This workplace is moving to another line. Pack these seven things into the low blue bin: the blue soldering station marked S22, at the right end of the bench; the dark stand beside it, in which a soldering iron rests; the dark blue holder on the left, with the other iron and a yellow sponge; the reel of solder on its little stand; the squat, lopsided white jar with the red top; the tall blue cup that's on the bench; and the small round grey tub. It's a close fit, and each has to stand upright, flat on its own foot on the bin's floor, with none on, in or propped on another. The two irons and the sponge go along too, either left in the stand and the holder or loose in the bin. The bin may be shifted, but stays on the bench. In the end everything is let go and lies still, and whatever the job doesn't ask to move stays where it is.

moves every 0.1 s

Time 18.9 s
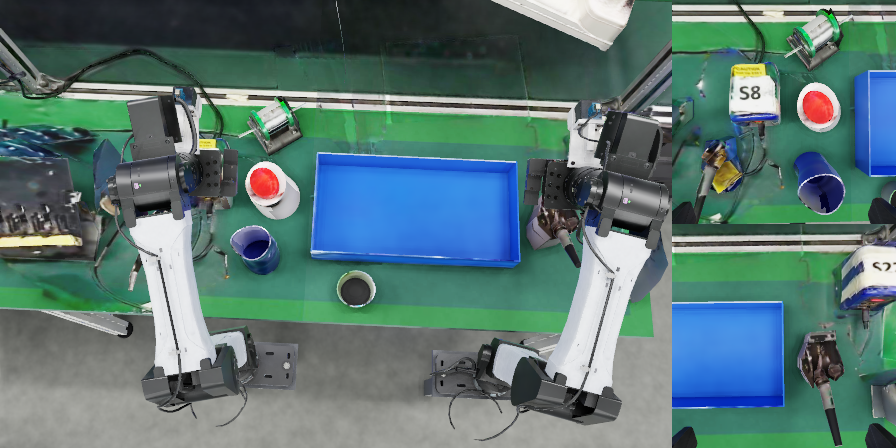C573 R580723338504589545600499494094 L444725344502590544600501494095

R504506505 L505504496501501501460
R509511509499499501500 L511509493501502501460
R515516514 L520516486501506502460
R519517519 L525518482502507502476
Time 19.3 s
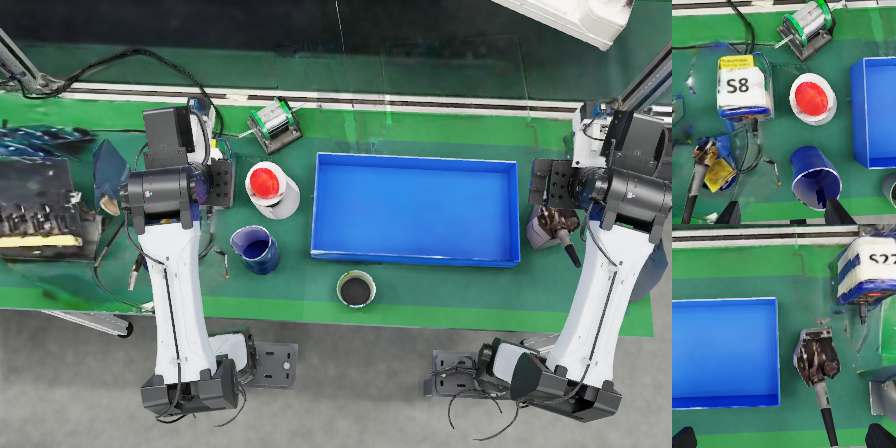C573 R584727338504591542600499492094 L448729340503591542599502488041

R515514519 L521515485503506502486
R515513520502497500500 L521515486503507502500
R516513521502497500500 L522517487503508502500
R520517523 L527522484502510502500
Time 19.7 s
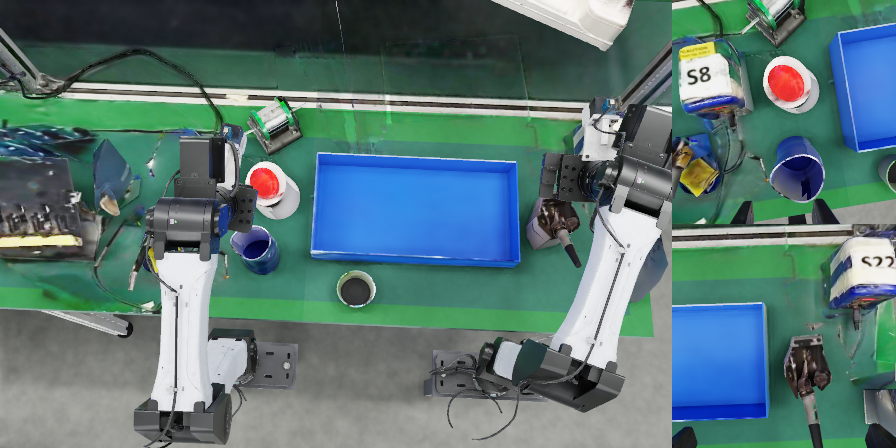C573 R590731342504591541600499492094 L457736334507590542597504476033

R516515519501498501500 L520516488502507501500
R517514521 L519515488503507501500
R518512523502497500500 L521516488504509501500
R522514525 L527522483503512502500
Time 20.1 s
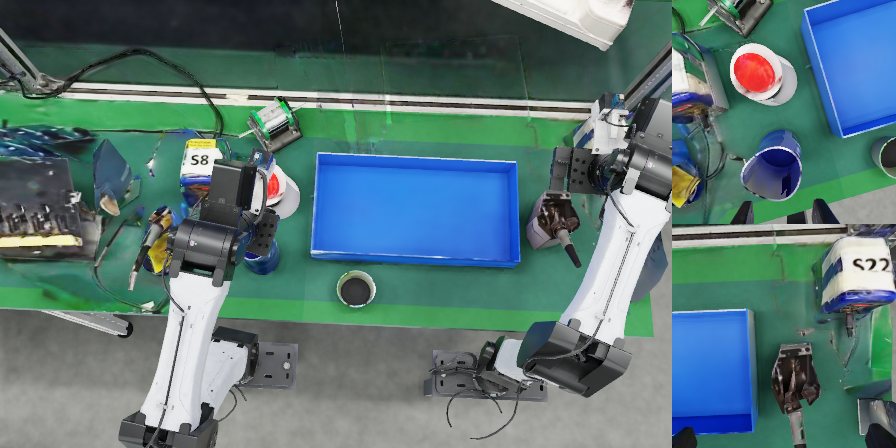C573 R596737346504592538600499491094 L465742328511590542593505464033

R518510522502498500500 L521515488503508501500
R519508523503498500500 L520515489503508501500
R521507525503498499500 L522517489503509501500
R525509528503498499500 L527523483503512501500
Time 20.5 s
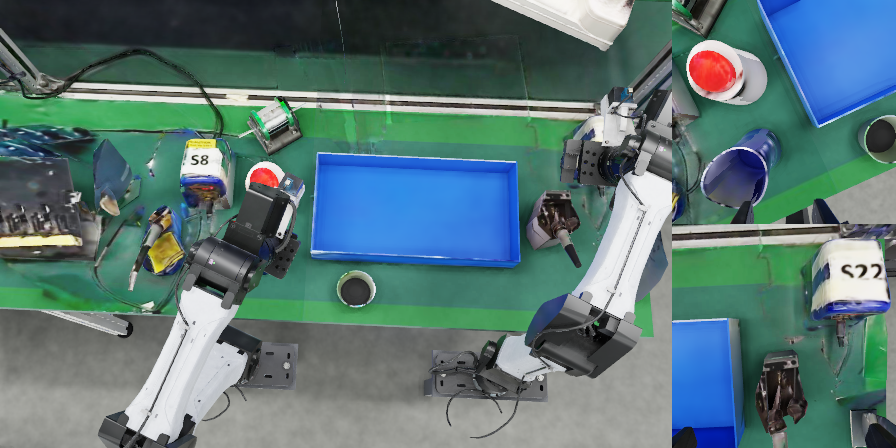C573 R602742351504593536600499491094 L473749322516590540586507450033

R520508523503498499500 L520516489503508500500
R519509522502498499500 L519515490503507500500
R520509522502498499500 L522515489503507500500
R524512525501498499500 L528521483502511500500
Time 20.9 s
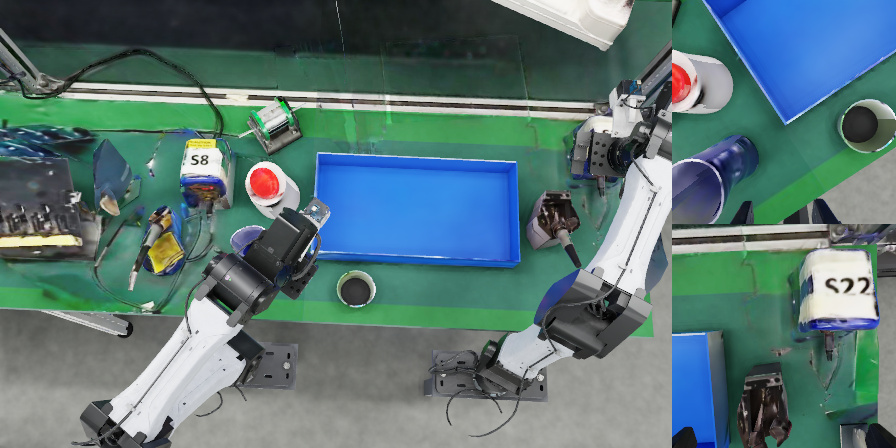C573 R608747356504594534600499491094 L481754315521590539578509438033

R520511520 L520516488502507500500
R520512520500498500500 L519517490501506500500
R521510521 L523517489501506501500
R524511524500499500500 L528523484500510502500
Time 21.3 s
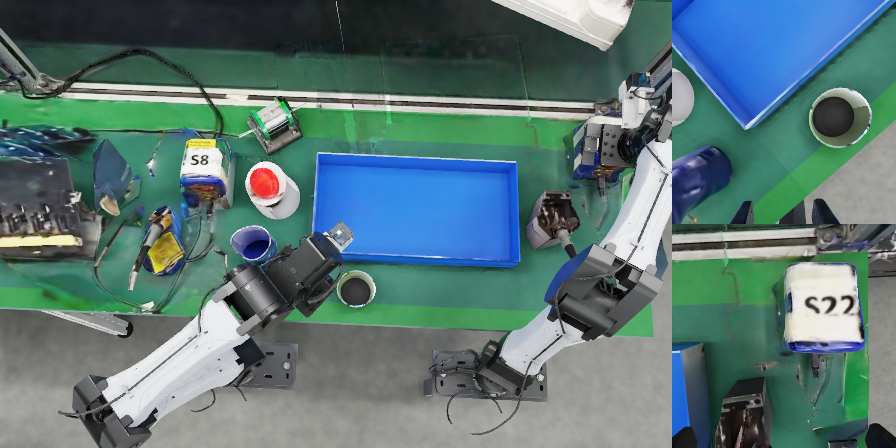C573 R614751361504594533600499491094 L487760311524590536571509430033

R519512518 L523520488499507502500
R517512517 L522520489499505502500
R516511515500498500500 L522517488499505502500
R517509517500498500500 L523518486499505503500
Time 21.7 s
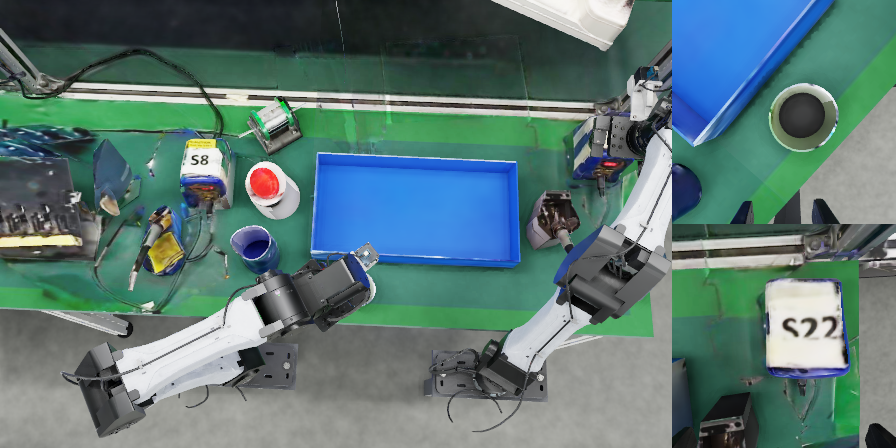C573 R620755366504595532600499490094 L496767304525592530560509420033

R515509515 L519517489499504503500
R509508510 L512511495
R507507506 L510509496500500502500
R506505506 L509507496500500501500
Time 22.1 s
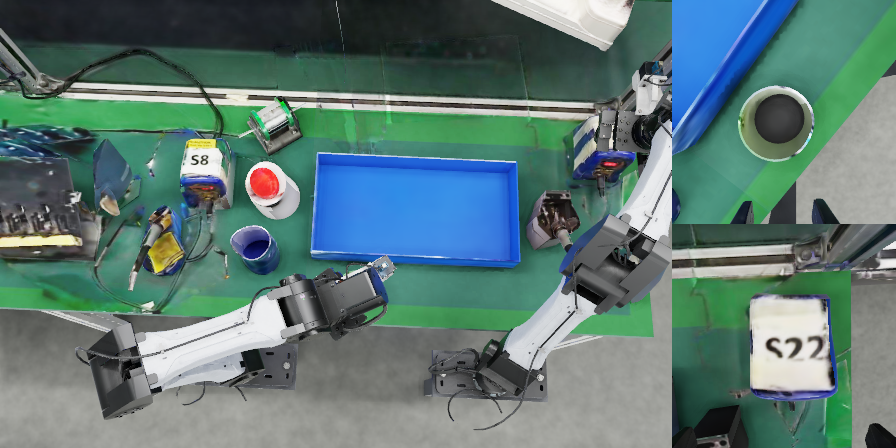C573 R624757369504595531600498491094 L501771301523594526556510417033

R507505507 L509508496500500502500
R506506507 L507506497500500502500
R505506506 L506505497
R505506505 L506505498500500502500
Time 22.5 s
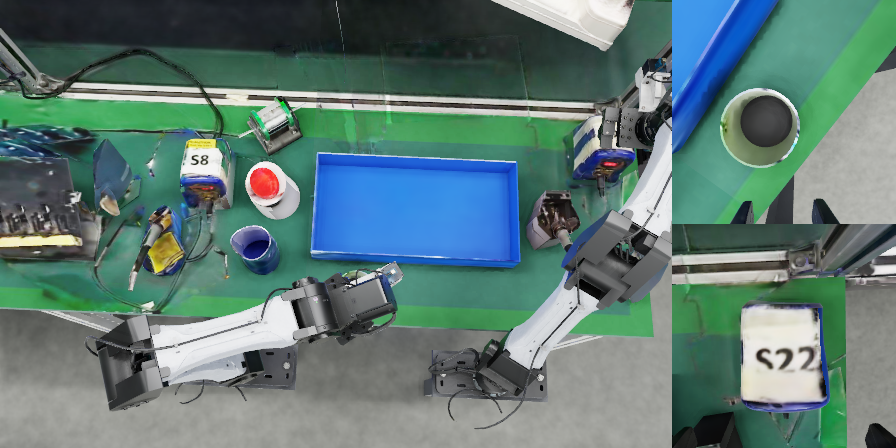C573 R626758371505595532600498491094 L503774299521594525554510416033

R505506505 L506505498
R505506505 L506504498500500502500
R503505504 L505501499
R501505502 L503499500
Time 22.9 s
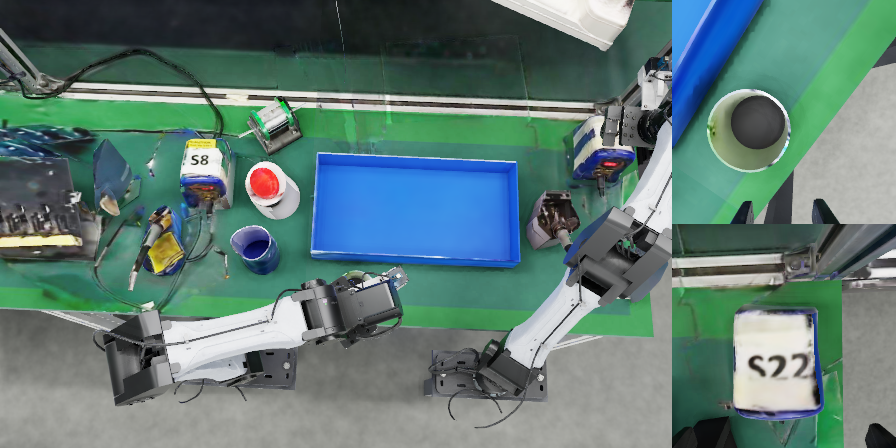C573 R627759372505595532600498491094 L504776298520595523552510415033

R500503502 L502498502
R500503502 L502497502
R500503502 L502497502
R500504502 L502497502
R500504502 L502497502
R500504502 L502497502
R500504502 L502497502
R500504502 L502497502
R500503501 L502497502
L501498501
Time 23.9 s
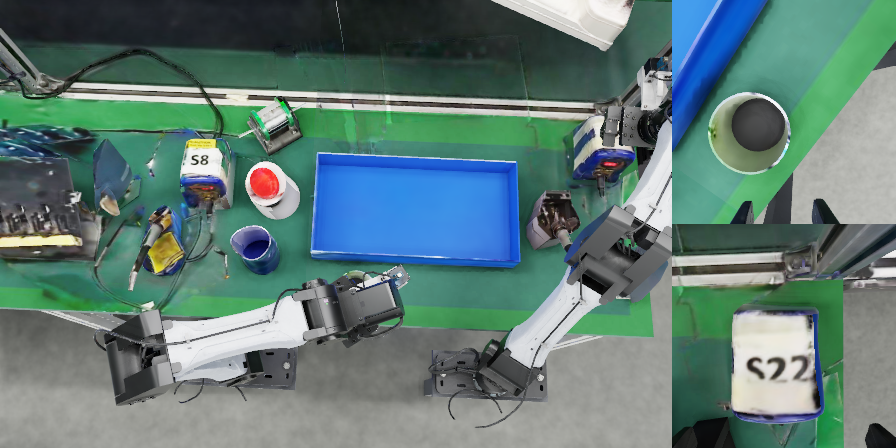C573 R627760372504595531600499491094 L505775298520595524553510416033

hold
R499499501
R498499501
hold
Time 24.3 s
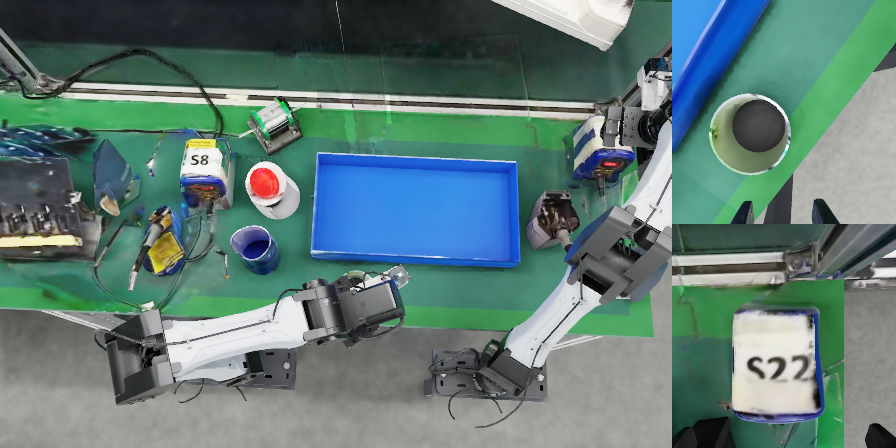C573 R627760372504595531600499492094 L505775298520595525553510416033

hold
R497513505500499501500 L501510501500501501500
R495527510501497501500 L504520503499502501500
R496541514 L507527504
R498548516 L507531504499503501500
R500546521 L508528505499503500500
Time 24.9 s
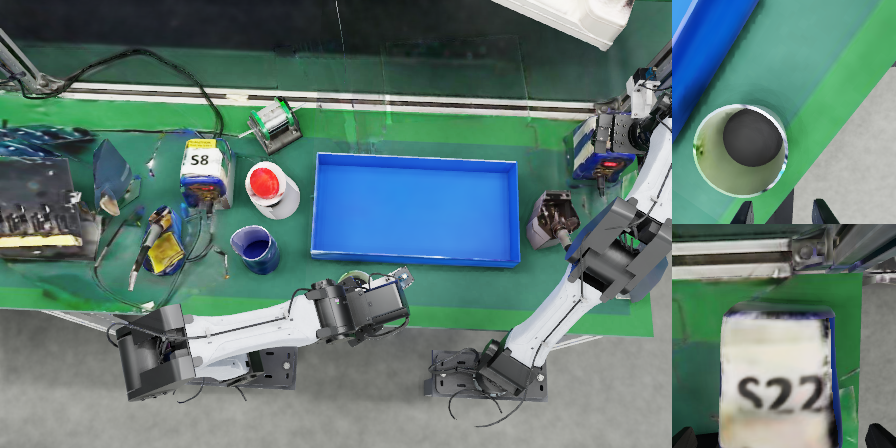C573 R627771374501596529600501493094 L507782299518595524552512416033

R500543523503499498500 L509526506499503499500
R500534521503500498500 L508525505499502499500
R500526517503500498500 L507525504
R502513511 L504521503
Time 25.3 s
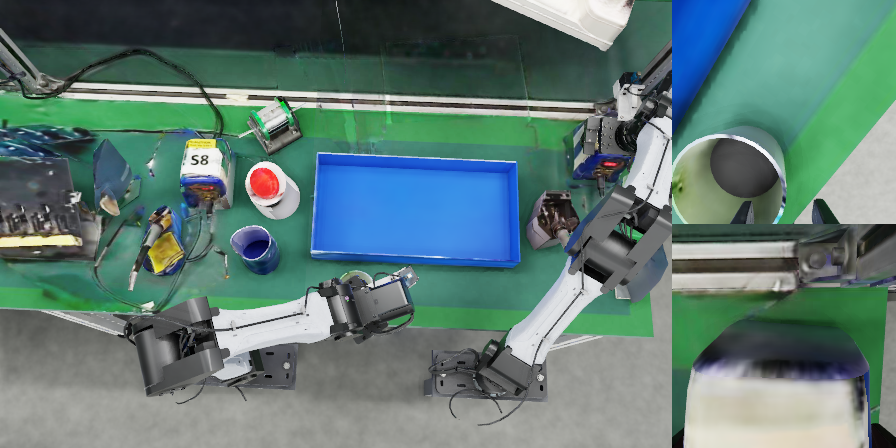C573 R627781378501595530600501494094 L509789301518595524552512415033

R502503506 L503517503
R501500503 L502514502
R500501502 L501514501
R500500502500501499460 L499512500
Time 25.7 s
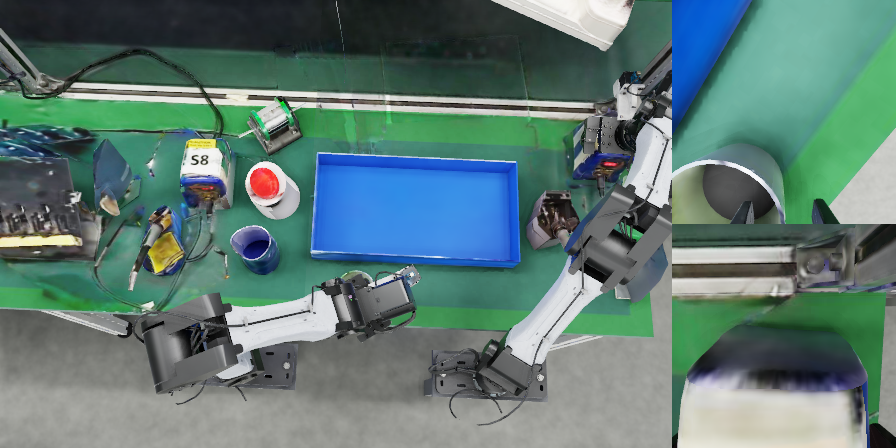C573 R627782379502595531600500494089 L511791302519595525552512415033

R500501502500501499460 L498508500499502499500
R500501502500501499460 L498505500
R500501502500501499460 L498504499
R502493506503501498460 L497503499
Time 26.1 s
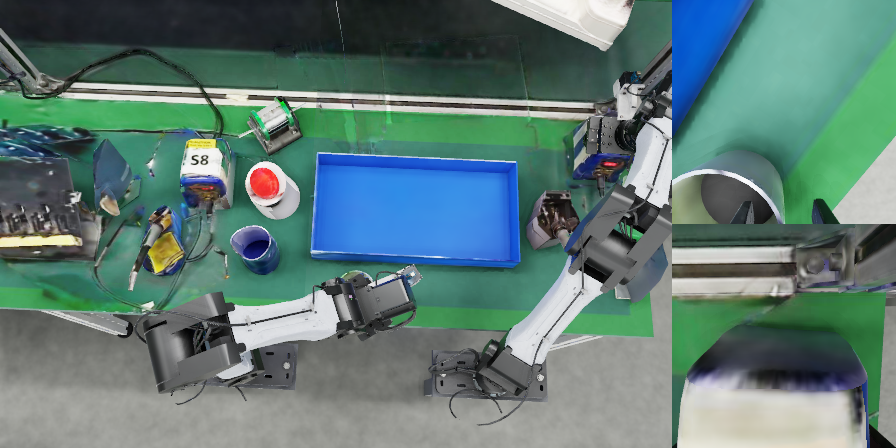C573 R627782379502595531600500494084 L512792302520595525552512415033

R503486511505501498490 L497503498
R505473517509500496490 L497503498499501500467
R507461523513500495490 L497503498499501500467
R504447527515499494490 L497503499499501500487
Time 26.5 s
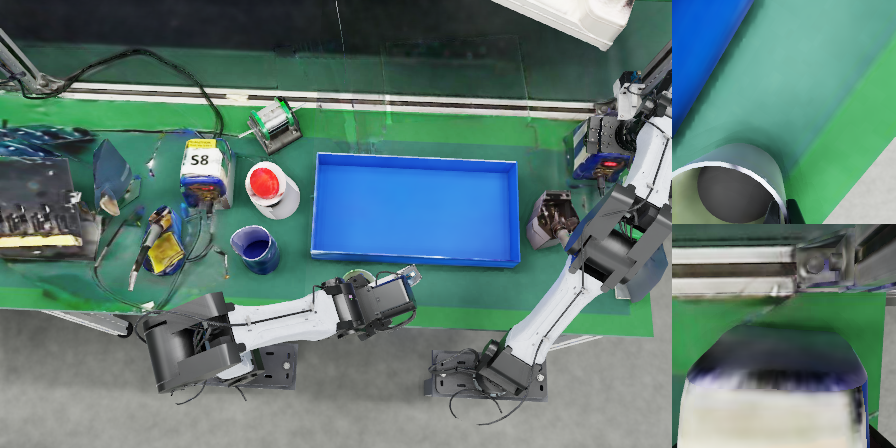C573 R627782379501595530600501494084 L512792302520595525552512415005

R500434530516498493490 L497503499
R500434530517498493490 L497503498
R499430530518497492490 L497503498
R502434528519498492490 L497503498
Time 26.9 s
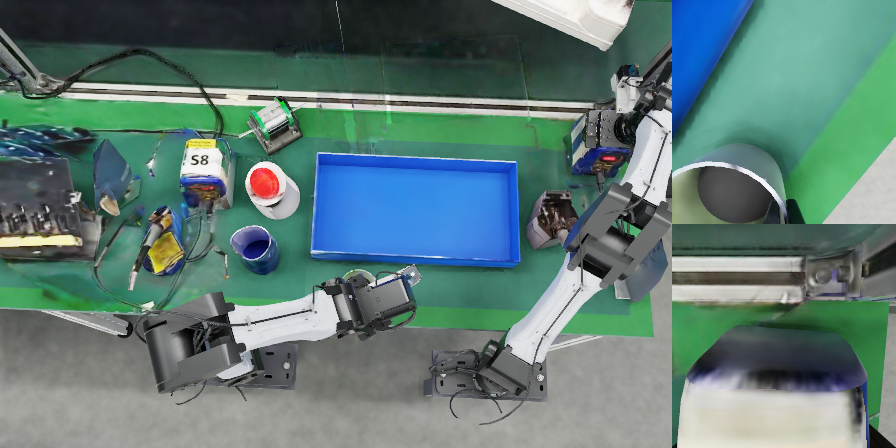C573 R626779381500596529600501496084 L512792302520595525552512415005

R501424525518498493490 L497503498
R503427524518499493490 L497503498
R504429524519499493490 L497503498
R500425524519498493490 L497503499
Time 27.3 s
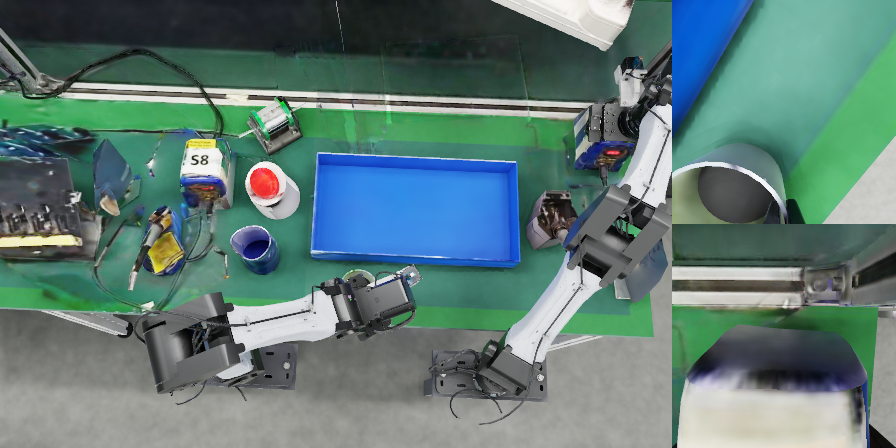C573 R625774381500595530600501497084 L512792302521594525551512415005

R499431522518498493490 L497503499
R500432523518498493490 L497503499
R499431524519498493490 L497503499
R499426521518499493490 L497503499
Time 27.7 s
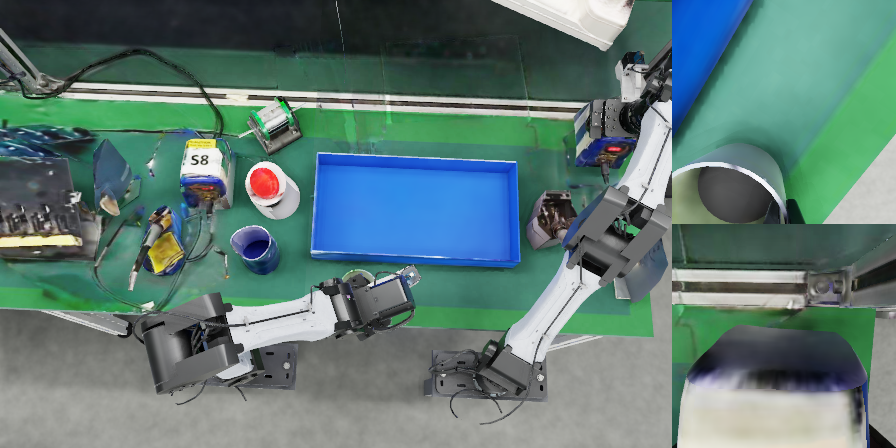C573 R624770382500596530600501498084 L512792302521594525551511415005

R500430521518499493490 L497503499
R501429520518499493490 L497503499
R500431518517499494490 L497503499
R500432516517499494490 L497503499
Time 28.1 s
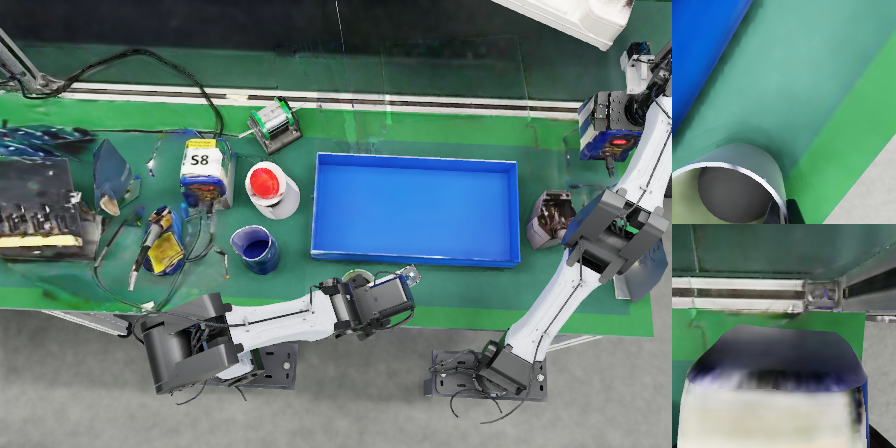C573 R624764382500595531600500498084 L512792302521594525551511415005

R500434516517499494490 L497503499
R499437514517499494490 L498503499
R499439515516499494490 L497503499
R499440515517499494490 L497503499
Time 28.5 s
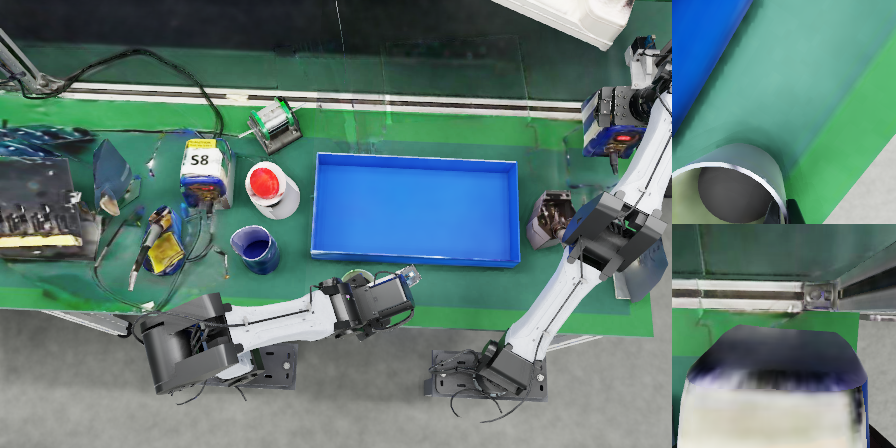C573 R624759382500595531600500498084 L512792302522594525551511415005

R499440515517499494490 L497503499
R499441514517499494490 L497503499
R499442514517499494490 L497503499
R499446515517499494490 L497503499
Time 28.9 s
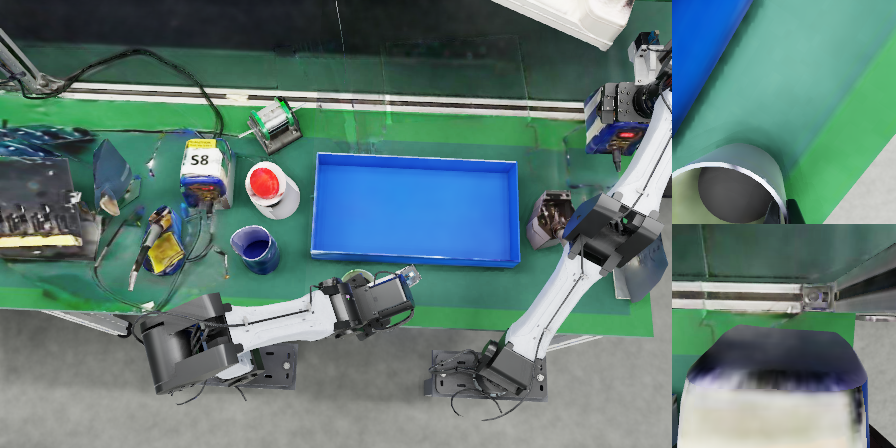C573 R624756382500595531600500498084 L512792302522594525551511415005

R499449514517499494490 L497503499
R499451514517499494490 L497503499
R499451515517499494490 L497503499
R499451516517499494490 L497503499
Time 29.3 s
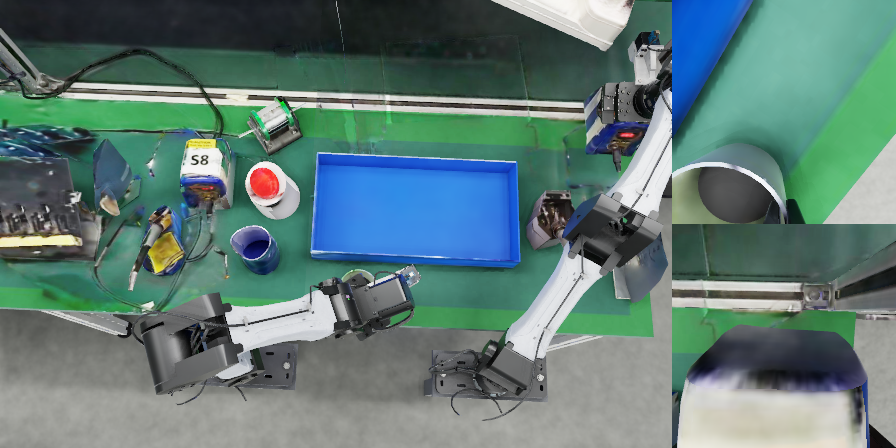C573 R624756382500595530600501498084 L512792302522594525551511415005

R499451515517499494490 L497503499
R500450516518499493490 L497503499
R500449516518499493490 L497503499
R500449516518499493490 L497503499
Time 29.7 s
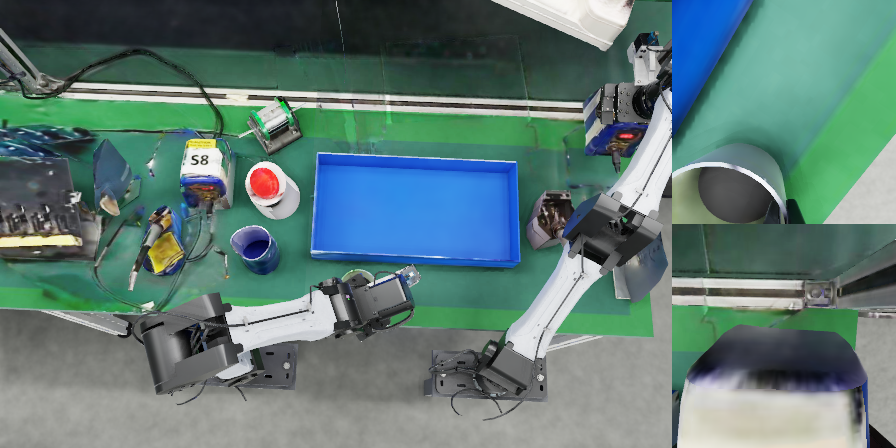C573 R624757382500596529600501498084 L511792302522594525551511415005

R500448517518499493490 L497503499
R500448517518499493490 L497503499
R496442515521499491490 L498493501500499501496
R493437512524499490490 L499483503502499500496
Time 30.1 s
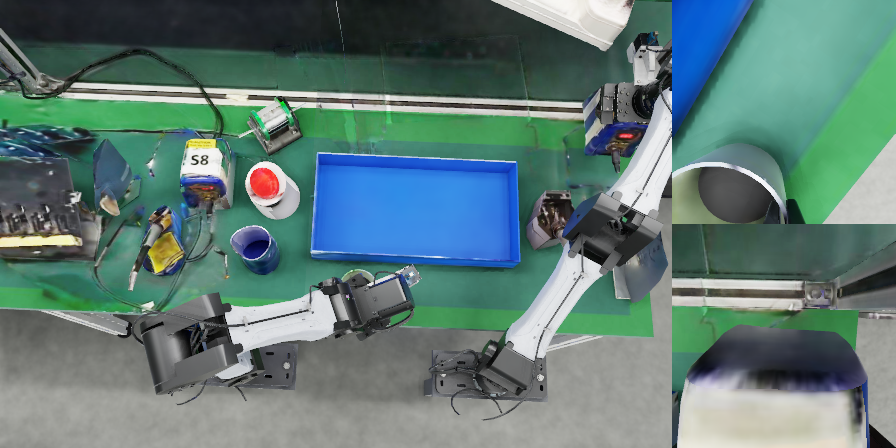C573 R624757382500596529600501498084 L511792302522594525551511415005

R485434506526499489490 L499474502
R488420509529499488490 L502475503
R496409517532500486490 L505480504502499498496
R504407525532500486490 L502488503
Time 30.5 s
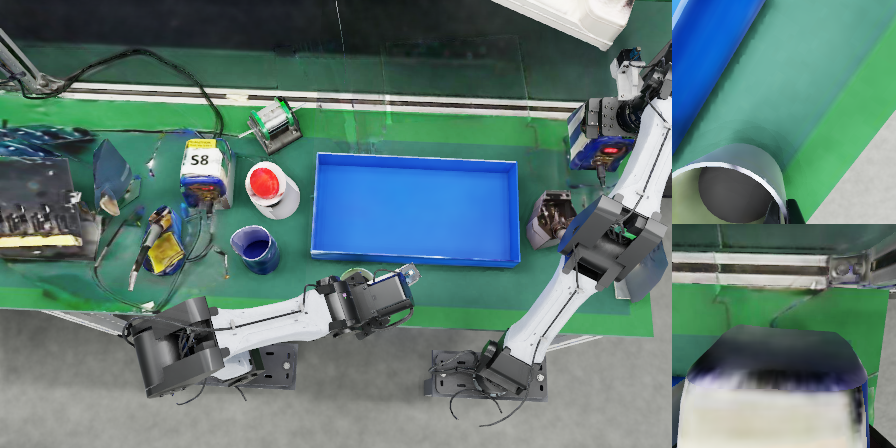C573 R618760377498596528600502499084 L511788302522594525551511415005

R508416526530500487490 L501492502
R505425521526500489490 L503491503
R503428518524500490490 L504491503
R503428518524500490490 L504491503
R503428518524500490490 L504491504
R503428517524500490490 L504491504
R503428518524500490490 L504491504
R503428518524500490490 L505490503
R503428518524500490490 L505490503
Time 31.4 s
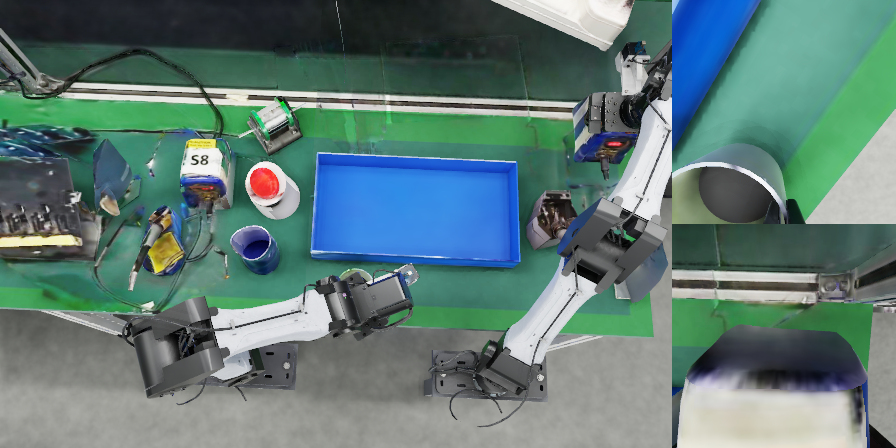C573 R619759379500595531600500498084 L510788302520595524551511415005

R503428518524500490490 L505491504
R500500500500500500490 L500500500500500500496
R500500500
hold
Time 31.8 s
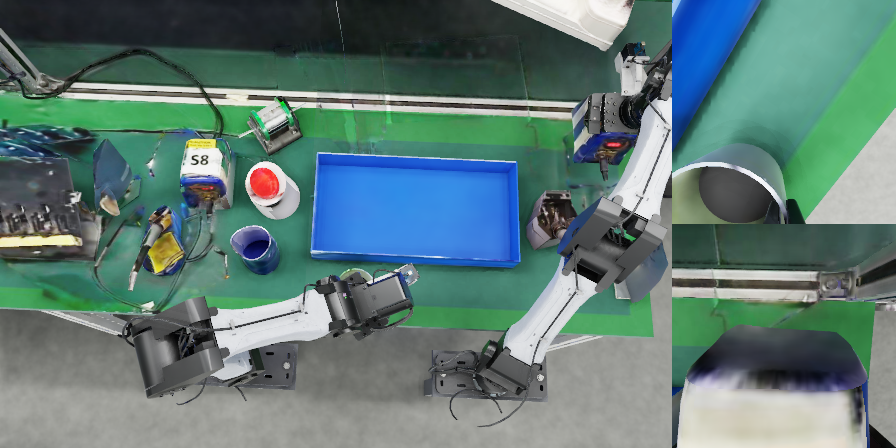C573 R619760379499596530600502498084 L510788302520595524551511415005

R500495501
R502489503504500498490
R502485505505500497490
R502485505505500497490
R503485505505500497490
R498472500507500496490 L499493499
R494459496509500495490 L498486499
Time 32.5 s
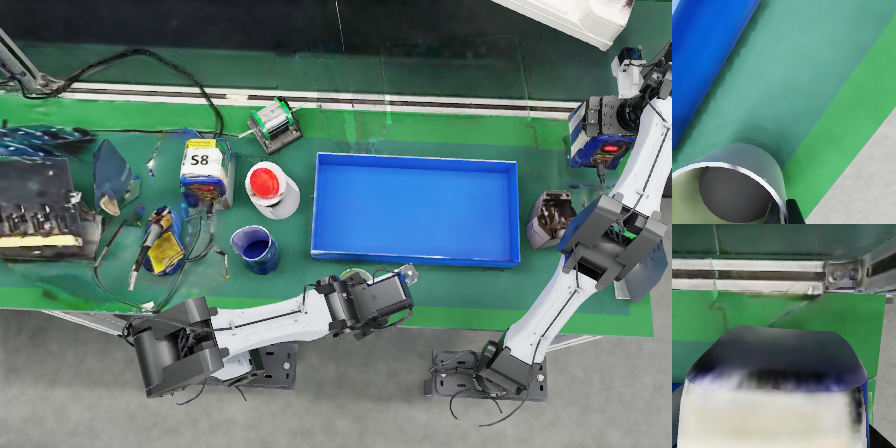C573 R618762378498596527600503498084 L510788302520595524551511414005

R491453493512500494490 L498476500500499500496
R488445492515500492490 L500467502500497500496
R485439489517500490490 L501459508501494499496
R484438490518500490490 L497457513500490500496
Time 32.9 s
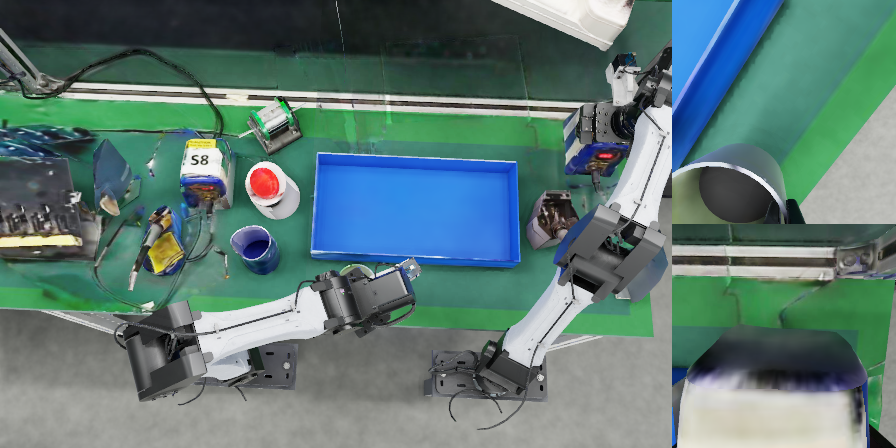C573 R614758373499596528600502498084 L510778303521595525553510416005

R483445490518500490490 L492462523500487502496
R483454490516501491490 L489467531499485504496
R482462488515501492490 L488475536499484505496
R481465488515501492490 L489482538499485505496
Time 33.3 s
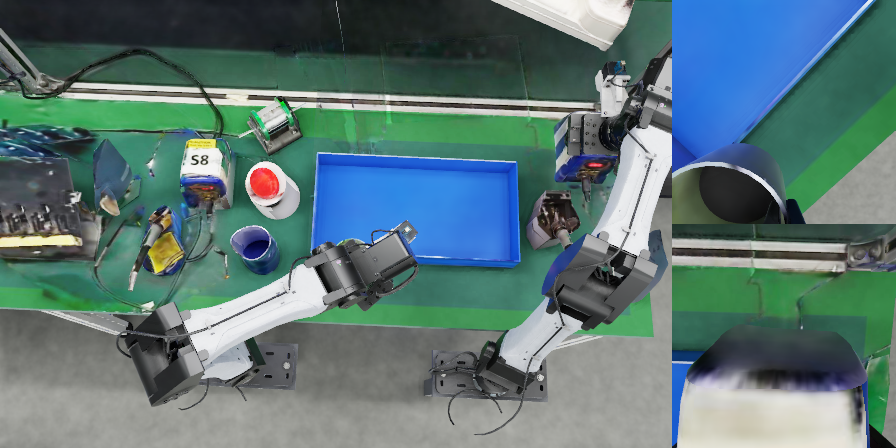C573 R606753366501595532600500499084 L509768314517595528566510426005

R488465495515501492490 L492489527499489504496
R486464496516501492490 L493490529499490503496
R483464497517501492490 L495489533500489502496
R486467497516501492490 L497490530500490501496
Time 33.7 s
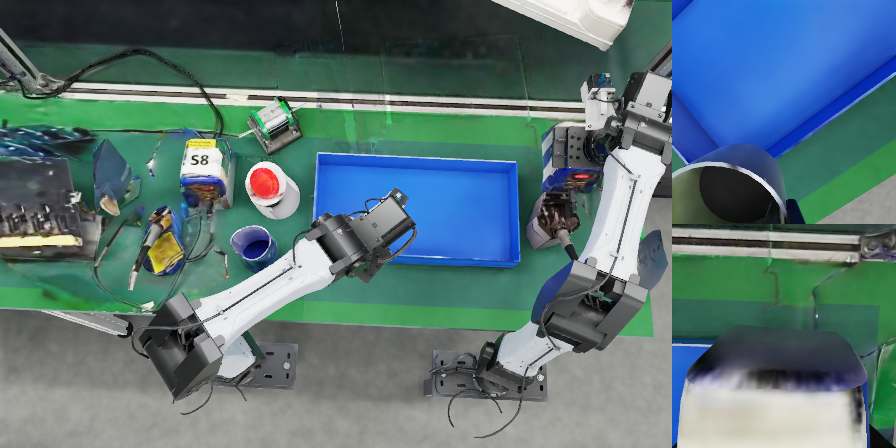C573 R599751360502594535600498499084 L506765324511595529576511436005

R479468495514501494490 L499492532500491500496
R475468496514502494490 L500494535500491500496
R480471499514502494490 L500495531500492500496
R477473500513502495490 L504497534501495499496
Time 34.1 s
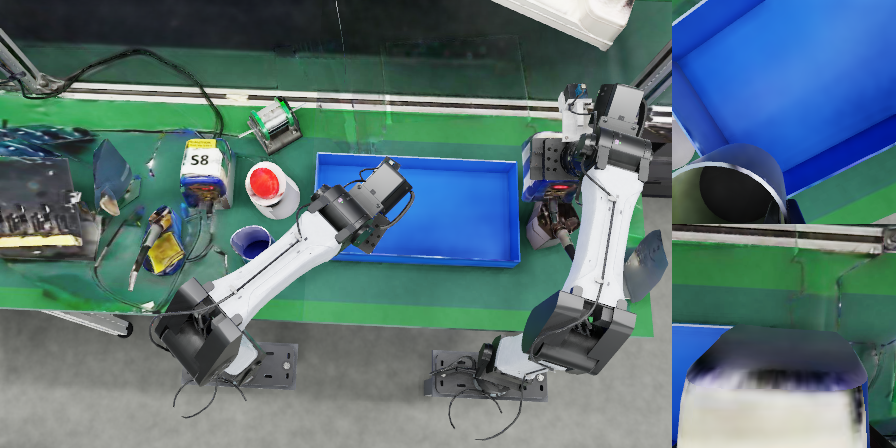C573 R590749356502593536600497500084 L505764334508595529582511444005

R476475501512503495490 L506498536502497498496
R479478501511504495490 L508498537503498497496
R473481501511504496490 L508502540503499497496
R473483502510504496490 L507504538502501498496
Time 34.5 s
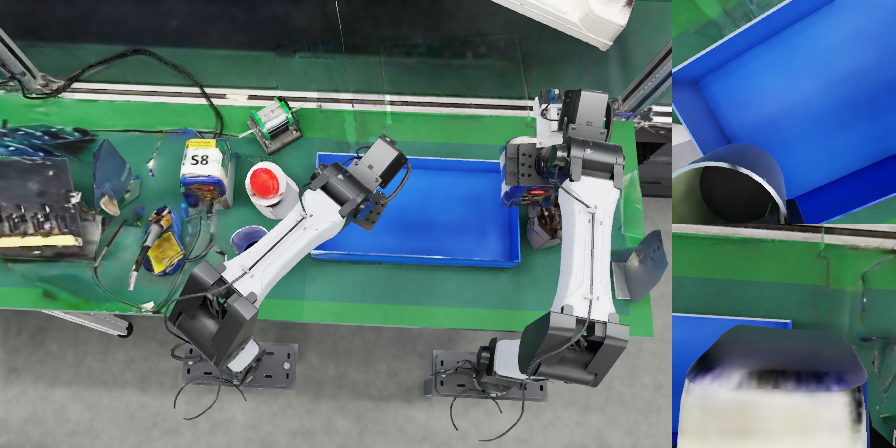C573 R579748353502593536600497501084 L505765343507595530585510448005

R479483504510505496490 L507504535502502498496
R484487507511505497490 L507506530502503498496
R490489509512506496490 L507507523502503498496
R494491510512505495490 L507507521502503498496
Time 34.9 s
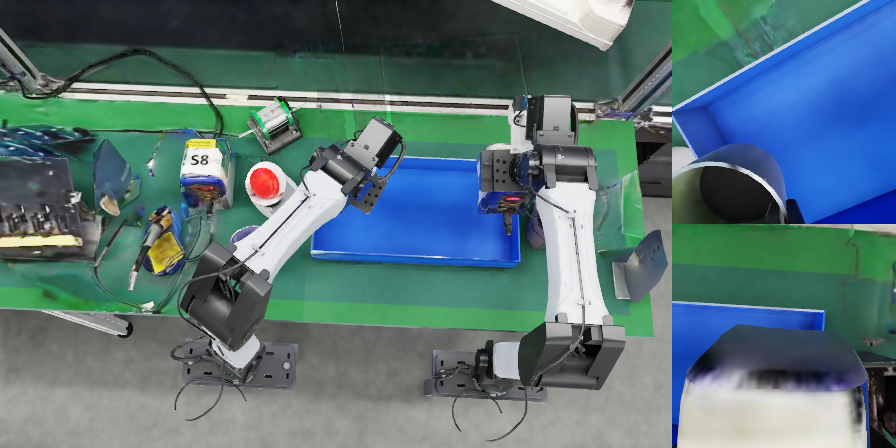C573 R569751351502594533600498501084 L504769352507595530585510449005

R496488513513505495490 L507506519502502499496
R500485516514504496490 L507505515502502499496
R504484518515504496490 L507505511502502499496
R506485517515504496490 L506505509502502499496
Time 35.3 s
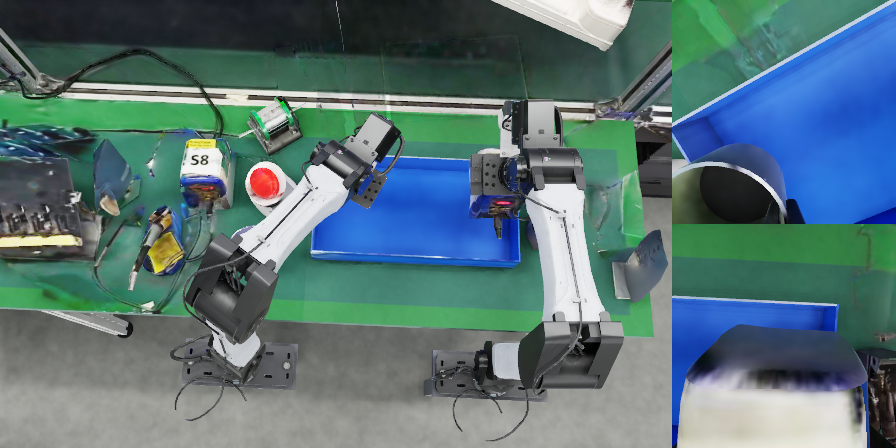C573 R566754350502595532600498500084 L505771355507595530585510448005

R507486516514503496490 L505508507
R505486515513502496490 L503511505
R505485516513502496490 L501514503
R505483517514502496490 L501511503
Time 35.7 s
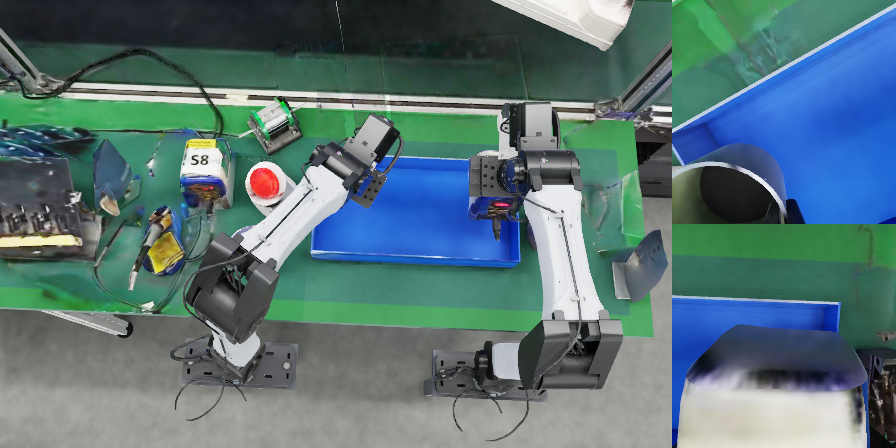C573 R566756350502595532600498499084 L505772356508595531585510448005

R505482517514502496490 L502508503
R506481516513502495490 L503505503
R506481516513502495490 L503505503
R506481515513502496490 L503506502
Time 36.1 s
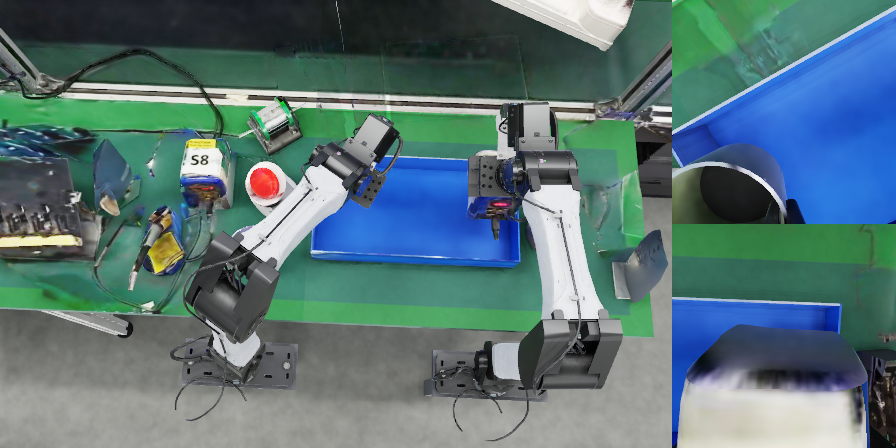C573 R566756350503595532600498499084 L505773356508595532585510448005

R507480515513502496490 L503506502
R507481515513502496490 L503506502
R507480515513502496490 L502506502
R507481515513502496490 L502505502
R507481515513502496490 L502504501
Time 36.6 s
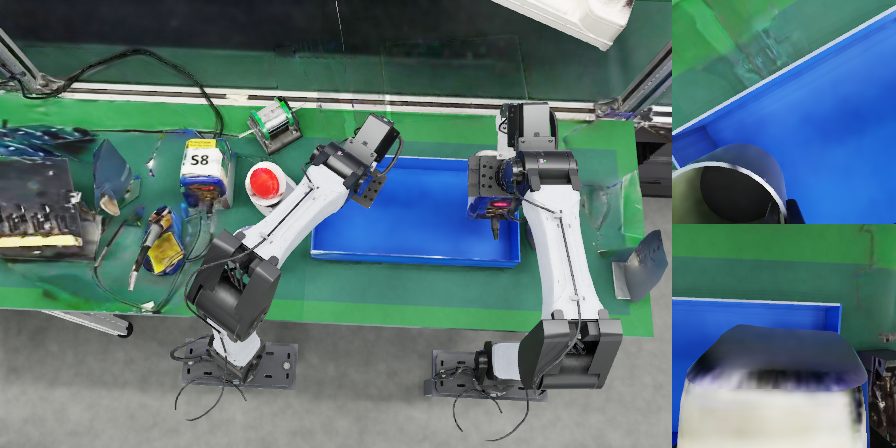C573 R566756350503595532600498499084 L505774356508595531584510447005

R507481515513502496490 L502503501
R507481515513502496490 L502502501
R507481515513502496490 L502503501
R506481515512502496490 L502503501
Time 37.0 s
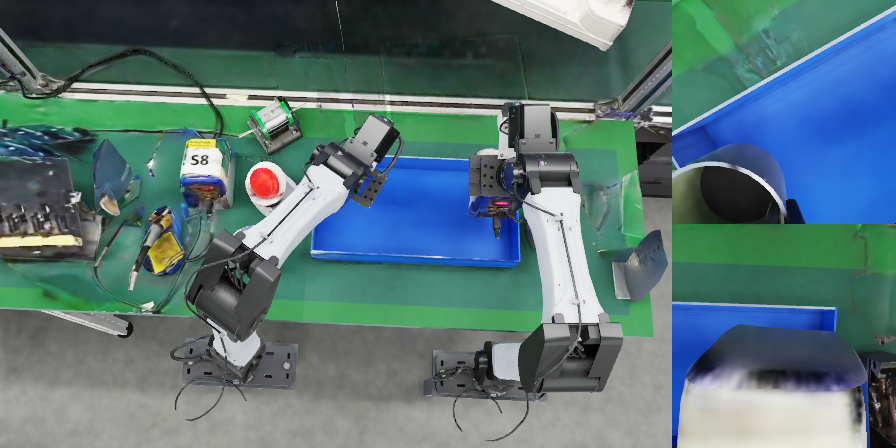C573 R567755351504594535600496498084 L505774356508595531584510447005

R505484514511501497490 L502503501
R503490512508501498490 L502503501
R501494510505500499490 L502503501
R501495509505500499490 L501502501
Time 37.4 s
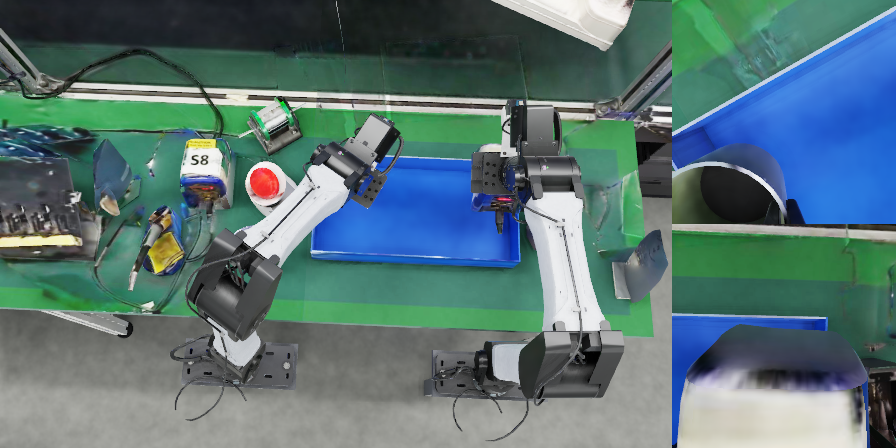C573 R567753352506592539600495497084 L505774357508595531584510447005

R501495509505500499490
R501495509505500499490
R501495509505500499490
R501494510505500499490
R501494509505500499490
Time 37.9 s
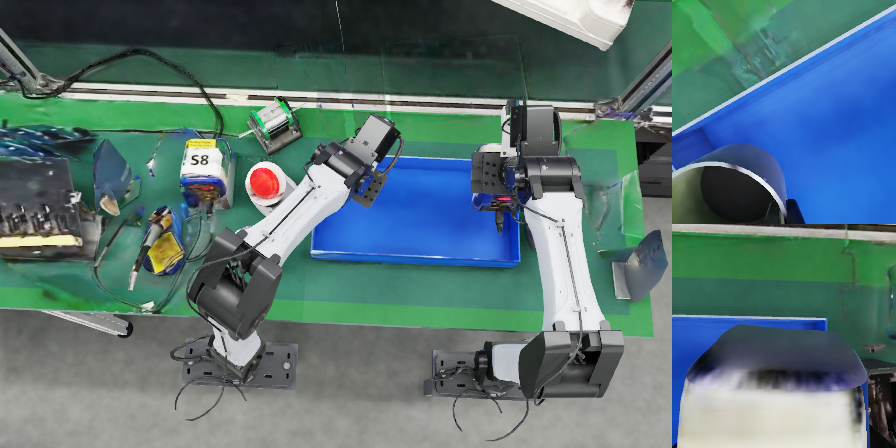C573 R567753352506592539600495497084 L505774357508595531584510447005

R501495508504500499490
R501495508504500499490
R501495508504500499490
R499510507499499501490 L500503502500499500497
R498525507493498503490 L499507504501499501497
R497533506491498505490 L499511503
R495537504489497506490 L498513502
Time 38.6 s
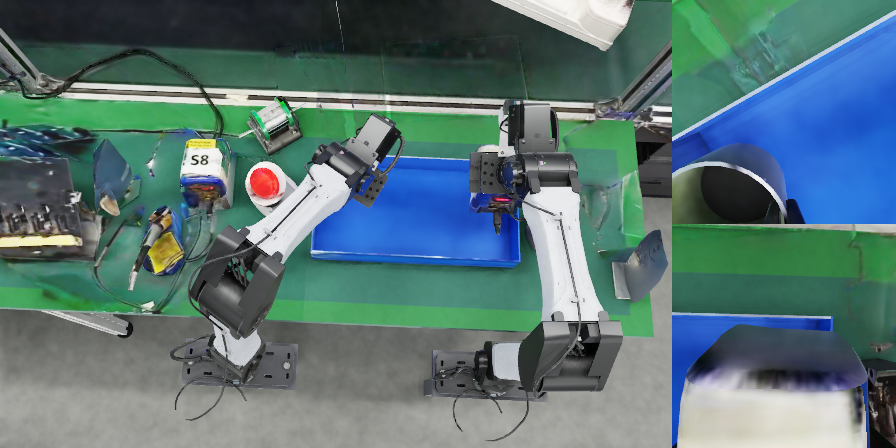C573 R567757353504594535600496498084 L506776357508595531584510447005

R496537503491497506490 L497515500
R497532502493497505490 L497514501
R499530505496498504490 L496514502
R500531506497498503490 L495513504
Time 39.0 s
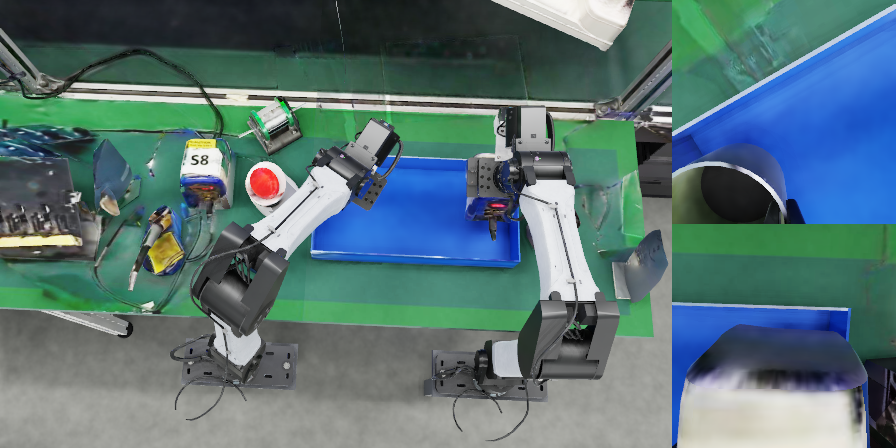C573 R567765352502595530600499498084 L505780357508595531584510447005

R502531509498498503490 L494512504
R505531510498498503490 L494512505500499500497
R507529512498498503490 L494512505
R508527514498498503490 L494513504
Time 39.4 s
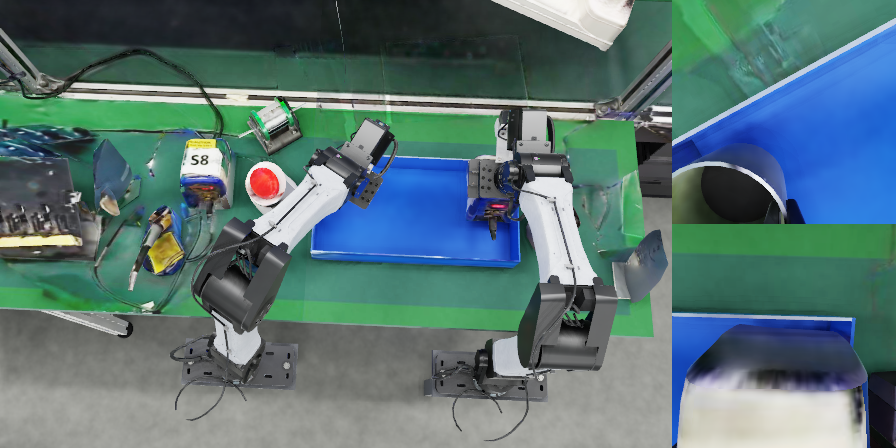C573 R569772355501595530600499498084 L504783359508595531585510448005

R506526512498497503490 L496513503
R503525509498497503490 L497513501
R502524505498498502490 L498513500
R501524503 L497513499
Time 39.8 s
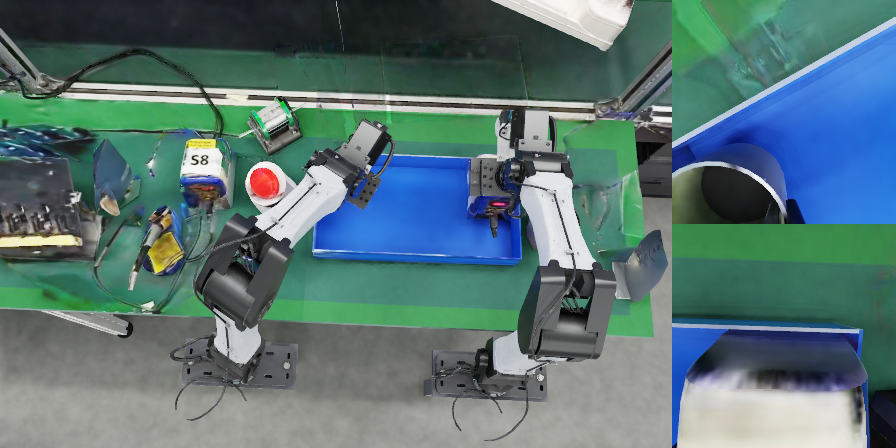C573 R571777357500595530600500499084 L504786360509594532585510448005

R501523502 L496514499
R501524502 L496514499
R501524501 L496514499
R501524501 L496514499
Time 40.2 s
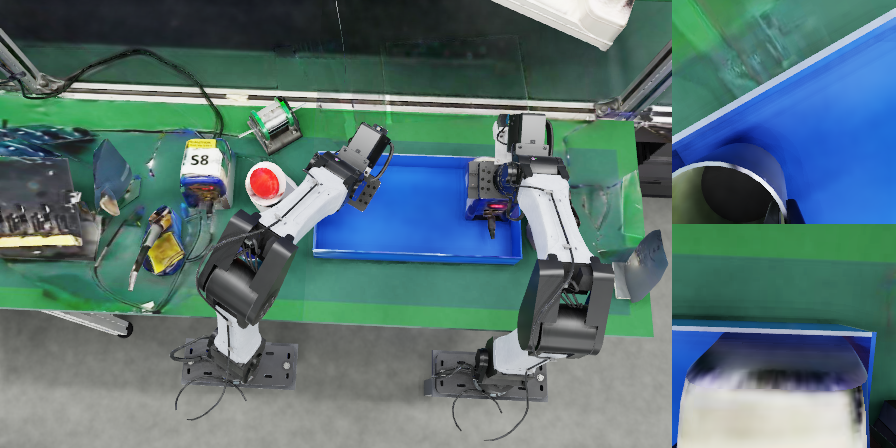C573 R571781357500595530600500500084 L504789360509594531584509447005

R500523492494499502490 L496513499
R499524486491499501490 L496512499
R499526481489499501490 L496511499
R499526481489499501490 L496509499
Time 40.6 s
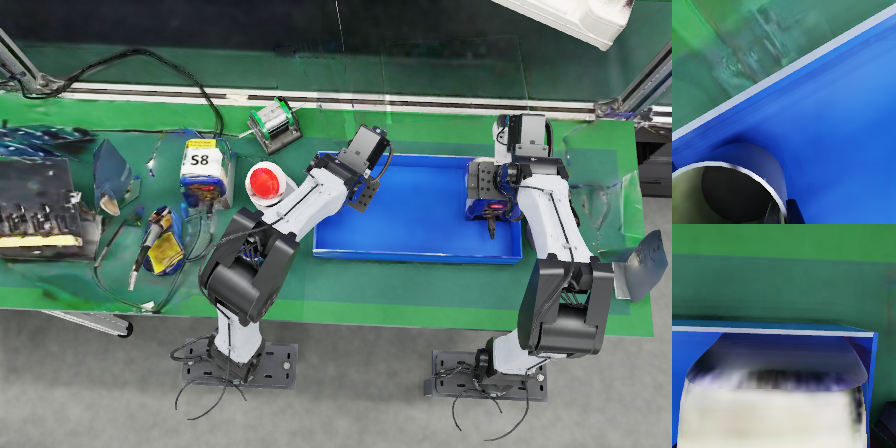C573 R571781357500595530600500500084 L504791360509595531584509447005

R498528477487499502490 L496508499
R497529474486500502490 L496508498
R497530471485500502490 L496508498
R497531468484500502490 L496507498
R497533465482500502490 L496507498
R497534463481500502490 L496507498
R497534461480500502490 L496507498
R497534461480500502490 L496507498
R498534461480500502490 L496507498
R498534461480500502490 L496507498
R498534461480500502490 L496507498
R497534461480500502490 L496507498
R497534461480500502490 L496507498
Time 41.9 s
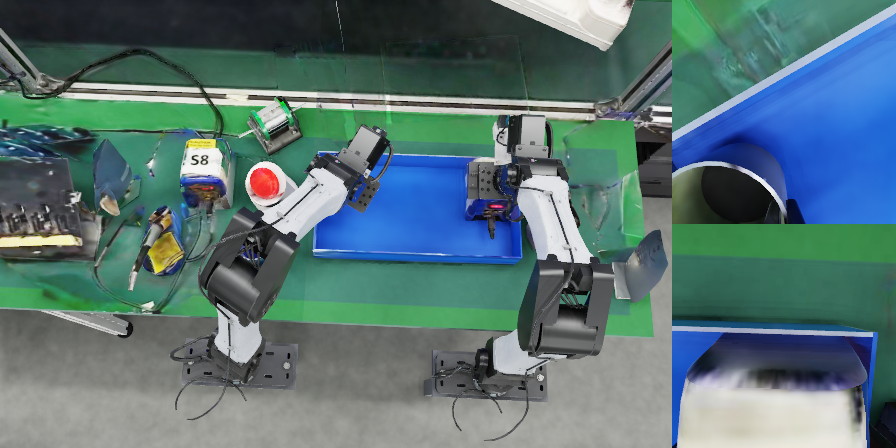C573 R571781357500595531600500500084 L504791360509595531584509447005

R497534462480500502490 L496507498
R497534462480500501490 L496507498
R497534462480500502490 L496507498
R498534462480500502490 L496507498
R495528467483500503514 L497500499501499502514
R492522473486499505511 L499493500502499501511
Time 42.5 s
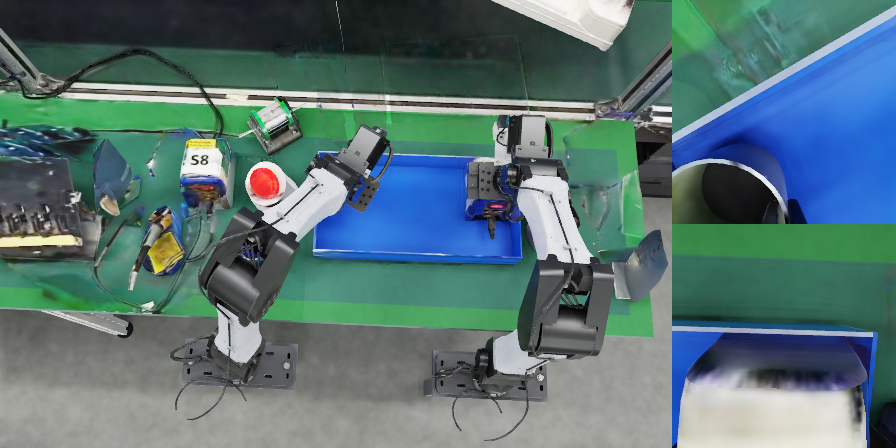C573 R571781357500595531600500500089 L504791360509594532584510447011

R492523473485499505511 L498493500502499501508
R493522474486500504500 L499493500
R494517466484500504500 L499484497
R494513457482500504500 L498474495
R495502451482499504500 L495459491501501502500
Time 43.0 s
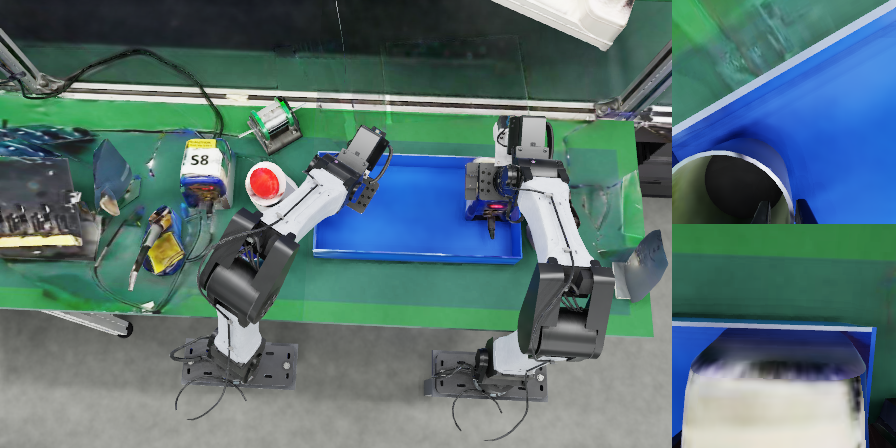C573 R570780356500595531600500499094 L503790359508595531584510447015

R495494447483499504500 L492445490502503503500
R495489446483499504500 L483446501501505506540
R495488446483499504500 L473455509498508510540
R495490449483499504500 L466469512495509512540
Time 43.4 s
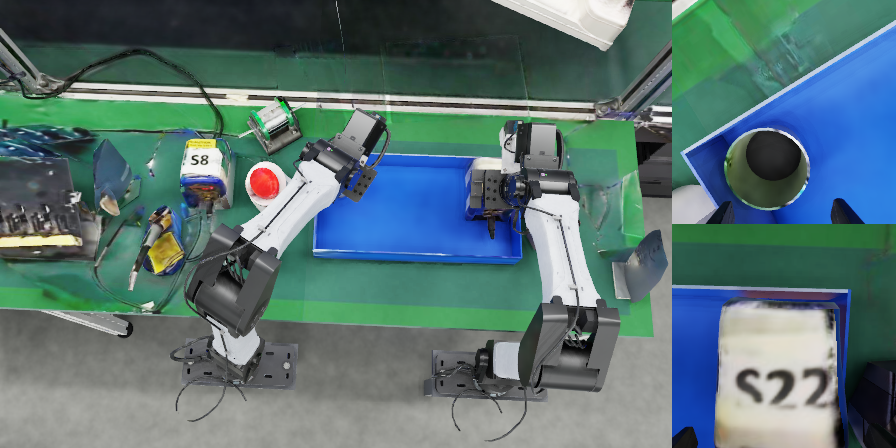C573 R570770349500594533600500499094 L499775362507594533582514444058

R502490453483498504500 L461481515494510514525
R509491455484497504500 L462491516493513515515
R514492457484497504500 L465494518493515515500
R519500461481495504490 L466494522494515515500
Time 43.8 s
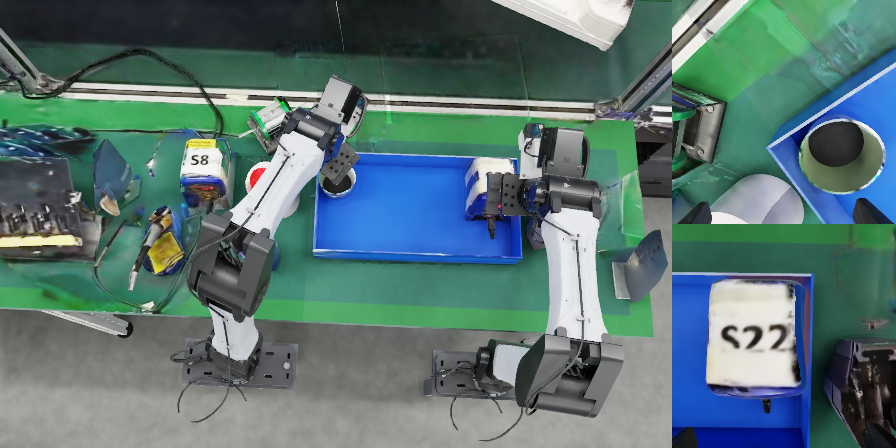C573 R575761344501594535600500497094 L489772369499595530576520438078

R522507467479494504490 L467493524495516515500
R525513471477493504494 L468494524495516514500
R524520474476492505500 L468496523494515513500
R519522475477491505500 L470496521495513512500
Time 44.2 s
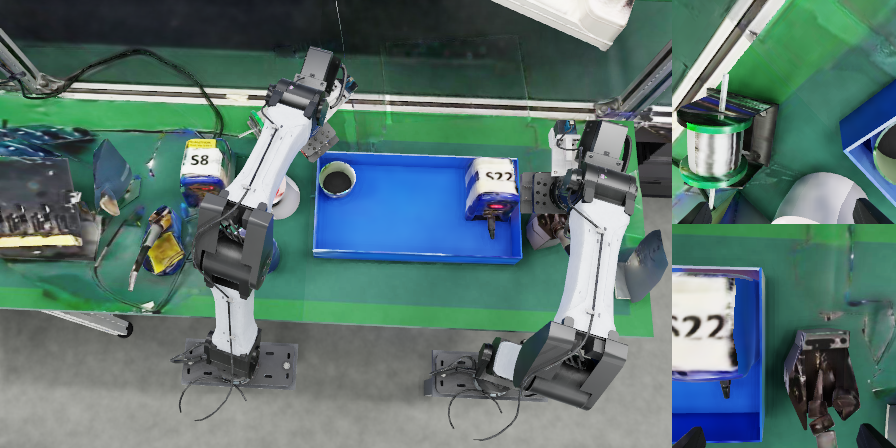C573 R589757343505595530600495498085 L479771381491596528563527427078

R514522476479492505500 L474496517495511510500
R509521477480492506500 L479497512496510509500
R503520478481494506500 L486496506496508506500
R502521478482495506500 L489497504497506505500
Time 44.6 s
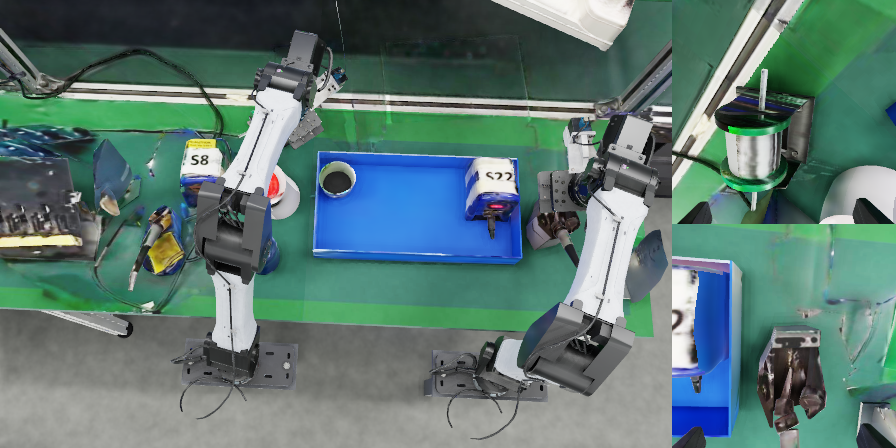C573 R595756343506596526600493503085 L473771386487596527555529421078

R500521478483496506500 L490496504497504504500
R500521478484497507500 L490496505498503504500
R500521480484497507500 L490497505498502503500
R499521480484497507500 L491497504498502503500
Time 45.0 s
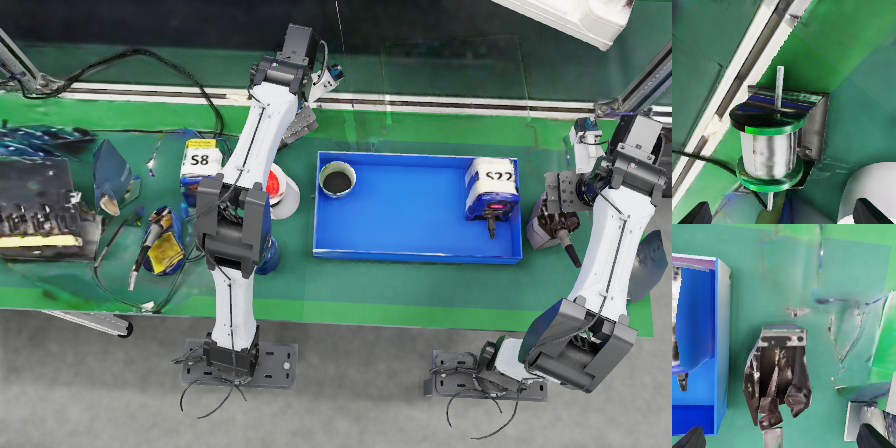C573 R599756343508596526599491504085 L470770389485595527551530420078

R498522481484497507500 L492496503498502502500
R498522480484498507500 L492496504498502502500
R496522480484498507500 L493497502498502502500
R494522480485498508500 L496497500498501502500
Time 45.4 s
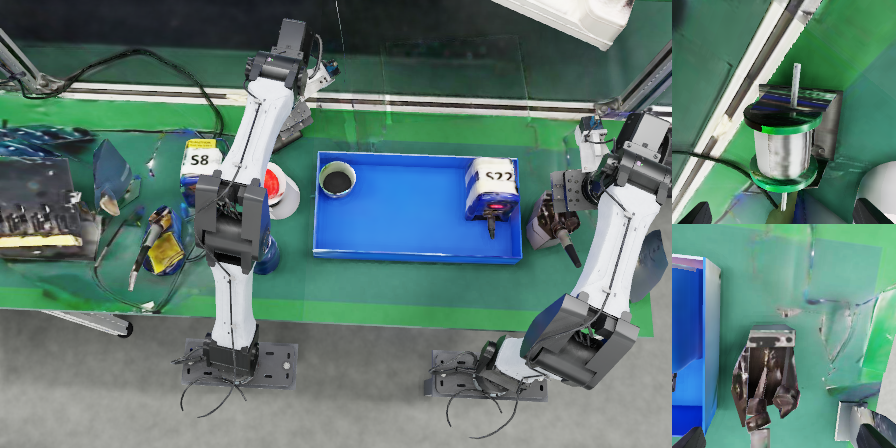C573 R601756343509596526599489505085 L468770391485595527550531419078

R492522480485498508500 L498498497
R491522480485499509500 L499497497
R490522480485499509500 L499497497
R490522480485499509500 L499497497
R489522480485499509500 L499497497
R489522480485499509500 L499497497
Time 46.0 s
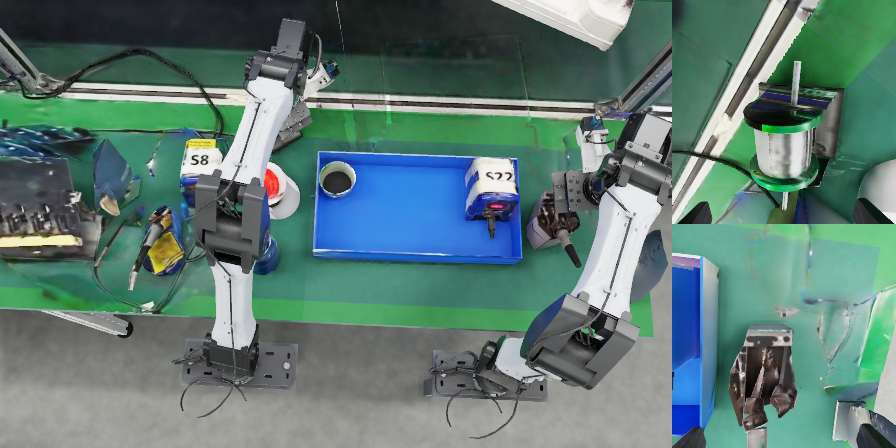C573 R602756343509596526599489505085 L468770391484595526549531418078

R489522480485499509500 L499497497
R489522480485499509500 L499498498
R489522480485499509500 L500499498
R490520481486499508500
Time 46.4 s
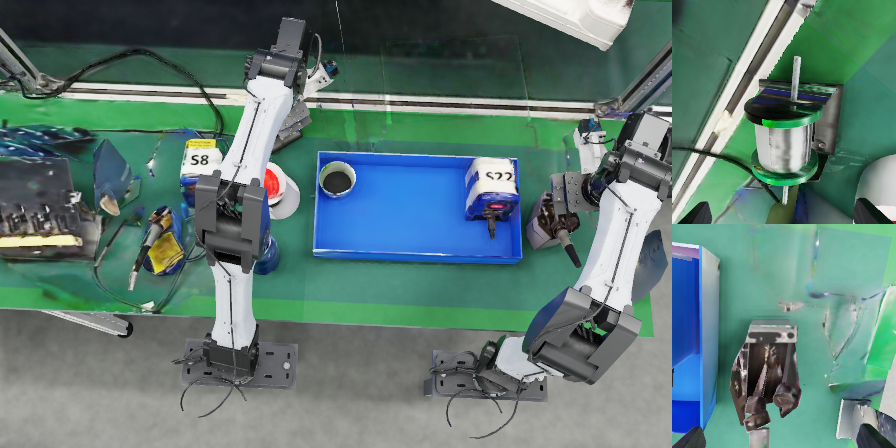C573 R601759342507598521599492506085 L468769391484595526549530418078

R490514483489499507500
R491507486492499505500
R492504488494499504500
R492504489495499504500
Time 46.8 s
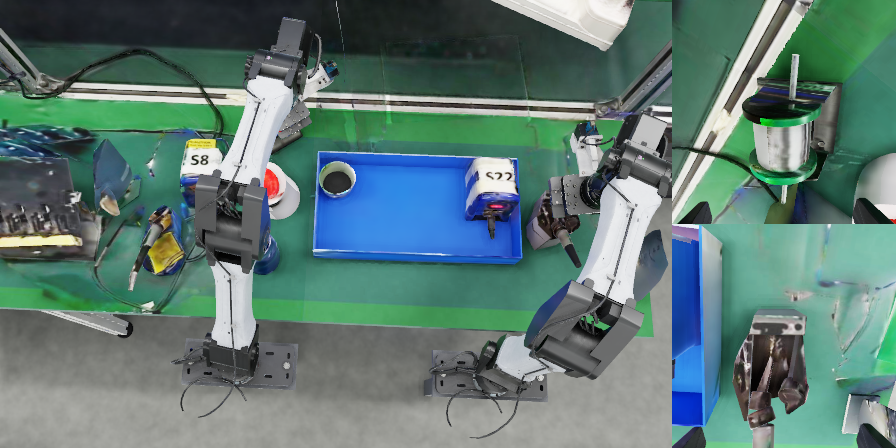C573 R601761341505598517600494507085 L467770390484595525549530418078

R493504490495500504500
R493503490495500504500
R493503490495500504500
R493504490495500504500
R493503490495500504500
R493503490495500504500
R493503490495500504500
R493503491495500504500
R493503491496500504500
R494503492496500503500
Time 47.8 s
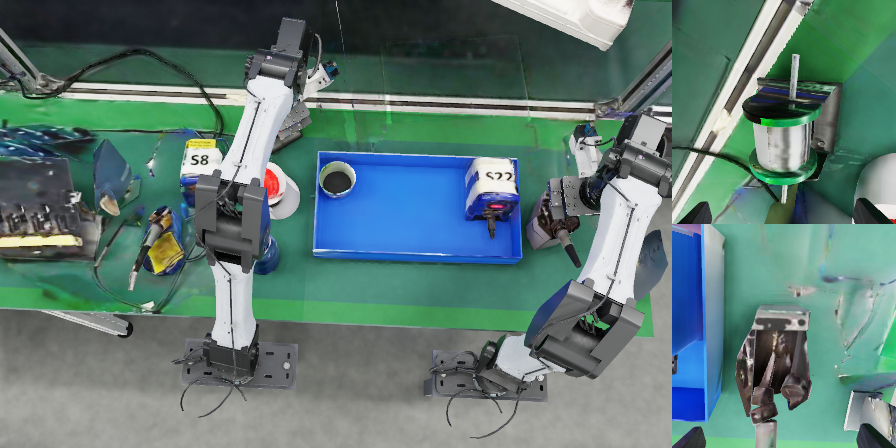C573 R600761340504599515600495507085 L467770390484595525549530418078

R495503493497500503500
R495503493497500503500
R495503494497500503500 L497514504
R494503494497500503500 L495529508
R494503494497500503500 L495539510500501499500
R494503494497500503500 L493543510
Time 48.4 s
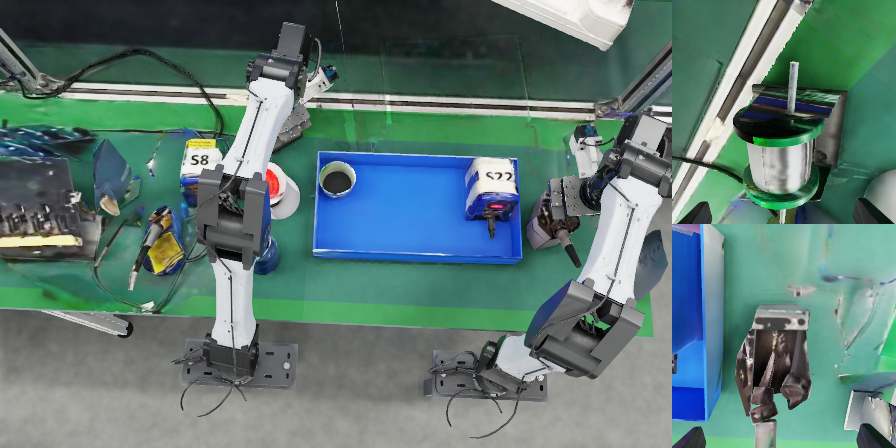C573 R600761340504599515600495507085 L467777392483596524549529418078

R494503494497500503500 L493538511
R494503494497500503500 L495529512
R495503494497500502500 L496524511
R496502496 L498518508
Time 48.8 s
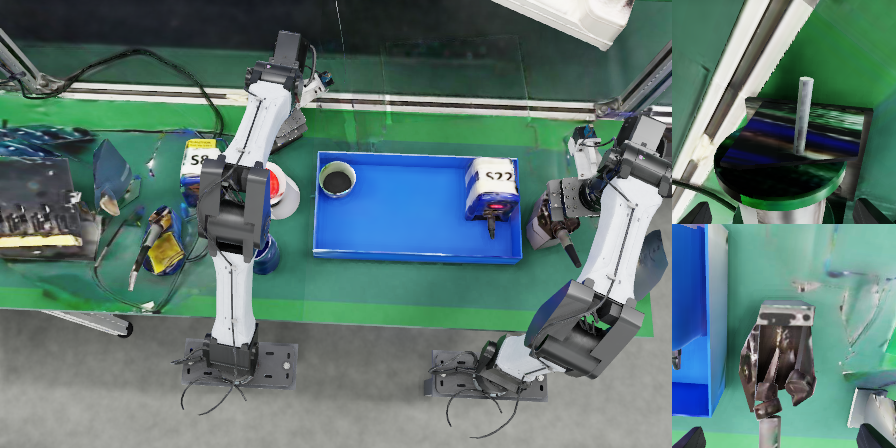C573 R600761339503599514600496507085 L465785394483595524548530418078

R498502497 L498517505
R499502498 L498516504
R499502499 L497516502
R499502499 L497516502
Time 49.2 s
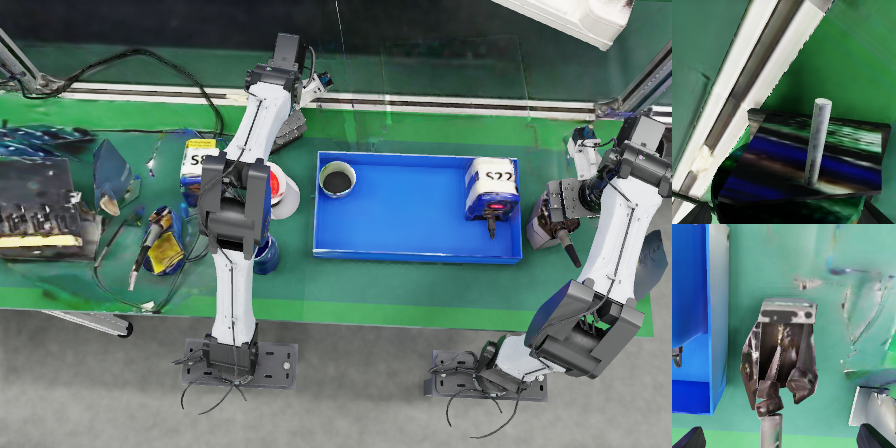C573 R599761338502599513600497507085 L464788396483595526548531418078

R499502499 L497516501
R499502499 L498513500
R499502499 L499508499
R499502499 L498503498499500499500
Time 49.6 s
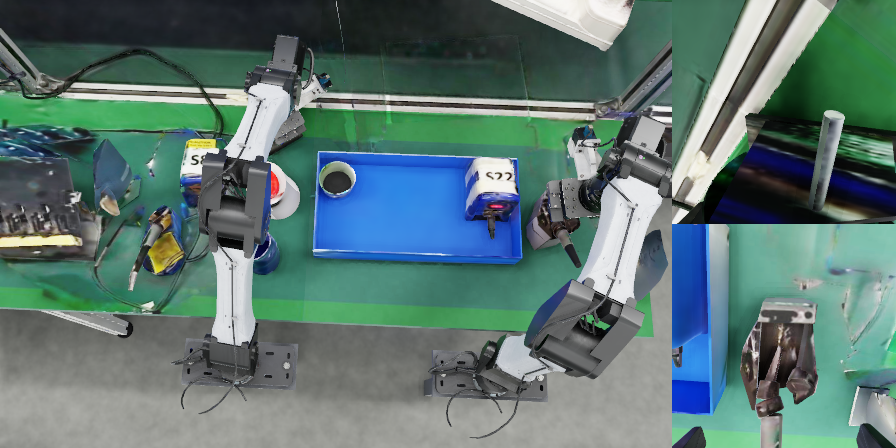C573 R599761338502599513600497507085 L464790397483595526548531418078

R499502499 L498502498499500499460
R499502499 L498502498499500499460
R499502499 L498502498499500499460
R500501499 L498501500499500499460
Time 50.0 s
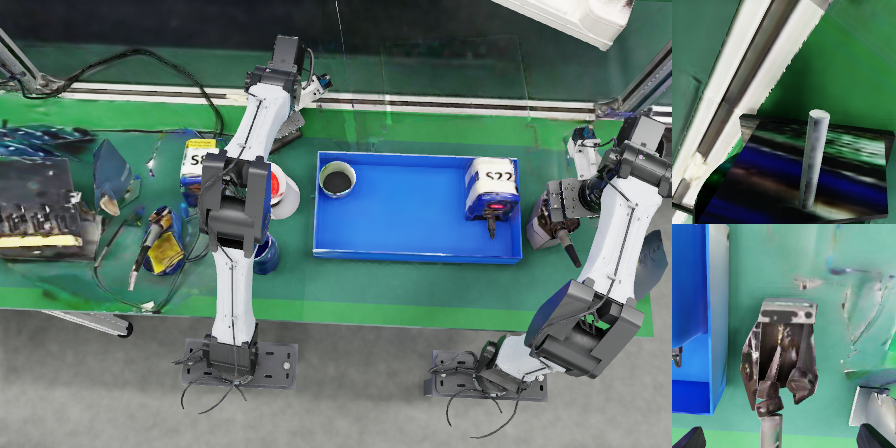C573 R599761338502599513600497507085 L464791396484595525548530418053

R500501499 L498501500499500499460
L498501500499500500460
L498501500
L497501500
L498501500
L498501500
L498501500
L498501500
L498501500
L498501500
L498502500
L498502500
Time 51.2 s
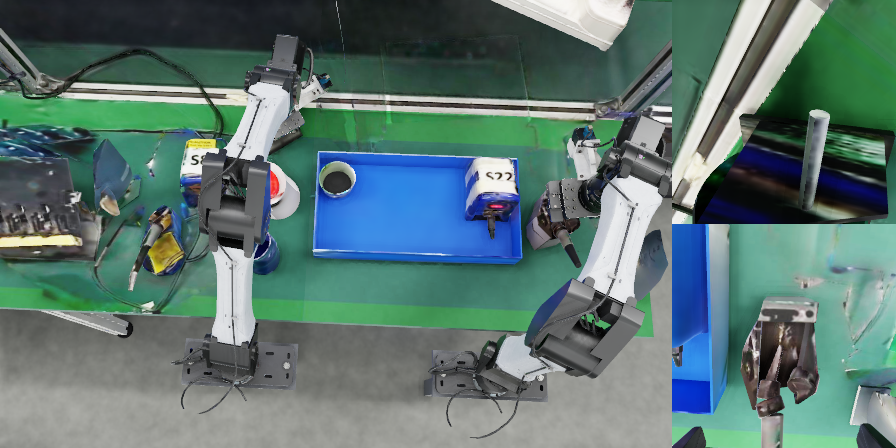C573 R599761338502599513600497507085 L464791396484596525548529418053

L498502500
L498501500
L498501500
L498502499
L499502499
L498502499
L499502499
L499502499
L499502499
L498502499
L499502499
L499502499
L499502499
L499502499
L499502499
L499486507505499500490
L499469515511498500490
L499453518514498500490
L499436522516498500490
L501428520516500500490
L502430520517500500490
L506429518517503500490
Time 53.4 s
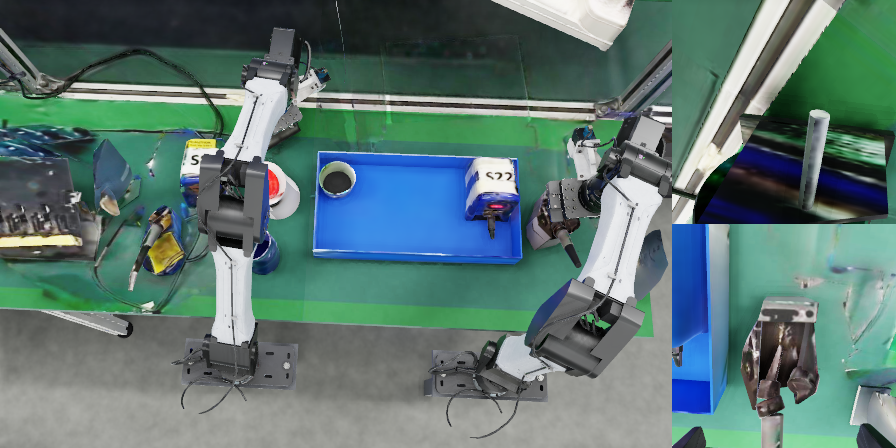C573 R599761338502599512600497507085 L463787397484596525548529418053

L512426511516505499490
L512426512516505499490
L511427515518503498490
L510431518519502498490
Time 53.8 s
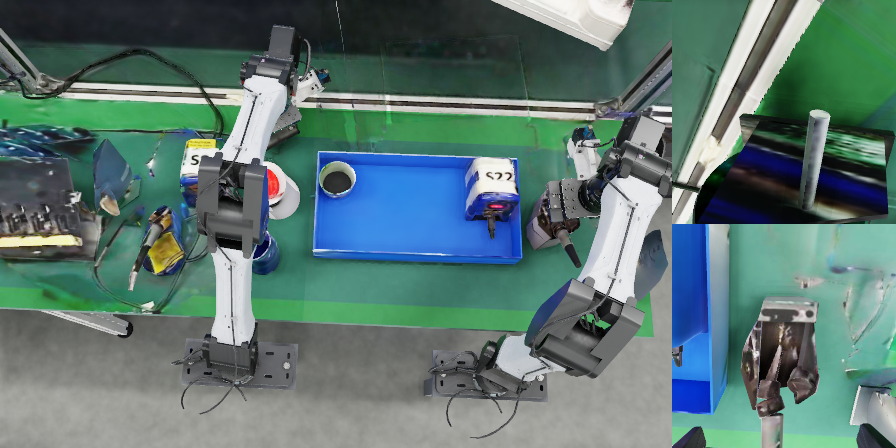C573 R599761338502599512600497507085 L463784396484596523546528416053

L515427514518504498490
L514429514518504498490
L514430514518503498490
L521426509519506498490
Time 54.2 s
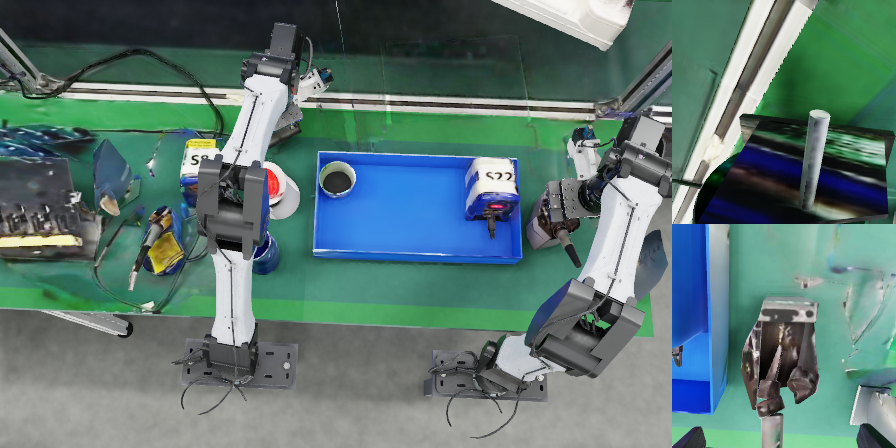C573 R599761338502599512600497507085 L465782395485596523544527414053

L519429509518505498490
L517431510518504498490
L522428505518506498490
L529430497516510498490
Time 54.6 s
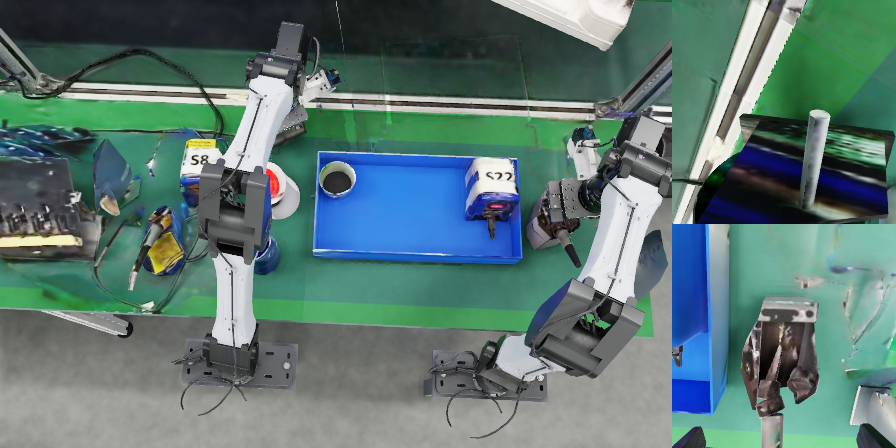C573 R599761338502599512600497507085 L468778393486596524539528412053

L526433498516509498490
L532435491515512498490
L530442488513511498490
L534445484512514498490
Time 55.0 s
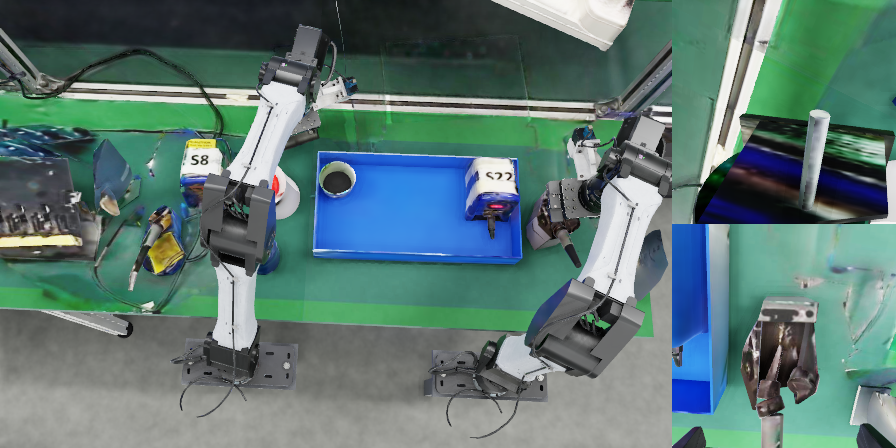C573 R599761338502599512600497507085 L476772389489596526529528409053

L540444483513516497490
L542441483514517496490
L544439483515518495490
L544440483515519495490
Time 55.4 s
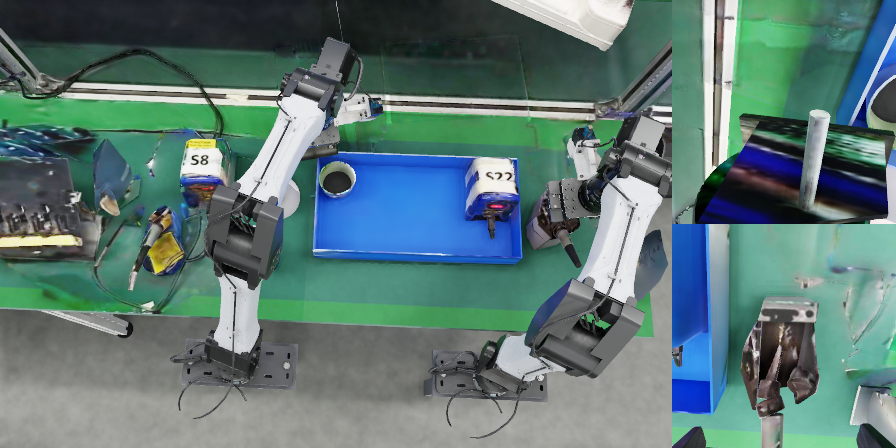C573 R599761338502599512600497507085 L487769381494596527513527405053

L541443484514518495490
L541447482513518495490
L542449480512518495490
L541450479512517494490
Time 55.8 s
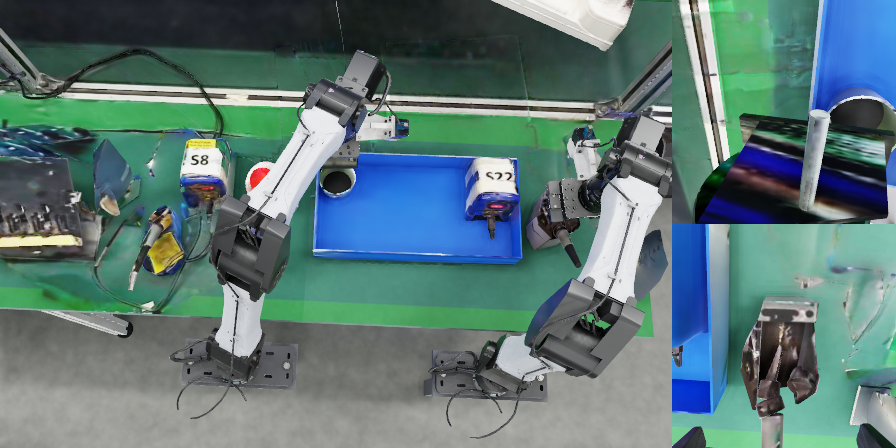C573 R599761338502599512600497507085 L499765374499596527495527404053

L543452479512517493490
L545454479513517492490
L545457480514516492490
L542464481513514491490
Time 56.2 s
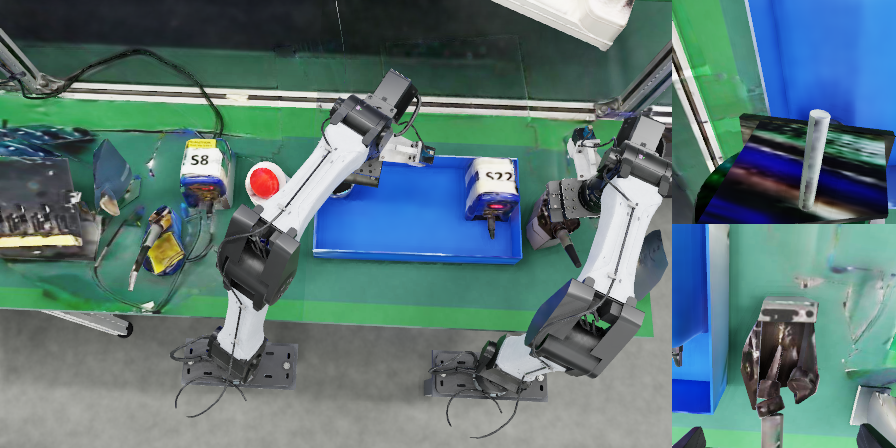C573 R599761338502599512600497507085 L510765366503597525478525406053

L538467485513512491490
L532468490513509490490
L528466495513507490490
L524462500513505489490
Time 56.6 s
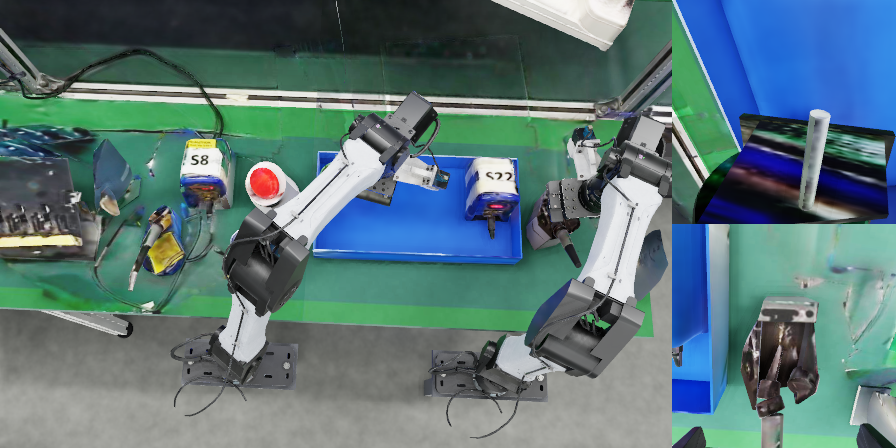C573 R599761338502599512600497507085 L517769359504597523469523408053

L521462503513504489490
L518465504513504489490
L516467504512503490490
L516467503512503490490
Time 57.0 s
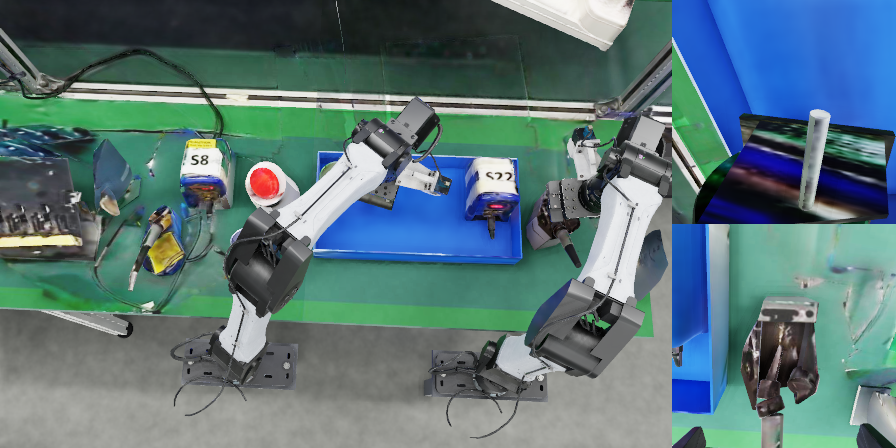C573 R599761338502599512600497507085 L518771358505597523466523409053

L518465504512503490490
L518466504512504490490
L518467504512504490490
L517465505512503490490
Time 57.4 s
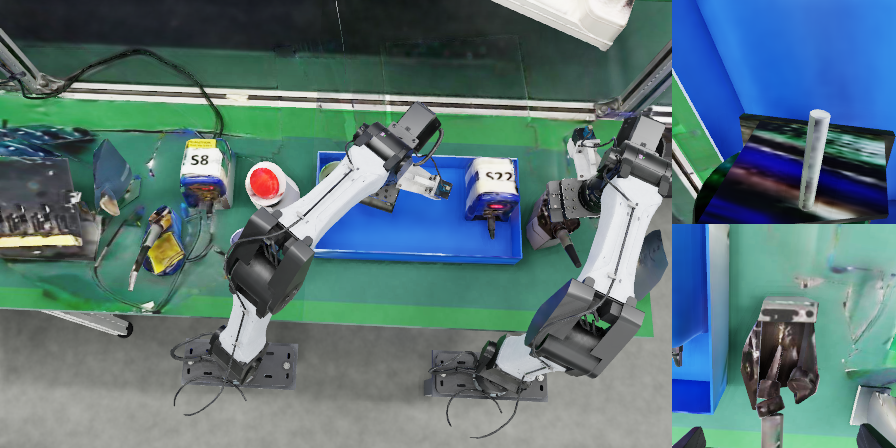C573 R599761338502599512600497507085 L518773358505597522464523409053

L516463505512502490490
L516460506512502489490
L516460507512501489490
L516460506512501490490
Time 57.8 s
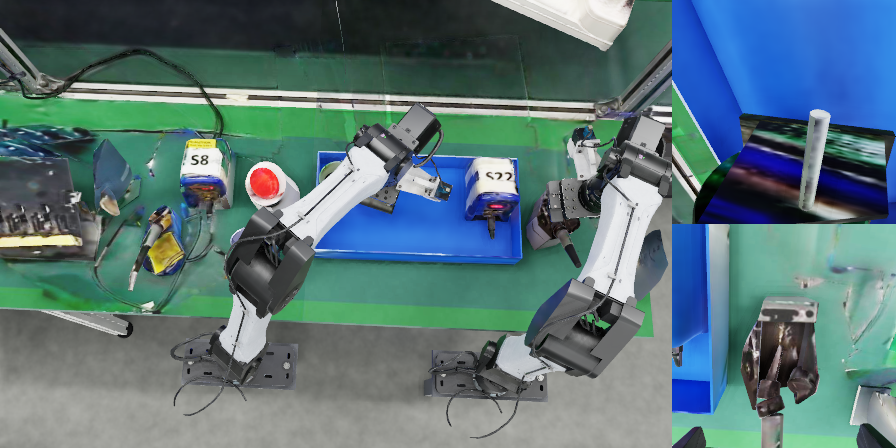C573 R599761338502599512600497507085 L518774358505597523464523410053

L515460506512501490490
L515460506512501490490
L515460506512501490490
L519462506514501488490
L522465505516501486490
L523471505516501486490
L523472507516501486490
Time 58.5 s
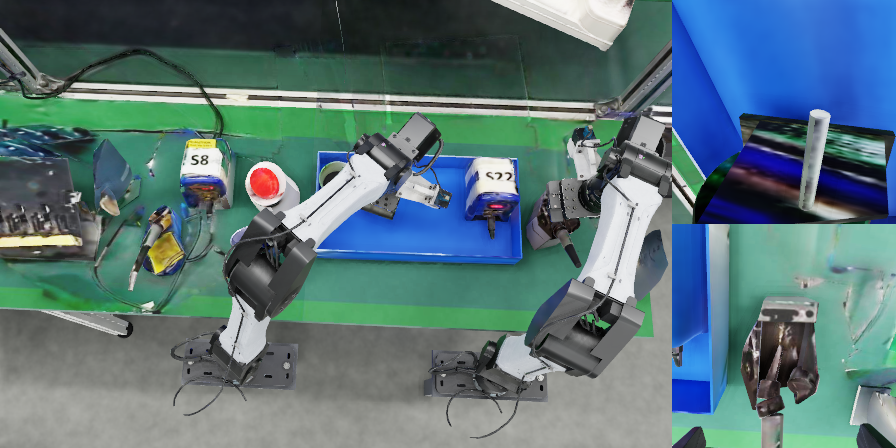C573 R599761338502599512600497507085 L519778355506597523462524410053

L519478515514501487490
L515484521513500488490
L514484523512501489490
L513486524512501489490
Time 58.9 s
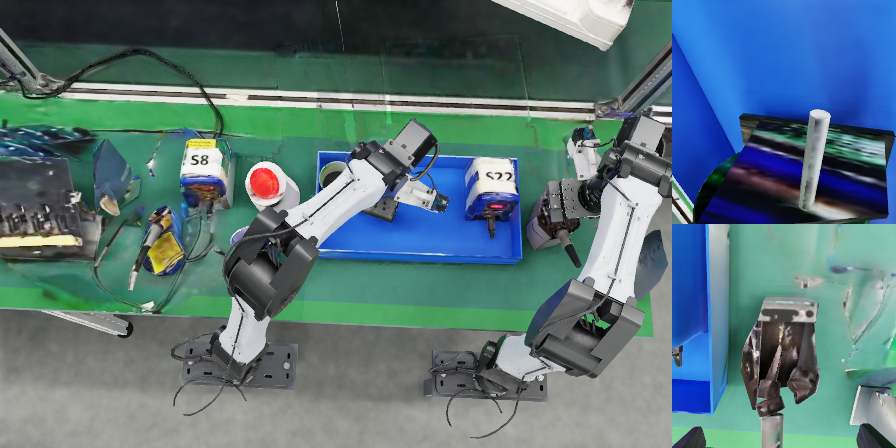C573 R599761338502599512600497507085 L519782356508597524462526411053

L514489521511501490490
L516493518511501491490
L518495515510501491490
L519495515510501491490
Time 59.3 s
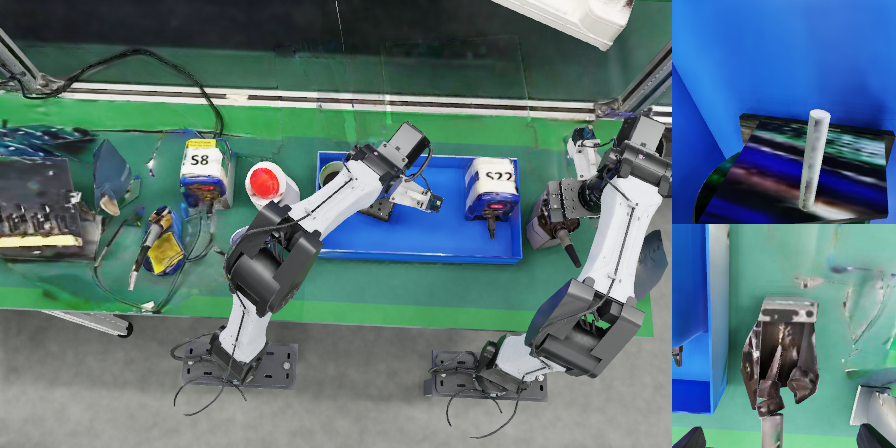C573 R599761338502599512600497507085 L518789358509596525462526411053

L517492511508500492490
L515489509507500493490
L512492504505500495490
L511492503504500495490
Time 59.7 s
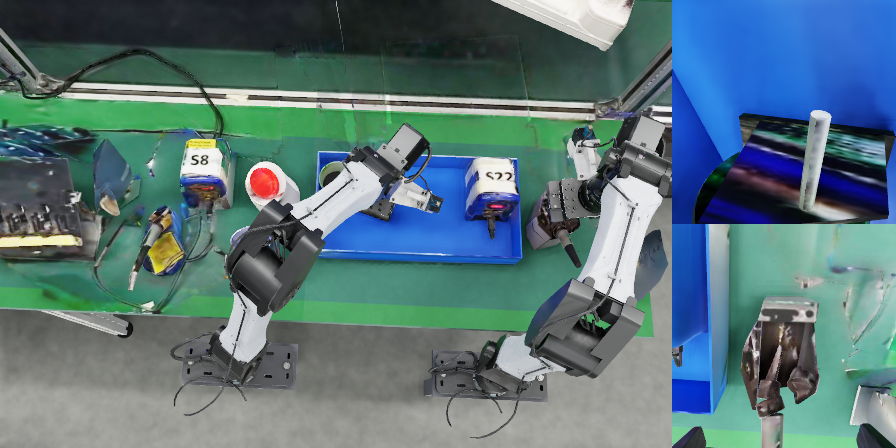C573 R599761338502599512600497507085 L518790358510596526463528412053

L510494502503501496490
L509497500502501497490
L508499498502501497490
L507501496501500498490
L506503495500500499490
L505504494
L504504495
L504504495
L504504495
L504504495
L504504495
L504504495
L504504495
L504504495
L504504495
L504504495
L508494500503500497490
L511484505506500495490
L514474510509499493490
L517464515512499491490
L516455515512499491490
L514445513511499491490
L517450517512498491490
L519456522512498491490
L518469522513498491490
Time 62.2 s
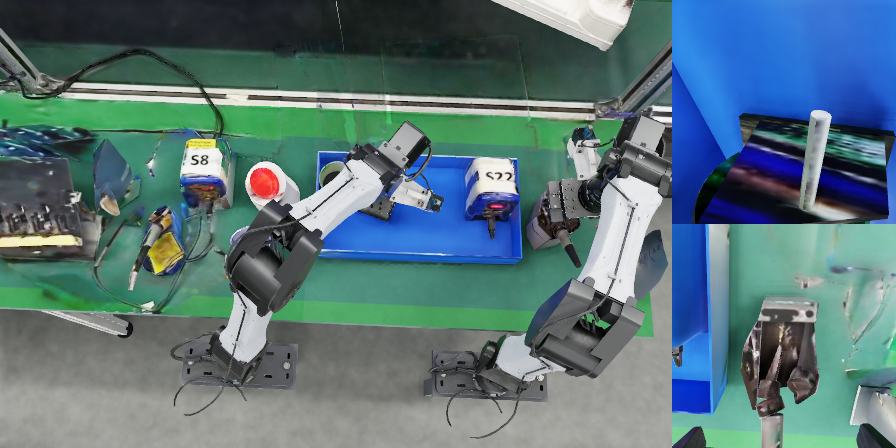C573 R599761338502599512600497507085 L518788358509596526463527411053

L516481518511498492490
L514483517511498492490
L513489515510498493490
L513490515510498493490
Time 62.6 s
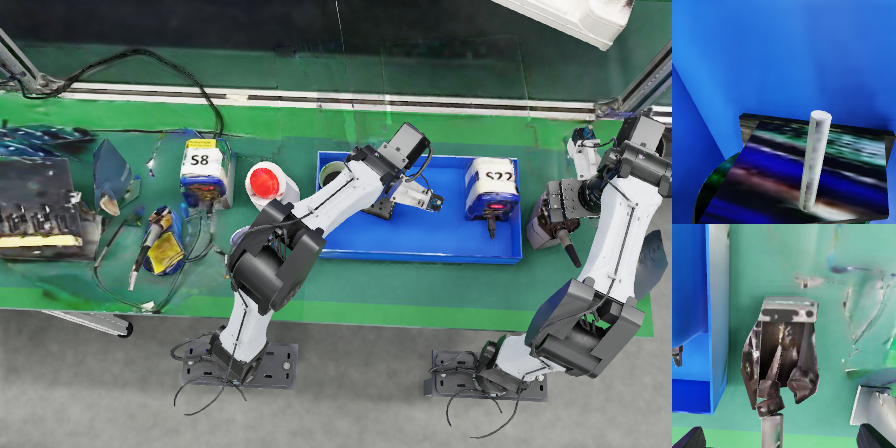C573 R599761338502599512600497507085 L519790359510596527463529412053

L512490511508498494490
L509492505505499495490
L507494501503499497490
L507494501503499497490
L506496499502499497490
L505498496501499498490
L503499494500499499490
L502501492499500500490
L501502490498500500490
L501502490
L501503490
L501502490
L501502490
L501503490
L501502490
L501502490
L501502490
L501502490
L501502490
L500502491
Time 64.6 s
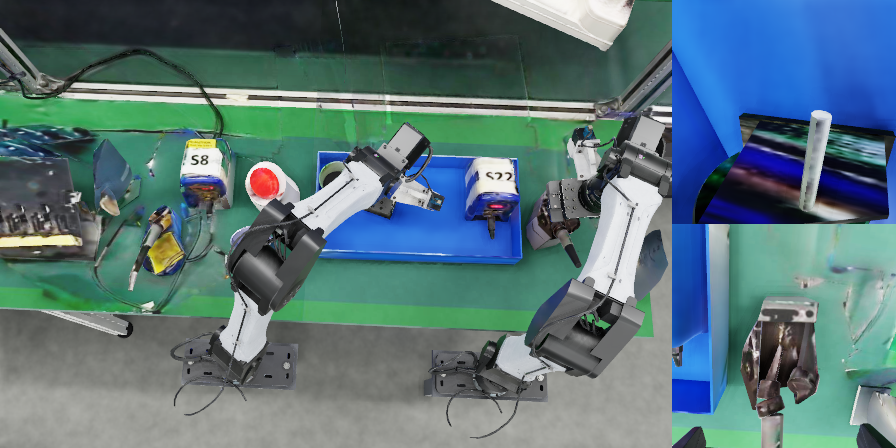C573 R599761338502599512600497507085 L519790360510595528463530412053

L501495497501499499514
L503487503504499498513
L503487503504499498511
L505485505505499498500
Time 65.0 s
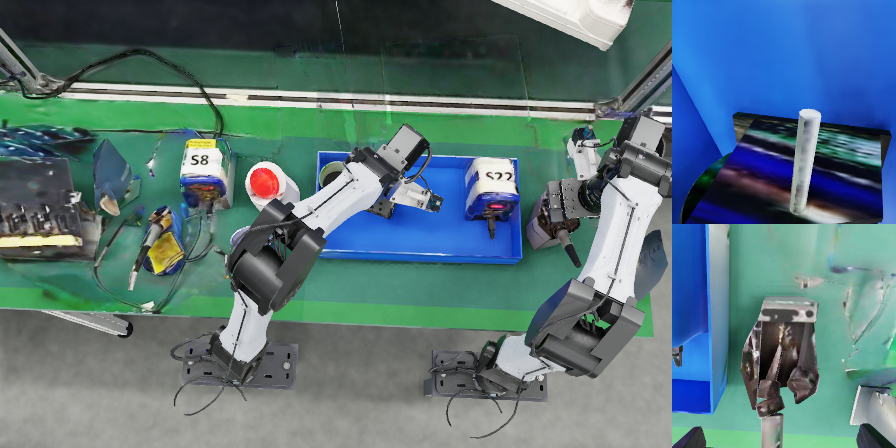C573 R599761338502599512600497507085 L518791359509596528463529412064

L504477499504500498500
L502470492502500499500
L500455488
L499442486503500498500
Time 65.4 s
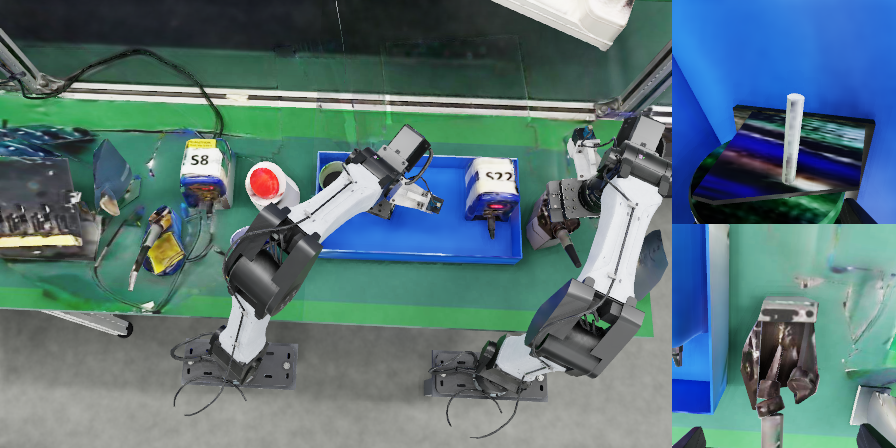C573 R599761338502599512600497507085 L518786357509596527462529412064

L490439479501493494500
L481442474500485491500
L474453473500480488531
L471464471499477487531
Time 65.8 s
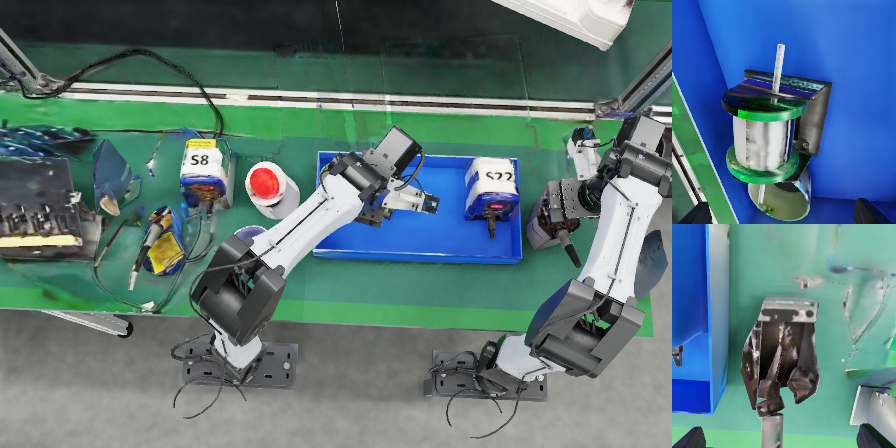C573 R599761338502599512600497507085 L512771350512595530475532409086

L471474477499476486517
L474476482501475484500
L477478486503475483500
L479478488504475482500
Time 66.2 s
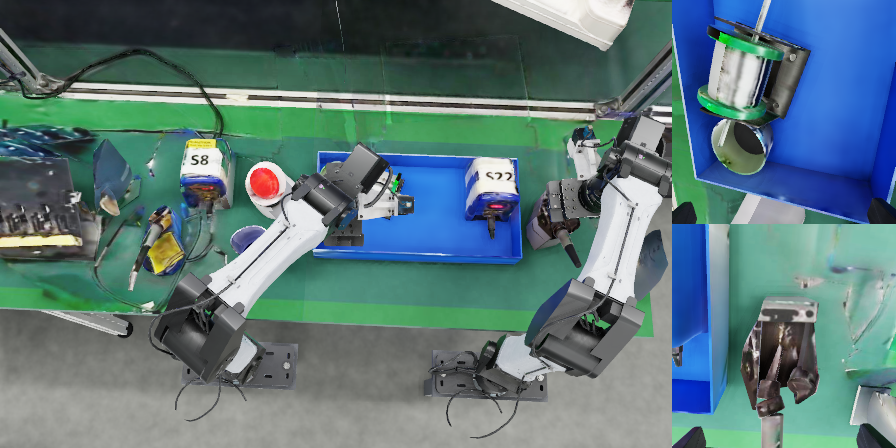C573 R599761338502599512600497507085 L501767342515594532500532405094

L481479490504475482500
L481480490504475482500
L480483489504475482500
L479484488503475483500
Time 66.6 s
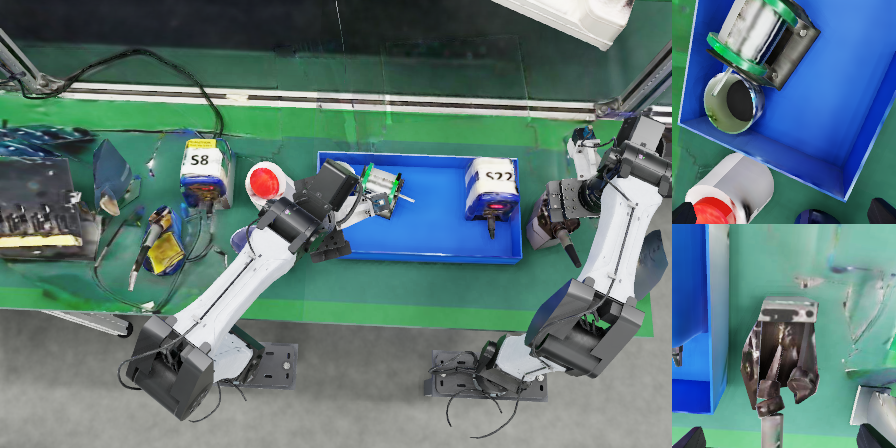C573 R599761338502599512600497507085 L492764336518591537527532409094

L478486487503475484500
L477488485502475484500
L475491483501476485500
L474491483500476485500
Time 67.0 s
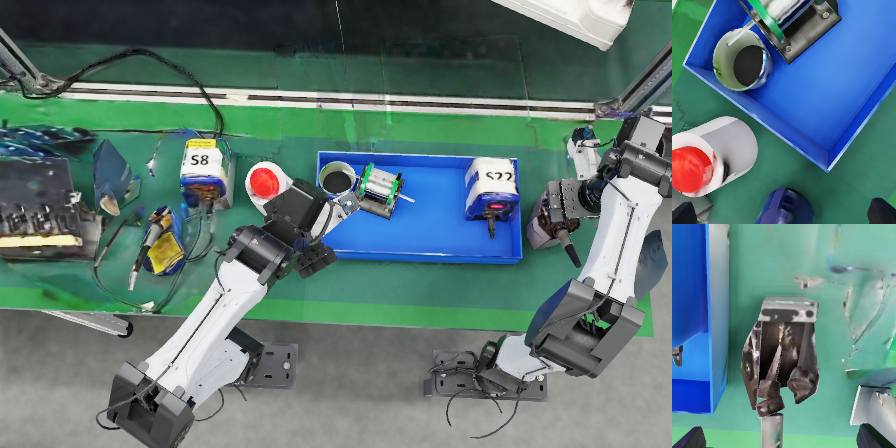C573 R599761338502599512600497507085 L483763331520588543552527419094

L475490484501476485500
L475491484501476485500
L474491484501476485500
L473490485501476485500
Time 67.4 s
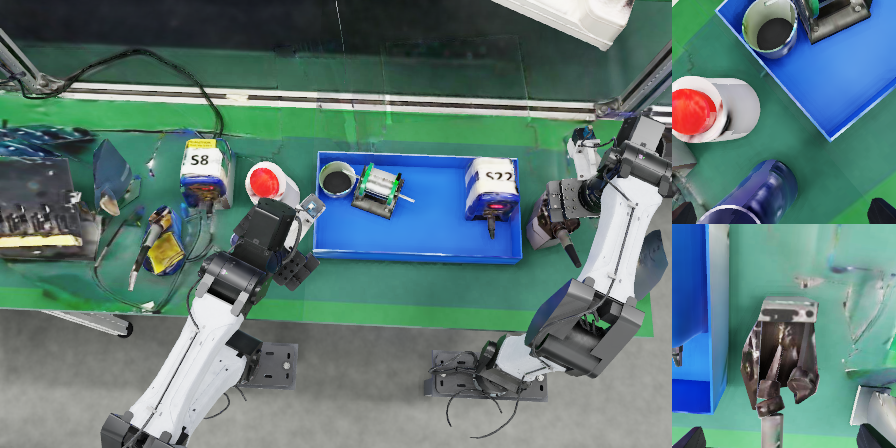C573 R599761338502599512600497507085 L474761325519585548574520436094

L472489485501477485500
L472489483502478486500
L474489483502481487500
L478492484501485489500
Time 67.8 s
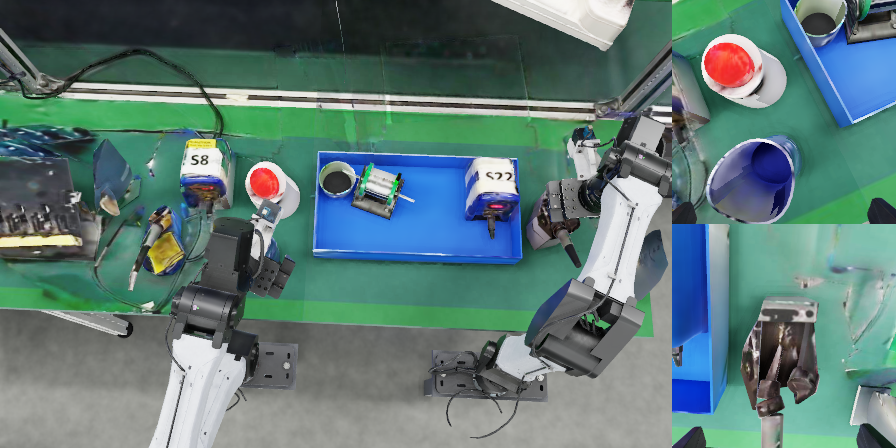C573 R599761338502599512600497507085 L463758321517582555590511457094

L483492487501489491500
L491493490502495493500
L495492492503499494500
L496491494504500496500
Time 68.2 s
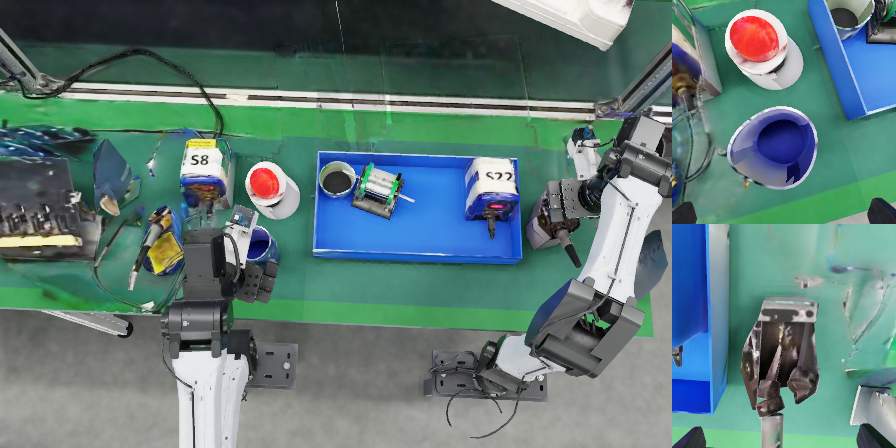C573 R599761338502599512600497507085 L457758317515582555595503469094

L496490496504501497500
L498489497505502498500
L497487498506502498500
L497486498506502498500
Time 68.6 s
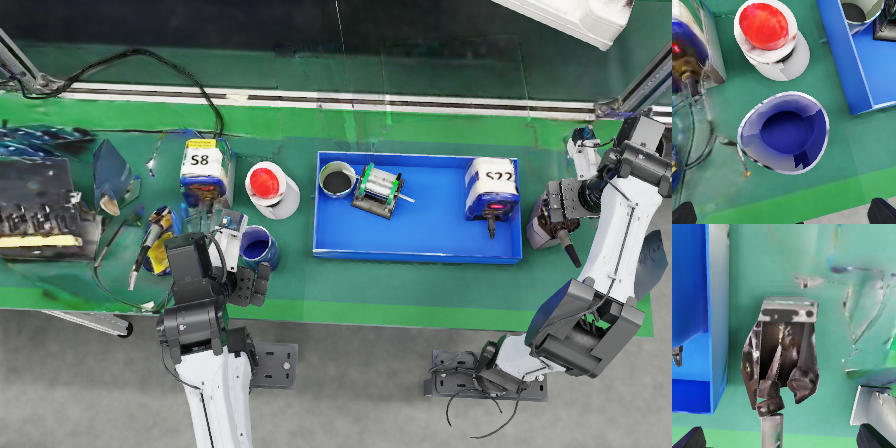C573 R599761338502599512600497507085 L454759315515582554596500473094

L497485499507502499500
L501484500507503500500
L503485502507504500500
L504485503507504501500
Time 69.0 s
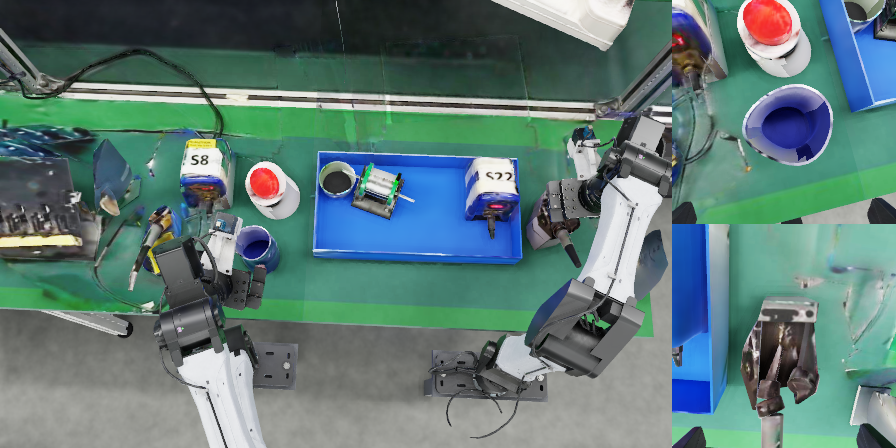C573 R599761338502599512600497507085 L453759314516582554596498474094

L503485504507503501500
L502485504507503501500
L502485504507503501500
L502485505507503501500
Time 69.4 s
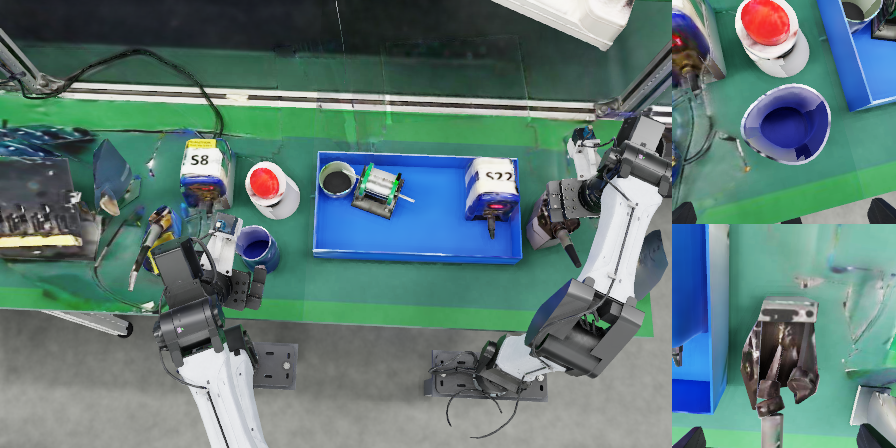C573 R599761338502599512600497507085 L453759314517582554596498473094

L502486505507502502500
L502486505507502502500
L501486505507501502500
L500486505507501502500
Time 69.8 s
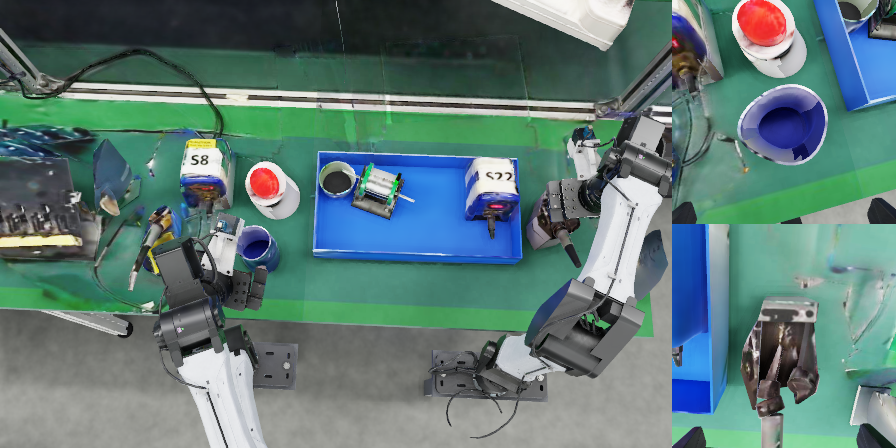C573 R599761338502599512600497507085 L454759314518582554596498472094

L499486505507501502500
L499486505507501502500
L500486505507501501500
L500486505507501501500
L501486505507501501500
L501486505507502502500
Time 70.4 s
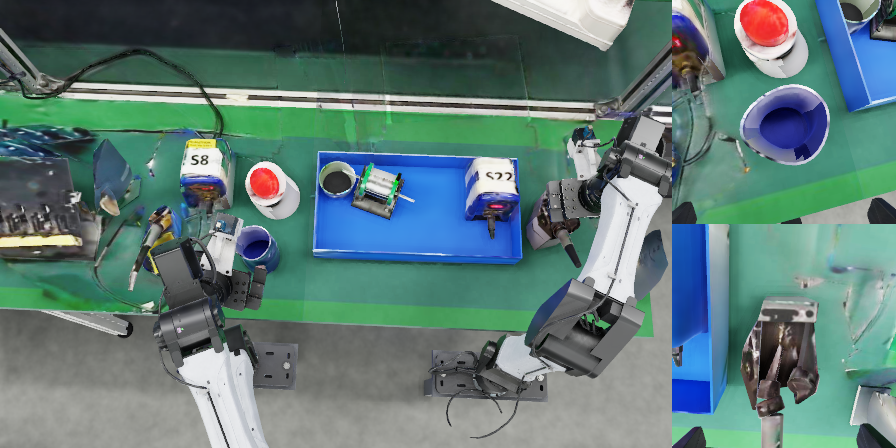C573 R599761338502599512600497507085 L454759314518582555596498472094

L501486505507502502500
L501486505507501502500
L501486505507501502500
L501486505507501502500
L500486505507501502500
L499486505506500502500
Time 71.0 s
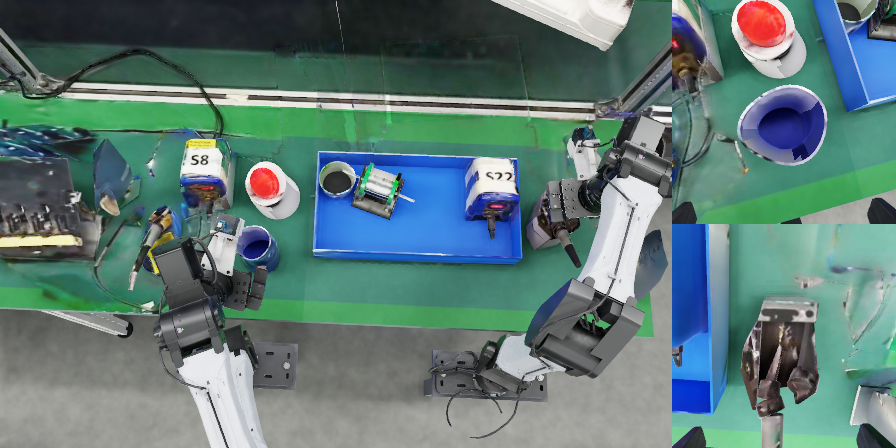C573 R599761338502599512600497507085 L454759314518582554596498472094

L499486505506500502500
L499486505507500502500
L499486505507500502500
L502497513508496503500
L506507520509492504500
L507517528509490504500
L499518535509485503500
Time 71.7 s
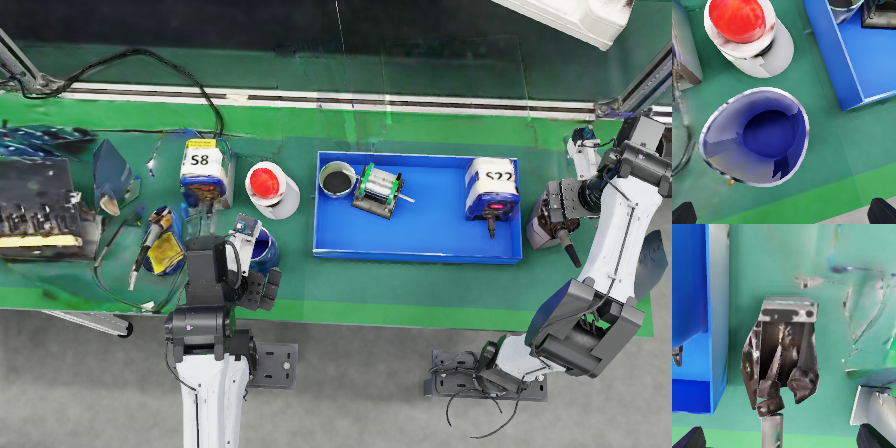C573 R599761338502599512600497507085 L459766316517583553595500468094

L492504534511484502500
L492500534511487501500
L495499532511492500500
L498503529510495500500
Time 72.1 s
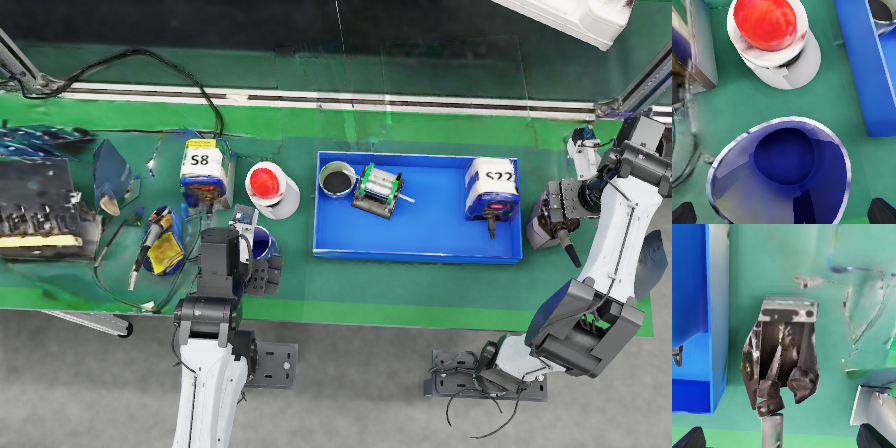C573 R599761338502599512600497507085 L457772322511582556598502479094

L500500524509497500500
L501495523509498500500
L501493522509499500500
L501495520508499500500
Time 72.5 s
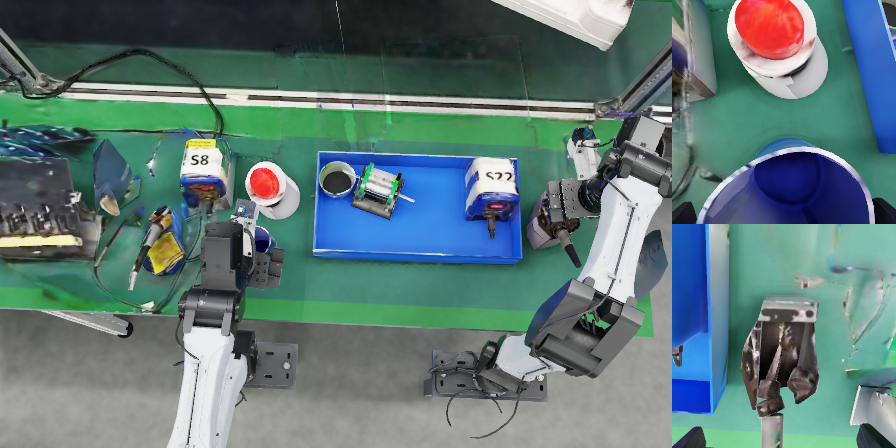C573 R599761338502599512600497507085 L458775325510582557598502480094

L502488518510499500500
L503479517512500499500
L502478515512500499460
L501480513510500499460
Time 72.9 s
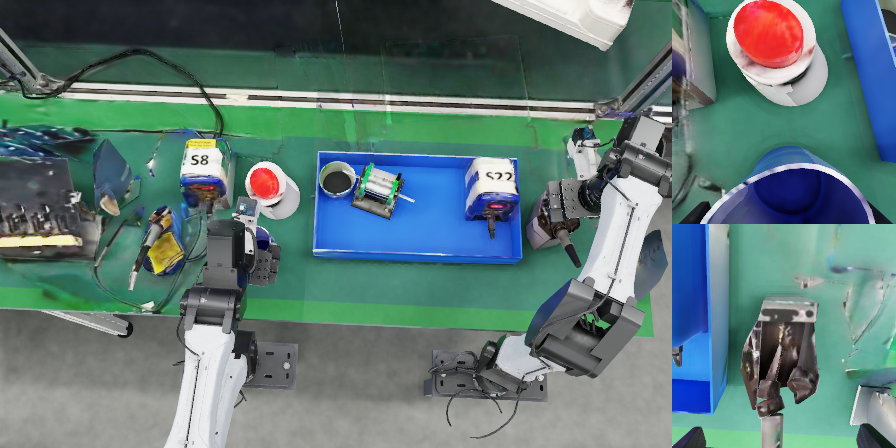C573 R599761338502599512600497507085 L458775327510580558598502480075

L501481512509500499460
L501482512509500500460
L501482512509500500460
L501482512509500500460
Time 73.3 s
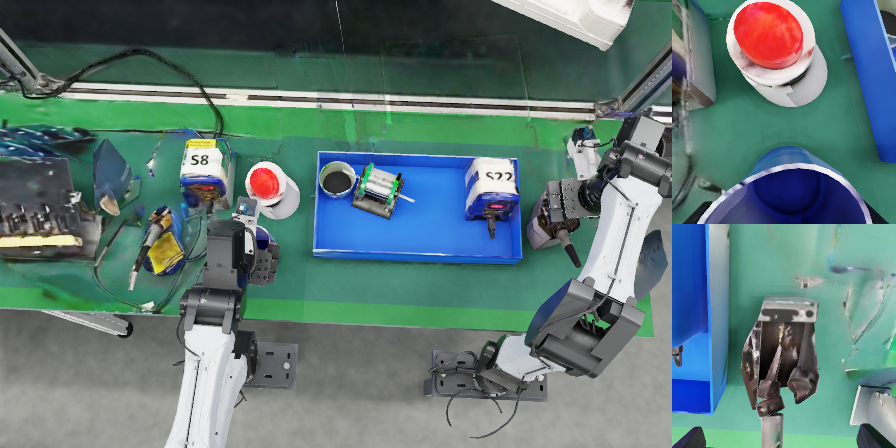C573 R599761338502599512600497507085 L458775327510580559598502479074

L500482512509499500490
L500482512509499500490
L500483511508499499490
L501484510508500499490
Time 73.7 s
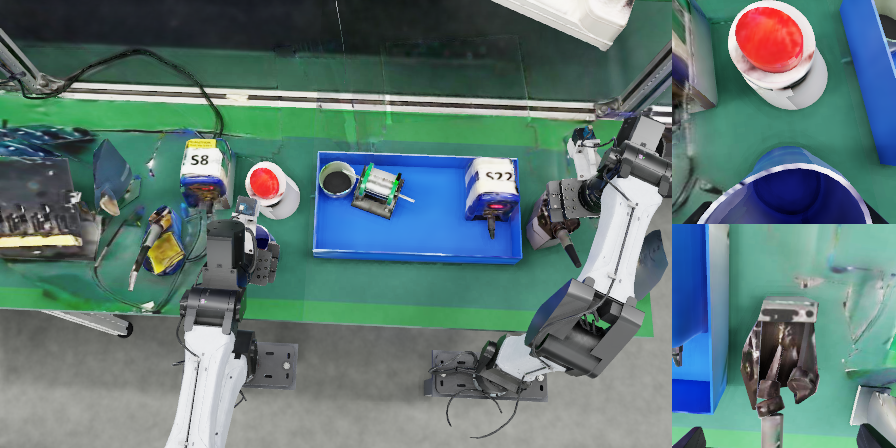C573 R599761338502599512600497507085 L458774327510580560598502480074

L501484510508500499490
L501484510508500500490
L501485510507500500490
L501485510507500500490
L500485510507500500490
L501485510507500499490
L501485510507500499490
L501485510507500500490
L501485509507500500490
L501485509507500500490
L500485509507499500490
L500485509507500499490
L501485509507500499490
L501485509507500500490
L501485509507500500490
L501485509507500500490
L501485509507500499490
L501485509507500499490
L501485509507500500490
L501485509507500500490
L500485509507500500490
L500479507505499500490
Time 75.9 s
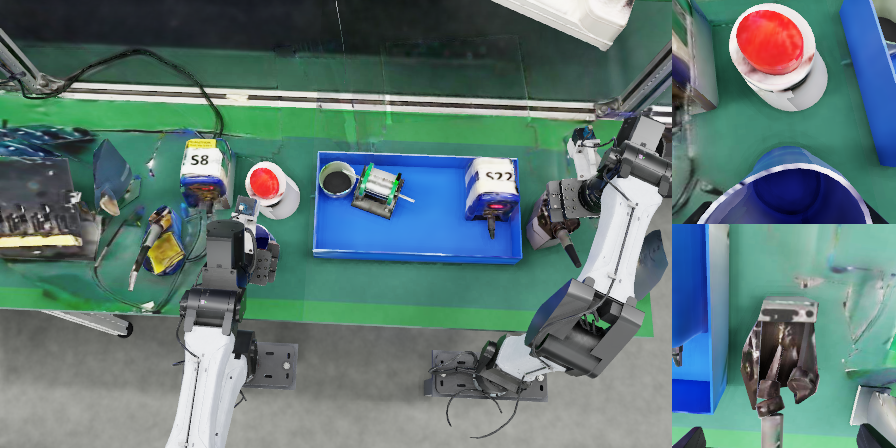C573 R599761338502599512600497507085 L458774327510579560598503480074

L499473505503499500490
L501459505503498501490
L504451504502498502490
L518448503502499502490
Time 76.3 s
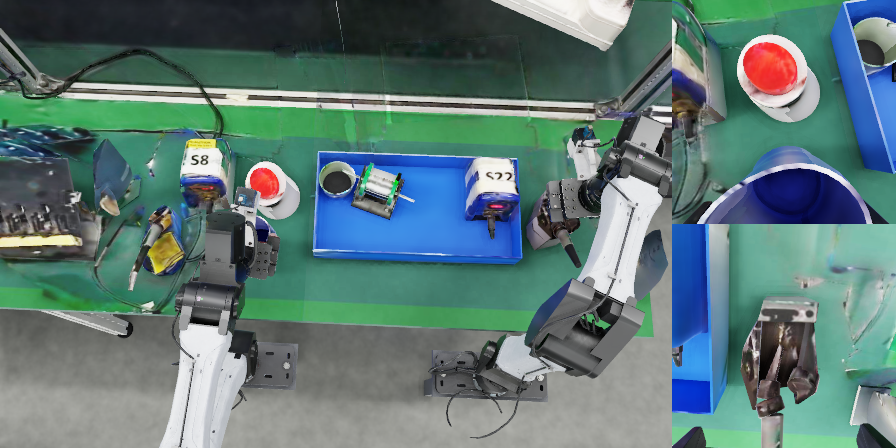C573 R599761338502599512600497507085 L460762329510578562598504479074

L529449502501499502490
L535460501501499501490
L531469502501497501490
L526475504501495501490
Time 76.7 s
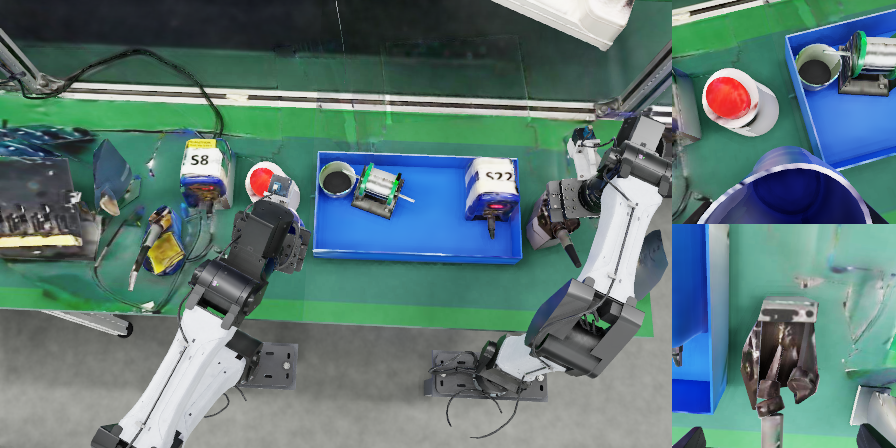C573 R599761338502599512600497507085 L474751328515579559595505470074

L527476505502496501490
L531475507503498500490
L533476506504500500490
L535477507504500499490
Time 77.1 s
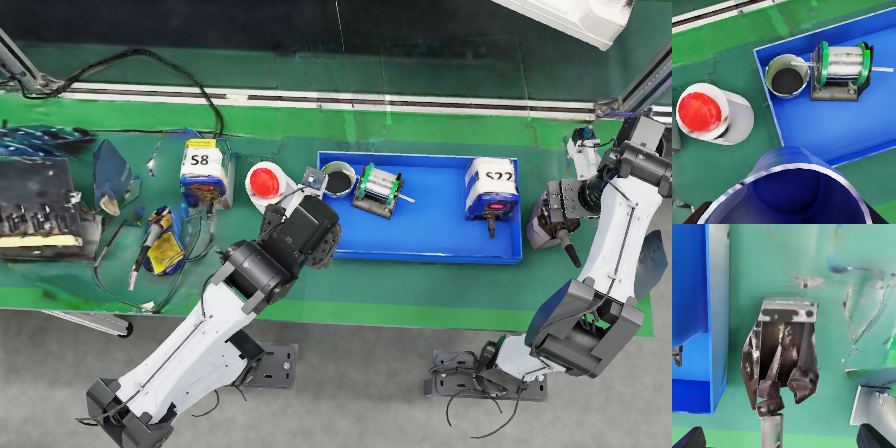C573 R599761338502599512600497507085 L486747329515581557594506466074

L536477507505501498490
L538478507505502498490
L524480506505500498490
L526480507505501497490
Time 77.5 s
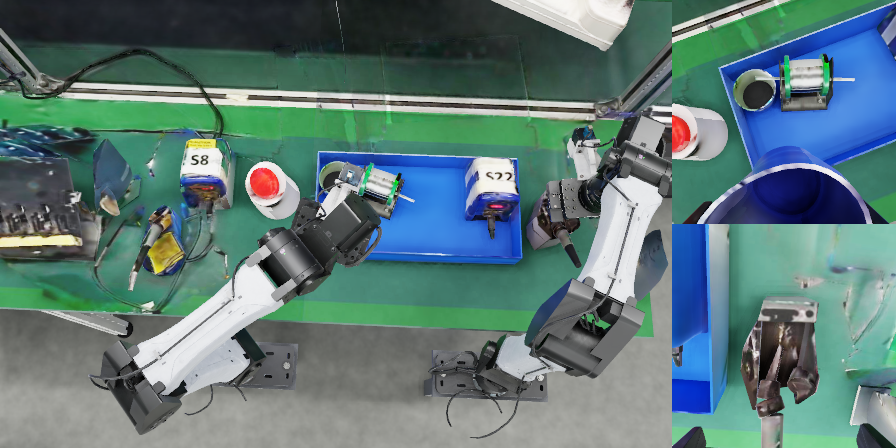C573 R599761338502599512600497507085 L498744330518581556592507461074

L531481508505502496490
L540480509505504496490
L535482508505503496490
L536483508505503495490
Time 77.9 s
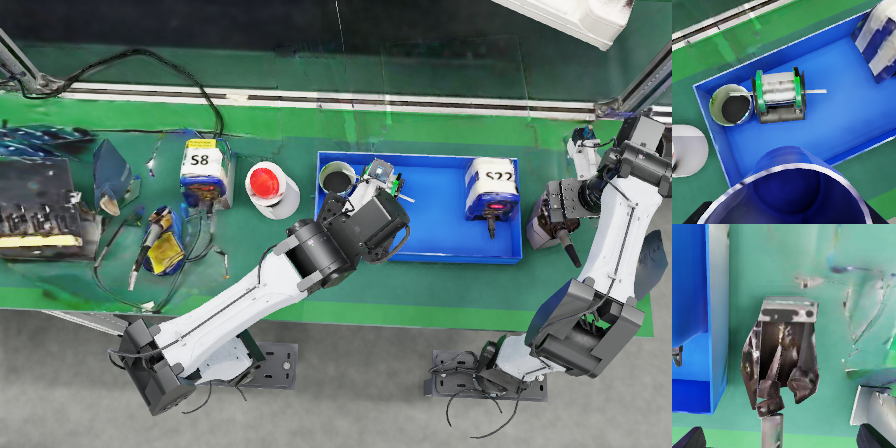C573 R599761338502599512600497507085 L508743330521581554589507455073

L538484507505505495490
L546484507504506495490
L535486506504505495490
L537487506504505496490
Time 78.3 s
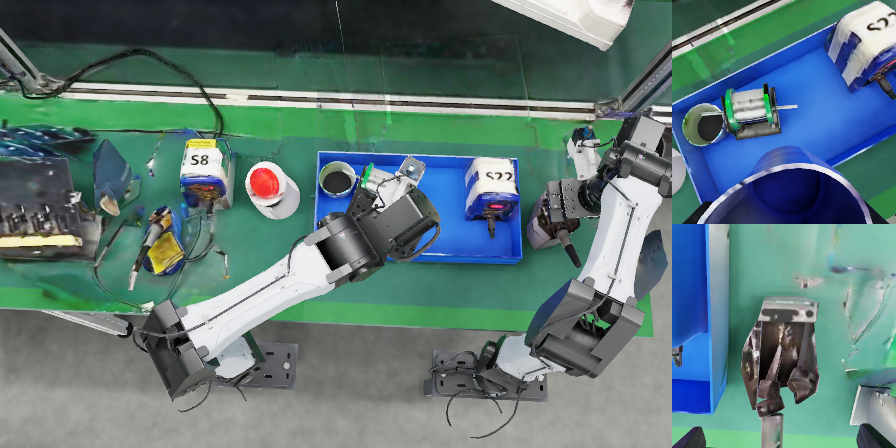C573 R599761338502599512600497507085 L519742331525581553587506450073

L539488506503506496490
L547489507503507496490
L550493508503508496490
L549495508503508496490
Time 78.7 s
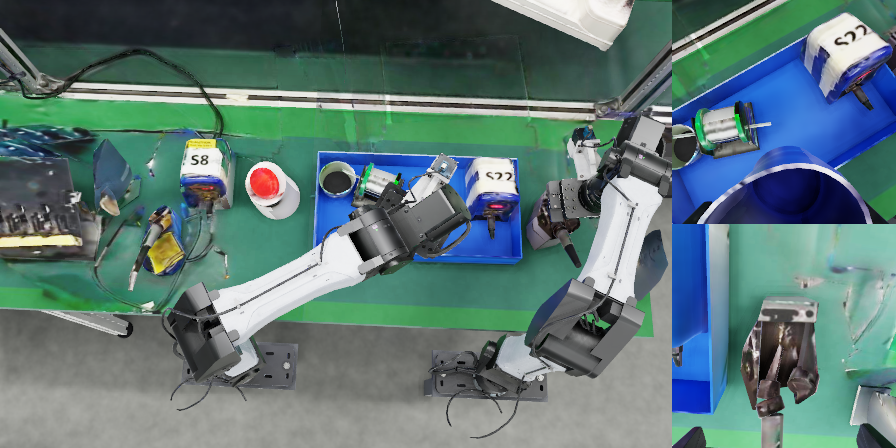C573 R599761338502599512600497507085 L531743333528581551583506445073

L549494508503508496490
L546495508503507496490
L541497507503505496490
L535498506503504496490
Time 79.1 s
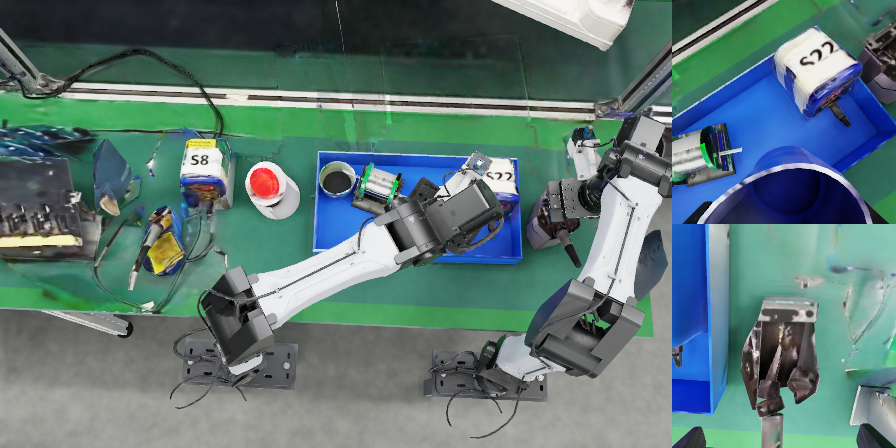C573 R599761338502599512600497507085 L544746335531582549580506440073

L529497505503504496490
L523493504503503496490
L518494504503502496490
L515495504503501496490
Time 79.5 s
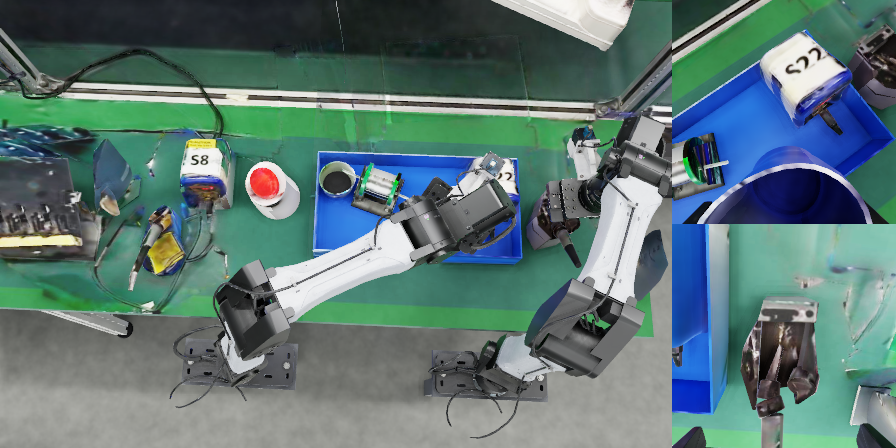C573 R599761338502599512600497507085 L548749336531582548579506439073

L513498503503501496490
L512499503503501497490
L511502502503501497490
L510505502
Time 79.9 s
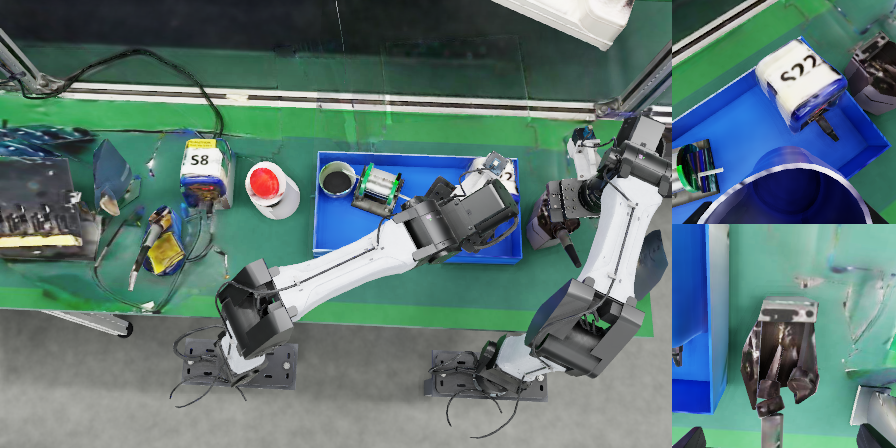C573 R599761338502599512600497507085 L550749336533581549579505439073

L509507502
L508504502
L507501502
L507498501
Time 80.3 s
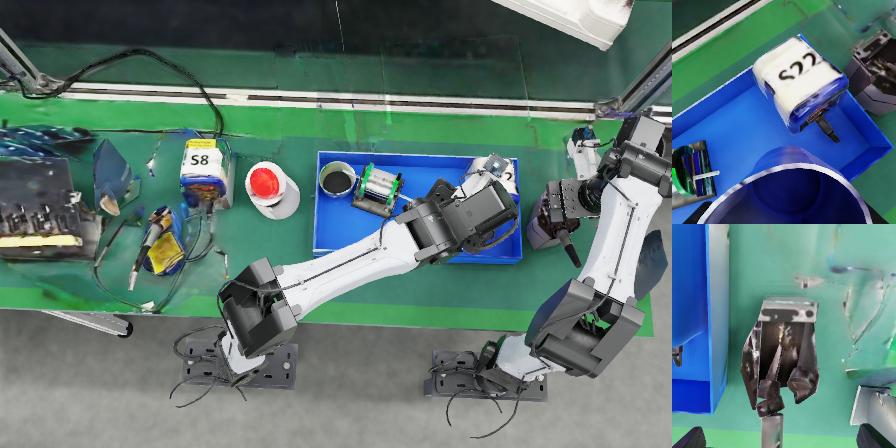C573 R599761338502599512600497507085 L550751336533581549579505439073

L506498501
L506498501
L506498501
L505498501
L506498501
L506498501
L505498501
L505498501
L505498501
L505498501
L505498501
L505499501
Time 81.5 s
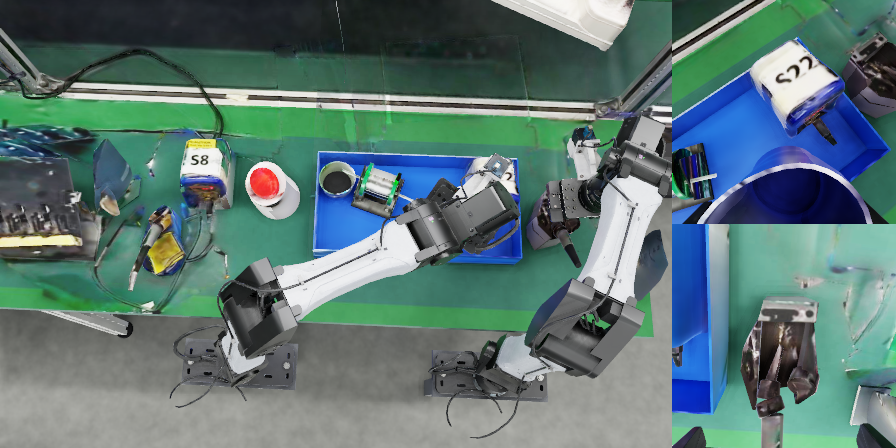C573 R599761338502599512600497507085 L551751336534580549579504438073

L503499501
L501500502
hold
hold
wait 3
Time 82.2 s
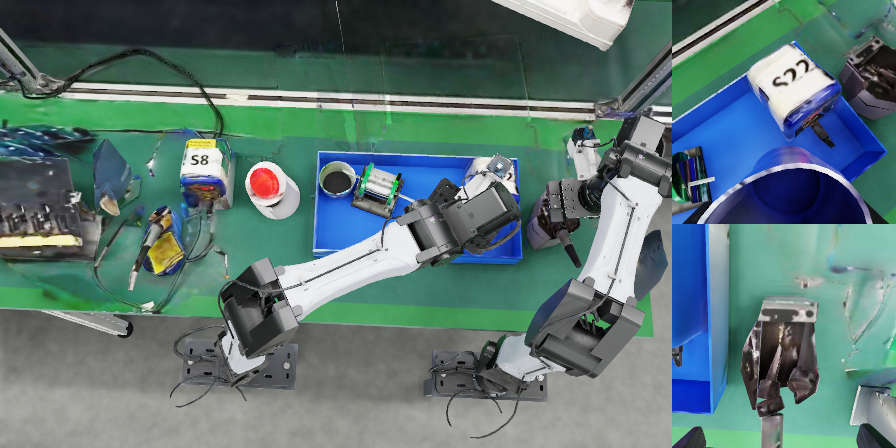C573 R599761338502599512600497507085 L552751336535579550578504438073

hold
hold
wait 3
L501508501497500500490
L503516503494500498490
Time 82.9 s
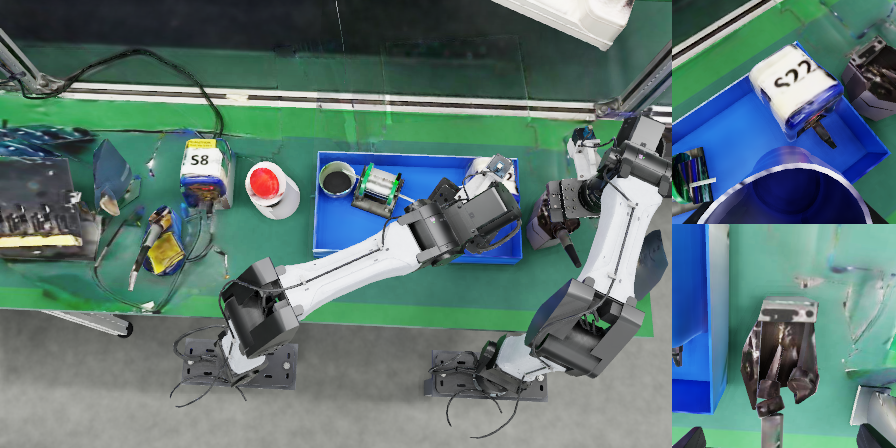C573 R599761338502599512600497507085 L552751337534579550578505438073

L502524502494500498490
L501529502495500498490
L505526499498500498490
L512522498
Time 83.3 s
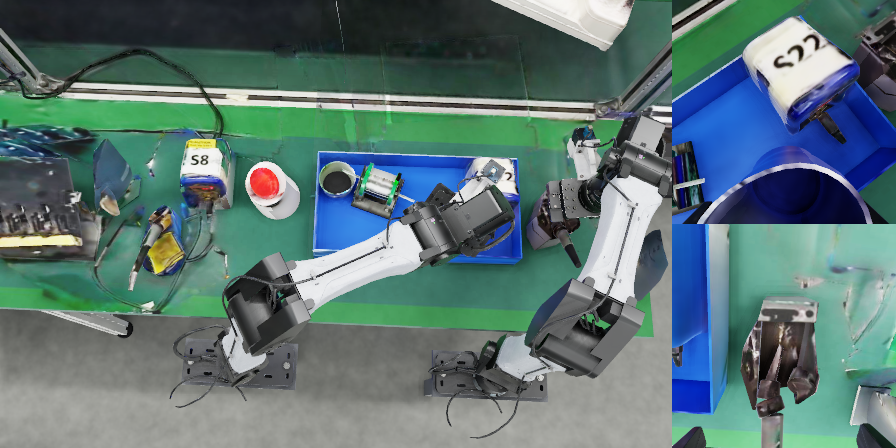C573 R599761338502599512600497507085 L552761337533582547578504438073

L520514497500500496490
L525510497501500495490
L520511496500499496490
L512511498500499496490
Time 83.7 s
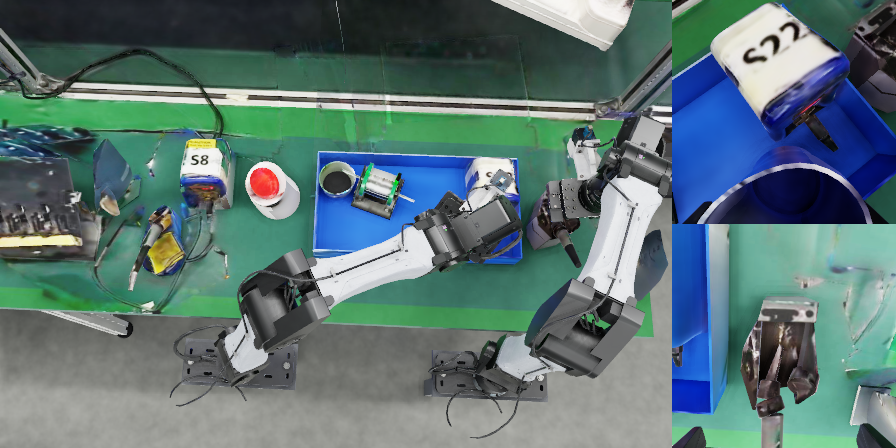C573 R599761338502599512600497507085 L557768336534582547577504437073

L505510501500498497490
L501508501500498498490
L501508501
L501508501
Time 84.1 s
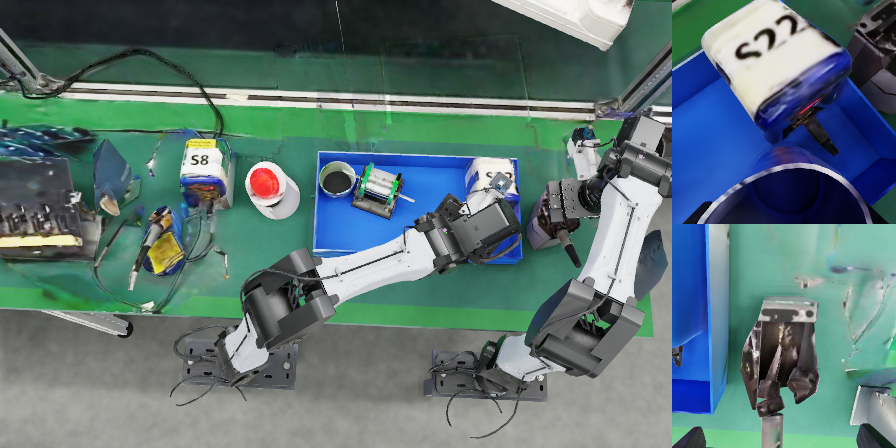C573 R599761338502599512600497507085 L557771336534581547578504437073

L501509501
L500510501
L501509501
L499506502
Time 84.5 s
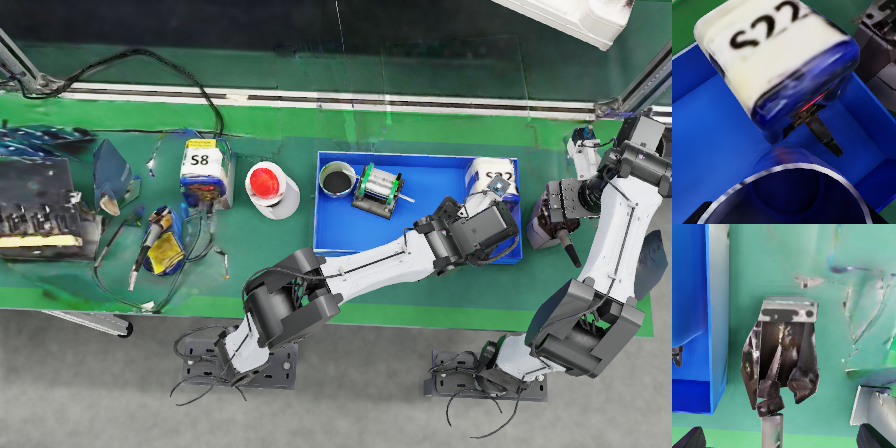C573 R599761338502599512600497507085 L557774336534581547578504437073

L498502502499499499490
L498500502
hold
hold
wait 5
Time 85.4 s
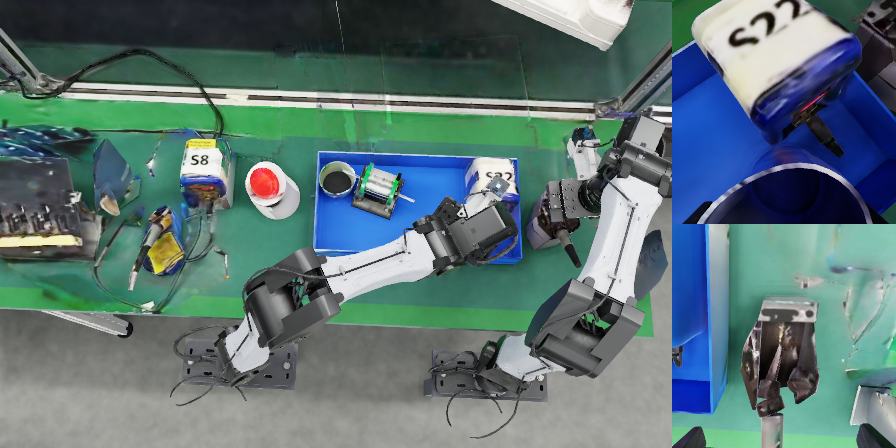C573 R599761338502599512600497507085 L557774336535581547578503437073

hold
hold
hold
hold
hold
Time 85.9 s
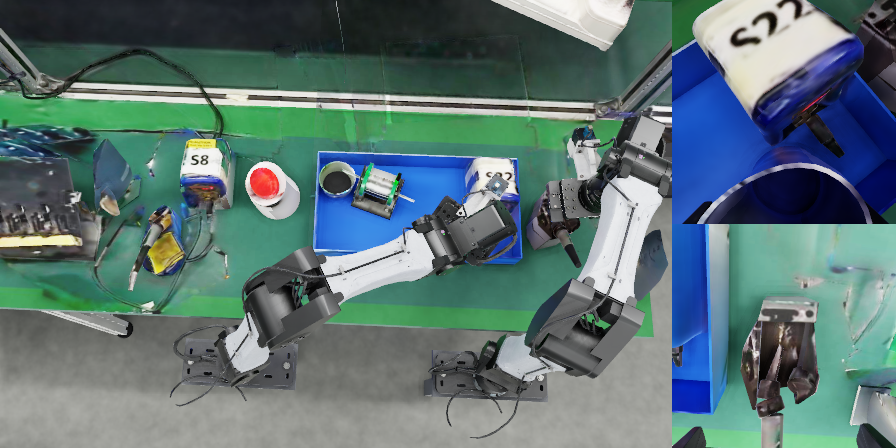C573 R599761338502599512600497507085 L557774336535581547578502437073

L499496499500500500514
L498492498500500500514
L498492498500501500513
L499492497
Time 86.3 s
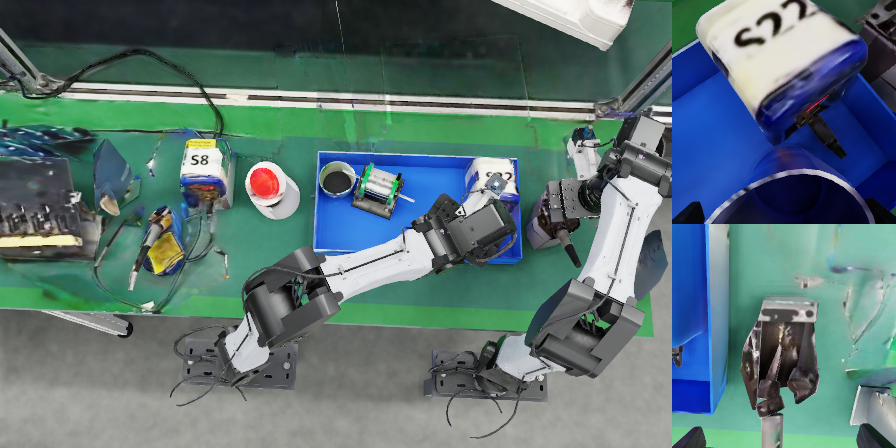C573 R599761338502599512600497507085 L557774337535581547578502438086

L499481495
L498470493501501500500
L496454489
L496439487502500499500
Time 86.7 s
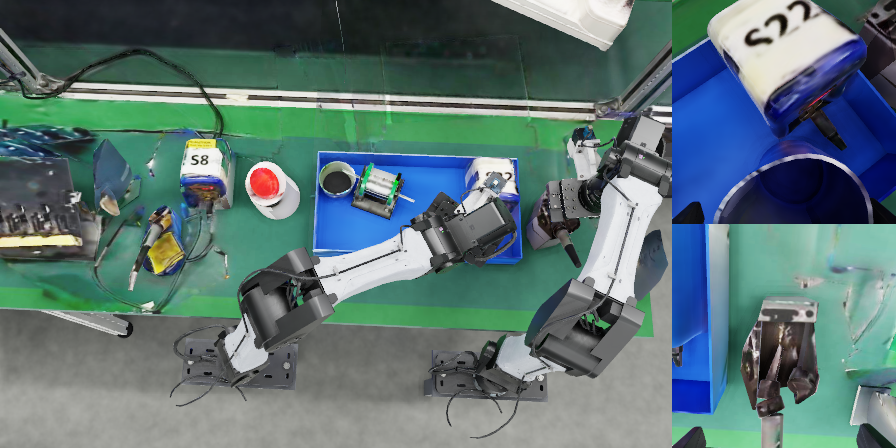C573 R599761338502599512600497507085 L555769336534582546579503438086

L482443489502496498500
L468456491502494499500
L456471493500491501500
L452484498500489501488
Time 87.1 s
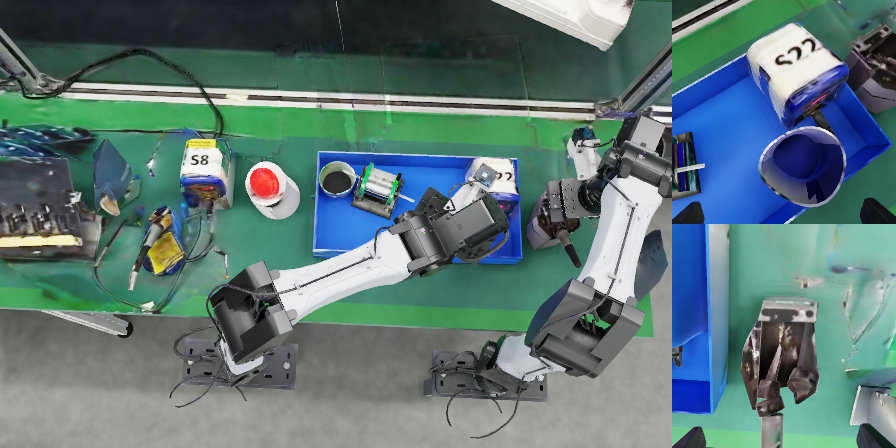C573 R599761338502599512600497507085 L548755334535580549582500443084

L451490505500487499488
L453492507500487498493
L455491508501487497500
L457491508501487496500
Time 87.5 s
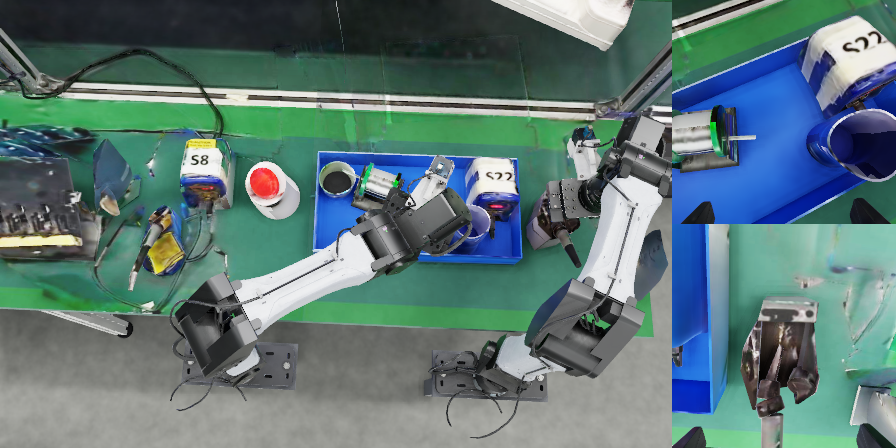C573 R599761338502599512600497507085 L532755336529580553589497455075

L456495509500486497500
L470495507501490498500
L471497506500490499500
L467500504498489500500
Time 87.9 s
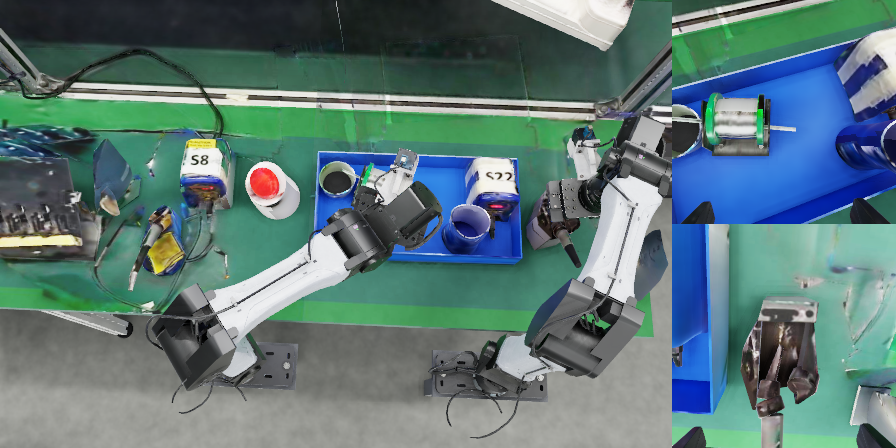C573 R599761338502599512600497507085 L521755339525580555594495466075

L458502506497487500500
L465500503498489500500
L466501502497489500500
L465504502496489501500
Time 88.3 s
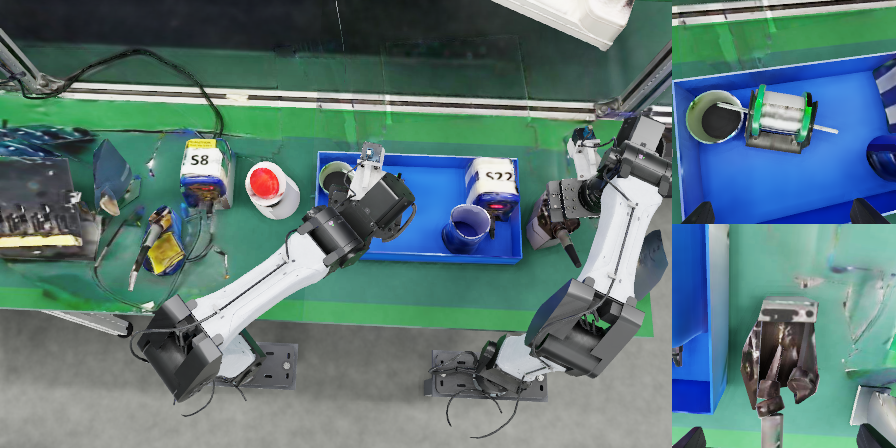C573 R599761338502599512600497507085 L510756342518580557598493480075

L458506504494487501500
L456506504494486501500
L458505504494487501500
L459505505495487502500
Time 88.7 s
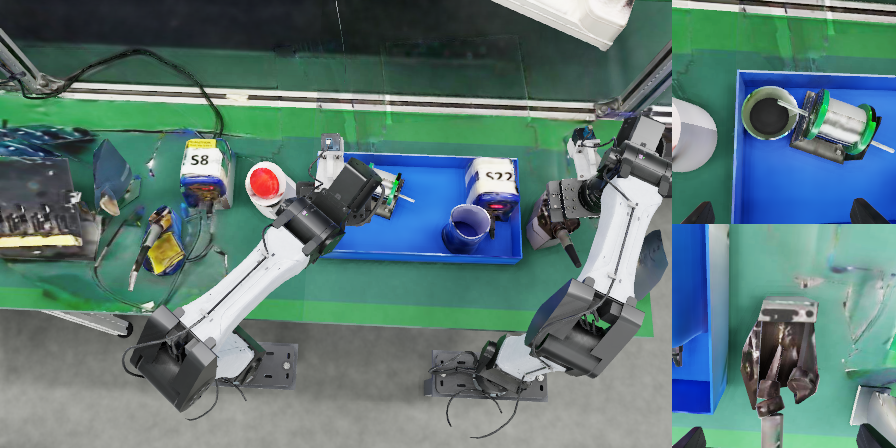C573 R599761338502599512600497507085 L497758346509583556600492496075

L458506505494488503500
L458507505493489504500
L458507506493490504500
L473505501494495503500
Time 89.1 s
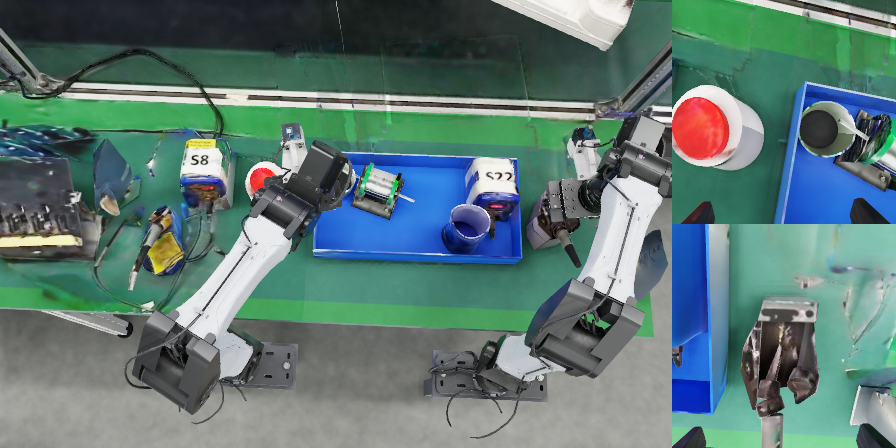C573 R599761338502599512600497507085 L481760351497585552599494515075

L475505501494497503500
L475505502494498503500
L472505504493497504500
L476504503493498504500
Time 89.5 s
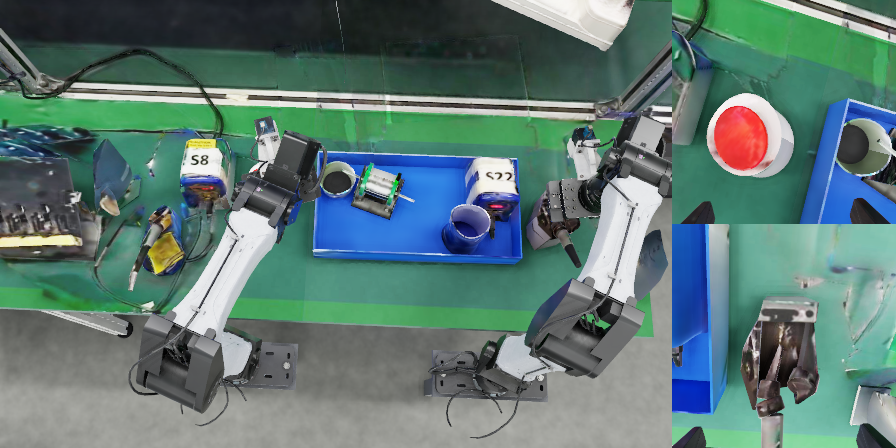C573 R599761338502599512600497507085 L471761353492587549597496523075

L488503500494501503500
L491499501496502502500
L493496503497502502500
L491496503497502502500
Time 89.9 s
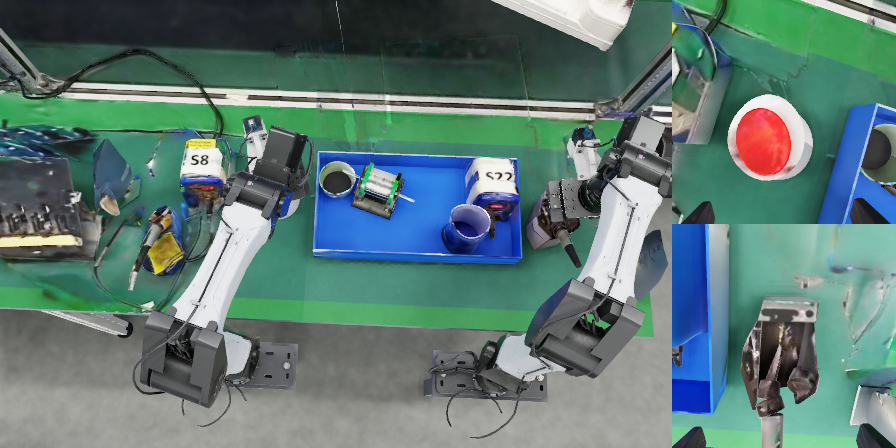C573 R599761338502599512600497507085 L466763353490588546597498526075

L493496503497502502500
L494496502497502502500
L495496503498502502500
L495496503498502502500
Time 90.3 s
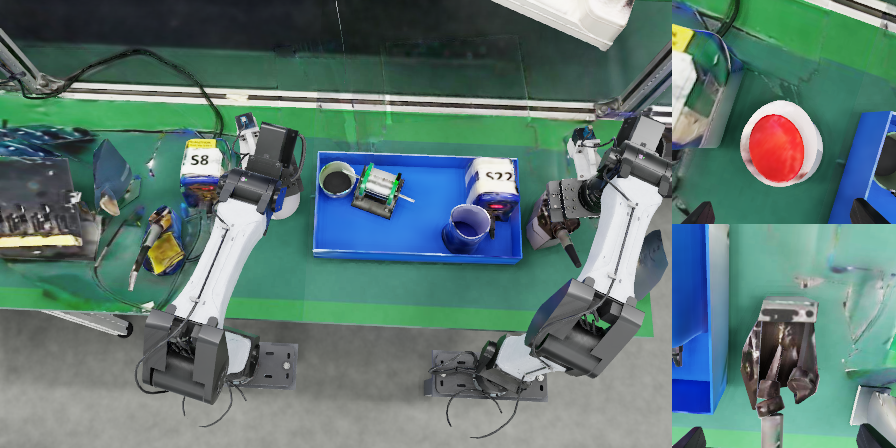C573 R599761338502599512600497507085 L463763354488589545596499528075

L495496503498502501500
L498496502498503501500
L501496502498503501500
L504495501498504501500
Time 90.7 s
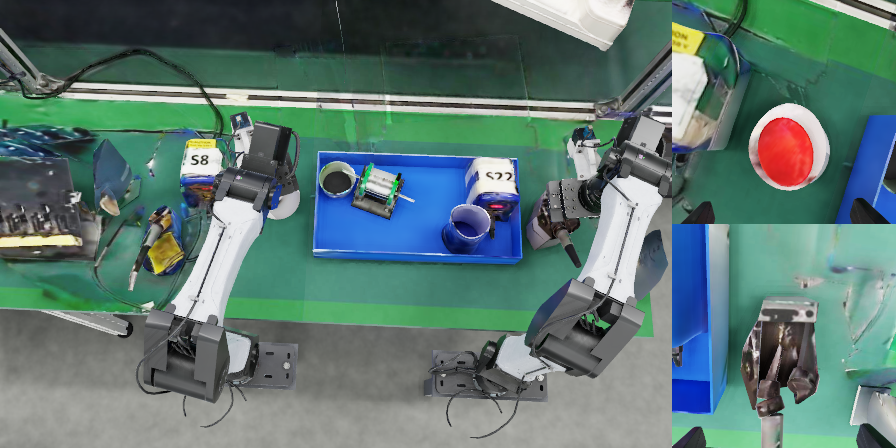C573 R599761338502599512600497507085 L462763354487589544596500528075

L504495501499503501500
L504495501499503501500
L503495501499503501500
L504495501499503501500
L504495501499503501500
L503495501499503501500
L504495501499503501500
L504495501499503501500
L504495501499503501500
L504495501499503501500
L503495501499503501500
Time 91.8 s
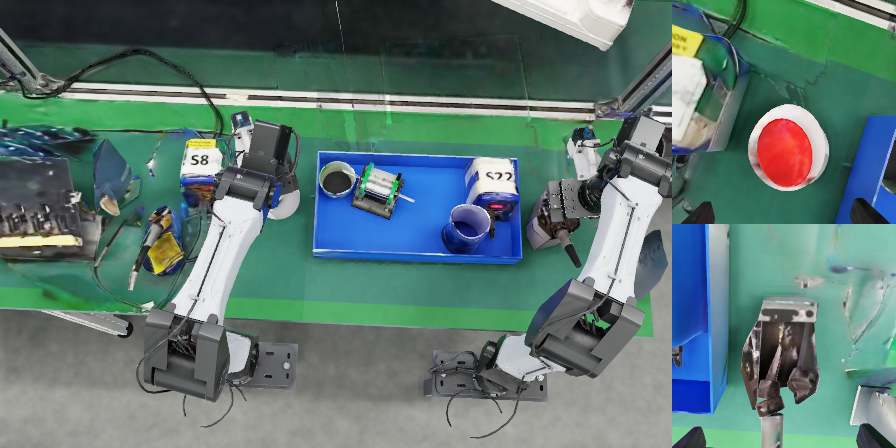C573 R599761338502599512600497507085 L462763355488589544596500528075

L503496500499503501500
L502499499
L502500498
L501500499
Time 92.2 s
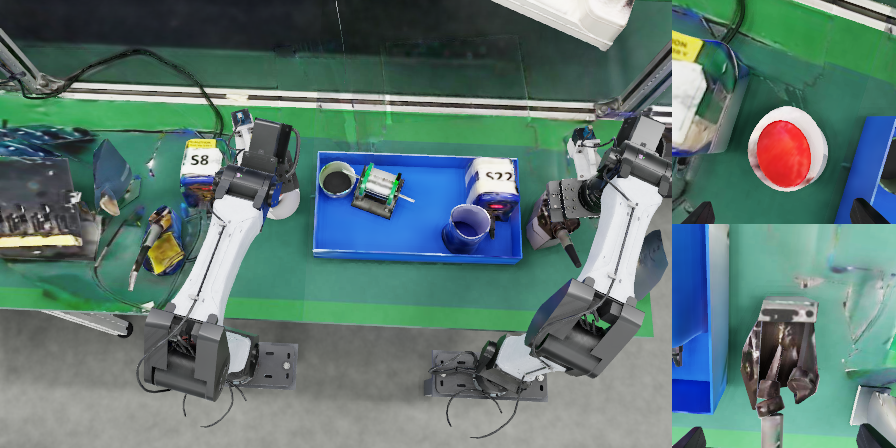C573 R599761338502599512600497507085 L462762355488589544596500527075

L501500499
L502500499
L502500499
L502500499
L502500499
L502500499
L502500499
L502514503497501500500
L502528507497502499500
L502533510497502499500
L501536509498502498500
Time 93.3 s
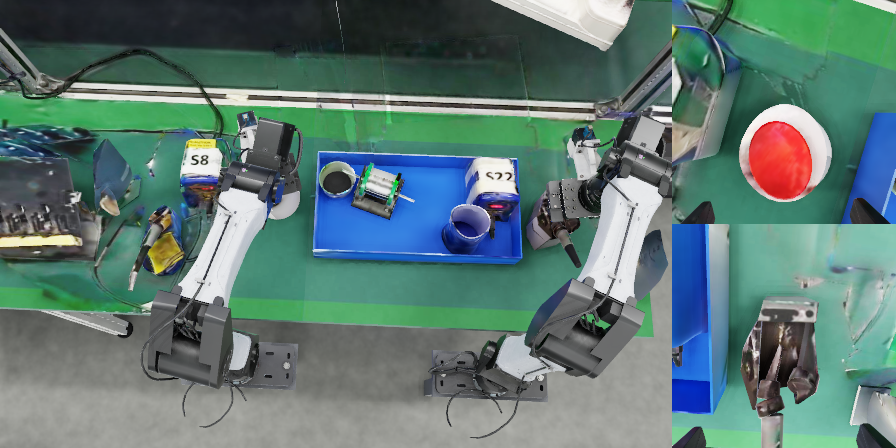C573 R599761338502599512600497507085 L463770356488591540597502525075

L499532510
L499528510500501498500
L500524509
L500518508
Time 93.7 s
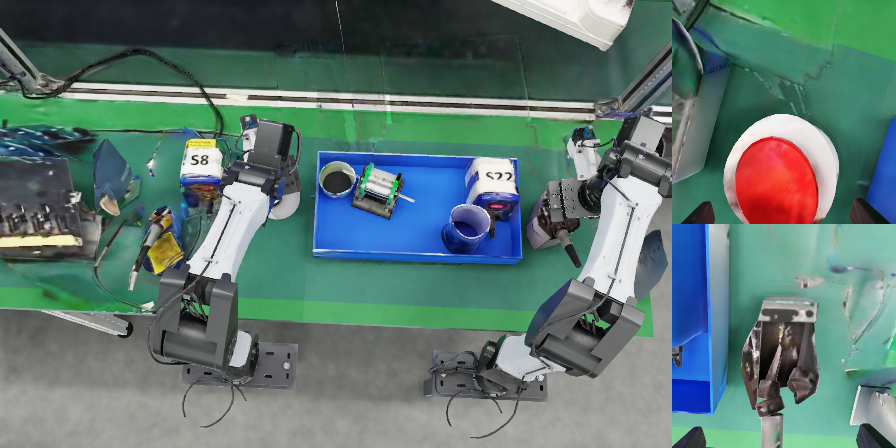C573 R599761338502599512600497507085 L463778359490592538597501524075

L498515506
L498513505
L497513504
L497514503
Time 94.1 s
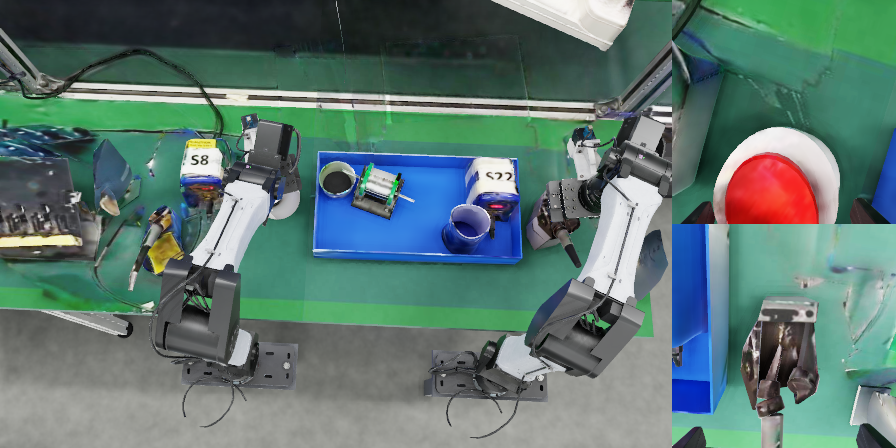C573 R599761338502599512600497507085 L463781361490591540597500523075

L497513502
L497511498498499500500
L497509494497499500500
L497508494497499500460
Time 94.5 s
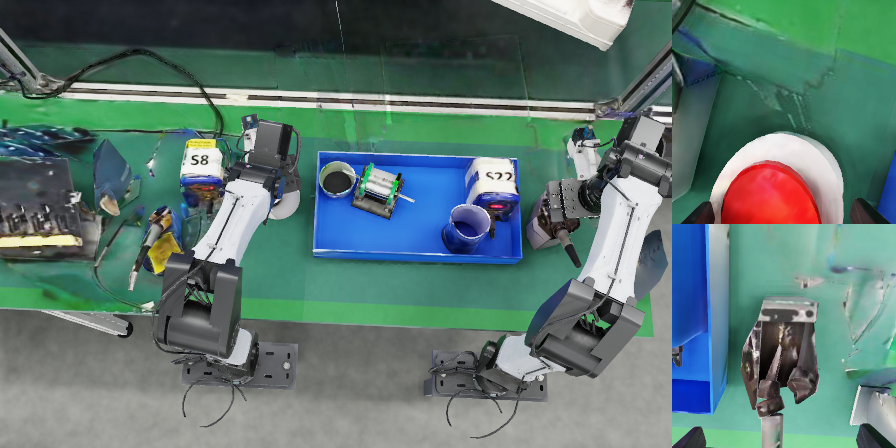C573 R599761338502599512600497507085 L462782361490591539597501524066

L497507494498499500460
L497507494498499500460
L498507494498499500460
L498507494498499500460
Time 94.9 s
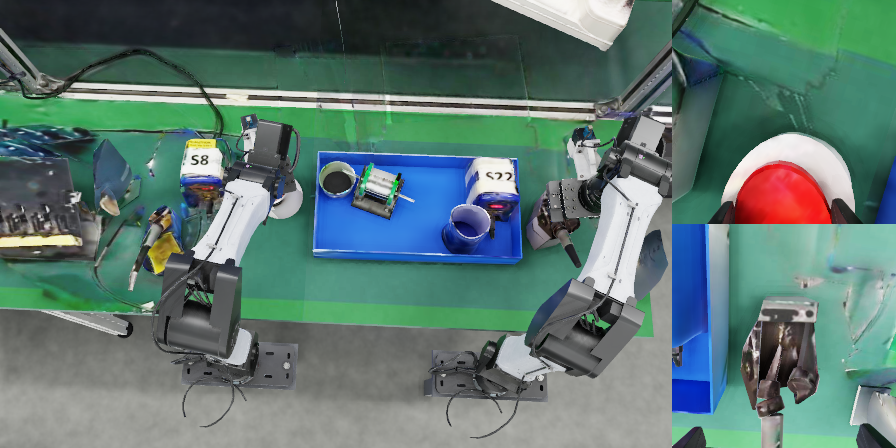C573 R599761338502599512600497507085 L462782361490592539597501524053

L498507494498499500460
L498507494
L498507494
L498507494
L498507494
L498507494
L498507494
L498507494
L498507494
L499484503503499500490
L499461513508499500490
L501447512508499500490
L503434512509499499490
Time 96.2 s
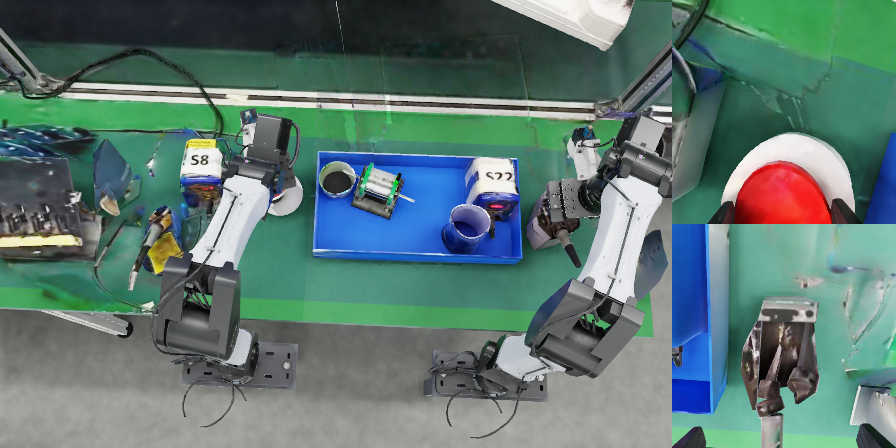C573 R599761338502599512600497507085 L462776363490591540597500524053

L509429508507499500490
L515433502503499500490
L526448498
L533464496
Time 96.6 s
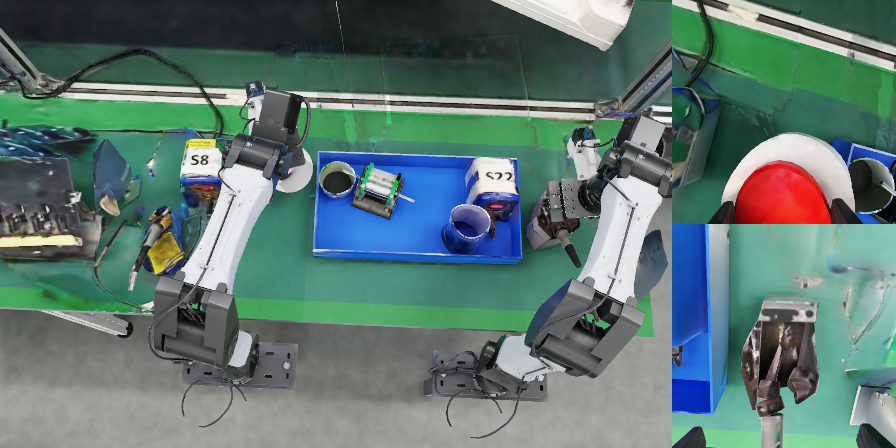C573 R599761338502599512600497507085 L468758366492589546597497522053

L532480495497497502490
L533488497497496502490
L533486499499496501490
L534482500502496501490
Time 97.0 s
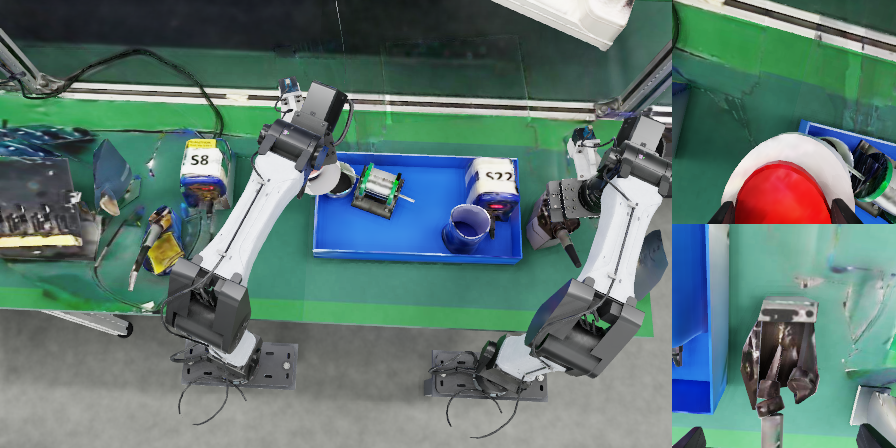C573 R599761338502599512600497507085 L483755364493591541598499520053

L536481501503496500490
L537482502503495500490
L536484502503495500490
L536486502503495501490
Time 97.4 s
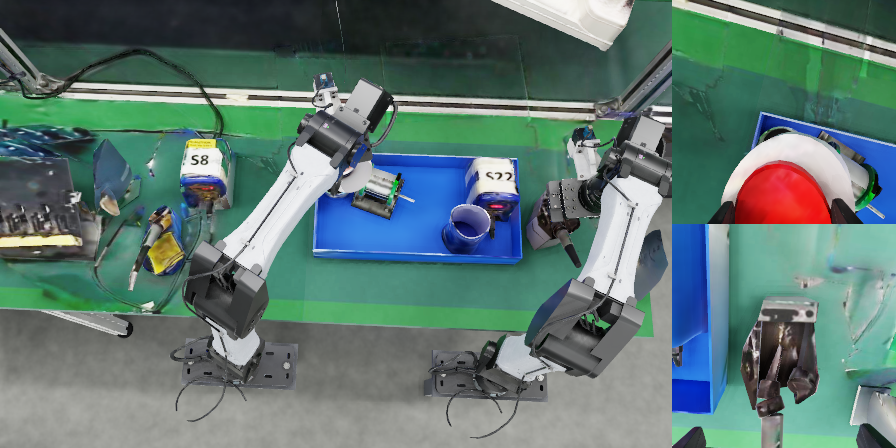C573 R599761338502599512600497507085 L497751364493591541598498520053

L536487501503495501490
L535488501503495501490
L535490500502496501490
L535491499502496501490
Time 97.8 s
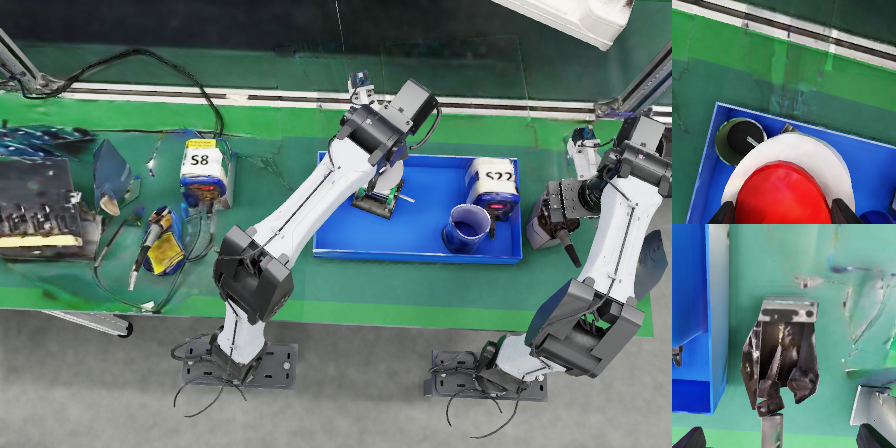C573 R599761338502599512600497507085 L511750364494591541598498520053

L534492499502496501490
L535495499502496502490
L535497498501496502490
L533499499501496502490
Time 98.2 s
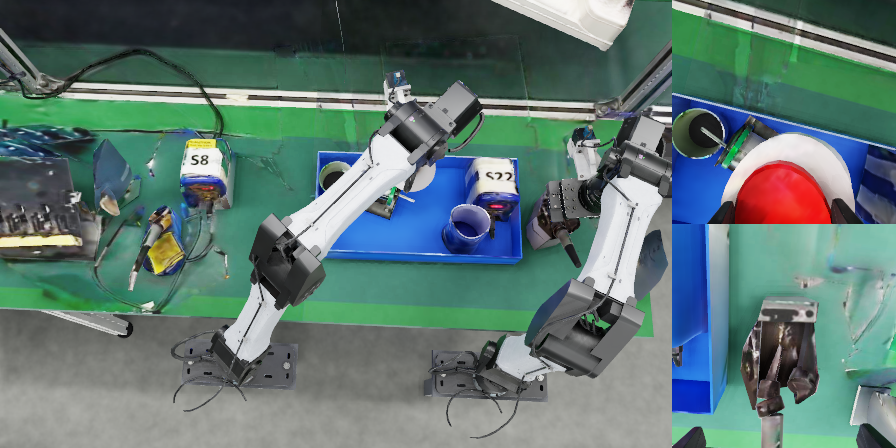C573 R599761338502599512600497507085 L526751364495591541598497520053

L529503497501497503490
L523504497501497503490
L518505497501497503490
L513503498502497503490
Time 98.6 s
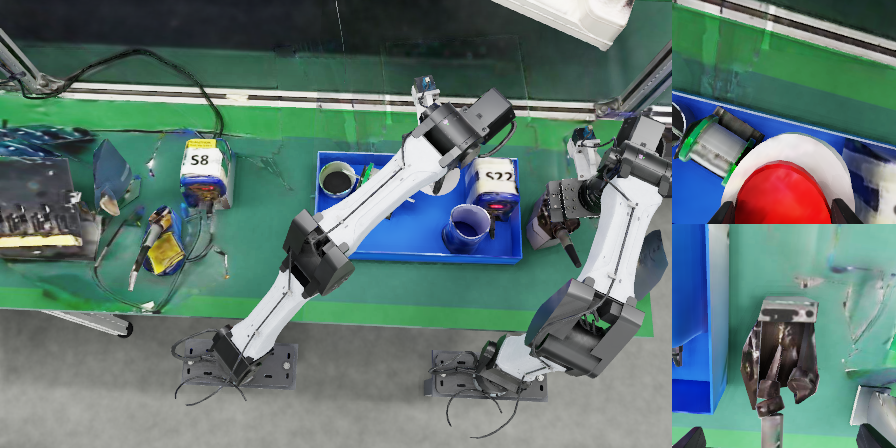C573 R599761338502599512600497507085 L536754363494592539598497520053

L507504499502497503490
L502504499502497503490
L500504500502497503490
L500504502503498502490
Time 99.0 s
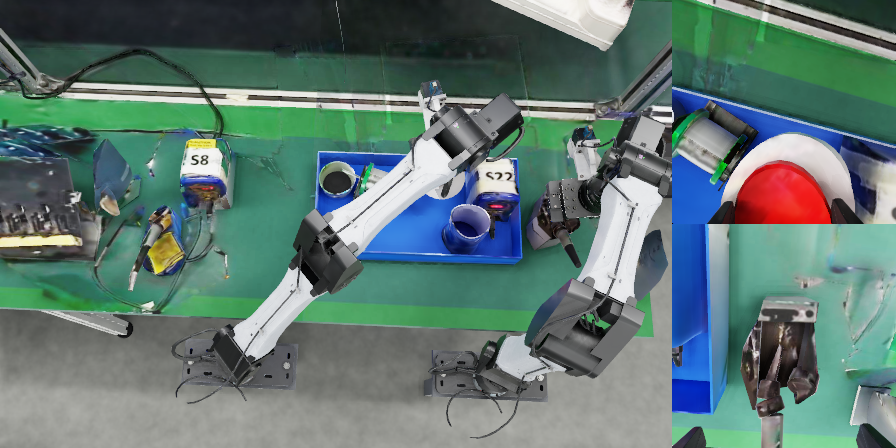C573 R599761338502599512600497507085 L538757363493592538598498522053

L501505502503498502490
L502505502503499502490
L503503502504499501490
L503503503504499501490
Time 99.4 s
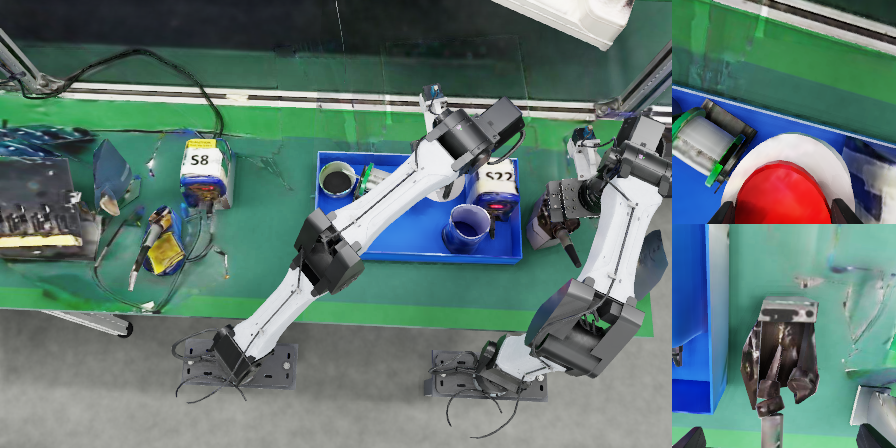C573 R599761338502599512600497507085 L539760362492592538598500522053

L501501503503499501490
L501495504504499500490
L501494504504499500490
L500494503504498500490
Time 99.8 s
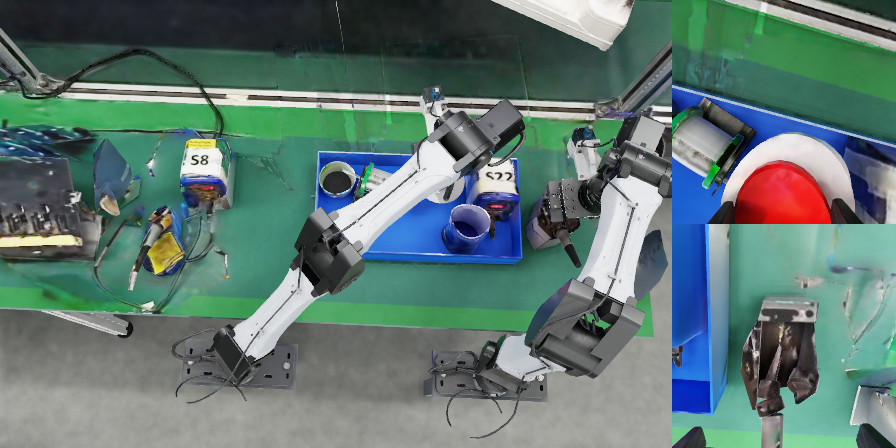C573 R599761338502599512600497507085 L539761362492592538598500522053

L500494503504498500490
L500494503504499500490
L500494503504499501490
L499494503504499501490
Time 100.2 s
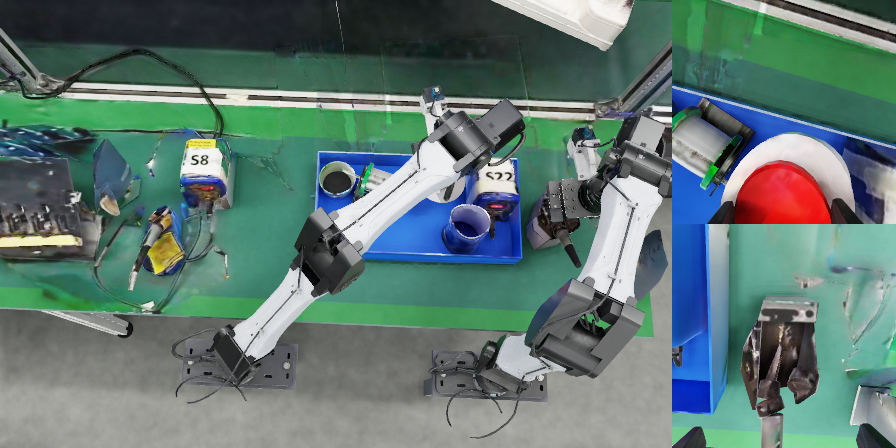C573 R599761338502599512600497507085 L539761363492592538598500522053

L499494503503499501490
L499494502503499501490
L499494503503499501490
L498495502503499501490
L498495502503499501490
L498495502503499501490
L498495502503499501490
L498495502503499501490
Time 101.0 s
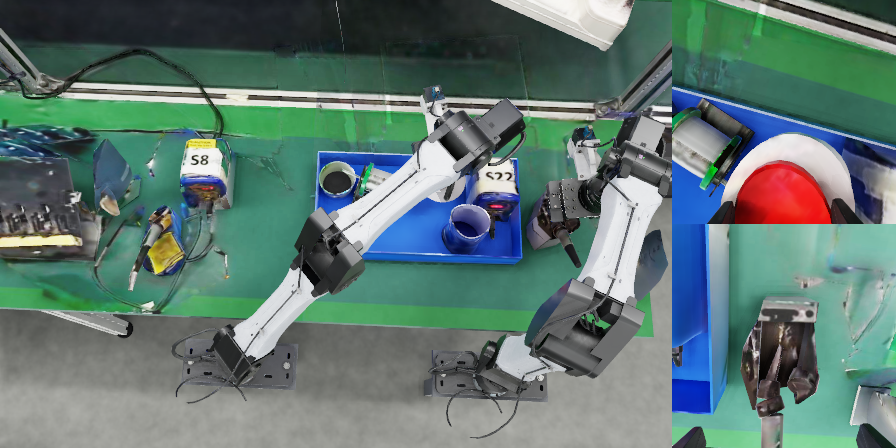C573 R599761338502599512600497507085 L540761363492592538597499522053

L499495502503499501490
L499495501
L500496501
L500496500
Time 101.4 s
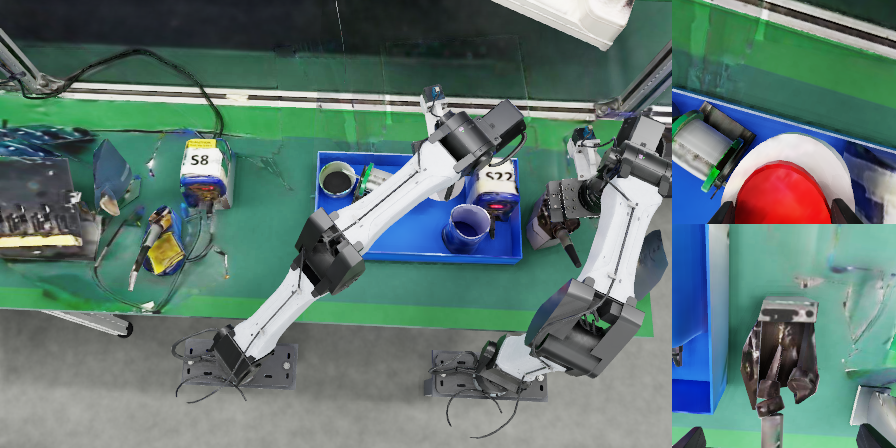C573 R599761338502599512600497507085 L539760363491591540597500523053

L500496500
L500496500
L500496500
L500496500
L500497500
L503502495
L505508490500500502490
L505515490
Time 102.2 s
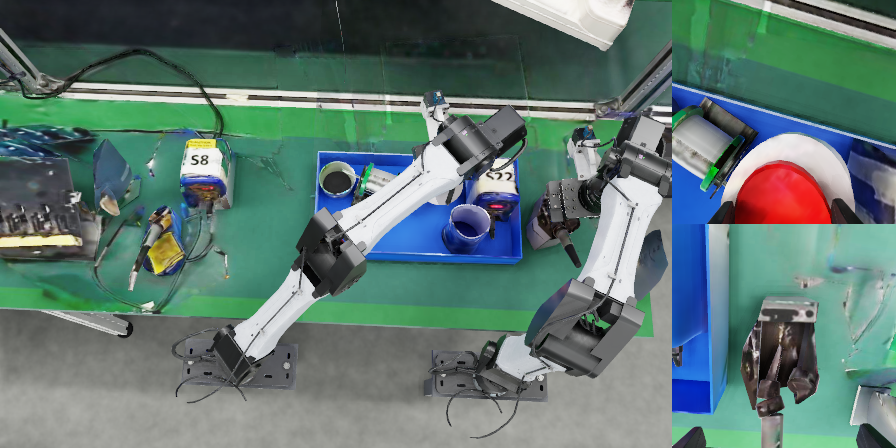C573 R599761338502599512600497507085 L540764361489592538597503523053

L505515494
L502518500
L502511506504499496490
L506508511505499495490
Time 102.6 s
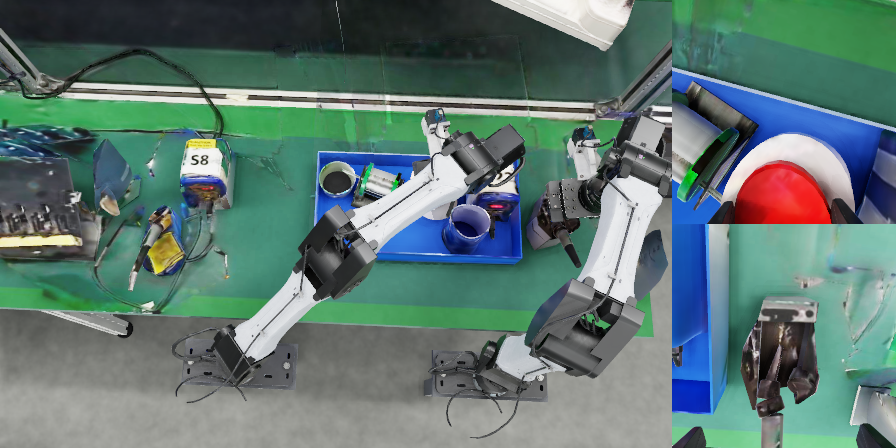C573 R599761338502599512600497507085 L540776359484592535597508522053

L507506513504499495490
L507504513504500496490
L503509510503500498490
L499514507
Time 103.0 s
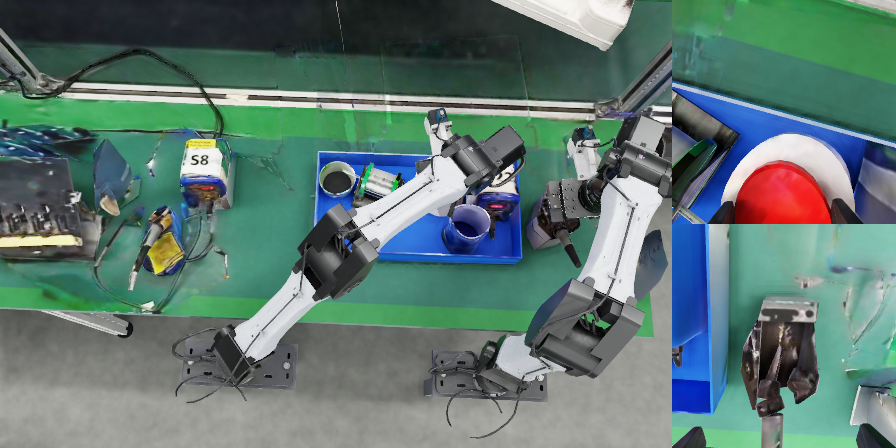C573 R599761338502599512600497507085 L542778361488592538598504522053

L497516505
L498513506
L499510506
L498510505
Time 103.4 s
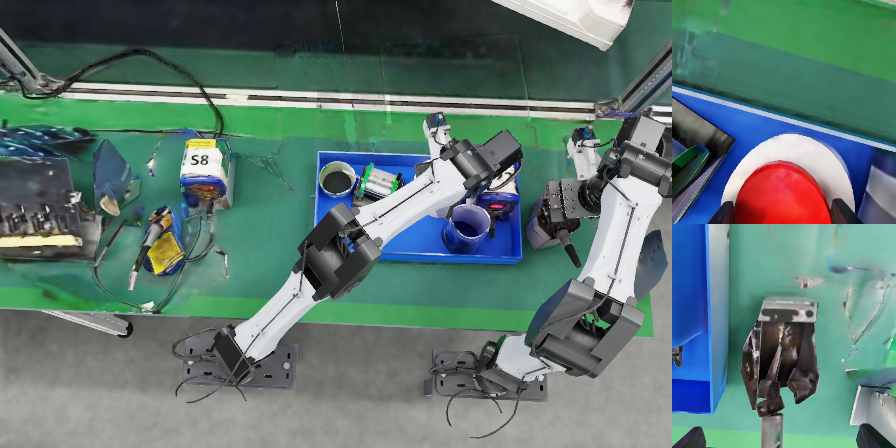C573 R599761338502599512600497507085 L542781361488591539597503522053

L497511503
L497514503
L496516502
L496518502
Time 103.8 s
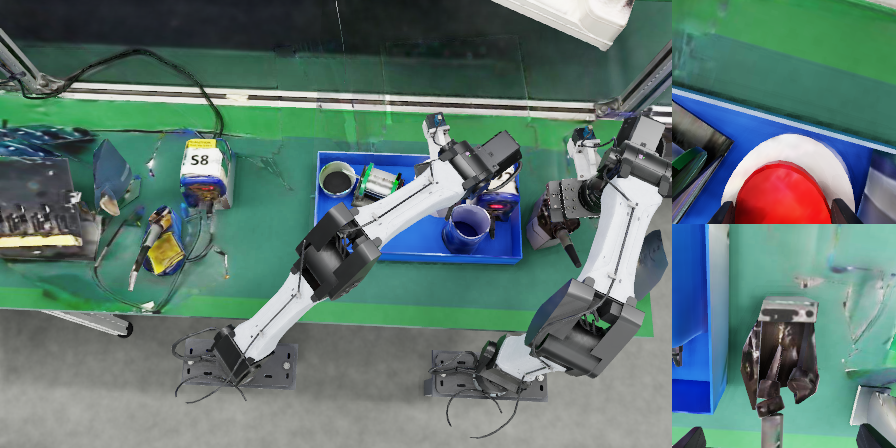C573 R599761338502599512600497507085 L542782361489591540598502522053

L497518502
L497518502
L497518502
L497517502
L497518502
L497517502
L497517502
L497517502
L497517502
L497518502
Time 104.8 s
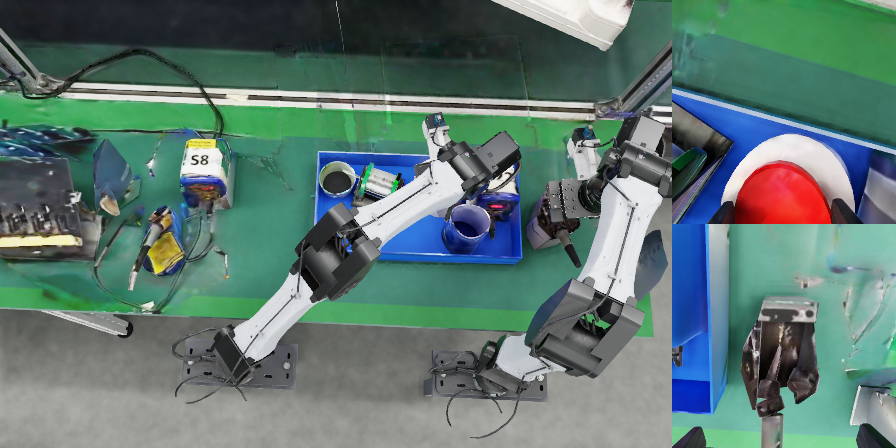C573 R599761338502599512600497507085 L542782362489591541598502522053

L497510499498500501515
L498502496498501501515
L498502496498501501513
L498500497
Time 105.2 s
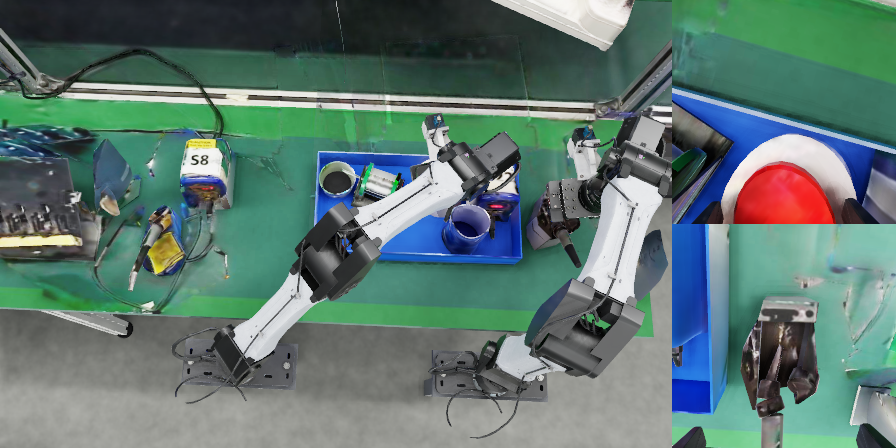C573 R599761338502599512600497507085 L542782361489591541598502522066

L498491493
L498482489498500502500
L496468483
L494456480
L479460479499500500505
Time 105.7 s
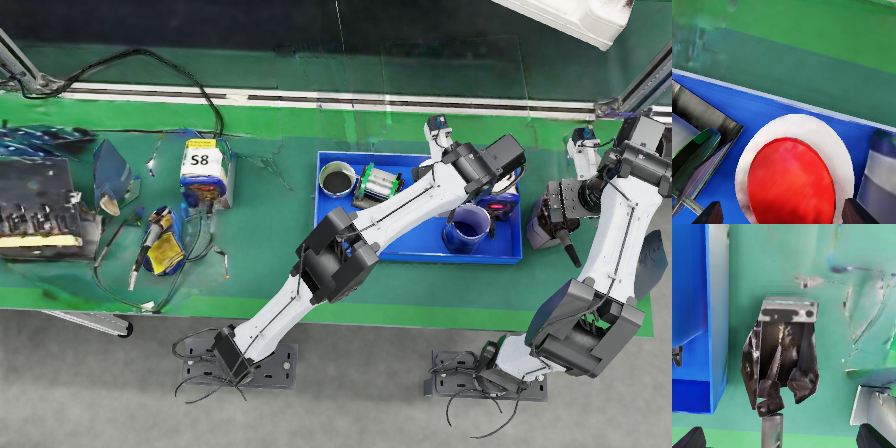C573 R599761338502599512600497507085 L542777358488591539598504521067

L464464481500500499505
L458472484
L458480490499500498500
L460487496499501497500
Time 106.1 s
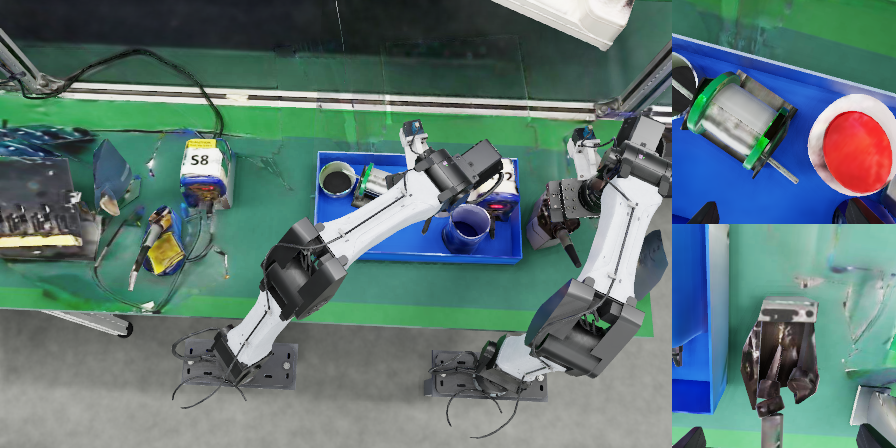C573 R599761338502599512600497507085 L528769352486591538597505522070

L459492495498502497500
L474493496498503497500
L477491496498504496500
L474493496498504495500
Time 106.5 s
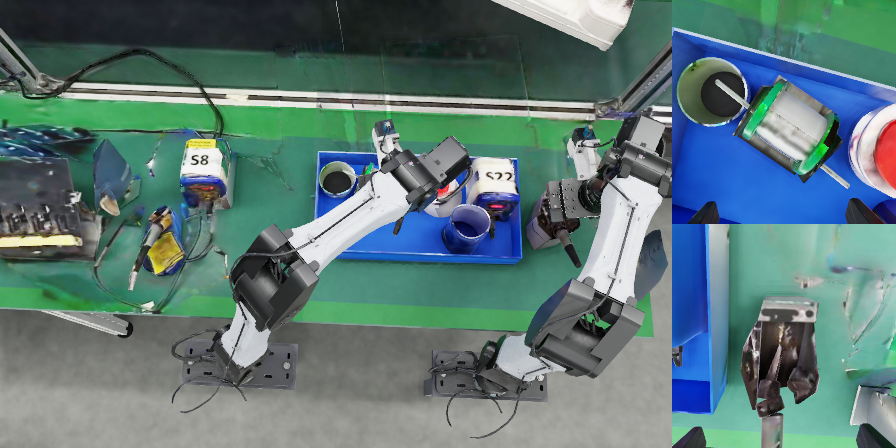C573 R599761338502599512600497507085 L517768350487592537597505522070

L462496492497504496500
L472494495498503497500
L476492496499504496500
L474496496498505496500
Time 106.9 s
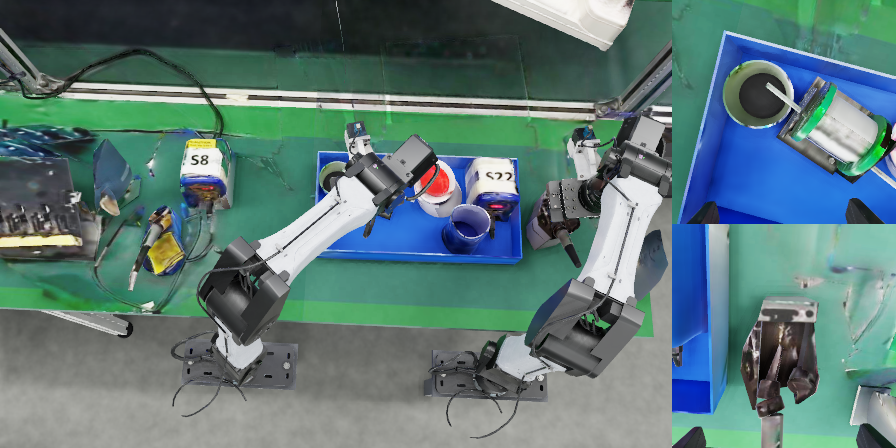C573 R599761338502599512600497507085 L505767349488593536598505521070

L463499492496505497500
L472496496497504497500
L476495496498505496500
L474497495497506496500
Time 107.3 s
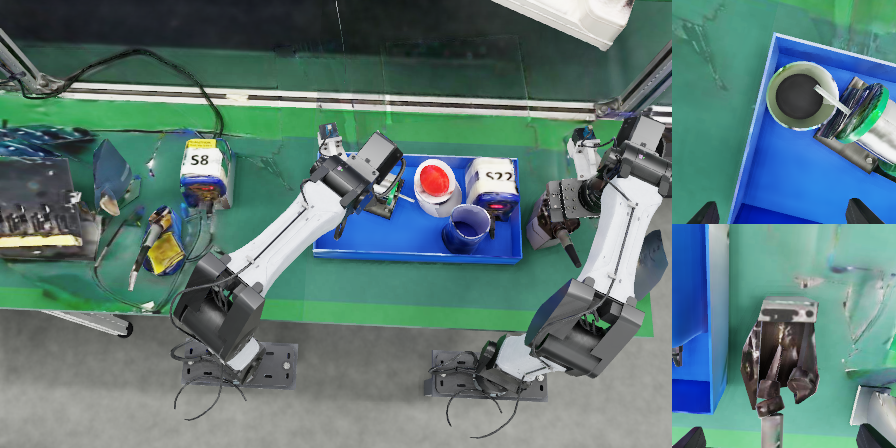C573 R599761338502599512600497507085 L494767347489594533598504520070

L464499491496506497500
L459497492496505497500
L461497492497506496500
L463498491496507497500
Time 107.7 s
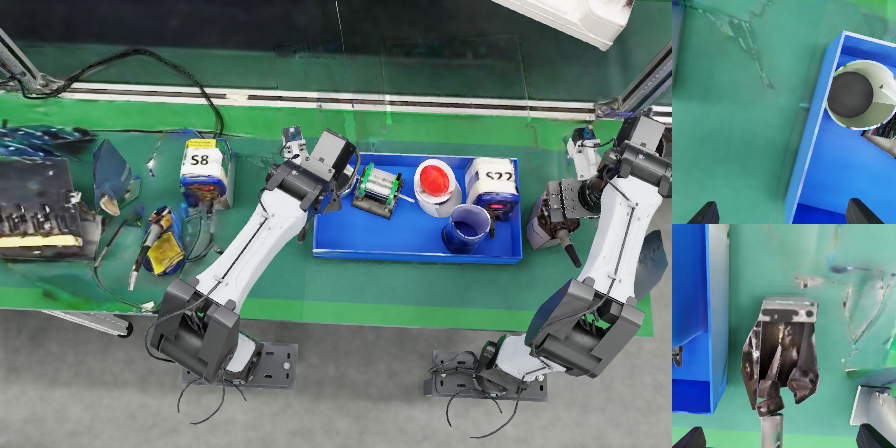C573 R599761338502599512600497507085 L479766345490595530598504520070

L477499493497507497500
L478500492496508497500
L474501489494507497500
L464502486493506497500
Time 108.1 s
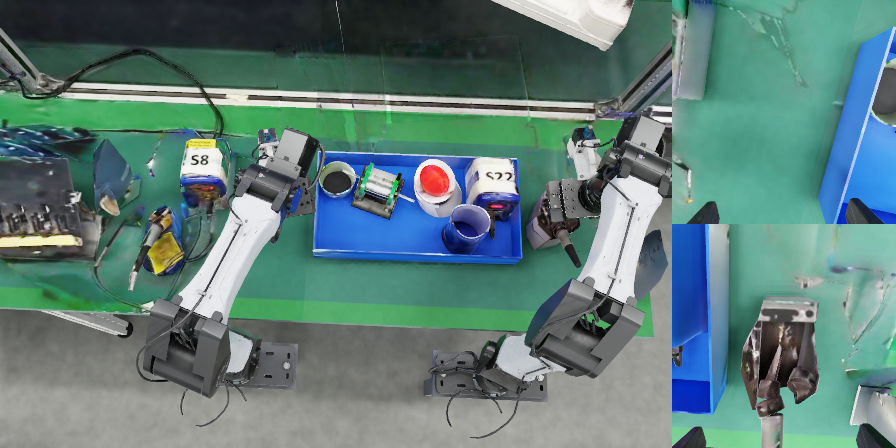C573 R599761338502599512600497507085 L468766344491596527598504518070

L474500488495506497500
L475500487495508497500
L473500488495508496500
L466501488495507496500
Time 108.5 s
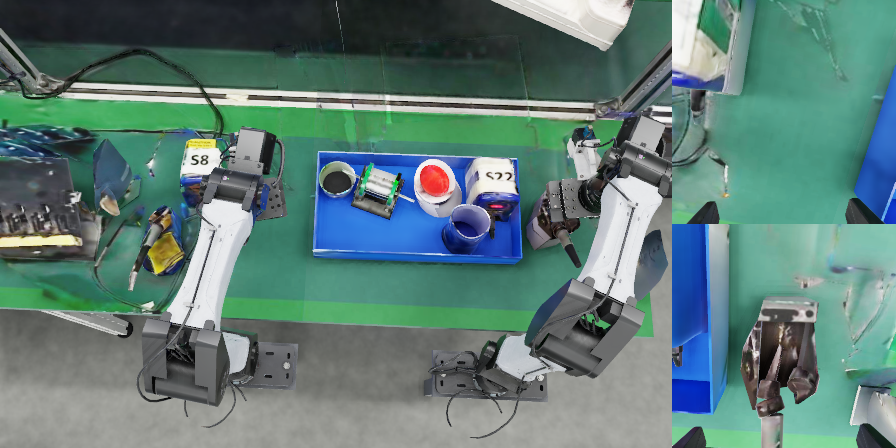C573 R599761338502599512600497507085 L457766341492597523598504517070

L463498490496508496500
L465497493497509496500
L466495495498510496500
L467494497499510496500
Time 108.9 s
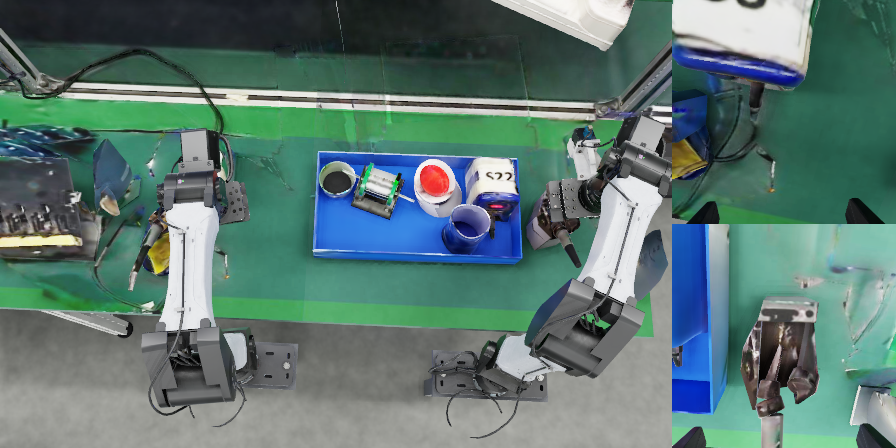C573 R599761338502599512600497507085 L442766338493598519599504516070

L466493499500510496500
L465494501500510496500
L465496501499509496500
L469496501500509496500
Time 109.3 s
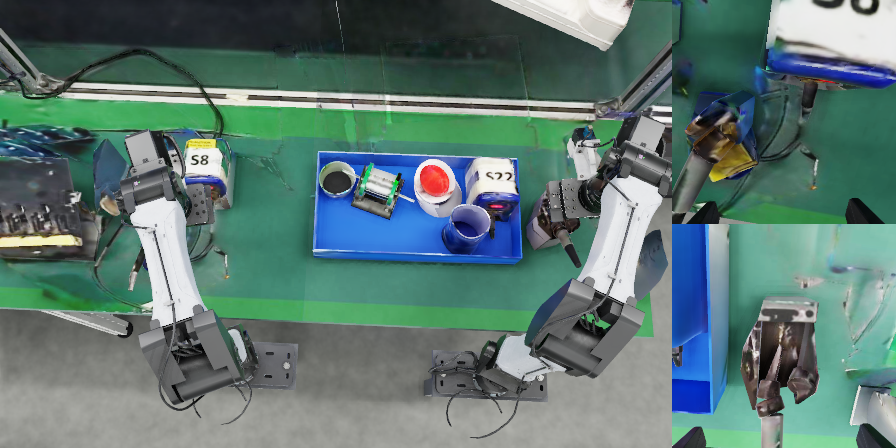C573 R599761338502599512600497507085 L427765337494598517599503514070

L475495502501509496500
L481495502502508496500
L491495504502507496500
L493496504502506497500
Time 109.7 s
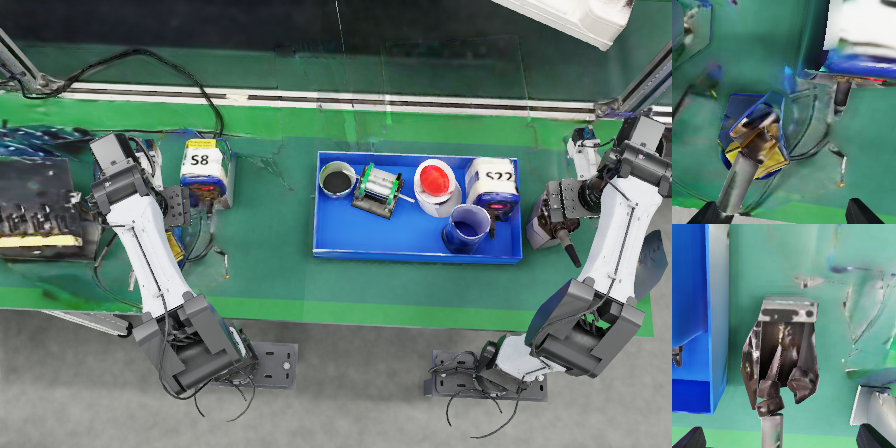C573 R599761338502599512600497507085 L420765336495599517599503511070

L494496504502505497500
L492496504502504497500
L492496504502503497500
L494496504502503496500
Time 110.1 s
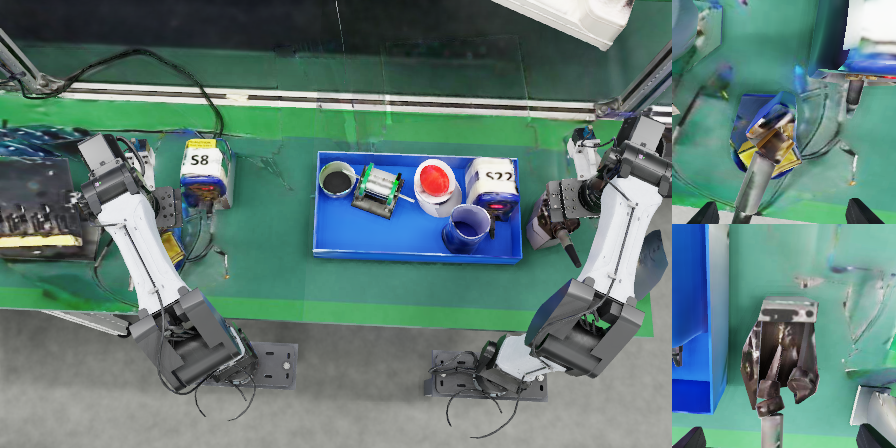C573 R599761338502599512600497507085 L416765336495599516600503509070

L495496504502503496500
L495496504503503496500
L496497505503503497500
L499497505503503497500
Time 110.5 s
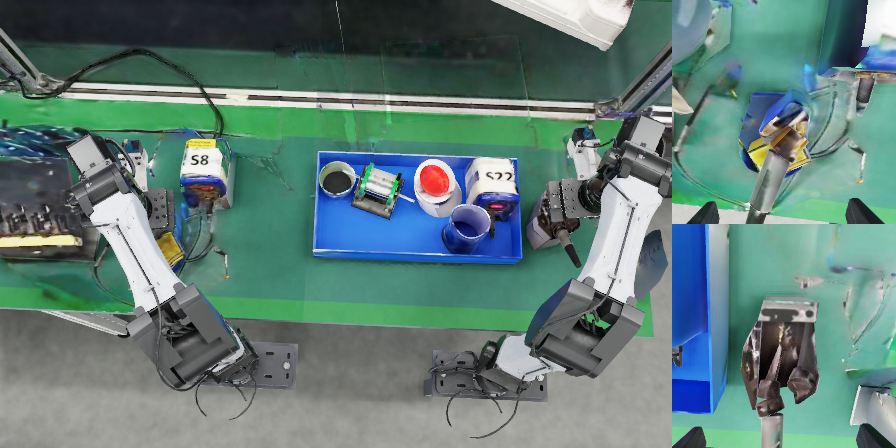C573 R599761338502599512600497507085 L414765335496599516600503508070

L501497506503503497500
L502496507503502497500
L502496507503502497500
L502496506503502497500
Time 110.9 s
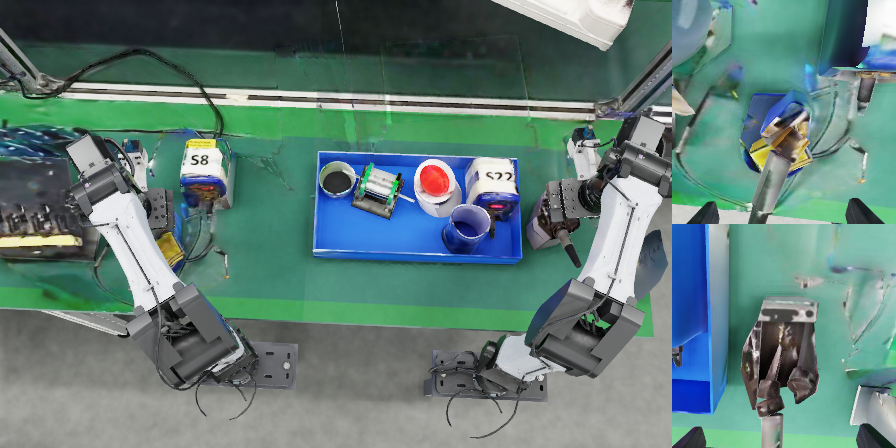C573 R599761338502599512600497507085 L413765335496599516600503507070

L502497506503501496500
L502497506503501496500
L502497506503501496500
L503496506503501497500
L503496506503502497500
L503496506503502497500
L503496506503501497500
L503496506503501497500
L503496506503501497500
L503496506503501497500
L503496506503501497500
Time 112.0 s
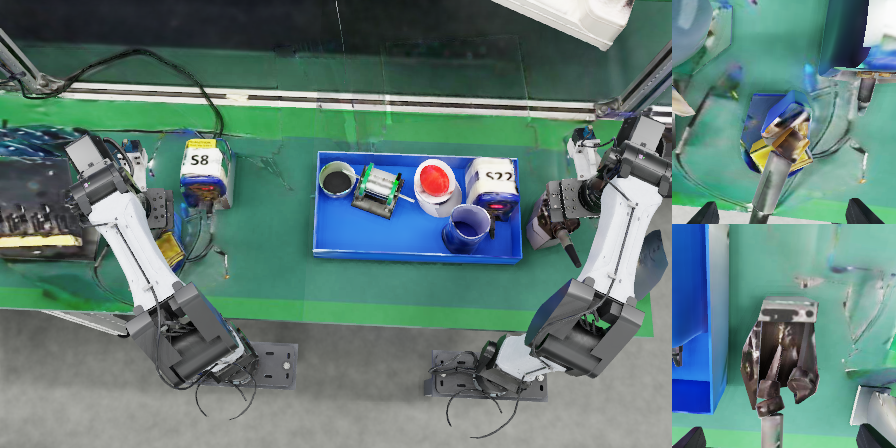C573 R599761338502599512600497507085 L413765336496599516600503507070

L503496506503501497500
L502497505502501497500
L502499503501501497500
hold
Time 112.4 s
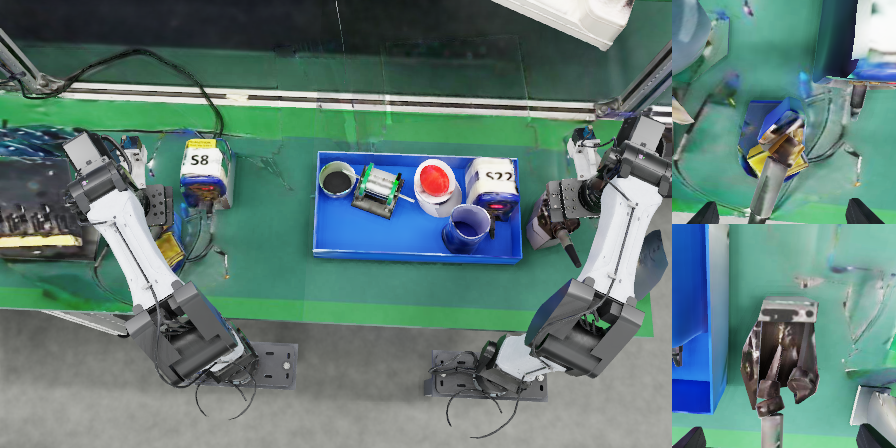C573 R599761338502599512600497507085 L414764337498598518600501507070

hold
hold
hold
hold
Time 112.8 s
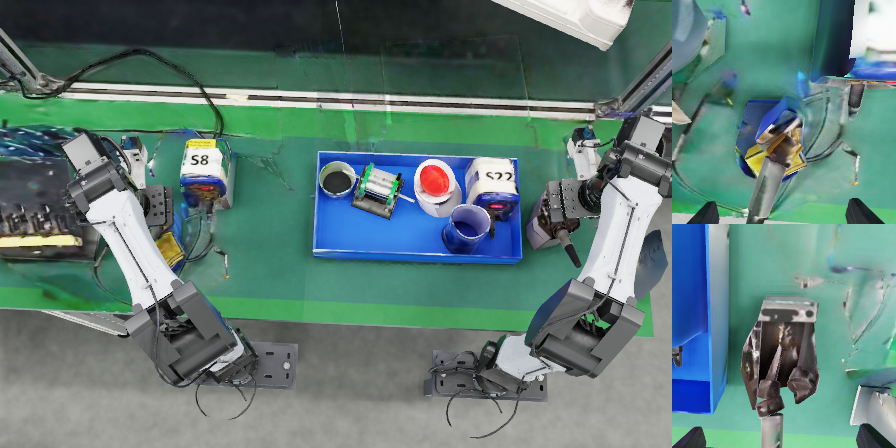C573 R599761338502599512600497507085 L414764337499598518600500507070

hold
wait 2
L500515500
L500530501501501500500
L500540501
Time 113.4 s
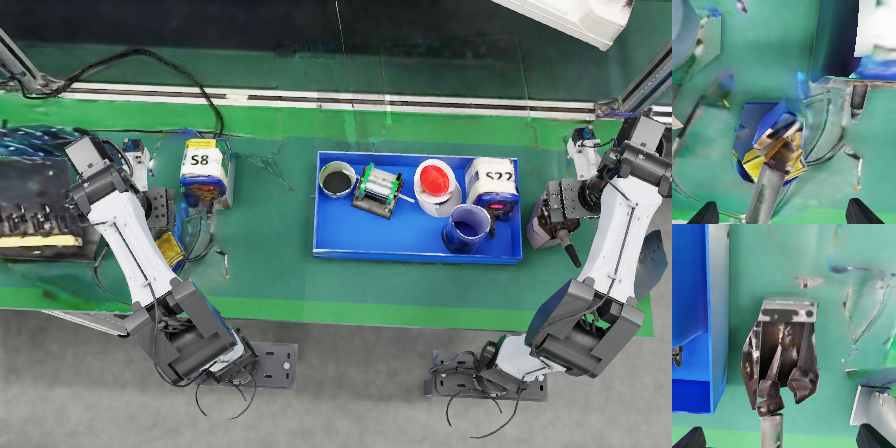C573 R599761338502599512600497507085 L414766337499598518600499506070

L500541504
L497535509
L497530511503500501500
L498526511
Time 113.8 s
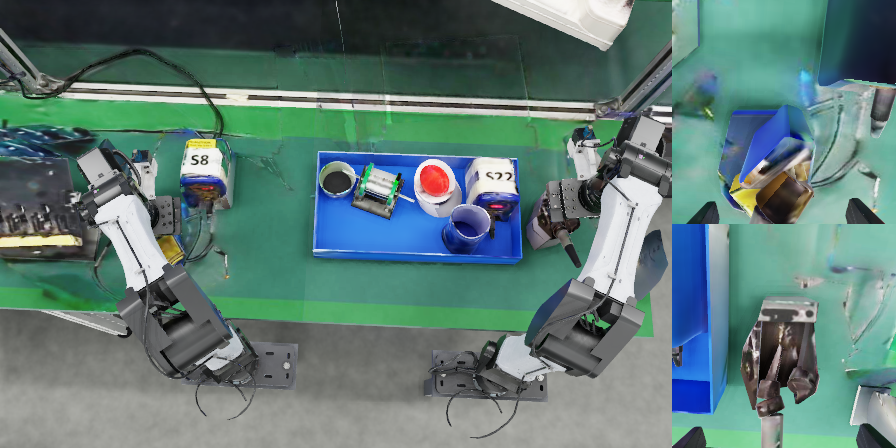C573 R599761338502599512600497507085 L414779337501599517600498506070

L499519509
L500516506
L501514504
L502515503
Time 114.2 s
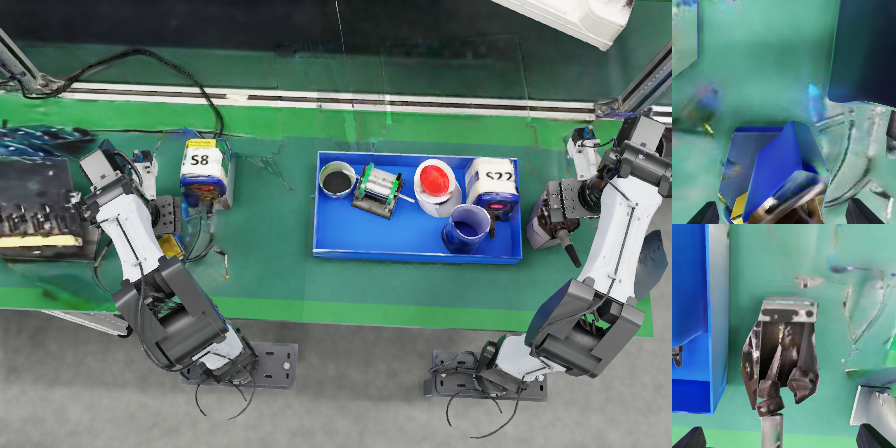C573 R599761338502599512600497507085 L413783339500598518600499506070

L503516502
L503515502
L504509502500500501500
L504503503
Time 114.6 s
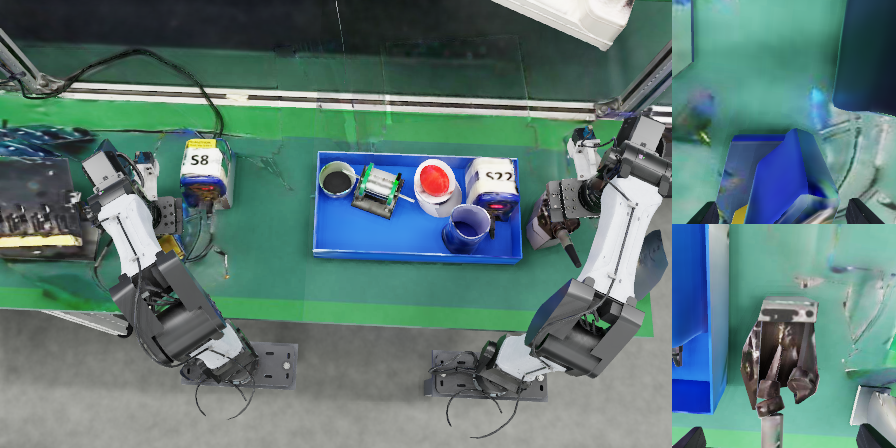C573 R599761338502599512600497507085 L413785339500598519600499505070

L504502502500500501460
L502502501499499501460
L501502500500499501460
L499502499499498502460
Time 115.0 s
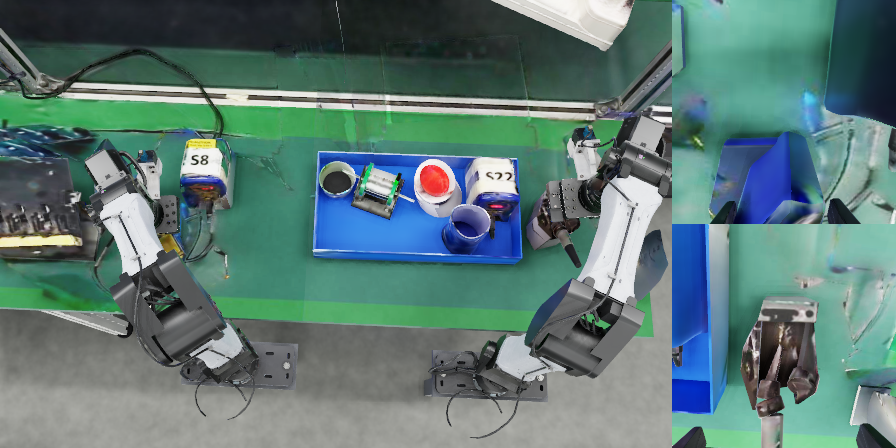C573 R599761338502599512600497507085 L414785340501598519600498504050

L499502499499498502460
L499502499499498502460
L499502499
L499502499
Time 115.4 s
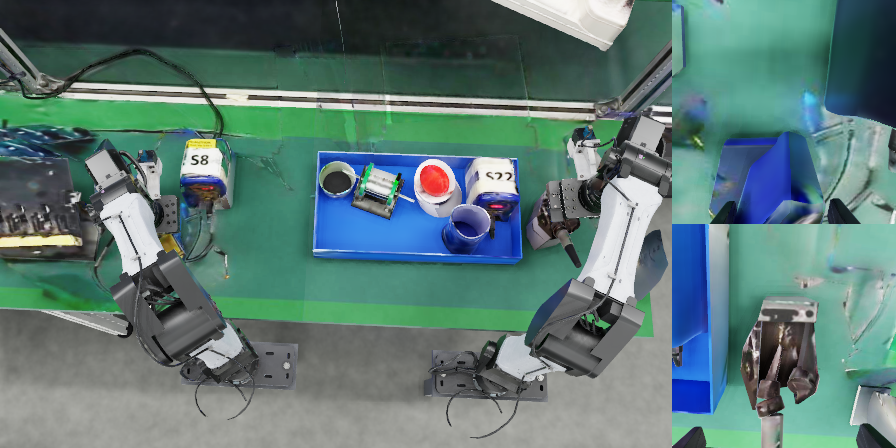C573 R599761338502599512600497507085 L414785340501598519600498505050

L499502499
hold
hold
hold
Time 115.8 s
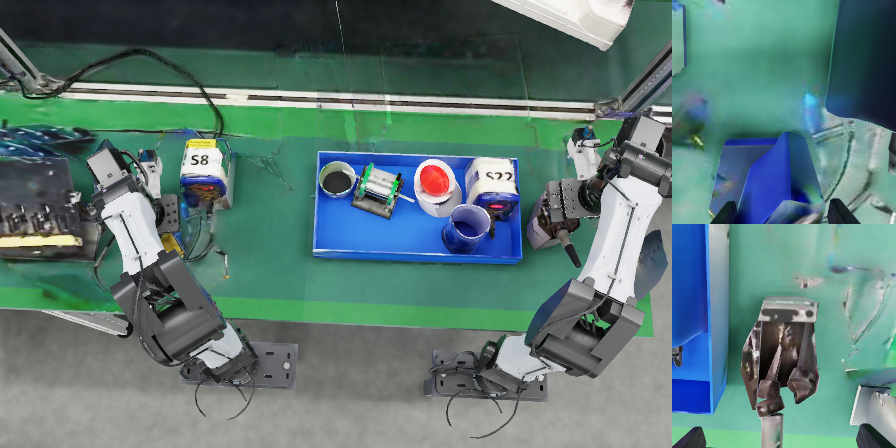C573 R599761338502599512600497507085 L414785340500598518600499506050

hold
hold
L498483505503501502490
L497465510506502503490
L501450509506505503490
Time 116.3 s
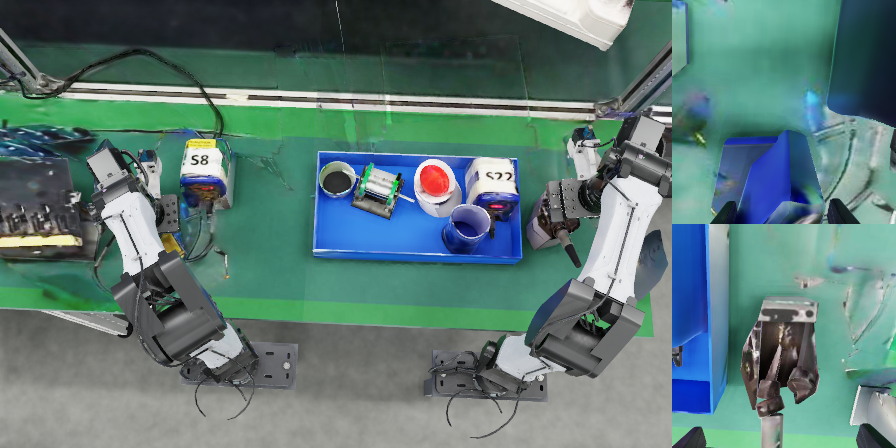C573 R599761338502599512600497507085 L414784340499598518600500506048

L506437509506509503490
L526433507507516501460
L545437503505522499473
L555449498503525498472
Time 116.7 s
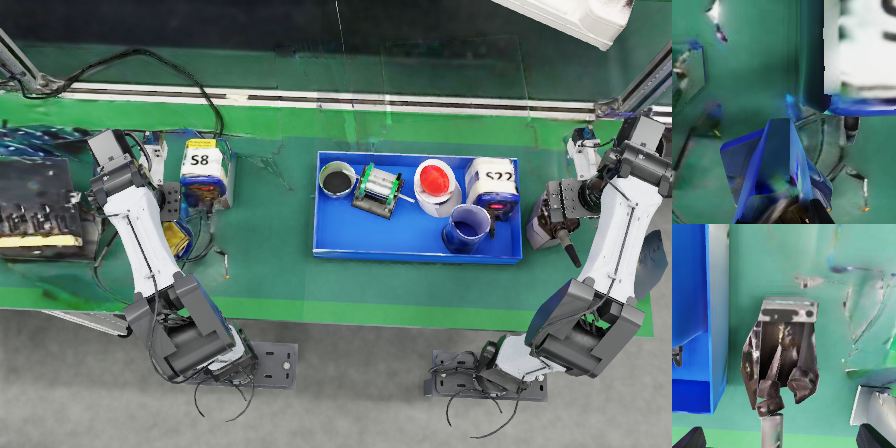C573 R599761338502599512600497507085 L420769342498598521600504492029

L555458495502524497472
L544466496503520497490
L541469497503520498490
L542468499505521498490
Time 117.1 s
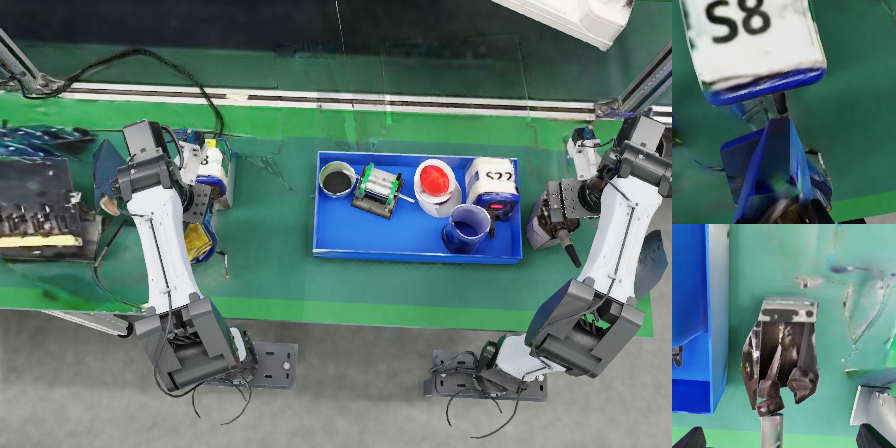C573 R599761338502599512600497507085 L432764340503598517597501475029

L537469501506519498490
L538469501506520498490
L541470500506521498490
L534473501506518498490
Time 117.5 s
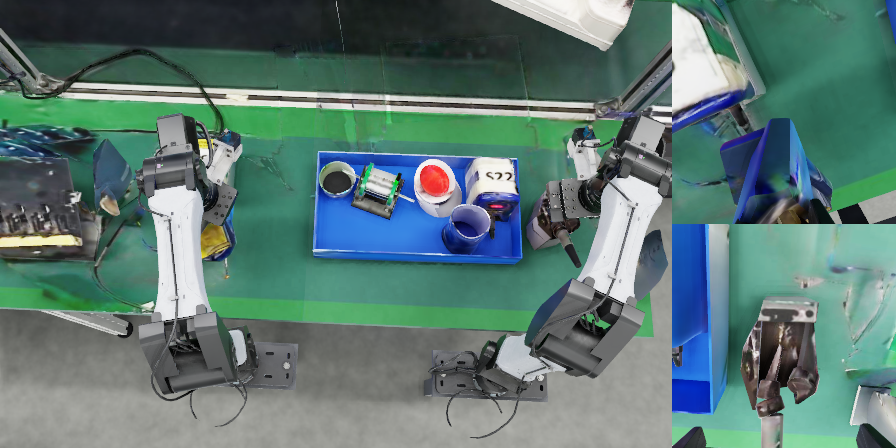C573 R599761338502599512600497507085 L444761340507598516590501456029

L537473500506519497490
L539472499506521497490
L532474500506517497490
L536476500505519497490
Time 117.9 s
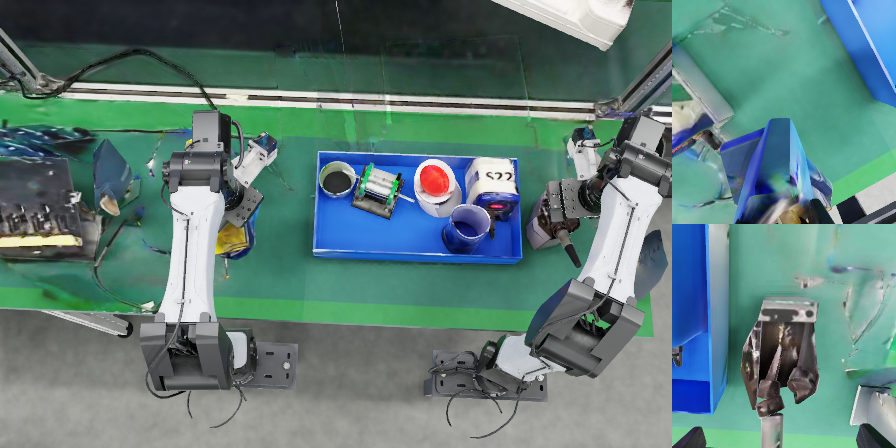C573 R599761338502599512600497507084 L456758339511598514579500438029

L539479499503521496490
L532480500503517497490
L536481500502519496490
L538481499502520496490
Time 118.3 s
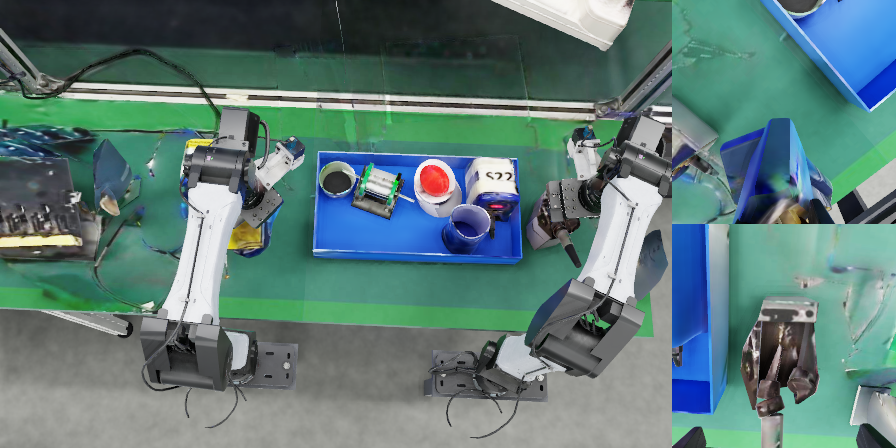C573 R599761338502599512600497507084 L465756339513598512567500426029

L532482499502517496490
L537481498503519496490
L539481498502521496490
L533482499502517496490
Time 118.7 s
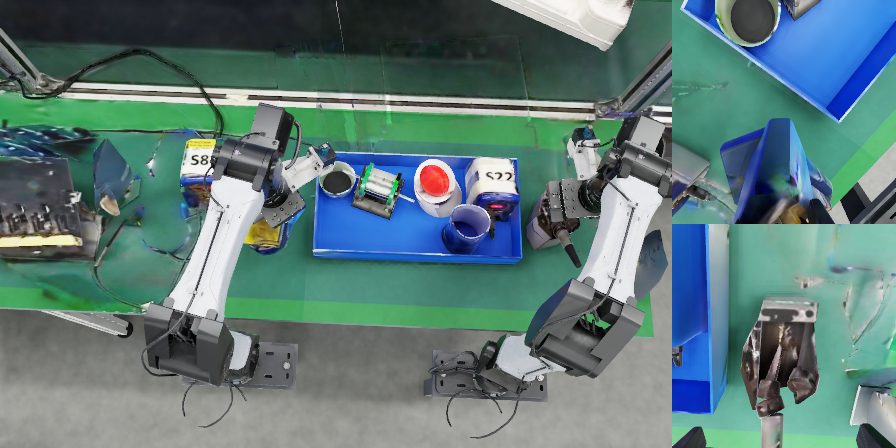C573 R599761338502599512600497507084 L476755338515598509552500414029

L537482498502519496490
L539483496502520495490
L534483497502518496490
L539485497502519495490
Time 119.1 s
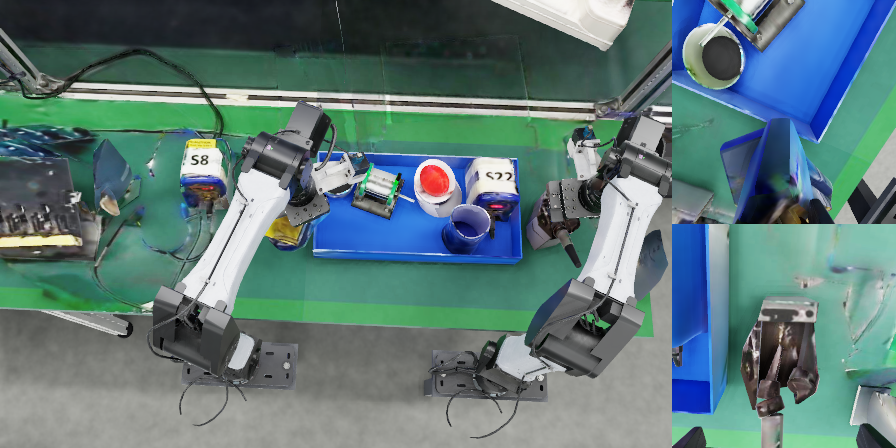C573 R599761338502599512600497507084 L486754338516598506536500407029

L541487497502519495490
L537487498502517495490
L542489498502518495490
L544491500503518494490
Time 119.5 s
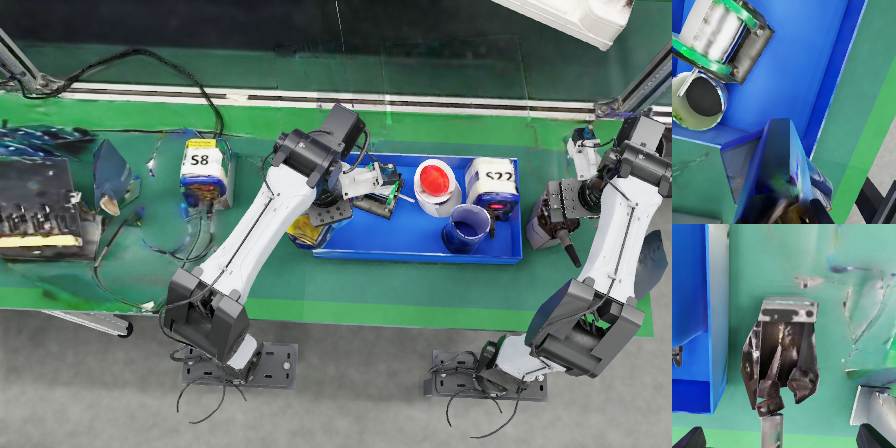C573 R599761338502599512600497507084 L497755337516599502520499402029

L545491502504518493490
L545497500503518493490
L539499500502516493490
L535500500502514494490
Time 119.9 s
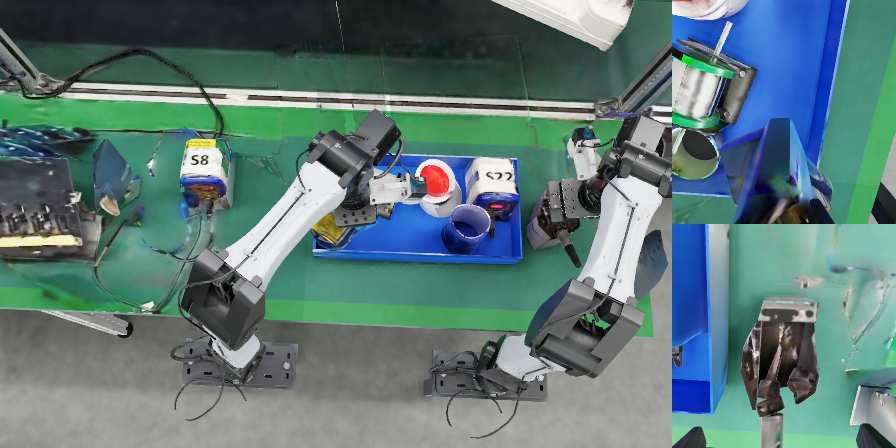C573 R599761338502599512600497507084 L508760336516599500504499400029

L530497500502512494490
L523496500502510494490
L517495500502508493490
L513496500501506494490
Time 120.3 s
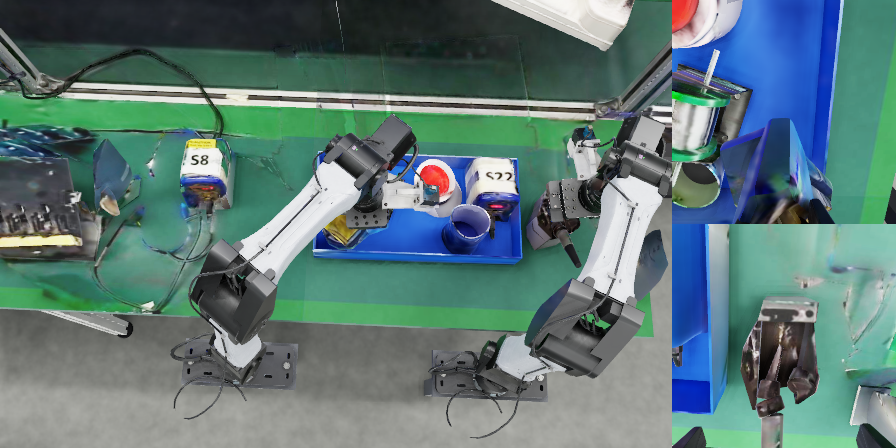C573 R599761338502599512600497507084 L512763336517599499497500400029

L511498498500506495490
L509500496499506496490
L509501494498506496490
L509501495498505496490
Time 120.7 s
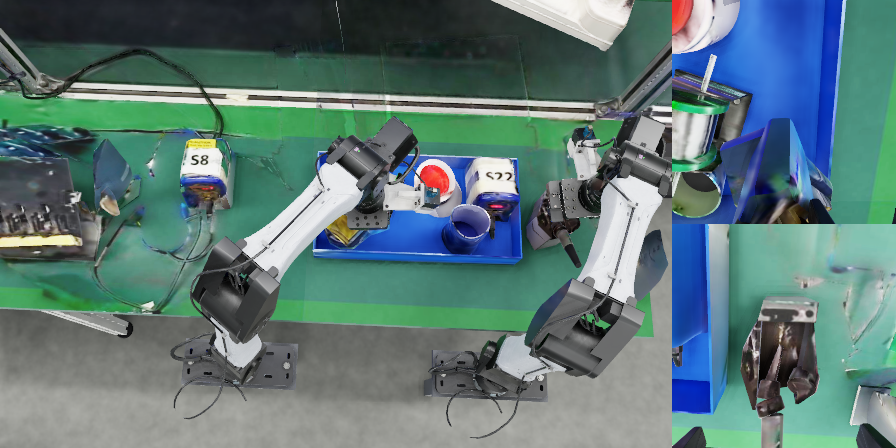C573 R599761338502599512600497507084 L513765336516599499495500400029

L509500495498505496490
L509497495499505495490
L508495496499504495490
L508494495499504495490
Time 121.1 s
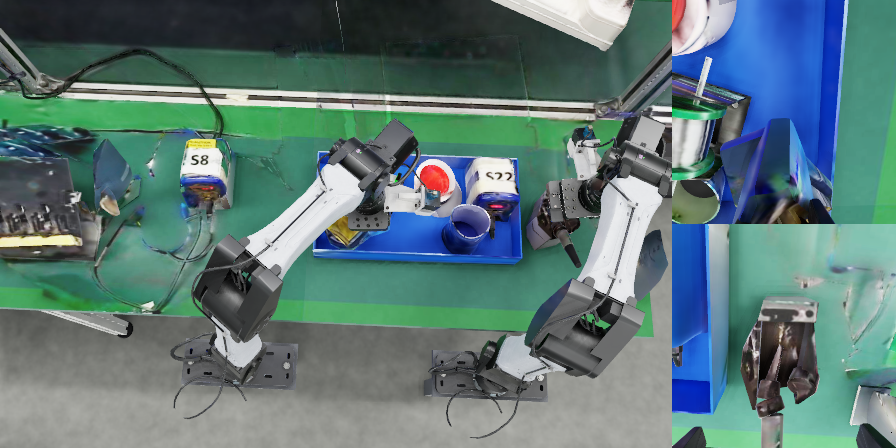C573 R599761338502599512600497507084 L513767336516599499494500400029

L507492495498504495490
L507491495498503495490
L507491495498503496490
L507491495499503496490
L507491495498503496490
L507491495498503496490
L507491495498503496490
L507491495499503496490
L507491495499503495490
L507491495499503496490
L507491495498503496490
L506491495498503496490
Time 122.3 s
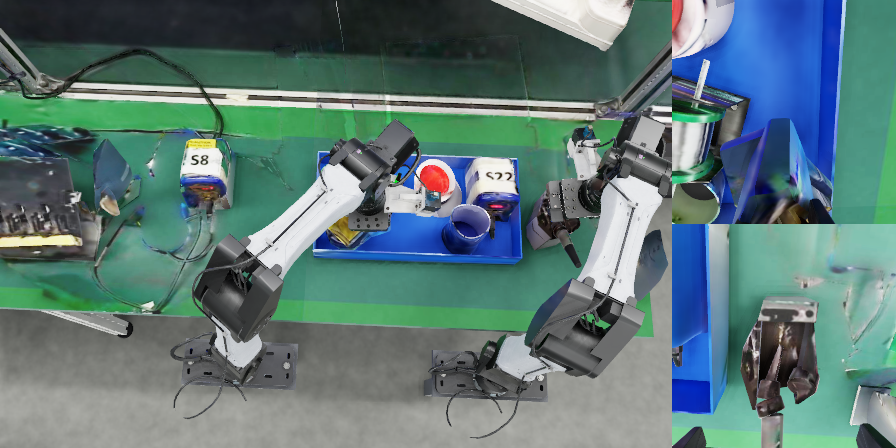C573 R599761338502599512600497507084 L514767336517599499493500400029

L506491496498502496490
L506491496499502496490
L506491496499502496490
L506491496498502496490
L506491496498502496490
L506491496498502496490
L506491496499502496490
L506491496499502496490
L506491496499502496490
L506491496499502496490
R498513500500499501500 L504493494498507498490
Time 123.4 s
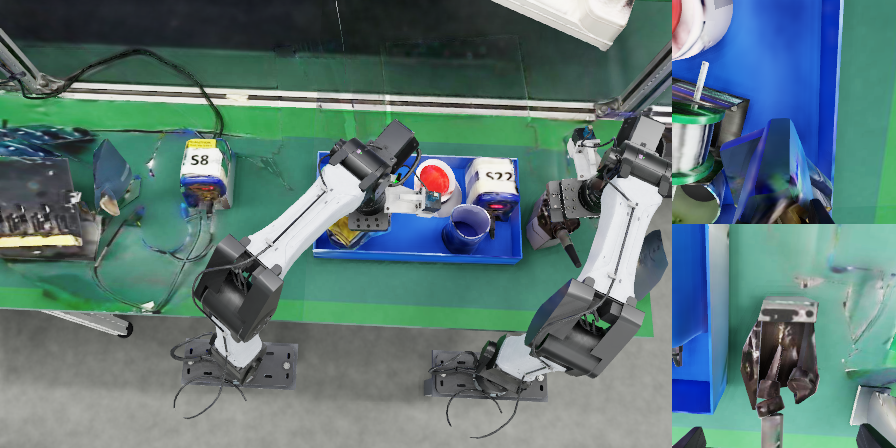C573 R599761338502599512600497507084 L514767336517599498492500400029

R497525501499499501500 L502495493497513500490
R496533500498499502500 L500496492497518501490
R497532503499500502500 L499497492498521502490
R498530507 L498497492499523502490
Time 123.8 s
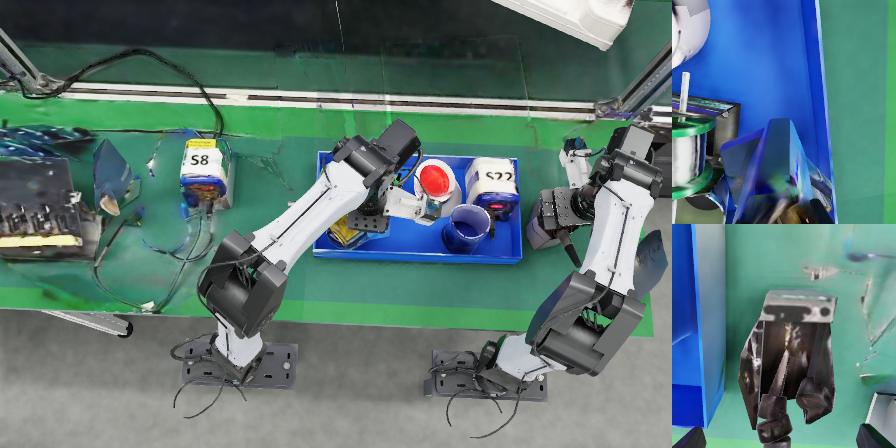C573 R598770337500600509600499507084 L514768335514599494477498403029

R498530508 L498495493500524502490
R498529508 L497495494500524501490
R498529508 L496495495501524501490
R498529509 L497504496502518503490
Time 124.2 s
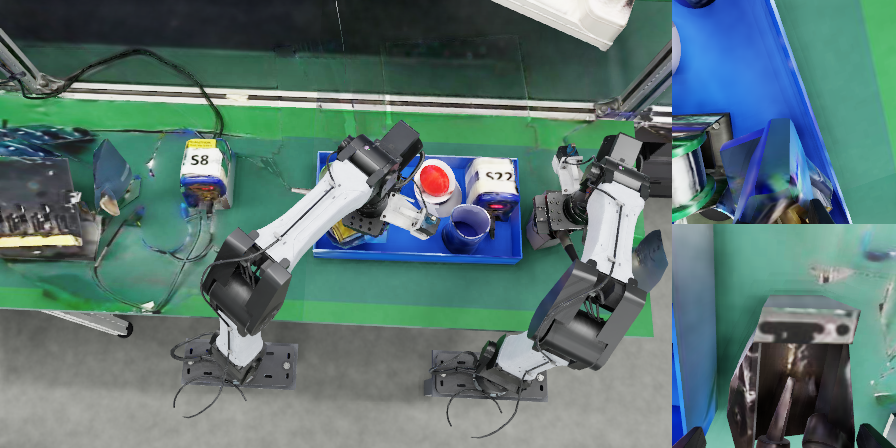C573 R598779337500600509600499507084 L513769333512599492457497410029

R498529509 L499514496503512505490
R499524508 L497519496504507506490
R499519507 L494522496505504507490
R499515507 L491518498506501507490
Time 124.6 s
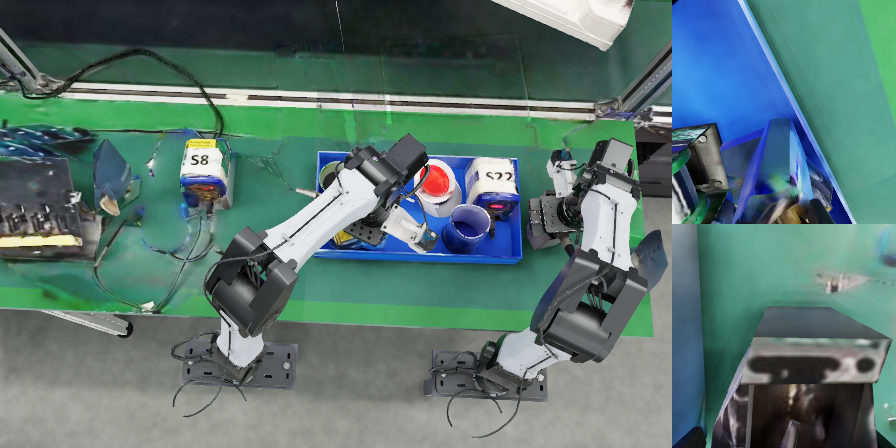C573 R598785338500600509600499507084 L513775331506600493450497413029

R498515506 L490513501508500505490
R497511504 L492513503507500504490
R497507502 L494513503506499504490
R497504502 L497510503505499503490
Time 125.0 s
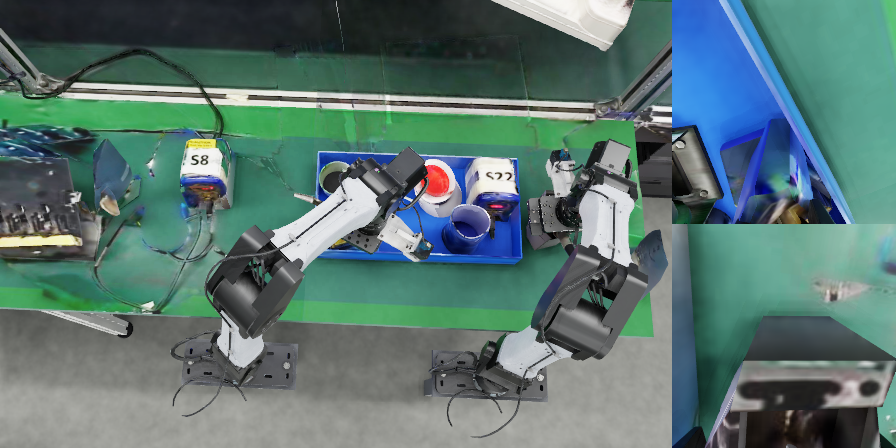C573 R599787339501599510600498507084 L511781331501600496449497414029

R497503501 L498507502504499503490
R497503501 L498508502502499502490
R497502501 L496509501
R497502501499500502500 L495510500
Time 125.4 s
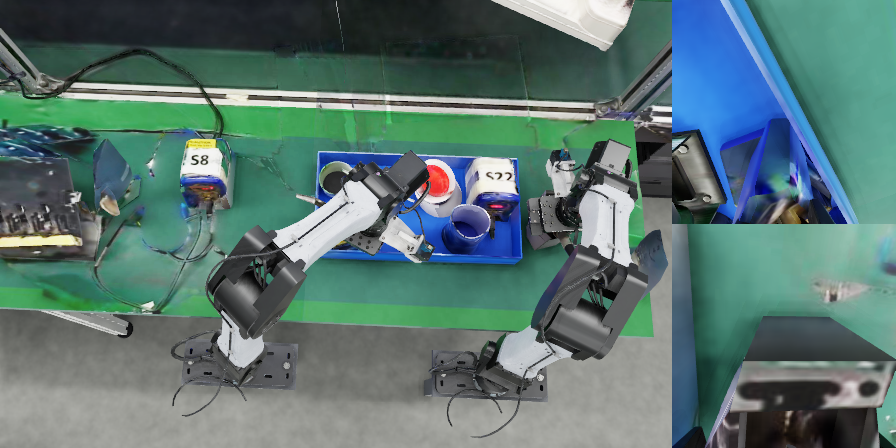C573 R599787339501599510600498507084 L511782331501600499449499414029

R498501501 L494513500501499503490
R498501501 L494515499500499503490
R498501501 L494515497498499504490
R498500501 L494515495496499504490
R498500501499500501460 L494515495496499504490
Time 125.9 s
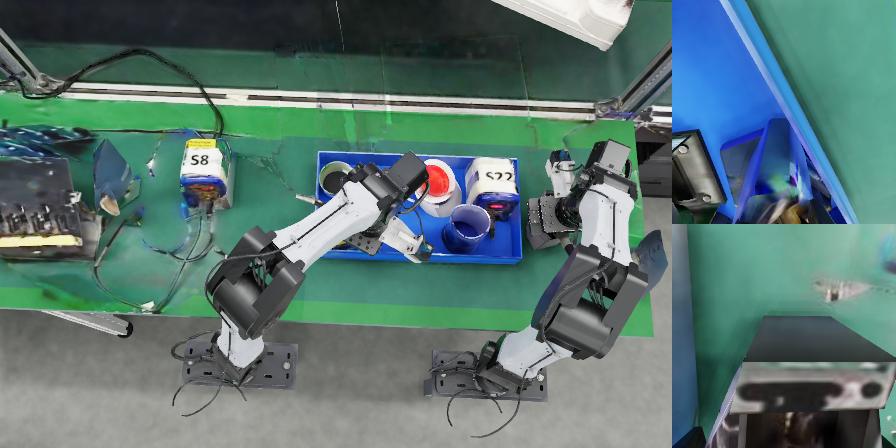C573 R599787339501600510600498507080 L511782331502600499449500414029

R498500501499500501460 L494515495496499504490
R498500501499500502460 L494515495497499504490
R498500501499500502460 L494515495497499504490
R498500501500500501460 L494515495496499504490
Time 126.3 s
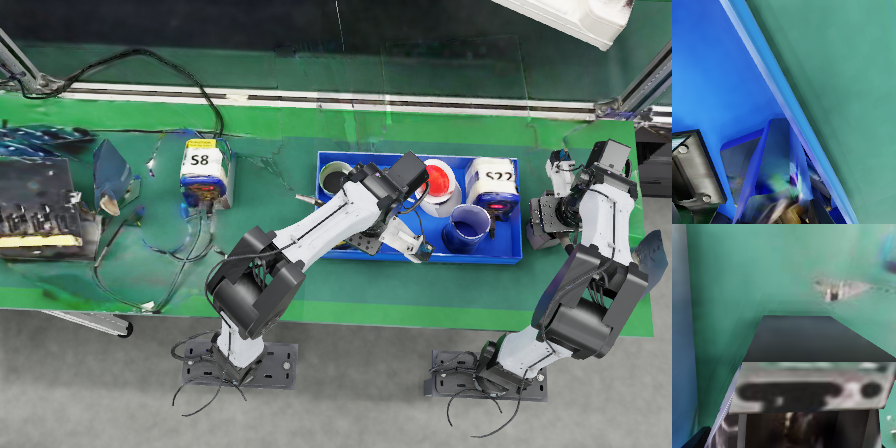C573 R599787339501600510600499507076 L511782331502600499449500414029

R498500501 L494515495496499504490
R498500501 L494515495496499504490
R497500501 L494515495497499504490
R498500501 L494515495497499504490
R498500501 L494515495497499504490
R498500501 L494515495496499504490
R498500501 L494515495496499504490
R498500501 L494515495496499504490
R498500501 L494515495497499504490
R498500501 L494515495497499504490
R498500501 L494515495496499504490
R498500501 L494515495496499504490
R498500501 L494515495496499504490
R498500501 L494515495497499504490
R498500501 L494515495497499504490
R498500501 L494515495496499504490
R498500501 L494515495496499504490
L494515495496499504490
L494515495497499504490
L494515495497499504490
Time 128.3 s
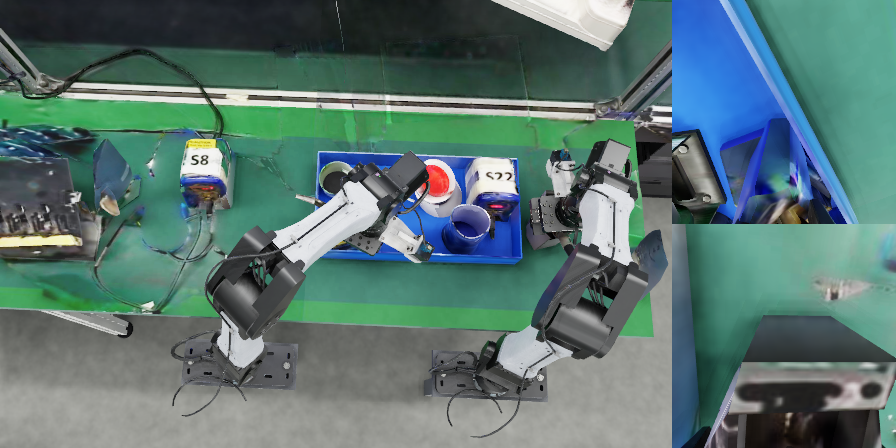C573 R599787339501600510600499506076 L511782331502600499449500414029

L494515495497499504490
L494515495496499504490
L494515495496499504490
R505489503502500498490 L491511497497499505514
R511479505504501495490 L489505499498499505511
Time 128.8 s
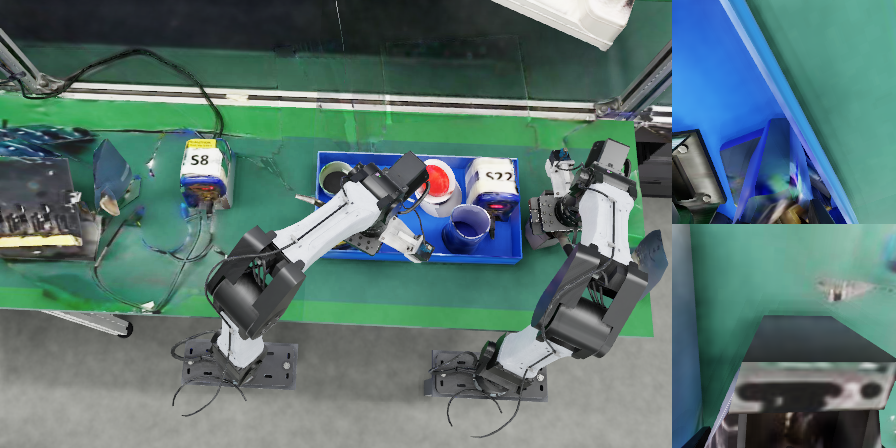C573 R598787339500600510600499506076 L511782331501600499449500414029

R512472504504501494490 L490506499498499505510
R514466504505501493490 L491504498499499505500
R512461502506502493490 L491492497498499504500
R500500500500500500490 L500500500500500500500
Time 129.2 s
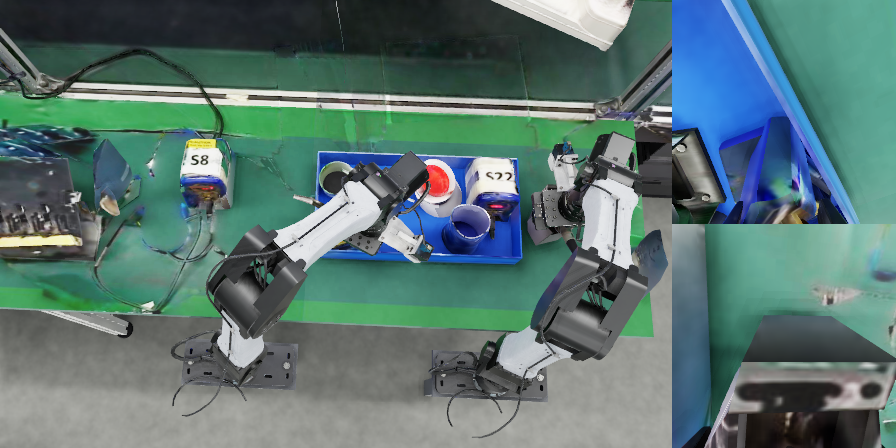C573 R598783340500599510600500507075 L511783331500600499449499414040

R500500500 L500500500
R501504500 L499502499
R505499499 L497502498
R508494499502502496490 L496502497
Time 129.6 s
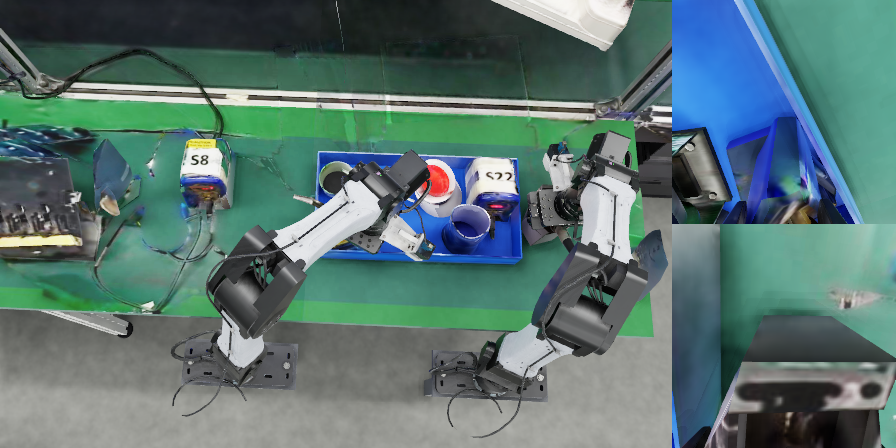C573 R596784341496600509600503508075 L512782332501600500449501414040

R509494499502502496490 L497502497
R509494499502502496490 L497502497
R508489499502501496490 L496502499499499501511
R508483499502501496490 L496502500500499501511
R508477499502501496490 L496502499500499501506
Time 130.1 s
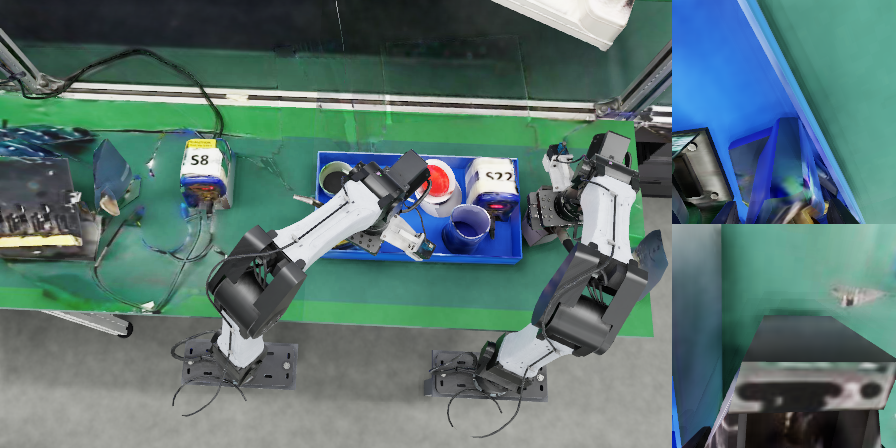C573 R596784340496600508600504508075 L512782332502600501449501414050

R509472500503502496490 L496502498
R509465501504502495490 L495491498
R508461499504502495490 L494480498
R506455498504502495490 L493464498
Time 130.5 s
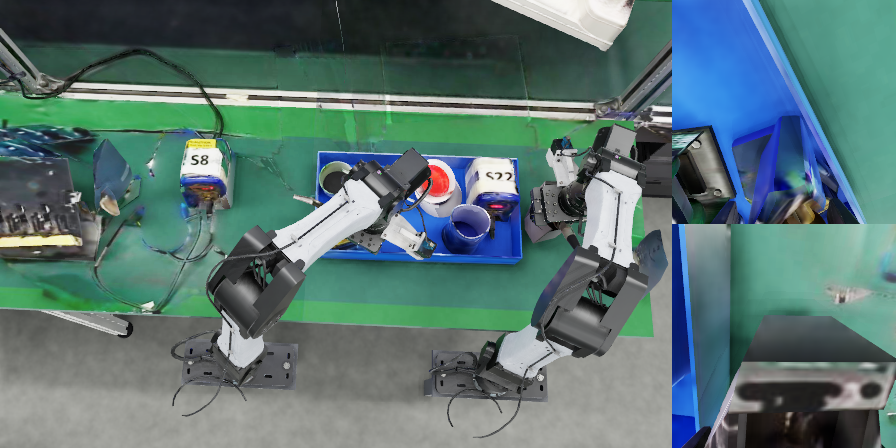C573 R596778341496600508600504508075 L513780333502600501449502414050

R505452497504502495490 L493453498
R503450495503503495490 L488447494500492500500
R502450493502504495490 L485444492501484498500
R500450491502506495490 L474454484499478498540
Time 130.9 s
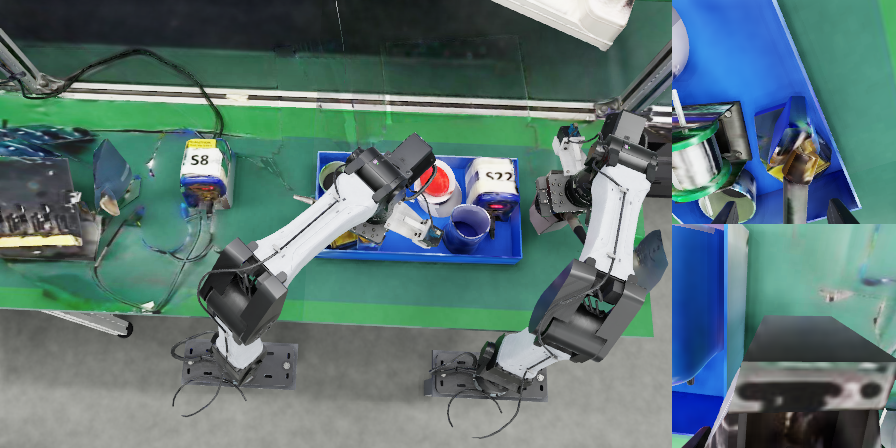C573 R595766342496599509600503508075 L513764333506600504455506411059

R499451490502508494490 L467464479497475499540
R496452489502510494490 L464474478497473499527
R494453489502511493490 L465480478497472499507
R491456489503512493490 L466484479497472498500
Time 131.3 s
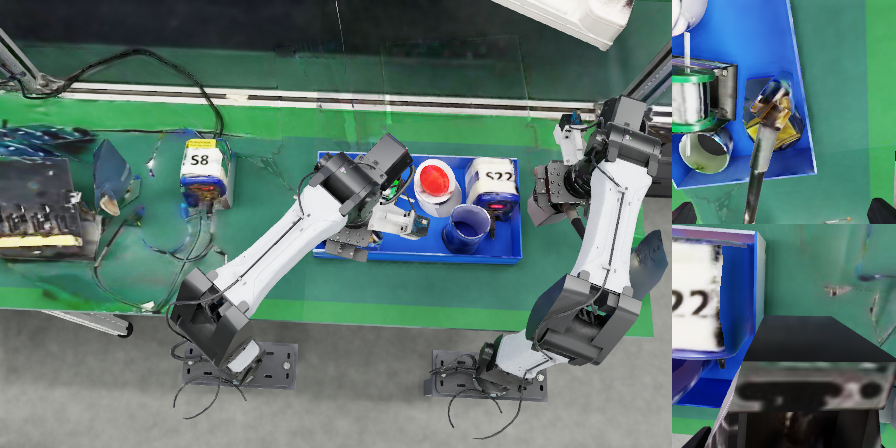C573 R590755342497599510600503503075 L504754329509599508478509403094

R488459489503512493490 L467486481498472498500
R484465489504513493490 L467488483499472497500
R482469491504514493490 L467489484500472497500
R480480492505516493490 L468491485501472497500
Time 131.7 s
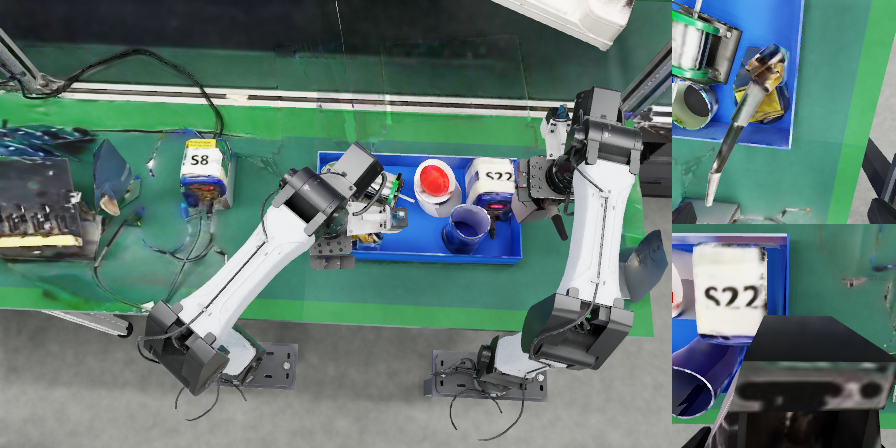C573 R580749341498600510600502496075 L495749324512599512505511401094

R481488494506517493490 L469492486501472497500
R482492497508518493490 L469494488501472498500
R482495500509518494490 L468494489501472498500
R483495505511518494490 L468495490501472498500
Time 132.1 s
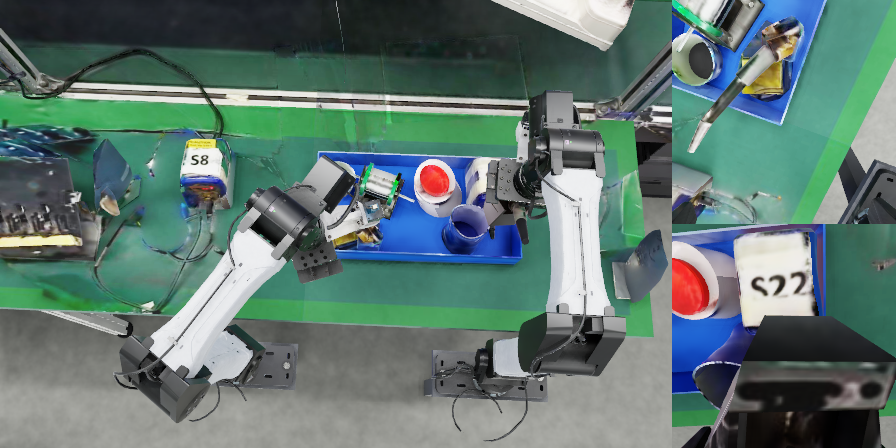C573 R568749339500600510599502487075 L487745321514597518530513406094

R482494508512519494490 L467496490501472497500
R482492509513519495490 L467496491501472497500
R482491509513519495490 L467496492501472497500
R483490510513519496490 L468496494500473497500
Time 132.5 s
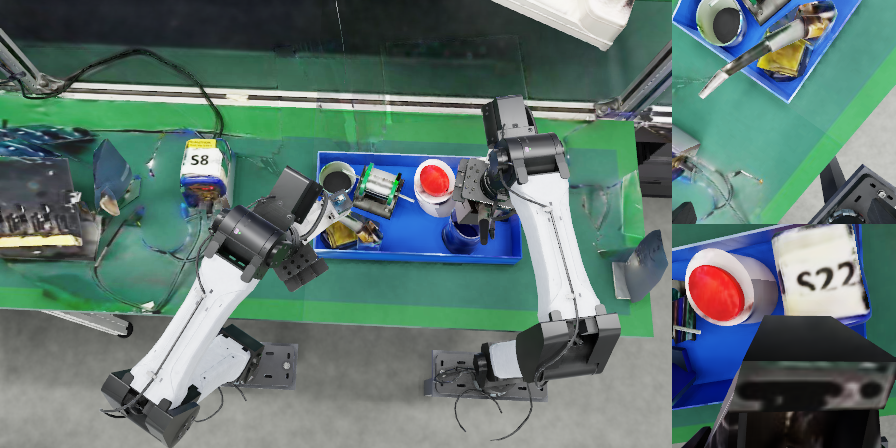C573 R556750339501599513597502476075 L479742319514596525555513417094

R483490510513519496490 L468497496500473496500
R481489513513519497490 L469498499500473496500
R480489515512519498490 L470498501500474495500
R479491516511519498490 L472494509502475495500
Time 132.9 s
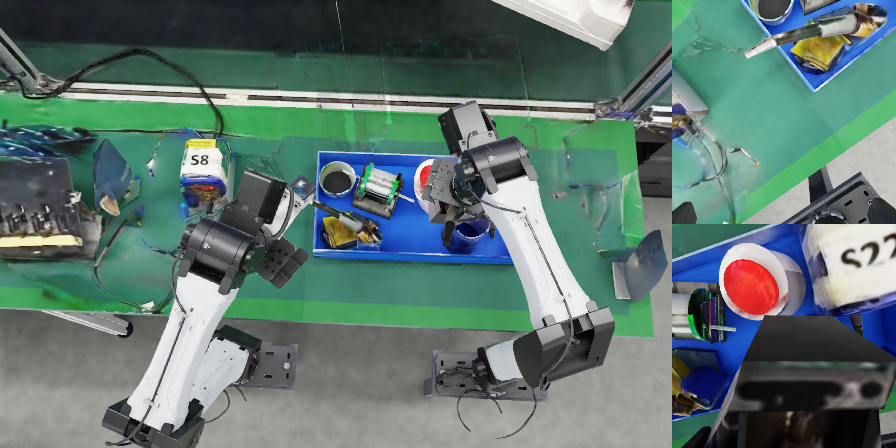C573 R544750339501599515594504466075 L469740320512594531576512436094

R479492517510518498490 L474490516505476494500
R480496514509517497490 L476491522505477494500
R481499511507517496490 L478490528505477493500
R486503511506516495490 L478491531505477493500
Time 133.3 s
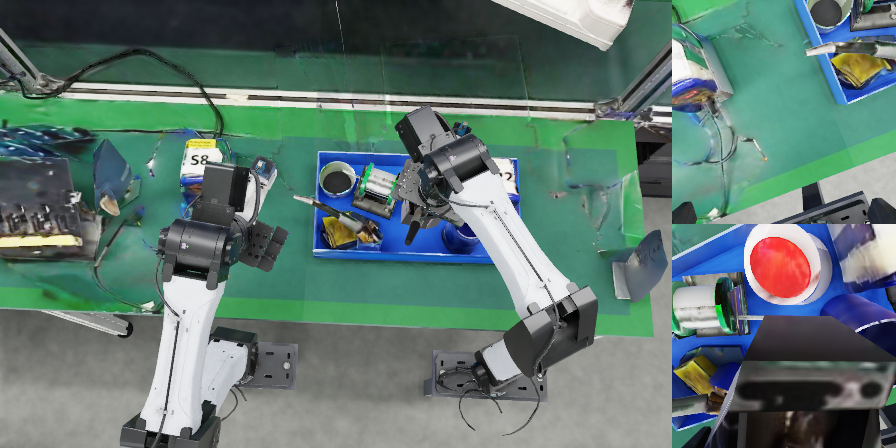C573 R534752338502599513591503458075 L461738324508593536589509456094

R490506512504514495490 L479491532505477494500
R501502512506512495490 L486495524504484496500
R506501513506510494490 L488494523504486496500
R509500512506508494490 L488494522504487496500
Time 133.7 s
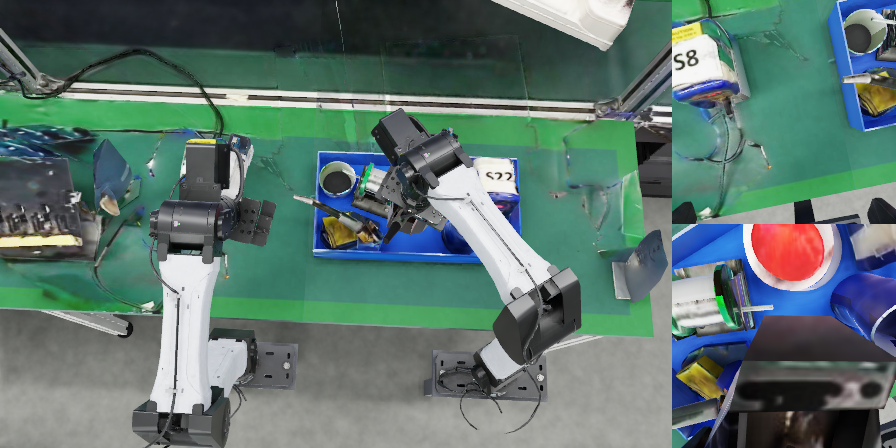C573 R528757338505600508587500450075 L455738332505593537597505475094

R509503512506507494490 L486492522504487497500
R510502512506506494490 L489494519504489497500
R511501511506505494490 L491495517504491498500
R513501510505504494490 L492495514503492498500
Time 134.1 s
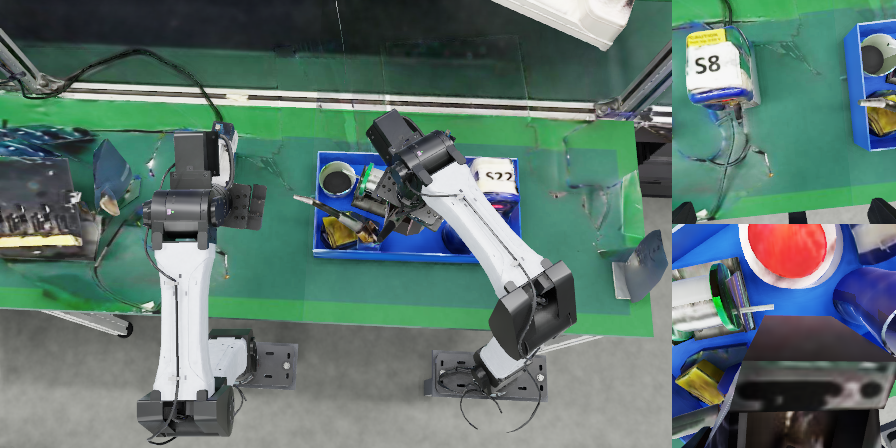C573 R527759338506600506585498448075 L452737336503592539599503484094

R513502509505503493490 L493495515503493499500
R513502508505503493490 L493495514503494499500
R514502508505503494490 L493496514503494499500
R514503508504503493490 L492495513503493499500
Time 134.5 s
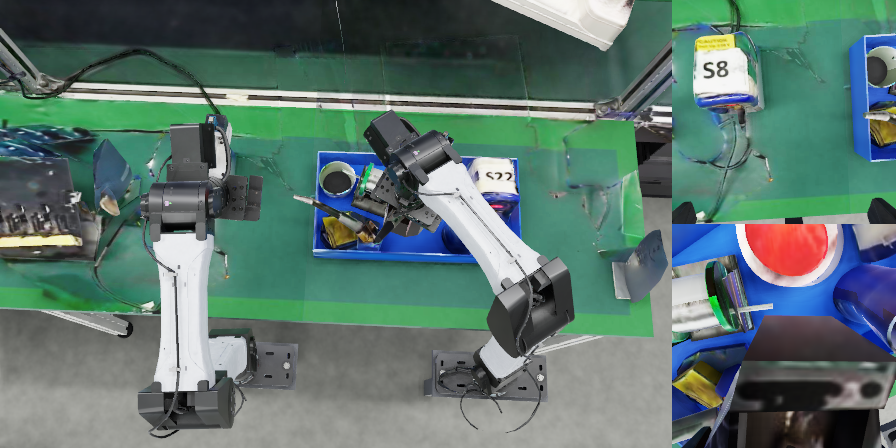C573 R527761338507600505585497447075 L451736339502592539599502489094

R515501508505503494490 L493496512503495499500
R515500508505503494490 L495496509503496500500
R514498508506503494490 L496497507503497500500
R514497509506503494490 L497496506503498500500
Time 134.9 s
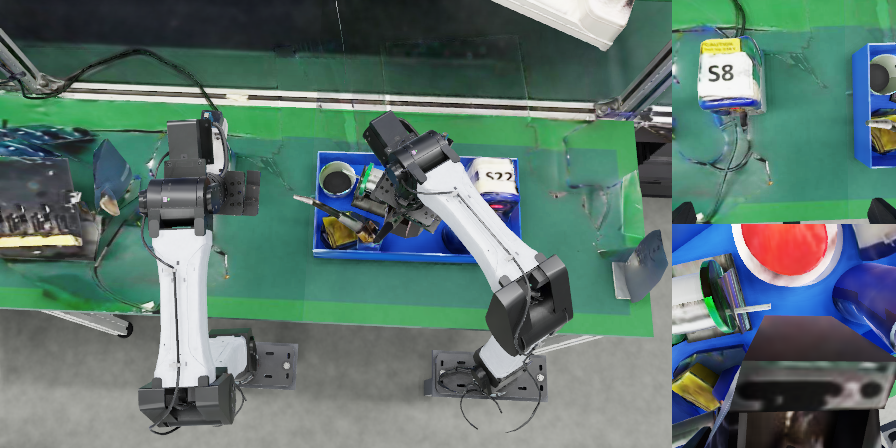C573 R527762338507600504585496447075 L450736340502592540600501492094

R514497509506503494490 L497497506502498500500
R514497509506502494490 L497497505
R514497509506502494490 L497497505
R514497508506502494490 L497497505
R514497508506502494490 L497497505
R515497508506502494490 L497497505
R515497508506502494490 L497497505
R515497508506502494490 L497497505
R515496508506502494490 L497497504
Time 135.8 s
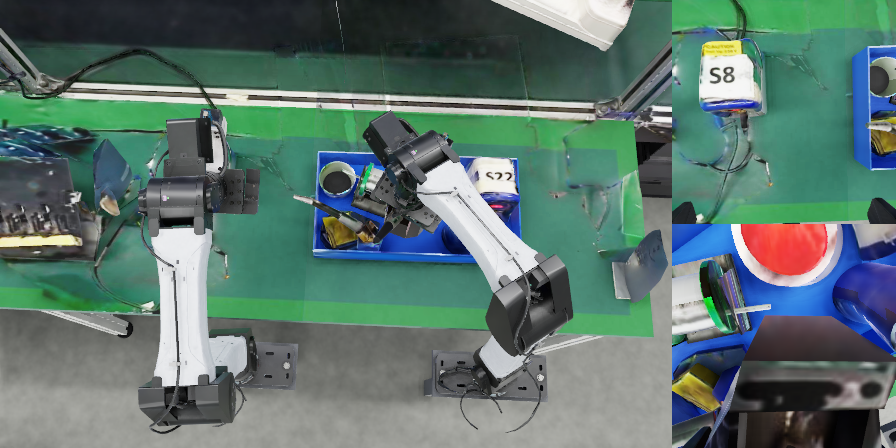C573 R527762338507600504584496447075 L450736340502592540600501492094

R514496509506502494490 L497498503
R514496508505502495490 L497498503
R513495508505502495490 L498498503
R513495508505502495490 L498498503
R512495507505502495490 L498498503
R512495507505502495490 L498498503
R513495508505502495490 L498498503
R513495508505502495490 L498498503
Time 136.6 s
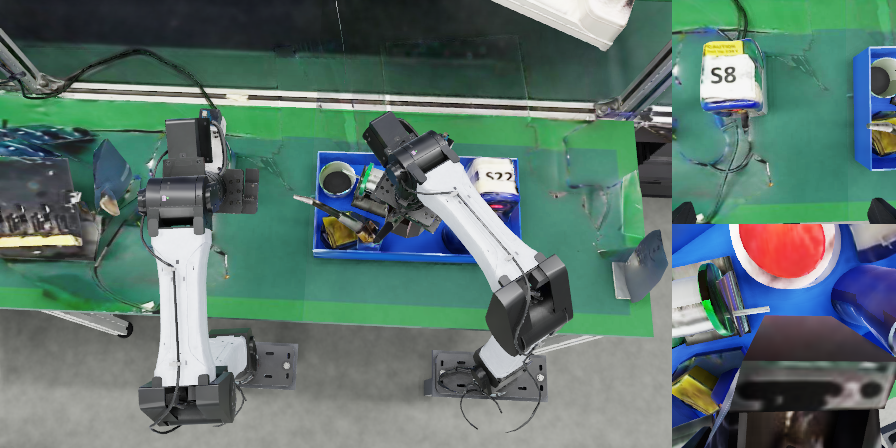C573 R528762338508600504584496446075 L450736340502591540600501493094

R513495508505502495490 L499498503
R512495508505502495490 L499498503
R512495507505502495490 L499499502
R511496506505502496490
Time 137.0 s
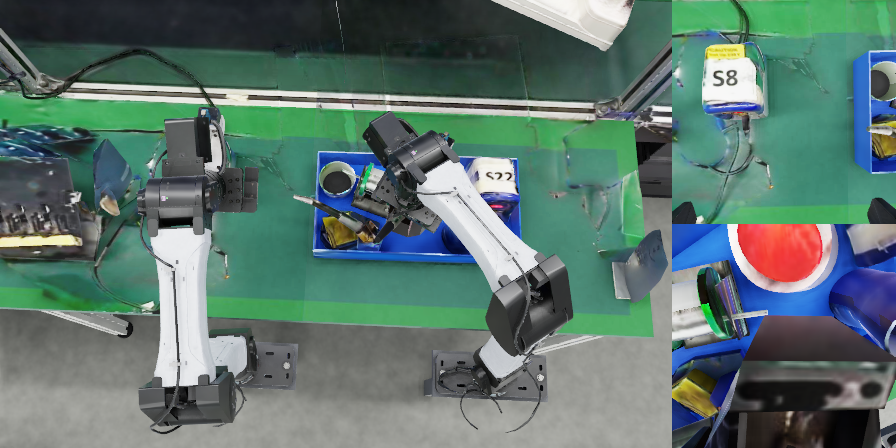C573 R528762338509599505584495446075 L450735341502591541600501493094

R510496506504501496490
R509496506504501497490
R509496505504501497490
R512498502506501499490
R515500498509501502490
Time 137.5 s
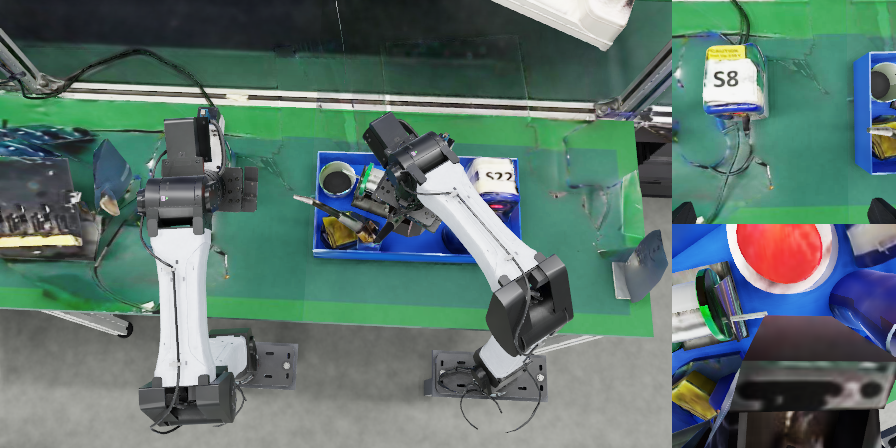C573 R529764338509599505584495446075 L450735341502591542600501493094

R516506498509501502490
R513507502510501502490
R507513508508500501490
R504521512507500500490
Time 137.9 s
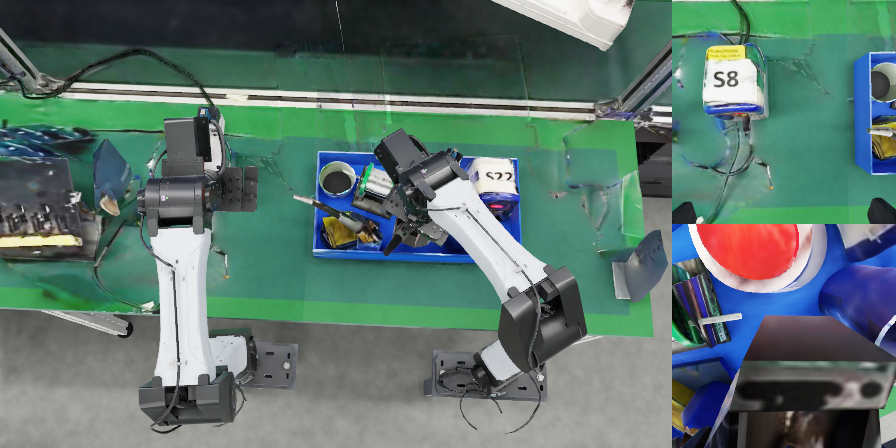C573 R532769335508599507584497445075 L450735341502591542600501493094

R502523512505500500490
R500525511505500499490
R500526511504500499490
R500526511504501499490
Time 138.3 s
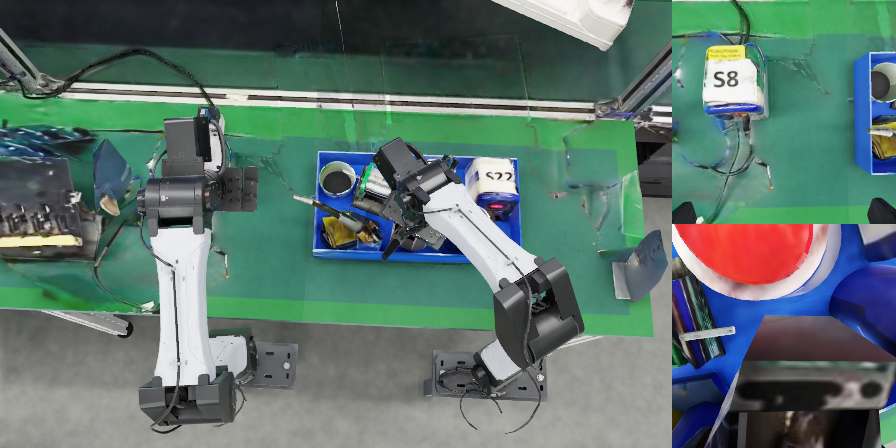C573 R532777335508599508584497445075 L450735341502591542600501493094

R502523511504501499490
R502519511505501499490
R502514510505501499490
R503511509505501499490
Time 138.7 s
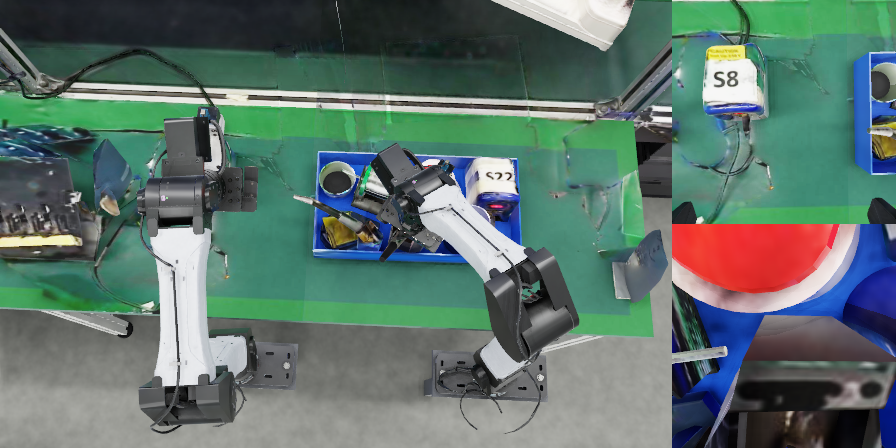C573 R531784336508599508584498445075 L450735341502591542600501493094

R504510509504501499490
R504510508504501499490
R505510507503501498490
R505509506503501498490
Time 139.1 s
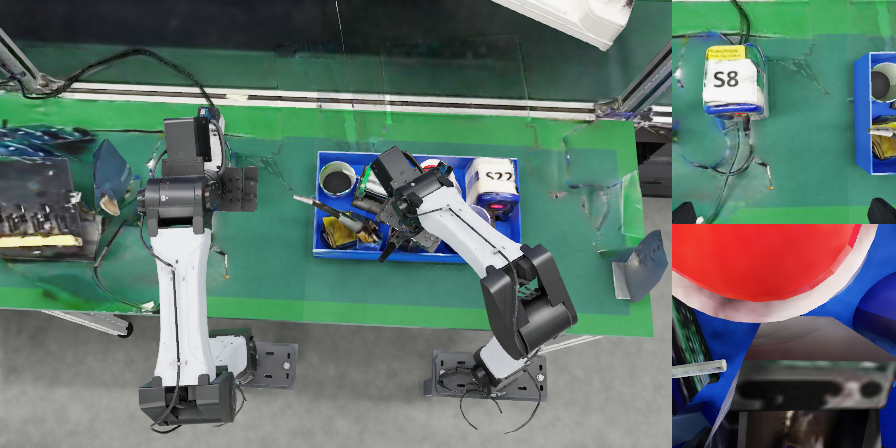C573 R531787336507599509584499445075 L450735341502591542600501493094

R506505504502501498490
R507504502500501497490
R507505502
R507505502
R506504502
R506504501
R506504501
R507505502
R507505502
R507504502
R506504502
R507504502
R507504501
R507504502
R506504501
R506505501
R506504501
R507505502
R507505502
R507504502
R507504501
R507504501
R507504502
R507504501
R506504501
R506505501
R507505501
R507504502
R507504502
R506504504501500497514
R506503506502500498508
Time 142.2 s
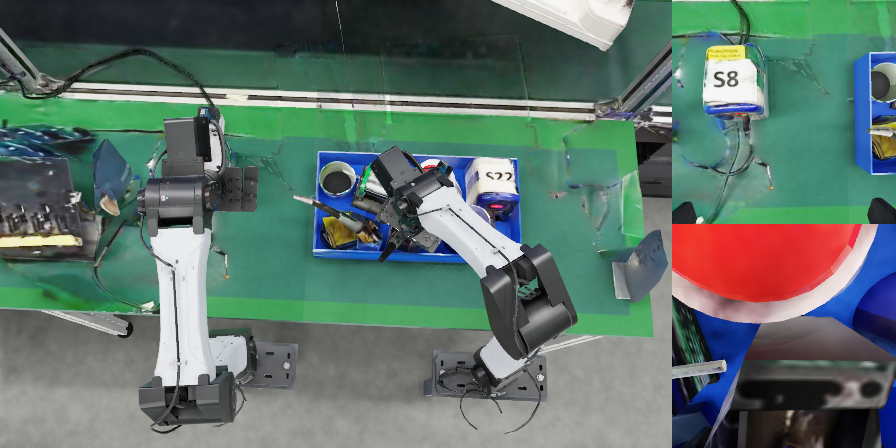C573 R531787337507599509584499445080 L450735341502591542600501493094

R506503506502501498507
R506503505502501497500
R505490503502500497500
R505476502503501498500
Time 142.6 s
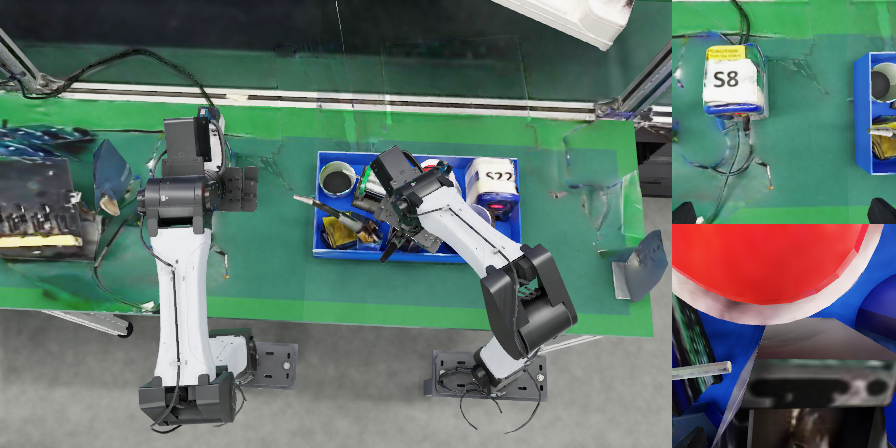C573 R531786337507599509584499445083 L450735341502591542600501493094

R504462500503501498500
R504452497503501498500
R505441496505497497500
R507435493506493495500
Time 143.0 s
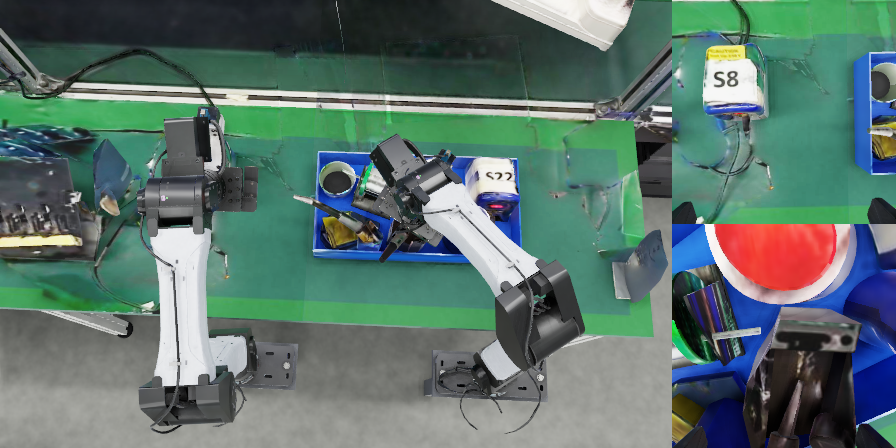C573 R529772338505599513584503446083 L450735341502591542600501493094

R519436493508488492512
R531439493509485490512
R543449496510482488507
R548455500511480488500
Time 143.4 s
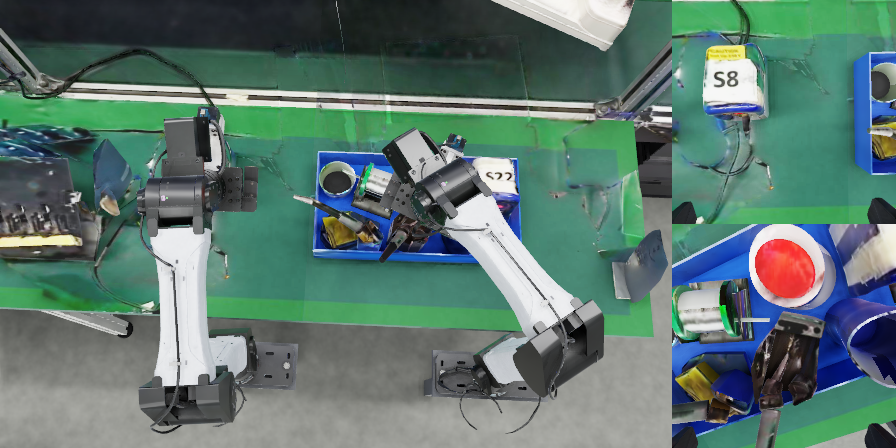C573 R534753336505597525591505459094 L450735341502591542600501493094

R551460507512479488500
R549462511513478489500
R549462513513477490500
R550462512513477490500
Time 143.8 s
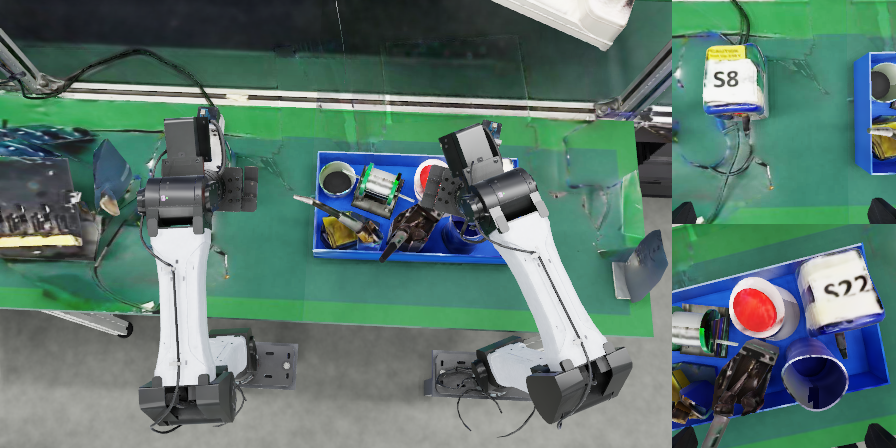C573 R550742338507593536597502475094 L450735341502591542600501493094

R543466511511480491500
R535470509509482492500
R519480507506486494500
R508489505504489496500
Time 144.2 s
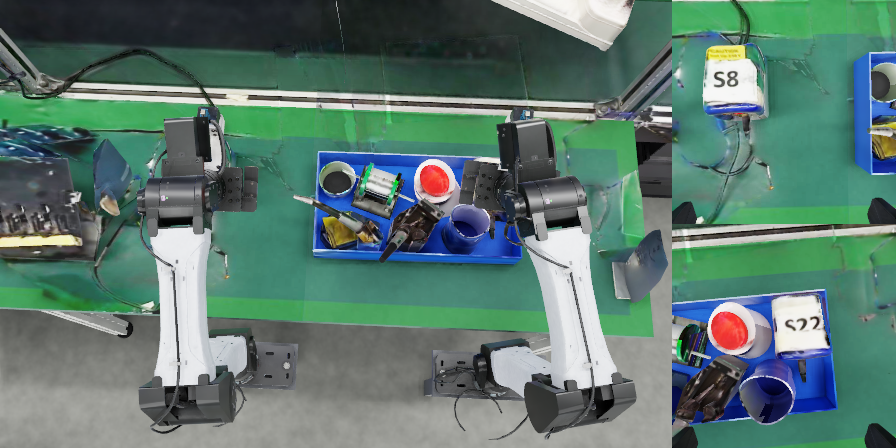C573 R561735340507590544599498488094 L450735341502591542600501493094

R502494502502493498500
R502495502503496499500
R502494502503498499500
R503494502503499499500
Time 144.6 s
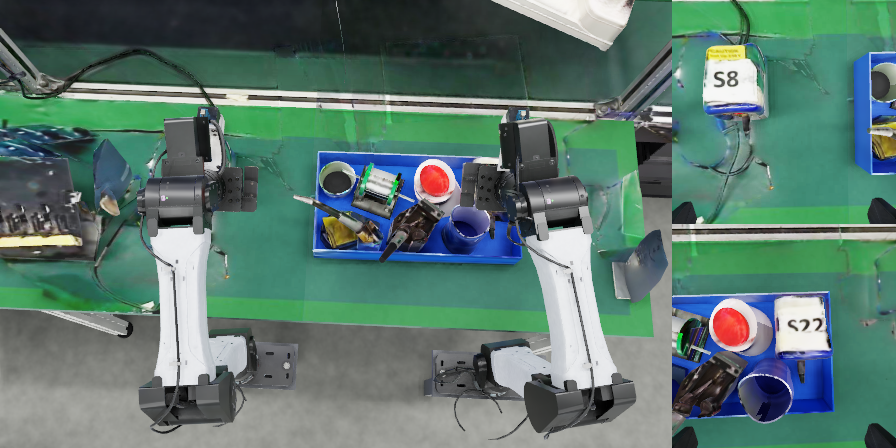C573 R560735340506590543600497493094 L450735341502591542600501493094

R503494503503500499500
R503494502503500500500
R503494502503500500500
R503494502503500500500
R503494503503500499500
R504494503503500499500
R503495502503500499500
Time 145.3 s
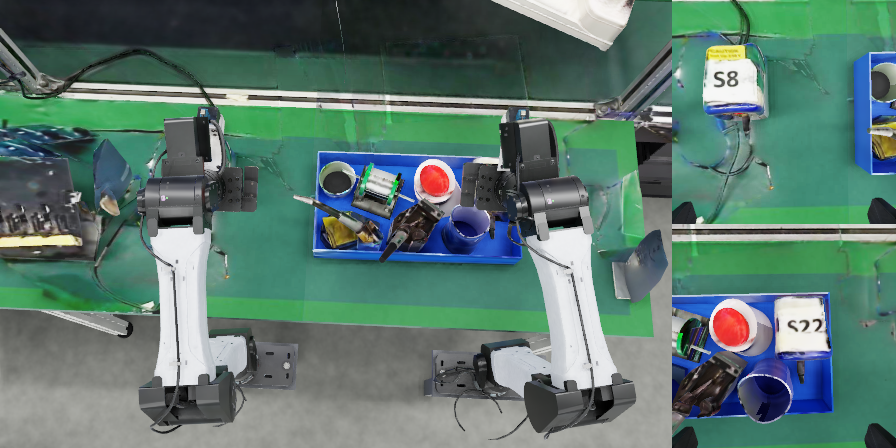C573 R560734340506590544600497493094 L450735341502591542600501493094

R503495502
R502495502
R502495502
R502495502
R502495502
R502495502
R502496502
R502496502
R502498503
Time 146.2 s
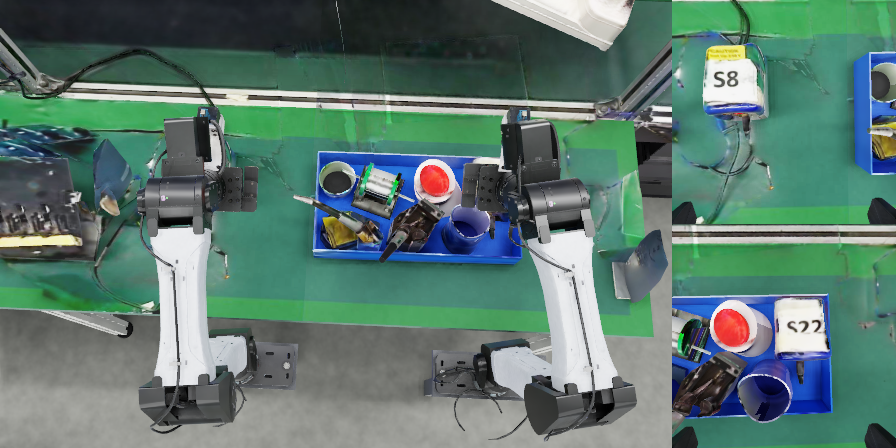C573 R561733340506589545600497494094 L450735341502591542600501493094

R502498503
R502499503
R502499503
R501499503
R501499503
R501499503
R501499503
R501499503
R501499503
R501499503
R501499503
R501499502
hold
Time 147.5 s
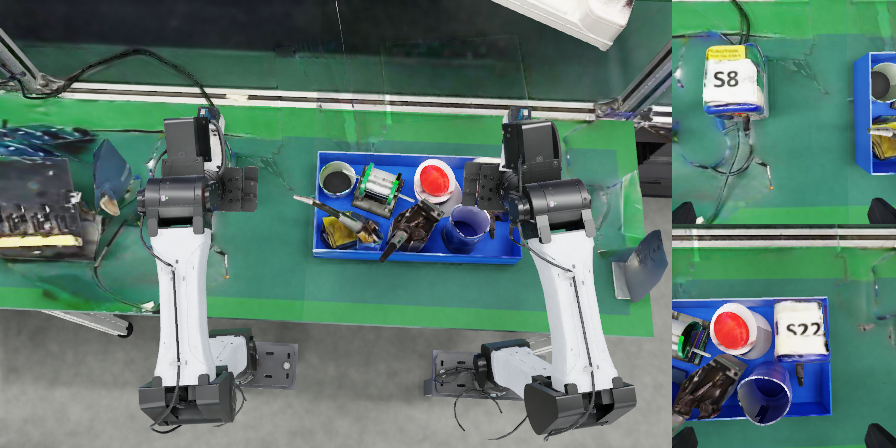C573 R561733341506589546600497494094 L450735341502591542600501493094

done
